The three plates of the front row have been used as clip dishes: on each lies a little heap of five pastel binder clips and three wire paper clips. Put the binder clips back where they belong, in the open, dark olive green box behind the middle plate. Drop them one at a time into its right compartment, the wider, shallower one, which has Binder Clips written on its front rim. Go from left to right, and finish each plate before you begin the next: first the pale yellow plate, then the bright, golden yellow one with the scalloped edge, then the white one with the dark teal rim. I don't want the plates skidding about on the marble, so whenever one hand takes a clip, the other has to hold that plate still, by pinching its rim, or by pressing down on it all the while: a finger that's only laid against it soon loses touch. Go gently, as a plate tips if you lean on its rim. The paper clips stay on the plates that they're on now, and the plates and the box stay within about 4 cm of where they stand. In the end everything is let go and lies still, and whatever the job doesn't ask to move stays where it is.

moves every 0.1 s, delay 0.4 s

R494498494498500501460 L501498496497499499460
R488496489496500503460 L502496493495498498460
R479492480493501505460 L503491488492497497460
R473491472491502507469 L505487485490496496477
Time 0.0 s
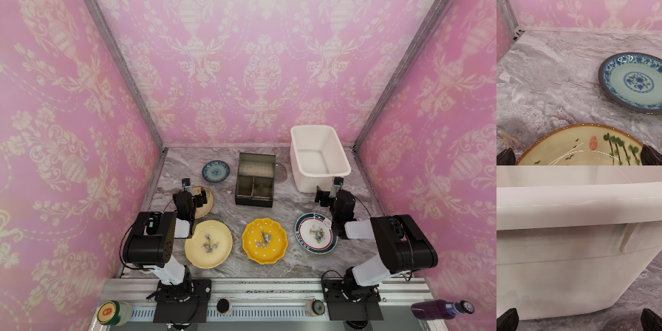C552 R590703377507535593600499493093 L432706376486538592599501515093

R474495469489503508478 L504489484489496496486
R477501467486505508493 L504494482486495495500
R478504467484506507500 L503500480484495495500
R476501467484506507500 L504501478483495495500
R486500476488507505500 L502501483487495497500
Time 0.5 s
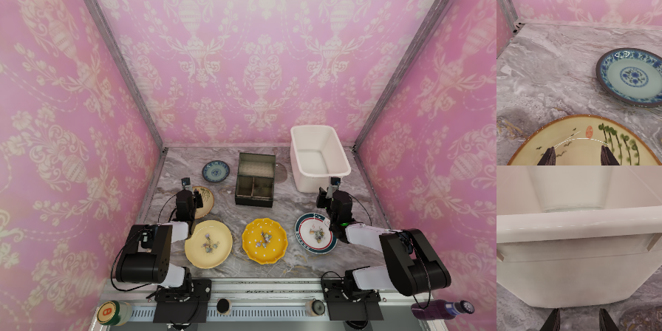C552 R581698372502538593600504497027 L433702373486543589599499516033

R487500475488507505500 L502500482487495497500
R484501473487507505500 L503499481487495497500
R475497470487506506500 L504494480487495496500
R484494478491506505500 L502492484490495497500
R486497478491508505500 L502494483490495497500
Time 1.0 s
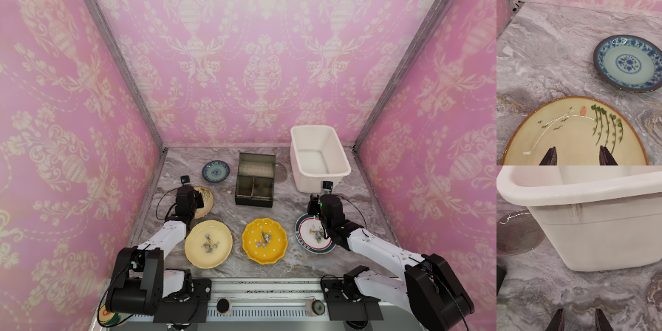C552 R569697361497551586599513496024 L435700367486556581598496520032

R484499475490508505500 L503497480488494497500
R474496472490506506500 L506494478487494496500
R483496480492506505500 L503493484491495497500
R485501481491507504500 L503493482490495497500
R482503479490507504500 L503496479489495497500
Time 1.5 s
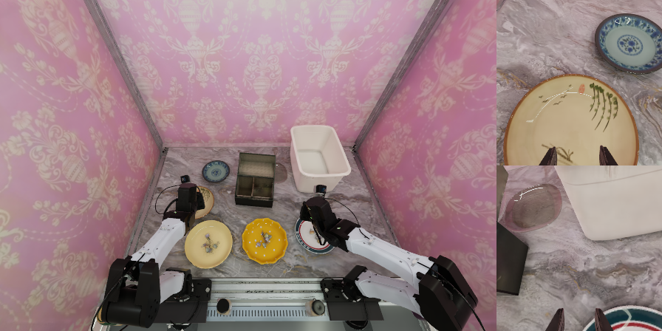C552 R558696352493562578598520493024 L437698362486568572597495524032

R472501475489506505500 L506494478488495497500
R481499481493506504500 L504494483491495498500
R483500482493507504500 L504495482490495498500
R481502480492507504500 L505496480489494497500
R471501477490506505500 L507495478488494497500
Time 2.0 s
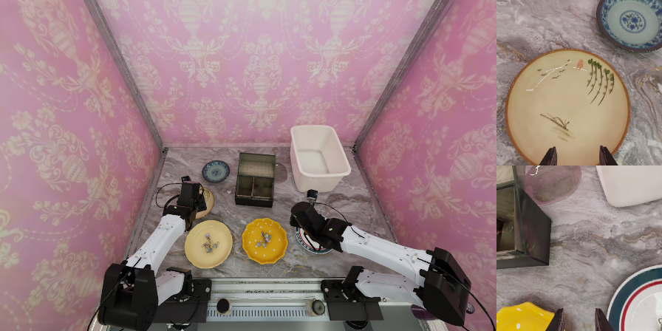C552 R546696343488570570596527489024 L440697356487577562596494528032

R480499483493505504500 L505497482490495498500
R480500482492505504500 L505501481489495498500
R478501479491505505500 L506503479487495497500
R468501475489503506500 L509502478486495497500
R477501480491503504500 L507501483489496497500
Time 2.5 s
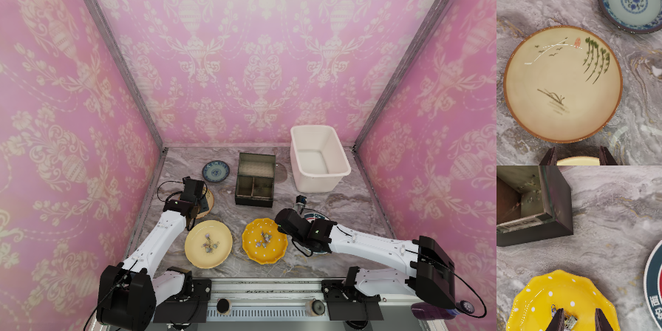C552 R533697335483576563593533484024 L444695351488584553594493533032

R478502480491504504500 L507502482489496497500
R475504479490504504500 L507505480487495497500
R467504475489503505500 L510505478486495496500
R476503481491502504500 L507503482489496497500
R477504482491503504500 L506504481489496497500
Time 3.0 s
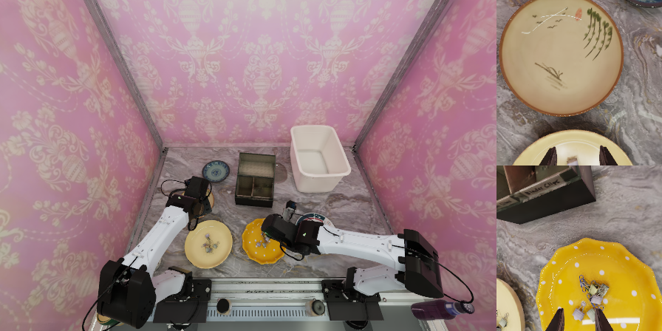C552 R522697328478580555589539478024 L447696346489590542593494537032

R474506481491503505500 L506506481488496497500
R465508478489502506500 L509507480486496496500
R473507482492502504500 L507506484488496497500
R471507485492502505500 L506506483488496497500
R468508485491502506500 L506507483488496496500
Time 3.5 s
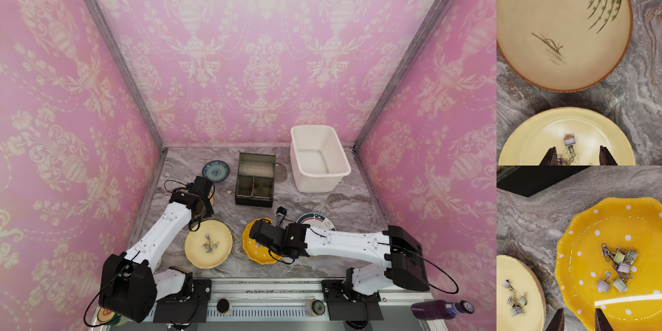C552 R510698321472584546585544472024 L450698341492595530591495541032

R460510483490502508500 L507510481486496496500
R469508486492501506500 L505507484489497497500
R471508488492501506500 L504507485489496497500
R473507490493502506500 L504506486490497498500
R472508491493501506500 L503507486489497498500
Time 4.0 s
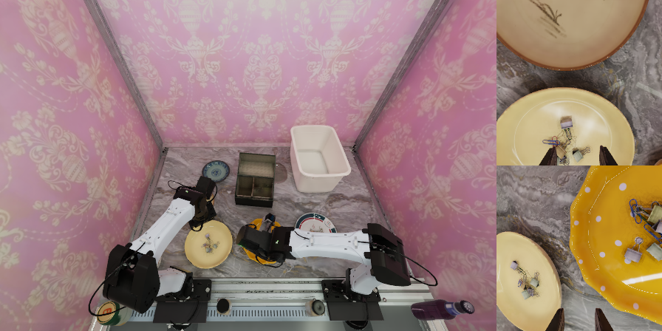C552 R498703314467587537582546466024 L453701336496598518589496545032

R475509490494501504500 L502506487490497498500
R479507491495501503500 L501504488491497498500
R482504492496501503500 L501503488492497499500
R486503494497500503500 L500503489492498500500
R491502496 L499504490493498500500
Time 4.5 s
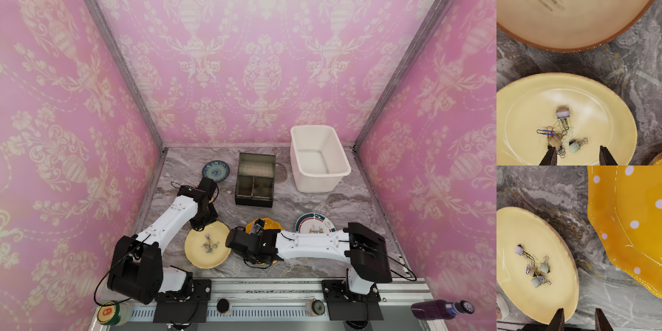C552 R487707310461587529578548460024 L455705334499600508588497548032

R494501497 L499506491494498501500
R497501498 L498507491495498501500
R498501498 L498510492496499501500
R498501498 L497510491496499501500
R499501498 L497508490495499501500
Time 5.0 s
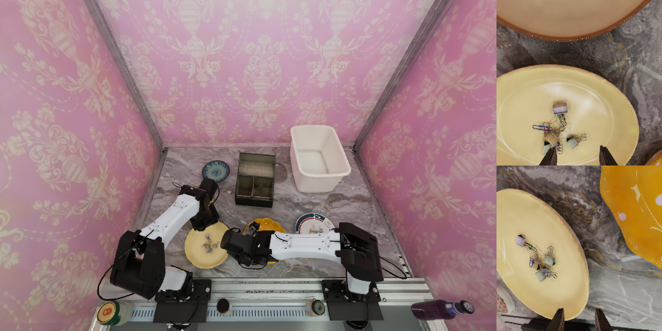C552 R482709309457587525575550457024 L456707332502600503587497549032

L497505491496499501500
R502501500 L497504491496499501500
R502501501 L497503491495499501500
R502501501 L497503490495499501500
R502501501 L497503491495499502500
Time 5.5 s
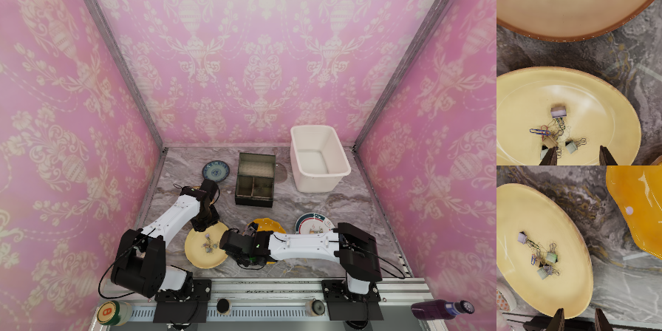C552 R481708308456586525575550457024 L456709333502600503587497549032

R502501501 L497502492496499502500
L497501494497499501500
L498500496
L499500498
hold
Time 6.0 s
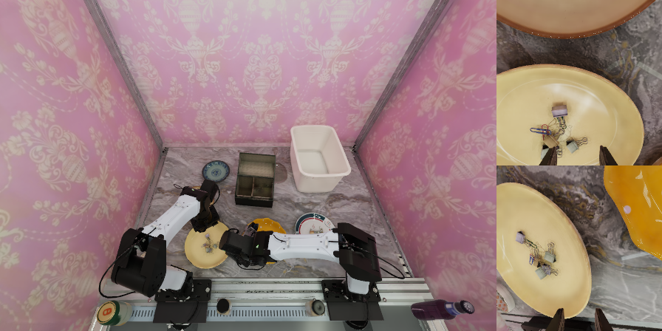C552 R481709308457587524576549457024 L456709332502600501587498550032

hold
hold
hold
R498506499 L499500501
R497511498 L499501501
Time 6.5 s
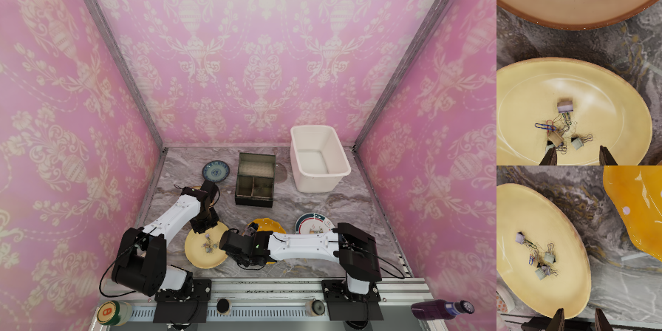C552 R481709308457587525576549457024 L456710330501600499586500550032

R494516497 L499502500
R492519496 L498502500
R492520497 L498503501
R492520497 L498503502
R494514498 L499502503
R494514499 L499502503
R495513500 L499502503503502499500
R495513501 L499502503503502499500
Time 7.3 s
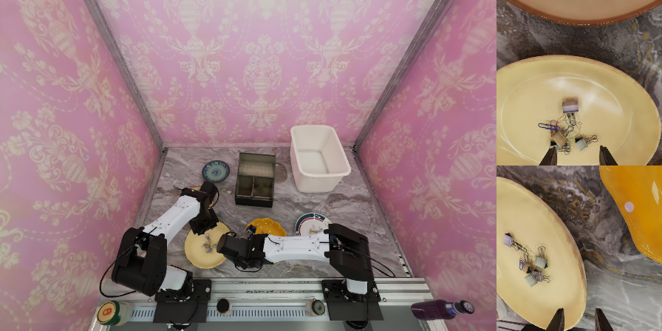C552 R479714307458587525576549457024 L455711329500600497586501551032

R497511500 L500501504503502499500
R497509501 L500500505504502499500
R496509501 L499500504504502499500
R496511502 L499501503503502499500
R496511502 L499501504503502499500
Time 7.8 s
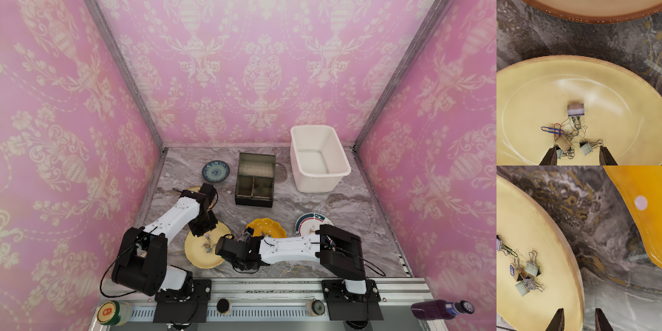C552 R477719307458587525576549457024 L454713328500600496586502552032

R496508503 L500500505503502499500
R496504503 L500499505503502499500
R496501502 L501498504503502499500
R497500502 L501498504503502499500
R497500502 L501498504503502499500
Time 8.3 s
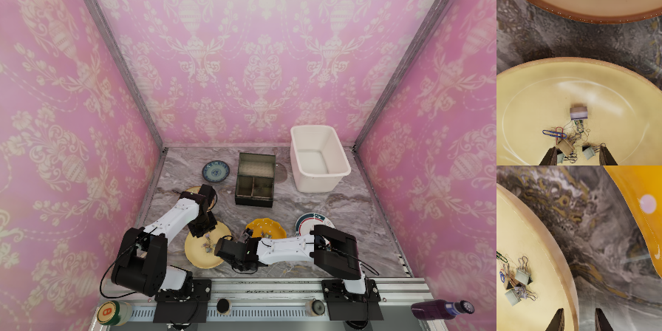C552 R476722307458588525576548457024 L453714327500600497585502552032

R497500502 L501498504503502499500
R498501502 L501498504503502500500
R499501501 L501498503
hold
hold
hold
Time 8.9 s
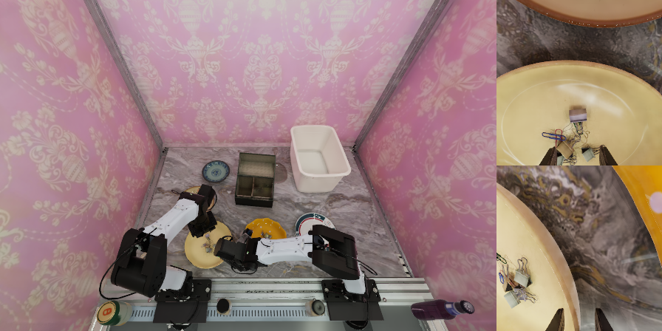C552 R476723308458587525576549457024 L453714328501600498586500551032

hold
hold
R501501500500500499483
R501501500500500499483
R501501500500500499492
hold
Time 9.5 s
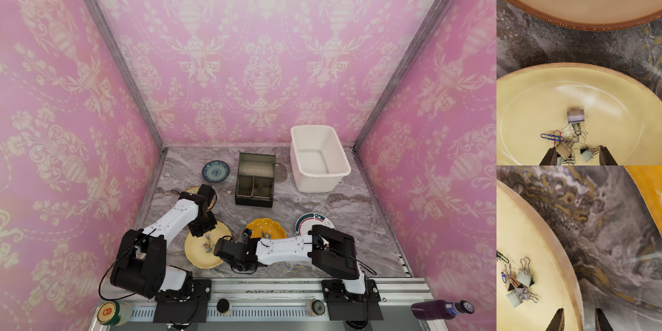C552 R475723308457587525575550457024 L453714328501600499586500551032

hold
hold
R501499500500500499506
R501498500
R501498500
R501498500
R500498500
R500498500
R500498500
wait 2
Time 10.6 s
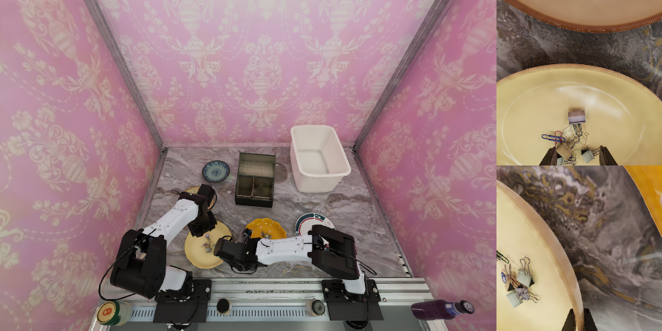C552 R475723308457587525576550457006 L453714329500600499586500551032

hold
L500503501
L500506501500499499500
L501513501500497499500
L501519500500496500500
L501519498498496500500
L500520497498497500500
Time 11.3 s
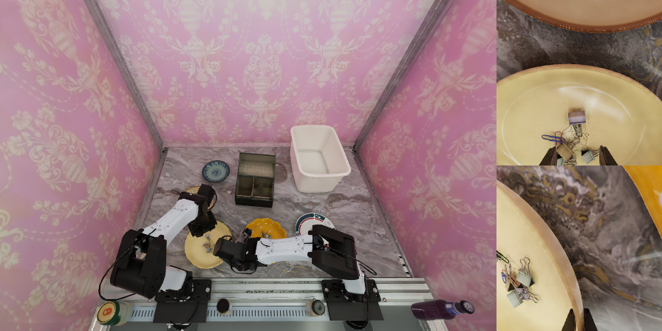C552 R475723308458587525576549457006 L453714329500600500586500551032

L500518498498498500500
L500519496
L500518496
L500515496
L499514496
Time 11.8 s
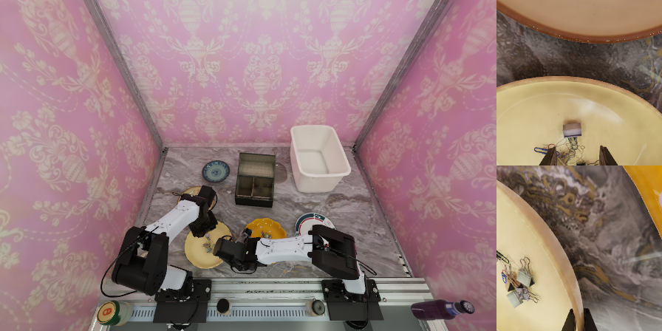C552 R475723308458587525576549457006 L453717330501600502585498553032

L499515495
L499516493497499500500
L499514492497499500500
L499511494497499500500
L499509495
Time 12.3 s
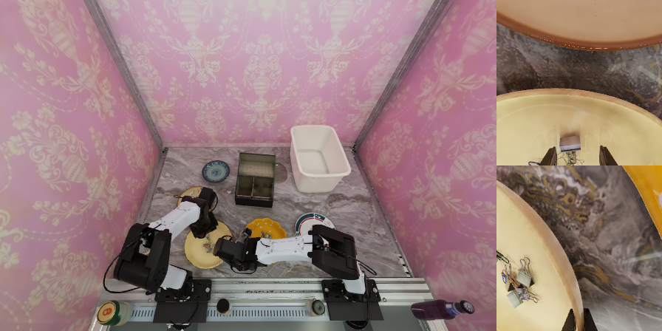C552 R475723308458587525576549457006 L453720330501600502585498553032

L500508494497499500500
L500508493497499500500
L500508493497499500500
L499507494497499500500
L500504496
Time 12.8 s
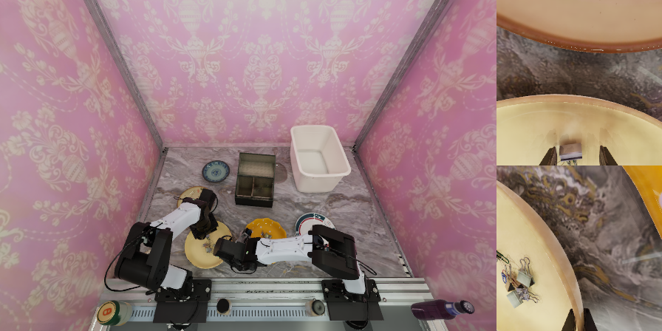C552 R475723308458587525576549457006 L453722330501600502585498553032

L501502499
hold
hold
hold
hold
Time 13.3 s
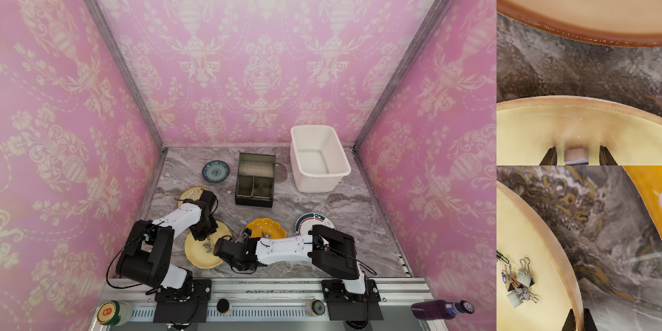C552 R475723308458587525576549457006 L453724329501600500584500554032

L500500499500500500481
L500500499500500500481
L500500499500500500489
hold
hold
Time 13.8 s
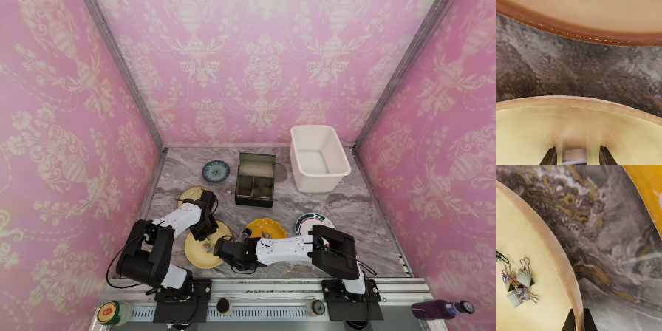C552 R475723308458587525576549457006 L453724329501600500584499554027

hold
L500494500500500500507
L500489500
L501477501
L502466503
L505456508
L505453507
L503467501
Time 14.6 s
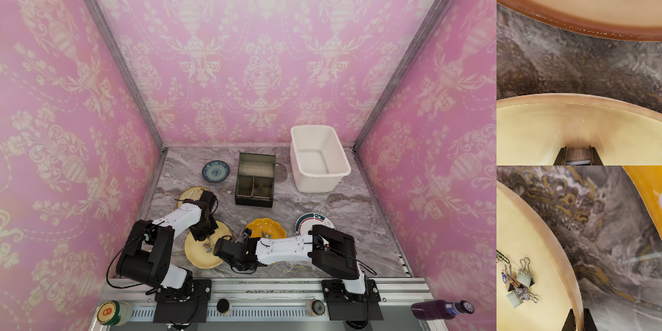C552 R475723308458587525576549457006 L453724328501600498584500554016

L501480496
L500491494
L500493497
L501493500
L502493502
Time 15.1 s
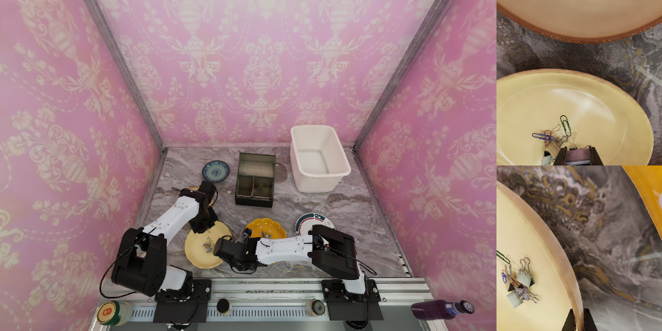C552 R475722308458587525576549457006 L454711331502600501584498555016

L502493503
L502494504
L501496502
hold
hold
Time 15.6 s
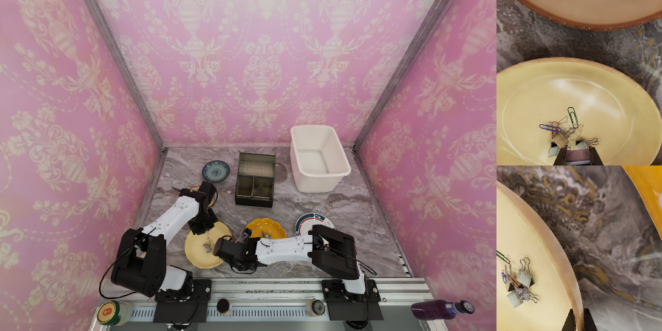C552 R475722308458587525576549457006 L454710329501600498584500555016

hold
hold
L505496505501502501490
L510492509502503501490
L519486516504506501490
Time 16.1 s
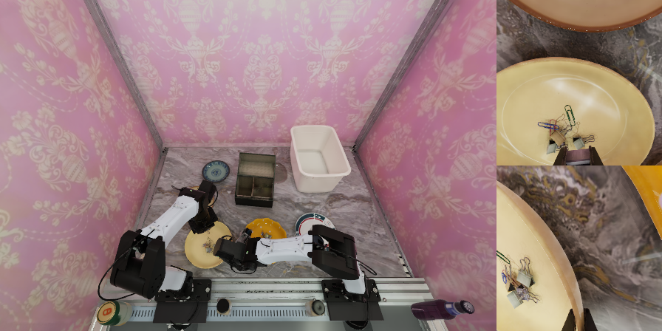C552 R475722308458587525576549457006 L454709330501600499584499554016

L524484520504508502490
L522488518503507504490
L523490520503507504490
L523491520503507505490
L526491523503508505490
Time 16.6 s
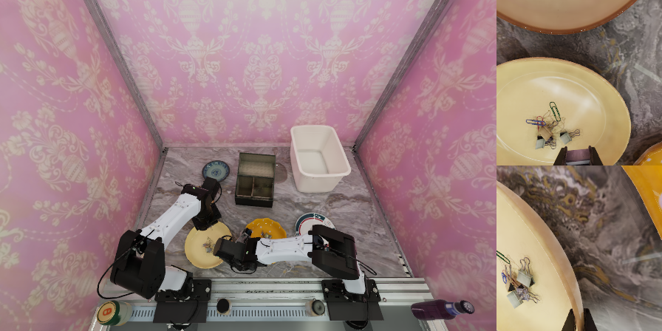C552 R475722308458587525576549457006 L459705333503600504587496550015

L528492526504509505490
L528494527504509505490
L528496527505509505490
L529498527505510506490
L529499528505510506490
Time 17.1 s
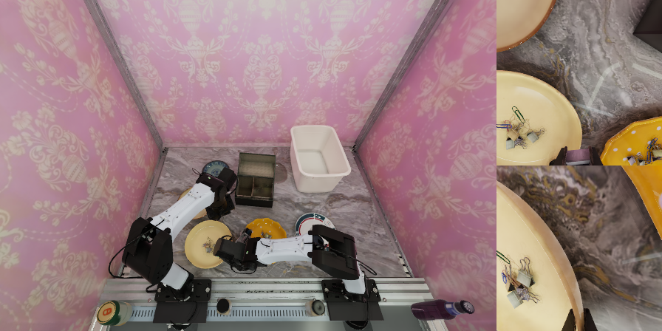C552 R475722308458587525576549457006 L472698342502599510592494538015

L529499529505511506490
L529500529506511506490
L530500529506512506490
L530501529506512506490
L531503530505512506490
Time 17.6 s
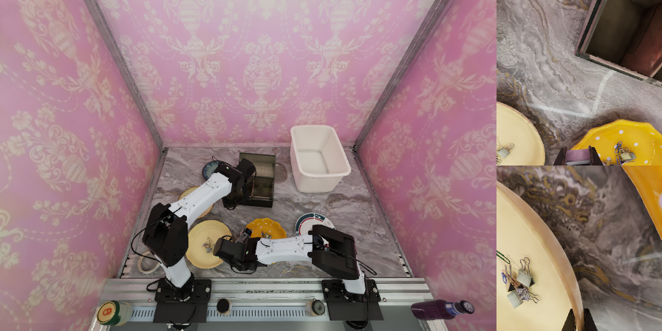C552 R475722308458587525576549457006 L487693352502598517596493527015

L530506530505512506490
L530507530506512506490
L529515529506512507490
L528522529506513507490
L526526528506512507490
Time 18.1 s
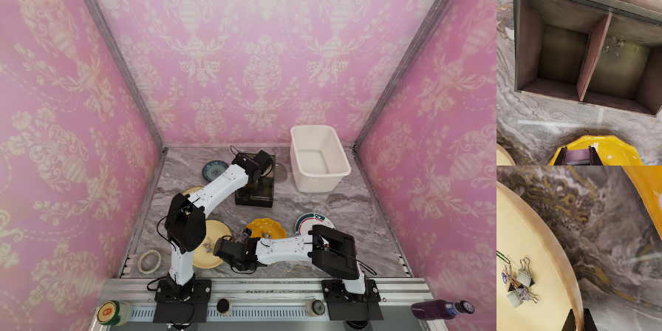C552 R475722308458587525576549457006 L501690363503597525599493513015

L517523521504509505490
L509524517504506504490
L504524514504504503490
L502527513504503502490
L501531511502503503490
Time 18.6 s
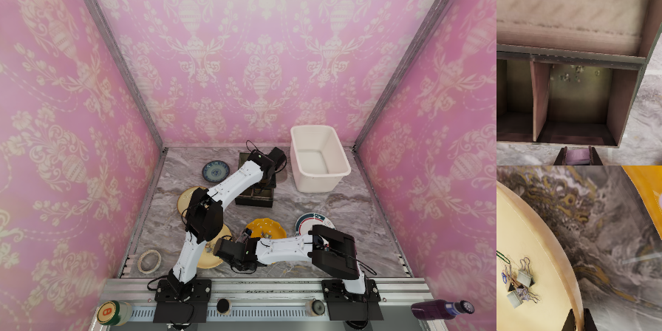C552 R475722308458587525576549457006 L514694372503595530600497500015

L500529510502502503490
L501525511502502502490
L500526510502502503490
L499526509501502503490
L498527508501502503490
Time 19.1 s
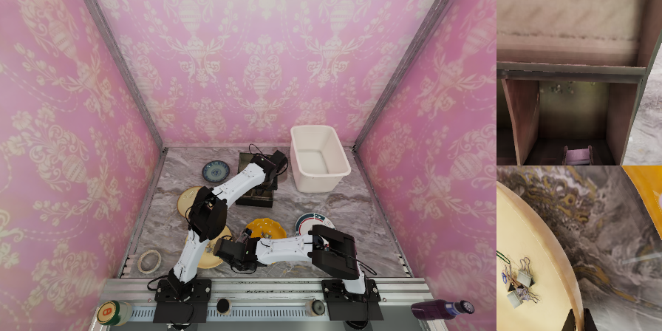C552 R475722308458587525576549457006 L515699374504595532600498496015

L498527508501501503490
L498524507501501503504
L498520507501501503490
L498518507501501503494
L497518506500501504494
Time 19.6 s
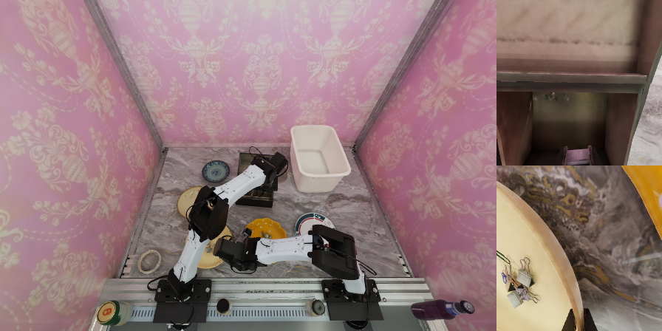C552 R475722308458587525576549457006 L516702375505594533600497495015

L496518505500501504494
L496518505500501504490
L497515504500501503490
L498510503500501502504
L499504502
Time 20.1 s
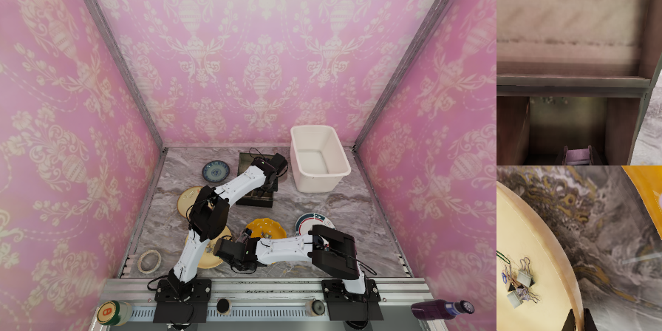C552 R475722308458587525576549457006 L517703376505594534600497494015

L500500502501500500490
hold
L499500500500499500504
hold
L499500499499500500490
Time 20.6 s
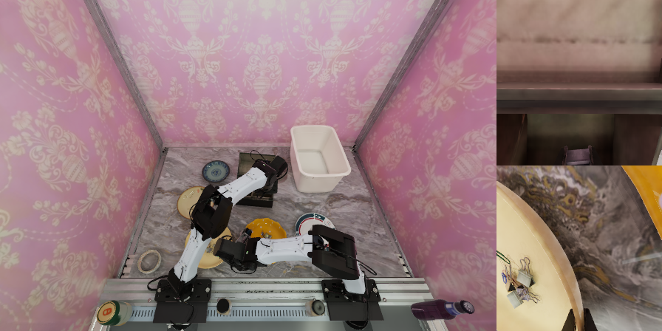C552 R475722308458587525576549457006 L516708376503594534600500493015

L499500499499500500514
L499499499499500500511
L499499499500500500508
hold
hold
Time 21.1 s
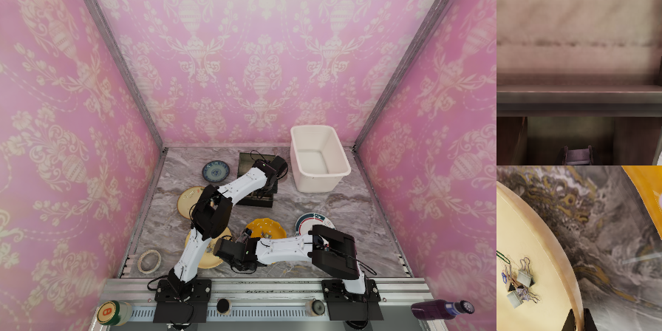C552 R475722308458587525576549457006 L516708377503594534600500493016

hold
L500490499
L500483498
L495468491498503500500
L491452485497506500500
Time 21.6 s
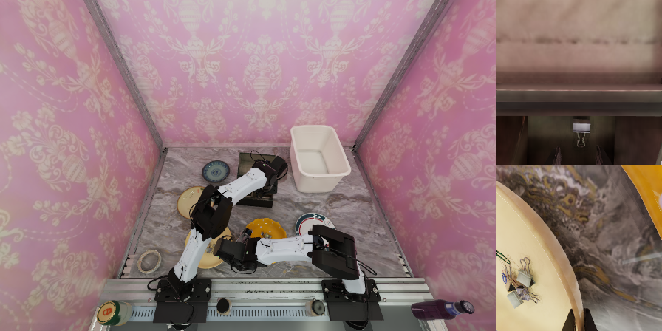C552 R475722308458587525576549457006 L516708376502594534600500493026

L483456476497509500500
L476463468496510499500
L471473464496510499500
L471486464495511499500
L473495465495511499500
L475497467496512499500
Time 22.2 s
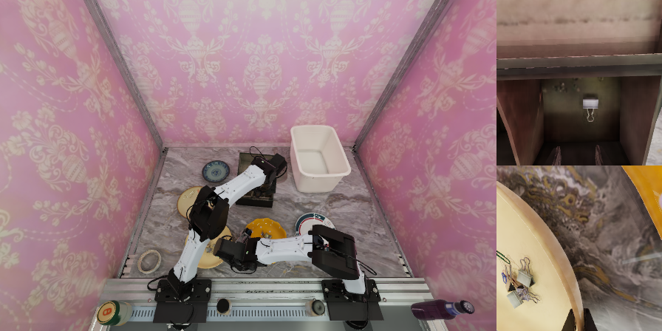C552 R475722308458587525576549457006 L512701372500596529599503488026

L477496469497512498500
L478494471498512497500
L478495471497512496500
L478496471497511496500
L478498470497512497500
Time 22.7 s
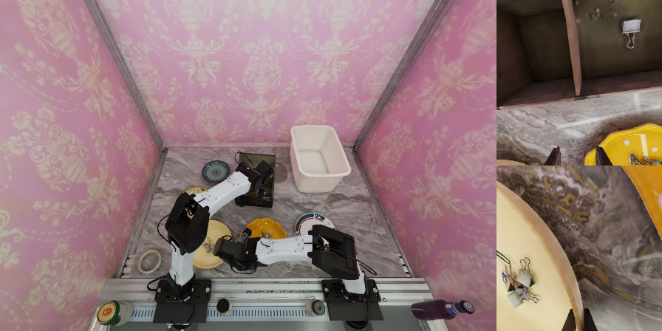C552 R475722308458587525576549457006 L498700356499598520597506476026

L478499469497512497500
L477500469496512498500
L477502469496512498500
L477504469496512498500
L477507468496512498500
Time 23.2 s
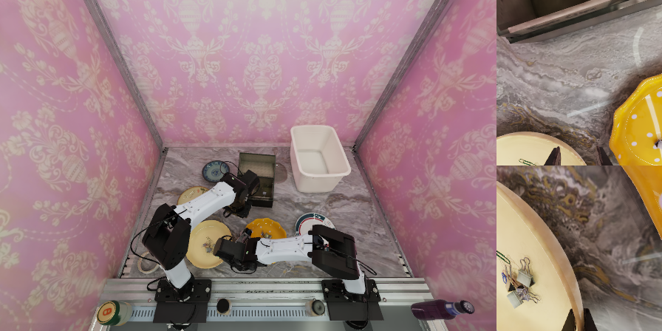C552 R475722308458587525576549457006 L486702343500599513593505464026

L478508469496512498500
L480509471496511498500
L488505480497509497500
L491505484498508497500
L494505487498507497500
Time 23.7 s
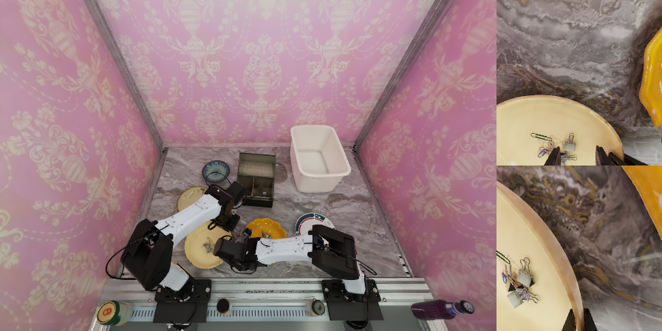C552 R475722308458587525576549457006 L474706330498600506588504452026

L493507486498506497500
L494505488499505497500
L497503491499505497500
L499502493500504497500
L500502494500503497500
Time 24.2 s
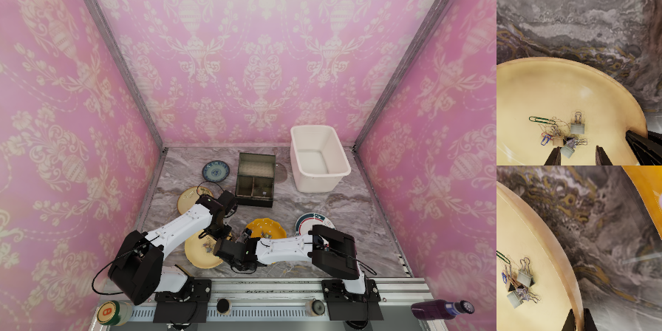C552 R475722308458587525576549457006 L467710322498600502583503444026

L499502494500503497500
L499501494500503497500
L499501495500503496500
L501500496500502496500
L502498498500501496500
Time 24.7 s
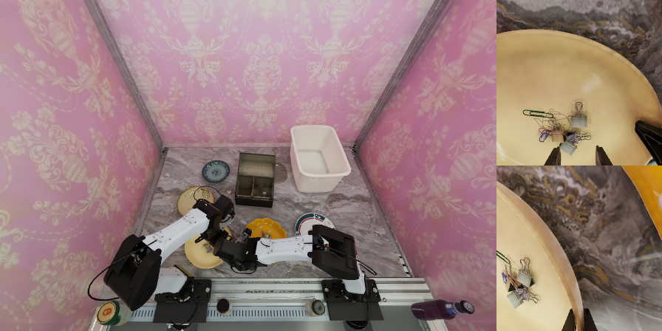C552 R475722308458587525576549457006 L464713319497600500580503441026

L504497499500501497500
L504497499500501497500
L504497499500501497500
L504497499500501497500
L504497499
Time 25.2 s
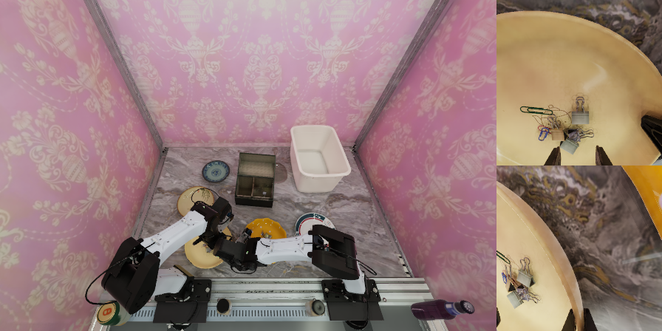C552 R475722308458587525576549457006 L462714317497600499579502439026

L503498500
L502498500
hold
hold
hold
L500502500500499500505
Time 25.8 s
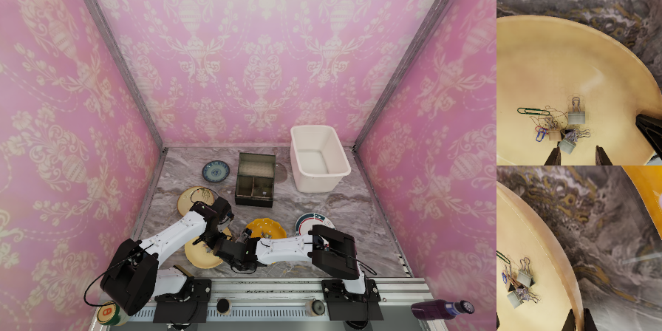C552 R475722308458587525576549457006 L463714317499600499579500438026

L500505501500498500505
L499512500500497500500
L498518500500496500500
L498518499500496500500
L499518500500496500500
L500516501500497500500
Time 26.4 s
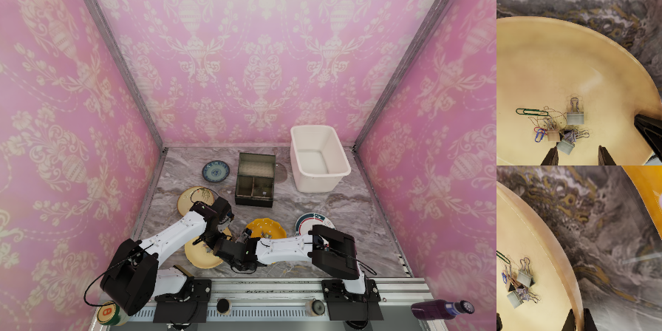C552 R475722308458587525576549457006 L464714317500600499579500438030

L499516501
L499516500
L499512500
L499512500
L499512500
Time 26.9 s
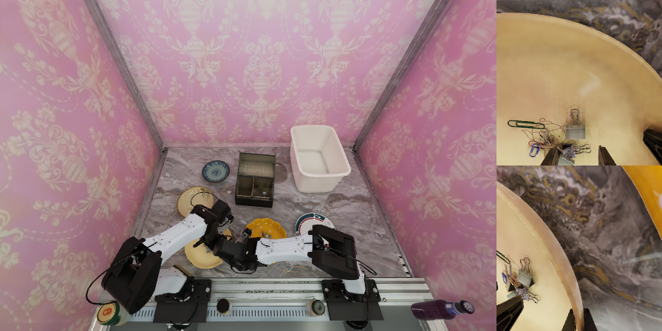C552 R475722308458587525576549457006 L463719317500600500579500439030

L499514499
L498512498
L498509499
L498506499
L498506498
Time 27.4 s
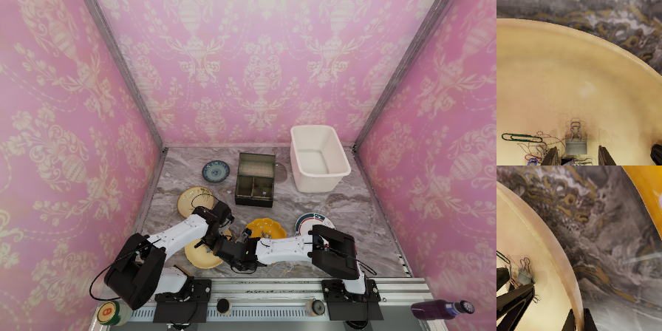C552 R475722308458587525576549457006 L464722317501600500579500439030

L498506497
L498506497498498501500
L498505497
L499503498
hold
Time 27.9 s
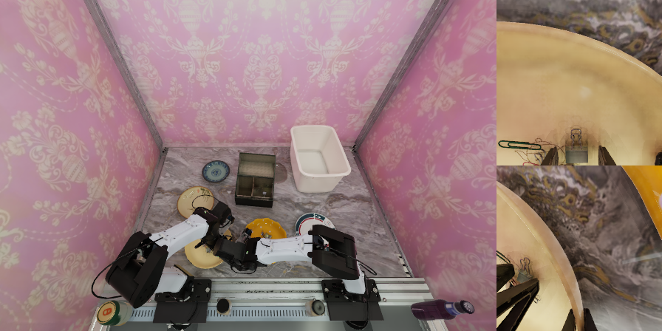C552 R475722308458587525576549457006 L464723318501600501580500439030

hold
hold
L499500500500500500482
L499500500500500500482
L499500500500500500489
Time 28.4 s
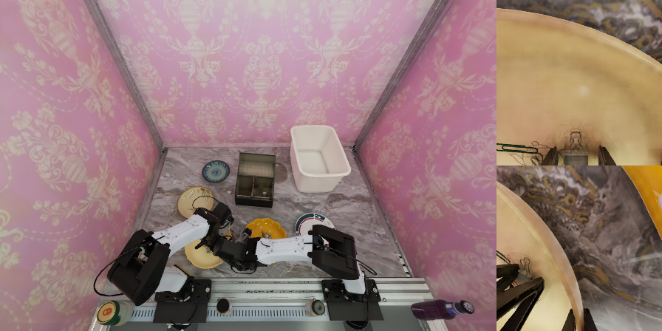C552 R475722308458587525576549457006 L463724317500600499581499441030

hold
hold
hold
L500494500500500501507
L499488501
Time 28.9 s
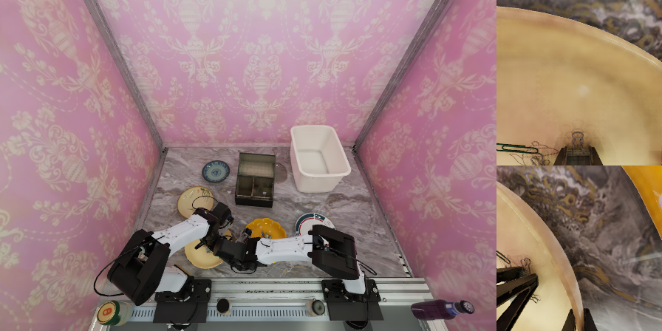C552 R475722308458587525576549457006 L463724317500600499581499441015

L496475506
L494464513
L490456521
L487456522
L488470511500504501500
L493483502499505501500
L496493496498505501500
L498494498499503501500
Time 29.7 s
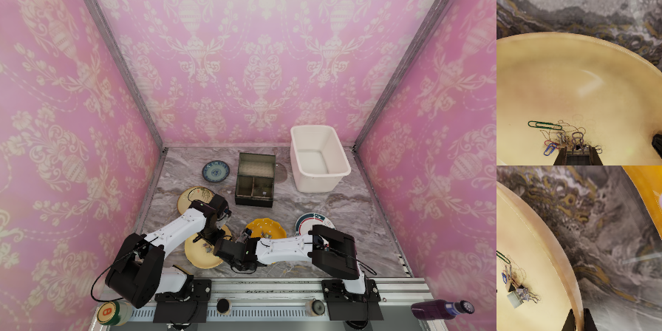C552 R475722308458587525576549457006 L461715322501600500583499444015

L500494500
L501494501
L501494502
L501495503
L501496503
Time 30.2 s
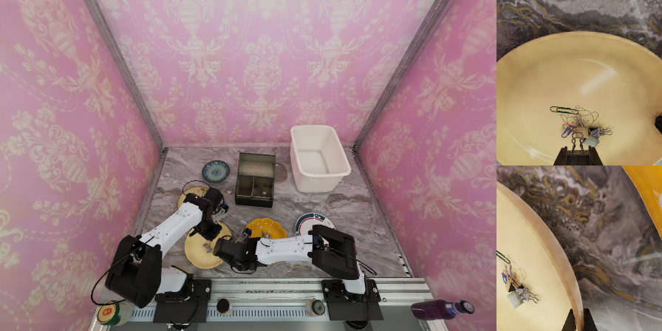C552 R475722308458587525576549457006 L459711323500600498582499443015

L501498502
hold
hold
hold
L504496505502499499490
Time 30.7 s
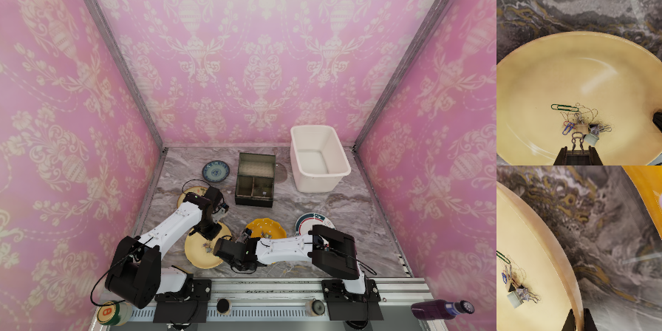C552 R475722308458587525576549457006 L459709324500600498581499442015

L509491509503497498490
L519485517505494497490
L526481523505491497490
L525484521504491497490
L525489522503489497490
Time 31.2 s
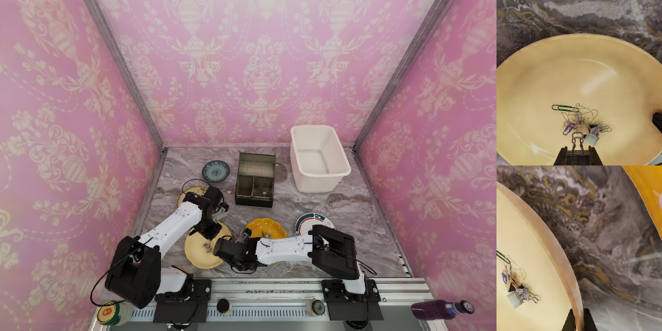C552 R475722308458587525576549457006 L459709324500600499581499442015

L526491522503488497490
L530490525503487497490
L533491528504487496490
L533493529505486496490
L532495530505486496490
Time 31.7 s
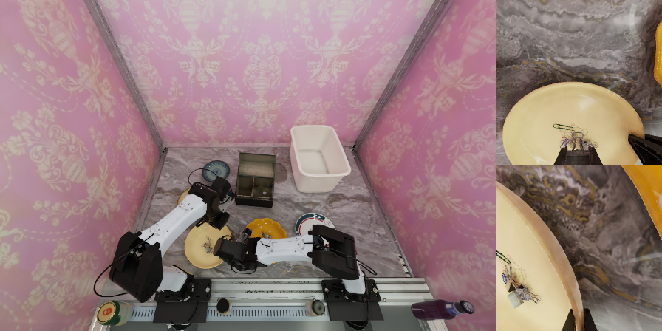C552 R475722308458587525576549457006 L468700333505600508585500447015

L533496533506486496490
L534496535506486496490
L535497535507487496490
L535498535507487496490
L535498535507487496490
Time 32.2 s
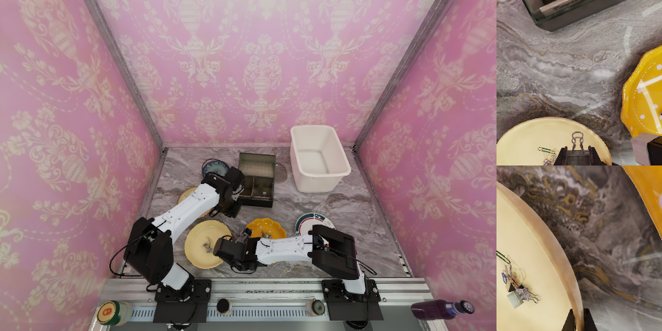C552 R475722308458587525576549457006 L481695343509599515590499457015

L535499535507486495490
L535501536507486495490
L535503536507486495490
L536504537508487496490
L535512536508487496490
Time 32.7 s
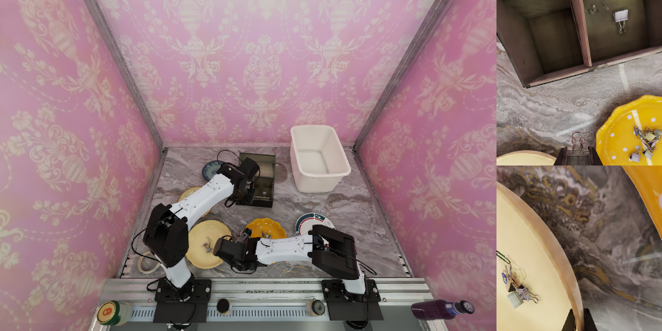C552 R475722308458587525576549457006 L494692355511596524595497469015

L533519535508487496490
L529523533507487496490
L521519525506489497490
L514520519505492497490
L509521514505494497490
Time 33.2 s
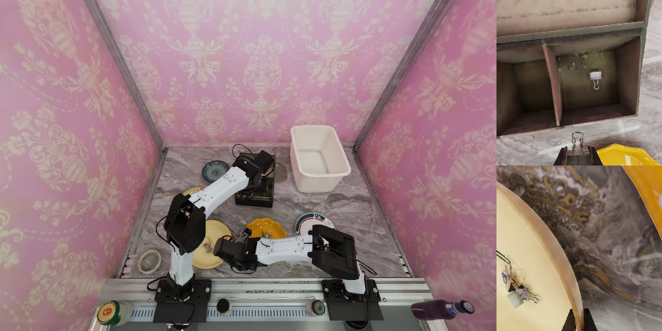C552 R475722308458587525576549457006 L507691367513593533598494481015

L507524513504496498490
L504530509502497500490
L504529508501497500490
L503527507
L503526507
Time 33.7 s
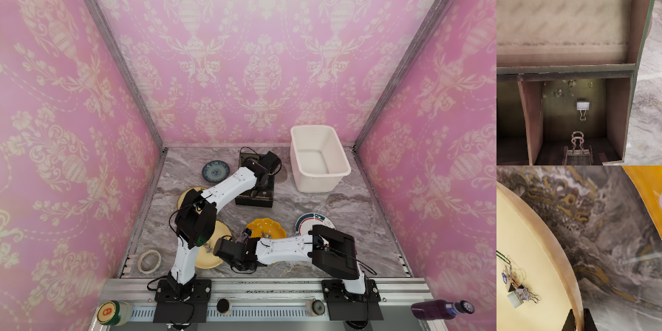C552 R475722308458587525576549457006 L513696374513591539599491489015

L502525506
L502526506
L501526505
L500524505
L500521504
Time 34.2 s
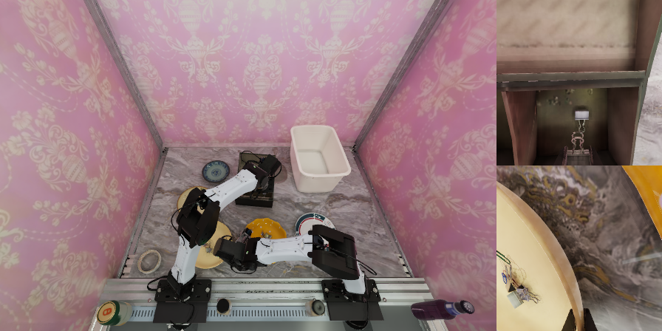C552 R475722308458587525576549457006 L514700375513590541599490489015

L500518503
L500517503
L499518502
L499518502
L499516501
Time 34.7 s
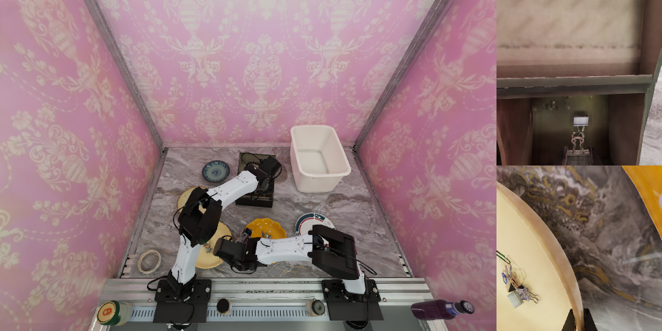C552 R475722308458587525576549457006 L515703376514590541599490489015

L499510501
L500502502
L500498502
L500498501
hold
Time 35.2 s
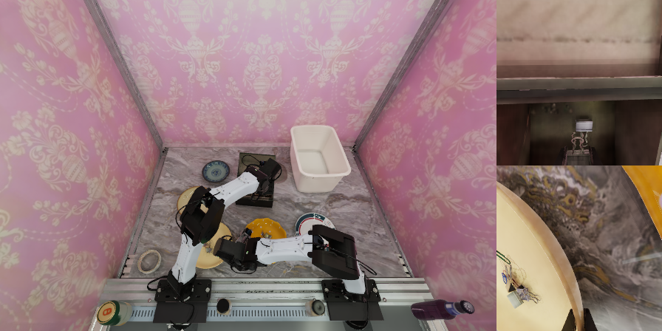C552 R475722308458587525576549457006 L514707376512591540599491491015

hold
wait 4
L500499499500500500514
L500499499500500500511
L500499499500500500509
hold
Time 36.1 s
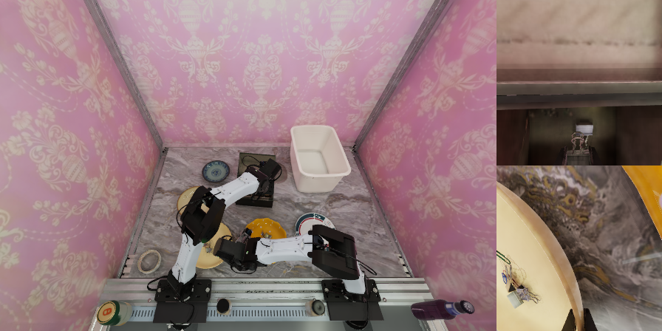C552 R475722308458587525576549457006 L515708377512590541599491491015

hold
hold
L499491498
L499483497
L492468489497498500500
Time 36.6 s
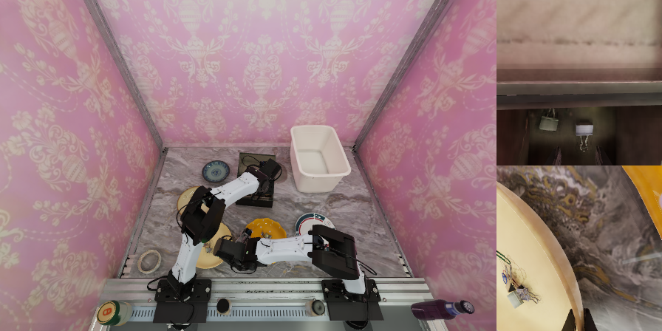C552 R475722308458587525576549457006 L515708377512590541599491491026

L486451482495497500500
L478453475494496499500
L472464468493496498500
L468481462491497498500
L474496471491498500500
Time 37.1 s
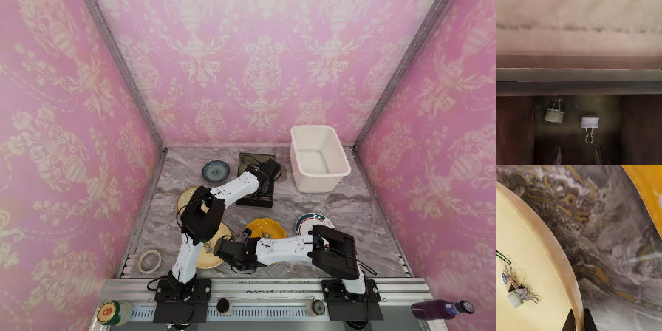C552 R475722308458587525576549457006 L513706375509592538600493493026

L474502473491497500500
L474503473491497499500
L468502466490496499500
L477496476493497498500
L478495476494497497500
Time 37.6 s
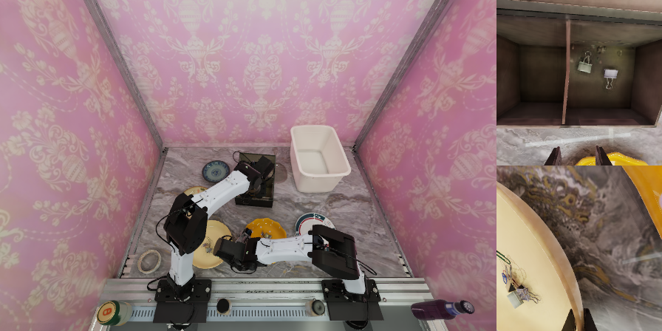C552 R475722308458587525576549457006 L503696364507595532600493497026

L476499473493497497500
L469503466491497498500
L478499476493497498500
L479499476493497498500
L477501473492498498500
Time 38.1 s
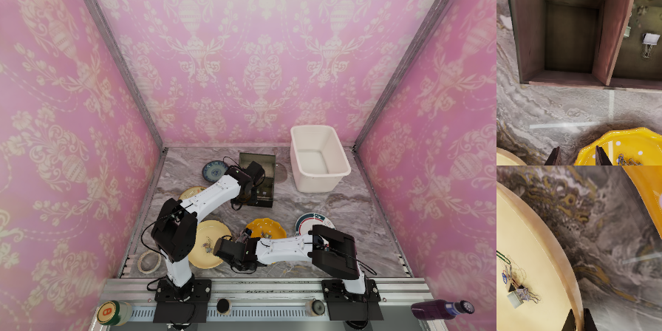C552 R475722308458587525576549457006 L493699355505597523600495501026

L469505465490497499500
L477501473493498498500
L479502473493498498500
L478504472492499498500
L471508467490498499500
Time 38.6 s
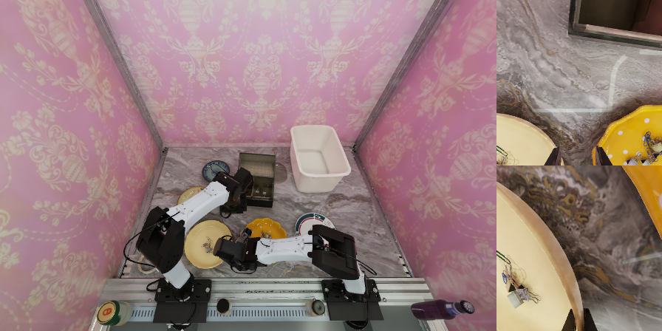C552 R475722308458587525576549457006 L482701345504599514600496506026

L478504474492499499500
L479506473492500499500
L479509471491500499500
L474512467490499499500
L480508473491500499500
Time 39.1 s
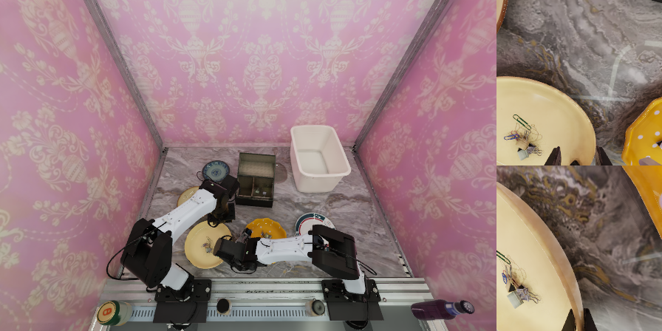C552 R475722308458587525576549457006 L471703335502600506599497513026

L484507477493501498500
L488508480493501498500
L487509480494501498500
L490507483495501498500
L493505486496501498500
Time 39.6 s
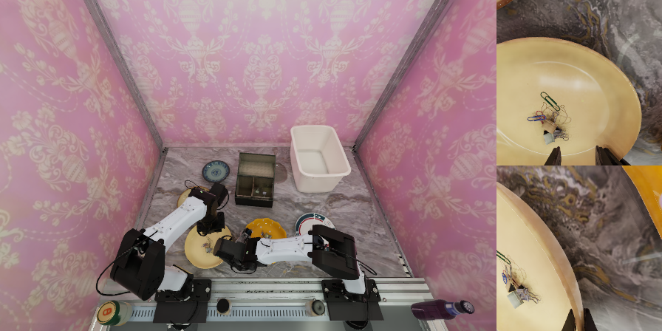C552 R475722308458587525576549457006 L462708326501600497599500516026

L495504489496501497500
L496503491497501497500
L496503491497501497500
L497503491497501498500
L497503490497501498500
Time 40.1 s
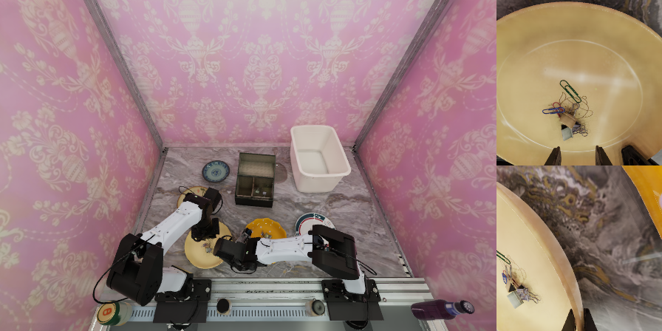C552 R475722308458587525576549457006 L457711321500600492598501517026

L498502492497501498500
L499500494498501498500
L501499496499501497500
L501499496
L501499496
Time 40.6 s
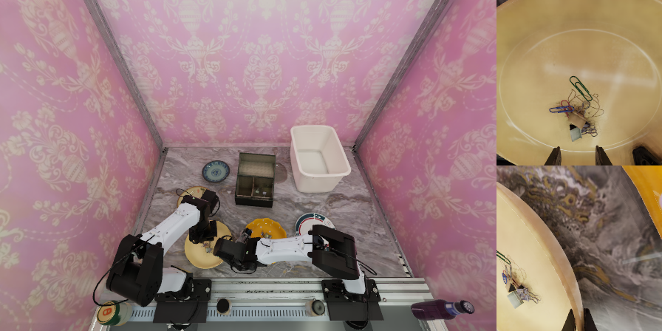C552 R475722308458587525576549457006 L455713318500599489598502518026

L501498495
L501498496
L501499496
L500500496
L500500497
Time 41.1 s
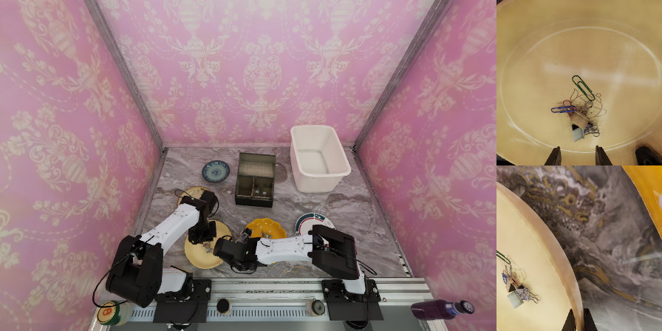C552 R475722308458587525576549457006 L455713318501599489598501518026

L499500498
hold
hold
hold
hold
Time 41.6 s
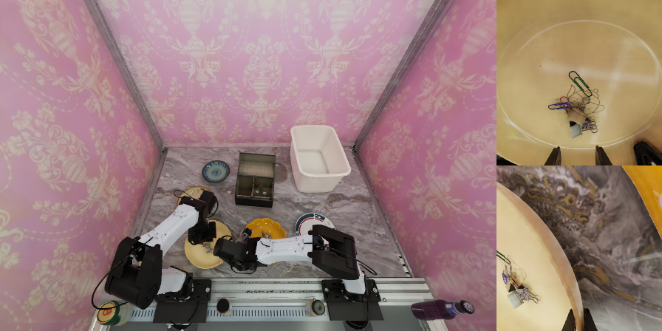C552 R475722308458587525576549457006 L455713317503599488599499517026

L500503500500500501505
L501506500500501501505
L502513501500503501500
L503517502500504500500
L504516504501504500500
L504514505501503500500
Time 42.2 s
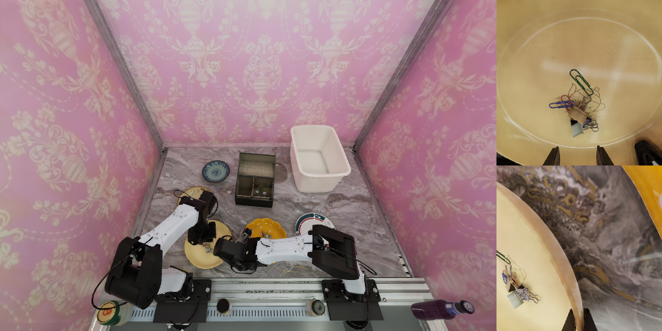C552 R475722308458587525576549457006 L455713317503599488599500517029

L504513505502503500500
L504513504
L503513503
L503512503
L502512502
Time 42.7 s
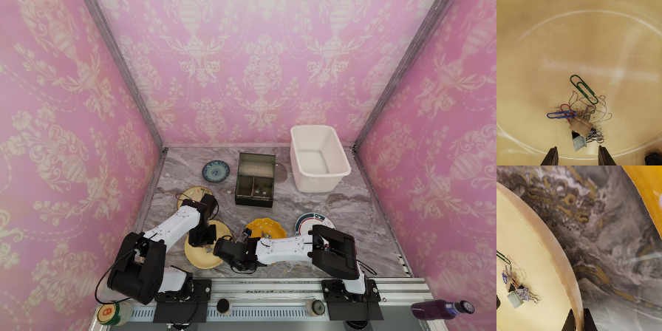C552 R475722308458587525576549457006 L455718316502599486599500515030

L501511501
L502508502
L502505503
L502505503
L501505502
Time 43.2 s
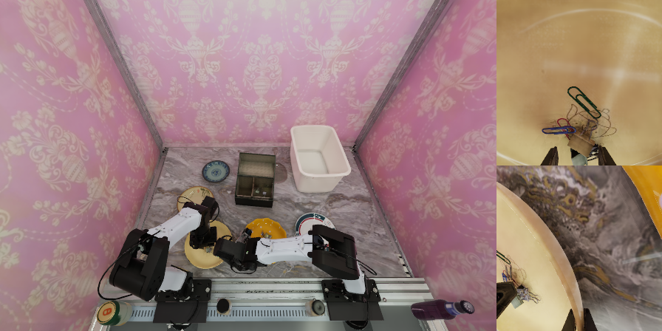C552 R475722308458587525576549457006 L455722315502599486599500515030

L501505501
L501504501
L501502502
L500501502
hold
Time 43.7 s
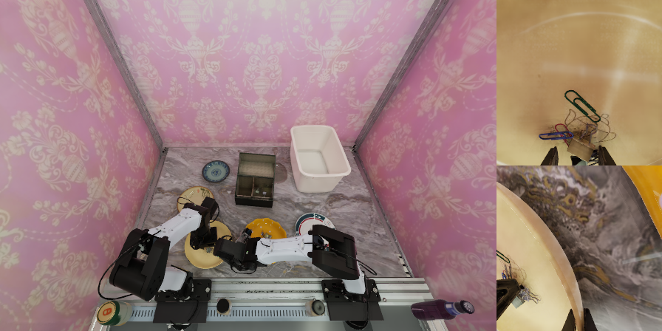C552 R475722308458587525576549457006 L455723316503599487599499514030

hold
hold
hold
hold
L500500500500500500482
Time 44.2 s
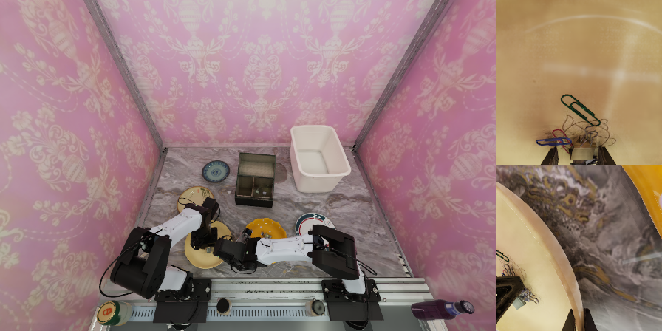C552 R475722308458587525576549457006 L455723316502599487599500513030

L500500500500500500482
L500500500500500500489
L500500500500500500494
L500500500500500500494
L500500500500500500494
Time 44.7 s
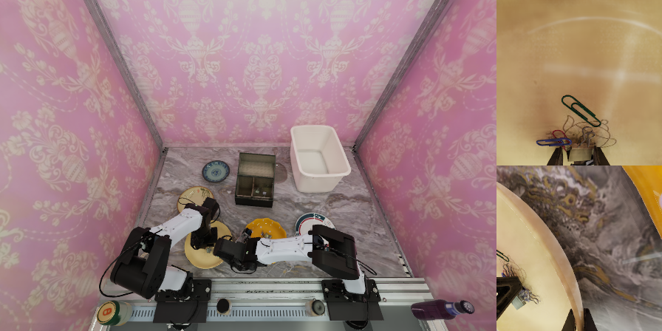C552 R475722308458587525576549457006 L455723316502599487599500513021

L500495500500500500504
L500490501
L501478504
L502466508
L504457512
L503455510
L501468502
L498481496
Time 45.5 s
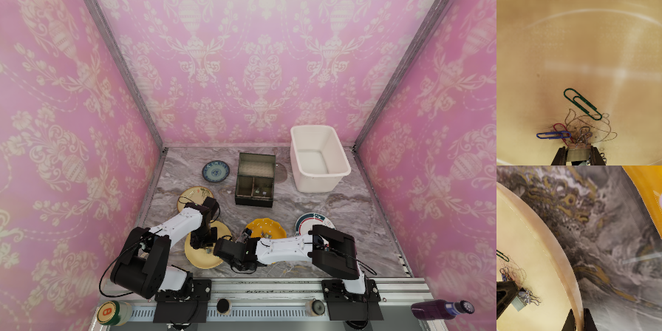C552 R475722308458587525576549457006 L455721316501599486599501513018

L497491493
L498493496
L499493499
L500494500
L500494501
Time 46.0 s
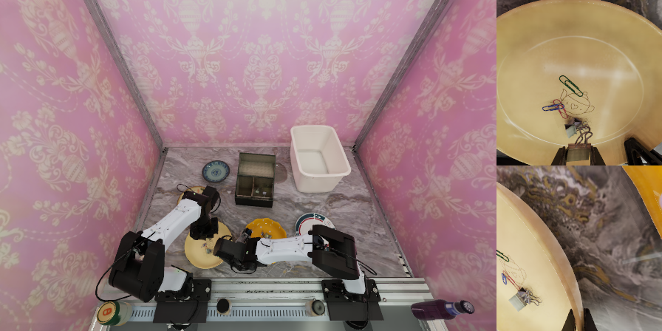C552 R475722308458587525576549457006 L457710320502599487599500513018

L501495502
L501497502
hold
hold
hold
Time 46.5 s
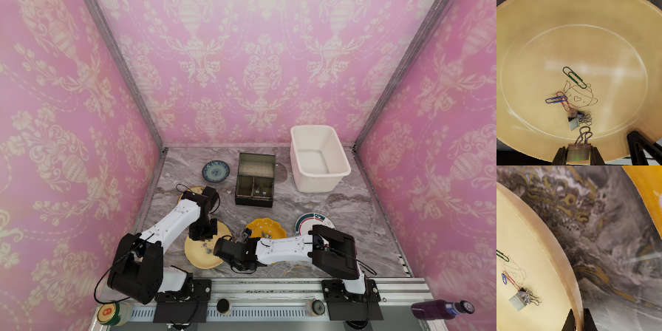C552 R475722308458587525576549457006 L456709319501599487599500513018

L505496505502500499490
L510492510503500499490
L519486519506501499490
L526483525507501499490
L526486524506501500490
L526489525506500500490
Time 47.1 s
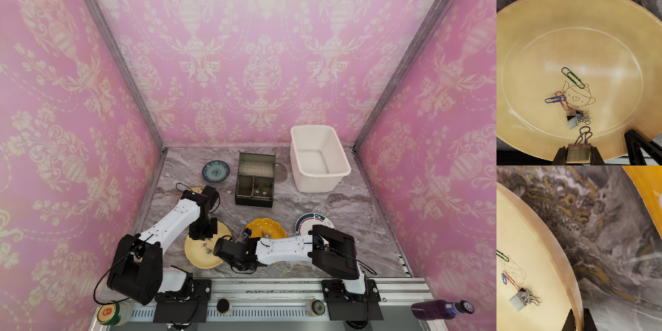C552 R475722308458587525576549457006 L457708320502599488599500512018

L526491526506499500490
L529491529507499500490
L521495523506499500490
L522497525507499500490
L524497527507499500490
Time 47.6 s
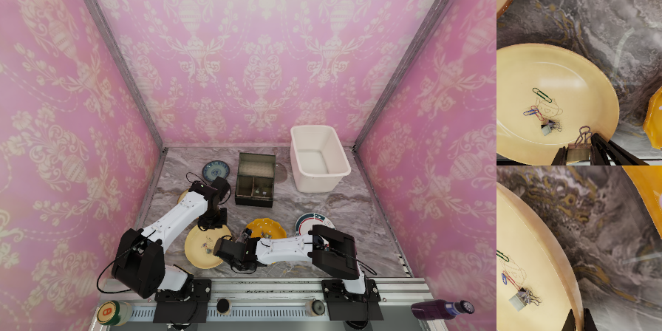C552 R475722308458587525576549457006 L467700329504600498600496507018

L532496534509500499490
L524498527507500499490
L524499528507500499490
L526499530508500499490
L533498535509501499490
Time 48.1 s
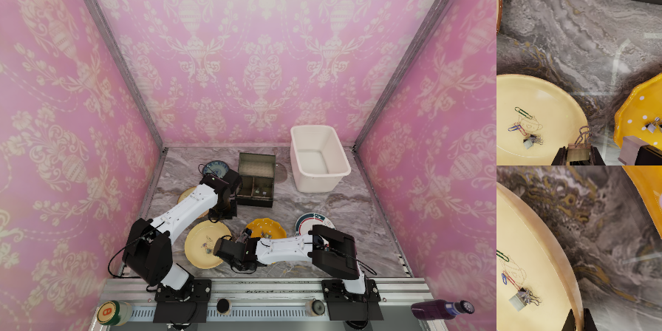C552 R475722308458587525576549457006 L477696338504600506600496504018

L525501527508500499490
L525500528508500499490
L527499531509500499490
L535498538510500498490
L527501529508500498490
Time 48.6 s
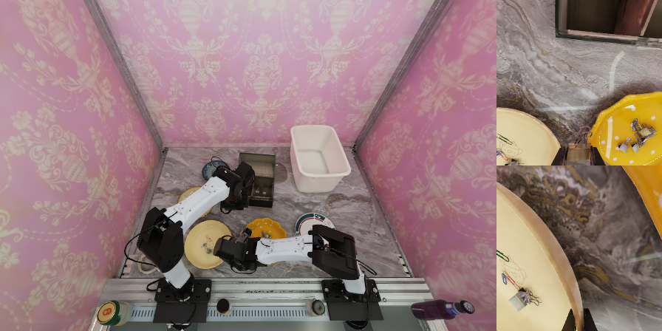C552 R475722308458587525576549457006 L487693347506599515600494500018

L526503529508500499490
L527503531509500499490
L535502538510501498490
L528505530508501498490
L526511530509501499490
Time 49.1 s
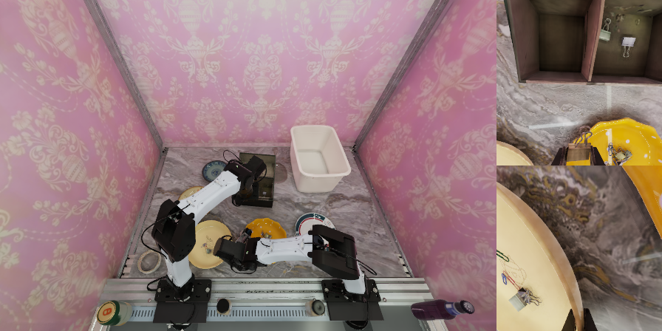C552 R475722308458587525576549457006 L497691357508597524600493497018

L527516531510501499490
L532519535511502498490
L527516529509502498490
L518519523507501498490
L511519518506501498490
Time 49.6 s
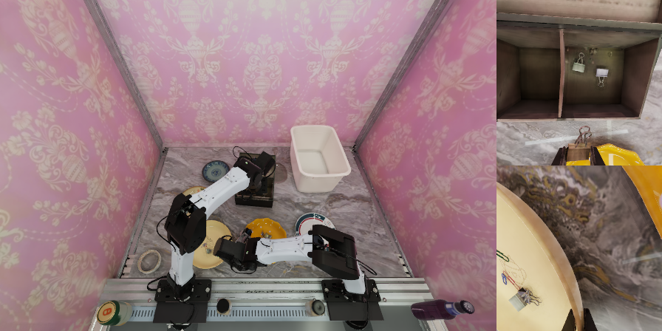C552 R475722308458587525576549457006 L506692366509594532600492495018

L509522516505500499490
L506528513503501500490
L505529511
L504527509
L504524509
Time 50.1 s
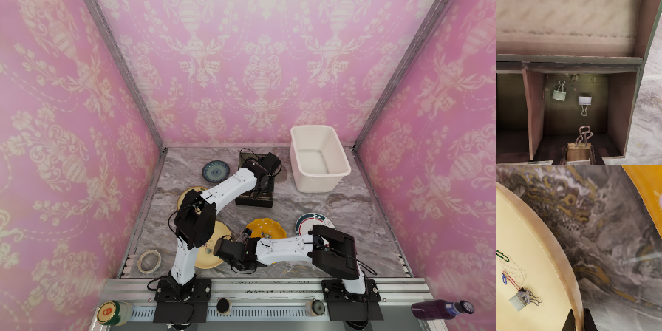C552 R475722308458587525576549457006 L513696372512592539599490493018

L503523509
L503523508
L503524507502500501490
L502522506
L501519506
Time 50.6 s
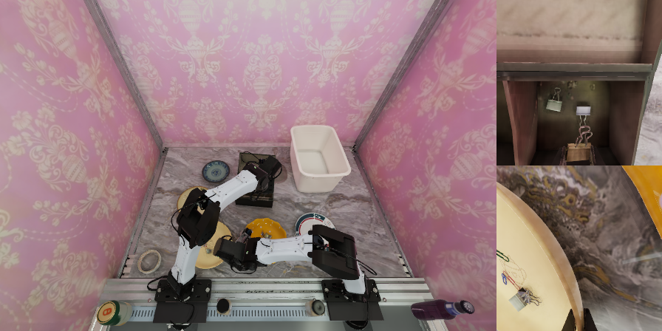C552 R475722308458587525576549457006 L514701374512591540599490492018

L501516506
L501514506
L501515505
L500514504
L500509503
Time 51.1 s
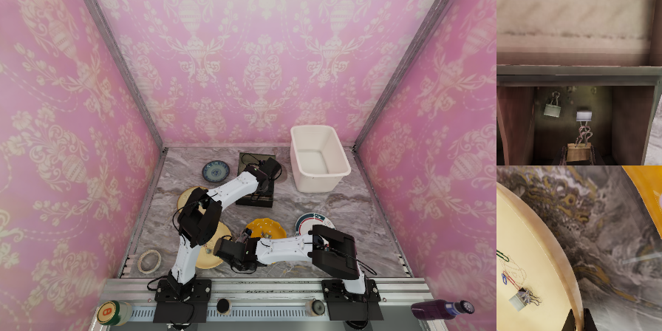C552 R475722308458587525576549457006 L514703375512591541599490492018

L500502502
L501498501
L501498500
hold
hold
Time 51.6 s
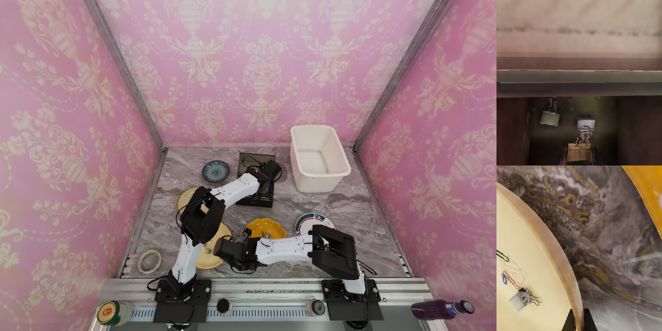C552 R475722308458587525576549457006 L514708376511591541599492492018

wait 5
L499499500500500500514
L499499500500500500509
L500499500500500500506
L500499499
hold
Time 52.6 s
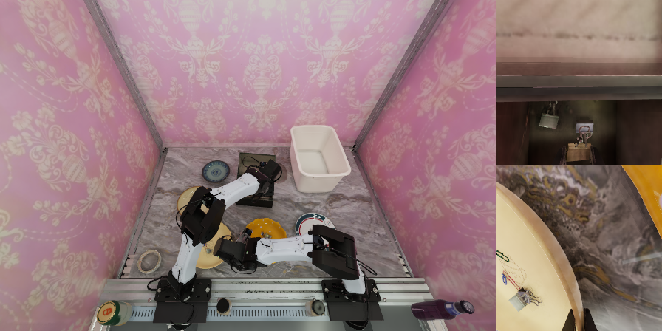C552 R475722308458587525576549457006 L515708376511590541599491492019

hold
hold
L499491498
L499483497
L494468490500505500500
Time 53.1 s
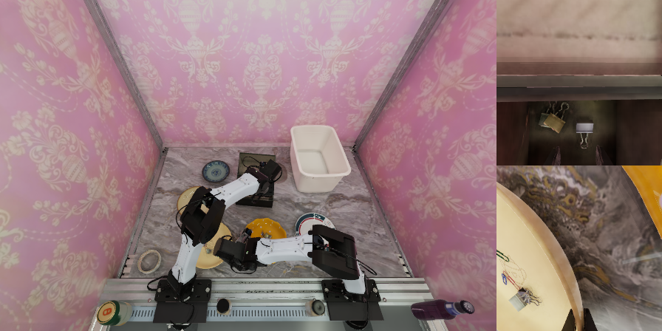C552 R475722308458587525576549457006 L515708376511590541599491492027

L490452485501510500500
L483453478501514499500
L477464471501516499500
L471484466499517500500
L469499466497518502500
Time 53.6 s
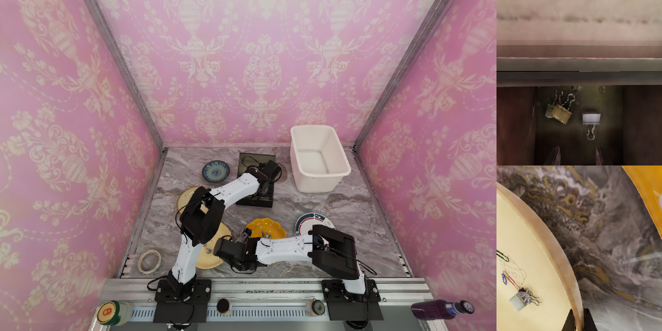C552 R475722308458587525576549457006 L513706374509592539599494490027

L472502469498518501500
L476499472500518499500
L477496473501519498500
L478495473501519497500
L478497474501519497500
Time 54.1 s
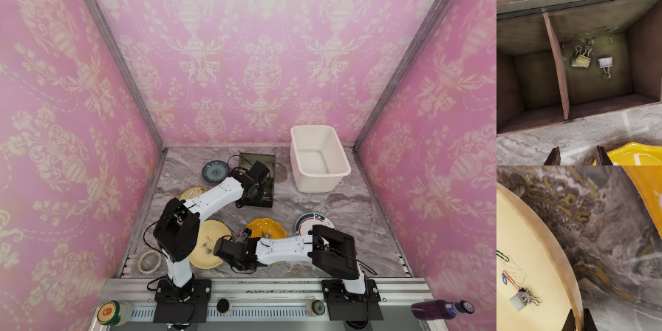C552 R475722308458587525576549457006 L501697361513593535596497472027

L478499472501519498500
L478500472501519498500
L478500471500519498500
L477500470500519498500
L476502468499520499500
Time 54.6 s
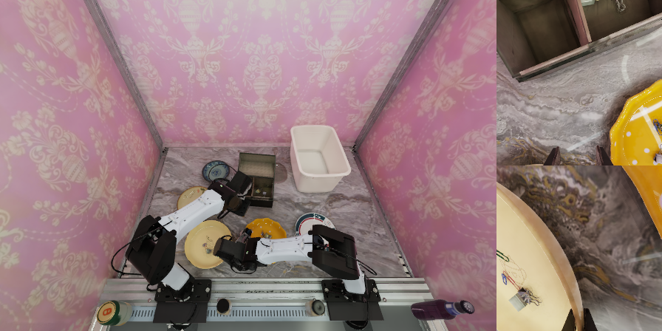C552 R475722308458587525576549457006 L488699348517594530589499454027

L475503466498520499500
L475506466498520500500
L476508465497521500500
L476509464497521500500
L477511464497521499500
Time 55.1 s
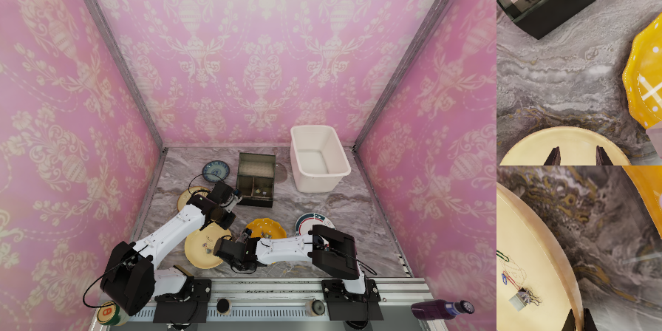C552 R475722308458587525576549457006 L476700336522594527578500437027

L477513464497521499500
L480513465497521499500
L489509474497517498500
L493508478498516498500
L495508481498514497500
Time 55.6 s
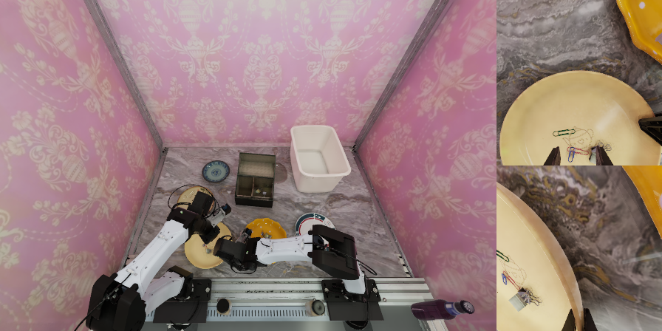C552 R475722308458587525576549457006 L463704324523595521564502423027

L494509481498512497500
L496507483498510496500
L499505486498509496500
L501504488498508496500
L502503489498507496500
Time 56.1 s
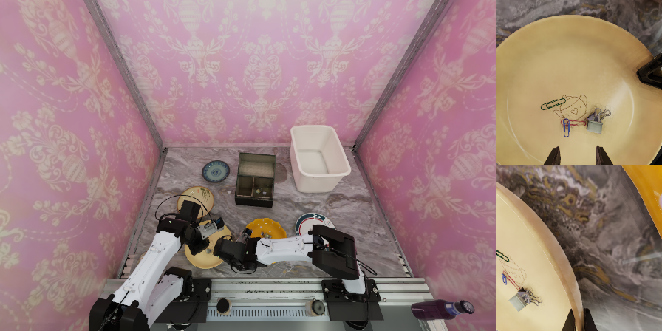C552 R475722308458587525576549457006 L455709316523596515550502413027

L502503490498506496500
L502503490499505496500
L502503490499505495500
L504502492499504495500
L505500494498503495500
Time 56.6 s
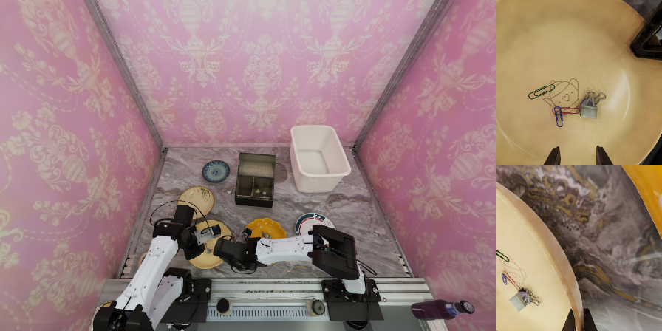C552 R475722308458587525576549457006 L452711312522597513543502410027

L507499496498502495500
L507499496498501495500
L507498497499500495500
L507498497499500495500
L506499497498500495500
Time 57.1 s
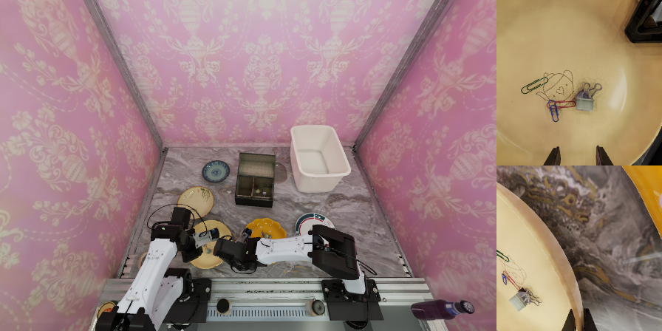C552 R475722308458587525576549457006 L450712311522597512539503408027

L504500498499500497500
L503500499
hold
hold
hold
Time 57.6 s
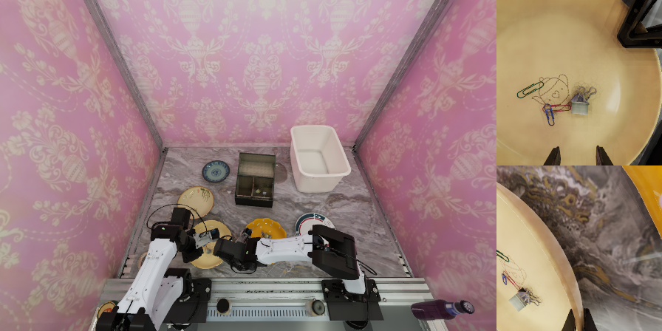C552 R475722308458587525576549457006 L451712310526596511539500408027

hold
L500503501500500500504
L502506502
L504512504
L506515506
L505513508
L504511509
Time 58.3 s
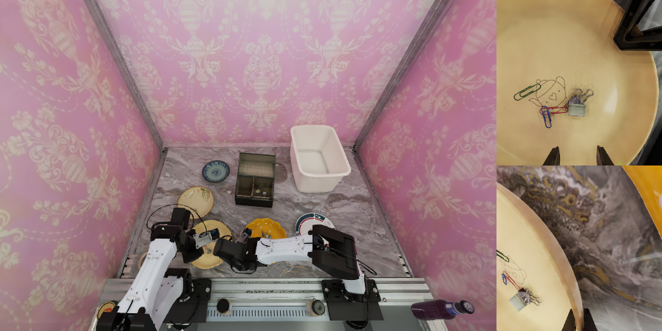C552 R475722308458587525576549457006 L452712309527596510539499408028

L503508510503498500500
L502509509
L502509508
L502508506
L502508505
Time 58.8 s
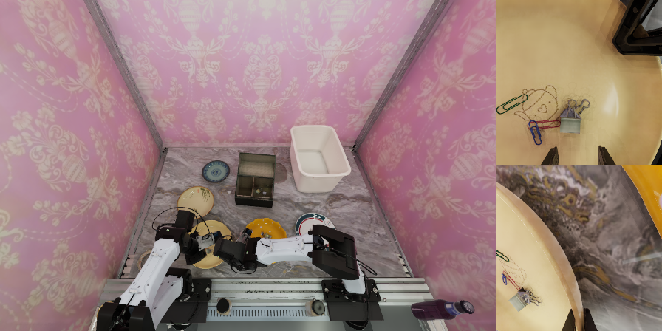C552 R475722308458587525576549457006 L454717309527596509537498407030

L502507505
L501504505
L500502505
L499500505
L499501504
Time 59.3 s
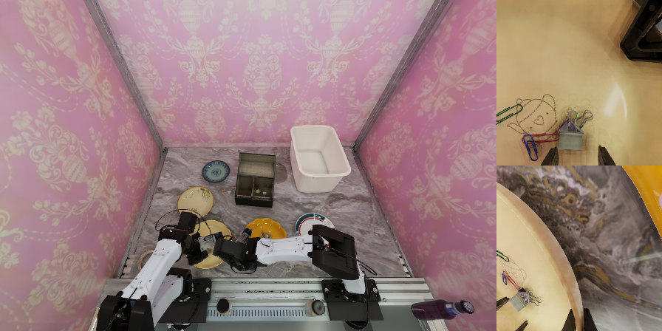C552 R475722308458587525576549457006 L455721309528596509538498407030

L499500504
L499501504
L499500503
L499500502
hold
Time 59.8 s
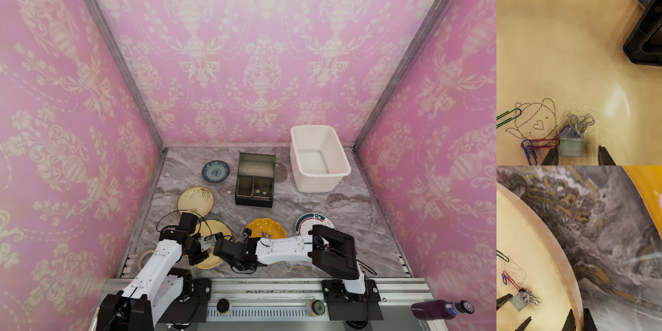C552 R475722308458587525576549457006 L455722310528595510538499408030

hold
hold
hold
hold
hold
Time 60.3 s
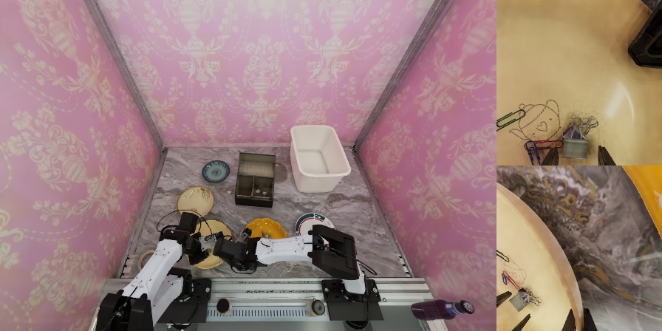C552 R475722308458587525576549457006 L455722310528595511539499408030

L500500500500500500482
L500500500500500500482
L500500500500500500490
hold
hold
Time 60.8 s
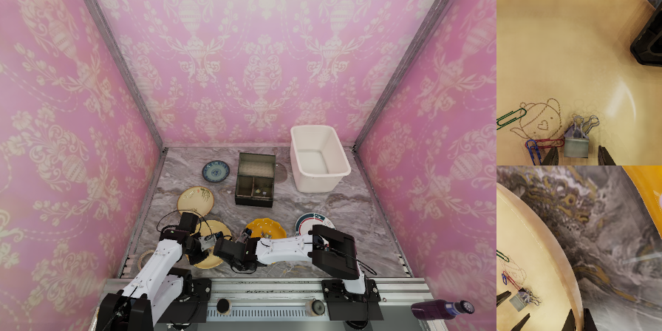C552 R475722308458587525576549457006 L455722311527596511539500408026

hold
L499495500500500500506
L498491499
L495480499
L494469500
L493460502
L493459499
L495473494497502500500
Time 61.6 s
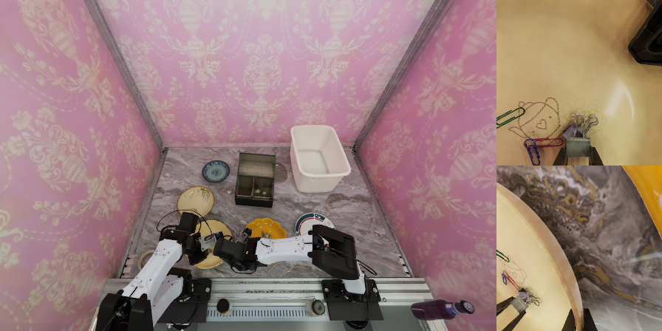C552 R475722308458587525576549457006 L455721310527596510539499408016

L498486491496502500500
L500495491497502499500
L500496494
L500496498
L500496499
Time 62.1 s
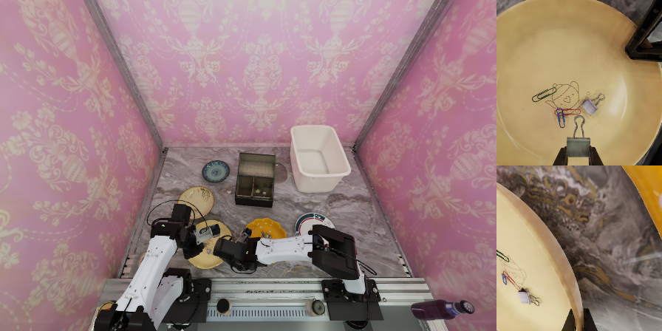C552 R475722308458587525576549457006 L452709312526596513540501408016

L501496500
L502496501
L502497502
L501498501
hold
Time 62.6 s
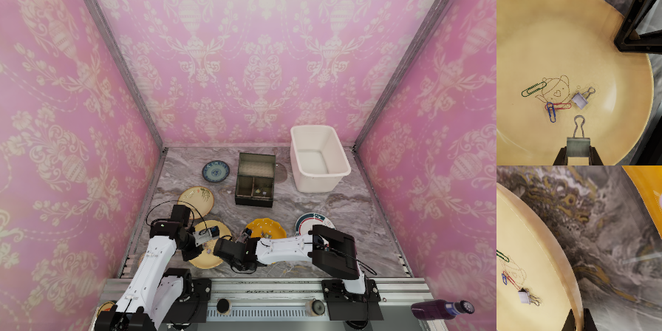C552 R475722308458587525576549457006 L452709310526596510539499408016

hold
hold
hold
L505497506500497500490
L510493511500495500490
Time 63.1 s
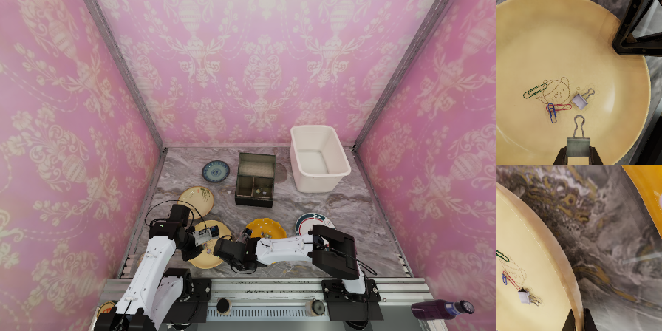C552 R475722308458587525576549457006 L452708310527596510539499408016

L519488520500489500490
L524485527500485500490
L522487528500482501490
L521488532501478502490
L522489534502477502490
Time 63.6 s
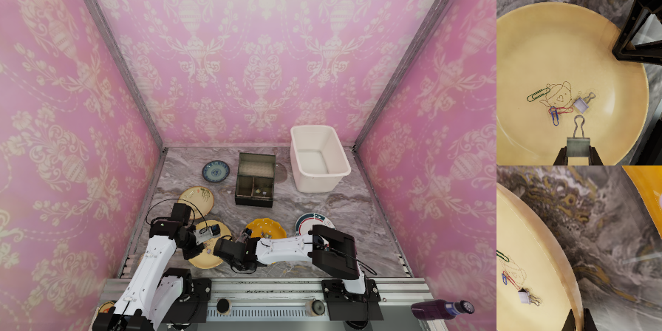C552 R475722308458587525576549457006 L454706312528595511539499408016

L525488537503476502490
L527489540503475501490
L527491541503475501490
L527492541503475501490
L528493541504476501490
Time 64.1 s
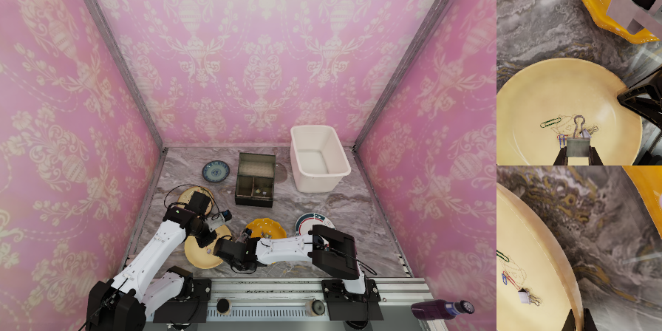C552 R475722308458587525576549457006 L465700321526596513552497415016

L529493540504476501490
L529494540505477501490
L529494540505477501490
L529495540505477501490
L529495540504477501490
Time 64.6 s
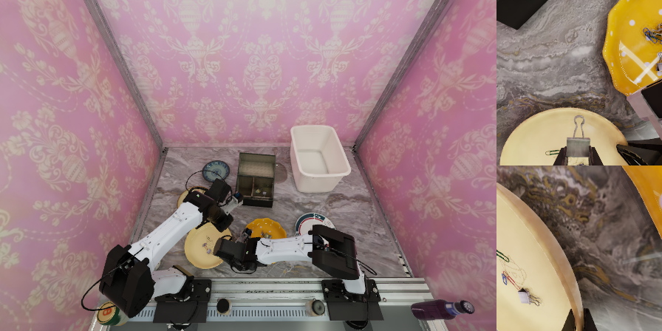C552 R475722308458587525576549457006 L477696334522596518571497429016

L529496540504477501490
L529496538504477501490
L527498535503477502490
L526500534502478503490
L526503534502478503490
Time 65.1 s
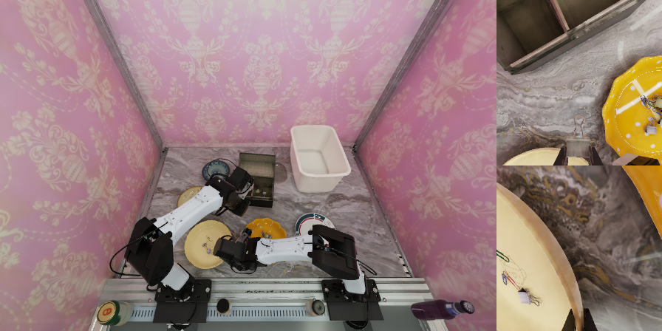C552 R475722308458587525576549457006 L491693347518595524585497447016

L525505533502478504490
L523512531502477504490
L522517530502477504490
L518522527501478504490
L510519518501483505490
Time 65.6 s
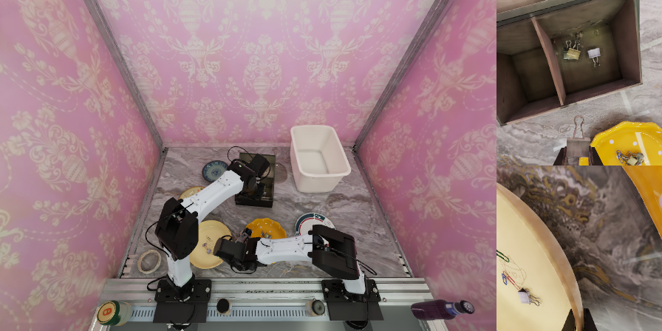C552 R475722308458587525576549457006 L504690362514594529594496467016

L503522510501489505490
L497523505502493505490
L497525505502495504490
L498529505502496505490
L498528506502496504490
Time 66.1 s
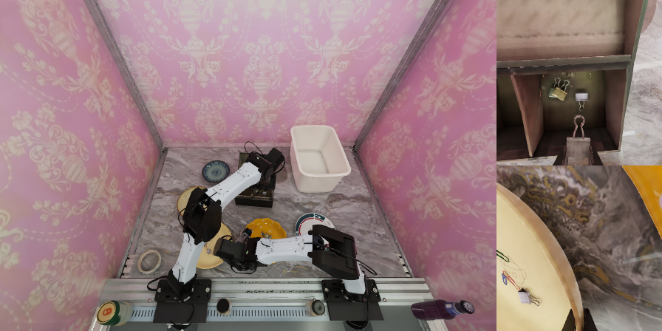C552 R475722308458587525576549457006 L514695373508595531599496488015

L499526507503496504490
L498525506503496504490
L498523506503497504490
L498523506502497505490
L498523506502497505490
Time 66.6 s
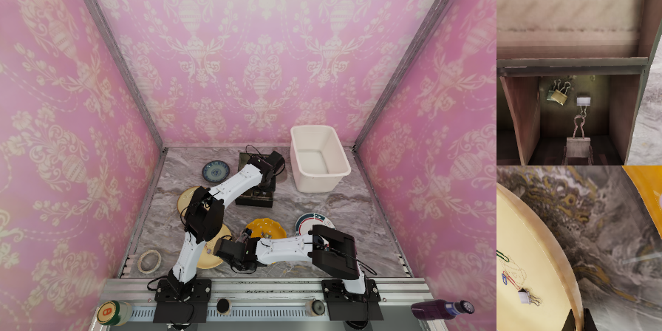C552 R475722308458587525576549457006 L514699373507595531599496491015

L497521505502497505490
L497517505503497504490
L496514504503497504490
L496514503502497505490
L496512503502497505490
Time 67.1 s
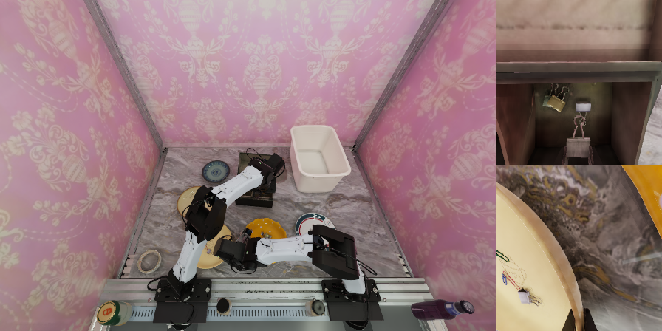C552 R475722308458587525576549457006 L515703374507595531600496491015

L496512503502497505490
L496511502502498504490
L498509501501499503490
L499505500
hold
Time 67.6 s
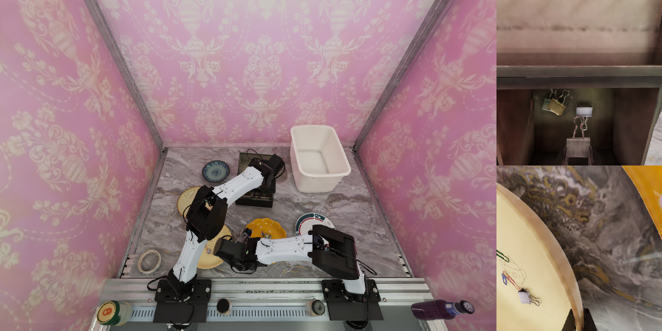C552 R475722308458587525576549457006 L514705374506595532600497492015

hold
L501498500
L501498500
L501498500
hold
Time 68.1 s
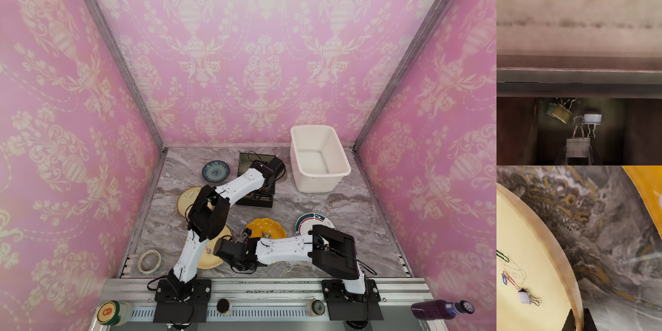C552 R475722308458587525576549457006 L513708375502594533600500494015

L501498500
L501498500
hold
hold
L501498500500500499514
L501499500500500499511
L501499500500500499508
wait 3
L501490499
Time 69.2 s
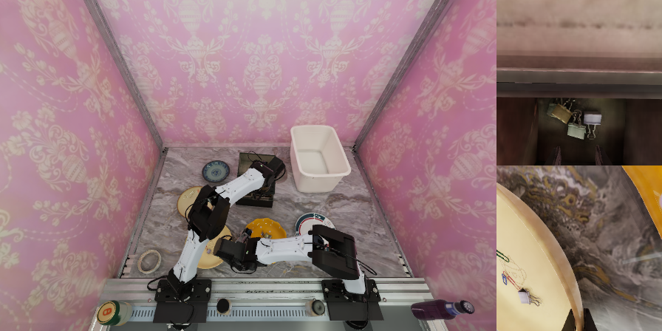C552 R475722308458587525576549457006 L513708375502594533600500494026

L500482498
L493468489499494499500
L486459480497488498500
L475465469495483498500
L468471463495481497500
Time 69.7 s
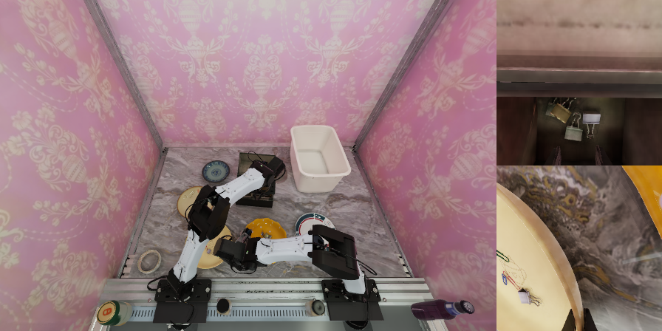C552 R475722308458587525576549457006 L514707375502594533600500494026

L466482463495481497500
L463496461494481498500
L464503463494480498500
L466505465494481498500
L468502467496480496500
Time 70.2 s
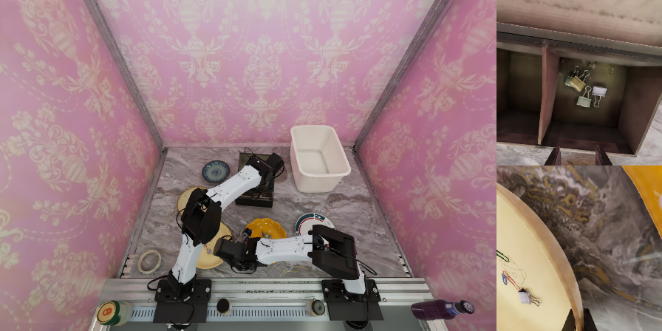C552 R475722308458587525576549457006 L509697368501595530600497508026

L469500468497480495500
L468501469497481496500
L467502470496480496500
L466504470496479496500
L467505470495480497500
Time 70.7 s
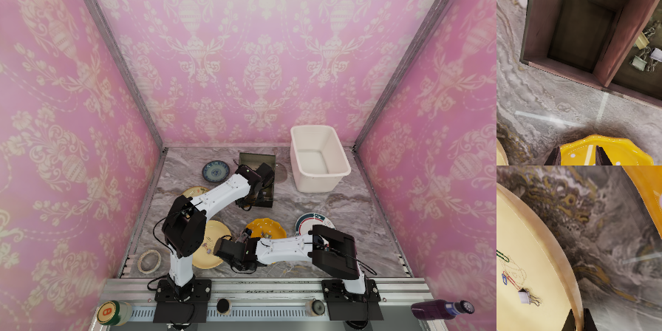C552 R475722308458587525576549457006 L497699353496597522596497529026

L466505468495480497500
L466506467495480497500
L466507466495480497500
L466509466495480497500
L466510465494480497500
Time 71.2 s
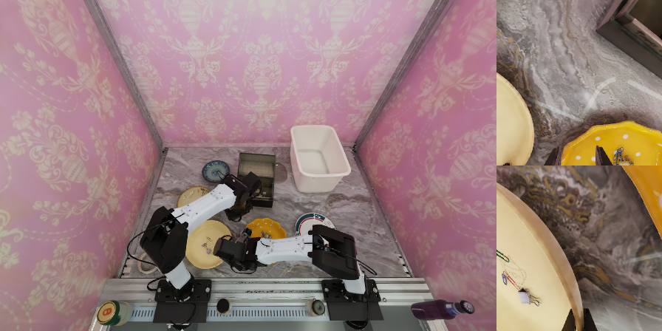C552 R475722308458587525576549457006 L485700342497599517587494549026

L468512466494481498500
L468514466494480498500
L469516466493481498500
L470516467493482498500
L478512476495486499500
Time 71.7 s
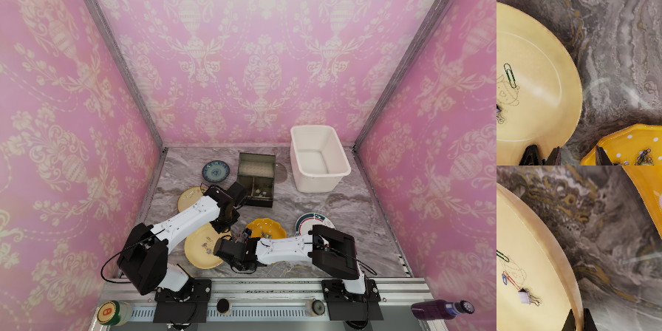C552 R475722308458587525576549457006 L474703330498599511573494568026

L483511479496489499500
L484511481496490499500
L483513481495490500500
L485511482496491500500
L487510484496492500500
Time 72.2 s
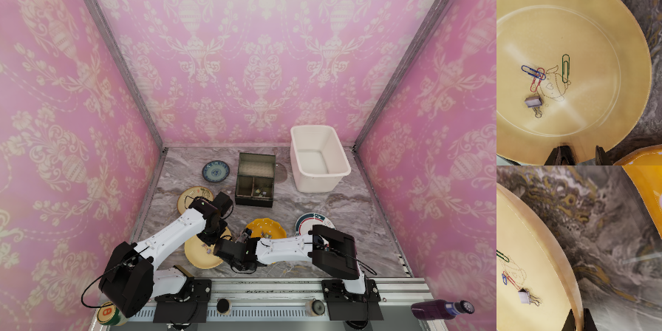C552 R475722308458587525576549457006 L464708320500600506558496581026

L488509485496493500500
L488508487496494500500
L489508487496495500500
L489508486497495500500
L490507486497495500500
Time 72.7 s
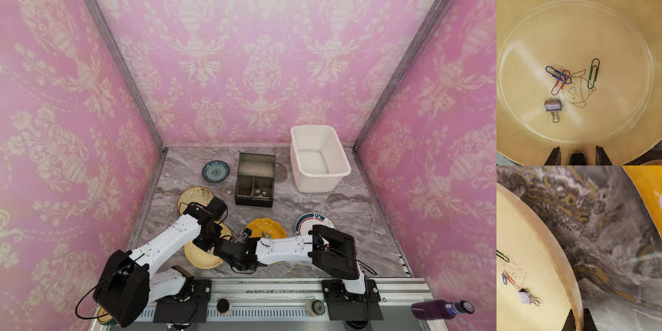C552 R475722308458587525576549457006 L460711316501600503550497587026

L492505488497496501500
L493504490497497501500
L494504491497498501500
L494504491497498501500
L494504491497498502500
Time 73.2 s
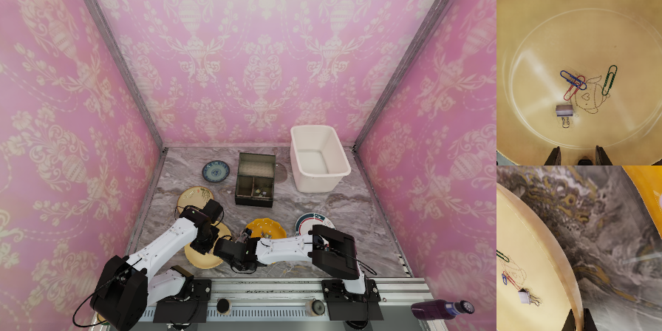C552 R475722308458587525576549457006 L458712314502600502546497589026

L493504491497498502500
L494503492497498501500
L495502494
L497501495
L499501497
L500500498
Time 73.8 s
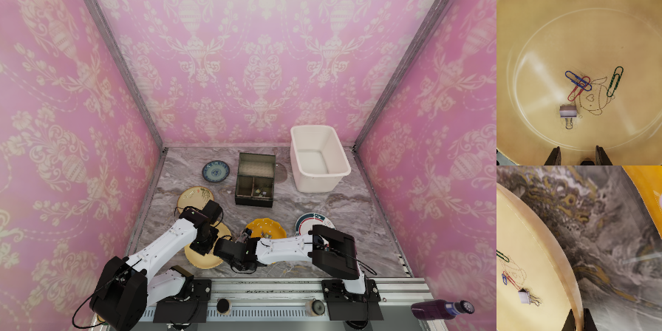C552 R475722308458587525576549457006 L458713313502600501544498590026

hold
hold
hold
hold
L500503501500501500505
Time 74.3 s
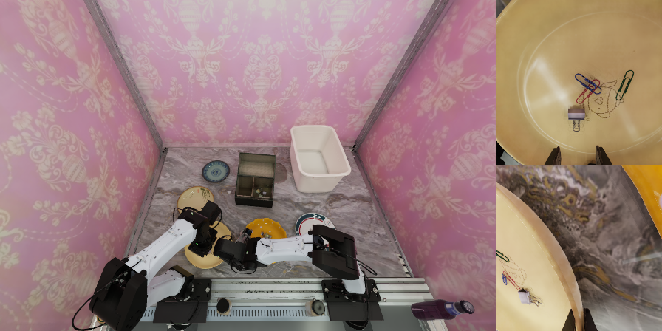C552 R475722308458587525576549457006 L456713312501600500543500590026

L499506501500501501505
L499513502
L498517504
L499515505
L500513507
L501512508503502499500
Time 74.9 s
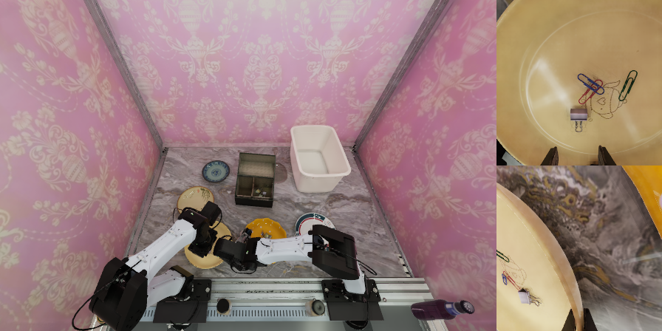C552 R475722308458587525576549457006 L456714311501600499543501590030

L501512507503502499500
L501512506502502500500
L501508506502502500500
L501508505
L501508504
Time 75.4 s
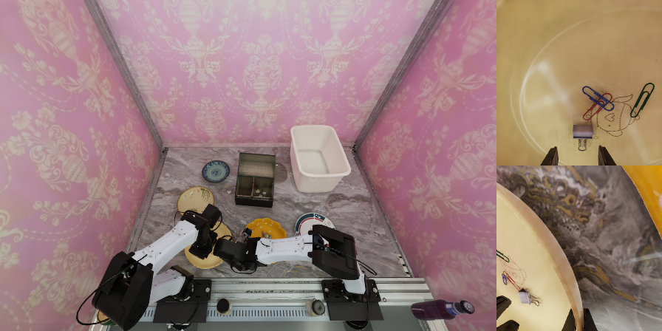C552 R475722308458587525576549457006 L456719311501600498543502590030

L500509503
L500507503
L501505504
L501503504
L500502503
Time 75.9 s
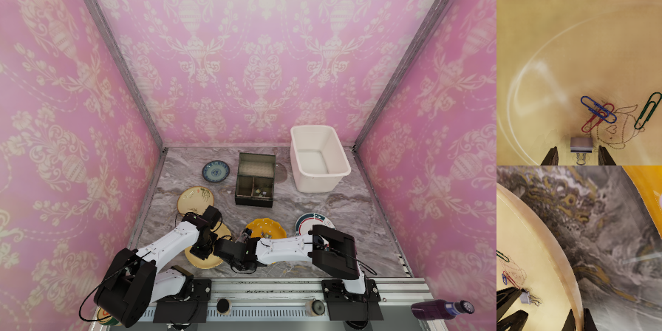C552 R475722308458587525576549457006 L456722311501600498543501590030

L500502503
L500502502
L500502502
L499501502
L499501501
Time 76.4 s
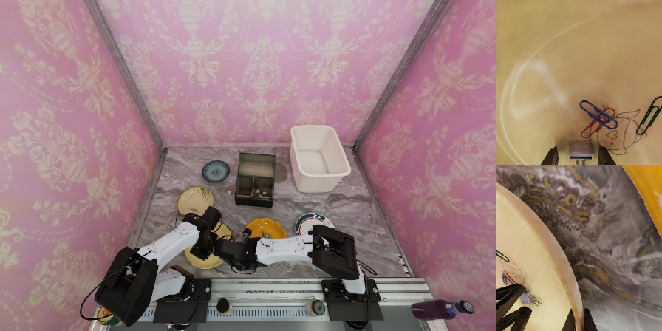C552 R475722308458587525576549457006 L456723311501600499543501590030

L499500501
hold
hold
L500500500500500500482
L500500500500500500482
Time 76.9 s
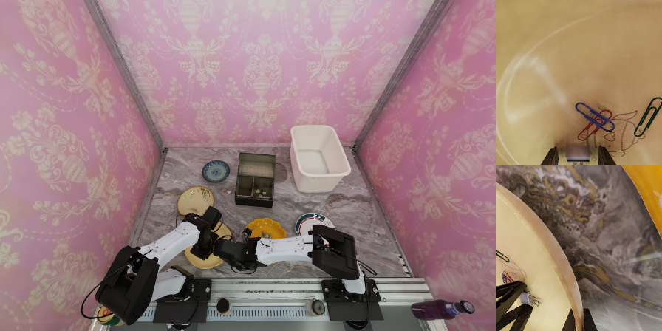C552 R475722308458587525576549457006 L456724312501600499544500590030

L500500500500500500489
hold
hold
hold
L500493500500500500507
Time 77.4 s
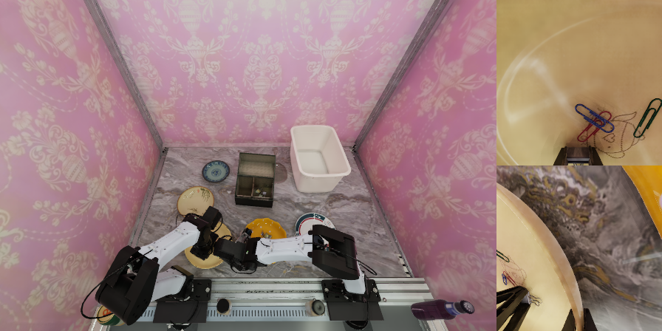C552 R475722308458587525576549457006 L456724312501600499544500590015

L500486500
L502471503
L505458508
L508450510
L507450507
L505451503
L504452502497499501500
L501468497496498502500
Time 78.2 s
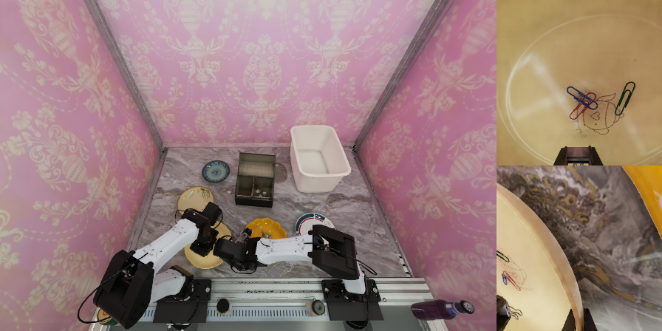C552 R475722308458587525576549457006 L457716314501600501544499590015

L499483493496498502500
L497495491495498502500
L498496494497498501500
L500496497
L501496499
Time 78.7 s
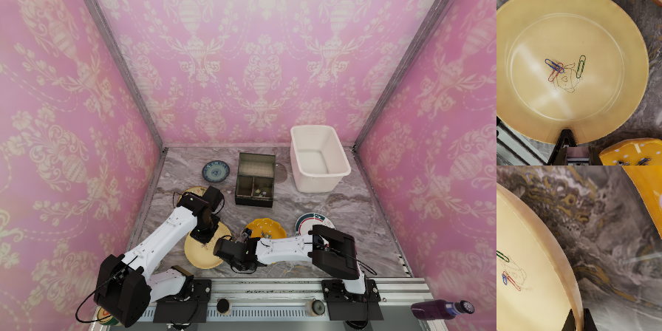C552 R475722308458587525576549457006 L460699319502600503545496589015

L501496500
L501496501
L501498500
hold
hold
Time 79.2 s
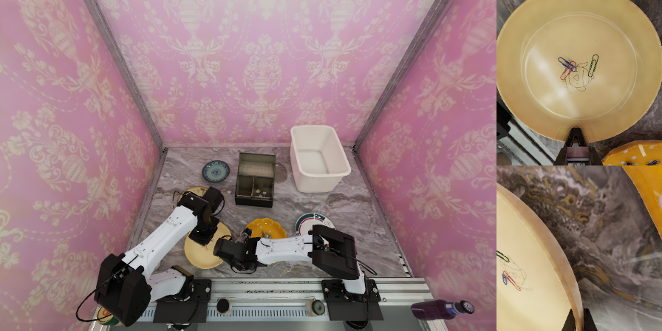C552 R475722308458587525576549457006 L459699317501600499544500590015

hold
R500500500500500500521 L505498504501503500490
R500500500500500500521 L508496508502505500490
R499499500500500500513 L516493517503510501490
R499499501 L521493524503513503490
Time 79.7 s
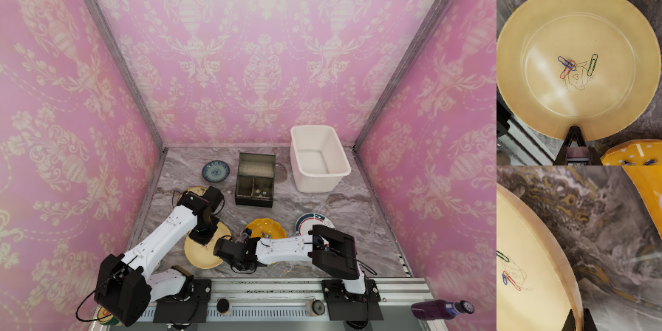C552 R475722308458587525576549457006 L459698317501600499544500590015

R498498501 L525493530505517504490
R498498501 L526493533506519504490
R499495500 L527494535507520504490
R500493499 L528495537507521504490
R502489498 L529497538508522505490
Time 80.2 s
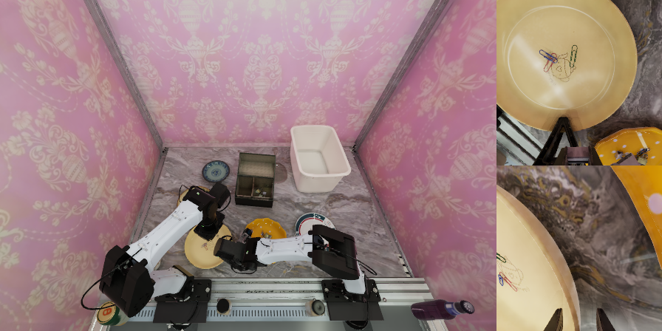C552 R476723308459588525576548457026 L465696322500600501551499586015

R503485498 L529498538508522505490
R506476497 L529499538508523505490
R508468495 L529499539508523504490
R514462495501499504500 L529500539508523505490
R521462494501498504500 L530501539508523505490
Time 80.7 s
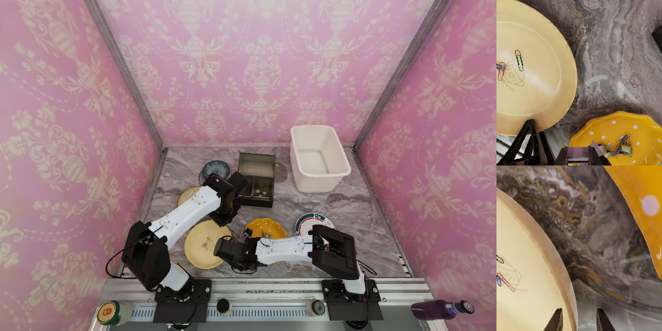C552 R477723307460588525577547457026 L477693334498600508570496571015

R533473496501497504500 L528501537507521505490
R540482500502495504500 L525502534507520504490
R540490503502495504500 L520502529506517504490
R536491508502494506500 L520502528506517504490
R533489510503494508500 L521502529506517504490
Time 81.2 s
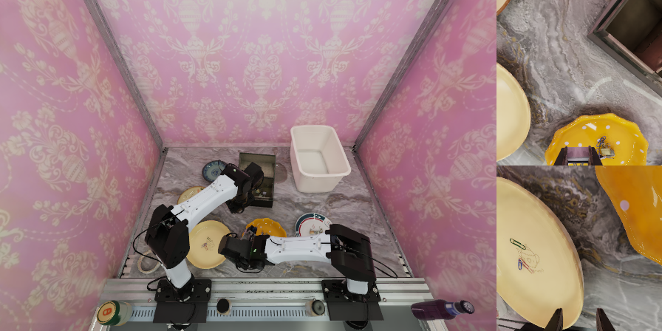C552 R481713306457587525576550458026 L490691347497599516586494551015

R531489510503493509500 L521503528506516504490
R532489509503493509500 L521504528506516504490
R531489509503492510500 L522505528506517504490
R531490508503492509500 L521505528506516504490
R532491507503492509500 L522507528506516504490
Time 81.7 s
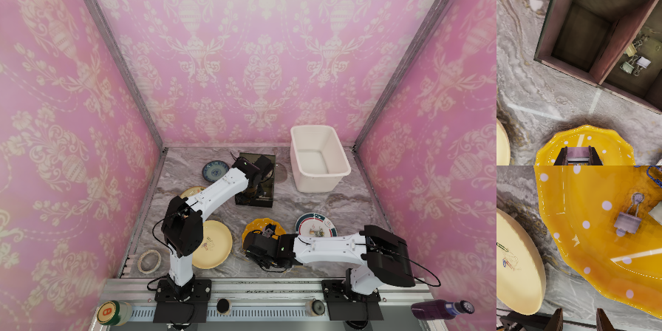C552 R500711307454586523578551463026 L498691357499598522594494533015

R532491507503491509500 L523508529506517505490
R532492506503491508500 L523508529506516504490
R533494505504490508500 L520515527506516504490
R533497503503490507500 L516521523506516504490
R533500502503490506500 L514523522506515504490
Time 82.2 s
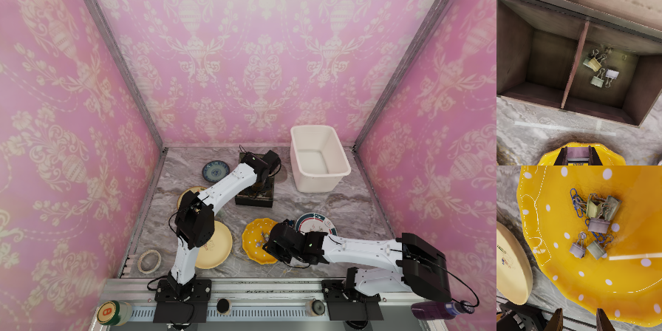C552 R517710311447582521576557469026 L506691365500596527599495517015

R522500499502491504500 L511520519505512503490
R515504496501491503500 L508523515504508503490
R511508496501492503500 L505524513503505502490
R512511498500495502500 L503526511503504502490
R510508499501496503500 L502526510502503502490
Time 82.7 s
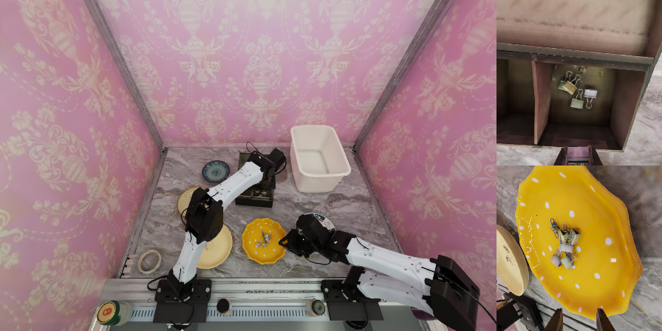C552 R532709315440577521573564474026 L513695372502595531600498500015

R506503500502496504500 L502524510502502501490
R504501501503497504500 L502521510502502501490
R503500502503497504500 L502520509
R502500503503497504500 L501521509
R503501503503498504500 L501522508
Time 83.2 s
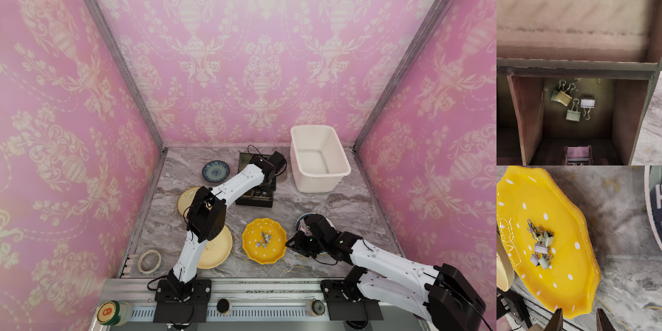C552 R538714314439578517574563477026 L514700373503595532600499495015

R501500503503498504500 L500521508
R499498502503498504500 L501518507
R497495503503498504500 L500515507
R496495503503499504500 L500513507
R497495503502499504500 L500514506
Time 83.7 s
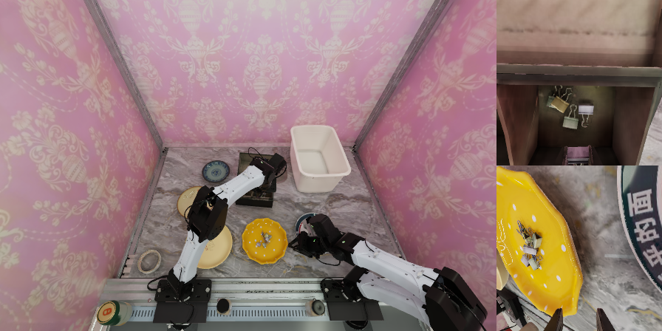C552 R541716314439577516574563478026 L514703374503595532600498495015

R497495503502500503500 L500514506
R497496502502500503500 L500512504
R498497501 L499507503
L500501503
L500498502
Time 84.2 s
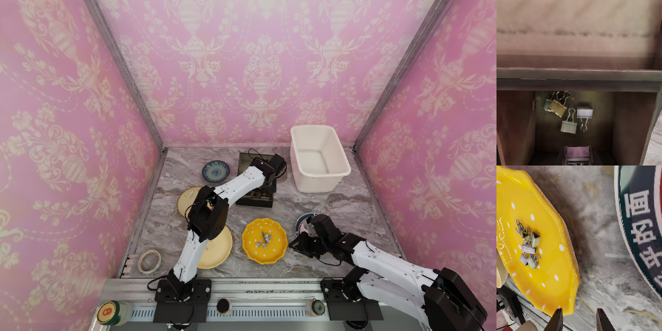C552 R542716314437576516574565479026 L515704375504594533600498494015

L500498502
L499498501
hold
hold
L499499500500499500514
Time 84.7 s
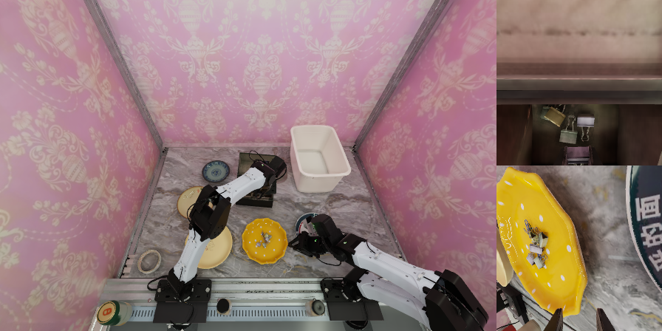C552 R541715315436574517572567481026 L515707375503594533600500492015

L500499500500499500511
L499499500500499500509
hold
hold
hold
L500491499
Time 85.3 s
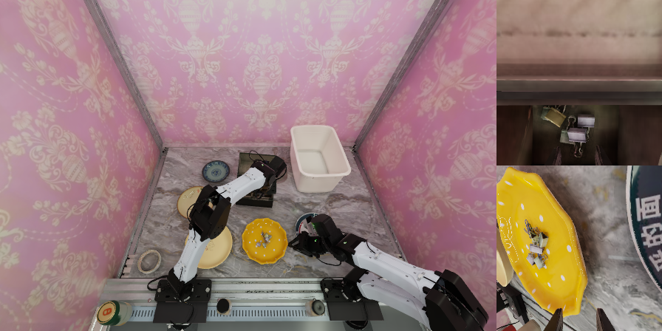C552 R541715315435574517572567481026 L515707376503594533600500492026

L500482498
R499503500 L499471489499504500500
R498504501 L498465479498508500500
R498505501 L497466474497510501500
R497505502 L497469465497512500500
R496505503 L499477456497514499500
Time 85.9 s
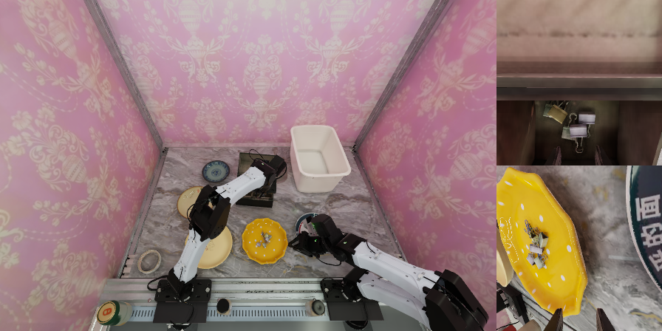C552 R541715315435574517572567481026 L515705375502594533600500493026

R495506503 L499487446495516499500
R495504502 L501491458496513499500
R495504502 L503494462497513498500
R495504503 L502497462497513498500
R495506503 L499501453496515498500
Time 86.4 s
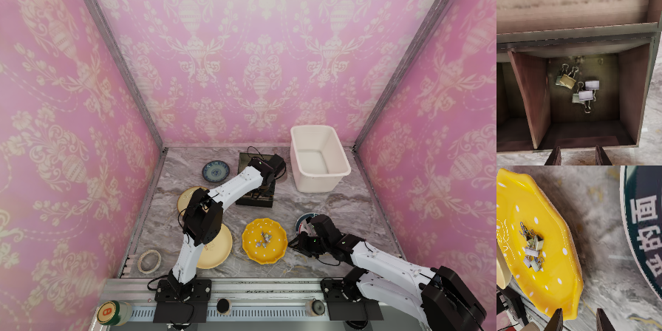C552 R541717315436575517572567479026 L511698366501596529599503484026

R496505502 L503496464498513497500
R495504502 L505496465498513496500
R494504503 L505498464498513495500
R494506503 L501503454497514497500
R496505503 L503500463497512497500
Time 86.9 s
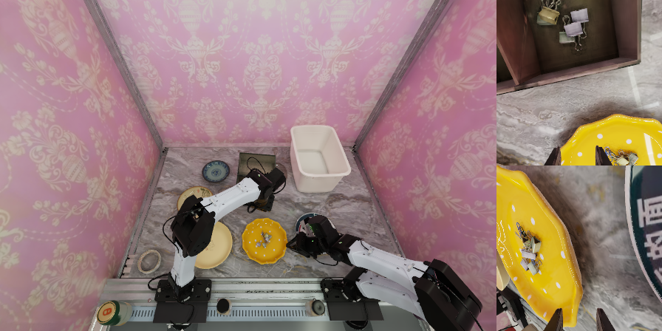C552 R539719315435574516572567479026 L509701350501598522595506469026

R496504503 L504501466498512496500
R495504503 L503505465497512496500
R494505502 L499510459496513497500
R495505502 L502505465497512497500
R496504503 L505505472497511496500
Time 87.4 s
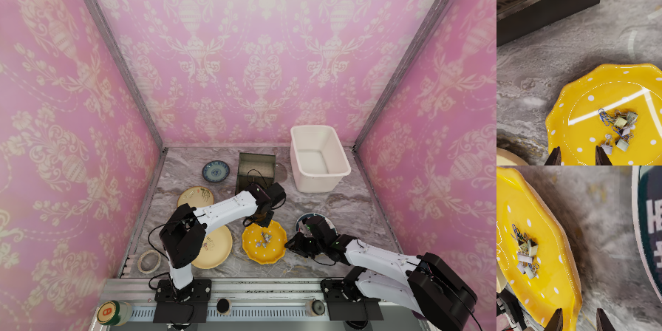C552 R538720315435574516572567479026 L508703337503598518590505456026

R497503503 L505505478498509496500
R497504502 L503507478498509496500
R497504501 L503505479498508496500
R497503501 L504502482498507496500
R497503501 L505500485498506495500
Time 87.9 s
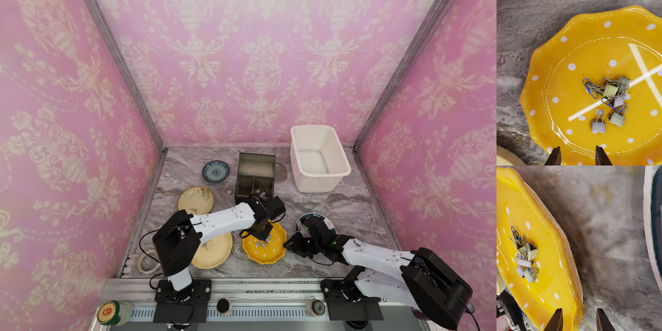C552 R536721316435574516571567480026 L507708325504599514584504446026

R498502502 L504500486498506496500
R498503501 L503501486498506496500
R498503501 L503500485498506497500
R498503501 L503500485498505496500
R499503501 L503498488499504496500
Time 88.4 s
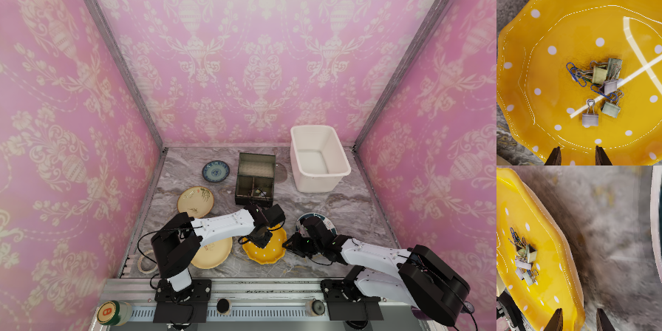C552 R536722316435574517571567480026 L506712320505599511581503441026

R499503501 L502497490499504496500
R499502501 L503496493499503496500
R499502501 L503495493499503497500
L503496493499503497500
L503496493499503497500
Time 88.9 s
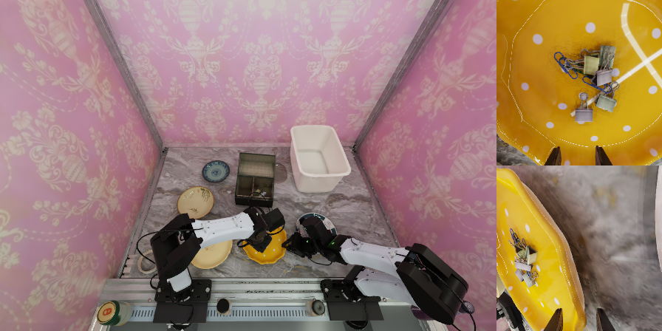C552 R535722316435574517571567480026 L506713317505599510579502438026

L502496493499502497500
L501498496
L501499498
hold
hold
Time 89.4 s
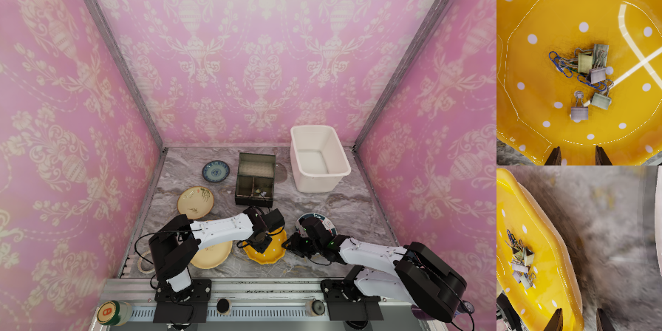C552 R535723316436575517572567480026 L507713316507599510578501437026

hold
R499499500500499500481
R499499500500500500481
R499499500500500500490
R502502498
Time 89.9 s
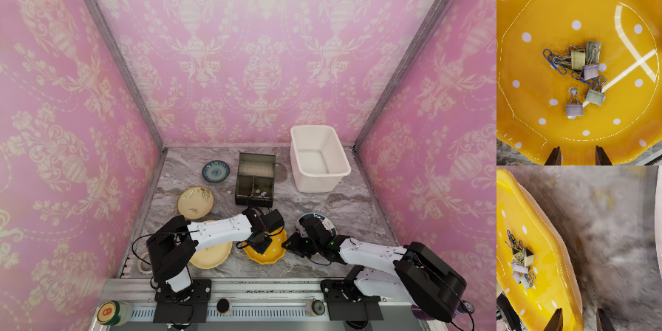C552 R535723316436575517572567480026 L507712316509599509577499437026

R502502498
R502502498
R502500498
R502499498
R502499498
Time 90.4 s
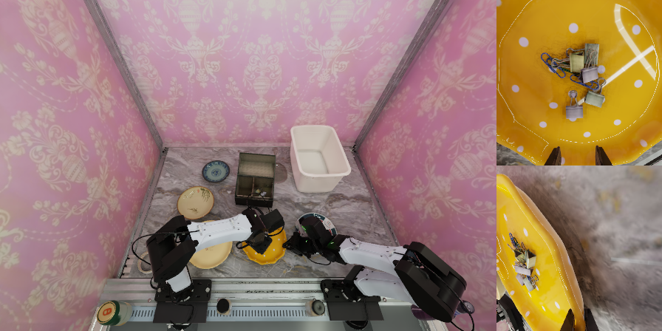C552 R535722317435574518571567480008 L507712316509599509577499437026

R501499499
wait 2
L499503500500500501505
L499506501500500501505
L499512502500499501500
L499517503500498501500
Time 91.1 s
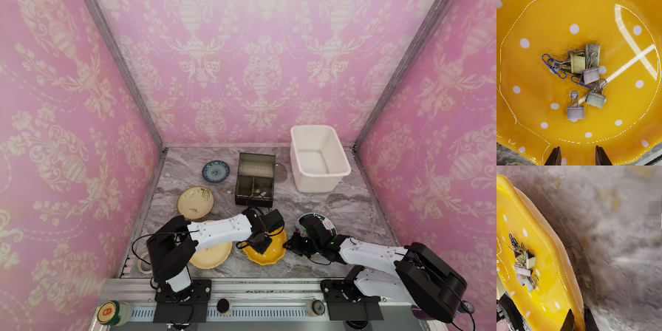C552 R535722317435574517571567479007 L507712316509599509577499437026

L499516503
L500516504
L501513505
L502513505
L501514505
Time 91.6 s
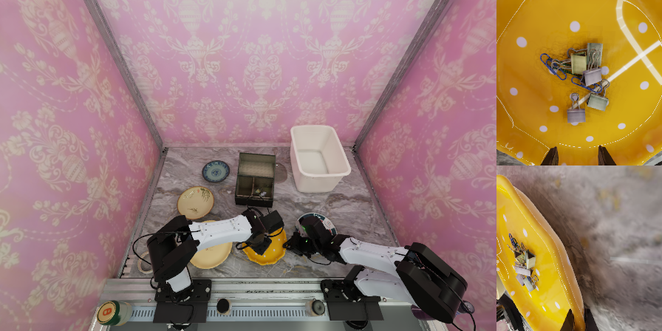C552 R535722317436574517572567480007 L507715315509599509577499437030

L502513504
L502513503
L503512503
L501510503
L500507503
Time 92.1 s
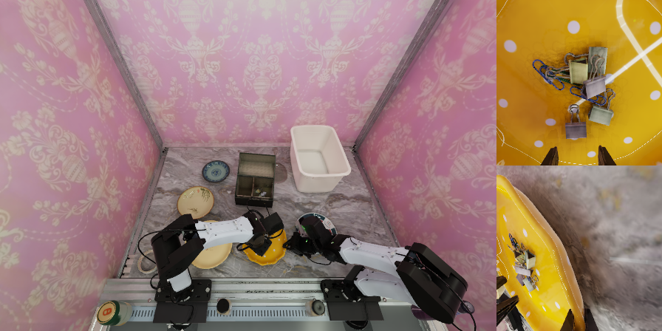C552 R535722316436574517572567480007 L507719316509599509577499437030

L499505503
L498505502
L498505502
L498505502
L498504502
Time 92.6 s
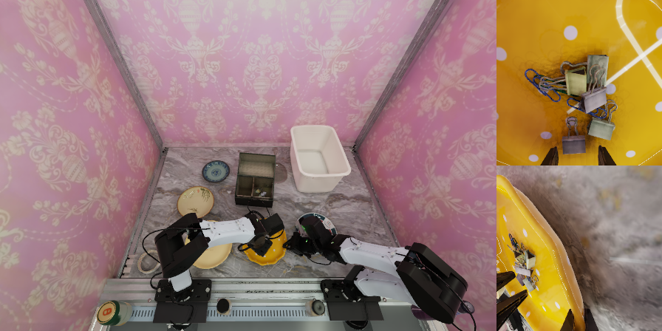C552 R535722316436574517572567480007 L508721316509599509577499437030

L499503501
hold
hold
hold
hold
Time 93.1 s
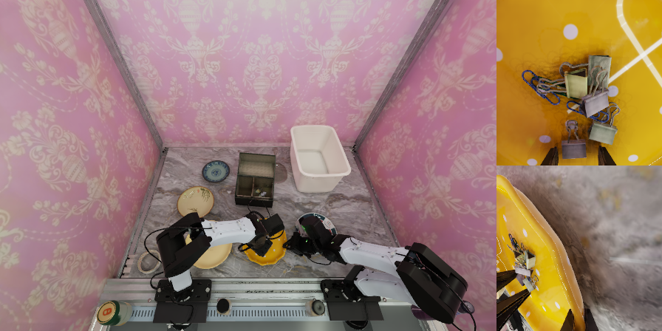C552 R535722316436575517572567480007 L508722316508599509577499437030

L500500500500500500482
L500500500500500500482
L500499500500500500490
hold
hold
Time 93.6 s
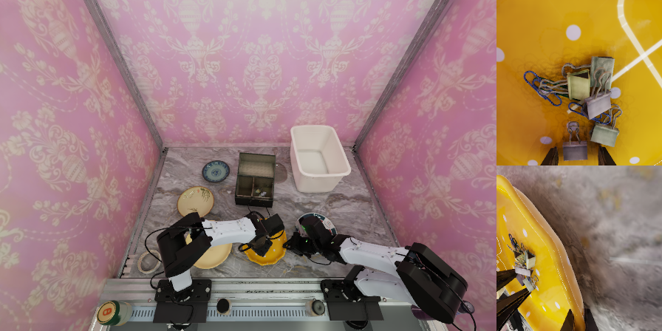C552 R535722316436575517572567480007 L508722316508599509578500437026

hold
L500494500
L499489499
L498478500
L499466501
L500454503
L500448504501500497500
L497461503
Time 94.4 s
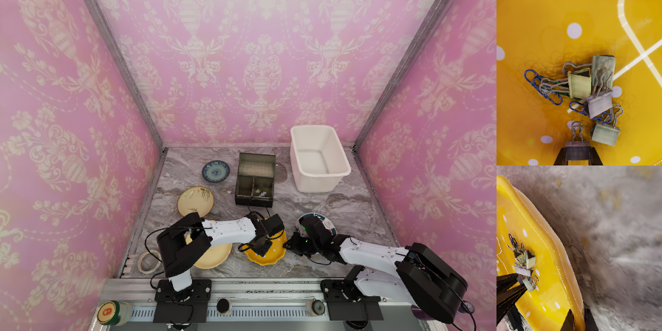C552 R535722316436575517572567480007 L508722316507599509578500437015

L494477501
L493489498
L496491499
L499491500
L500491501
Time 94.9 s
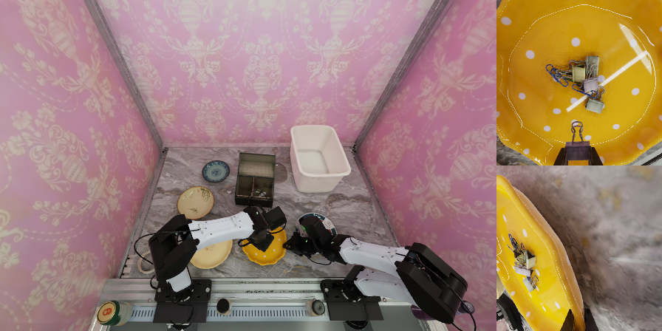C552 R535722316436575517572567480007 L508710317509599510578499438015

L501491502
L503492502
L503494501
L502498500
hold
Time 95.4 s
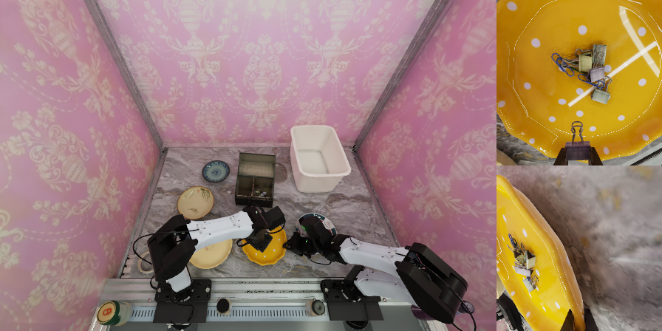C552 R535722316436575517572567480007 L506709317506599509578501438015

hold
hold
hold
L501496506501498499493
L502491513502496499493
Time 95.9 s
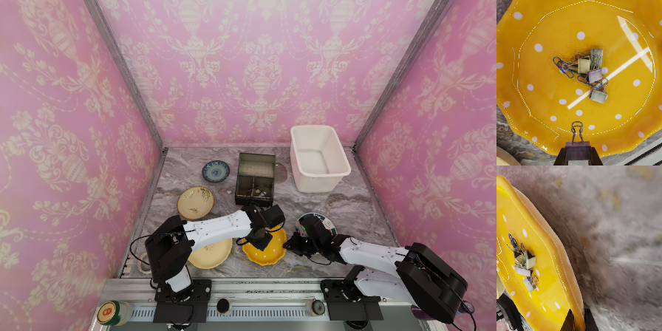C552 R535722316436575517572567480007 L507707317508599509578500437015

L504484526503492497494
L506480535504489497490
L504483535503488498490
L503489536502488500490
L501495536501487501490
L501496540501486501490
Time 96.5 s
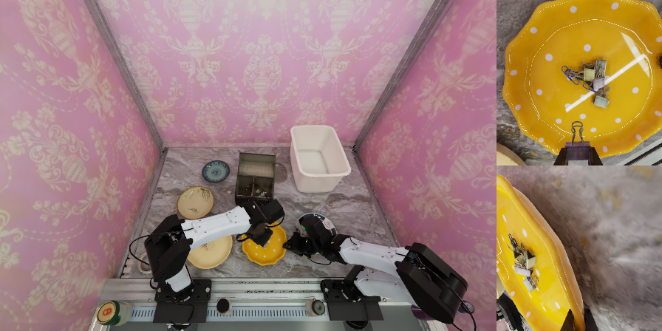C552 R535722316436575517572567480007 L508703322511599512581498441015

L500500528501489501490
L501500530502489501490
L502501532502488501490
L504499543502486500490
L502503533502489500490
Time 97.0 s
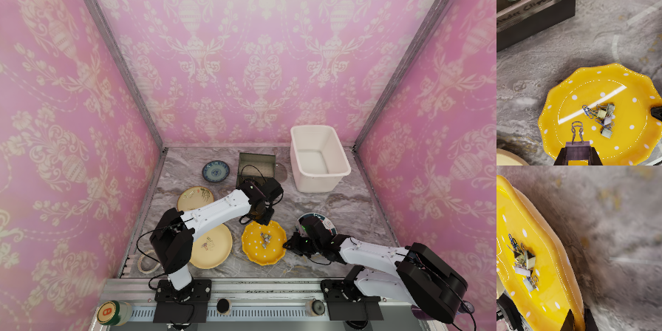C552 R535722316436575517572567480007 L510695337515597518588495453015

L502505532501489500490
L503506534501488500490
L506505545502486499490
L503507534502488500490
L502515532502488500490
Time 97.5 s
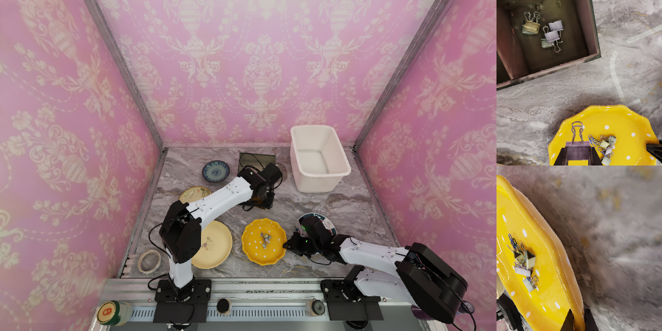C552 R535722316436575517572567480007 L512691350516596523593493464015

L503520533502487500490
L506523541502486499490
L505521535503488499490
L503525524502491499490
L504526514502493500490
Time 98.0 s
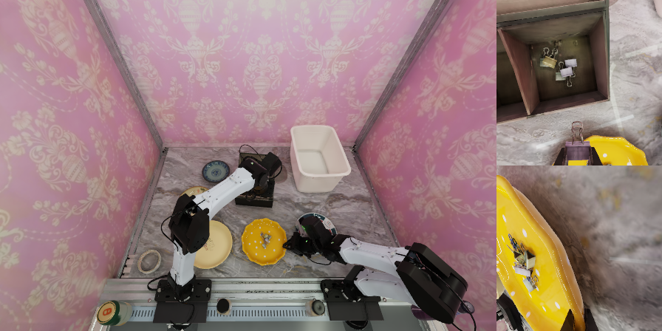C552 R535722316436575517572567480007 L513690362516595527597491476015

L504530511502494500490
L501534509501495501490
L501534508500495502490
L501530508500496502490
L501528509500496501490
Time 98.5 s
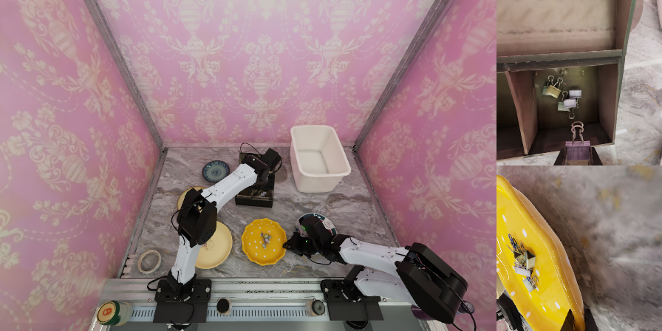C552 R535722316436575517572567480007 L515694372516594532598488485015

L500527507500496502490
L499528506500496502490
L499528506500496502490
L498526504499496502490
L499523504499496502490
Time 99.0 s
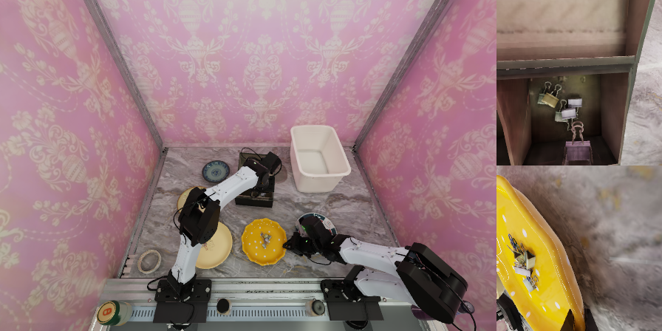C552 R535722316436575517572567480007 L515699373516593533598488487015

L498520504499497502490
L498520503499497503490
L498520503499497503490
L497520503499497503490
L498517502499498503490
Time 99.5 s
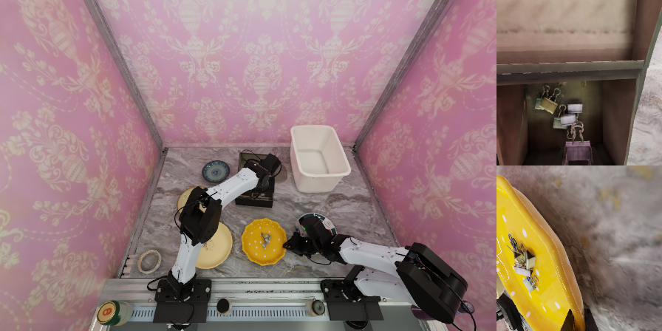C552 R535722316436575517572567480007 L516702374516593533598487489015

L498511501
L499503501
hold
hold
L500498499
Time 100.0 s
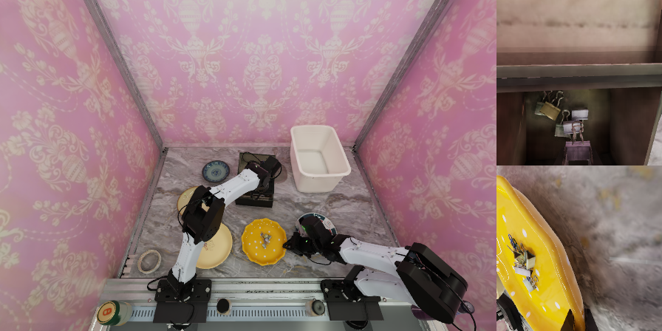C552 R535722316436575517572567480007 L515707374513594532599489491015

L500498499
L500498499
L500498499
L501498500
L501498500
L500498500
L501498500500500499514
L501498500500500499511
L501498500500500499509
L501498499
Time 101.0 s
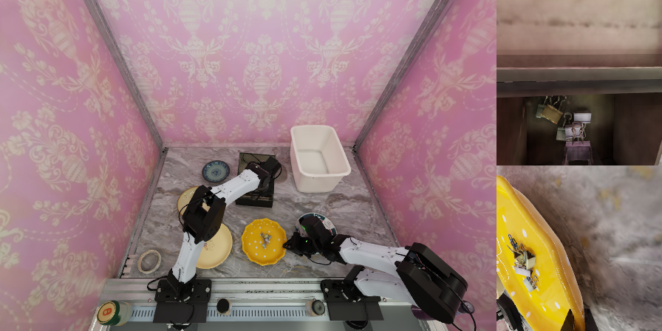C552 R535722316436575517572567480007 L515707375512594533599490491015

L500498500
L501498500
L500491498
L500483498
L499470490498507501500
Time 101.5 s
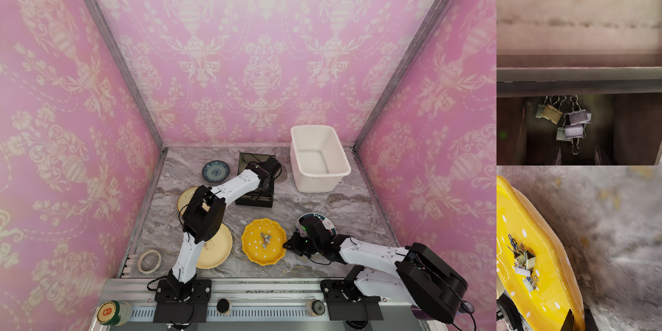C552 R535722316436575517572567480007 L515707375512594533599490491026

L500456484497513503500
L501458472497519504500
L500467459496522505500
L498483461495519505500
L500497456493520507500
L499505454493521508500
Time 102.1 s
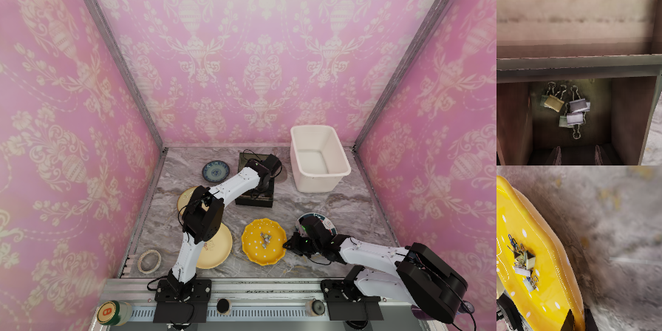C552 R535722316436575517572567480007 L514702373512595530599491487026

L498506461494518507500
L499503458495519506500
L501500459496520504500
L500501464496517504500
L501502462495519504500
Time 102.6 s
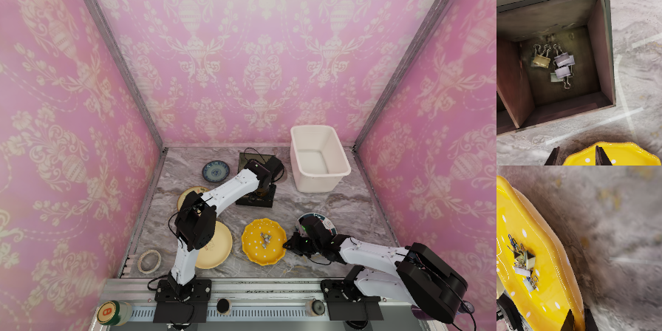C552 R535722316436575517572567480007 L514697359512597522594496467026

L501505460495520505500
L499505464495517504500
L500506461495519505500
L500507460495520505500
L499506466496517504500
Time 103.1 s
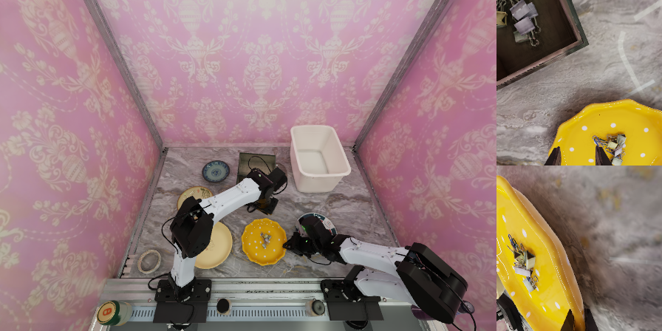C552 R535722316436575517572567480007 L514699346510598515586499449026

L499509465495518504500
L498510469495517504500
L498511469496517504500
L500507476497513502500
L501505480497511501500
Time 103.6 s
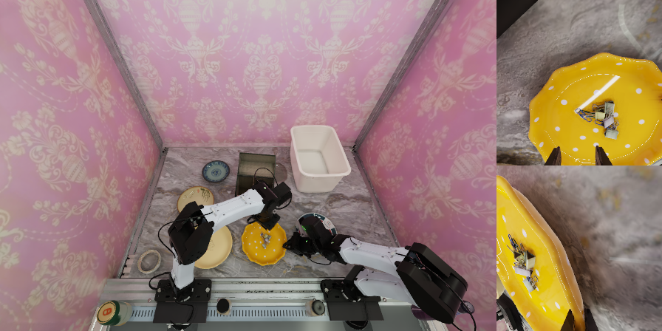C552 R535722316436575517572567480007 L514703333506600508573501432026

L502504485498510501500
L501505485498510501500
L501506484497510501500
L500506486497508501500
L500505487497508501500
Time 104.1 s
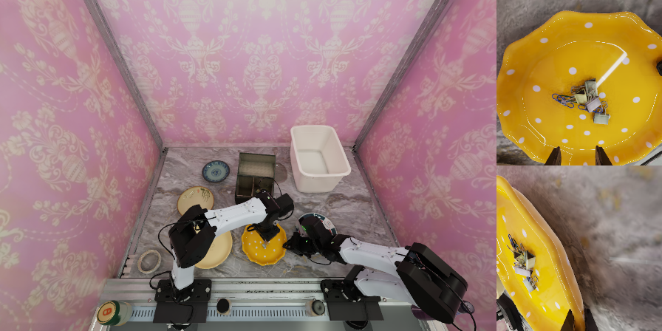C552 R535722316436575517572567480007 L513708324501600503563501422026

L500505487498507501500
L500506487497508502500
L500505488498507501500
L500503491498505501500
L499503492498504501500
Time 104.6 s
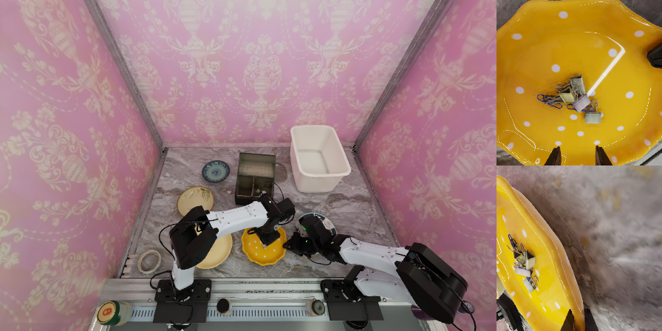C552 R535722316436575517572567480007 L514710321501600502557501418026

L500501493498504501500
L500501493498503501500
L500501493498503501500
L500501493498503501500
L499501494498503501500
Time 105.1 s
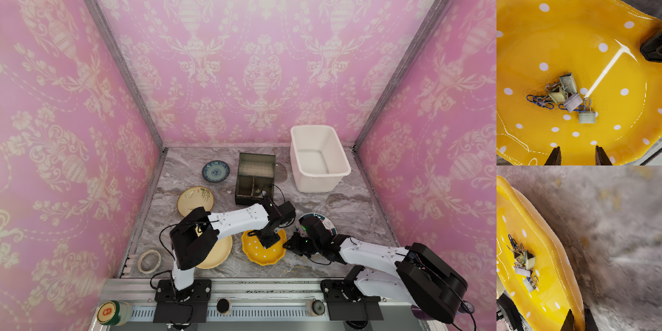C552 R535722316436575517572567480007 L514711319500600501554501416026

L498501496
L498501498
L498501499
L498501499
hold
hold
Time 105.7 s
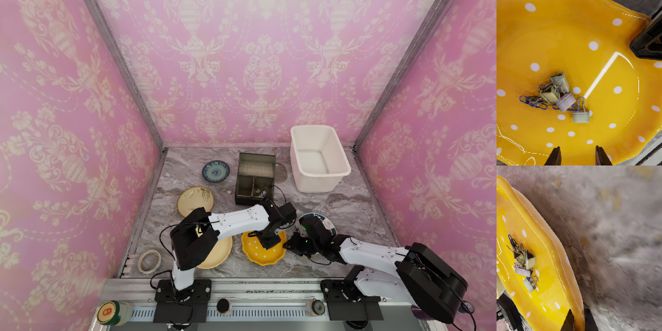C552 R535722316436575517572567480007 L514711318500600500551500414026

hold
L500504500500499500505
L500508499500499500505
L501515499
L503519499
L505517500501498499500
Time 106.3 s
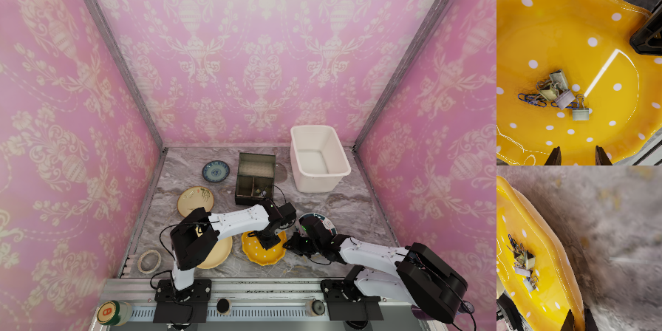C552 R535722316436575517572567480007 L514711317500600499551500414026

L506517501
L506515502
L505514502
L504514502
L503514501
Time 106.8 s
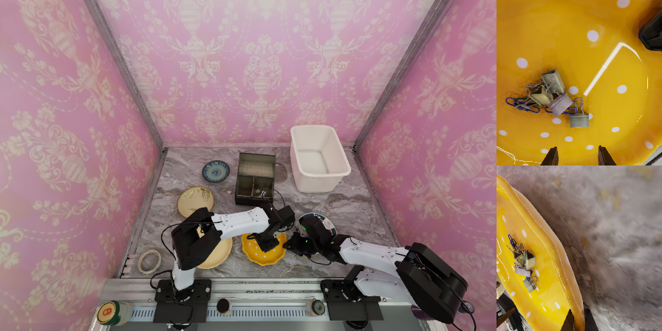C552 R535722316436575517572567480007 L513716316498600499551500414030

L502514501
L501513501
L502510501
L503507502
L503505502
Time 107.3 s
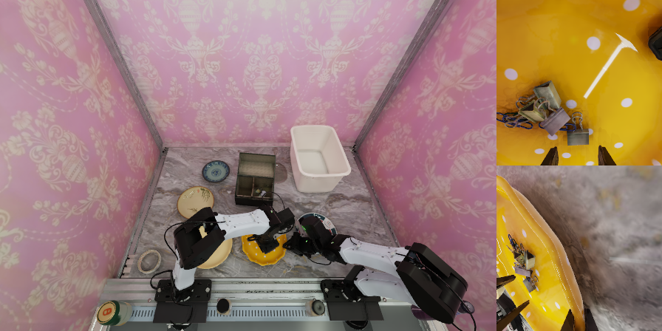C552 R535722316436575517572567480007 L513720316499600499551500414030

L503505502
L502505501
L502504501
L501504501
L501502501
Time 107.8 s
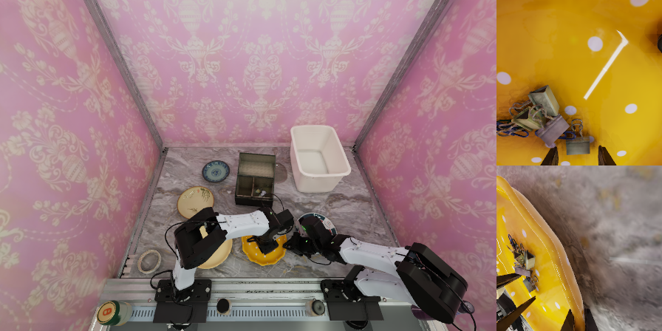C552 R535722316436575517572567480007 L513721316500600499551500414030

hold
hold
hold
hold
L500500500500500501482
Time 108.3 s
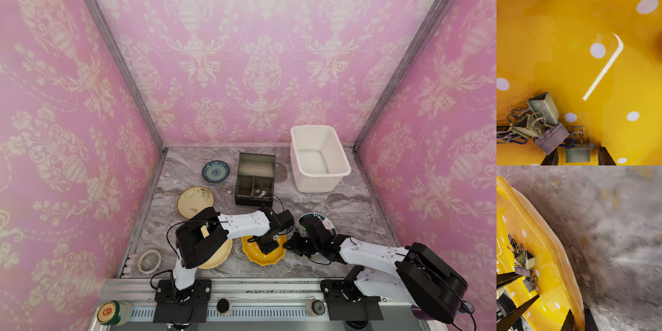C552 R535722316436575517572567480007 L514722316500600499552500415030

L500500500500500501482
L500500500500500500489
hold
hold
hold
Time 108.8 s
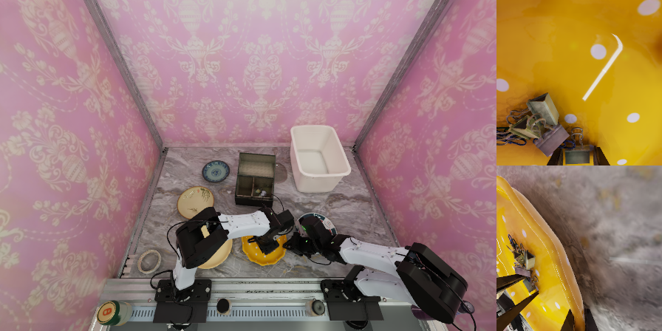C552 R535722316436575517572567480007 L514723316500600499552500415019

L500494500500500500507
L500489500
L500477502
L501466504
L502456507
L499450508
L497459505
L495471503
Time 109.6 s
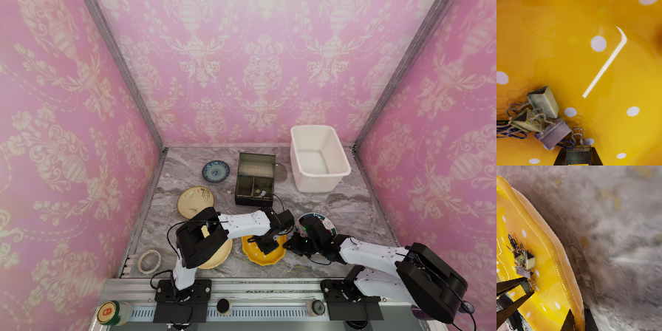C552 R535722316436575517572567480007 L513721316498600498552500415015

L493483502
L495488503
L497488504
L499488505
L500489504501501497500
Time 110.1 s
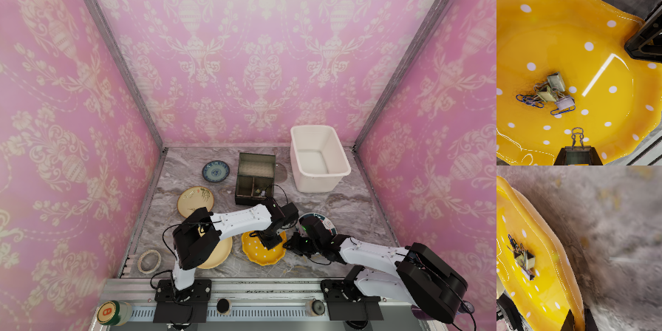C552 R535722316436575517572567480007 L515711317498600499552500415015

L502490503
L502494502
L501498501
hold
hold
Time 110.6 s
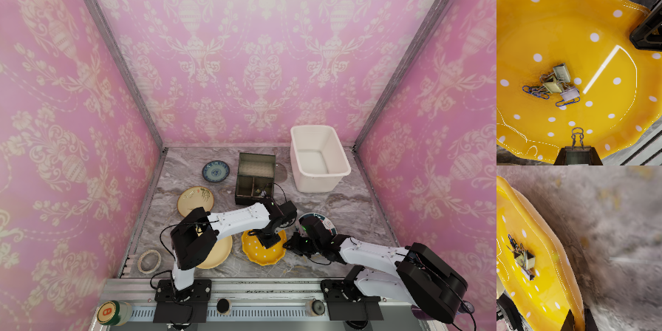C552 R535722316436575517572567480007 L513709318498600499552500415015

hold
L500497506501496500490
L500492512502493499490
L501485525504486498490
L501480534506481496490
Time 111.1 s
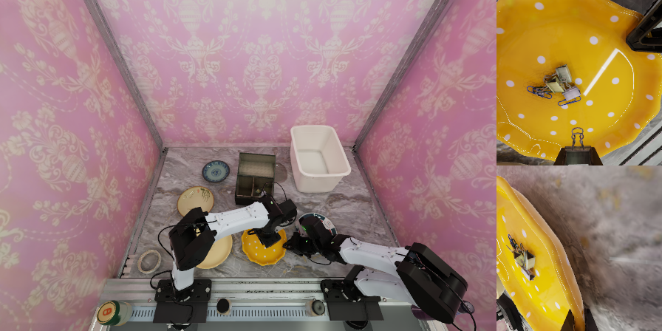C552 R535722316436575517572567480007 L514707318499600499551500414015

L501479540507478496490
L499483542507477497490
L499491530505482499490
L499496530504482500490
L499500533504480501490
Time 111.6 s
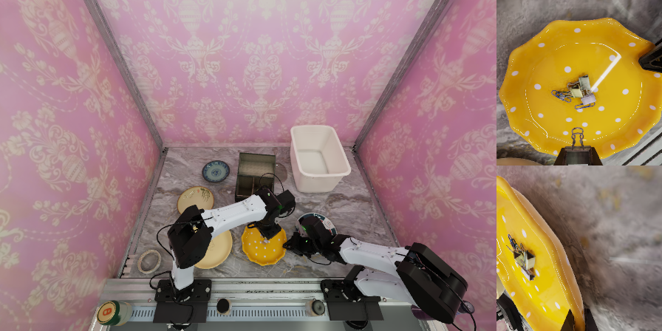C552 R535722316436575517572567480007 L515702326504600503561500421015

L499503529503483501490
L499502534504482500490
L499502536504480500490
L501504531504484500490
L501505535504482500490
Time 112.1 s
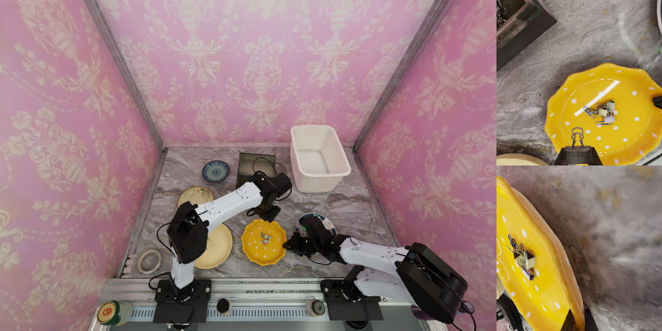C552 R535722316436575517572567480007 L514694339508599512578502437015

L500507538504480500490
L502507533504483500490
L500511537504481499490
L500513539505480499490
L502513534504483499490
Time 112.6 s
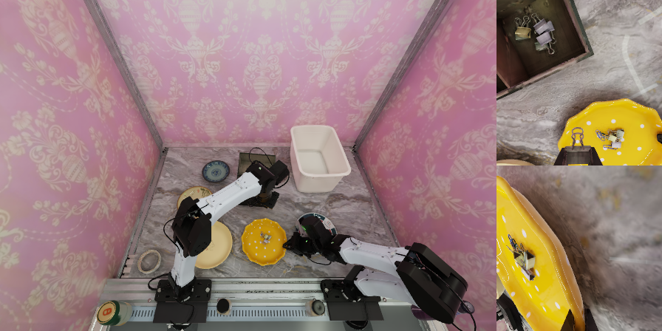C552 R535722316436575517572567480007 L514690352508598520589502454015

L501522534505482499490
L501527530505482499490
L503528529505483499490
L503532524505486499490
L503531518504490499490
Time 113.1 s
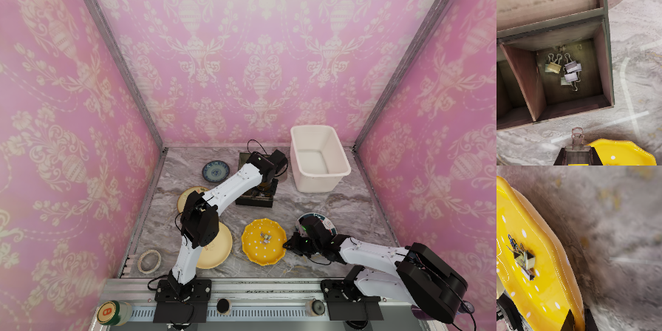C552 R535722316436575517572567480007 L514690365507596526596501473015

L503530513503493500490
L502529510502494500490
L502528509502495501490
L501529508501495501490
L500528507501496502490
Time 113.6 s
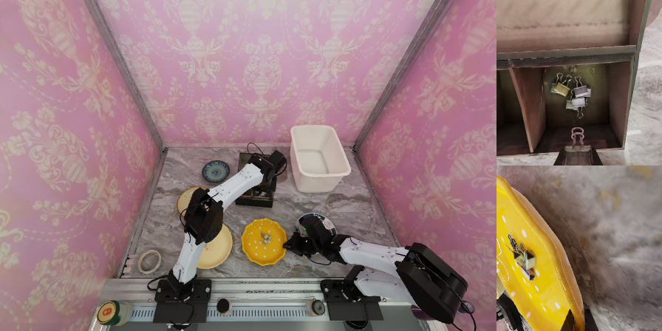C552 R535722316436575517572567480007 L514696371505595531599499487015

L500528507501496502490
L499529507500496502490
L499527506500496502490
L499524505500496502490
L499522504500497502490
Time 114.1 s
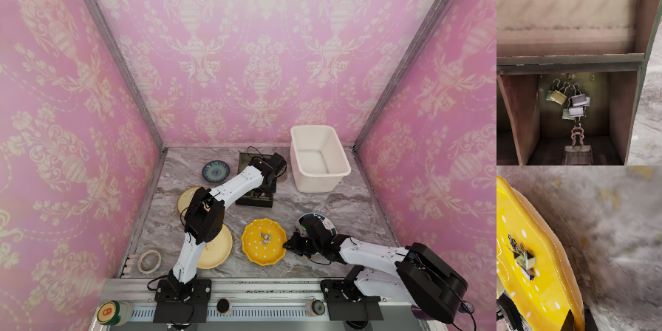C552 R535722316436575517572567480007 L515699372505594533599498489015

L499520504500497503490
L499520503499497503490
L498520503499497503490
L499517502499498502490
L499510501
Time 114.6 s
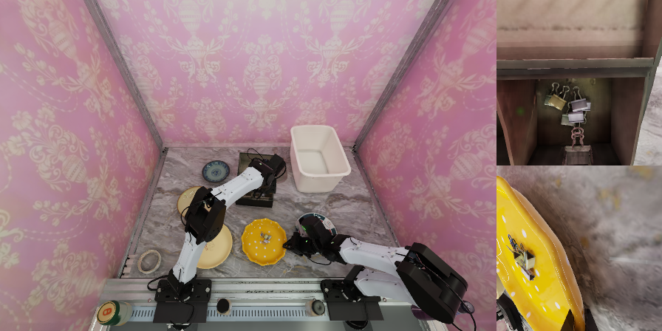C552 R535722316436575517572567480007 L515702373506594534600497491015

L500502501
hold
hold
hold
hold
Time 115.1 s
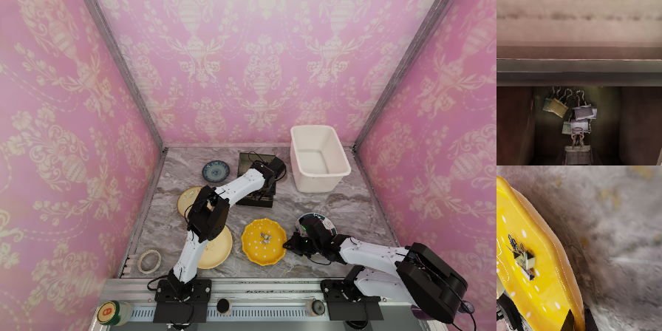C552 R535722316436575517572567480007 L514707374503594533600500493015

L500500500500500500514
L500499500500500500511
L500499500500500500509
hold
hold
hold
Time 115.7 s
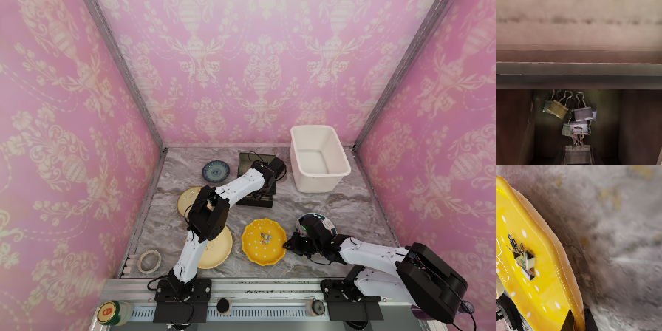C552 R535722316436575517572567480007 L514707374503594533600500493021

L500492499
L500485498
L500472489498504501500
L501460480497508501500
L501465466496511501500
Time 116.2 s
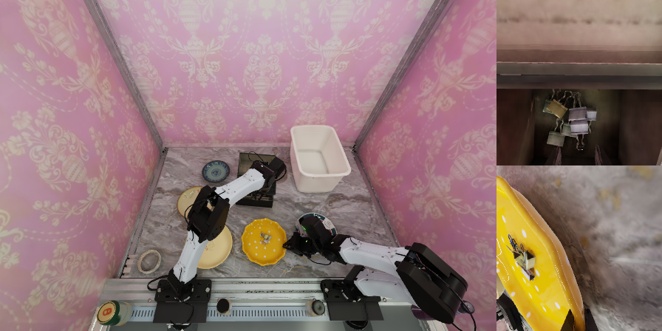C552 R535722316436575517572567480007 L514707374503594533600500493026

L501472454495514501500
L503479448495515500500
L504488446495515500500
L503496447494514500500
L503499451495514499500
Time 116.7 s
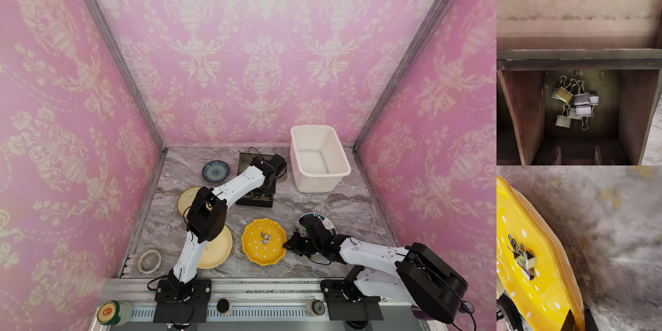C552 R535722316436575517572567480007 L513701370501595531599502490026

L505500452495514498500
L507499453496514497500
L508499455496513497500
L508502455496513497500
L506506457496513497500
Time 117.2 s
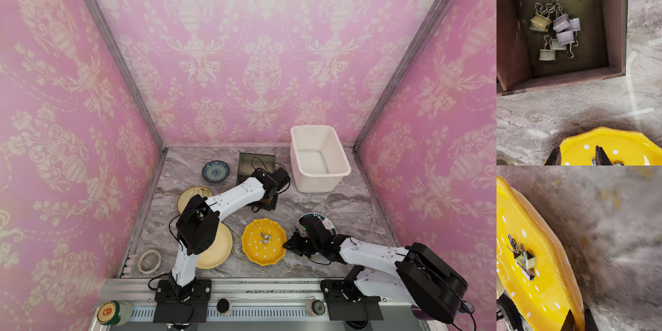C552 R535722316436575517572567480007 L513701351501597523597505475026

L505507459496513497500
L505503470497510496500
L507501476498509496500
L506502480498508496500
L505503480498508496500
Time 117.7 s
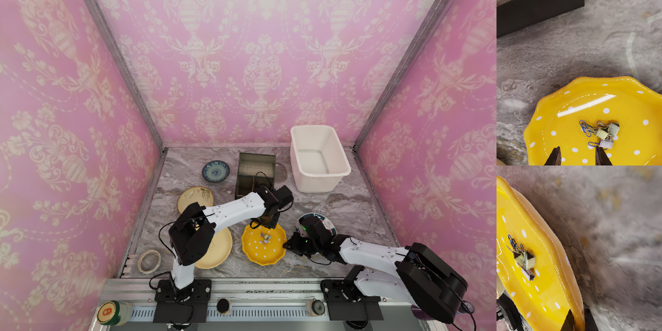C552 R535722316436575517572567480007 L513706334502599517592505461026

L504503481498507496500
L505500483498506496500
L505497485498506496500
L505497486498506496500
L504497486498506497500
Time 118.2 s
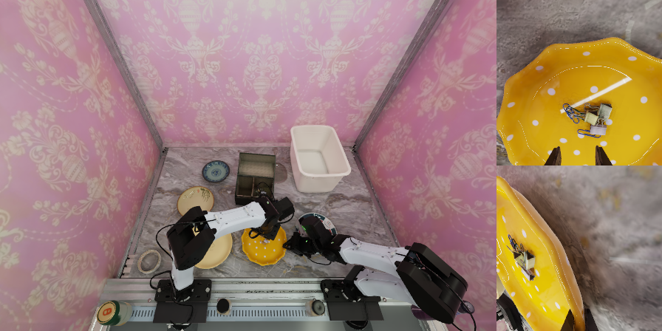C552 R535722316436575517572567480007 L514710327503599513589504454026

L503498486498506497500
L503497486498506497500
L502496488499505497500
L503494491499504497500
L503492492499503497500
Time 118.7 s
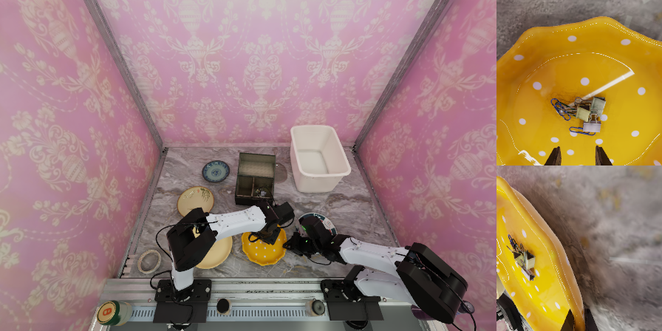C552 R535722316436575517572567480007 L514713323503599512587503451026

L503492493499503497500
L503492493499503497500
L503492493499503497500
L502493494499503497500
L500496496
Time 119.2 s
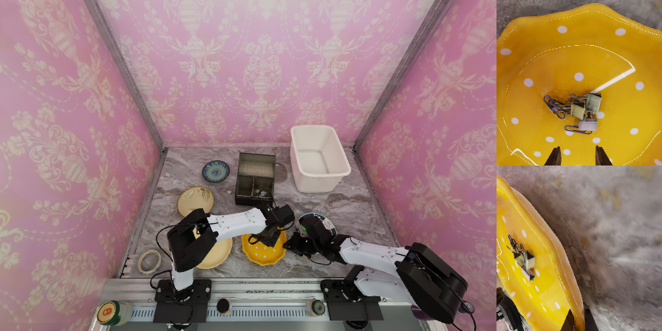C552 R535722316436575517572567480007 L514714322504599511586503449026

L499499497
L499501499
hold
hold
hold
L499504500
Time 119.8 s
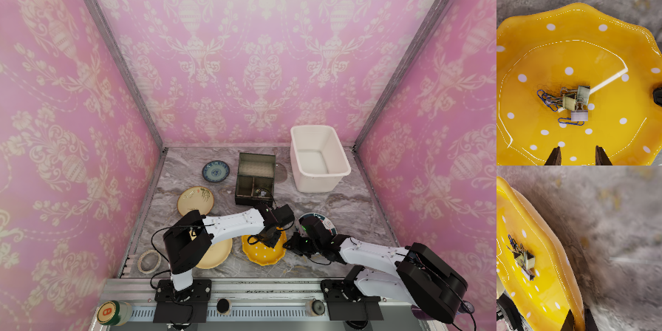C552 R535722316436575517572567480007 L515712320507599510585499447026

L499507500
L500514500
L502518501
L504517502
L504517503
L505517503
L503519503
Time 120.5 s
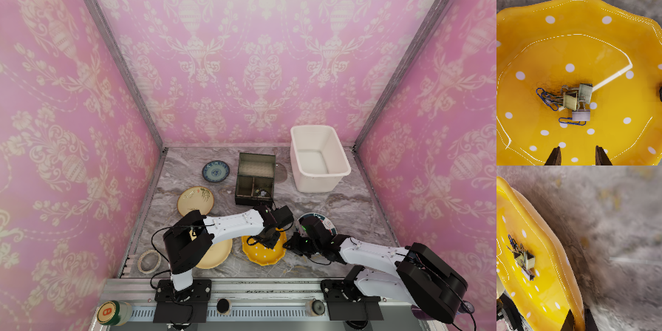C552 R535722316436575517572567480007 L514714320507599510585500447026

L502518503
L503518503
L503517503
L503517503
L502514502
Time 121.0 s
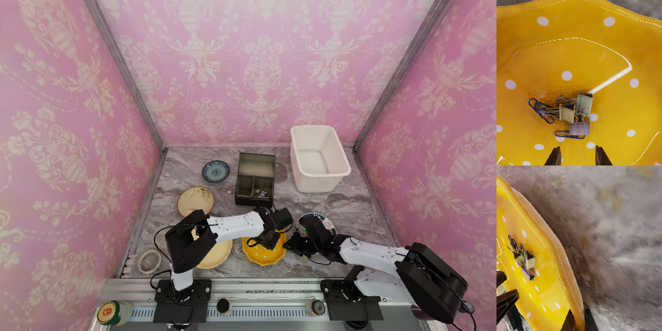C552 R535722316436575517572567480007 L515717320508599510584499447026

L501511502
L501509502
L500509501
L500509501
L500509501
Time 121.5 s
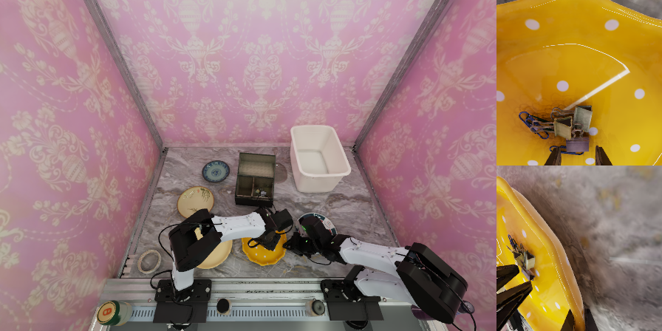C552 R535722316436575517572567480007 L516720321508599511584499446026

L499507501
L500504501
L500502501
L500502501
L500502501
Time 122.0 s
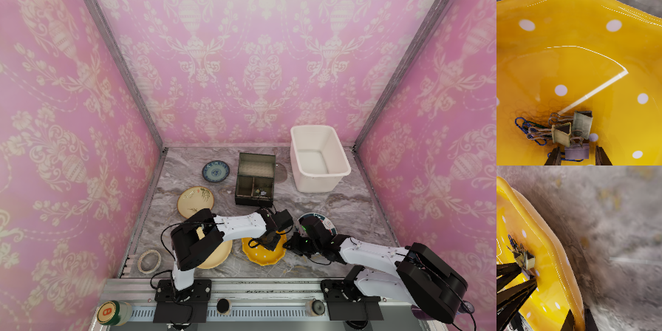C552 R535722316436575517572567480007 L516722321507599510584499446026

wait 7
L500502500500500500486
L500502500500500500486
L501501500500500500492
L501502499
L501501499
hold
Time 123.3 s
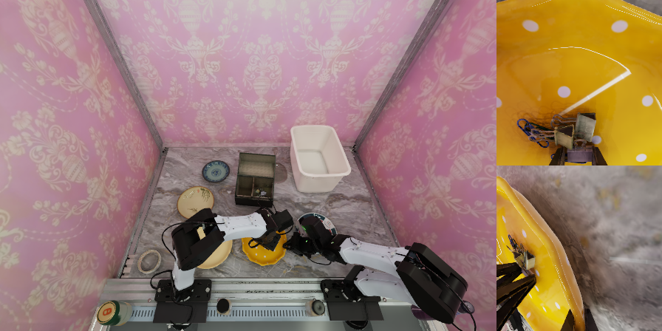C552 R535722316436575517572567480007 L516722321507599511585500447018

L500496499500500500507
L500491498
L499480498
L498468498
L497456500
L496447501
L496454501
L496464499
L495477498
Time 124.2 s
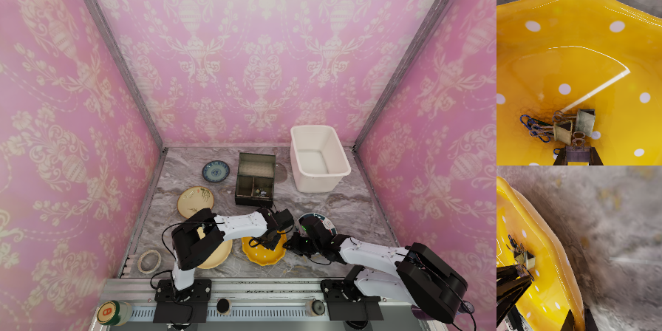C552 R535722316436575517572567480007 L516720321505599510584501447016

L495482498
L497482499
L498482500
L499483500501500497500
L501487501
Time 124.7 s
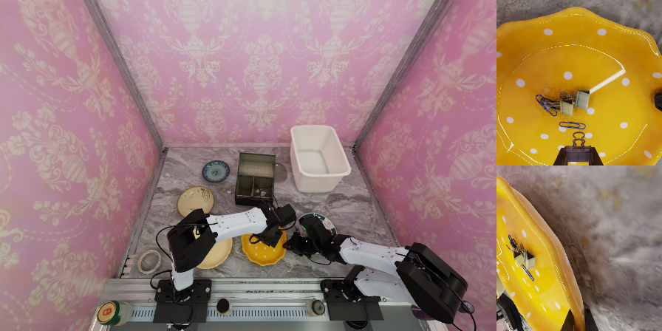C552 R535722316436575517572567480007 L516712321505599510584501446016

L501493501
hold
hold
hold
hold
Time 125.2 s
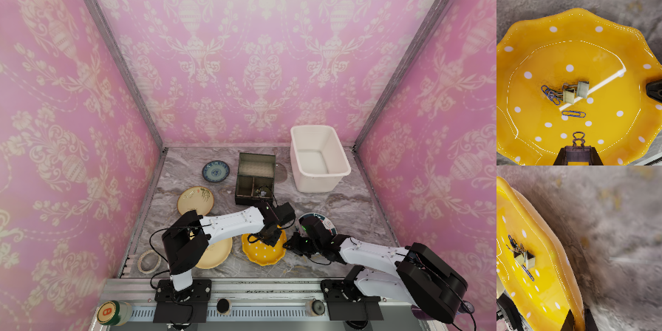C552 R535722316436575517572567480007 L515708320507599510584500446016

L500496507501498500490
L500492512502496499490
L500483527504492499490
L499477538505489499504
L498477545506488500500
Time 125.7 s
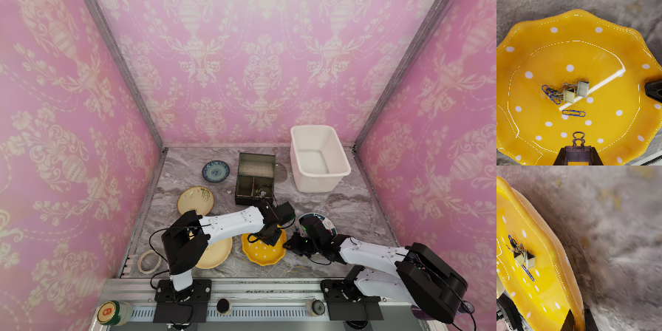C552 R535722316436575517572567480007 L515708321507599510584500446015

L496484545505487501490
L494495539503488504490
L494500538502488505504
L495499540503488504500
L495499540504487503490
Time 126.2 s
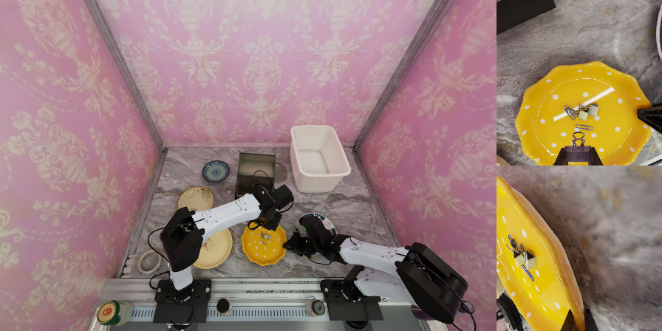C552 R535722316436575517572567480007 L516697333512598517589497455015

L495501542504487503490
L495503544504487503504
L497506544504487502500
L496515543504486502490
L496521541503486502490
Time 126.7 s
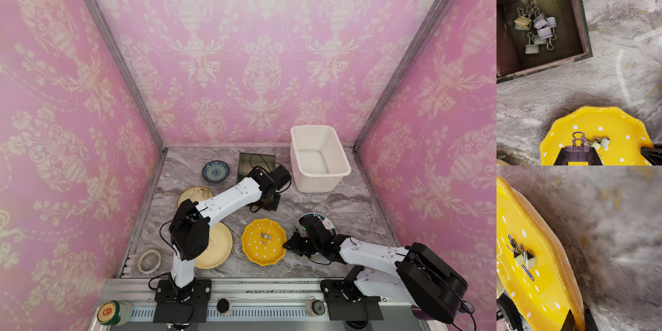C552 R535722316436575517572567480007 L515691350510597524595498468015

L498525539503487502504
L500521529503490502500
L501524520503493501490
L502525512503495501490
L502528511503495501504
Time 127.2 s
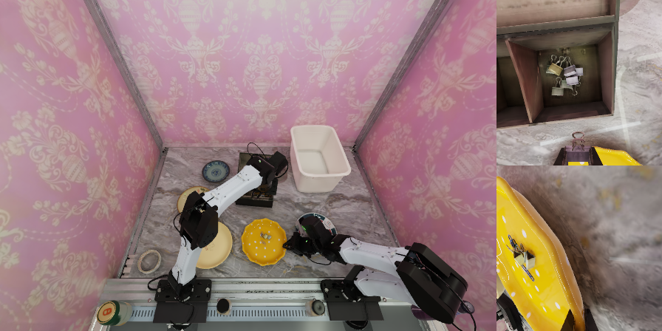C552 R535722316436575517572567480007 L514691366506595529598499483015

L500531508501495502500
L500530508501496502490
L500528508501496502490
L499528507501496502504
L498528507501496502500
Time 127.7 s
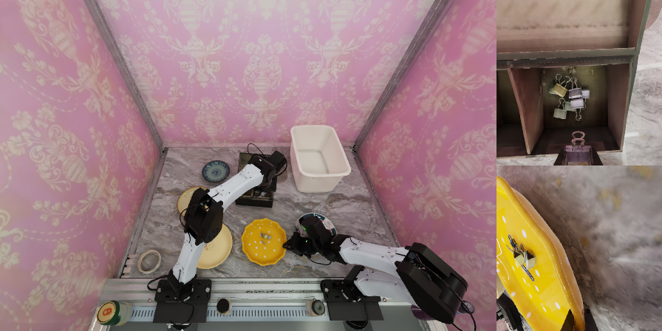C552 R535722316436575517572567480007 L514696371505595532599499488015

L498528507500496502490
L498526506500496502490
L499523506500496502504
L498521504500497503500
L498520503500497503490
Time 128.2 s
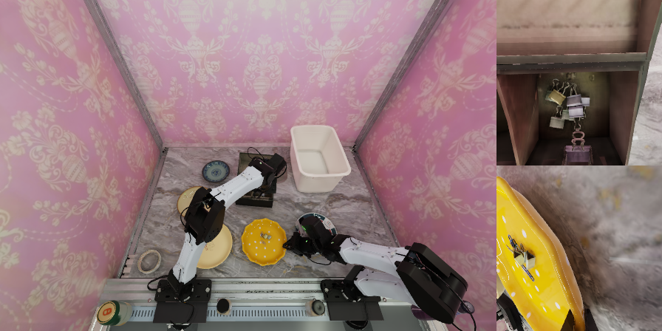C552 R535722316436575517572567480007 L515700372505594533599498490015

L498520502500497503490
L497520502499497503504
L498517501499498503500
L499510501500499502490
L499502501
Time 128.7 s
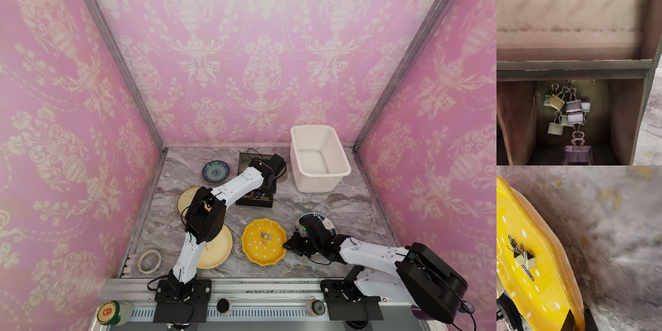C552 R535722316436575517572567480007 L515702373506594534600497491015

L500498501501500500504
L501497500
L501498499
L501498499500500500490
L501498499
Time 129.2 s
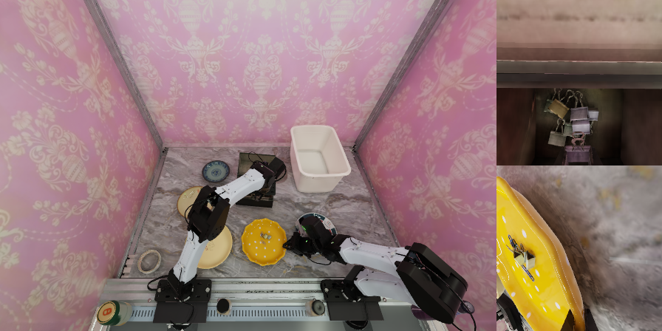C552 R535722316436575517572567480007 L514707374502594533600500493015

L501498499500500500504
L501498499
L500498500
L500498500500500500490
L500498500500500500514
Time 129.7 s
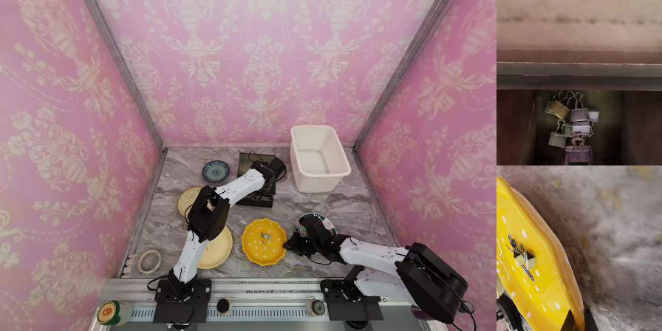C552 R535722316436575517572567480007 L514707374502594534600500493015

L500498500500500500509
L500498501500500499506
L501498501
L502498501
L502498500
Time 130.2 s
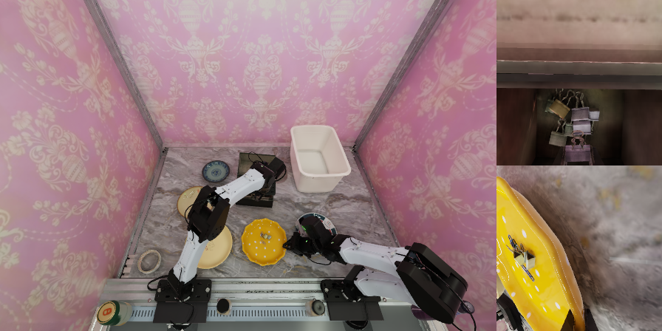C552 R535722316436575517572567480007 L514707374501594533600501494021

L502498500
L501491499
L501484498
L501473493498493498500
L499466487495486497500
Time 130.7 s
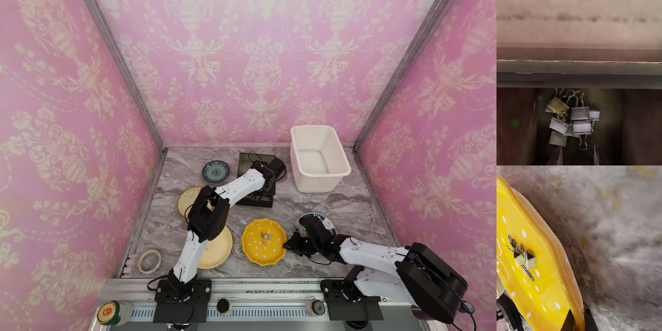C552 R535722316436575517572567480007 L514707374501594533600501494024

L497470475492480497500
L494483461490478498500
L492500449487477499500
L492504445487476498500
L492503447488475496500
L492502450490474495500
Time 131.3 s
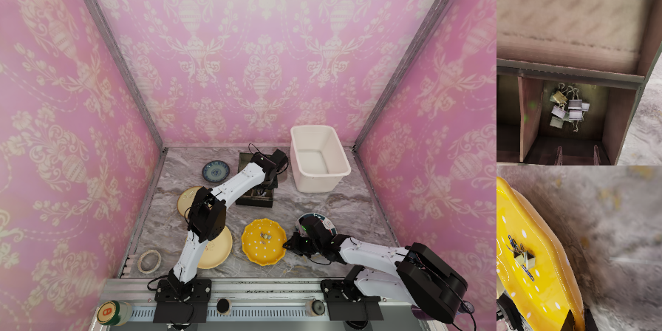C552 R535722316436575517572567480007 L515696373502594533600496507024

L493505451490473495500
L494508452490473496500
L495512453490473496500
L495515454490473496500
L495517458491475496500
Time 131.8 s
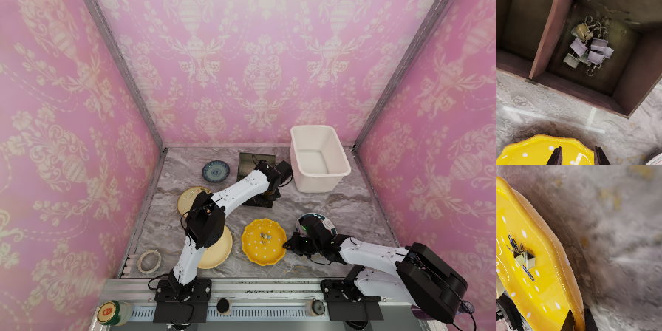C552 R535722316436575517572567480007 L514698356497598521594496534024

L497515465492477495500
L499513471494481495500
L500507480495486496500
L500506483496489497500
L499506485496491497500
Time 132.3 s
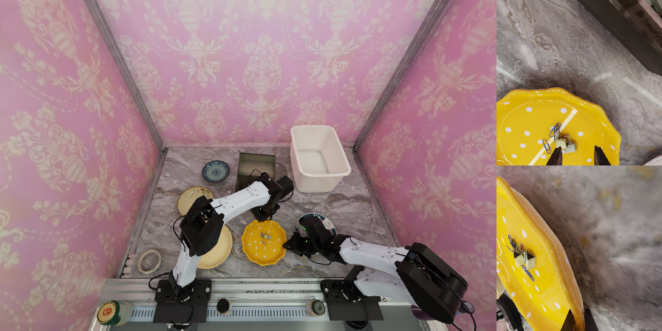C552 R535722316436575517572567480007 L512704340496600509579498561024

L497508484496492498500
L496507484496493498500
L497506485496493498500
L497505485496494498500
L497505485496494499500
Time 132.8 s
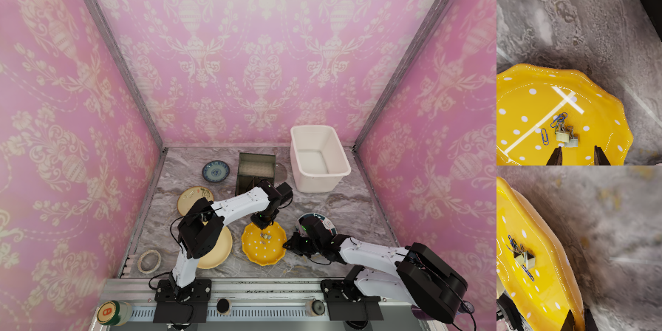C552 R535722316436575517572567480007 L512708335498600504568498573024

L497504486496495499500
L497502488497497500500
L496500489497498500500
L495499490
L495499490
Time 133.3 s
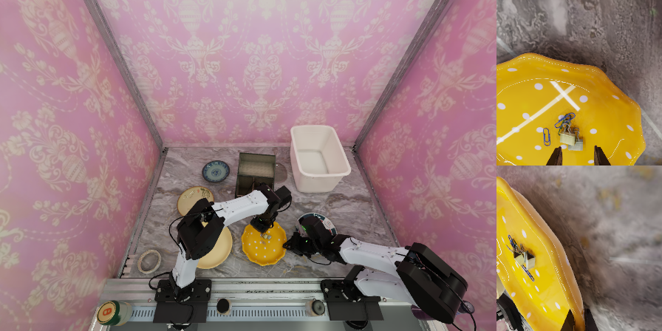C552 R535722316436575517572567480007 L513711332500600502562499579024

L494499490
L495499492
L496499494
L497500497
L497501497
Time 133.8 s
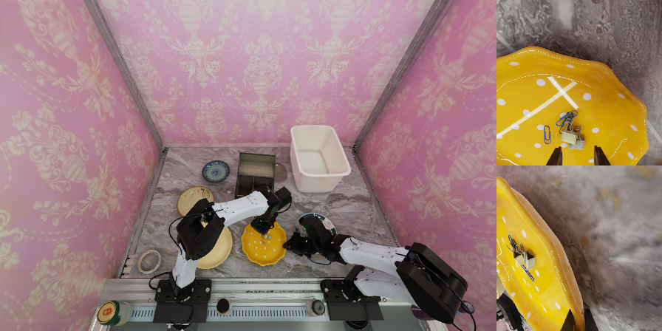C552 R535722316436575517572567480007 L513712331501600501560499580024

L498501498
L498501499
hold
hold
hold
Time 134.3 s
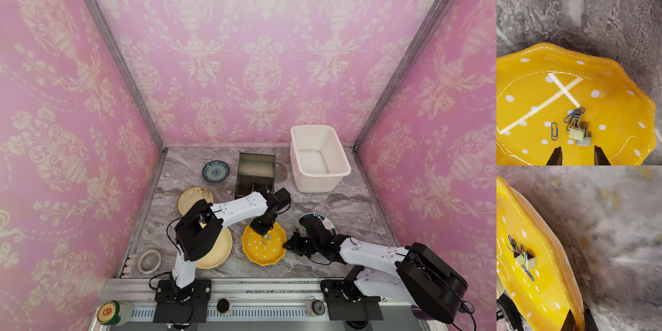C552 R535722316436575517572567480007 L512711329501600499560500580024

L503503499501500500507
L505505497501501500507
L511510494501502500505
L516513493
L515513496
L510519500
L505523504
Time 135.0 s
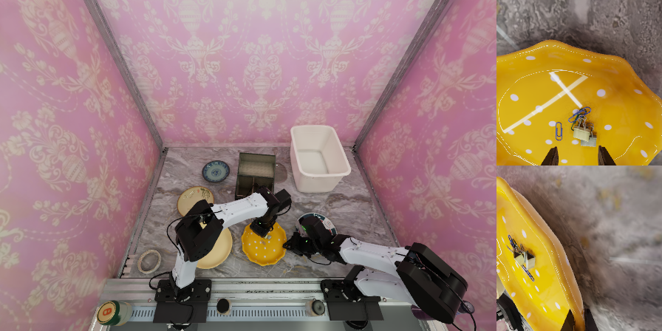C552 R535722316436575517572567480007 L512712328500600499561501580030

L502525504
L502524504
L502521504
L503517505
L503518504
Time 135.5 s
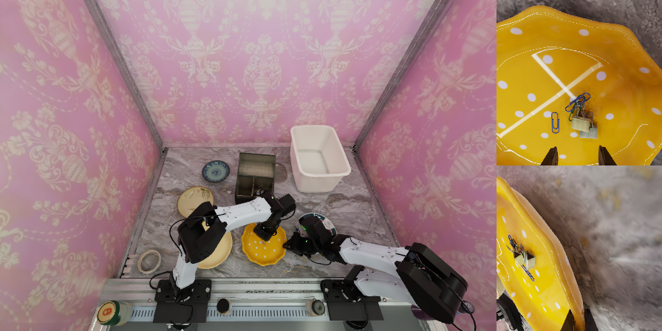C552 R535722316436575517572567480007 L516714325501600500562499579030

L503519504
L502520504
L501518503
L501515503
L501512503
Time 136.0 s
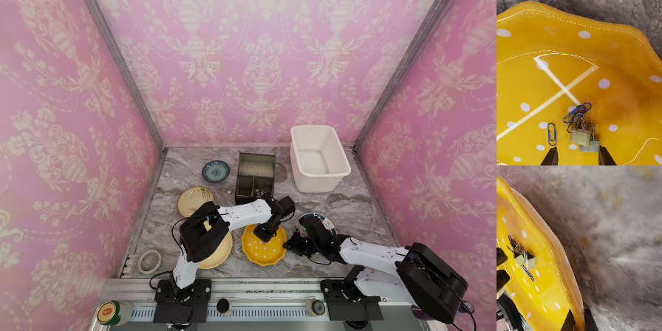C552 R535722316436575517572567480007 L516717326502600500562499579030

L501512503
L501512503
L501512503
L500510503
L500505503
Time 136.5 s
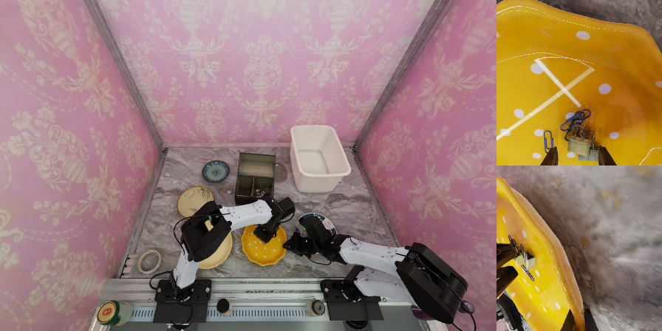C552 R535722316436575517572567480007 L516719326502600500562499579030

L500501503
L500500502
hold
hold
hold
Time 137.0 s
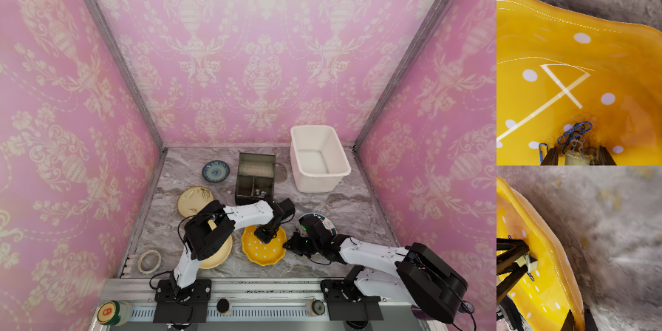C552 R535722316436575517572567480007 L516722326500600499562501579030

hold
hold
hold
L500500499499501500482
L500500499499501500482
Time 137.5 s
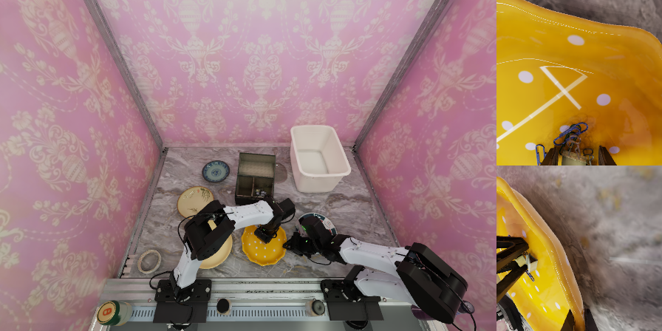C552 R535722316436575517572567480007 L516722327500600500562500579030

L500500499499501500489
L500500499499501500495
L500500499499501500495
L500500499499501500495
L500495499499501500506
L500489499
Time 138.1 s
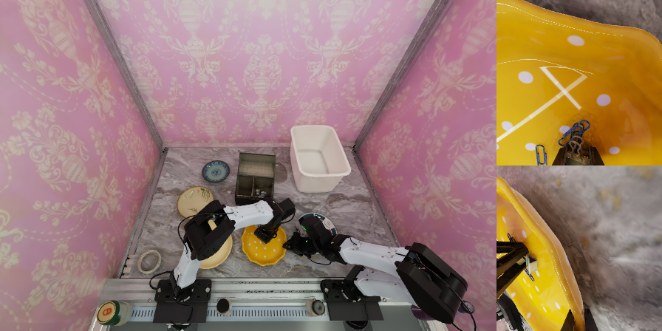C552 R535722316436575517572567480007 L516722327500600500562500579017

L500478500
L501467502
L501458505
L499452506
L497461504
L494472502
L494482499
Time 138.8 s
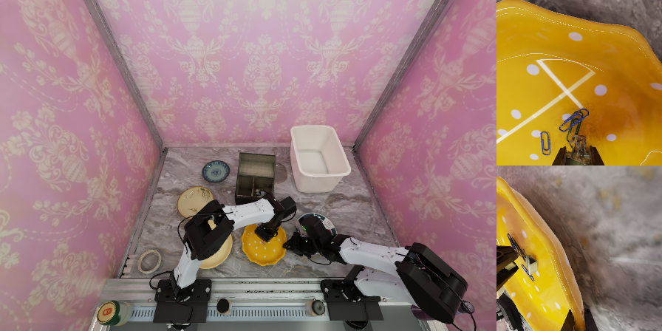C552 R535722316436575517572567480007 L517718327499600499562501578017

L496485500
L498485502502499497500
L500485502502499497500
L500487502502499497500
L500491502
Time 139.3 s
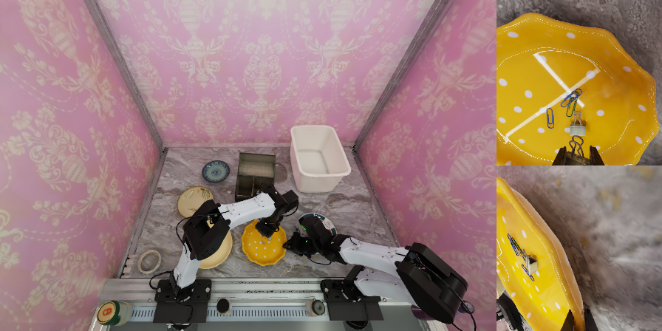C552 R535722316436575517572567480007 L516711328498600498562503578017

L501496502
hold
hold
hold
hold
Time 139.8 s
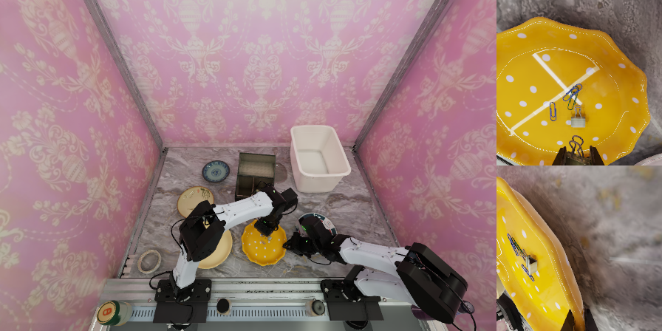C552 R535722316436575517572567480007 L516708328500600499562501578017

hold
L500496505501504500490
L500492511503508501490
L499485521505514502490
L496482529507519504490
L493483534508523507490
L490488536508525509490
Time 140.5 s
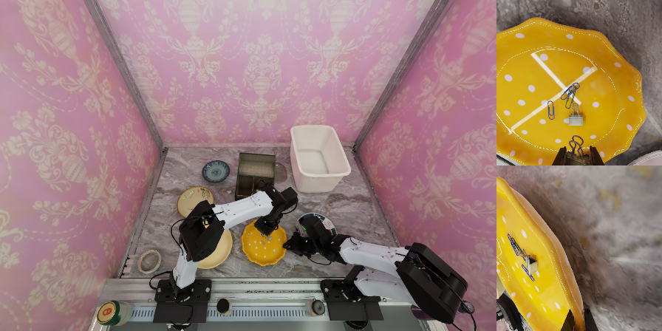C552 R535722316436575517572567480007 L517706329501600500563499578017

L490494536507527511490
L490497537507527512490
L491498539508527511490
L492499541508527511490
L492501542508528510490
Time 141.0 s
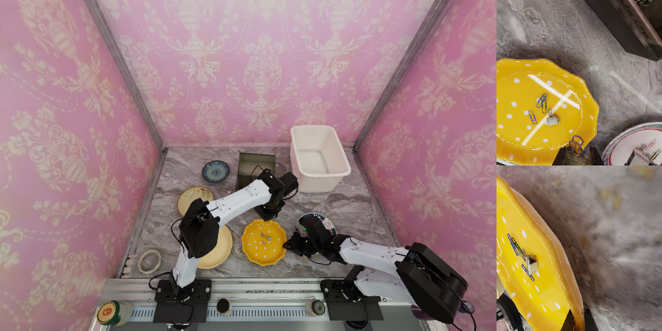C552 R535722316436575517572567480007 L518695341504599510577491563017

L494504544509528510490
L495510545509528510490
L498513546509528509490
L501522543510527508490
L502528537510525507490
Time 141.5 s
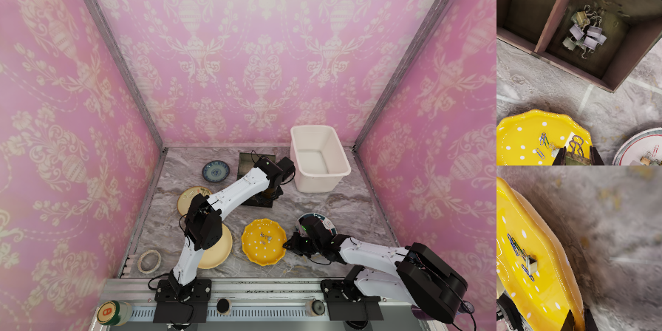C552 R535722316436575517572567480007 L515690356501598520593491537017

L503528529509521505490
L504529521507515504490
L506525517506510502490
L506523514505507502490
L504521512505505501490
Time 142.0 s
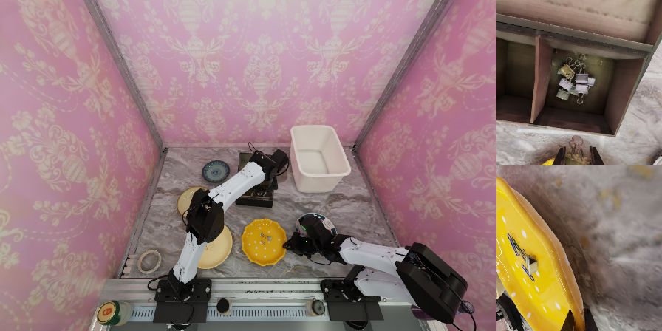C552 R535722316436575517572567480007 L513693368501596528600497507017

L503521511504504502490
L502522510503503502490
L502519511504502501490
L501521510503502502490
L500521508503502502490
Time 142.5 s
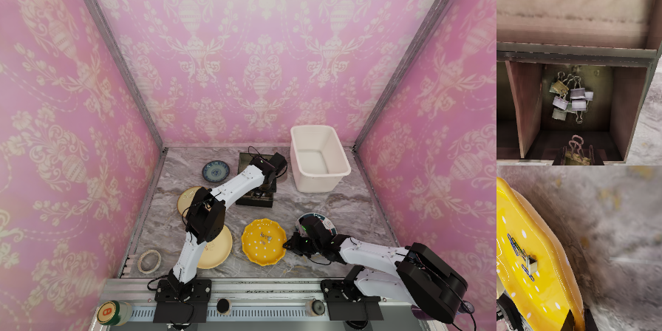C552 R535722316436575517572567480007 L514700371503595530600498496017

L501517508503502502490
L500515508502501502490
L500513507
L500512507
L501512507
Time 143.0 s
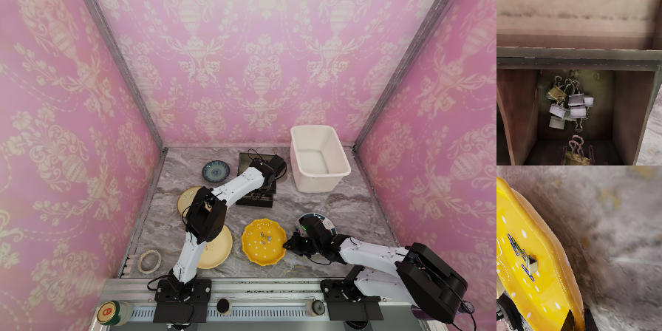C552 R535722316436575517572567480007 L514703372504595532600498494017

L500512506
L499510503
L499506501
hold
hold
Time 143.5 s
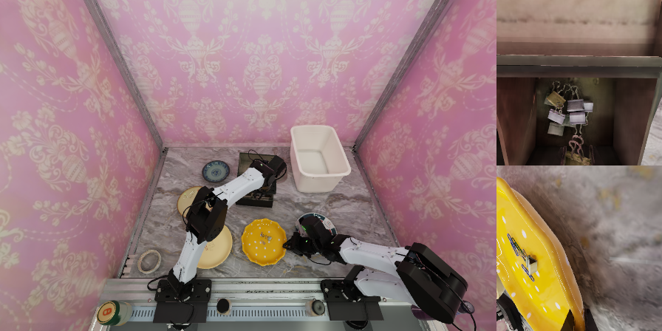C552 R535722316436575517572567480007 L515704373504594533600499493017

hold
hold
hold
L500500499500500500514
L500500499500500500510
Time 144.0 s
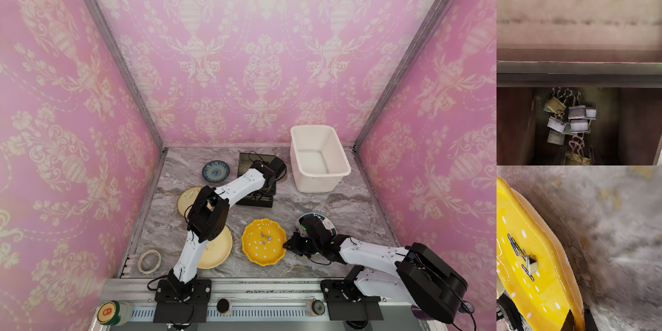C552 R535722316436575517572567480007 L514706374502594534600500493017

L500500499500500500507
hold
hold
hold
L500491499
L500484498
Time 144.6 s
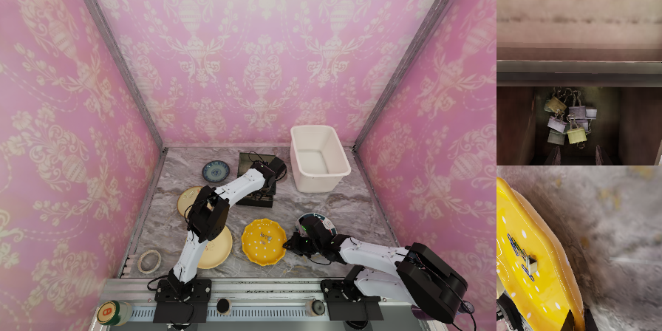C552 R535722316436575517572567480007 L514706374502594533600500493027

L501472491498493498500
L503460485496485497500
L505463473495479495500
L504475460492476496500
L502495447489475497500
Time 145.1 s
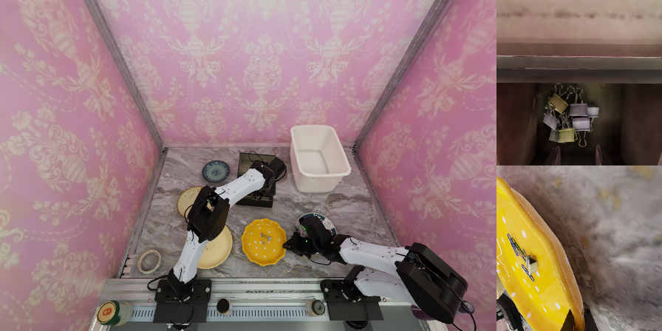C552 R535722316436575517572567480007 L514706373501595532600501493027

L502496444489473496500
L502496446490472495500
L503494448491471493500
L505495449492471493500
L505497449492471493500
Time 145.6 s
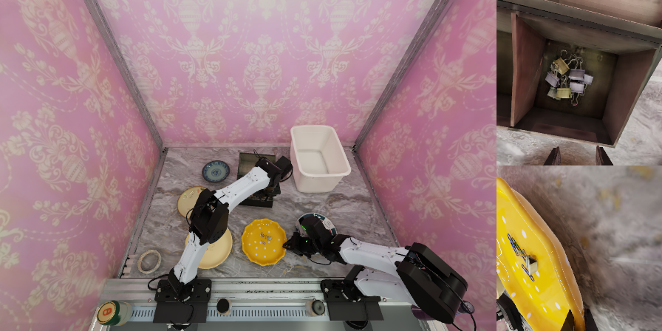C552 R535722316436575517572567480007 L516699364497596526599498516027

L506501450492471493500
L505503451491471493500
L505505457492472492500
L507504464493474492500
L508502470494478493500
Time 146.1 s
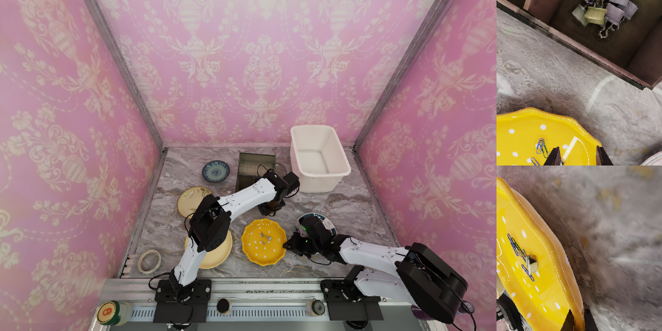C552 R535722316436575517572567480007 L518703346494599515589498546027

L508496479496484493500
L507496481497487494500
L505496483497489495500
L504496483497490495500
L504495484497491495500
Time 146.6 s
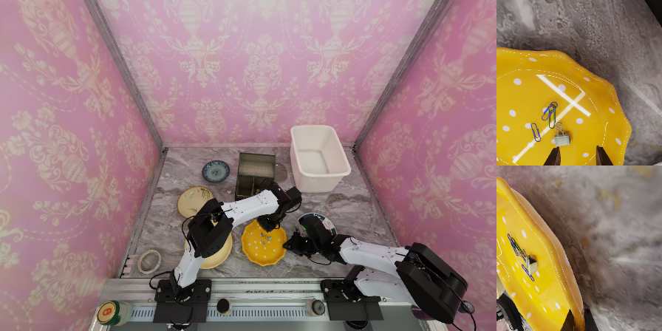C552 R535722316436575517572567480007 L518710333494600505573500569027

L503494485497492496500
L504493486497492496500
L504494486497493496500
L503495485497493496500
L503493487497495497500
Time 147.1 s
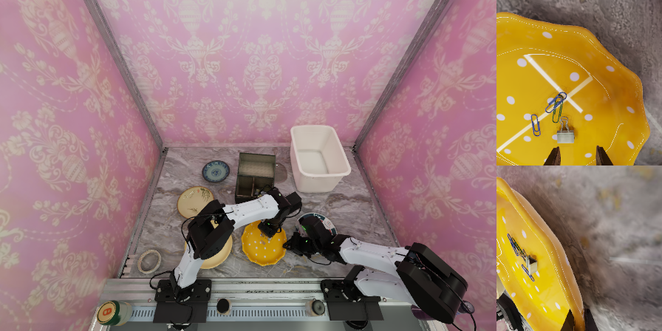C552 R535722316436575517572567480007 L519713329496600503564500577027

L503489489498497497500
L503487491498498497500
L502487492498498497500
L502487492498499497500
L502487492498499497500
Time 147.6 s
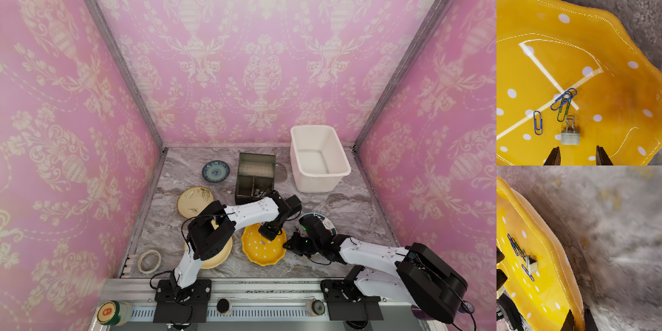C552 R535722316436575517572567480007 L519716327497600501559501581027

L501489493
L499493494
L498498496
L497501498
L498501499
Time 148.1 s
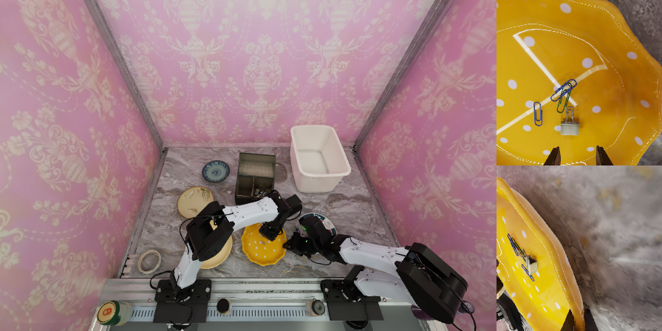C552 R535722316436575517572567480007 L521714326500600501558499582027

hold
hold
hold
L500504500501500501504
L500507500
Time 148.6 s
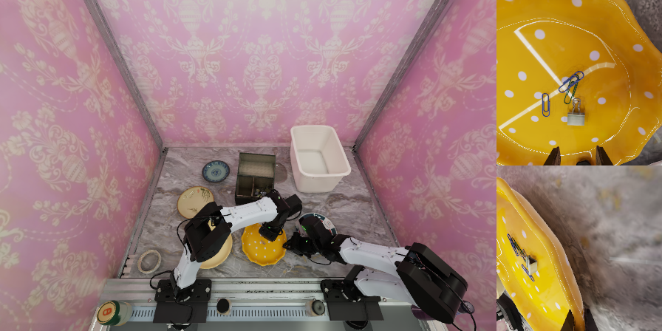C552 R535722316436575517572567480007 L520712325501600499557500582027

L500514499501501501500
L500519499
L501518500
L503518502
L503518503
L502519503
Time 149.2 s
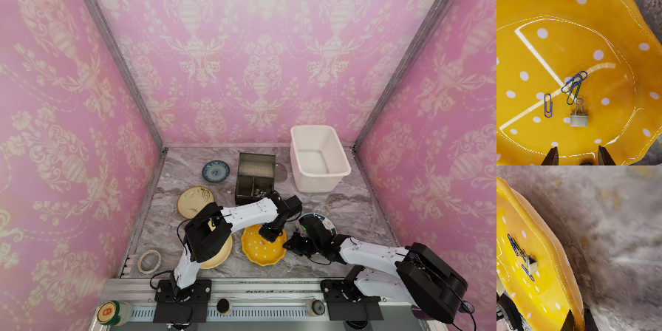C552 R535722316436575517572567480007 L520714324500600499558501582029

L501520503
L501517503
L501519503
L501520502
L501521502
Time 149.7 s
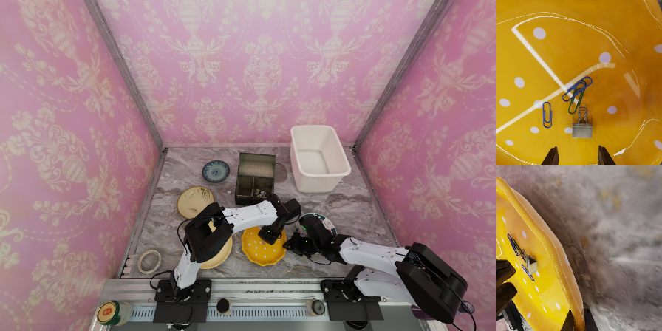C552 R535722316436575517572567480007 L520717323501600499558500581029

L500519502
L500516502
L499514502
L499513501
L498511501
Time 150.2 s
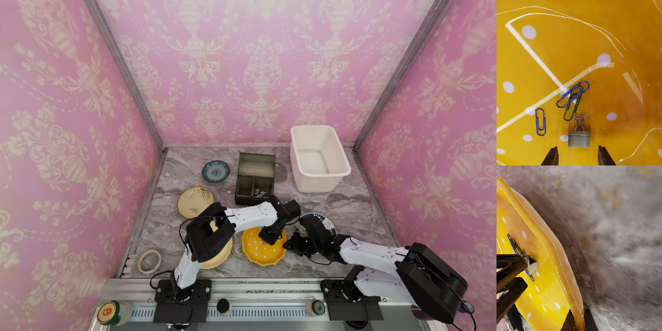C552 R535722316436575517572567480007 L521719324502600500558499581029

L499506501
L500502501
L500502501
L500502501
L500502501
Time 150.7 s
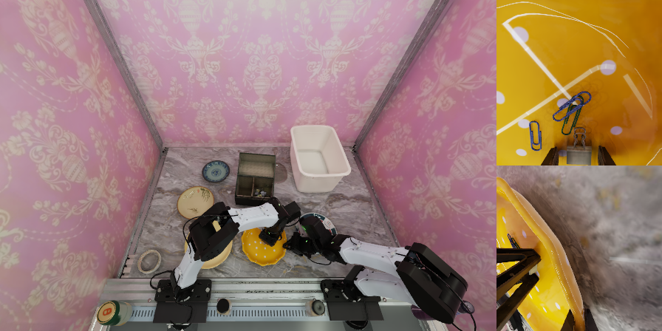C552 R535722316436575517572567480007 L521722324500600499558500581029

L500502501
L500502501
L500502501
L500502501
L500502501
L500502501
L499502501500500500482
L499502501500500500482
L498501499499500500490
L496501496
L496501495
L496501495
L497494496498501501506
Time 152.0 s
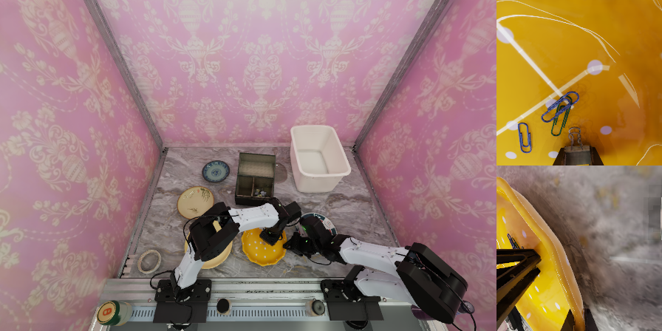C552 R535722316436575517572566480007 L522723325501600502558498581016

L496487496
L495473499
L494458502
L497445508
L500436514
L497433515500501497500
L494431513
L493446507
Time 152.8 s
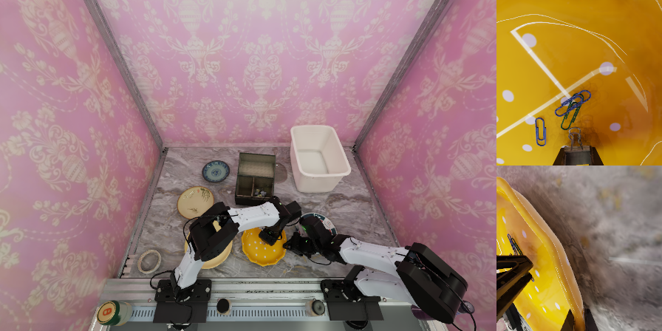C552 R535722316436575517572567481007 L520719324498600499558502581016

L493463501
L493477497
L496479498501501497500
L500479500502501496500
L501479501502501495500
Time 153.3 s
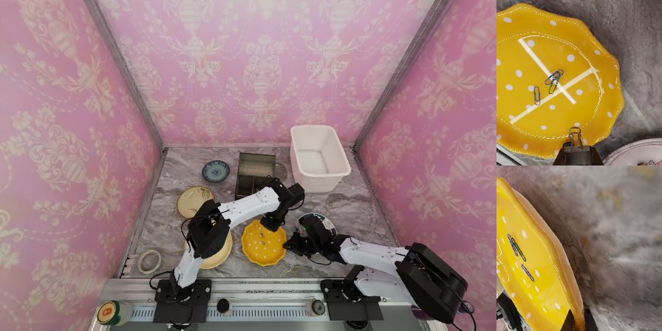C552 R535722316436575517572567481007 L521703330498600500558501582016

L501480501502501495500
L502481502502501495500
L502486502502500496500
L502494502
hold
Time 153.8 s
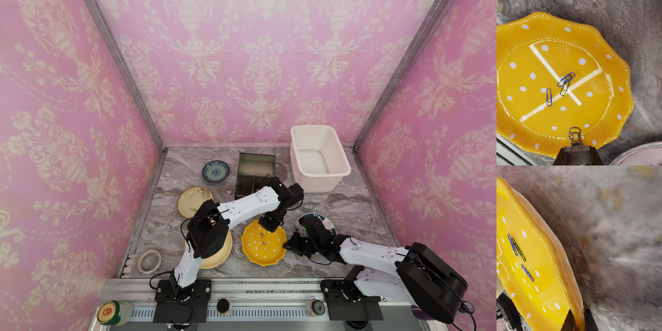C552 R535722316436575517572567481007 L519702329496600498559504581016

L500503501
L500503501
L500503501
L501503500
L501503500
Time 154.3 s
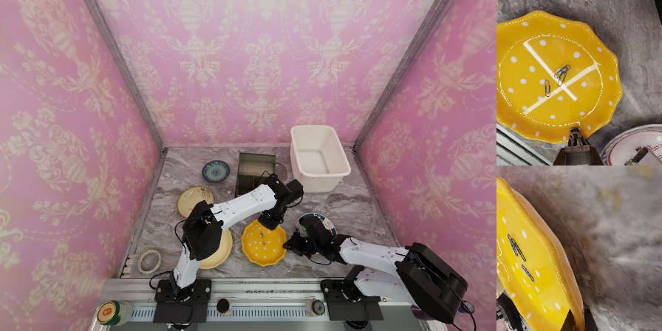C552 R535722316436575517572567480007 L519697329501600500559500581016

L501503500
L501503500
L501503500
L501503500
R500500500500499500519 L500501503501502501490
R500500500500499500519 L500500507501504501490
R499499500500499501513 L499497514503509502490
L497494521504513503490
R499498500 L493493525506516505490
R499498500 L491494526506517506490
R500496499 L490496526506518507490
R502494499 L490497527506519507490
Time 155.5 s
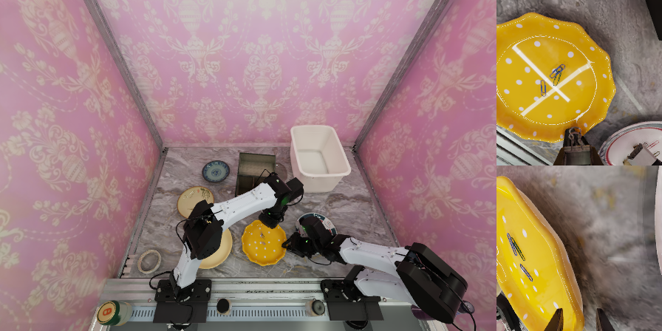C552 R535723316436575517573566480025 L520696332502600501562498578016

R504491499 L490498528506520507490
R506487499 L490498528507520506490
R510482498 L491499529507520506490
R513478496 L493500530507520506490
R516474497499499498500 L495500532508520506490
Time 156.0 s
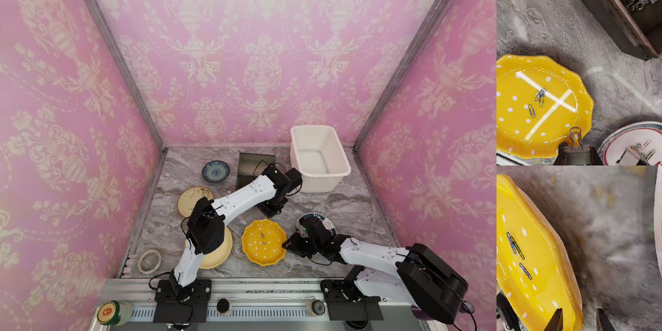C552 R536722316436575517573566481025 L519693341500600508576495565016

R517471499499497496500 L495501532508520505490
R520475504498494489500 L495501532508520505490
R523482507496491483500 L496501533508520505490
R525489510495489478500 L498501535509520504490
R527494511495489476500 L498502534509520504490
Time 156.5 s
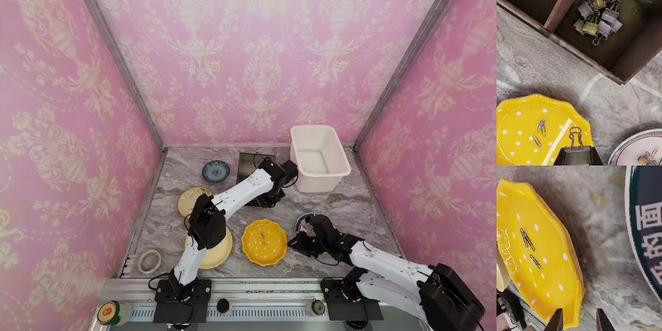C552 R541716316437575519573566481025 L517692351498599514588495547016

R530497512496488475500 L498504534509519504490
R532497513496488475500 L499505535509519504490
R533499514496489474500 L500510533510519504490
R533500514497489474500 L501513531510520504490
R533502513497489474500 L501519525510520504490
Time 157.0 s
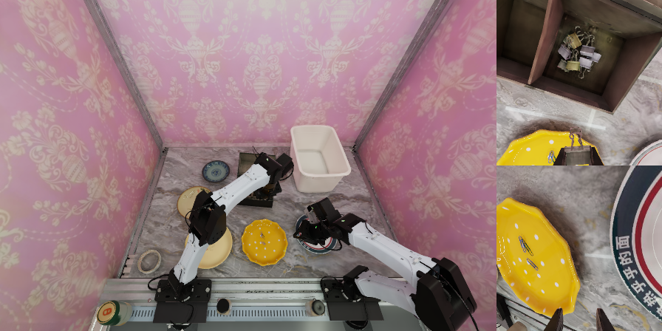C552 R547709322451587511586550486025 L515692361499598521597496526016

R534503513497490475500 L501523520509519503490
R527501509498493481500 L502515516508514502490
R524501508498494485500 L504508515508509500490
R521500507498496487500 L506502516509505498490
R519500508498497489500 L503507513507503498490
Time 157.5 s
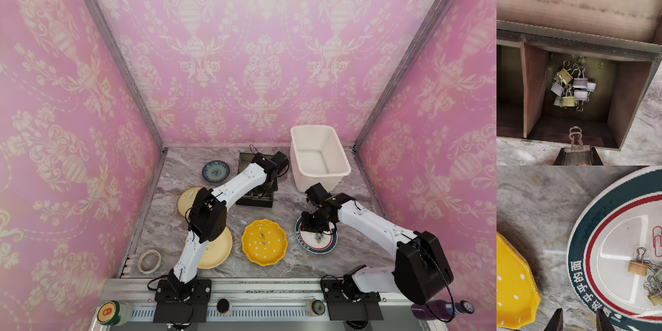C552 R556710330478597503597522498025 L513699369500596527600499504016

R517499507499497490500 L501508510506502499490
R514498505499498492500 L501504510506501499490
R511500503499499494500 L502499510506501499490
R508502502499500496500 L501496509505500499490
R506504501 L500495508505500499490
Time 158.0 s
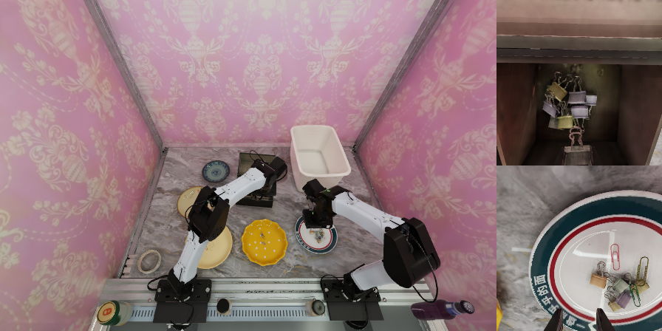C552 R563712334494600500600506505025 L514706371501596529600501494016

R505506501 L499496507504500500490
R505507500 L499496507504500500490
R505506499 L499496506503500500490
R505503498 L499496504
R505501499 L499497502
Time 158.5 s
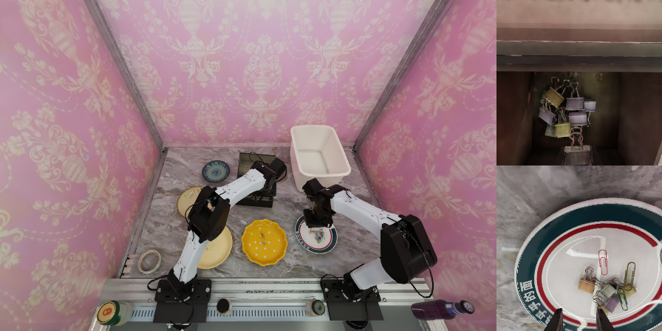C552 R565713335498600500600502508025 L514707372502595531600500493015

R505501498 L500497500
R505501498 L500497500
R505501498 L501497500
R504501497 L501497499
R503501497 L501497499
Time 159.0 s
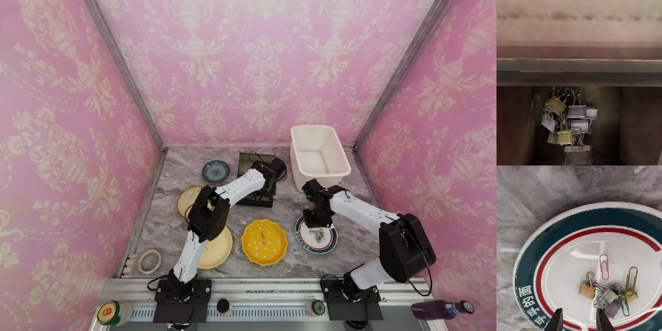C552 R565714335498600500600502508025 L514707374502594533600501493015

R502501497 L501497500
R501500497 L501497500
R501500498 L501497499
L500497499500500499504
L500498499500500499490
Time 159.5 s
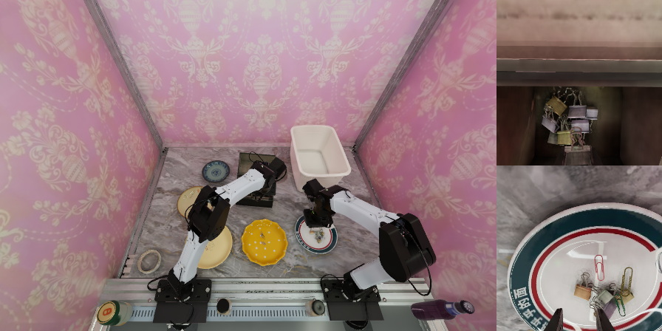C552 R566714335499600500600501507025 L514707374502594533600501493015

L500499499500500500494
L500502499500500500494
L500503499499500500494
L500503499
L500503500
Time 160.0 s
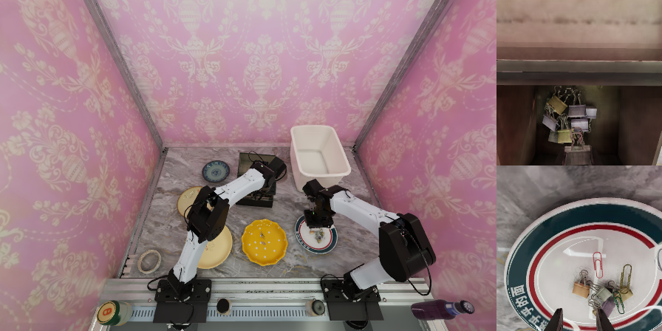C552 R566714335500600499600500507025 L514706374502594534600500493015

L500503500
L500503499500500500514
L500502500500500500509
L501502500500500500505
L502499501
L502499501
L502499501
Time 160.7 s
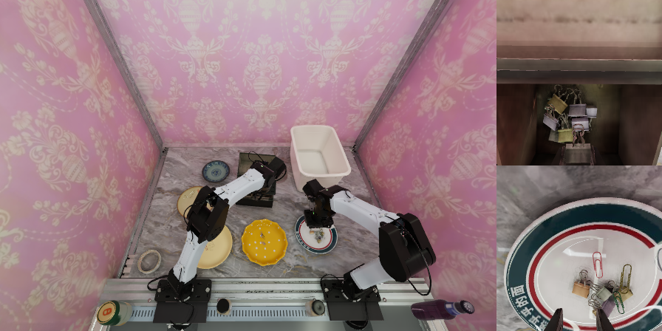C552 R566714335500600499600500507025 L514706373502594534600500493022

L502499501
L501491500
L501482499
L506467490499498497500
L509455480499497494500
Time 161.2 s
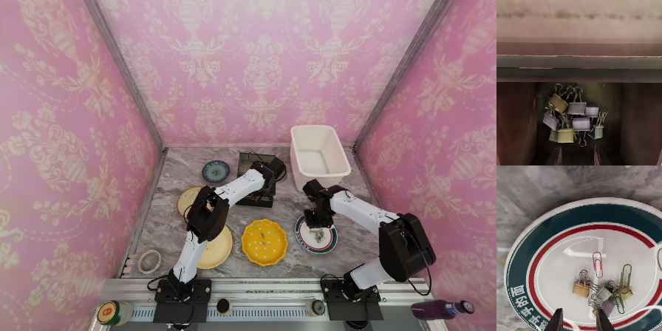C552 R566714335500600499600500507025 L514706373502594533600500493024

L514463467497494490500
L520475457496493488500
L524490453495491486500
L524505453493490486500
L525511457493489485500
L527509461495488484500
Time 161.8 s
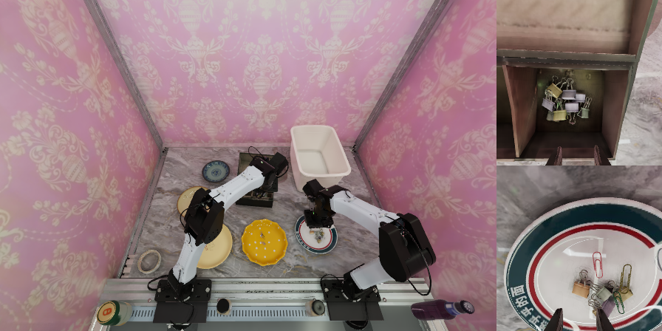C552 R566714335500600499600500507025 L517695370507594535600494496024

L529506462496488482500
L530504463497488481500
L531504463496488481500
L531506465496488481500
L531508465496488481500
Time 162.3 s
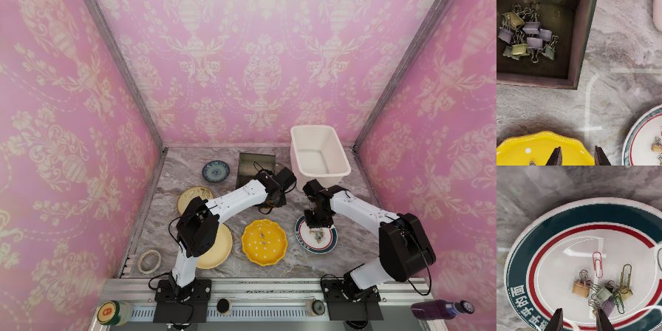C552 R566714335500600499600500507025 L525697352518594529598479507024

L530509465496488481500
L530511466496487481500
L530512467497487480500
L528512471497488481500
L521507481498490485500
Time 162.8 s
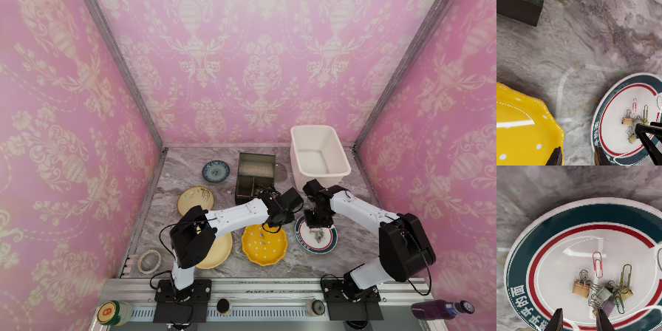C552 R566714335500600499600500507025 L534701336532590528591462519024

L519504488499490486500
L516504492500491487500
L513508490500492489500
L511508490500494491500
L510506492500495492500
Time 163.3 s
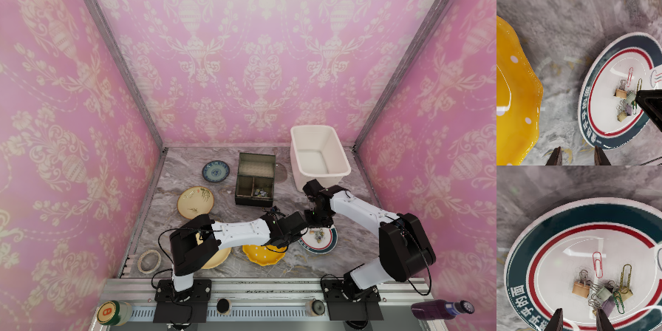C552 R566714335500600499600500507025 L543708323545585527580448530024

L508506495500495494500
L506508495500496495500
L505510494500496496500
L504512494500496497500
L504513494499497498500
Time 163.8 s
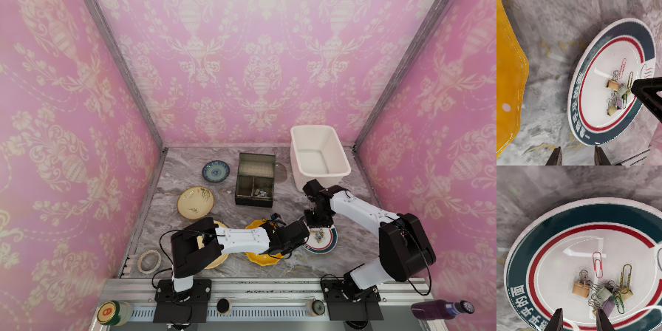C552 R566714335500600499600500507025 L547711319552580529571440536024

L503512496
L500513497
L498515498
L497515497500499503500
L497515497500499503500
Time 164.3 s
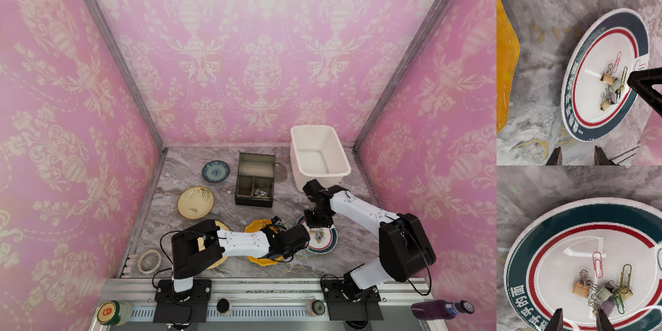C552 R566714335500600499600500507025 L549710317556577531566436539024

L498515497500499503500
L497513498
L498508500
L499502501
hold
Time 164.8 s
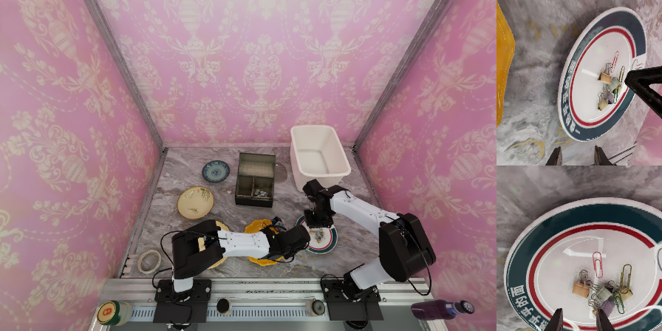C552 R566714335500600499600500507025 L549711317557576531565435539024

hold
hold
hold
L501503502500500500504
L503506505
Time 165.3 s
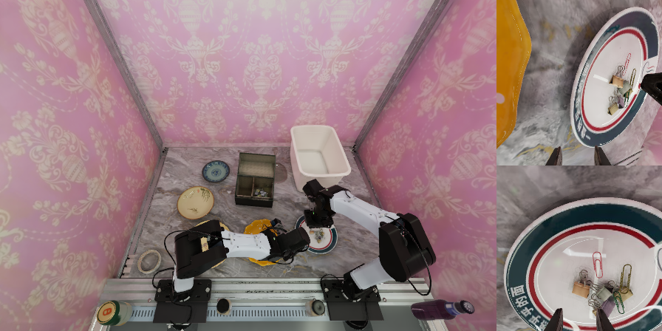C552 R566714335500600499600500507026 L549714316555577532566436540024

L505510508
L507511510
L507505507
L510501509
L512497509501501497500
L513498510501501497500
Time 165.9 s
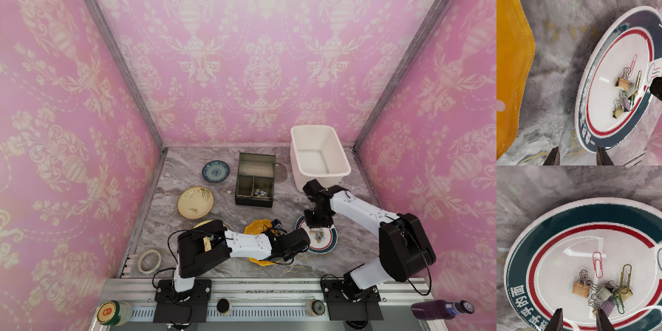C552 R566714335500600499600500507026 L549717317554578531567437540027

L512499509
L512499508
L512499508501502498500
L511498508501502498500
L509496507500502498500
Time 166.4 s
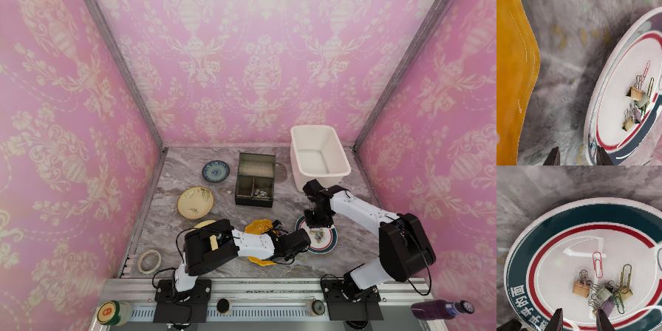C552 R566714335500600499600500507026 L550721318553579532567438541027

L508494506500502498500
L507494504
L506494504
L506494504
L506495504
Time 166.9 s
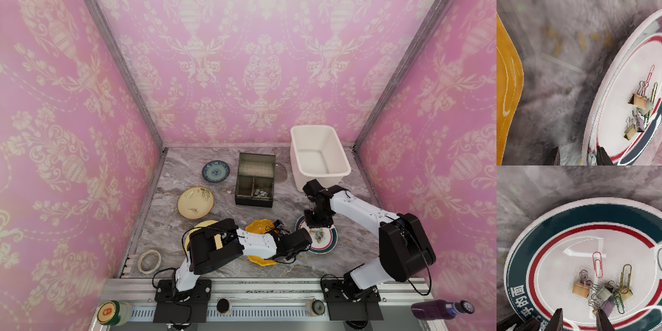C552 R566714335500600499600500507026 L552723319553578532567438541027

L505495503
L502498501
hold
hold
hold
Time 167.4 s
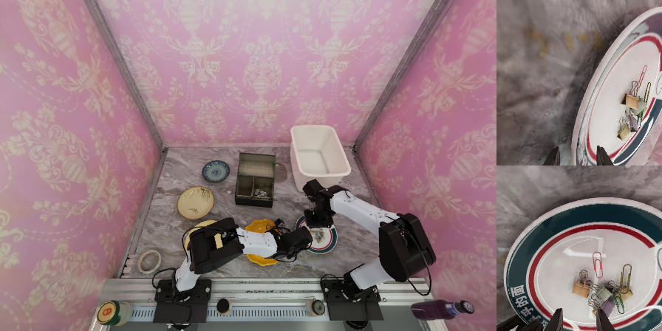C552 R566714335500600499600500507026 L554722320555577532566437540027

hold
L499501500500499500479
L499501500500499500479
L499501500500499500490
hold
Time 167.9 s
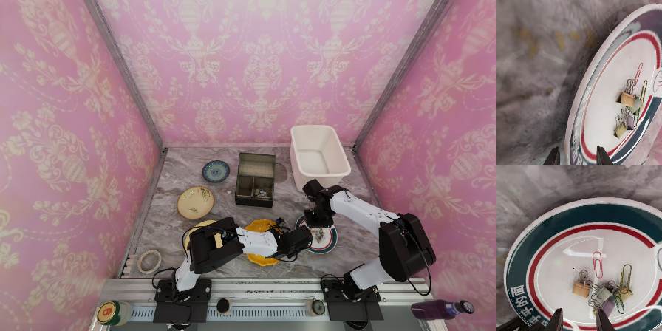C552 R566714335500600499600500507026 L554721320556577531567437539027

hold
hold
hold
hold
hold
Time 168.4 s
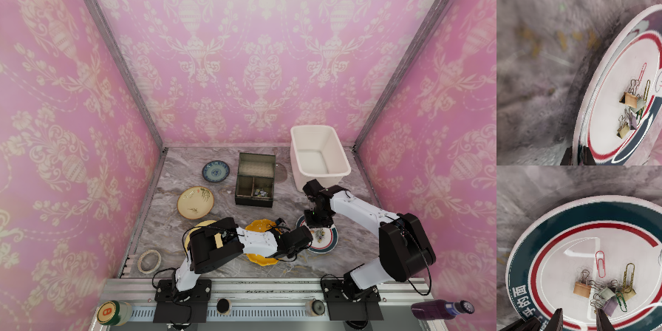C552 R566714335500600499600500507026 L554721320555578531567437539008

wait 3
R500502502500502500493
R501503503500503500493
R502507507500506500495
R504511510500508500500
R503516508500507500500
R501517505500504500500
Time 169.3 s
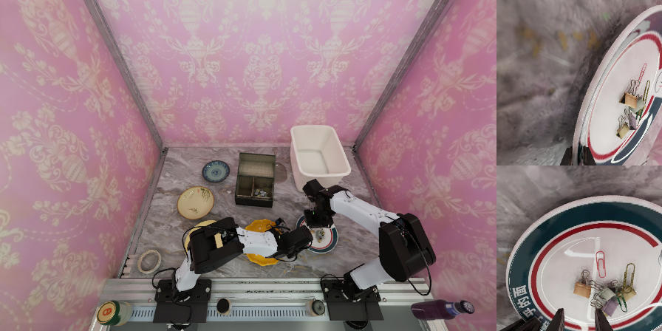C552 R566714335500600499600500506021 L554721320555577531566437540008

R499516502
R499514501
R499513501
R500512499
R501512498
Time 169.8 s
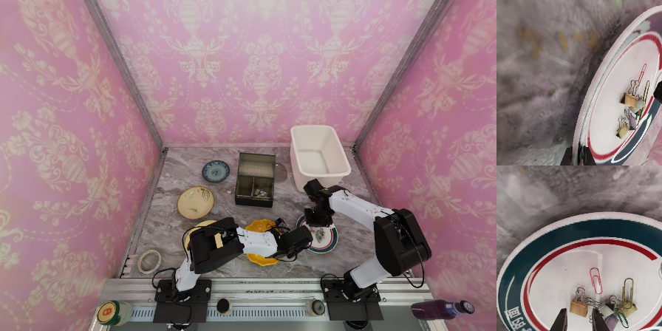C552 R568718337500600499600500500019 L554722320555577531566437540008

R502512497
R501509498
R501506498
R500504499
R501503499
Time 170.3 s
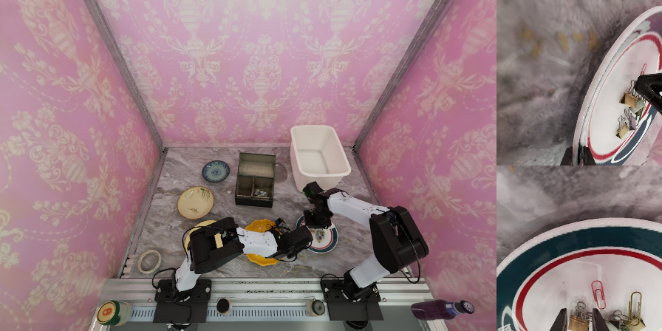C552 R568722337499600500600501499019 L554722320555577531566436540008

R501503498
R501503498
R501503498
R501503498
hold
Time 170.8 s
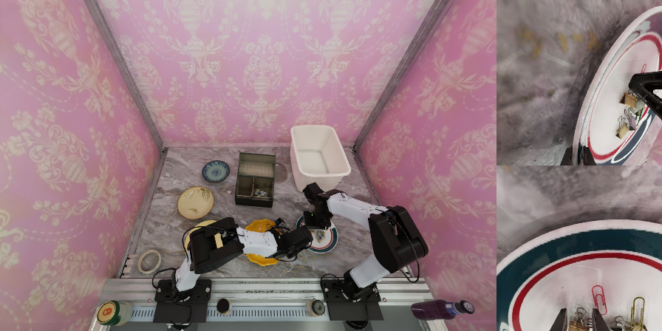C552 R568723337499600500600501499019 L554721320555577531566436540008

hold
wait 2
R500500500500500500487
R500500500500500500487
R500500500500500500495
hold
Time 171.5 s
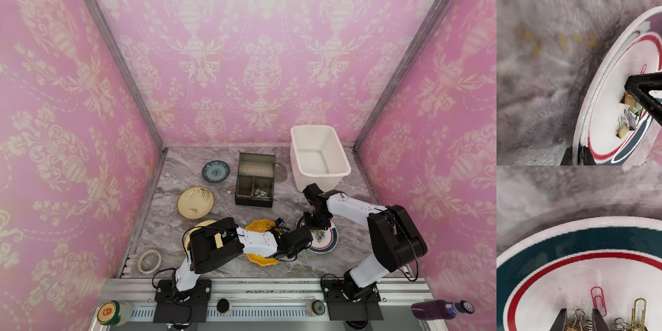C552 R568724336500600499600500499019 L554721320555577531566436540008

hold
hold
R500495500
R500490500
R498478501
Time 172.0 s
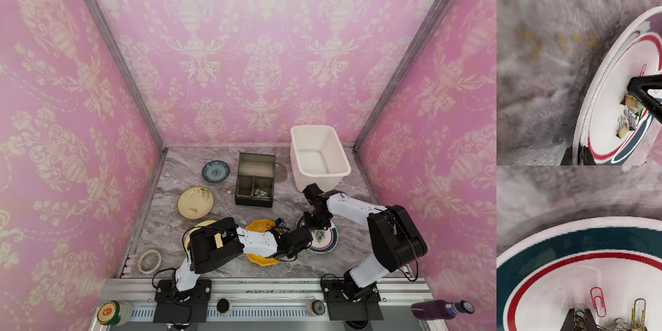C552 R568724336500600499600500499007 L554721320555577531566436540008

R497466502
R494455506
R493450505
R495463500
R498477495
R499488492
R498490494
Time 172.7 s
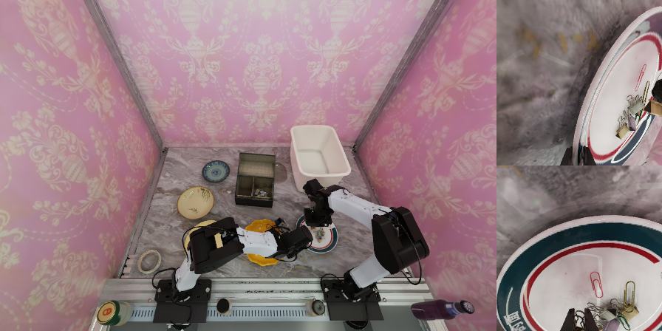C552 R567717338500600499600500498007 L554721320555577531566436540008

R497490499
R497492503503500501500
R498496503
R499499502
R499501502
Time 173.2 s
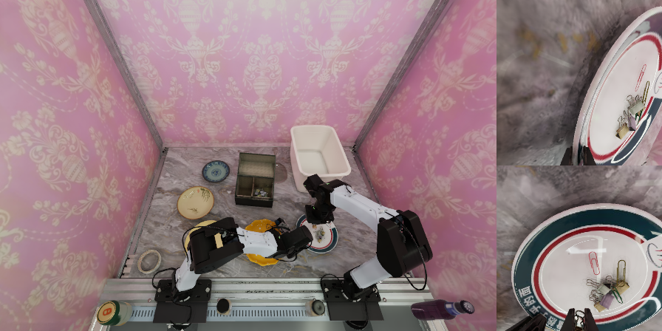C552 R567711337500600497600499498007 L554721320555577531566436540008

R500501502
R500501502
R500501502
R500501502
hold
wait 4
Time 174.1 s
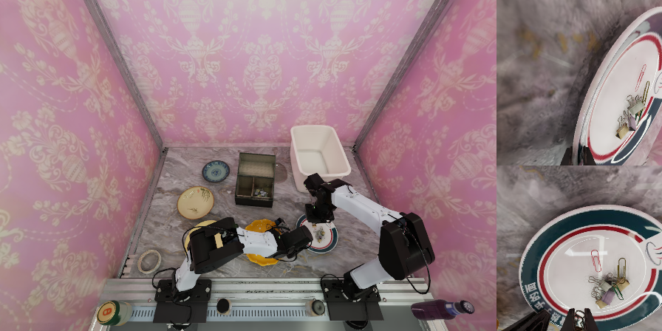C552 R566709337500600499600500498007 L554721320555577531566436540008

hold
R497493502501500500493
R493486504503500500493
R483470512508501500494
R476456517512502499494
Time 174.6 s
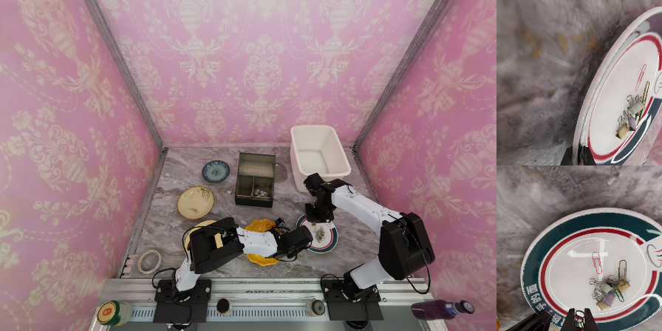C552 R566709338499600500600501498007 L554721320555577531566436540008

R468449524516503498494
R465449526517505498494
R467461525514506497494
R471476524511506496494
R474488524508507494494
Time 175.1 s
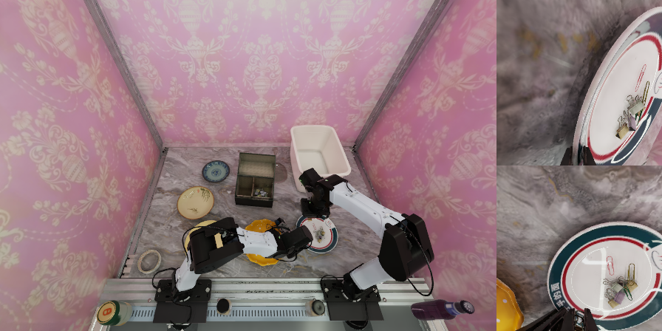C552 R559700343498600509600502499007 L554721320555577531566436540008

R484496517505506495494
R482494519505505496494
R478493522505504496494
R469492527506503497494
R476497520504502497494
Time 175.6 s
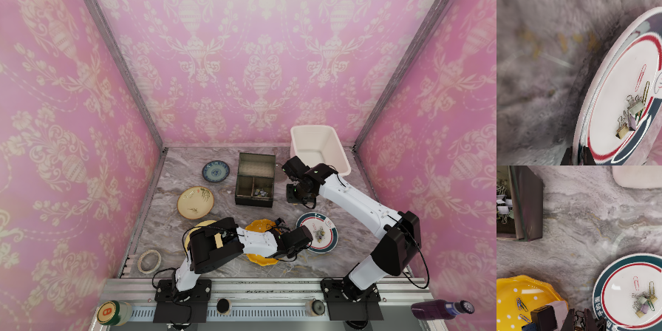C552 R544685353498596528600503497007 L554721320555577531566436540008

R479500518502503497494
R477499521501503496494
R469498526500502497494
R476502518500501496494
R479510515498502496494
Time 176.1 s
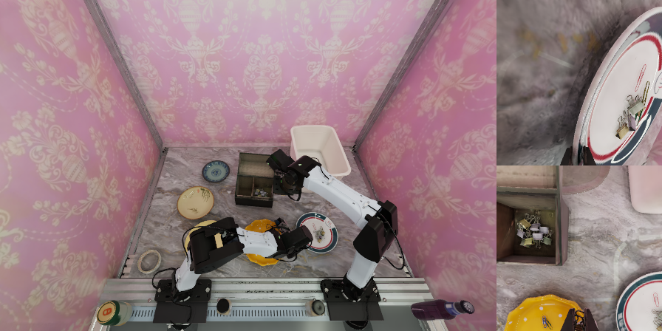C552 R533682360499594534600503495007 L554721320555577531566436540008

R479514515498502495494
R471516523499502496494
R480517516498501496494
R492529508498501495494
R502538504497501495494
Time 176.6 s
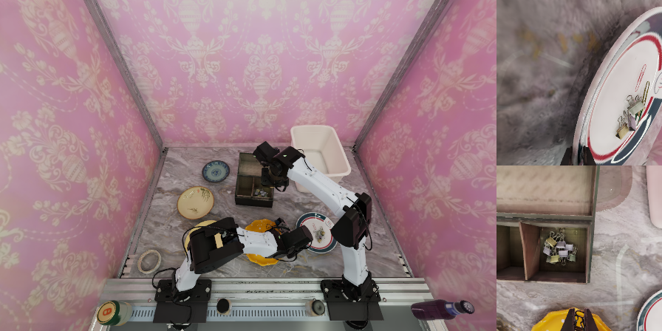C552 R522680369499594535600503494007 L554721320555577531566436540008

R501544506499501496494
R497531509
R496524512504501501494
R496519513504501502494
R499519511504501501494
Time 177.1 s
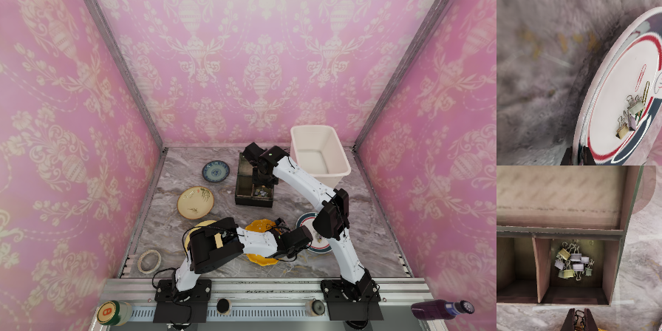C552 R515690374502595532600499494007 L554721320555577531566436540008

R499517509503501500494
R500515509503501500494
R500511509503501500494
R502513507
R503513506
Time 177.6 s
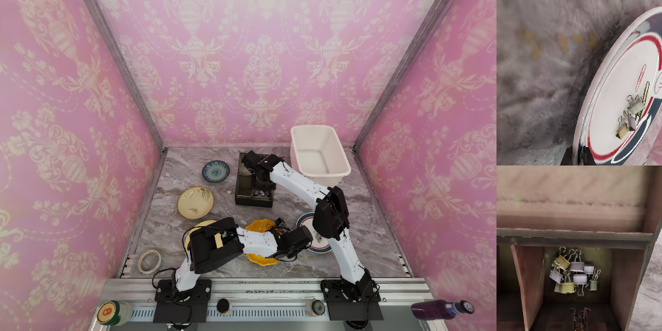C552 R514700375503595531600499494007 L554721320555577531566436540008

R503513506
R503513507
R504511507
R505510506
R505508505
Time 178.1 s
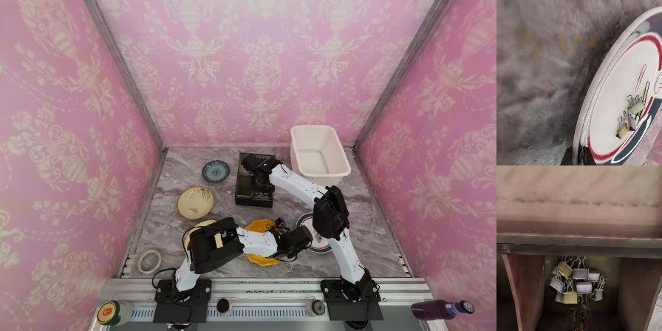C552 R513704376502595533600500494007 L554721320555577531566436540008

R505508505
R506508504
R506508504
R506507504
R504505504
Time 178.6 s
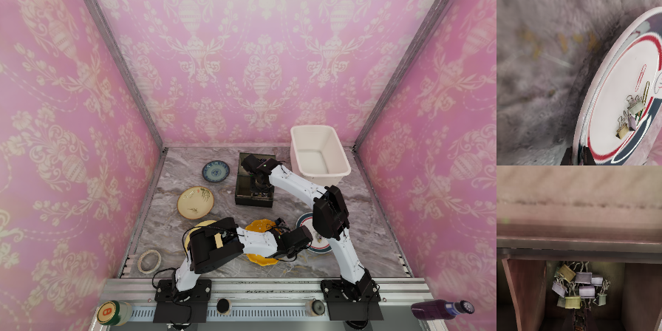C552 R513705376501594534600501494007 L554722320555577531566436540008

R503505502
R501505500
R500505499
R500503499
R499502499
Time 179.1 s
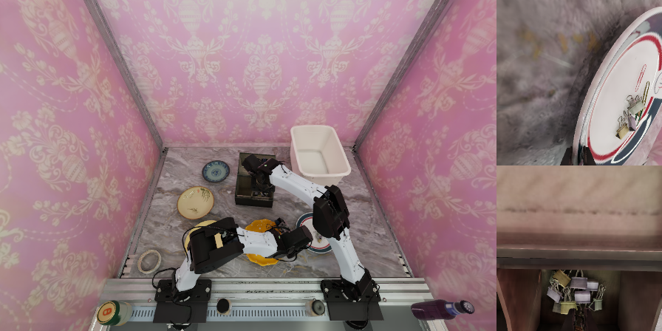C552 R514706377502594534600500493007 L554722320555577531566436540008

hold
hold
hold
hold
R499499499500499500515
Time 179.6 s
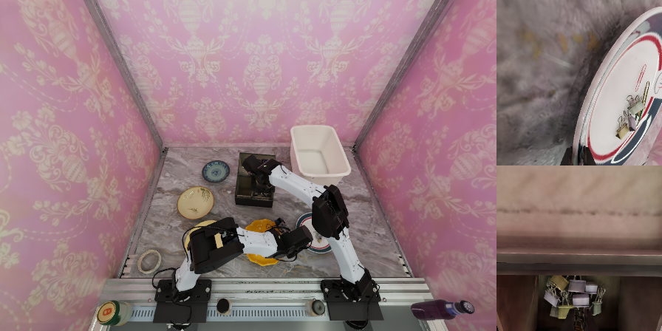C552 R514707377503594534600499493007 L554722320555577531566436540008

R499499499500499501515
R499499499500500500512
hold
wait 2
R500491499
R500484498
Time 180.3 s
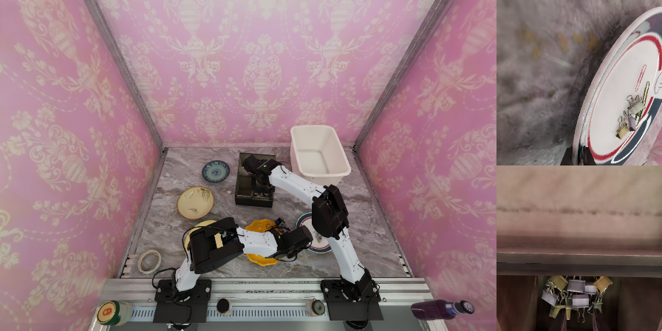C552 R514707377503594534600499493020 L554722320555577531566436540008

R505471494499494500500
R510462488497488499500
R521466479495481498500
R528466473495477499500
R525471478497482501500
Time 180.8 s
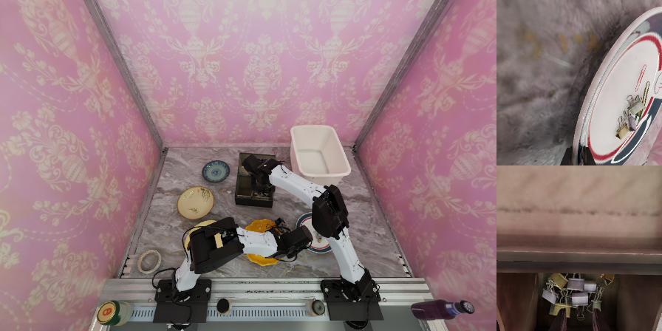C552 R514706377503594534600499494020 L554722320555577531566436540008

R525480479497481501500
R524490478496479501500
R519495481496483501500
R520493482497481502500
R521492481498479503500
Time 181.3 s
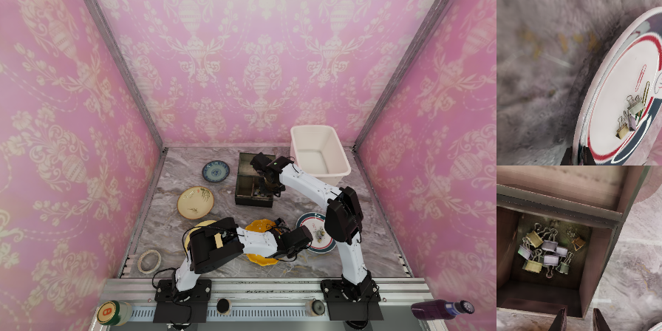C552 R523699370503596528599493513020 L554722320555577531566436540008

R517492483498483503500
R519492482498481503500
R520494481498479503500
R518496482498483503500
R520495481497481503500
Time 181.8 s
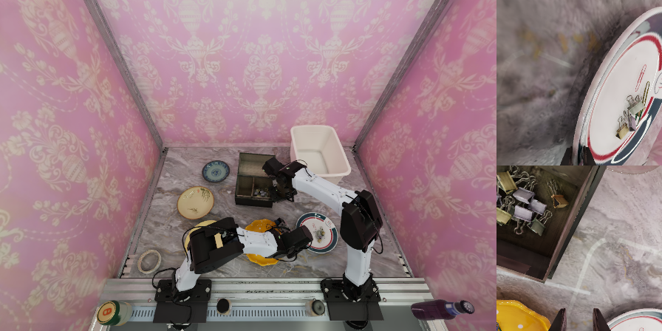C552 R534701361502598520593491535020 L554722320555577531566436540008

R521495480497479503500
R517496481497482503500
R520497479497481502500
R521500478497479502500
R518500480497483502500
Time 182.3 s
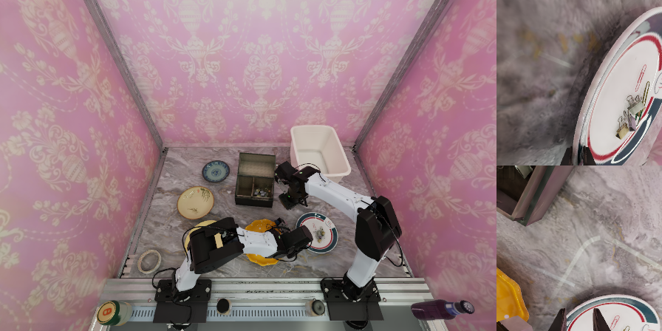C552 R543702354500599515584492553020 L554722320555577531566436540008

R520502480497481502500
R521504479496479502500
R517503480496482502500
R516504481497482502500
R514505482497482503500
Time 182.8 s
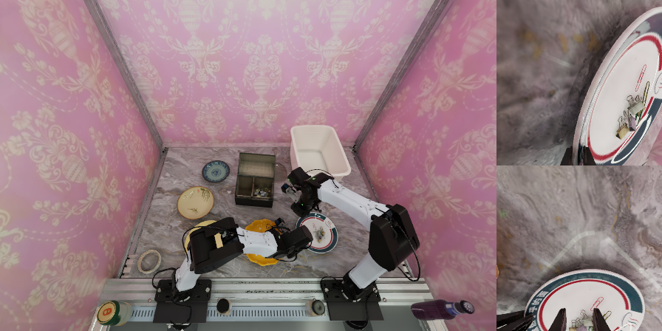C552 R553705347500600510571493570020 L554722320555577531566437540008

R516507480496483503500
R510503487498487503500
R505502490499488504500
R503502491499489504500
R505503490499491504500
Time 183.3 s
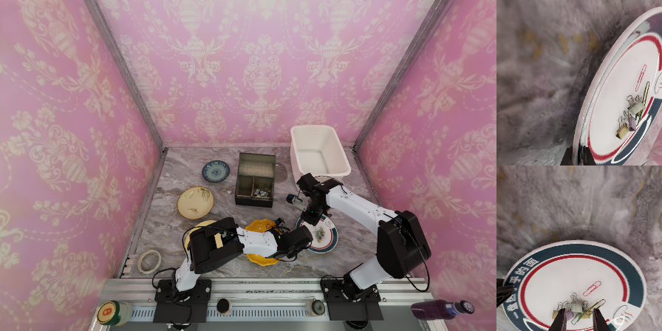C552 R562709339502600503555496583020 L554722320555577531566437540008

R504502491499492504500
R502501492499493504500
R501500493500493504500
R501500493499494504500
R503501492499494504500
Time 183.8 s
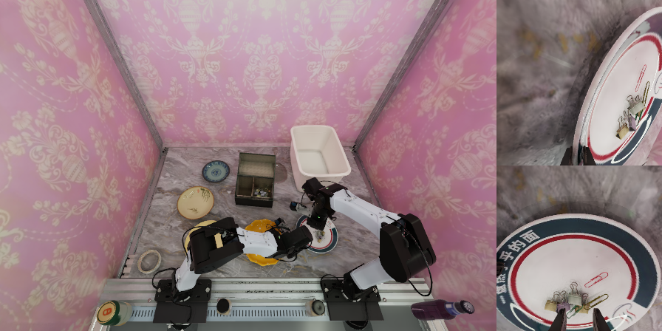C552 R567712336503600500544499590020 L554722320555577531566437540008

R501499494499496504500
R499498495500497504500
R497496496500498504500
R497496496500499504500
R497496496500499504500
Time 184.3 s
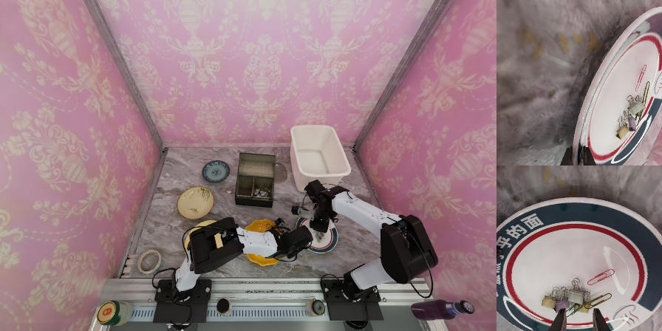C552 R569714334503600499538500593020 L554722320555577531566437540008

R497496496500500504500
R497497496500500504500
R498498497
R499500497
hold
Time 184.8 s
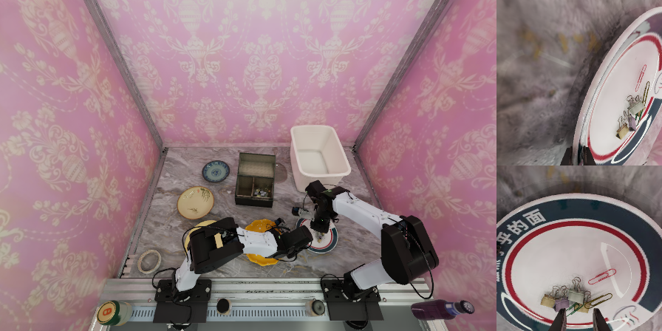C552 R569714334503600499536500593020 L554722320555577531566437540008

hold
hold
hold
R501503500500499499500
R501506500500498499500
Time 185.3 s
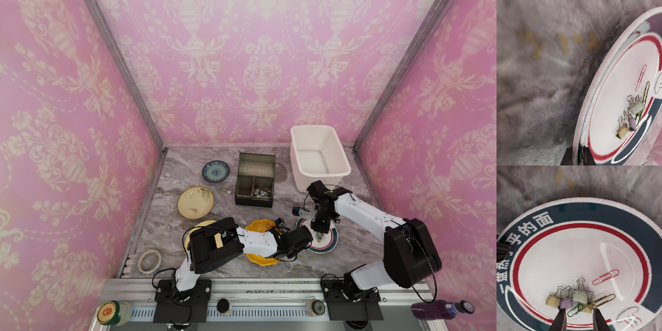C552 R569714333499600499536501593020 L554722320555577531566437540008

R501513500500496499500
R501517501500494499500
R501515503501494500500
R500515504501496500500
R499514505
R499515505
R499515504
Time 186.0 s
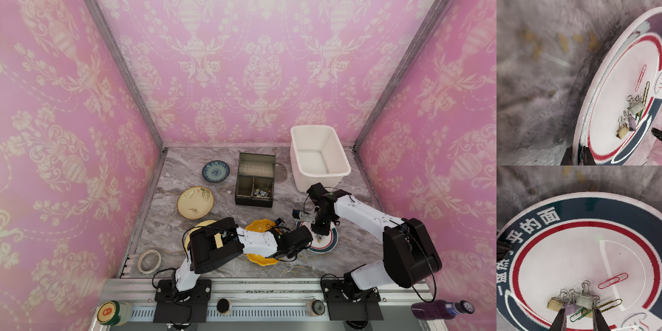C552 R569716331500600498532502595020 L554722320555577531566437540008

R499511504
R499510505
R498511505
R499512504
R499510503
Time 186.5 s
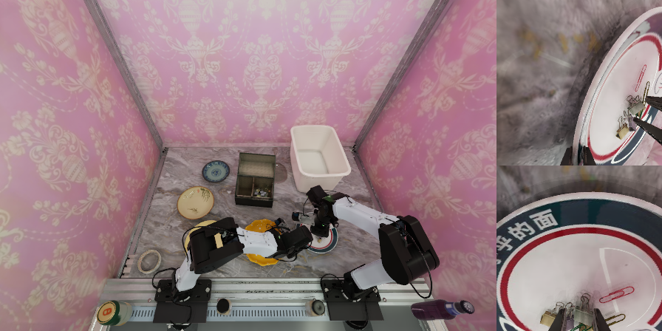C552 R569721332499600498530502595020 L554722320555577531566437540008

R499507503
R499505503
R500505502
R500505501
R500504501
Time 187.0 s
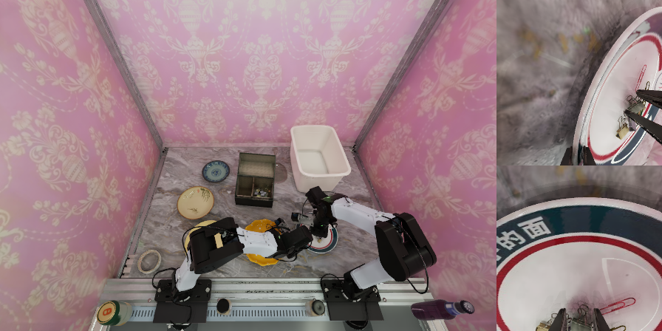C552 R569723332499600499530501595020 L554722320555577531566437540008

R500502501
hold
hold
hold
hold
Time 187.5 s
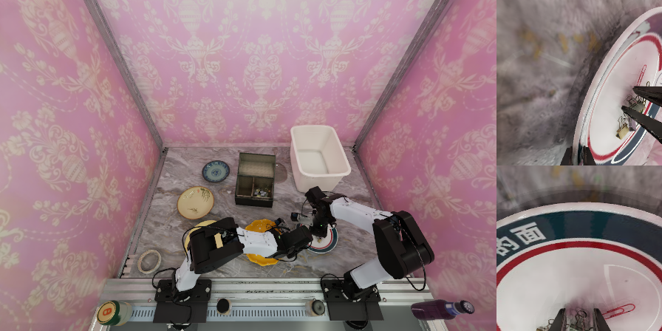C552 R569724333499600499530501595020 L554722320555577531566437540008

R500500500500500499486
R500500500500500499486
R500500500500500499493
hold
hold
hold
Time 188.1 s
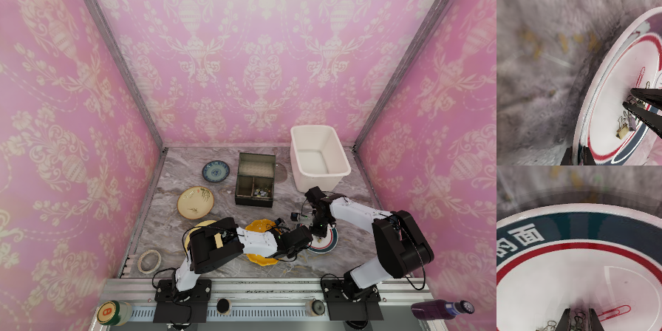C552 R569724333499600499530501595010 L554722320555577531566437540008

R501495500
R500490500
R499478501
R497467502
R495458504
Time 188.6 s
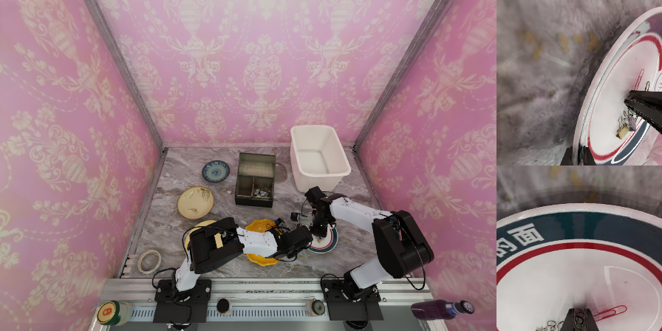C552 R569724333500600499530501595007 L554722320555577531566437540008

R494453502
R496465498
R498479494
R501490491
R500493493
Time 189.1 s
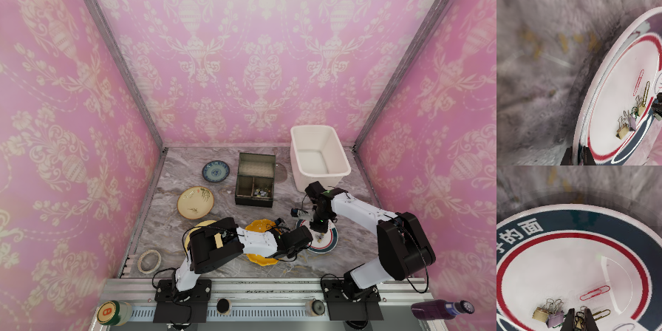C552 R568716335500600499530501595007 L554722320555577531566437540008

R499493496
R498493498
R498493499
R499495500
R499497500
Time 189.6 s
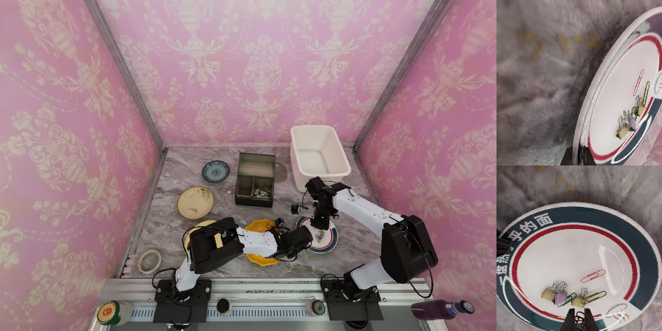C552 R568711335501600497530502595007 L554722320555577531566437540008

R499498501
R499499502
R499499502
hold
hold
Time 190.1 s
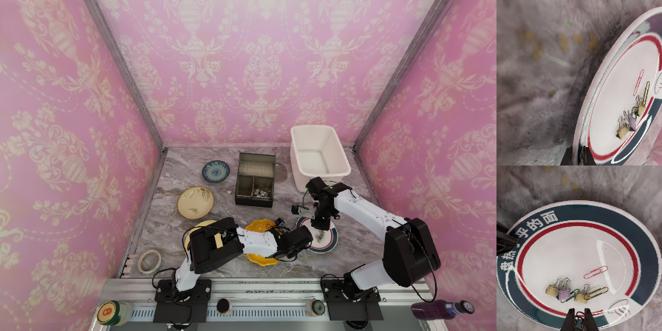C552 R568709334501600498530502595007 L554722320555577531566437540008

hold
R494496505501504501493
R488491509502509502493
R478484516504516503494
R473483519503521504494
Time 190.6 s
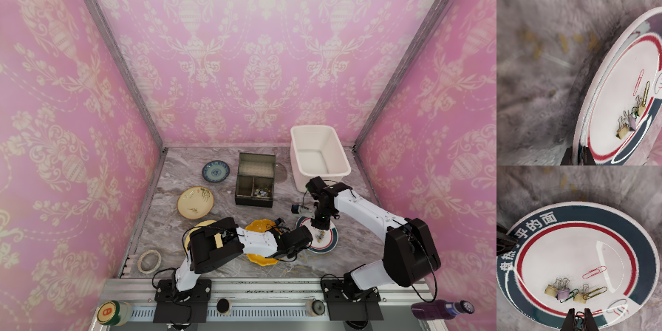C552 R568709334501600499530501595007 L554722320555577531566437540008

R480491513501518502494
R479494513500520502494
R477495514500523502494
R481496513500518502494
R479496518502520502494
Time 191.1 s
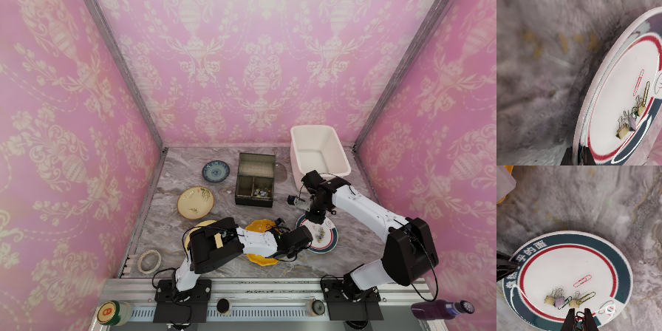C552 R561702340497600506542496591007 L554722320555577531566437540008

R477496520502523502494
R480499518502518501494
R477499520503520502494
R477499523503523501494
R481500521503519501494
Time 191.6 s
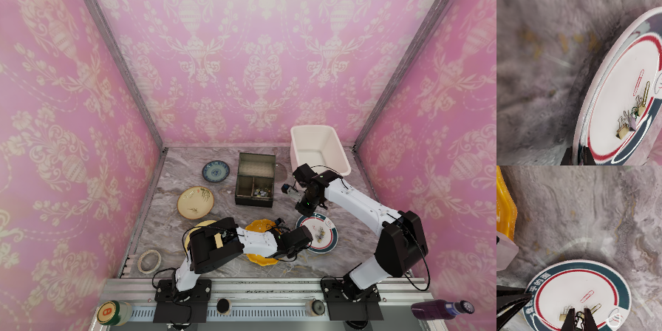C552 R552698346494599510561496579007 L554722320555577531566437540008

R477500523504521501494
R477501524504523501494
R480501522504519500494
R478502524504521501494
R477502525504523501494
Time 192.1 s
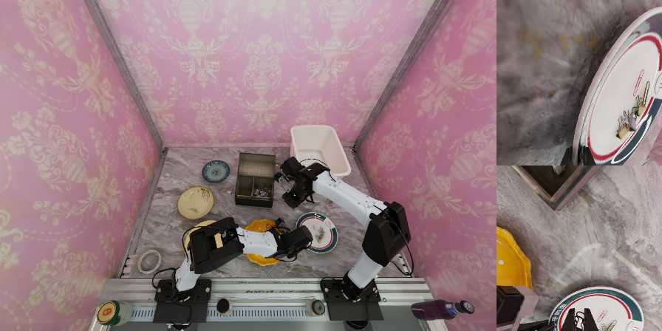C552 R542694353492599515577496564007 L554722320555577531566437540008

R481503522504519500494
R478504523504520501494
R477505525505523501494
R482505523504519500494
R479509524505521500494
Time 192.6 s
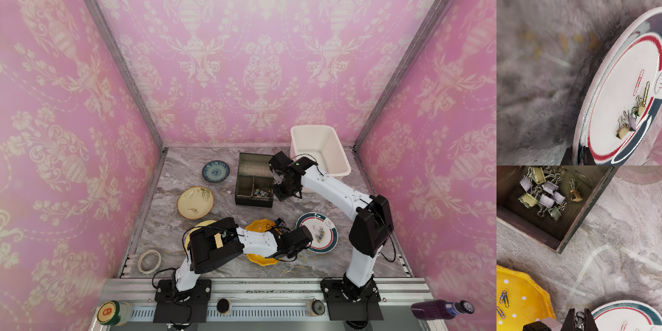C552 R532692361493597521590497544007 L554722320555577531566437540008

R478511525505523500494
R482510523504519499494
R483519522504520499494
R487525520504521499494
R489525520504519499494
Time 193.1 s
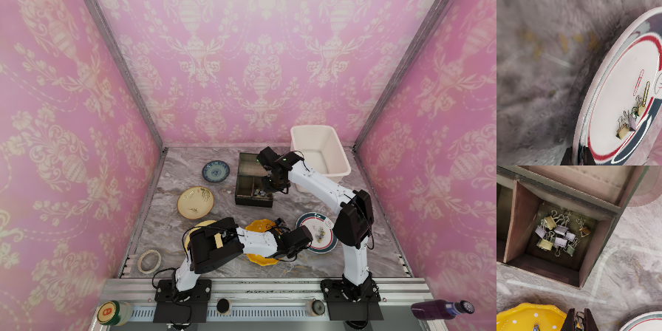C552 R522690368494596527597499523007 L554722320555577531566437540008

R493528516504514498494
R498527513504510498494
R501525512504507498494
R501527511503505498494
R501526510503503498494
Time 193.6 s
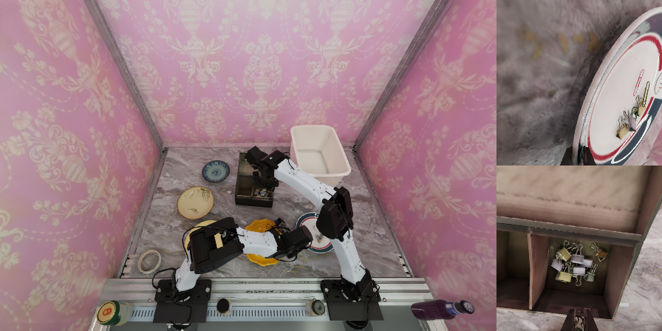C552 R515695374499595531600501502007 L554722320555577531566437540008

R501525510503503498494
R501524510503503497494
R501522510503503497494
R502523510503503497494
R503524508502502497494
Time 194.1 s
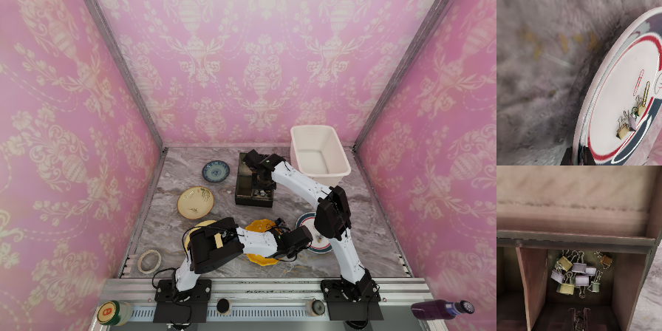C552 R514700375500595532600502496007 L554722320555577531566437540008

R503523507501502496494
R503519507501502497494
R503517508501502497494
R503515508502501497494
R503515508502501497494
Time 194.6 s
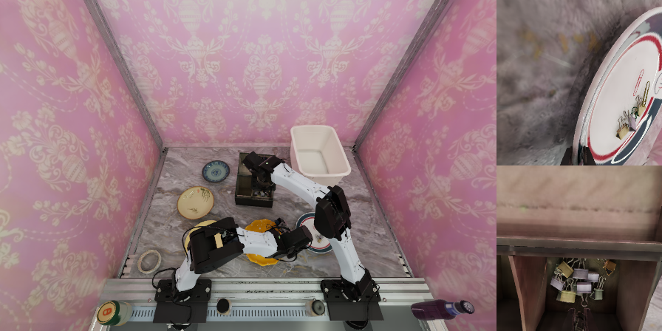C552 R514702376500594533600502495007 L554722320555577531566437540008

R503514506501501497494
R503510504
R502505502
hold
hold
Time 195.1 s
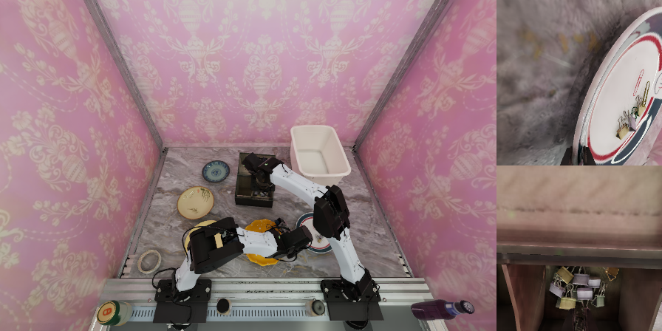C552 R513705377501594534600501494007 L554722320555577531566437540008

hold
hold
R501499499500500500515
R501499499500500500515
R500499499500500500512
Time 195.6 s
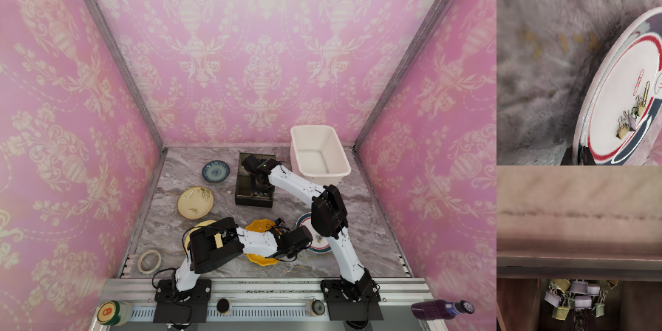C552 R514707378503594534600499494007 L554722320555577531566437540008

R499498500
R500497500
R500497500
R500489499
R500481498
R505464493500498500500
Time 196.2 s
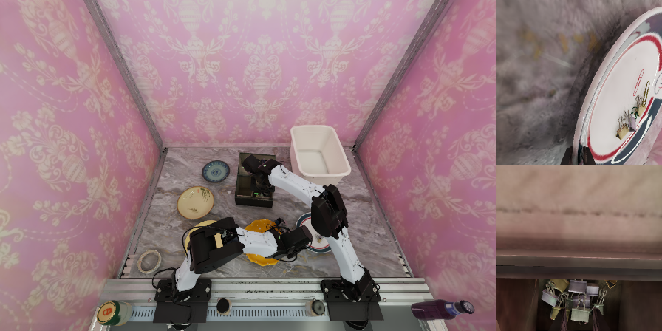C552 R514708378503594534600499494020 L554722320555577531566437540008

R510449488499496500500
R523455480498491500500
R532463473496486500500
R537475470495484500500
R537487474494482500500
R534497475494481500500
R531500476494480501500
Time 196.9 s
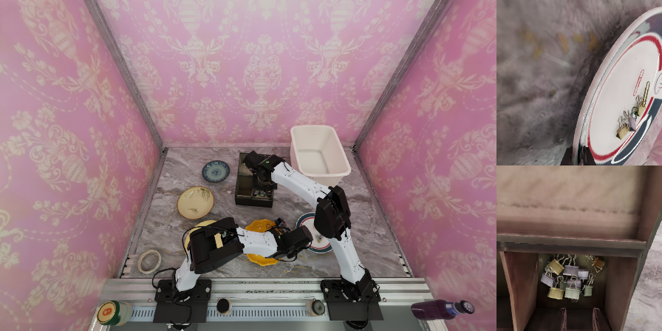C552 R517699374503595532600497498020 L554722320555577531566437540008

R529499476495480502500
R528497478495480503500
R528497478495480503500
R528499477495479502500
R530501475495479502500
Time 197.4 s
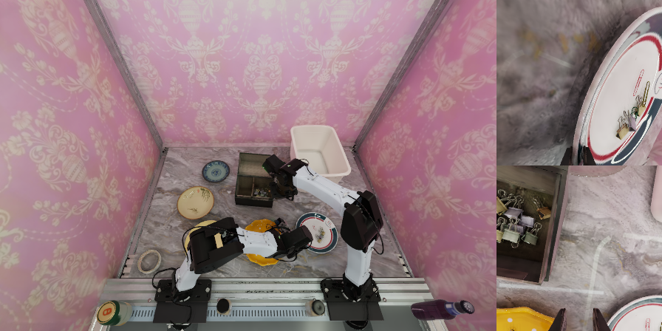C552 R535698362503597523598492517020 L554722320555577531566437540008

R529501475495479502500
R529503475495479502500
R528504476495479502500
R528507475494479502500
R528510476494479502500
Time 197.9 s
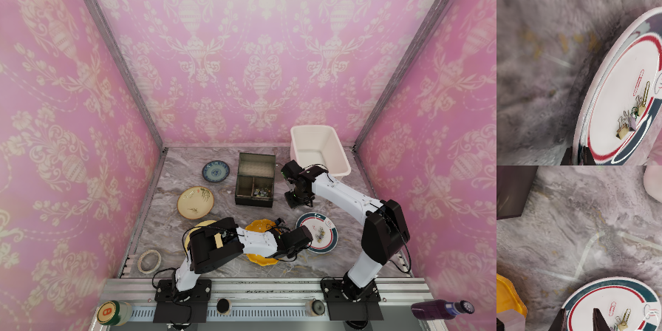C552 R549700353501599515593493537020 L554722320555577531566437540008

R527513476494479502500
R524513477494480503500
R514508484496483503500
R509507488497485504500
R506508490498487504500
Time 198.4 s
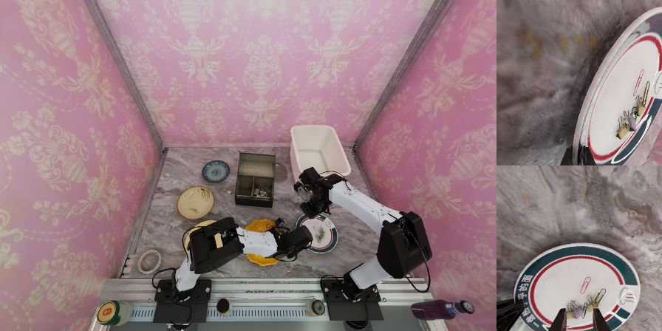C552 R564704343502600508583494556020 L554722320555577531566437540008

R508509489498489504500
R506508490498490504500
R503505493499491504500
R501503494499493504500
R501502494499494504500
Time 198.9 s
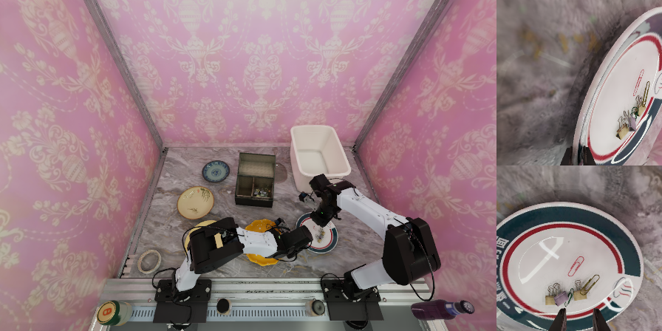C552 R572710337503600502572497569020 L554722320555577531566437540008

R502502494499495504500
R502503493498495504500
R501502493498495504500
R499501494499496504500
R497499496499497504500
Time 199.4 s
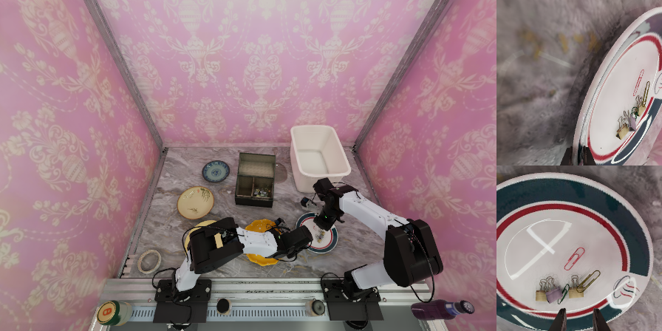C552 R575713335503600500567498575020 L554722320555577531566437540008

R496498496499498504500
R496497497499499504500
R496497497499499504500
R496497497499499504500
R496497497500499504500
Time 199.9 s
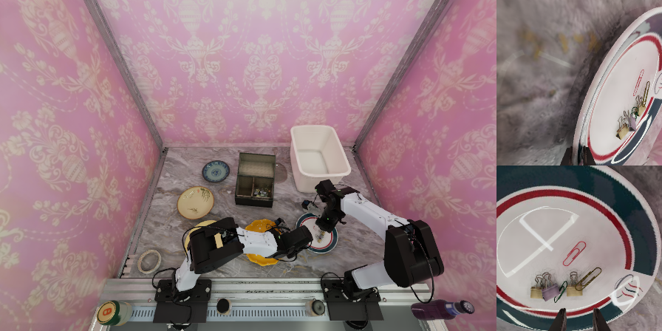C552 R577714334503600499564498577020 L554722320555577531566437540008

R497498497
R498499497
R500501497
R501502497
R501502498
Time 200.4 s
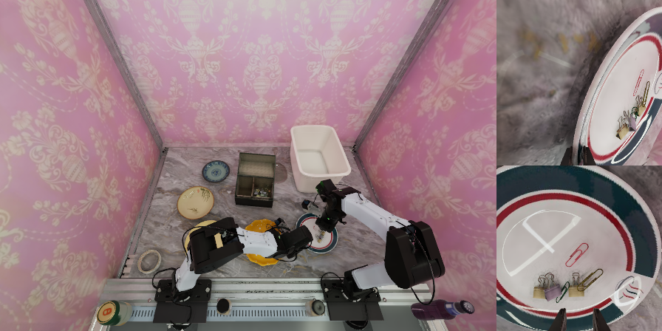C552 R576714334501600500563500578020 L554722320555577531566437540008

hold
hold
hold
R500502499499497499500
R500504499499494499500
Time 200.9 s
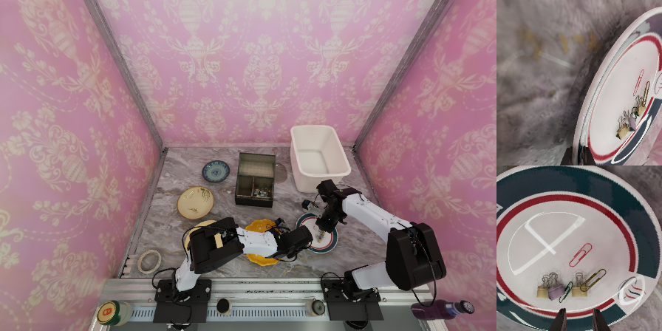C552 R576713334499600500563501578020 L554722320555577531566437540008

R499508499499487499500
R498513499499482499500
R497515501500478499500
R497516503501476500500
R496515505502482500500
R496514506502488500500
R496513506502493500500
R496512506502495500500
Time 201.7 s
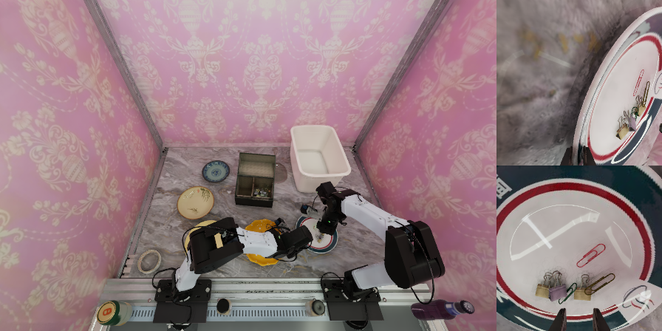C552 R576716332500600497550503587020 L554722320555577531566437540008

R497512506502497500500
R497512507502497500500
R498511507
R498508507
R498505506
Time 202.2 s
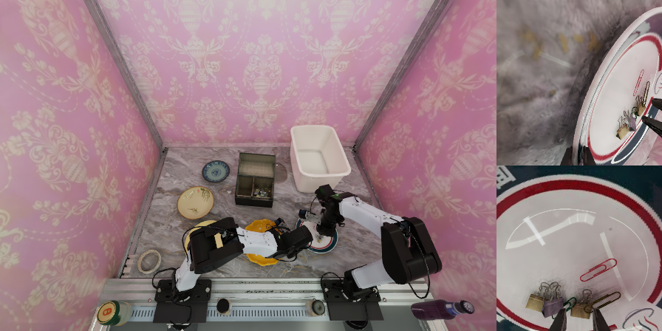C552 R576721332500600497540503592020 L554722320555577531566437540008

R498504505
R498504504
R498504503
R499503503
R499503503
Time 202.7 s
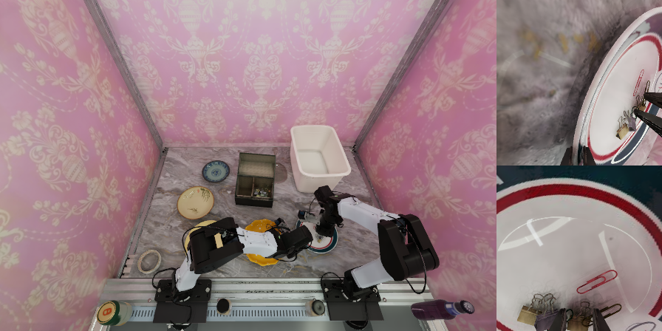C552 R576723333500600498538502592020 L554722320555577531566437540008

R499503503
R499503502
R499502502
R499502502
R499502502
R499502501
R499502501
R499502501
R499502501
R499502501
R499499501500500500495
R499495500500500500495
R497496502
R495496504
R495499504
R495502503
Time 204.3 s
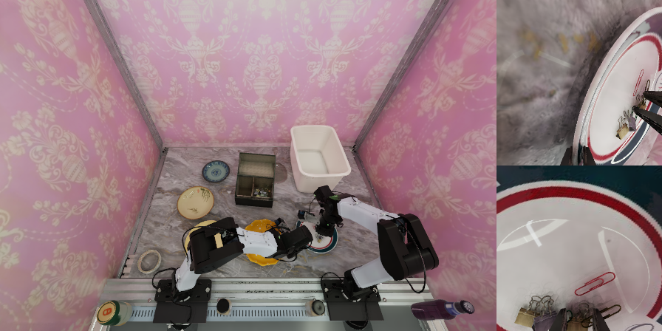C552 R576723333500600498538502592018 L554722320555577531566437540008

R496503503
R496503503
R496503502
R496502502
R496502502
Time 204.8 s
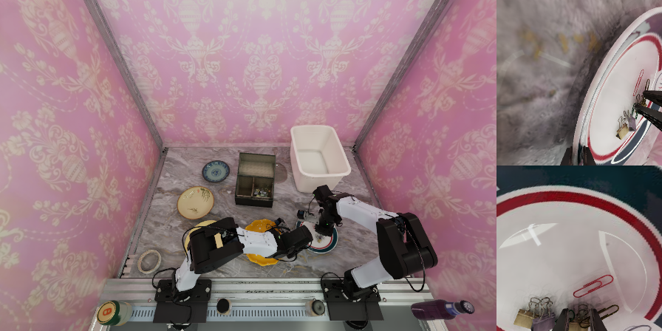C552 R576723333501600498537502593016 L554722320555577531566437540008

R496502501
R496502501
R496502502
R496502502
R496502501
R496502501
R496502502
R496502502
R497502501
R496497502
R496492502
R496483502
R496473503
R496465502
R497459500
R498467496
R499478493
R499487492
R499490494
R498490497
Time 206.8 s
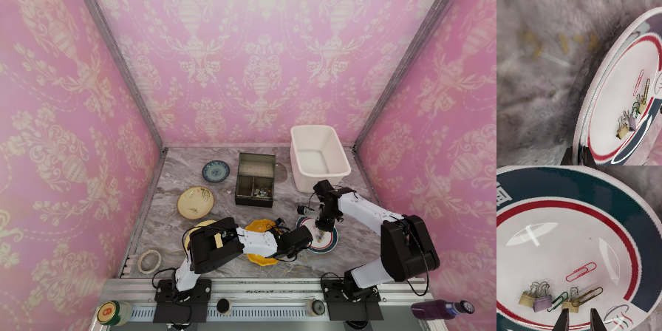C552 R575716336500600500537500593016 L554722320555577531566437540008

R498490498
R498490499
R498492500
R498496500
hold
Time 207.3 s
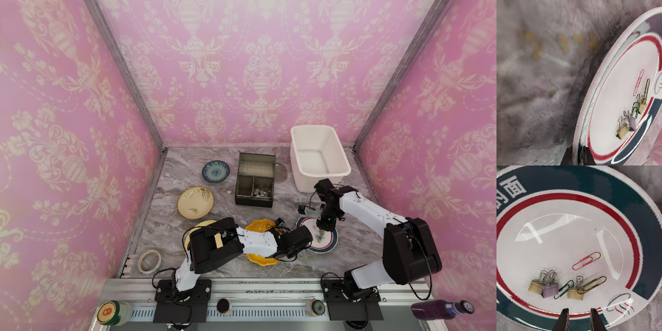C552 R575714334501600497537502593016 L554722320555577531566437540008

hold
hold
hold
R501502497501504501513
R501504492502509501513
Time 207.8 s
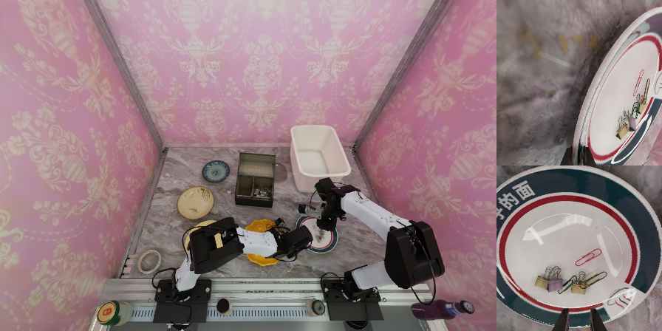C552 R574712334500600498538502593016 L554722320555577531566437540008

R502507484503516503508
R503511477504522505500
R503512475504525506500
R502513477505527506500
R501513480505529506500
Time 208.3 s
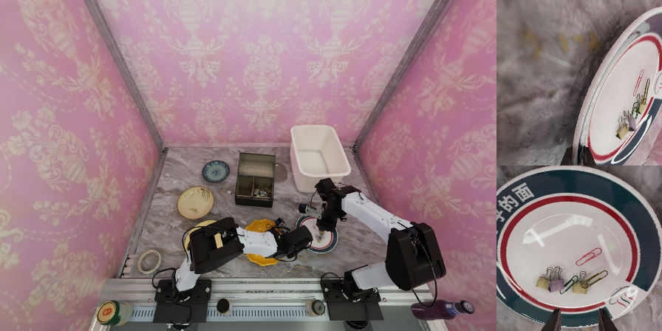C552 R575712333499600499542501591028 L554722320555577531566437540008

R501513481505528506500
R500510488504521505500
R499511496503513503500
R499514501502507502500
R499517502501504501500
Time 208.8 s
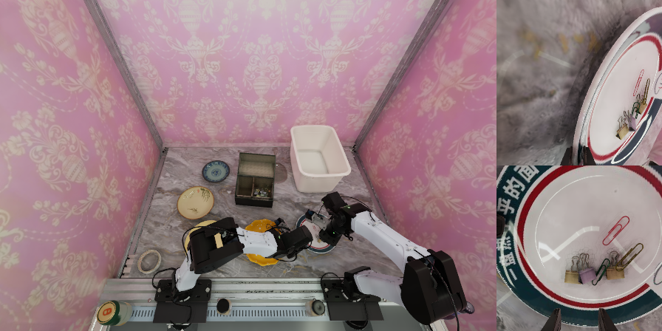C552 R576715322494600505567500574029 L554722320555577531566437540008

R499518502
R499517503
R499515503
R499513504
R499513504
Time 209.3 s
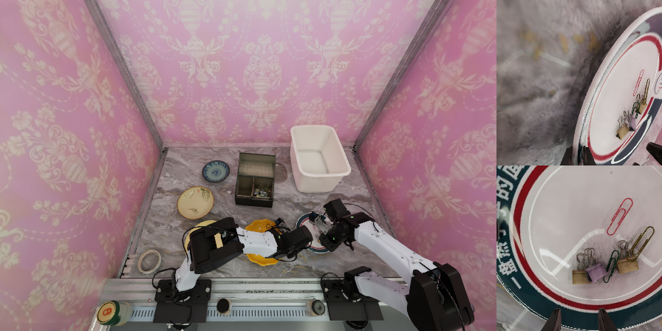C552 R576718320491599509577501564029 L554722320555577531566437540008

R499514505
R499513503
R500510502
R500508500
R501507499
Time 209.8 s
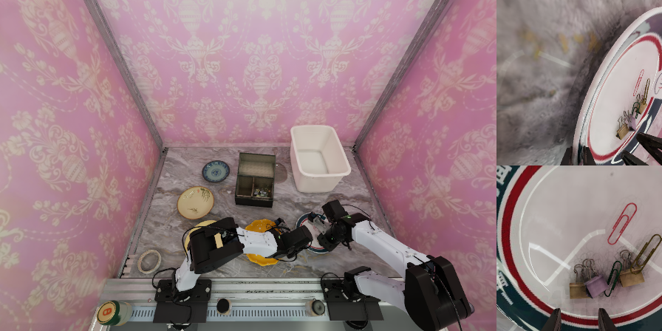C552 R575721321491599509577501563029 L554722320555577531566437540008

R501507498
R501507498
R501506499
R501503500
hold
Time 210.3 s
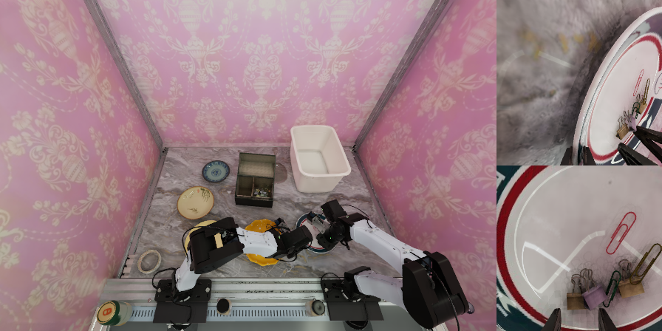C552 R575722322491599510577501563029 L554722320555577531566437540008

hold
hold
hold
hold
hold
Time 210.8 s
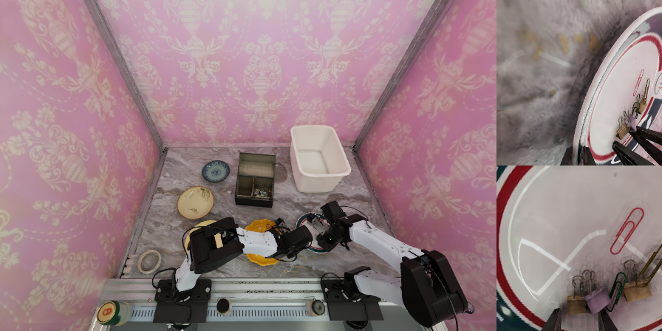C552 R575724321491599510577501563029 L554722320555577531566437540008

R501500500500500499484
R500500500500500499484
R501500500500500499490
hold
hold
hold
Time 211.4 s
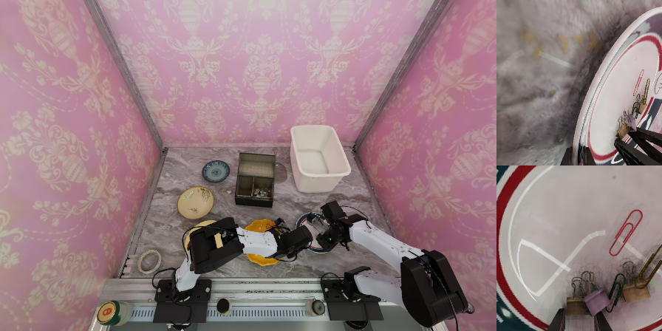C552 R575724322491599510577501563019 L554722320555577531566437540008

R500495499
R500490499
R500479498
R500467499
R498457502
R498455501
R499470497
R501484494
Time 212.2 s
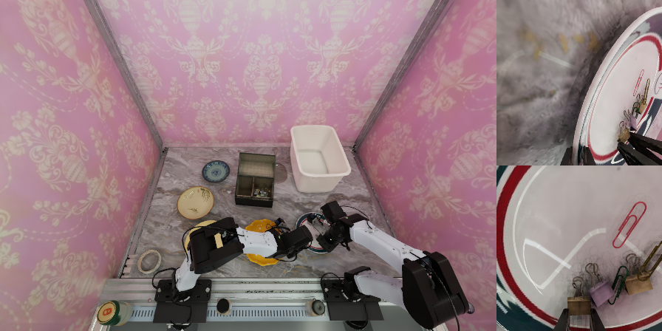C552 R575722321491599509577501564015 L554722320555577531566437540008

R502494493497501500500
R501495496
R500494500
R500494501
R500494502
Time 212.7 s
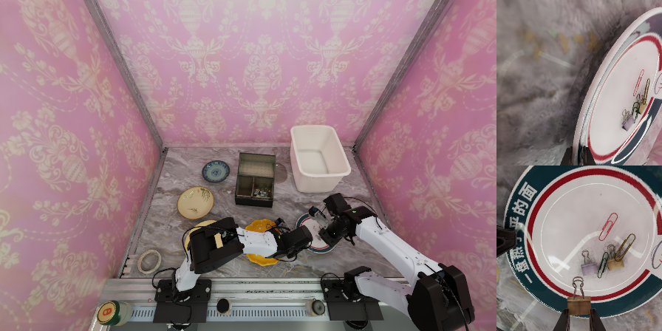C552 R574710322491599510577501564015 L554722320555577531566437540008

R500495503
R500497502
hold
hold
hold
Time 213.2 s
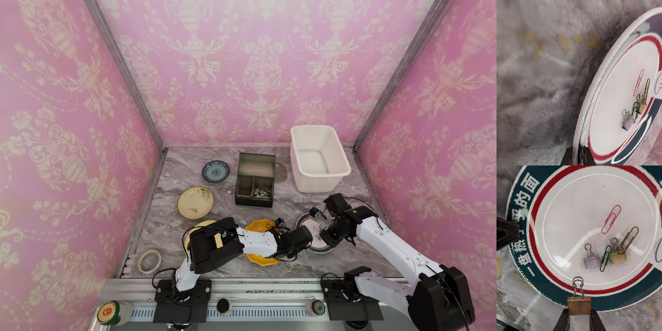C552 R575710321491599509577501564015 L554722320555577531566437540008

R495496505501502500494
R489492510501504501494
R480486518502507502494
R473484522501510502490
R473486521501511502490
R472488522501513502490
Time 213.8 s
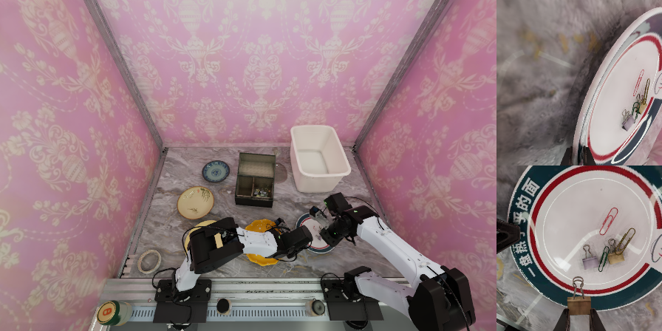C552 R574708322491599510578501563015 L554722320555577531566437540008

R471490523501514502490
R468490526502514502490
R478494519501511501490
R478495520502512502490
R475496523502513502490
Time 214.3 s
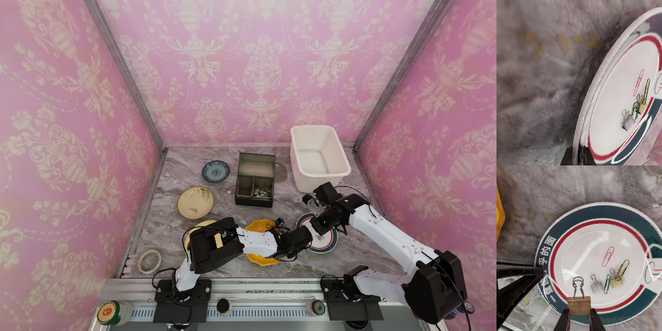C552 R564701331488598514584502555015 L554722320555577531566437540008

R467494529503513502490
R474497523503510502490
R475498523503510502490
R473498525503512502490
R465497531503513502490
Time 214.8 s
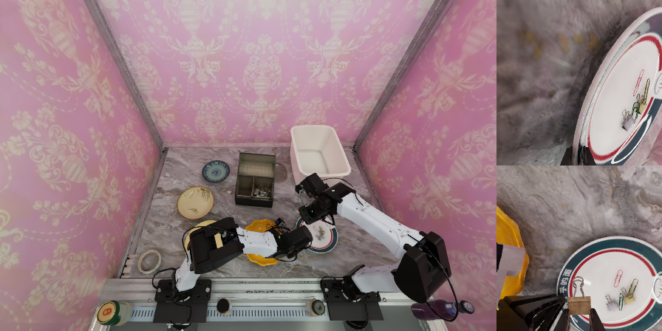C552 R554697339487598517591504542015 L554722320555577531566437540008

R474500523503510501490
R475500522503510501490
R474499524503511501490
R466497531504512502490
R475502522503509501490
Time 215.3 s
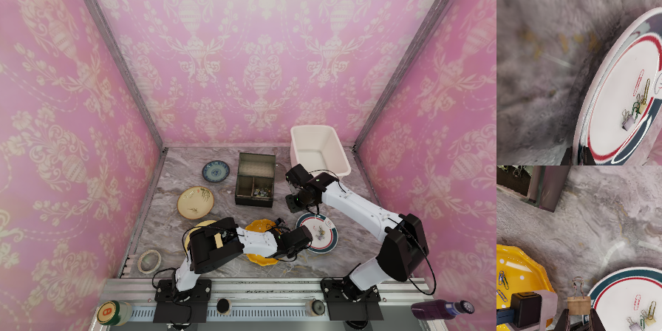C552 R542694348486597521595507530015 L554722320555577531566437540008

R477504520502510500490
R474504522502511500490
R465503530503513501490
R475506521502510500490
R478513519502510500490
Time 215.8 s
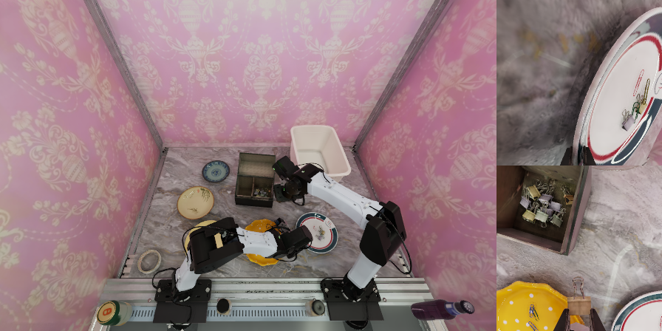C552 R532692357486595526598509519015 L554722320555577531566437540008

R478516520502511500490
R471517525503512500490
R476517520502509500490
R486522512502507499490
R494525508501505498490
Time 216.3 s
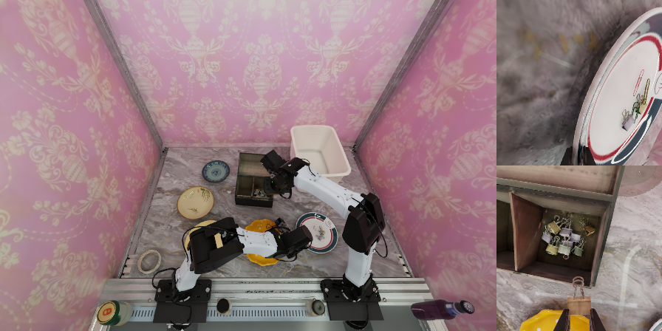C552 R522691366486594530599513507015 L554722320555577531566437540008

R495527508502503498490
R495531506501502498490
R496531505
R496527505
R496525505
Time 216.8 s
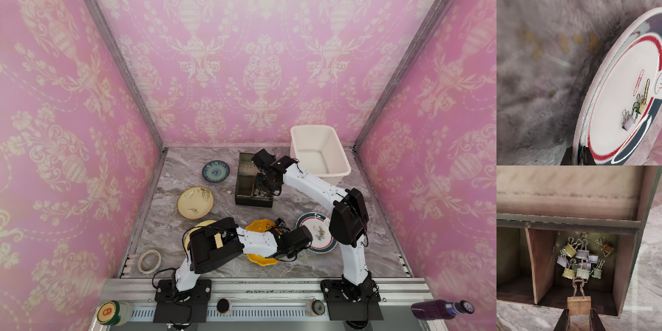C552 R515695372487593533599515497015 L554722320555577531566437540008

R497525504
R498526503
R498526504501501497490
R498523503501501497490
R499520503501501497490
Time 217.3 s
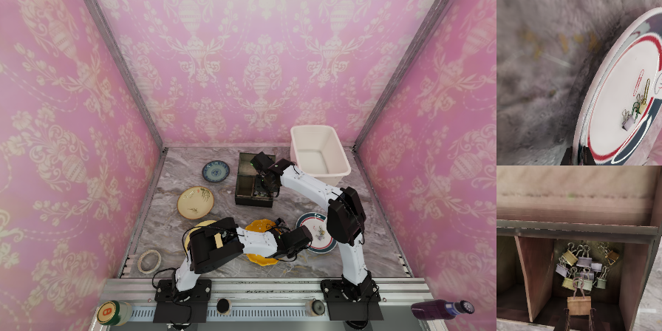C552 R515700373487593533599515496015 L554722320555577531566437540008

R499517502
R499516501501500497490
R500517500500500497490
R500517500500500497490
R500515500500500497490
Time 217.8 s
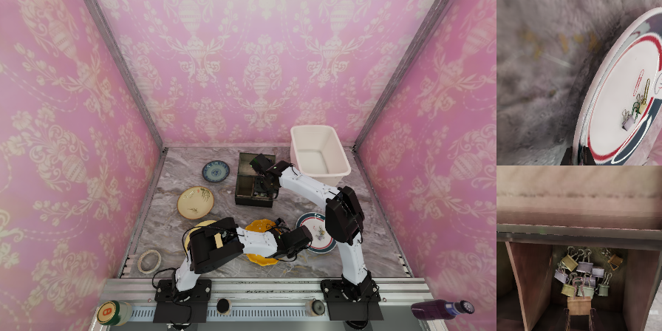C552 R514703374487593534599515495015 L554722320555577531566437540008

R499509500
R498502500
hold
hold
hold
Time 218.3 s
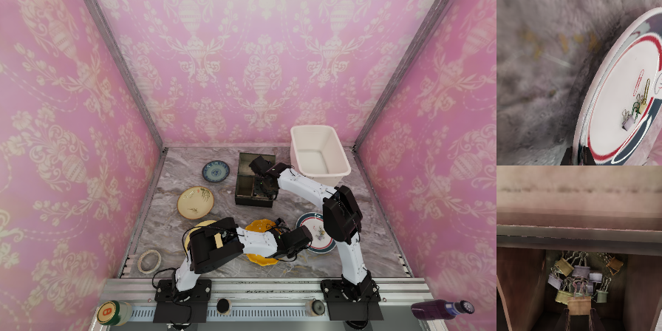C552 R514707374489594534599513495015 L554722320555577531566437540008

hold
R501499499500500500514
R501499499500500500511
R501499500500500500509
hold
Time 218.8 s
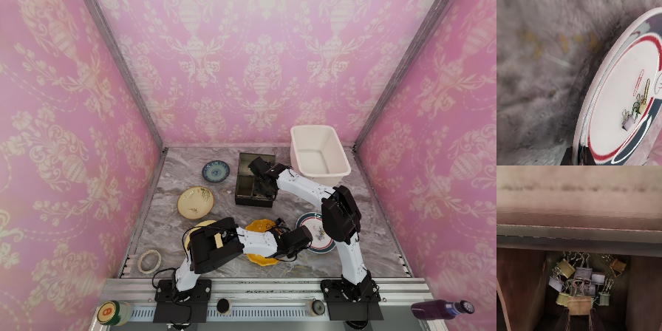C552 R514707374490593535599513495015 L554722320555577531566437540008

R500498500
R500498500
R500490499
R501483498
R509470490498494499500
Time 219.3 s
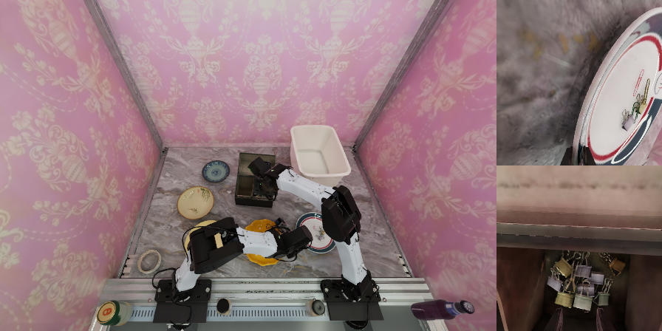C552 R514707374490593534599512495026 L554722320555577531566437540008

R516456484497489498500
R526458477497485498500
R531465473497482498500
R537480471496482498500
R539496470494482496500
R538503470493481496500
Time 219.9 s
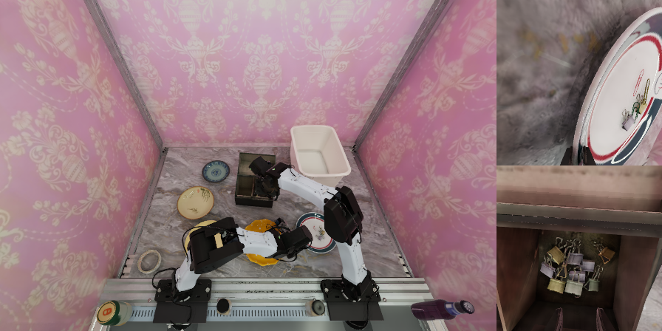C552 R516704371492595531600509500026 L554722320555577531566437540008

R534502472494481497500
R533499472494481498500
R533498472495481498500
R533499472495481498500
R534501471495480498500
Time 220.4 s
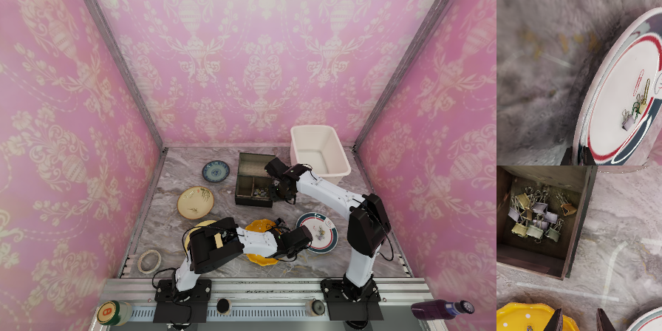C552 R531699360492597524598504518026 L554722320555577531566437540008

R534501471494480498500
R533502471494481498500
R533503470494480498500
R534506469494480498500
R533507469493480498500
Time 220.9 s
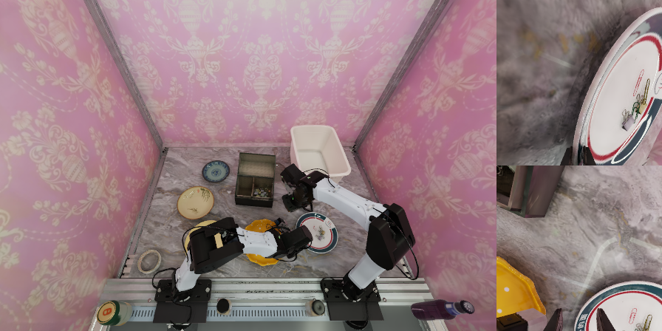C552 R545701350492598517593501537026 L554722320555577531566437540008

R532509469493480498500
R531511470493480498500
R529511470493481498500
R520507478495485499500
R515507481495487500500
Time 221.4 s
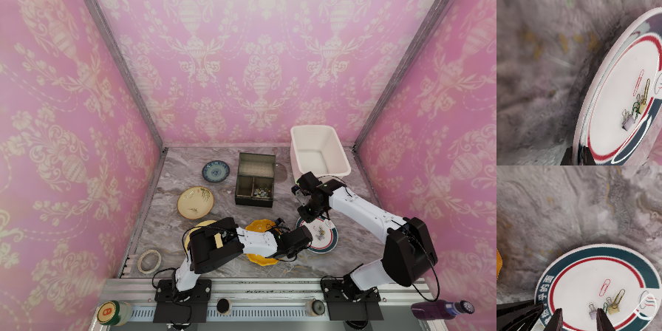C552 R559704340496599510583498555026 L554722320555577531566437540008

R513507484496488500500
R514508484496490500500
R511506487497491501500
R508504490498493501500
R507503492498494502500
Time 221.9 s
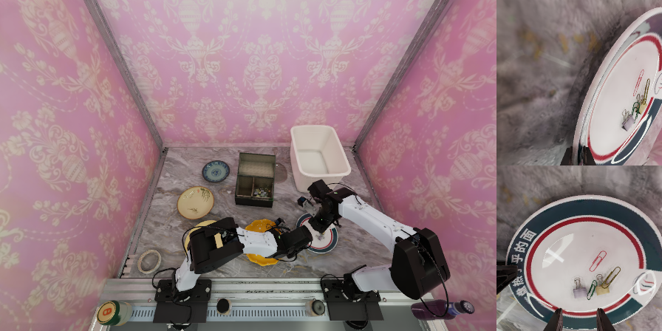C552 R569709332499600504573498569026 L554722320555577531566437540008

R506503493498494502500
R506503493498495502500
R506503492498495501500
R505503492498495501500
R503501494499497501500
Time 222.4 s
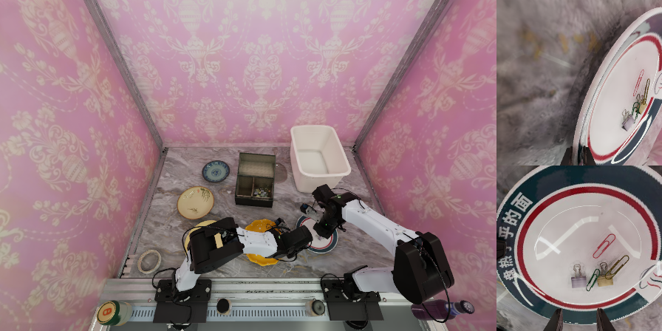C552 R573712328501600501567499575026 L554722320555577531566437540008

R501499496499498502500
R501498497
R501498497
R500498497
R500499496
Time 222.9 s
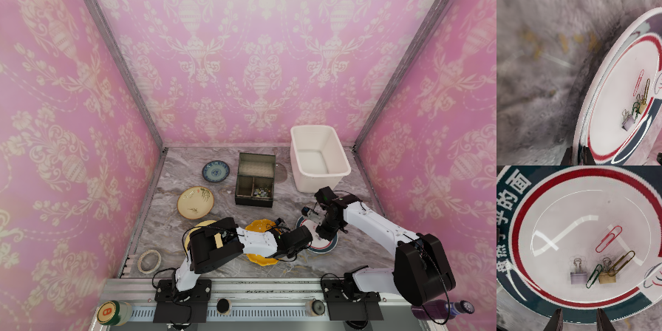C552 R575713326501600499563500578026 L554722320555577531566437540008

R500499496
R500500496
R499500496
R499500497
R499500498
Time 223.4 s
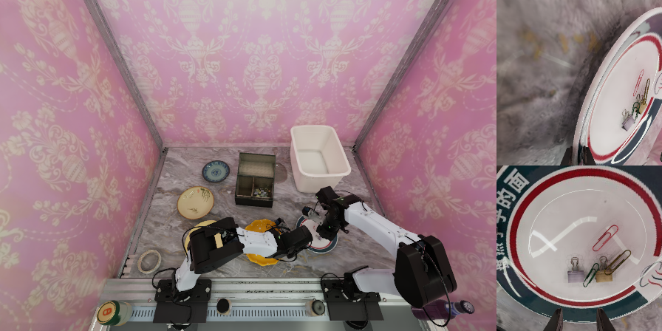C552 R575713326501600501563499578026 L554722320555577531566437540008

hold
hold
hold
hold
R497503502500500500492
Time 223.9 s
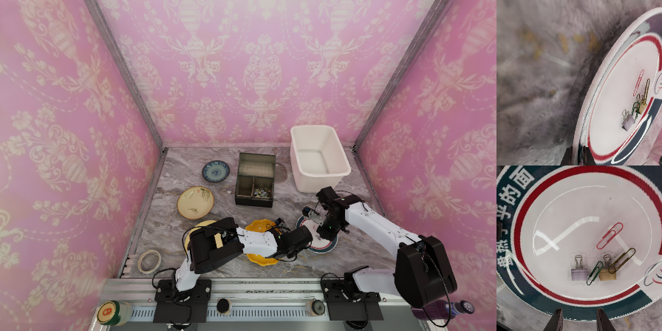C552 R575713325500600499562501578026 L554722320555577531566437540008

R494505505500500500492
R488511510500500500495
R483515514
R483513514
R488512514503501501500
R492511513504502501500
R494512510503501501500
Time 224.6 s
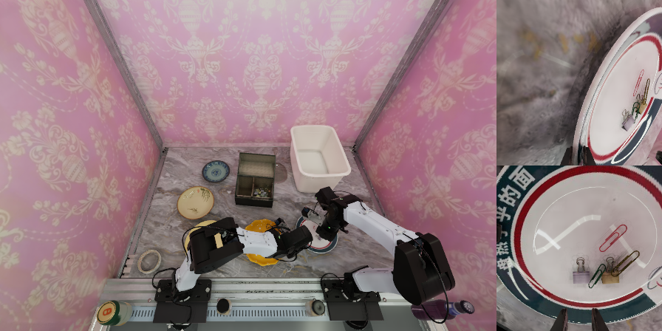C552 R574715325501600497562502578018 L554722320555577531566437540008

R496514506
R496514504
R496510504
R497509504
R498510504
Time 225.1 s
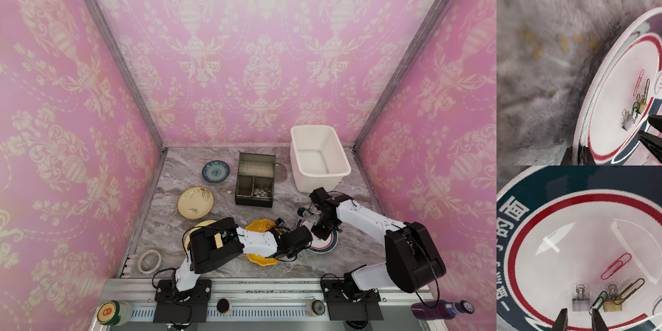C552 R572719328500600497562502578018 L554722320555577531566437540008

R499512502
R499510502
R499506503
R498504504
R498504504
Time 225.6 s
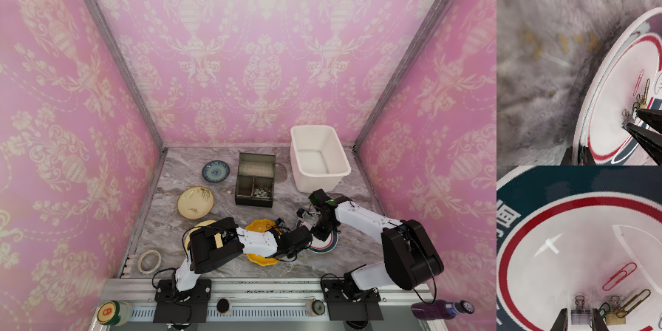C552 R572722328500600498562502578018 L554722320555577531566437540008

R498504503
R498504503
R499503502
R500502501
hold
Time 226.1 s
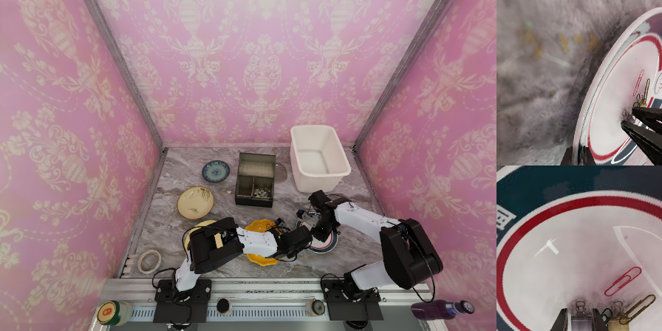C552 R572723328500600498562501578018 L554722320555577531566437540008

hold
hold
hold
R500500500500500500488
R500500500500500500488
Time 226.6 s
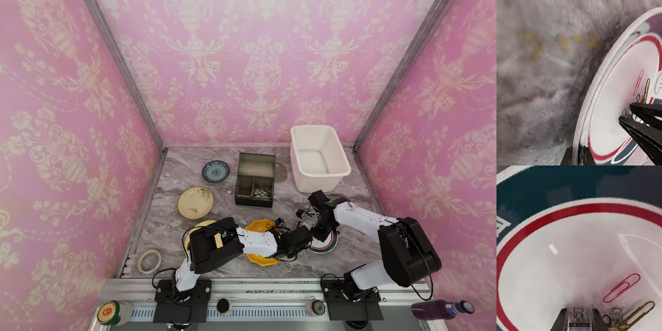C552 R571724329500600499562501578018 L554722320555577531566437540008

R500500500500500500495
hold
hold
hold
R500495500
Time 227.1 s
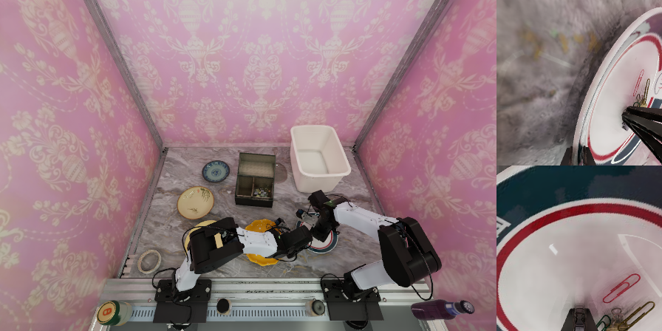C552 R571724329500600499562501578007 L554722320555577531566437540008

R500490500
R499478501
R497466502
R494455506
R493451505
R496465499
R499479495
R502490493
R500492496
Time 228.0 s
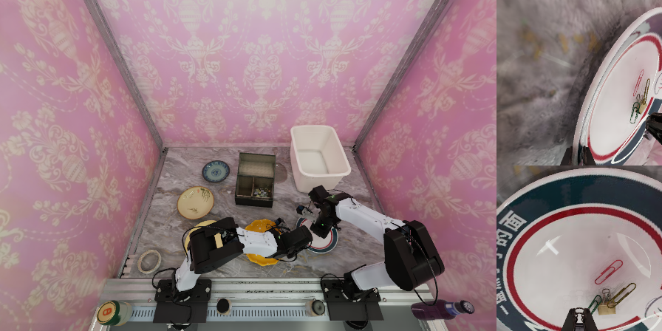C552 R570716331500600499562501578007 L554722320555577531566437540008

R499492499
R498492500
R498492501
R498493502
R499496502
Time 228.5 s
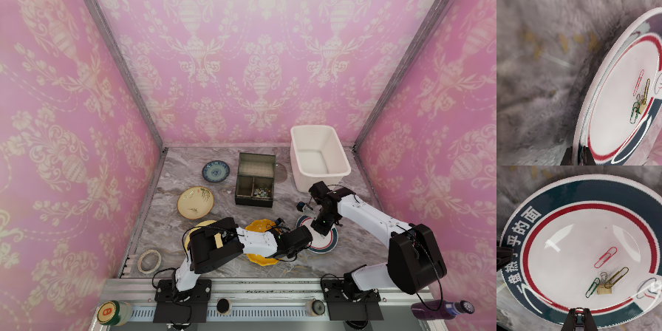C552 R570711330500600497562502578007 L554722320555577531566437540008

hold
hold
hold
R495496505501503500494
R489491509502506501494
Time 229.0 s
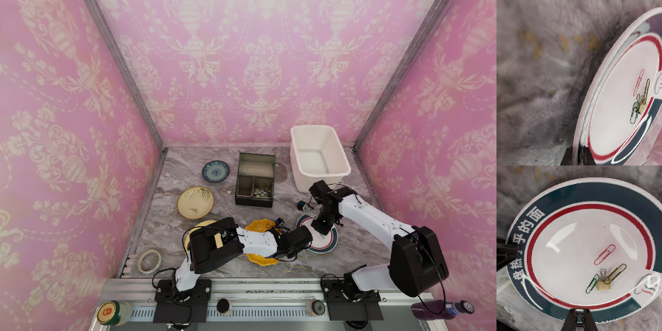C552 R570709330500600499563501578007 L554722320555577531566437540008

R480485517504511501494
R475484521504515502494
R477488519503515501494
R477491520502517501494
R475492522502518500494
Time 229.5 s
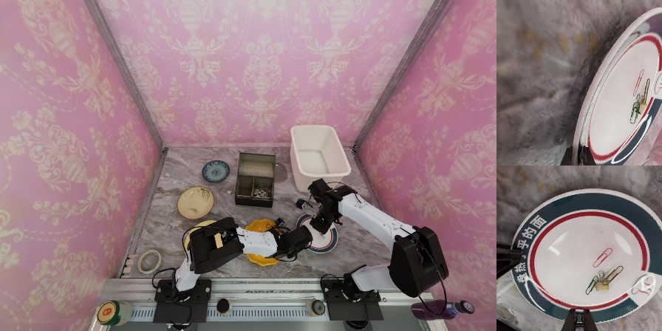C552 R567706332499600501564500576006 L554722320555577531566437540008

R474492523503518500494
R472493526504519501494
R473494527505520501494
R474496527504520500494
R473497528505520500494
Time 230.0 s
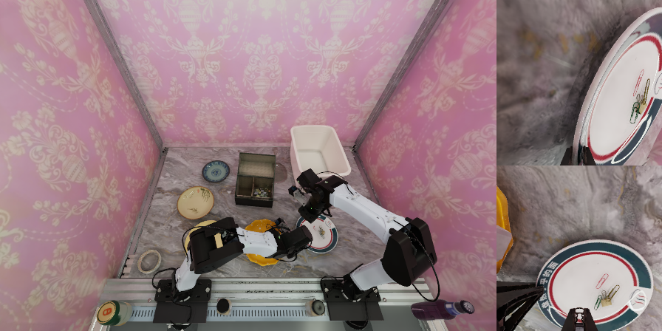C552 R556699341495600508576499565006 L554722320555577531566437540008

R472498529505521500494
R474499529505520500494
R473500530506520500494
R473500531506520500494
R474501530506519499494
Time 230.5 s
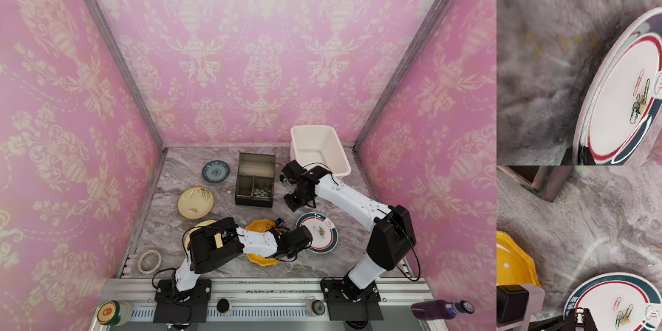C552 R543694350494599515588499548006 L554722320555577531566437540008

R472502531506520499494
R473505532506520499494
R475506530505520499494
R475513530506520499494
R477518530506520499494
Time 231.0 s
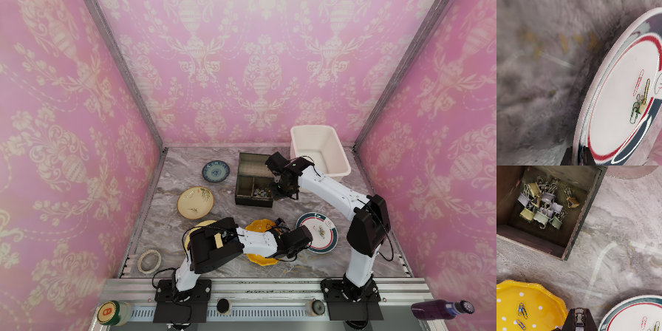C552 R529691361494597523596499528006 L554722320555577531566437540008

R478521528506519498494
R488518521504514498494
R497522515503510497494
R504524510502507497494
R504527511503506497494
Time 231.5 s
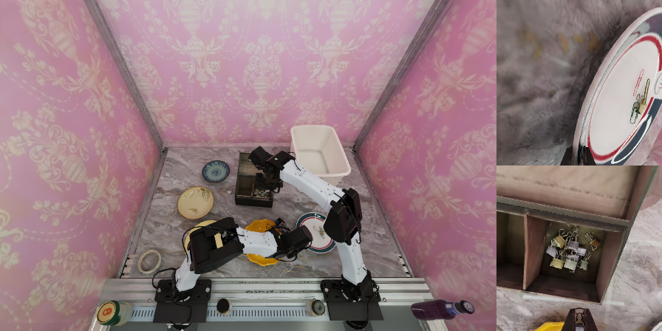C552 R516692371496595530600502507006 L554722320555577531566437540008

R504531511502504497494
R502528512503504497494
R501524513503503497494
R502524513503503497494
R503526511502503497494
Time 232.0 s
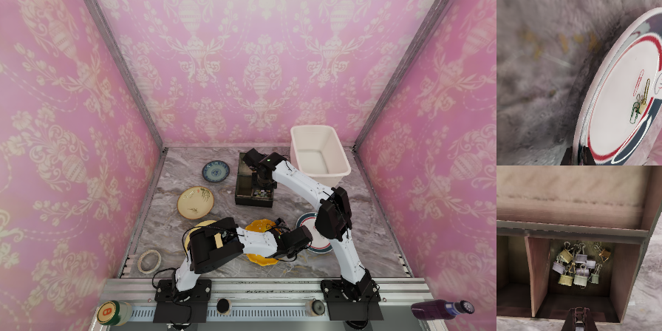C552 R514697374499595531600501497006 L554722320555577531566437540008

R504527510502503497494
R504526510502502497494
R504522510502502497494
R504519510502502497494
R504517510502502496494
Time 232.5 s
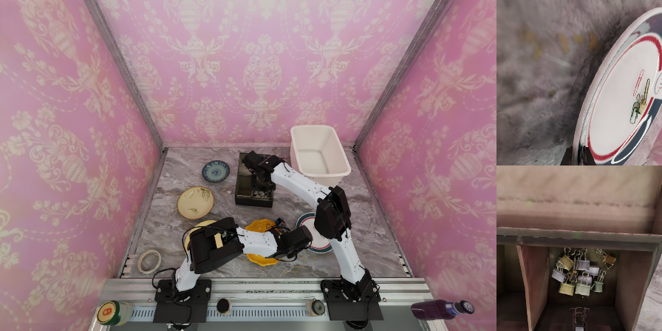C552 R513700375499595532600502495006 L554722320555577531566437540008

R505517509502502496494
R505517509502502496494
R505515508502502496494
R504514507501502497495
R503510504
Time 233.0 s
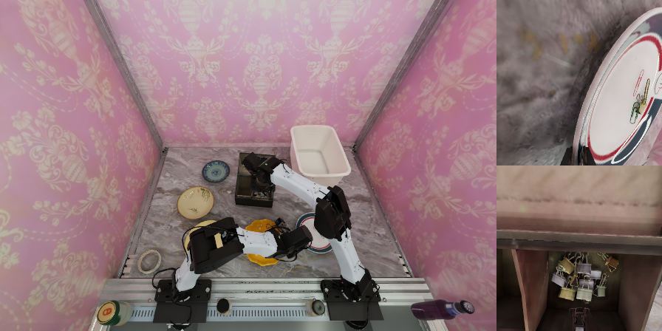C552 R513703375499595532600502495006 L554722320555577531566437540008

R502505502
hold
R501498501
R501498500
R501498500
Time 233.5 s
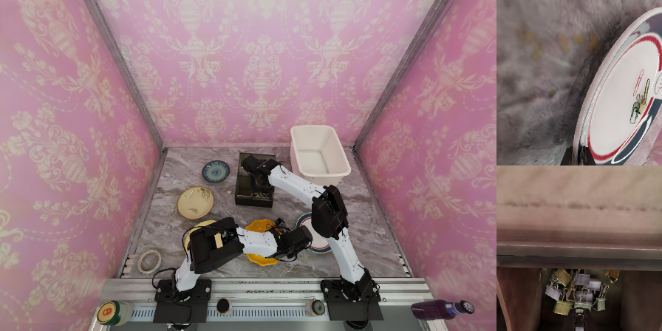C552 R513707377503594533600499494006 L554722320555577531566437540008

R501498500
R501498500
R501498500
R501498500
R500497500
R500497500
R500497500
R500497500
R499497500500499500521
R499497500500499500521
R499497500500499500516
R499497500
R498497500
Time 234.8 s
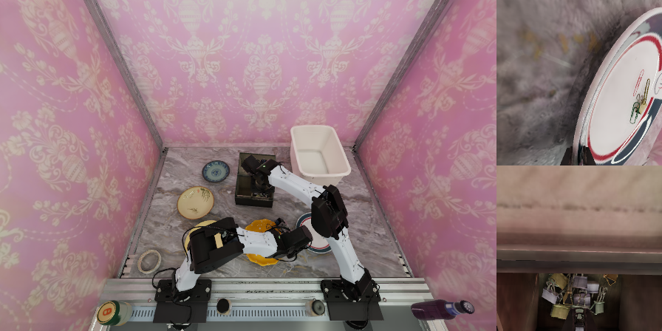C552 R514707377503594534600499493008 L554722320555577531566437540008

R498497501
R498490500
R499482498
R503468493
R508458487499497500500
R520463479497492499500
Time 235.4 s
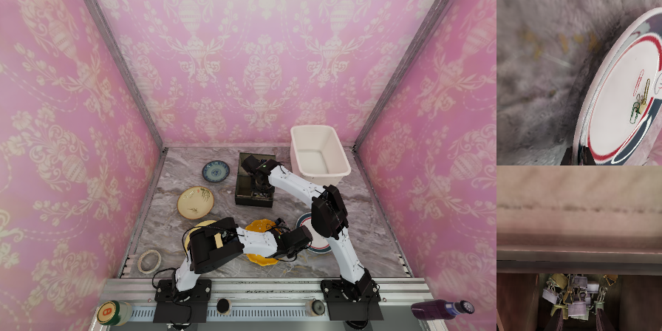C552 R514707377503594534600499493026 L554722320555577531566437540008

R530470473495487500500
R535483472493485499500
R537497474492484499500
R534507475492482499500
R530511475492481499500
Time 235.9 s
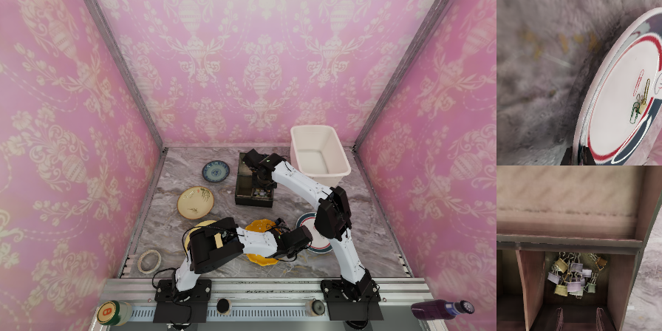C552 R516696375501594534600500497026 L554722320555577531566437540008

R528509476494480501500
R527506477495480502500
R527507477495481502500
R528506478495480502500
R528508477494480502500
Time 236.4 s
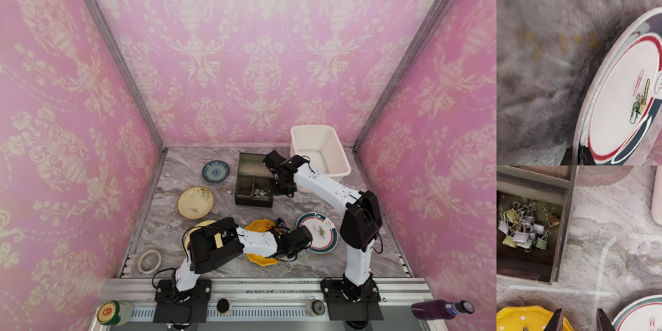C552 R533694364500597524599497514026 L554722320555577531566437540008

R528509477494480502500
R528510475494480502500
R529511474494479502500
R528511474494480502500
R529513474493479502500
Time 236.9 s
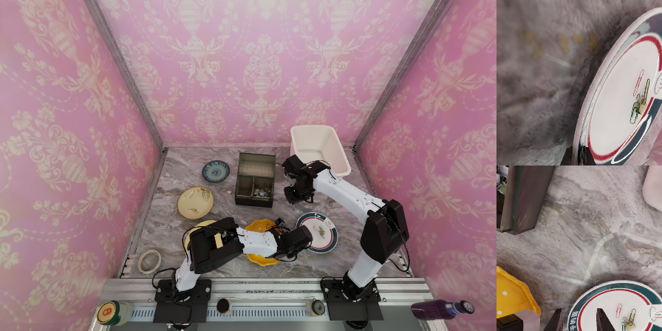C552 R547696355495599516594499533026 L554722320555577531566437540008

R529515473493478501500
R527517473492479501500
R527519472492479501500
R526521472492479502500
R525522472492480502500
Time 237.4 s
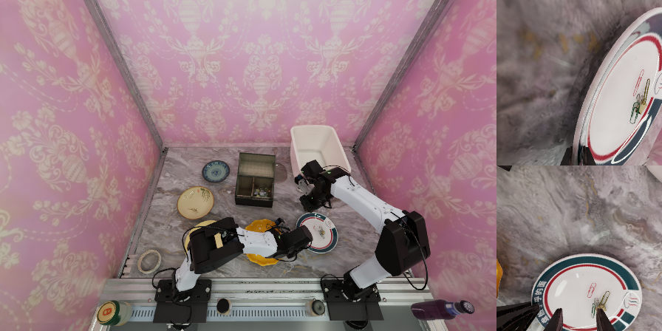C552 R561698348493599509586501551026 L554722320555577531566437540008

R515516479494484502500
R510514484495486503500
R507514486496487503500
R508515485495489503500
R507514485496490503500
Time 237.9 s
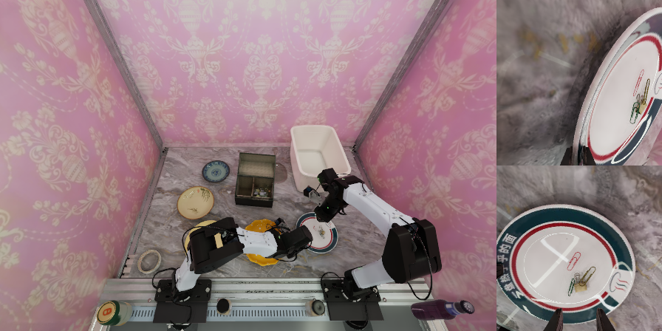C552 R574705339494600499574505567026 L554722320555577531566437540008

R505512488496492503500
R503511488497493503500
R502510489497494503500
R502510488496494503500
R503510489496495502500
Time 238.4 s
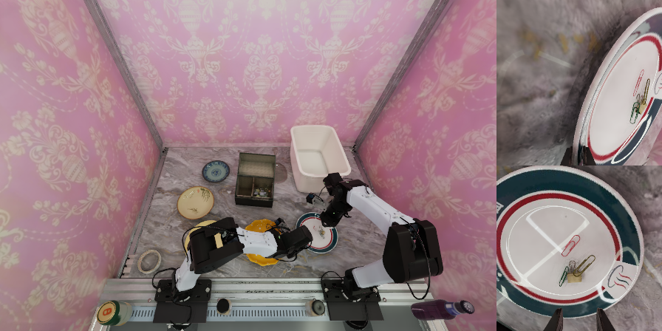C552 R579709336495600495566508575026 L554722320555577531566437540008

R502509489496495502500
R500508489497496502500
R499507490497498502500
R498506491497499502500
R498505492497499502500
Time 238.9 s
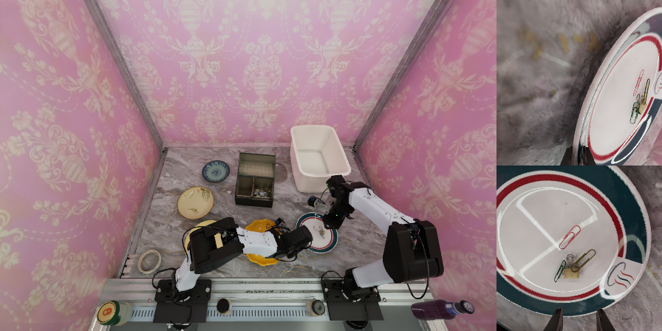C552 R581711334495600493561509579026 L554722320555577531566437540008

R498505492497499502500
R498505492497499502500
R498504493497499502500
R497502495
R498501497
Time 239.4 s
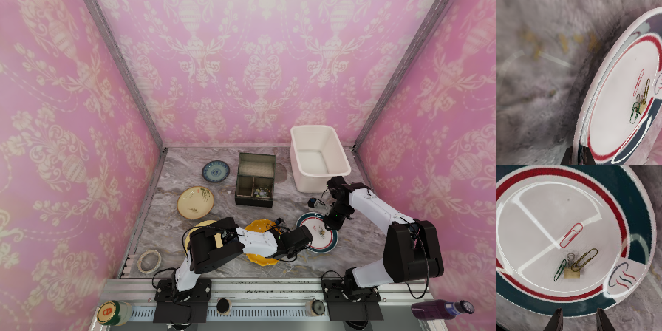C552 R581712334495600493559509580026 L554722320555577531566437540008

R498501497
R499501498
hold
hold
hold
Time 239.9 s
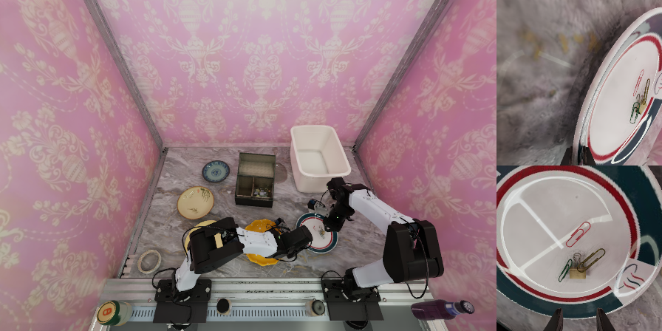C552 R581713332493599491559512580026 L554722320555577531566437540008

R500500499498520498511
R500500499497539497511
R500500499496559495507
R500500499495571494500
R501500499494578493500
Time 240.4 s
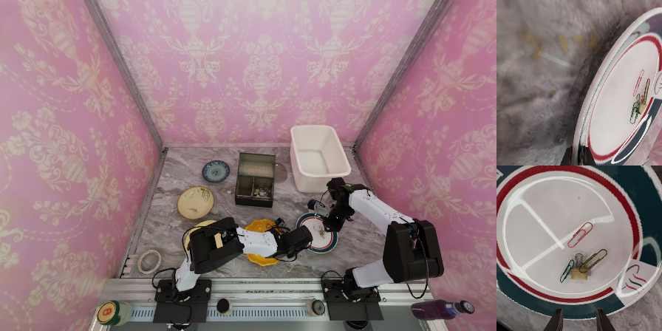C552 R581713332493599491559512580028 L554722320555577531566437540008

R501500500494582493500
R500500500496564494500
R499500500498546495500
R498501501501533495500
R497500502503528494500
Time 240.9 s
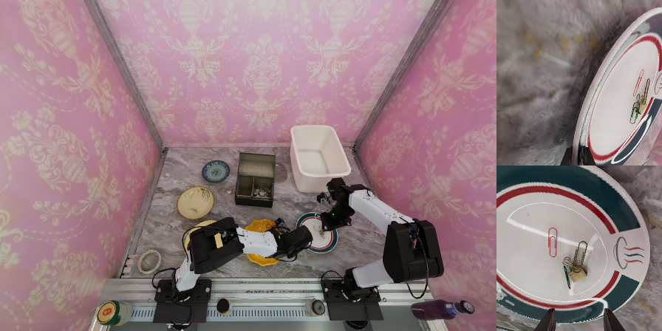C552 R581713332492599491597510523036 L554722320555577531566437540008

R496500505505527494500
R495499507507526493500
R497499509508526493500
R497500509508526492500
R500499509507520493500
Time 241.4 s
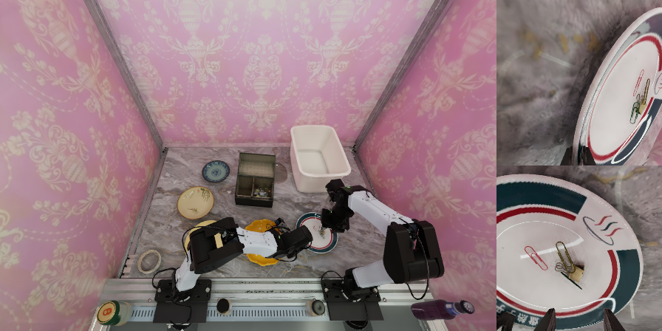C552 R580714330492599491595505471036 L554722320555577531566437540008

R502499509506513495500
R504498508505508496500
R504498507505505496500
R504498507504503496500
R504498507504502496500
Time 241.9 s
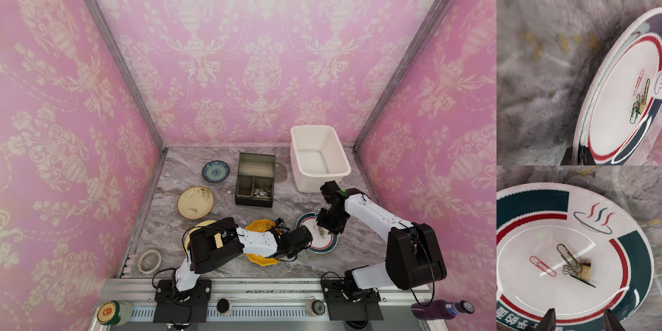C552 R577714330496600496585501447036 L554722320555577531566437540008

R503498506504501497500
R501498505503500498500
R500498503
hold
hold
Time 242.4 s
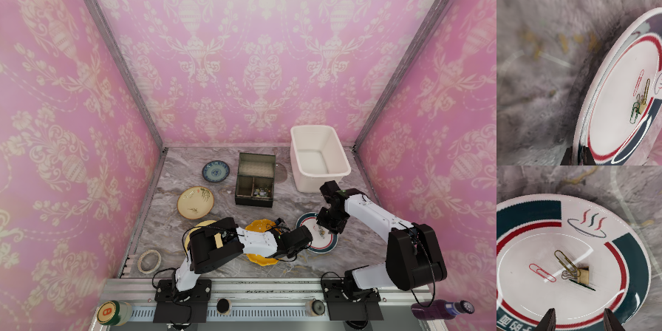C552 R578714331498600498582500443037 L554722320555577531566437540008

hold
R499503500
R499506500500498500500
R499512500500495500500
R499518498499493500500
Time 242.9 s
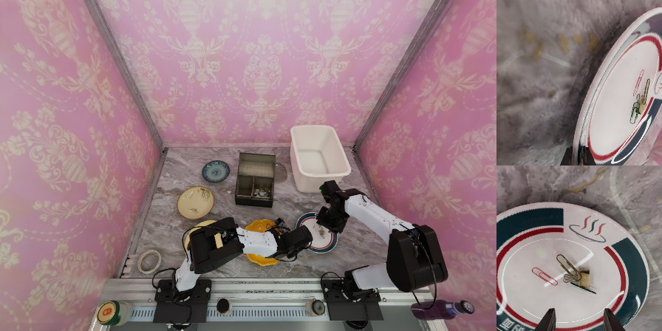C552 R578714332500600500582500442037 L554722320555577531566437540008

R500516498499493500500
R500516499498495500500
R499515500499496500500
R500516500498497500500
R500516498498497500500
R500512499
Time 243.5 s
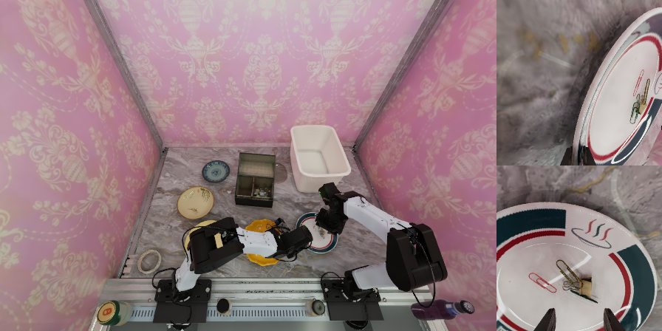C552 R578717332499600501584501445037 L554722320555577531566437540008

R500511499
R500512500
R500513499
R500511497
R500508497
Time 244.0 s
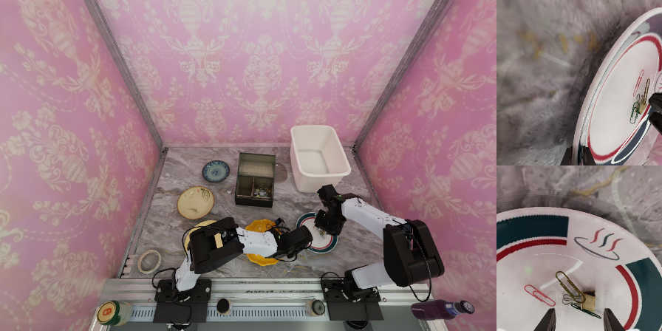C552 R578720333499600502585501447037 L554722320555577531566437540008

R500506497
R501506497
R501506496
R501505496
R500503497
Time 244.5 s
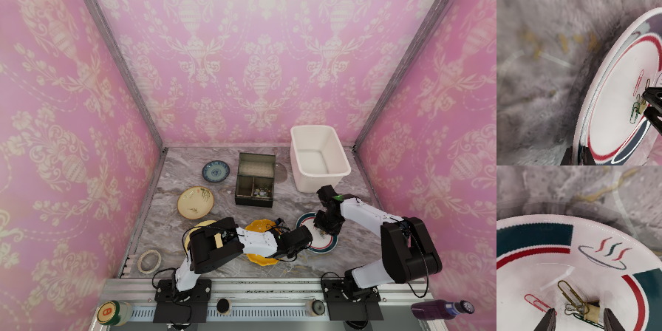C552 R578722334499600502585502447037 L554722320555577531566437540008

hold
hold
hold
R500500500500501500487
R500500500500501500487
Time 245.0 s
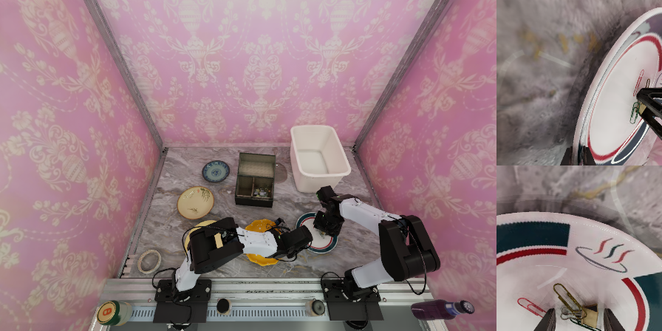C552 R578724333500600500586500448037 L554722320555577531566437540008

R500500500500501500492
hold
hold
hold
R499493500
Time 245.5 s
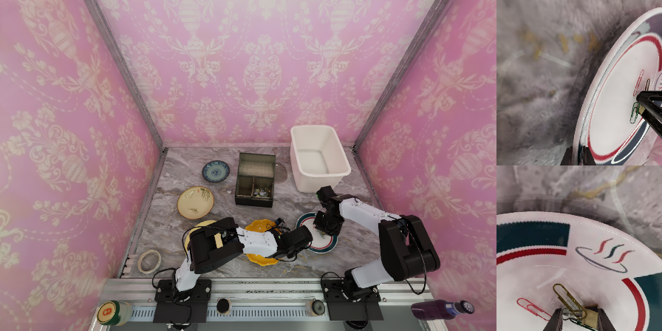C552 R578724333500600500586500449026 L554722320555577531566437540008

R499486500
R497472502
R493458505
R489447509
R488444506
R490446501
R491447498
R495462494
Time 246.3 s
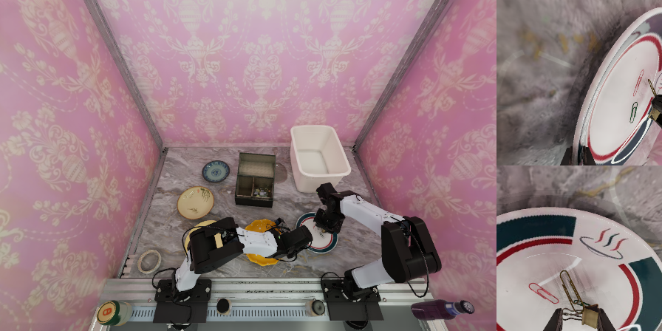C552 R577718334500600500586500448026 L554722320555577531566437540008

R499477492
R502490490497501499500
R501492493
R500492496
R500492498
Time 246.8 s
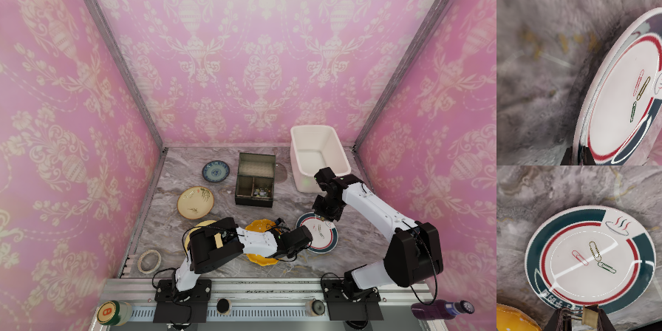C552 R572700338499600502586502449026 L554722320555577531566437540008

R499493500
R499493501
R499495502
R499498501
hold
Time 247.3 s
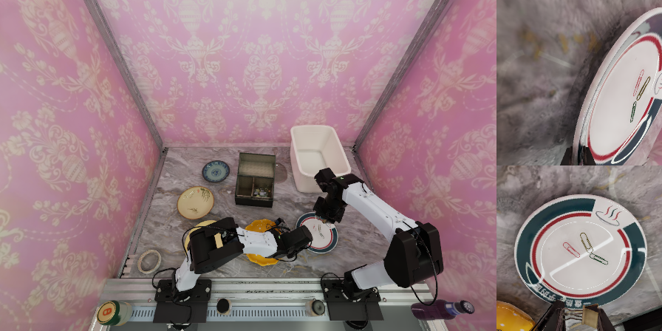C552 R573700336500600498585499448026 L554722320555577531566437540008

hold
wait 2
R495498504501499500492 L500500500500500500518
R490496507502498500492 L500500500500500500518
R479493515505496500493 L501499501500500500512
R471492520506496499490
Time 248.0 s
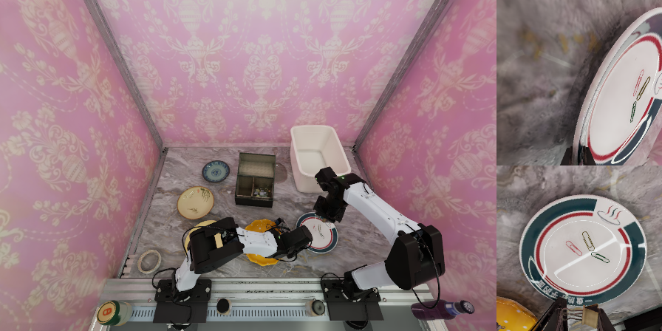C552 R573698336500600500585500448026 L554722320555577531566437540008

R477496518504497499490 L502499501
R476499520505498498490 L502498501
R475499523506498498490 L502497500
R471499525507497497490 L502497501
R467499529509496498490 L501496500
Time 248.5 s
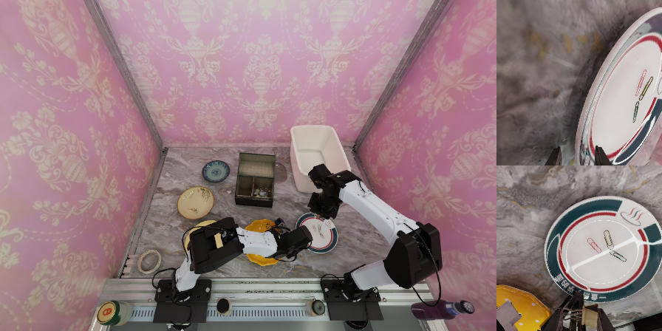C552 R565694339498600505588504453026 L553722320554578531567437540025

R467501530509497498490 L500495500
R470501529509497498490 L499494499
R468502530509497498490 L498491499
R467503530510497498490 L496488498
R468503529510497498490 L496485498
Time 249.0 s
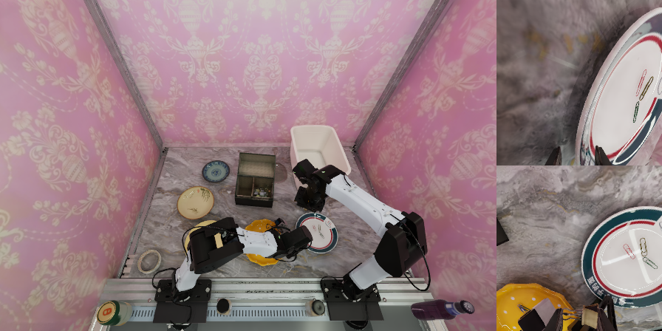C552 R553692346498599513591507459026 L553722320554578531567437540025

R467504531510496498490 L493480497
R466503532510496498490 L490477495
R468504532510496498490 L488479495
R466506531510496498490 L487479494500501499500
R465507531510496497490 L487479493500503499500
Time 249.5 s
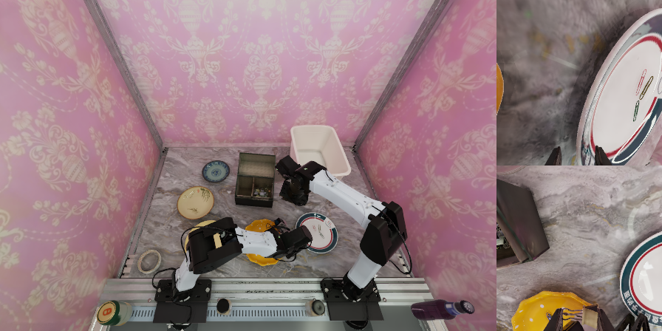C552 R540691355497598522594510466026 L553721320554578531567438540025

R467507530510496497490 L487481492500505500500
R467513531510495498490 L484475490500507500500
R471518530510495497490 L482473489500509500500
R473520530510495497490 L480472488500509500500
R481516523508496498490 L485481491500507500500
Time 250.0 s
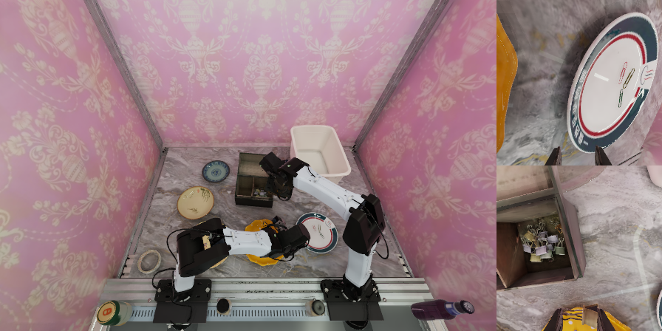C552 R526691364496595532596513473026 L549713319556577530567437539025

R488518518507497498490 L486486493500505501500
R494519516506499499504 L486491495500505502500
R496524514505499498490 L485490495499504502500
R498528511503499497493 L487488496500504501500
R499528510502499497493 L489488497500503500500
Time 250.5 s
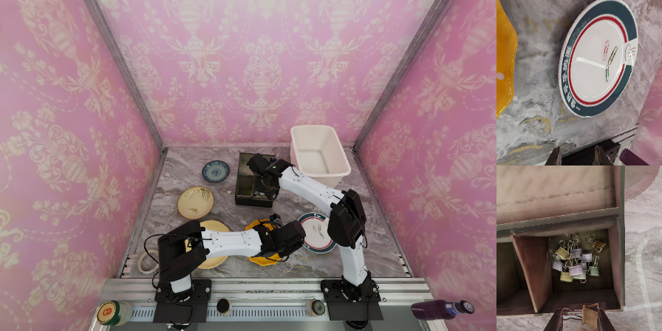C552 R516695371495592539597513479026 L546703314560576525569435531025

R499526510502499497493 L490491497
R500525509502499497490 L490492498500502500500
R500524509502499497490 L490492499
R501525508501499497490 L490491499500502500500
R501523508501499497490 L492492499
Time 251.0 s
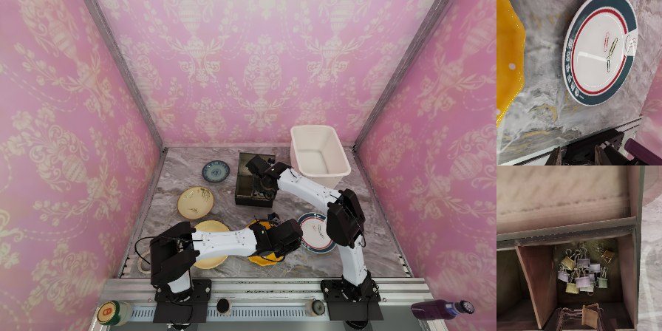C552 R514698373494591542597515480026 L542700312560577522572436528025

R502521507501499497490 L493494500
R503518507501500497490 L495496500
R503517506501500497490 L496496501
R503516506501500497490 L496496501
R503517506500500497490 L496496501
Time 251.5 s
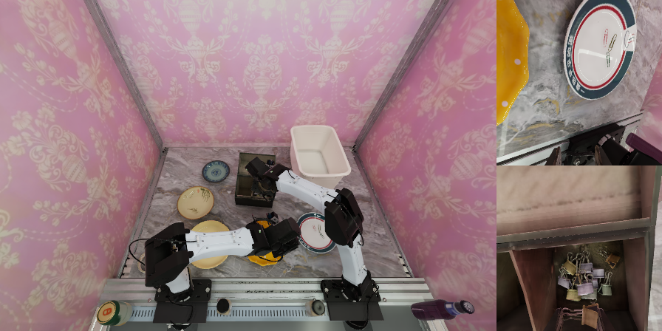C552 R513702374494590543597516481026 L541698311560578520573437526025

R503515505500500497490 L497496502
R502509503500500498504 L498498502
R502502502
R501498502501500500490
R501498501
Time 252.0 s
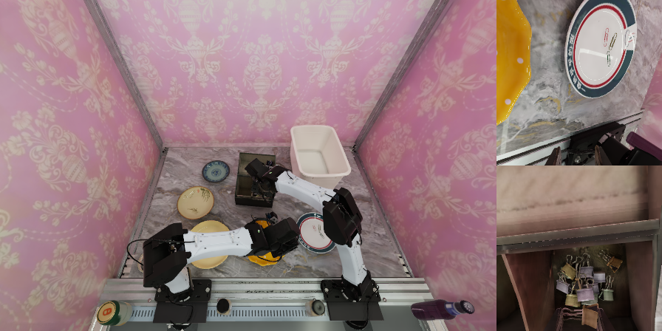C552 R513704375495590543597515482026 L540697311560578520573437526025

hold
hold
R501498500
R501498500
hold
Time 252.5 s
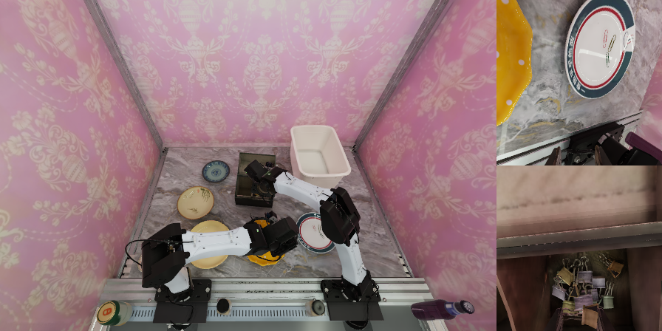C552 R513706375496590543598513482026 L539697312560577520573437526025

hold
hold
R501498500500500500504
R501498500500500500514
R500499499500500500509
R500499499500500500505
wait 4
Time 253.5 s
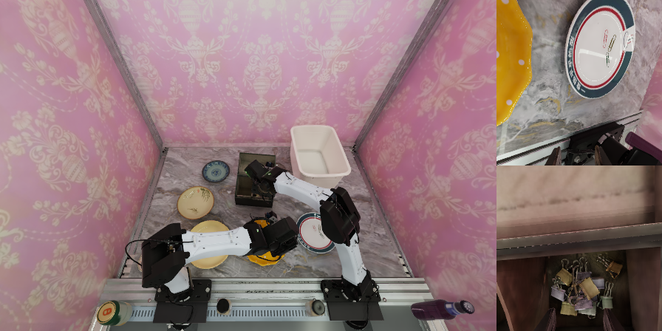C552 R514706376496590543598513482036 L539697312560577520573437526025

R500490498
R500482497
R507464490
R512446486
R524436477502500503500
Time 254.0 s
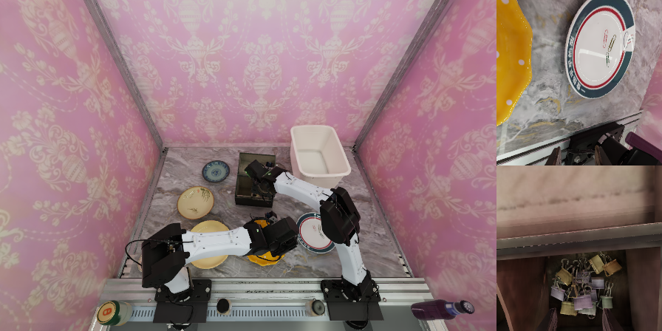C552 R514707375496590543598513482035 L539697312560577520573437526025

R534435471503500503500
R528458477
R518484486
R506503496498499498500
R502511498497499497500
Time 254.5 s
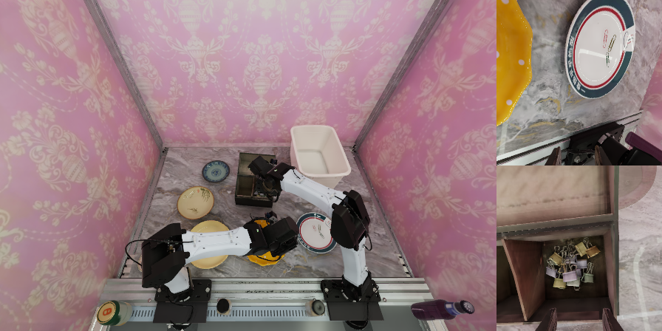C552 R519693370496590543598513482035 L539697312560577520573437526025

R501509499497499498500
R499507501
R499507501
R498505501
R498502501
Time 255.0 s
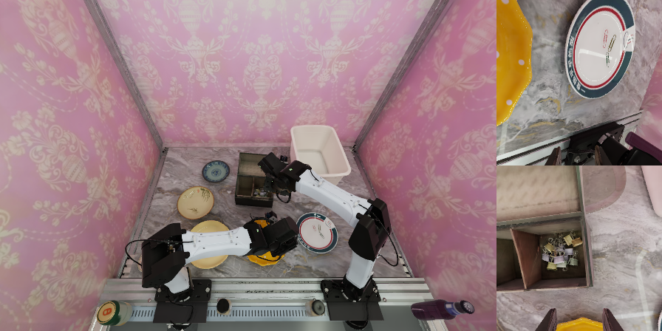C552 R525684366495589545597514482035 L539697312560577520573437526025

R498499501
R498498501
R498498501
R498498500
R498498501
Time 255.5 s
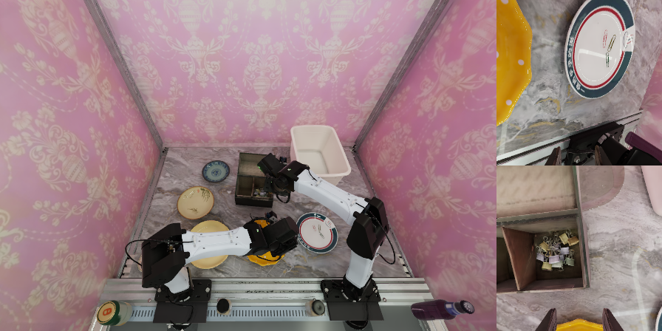C552 R525686366497590543598512482035 L539697312560577520573437526025

R499498501
R499498501
hold
hold
hold
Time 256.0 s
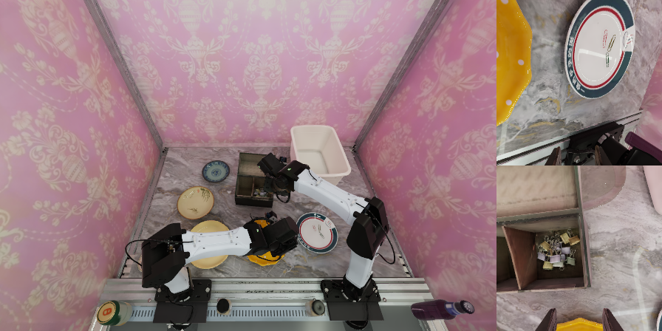C552 R525686366496590543598513483035 L539697312560577520573437526025

hold
hold
hold
hold
hold
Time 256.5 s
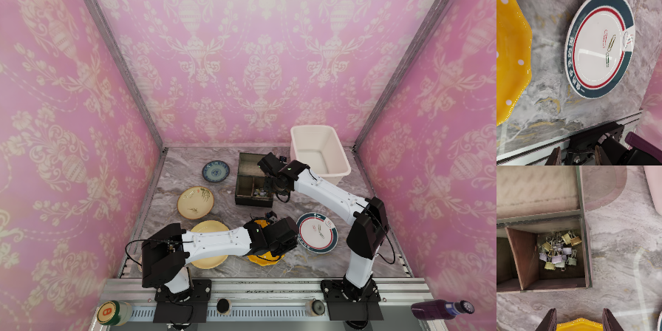C552 R525686366495590543598513483035 L539697312560577520573437526025

hold
hold
hold
hold
hold
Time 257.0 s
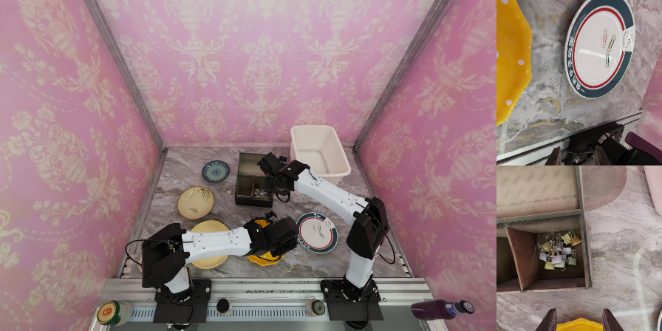C552 R525686366495590543598513483035 L539697312560577520573437526025

done
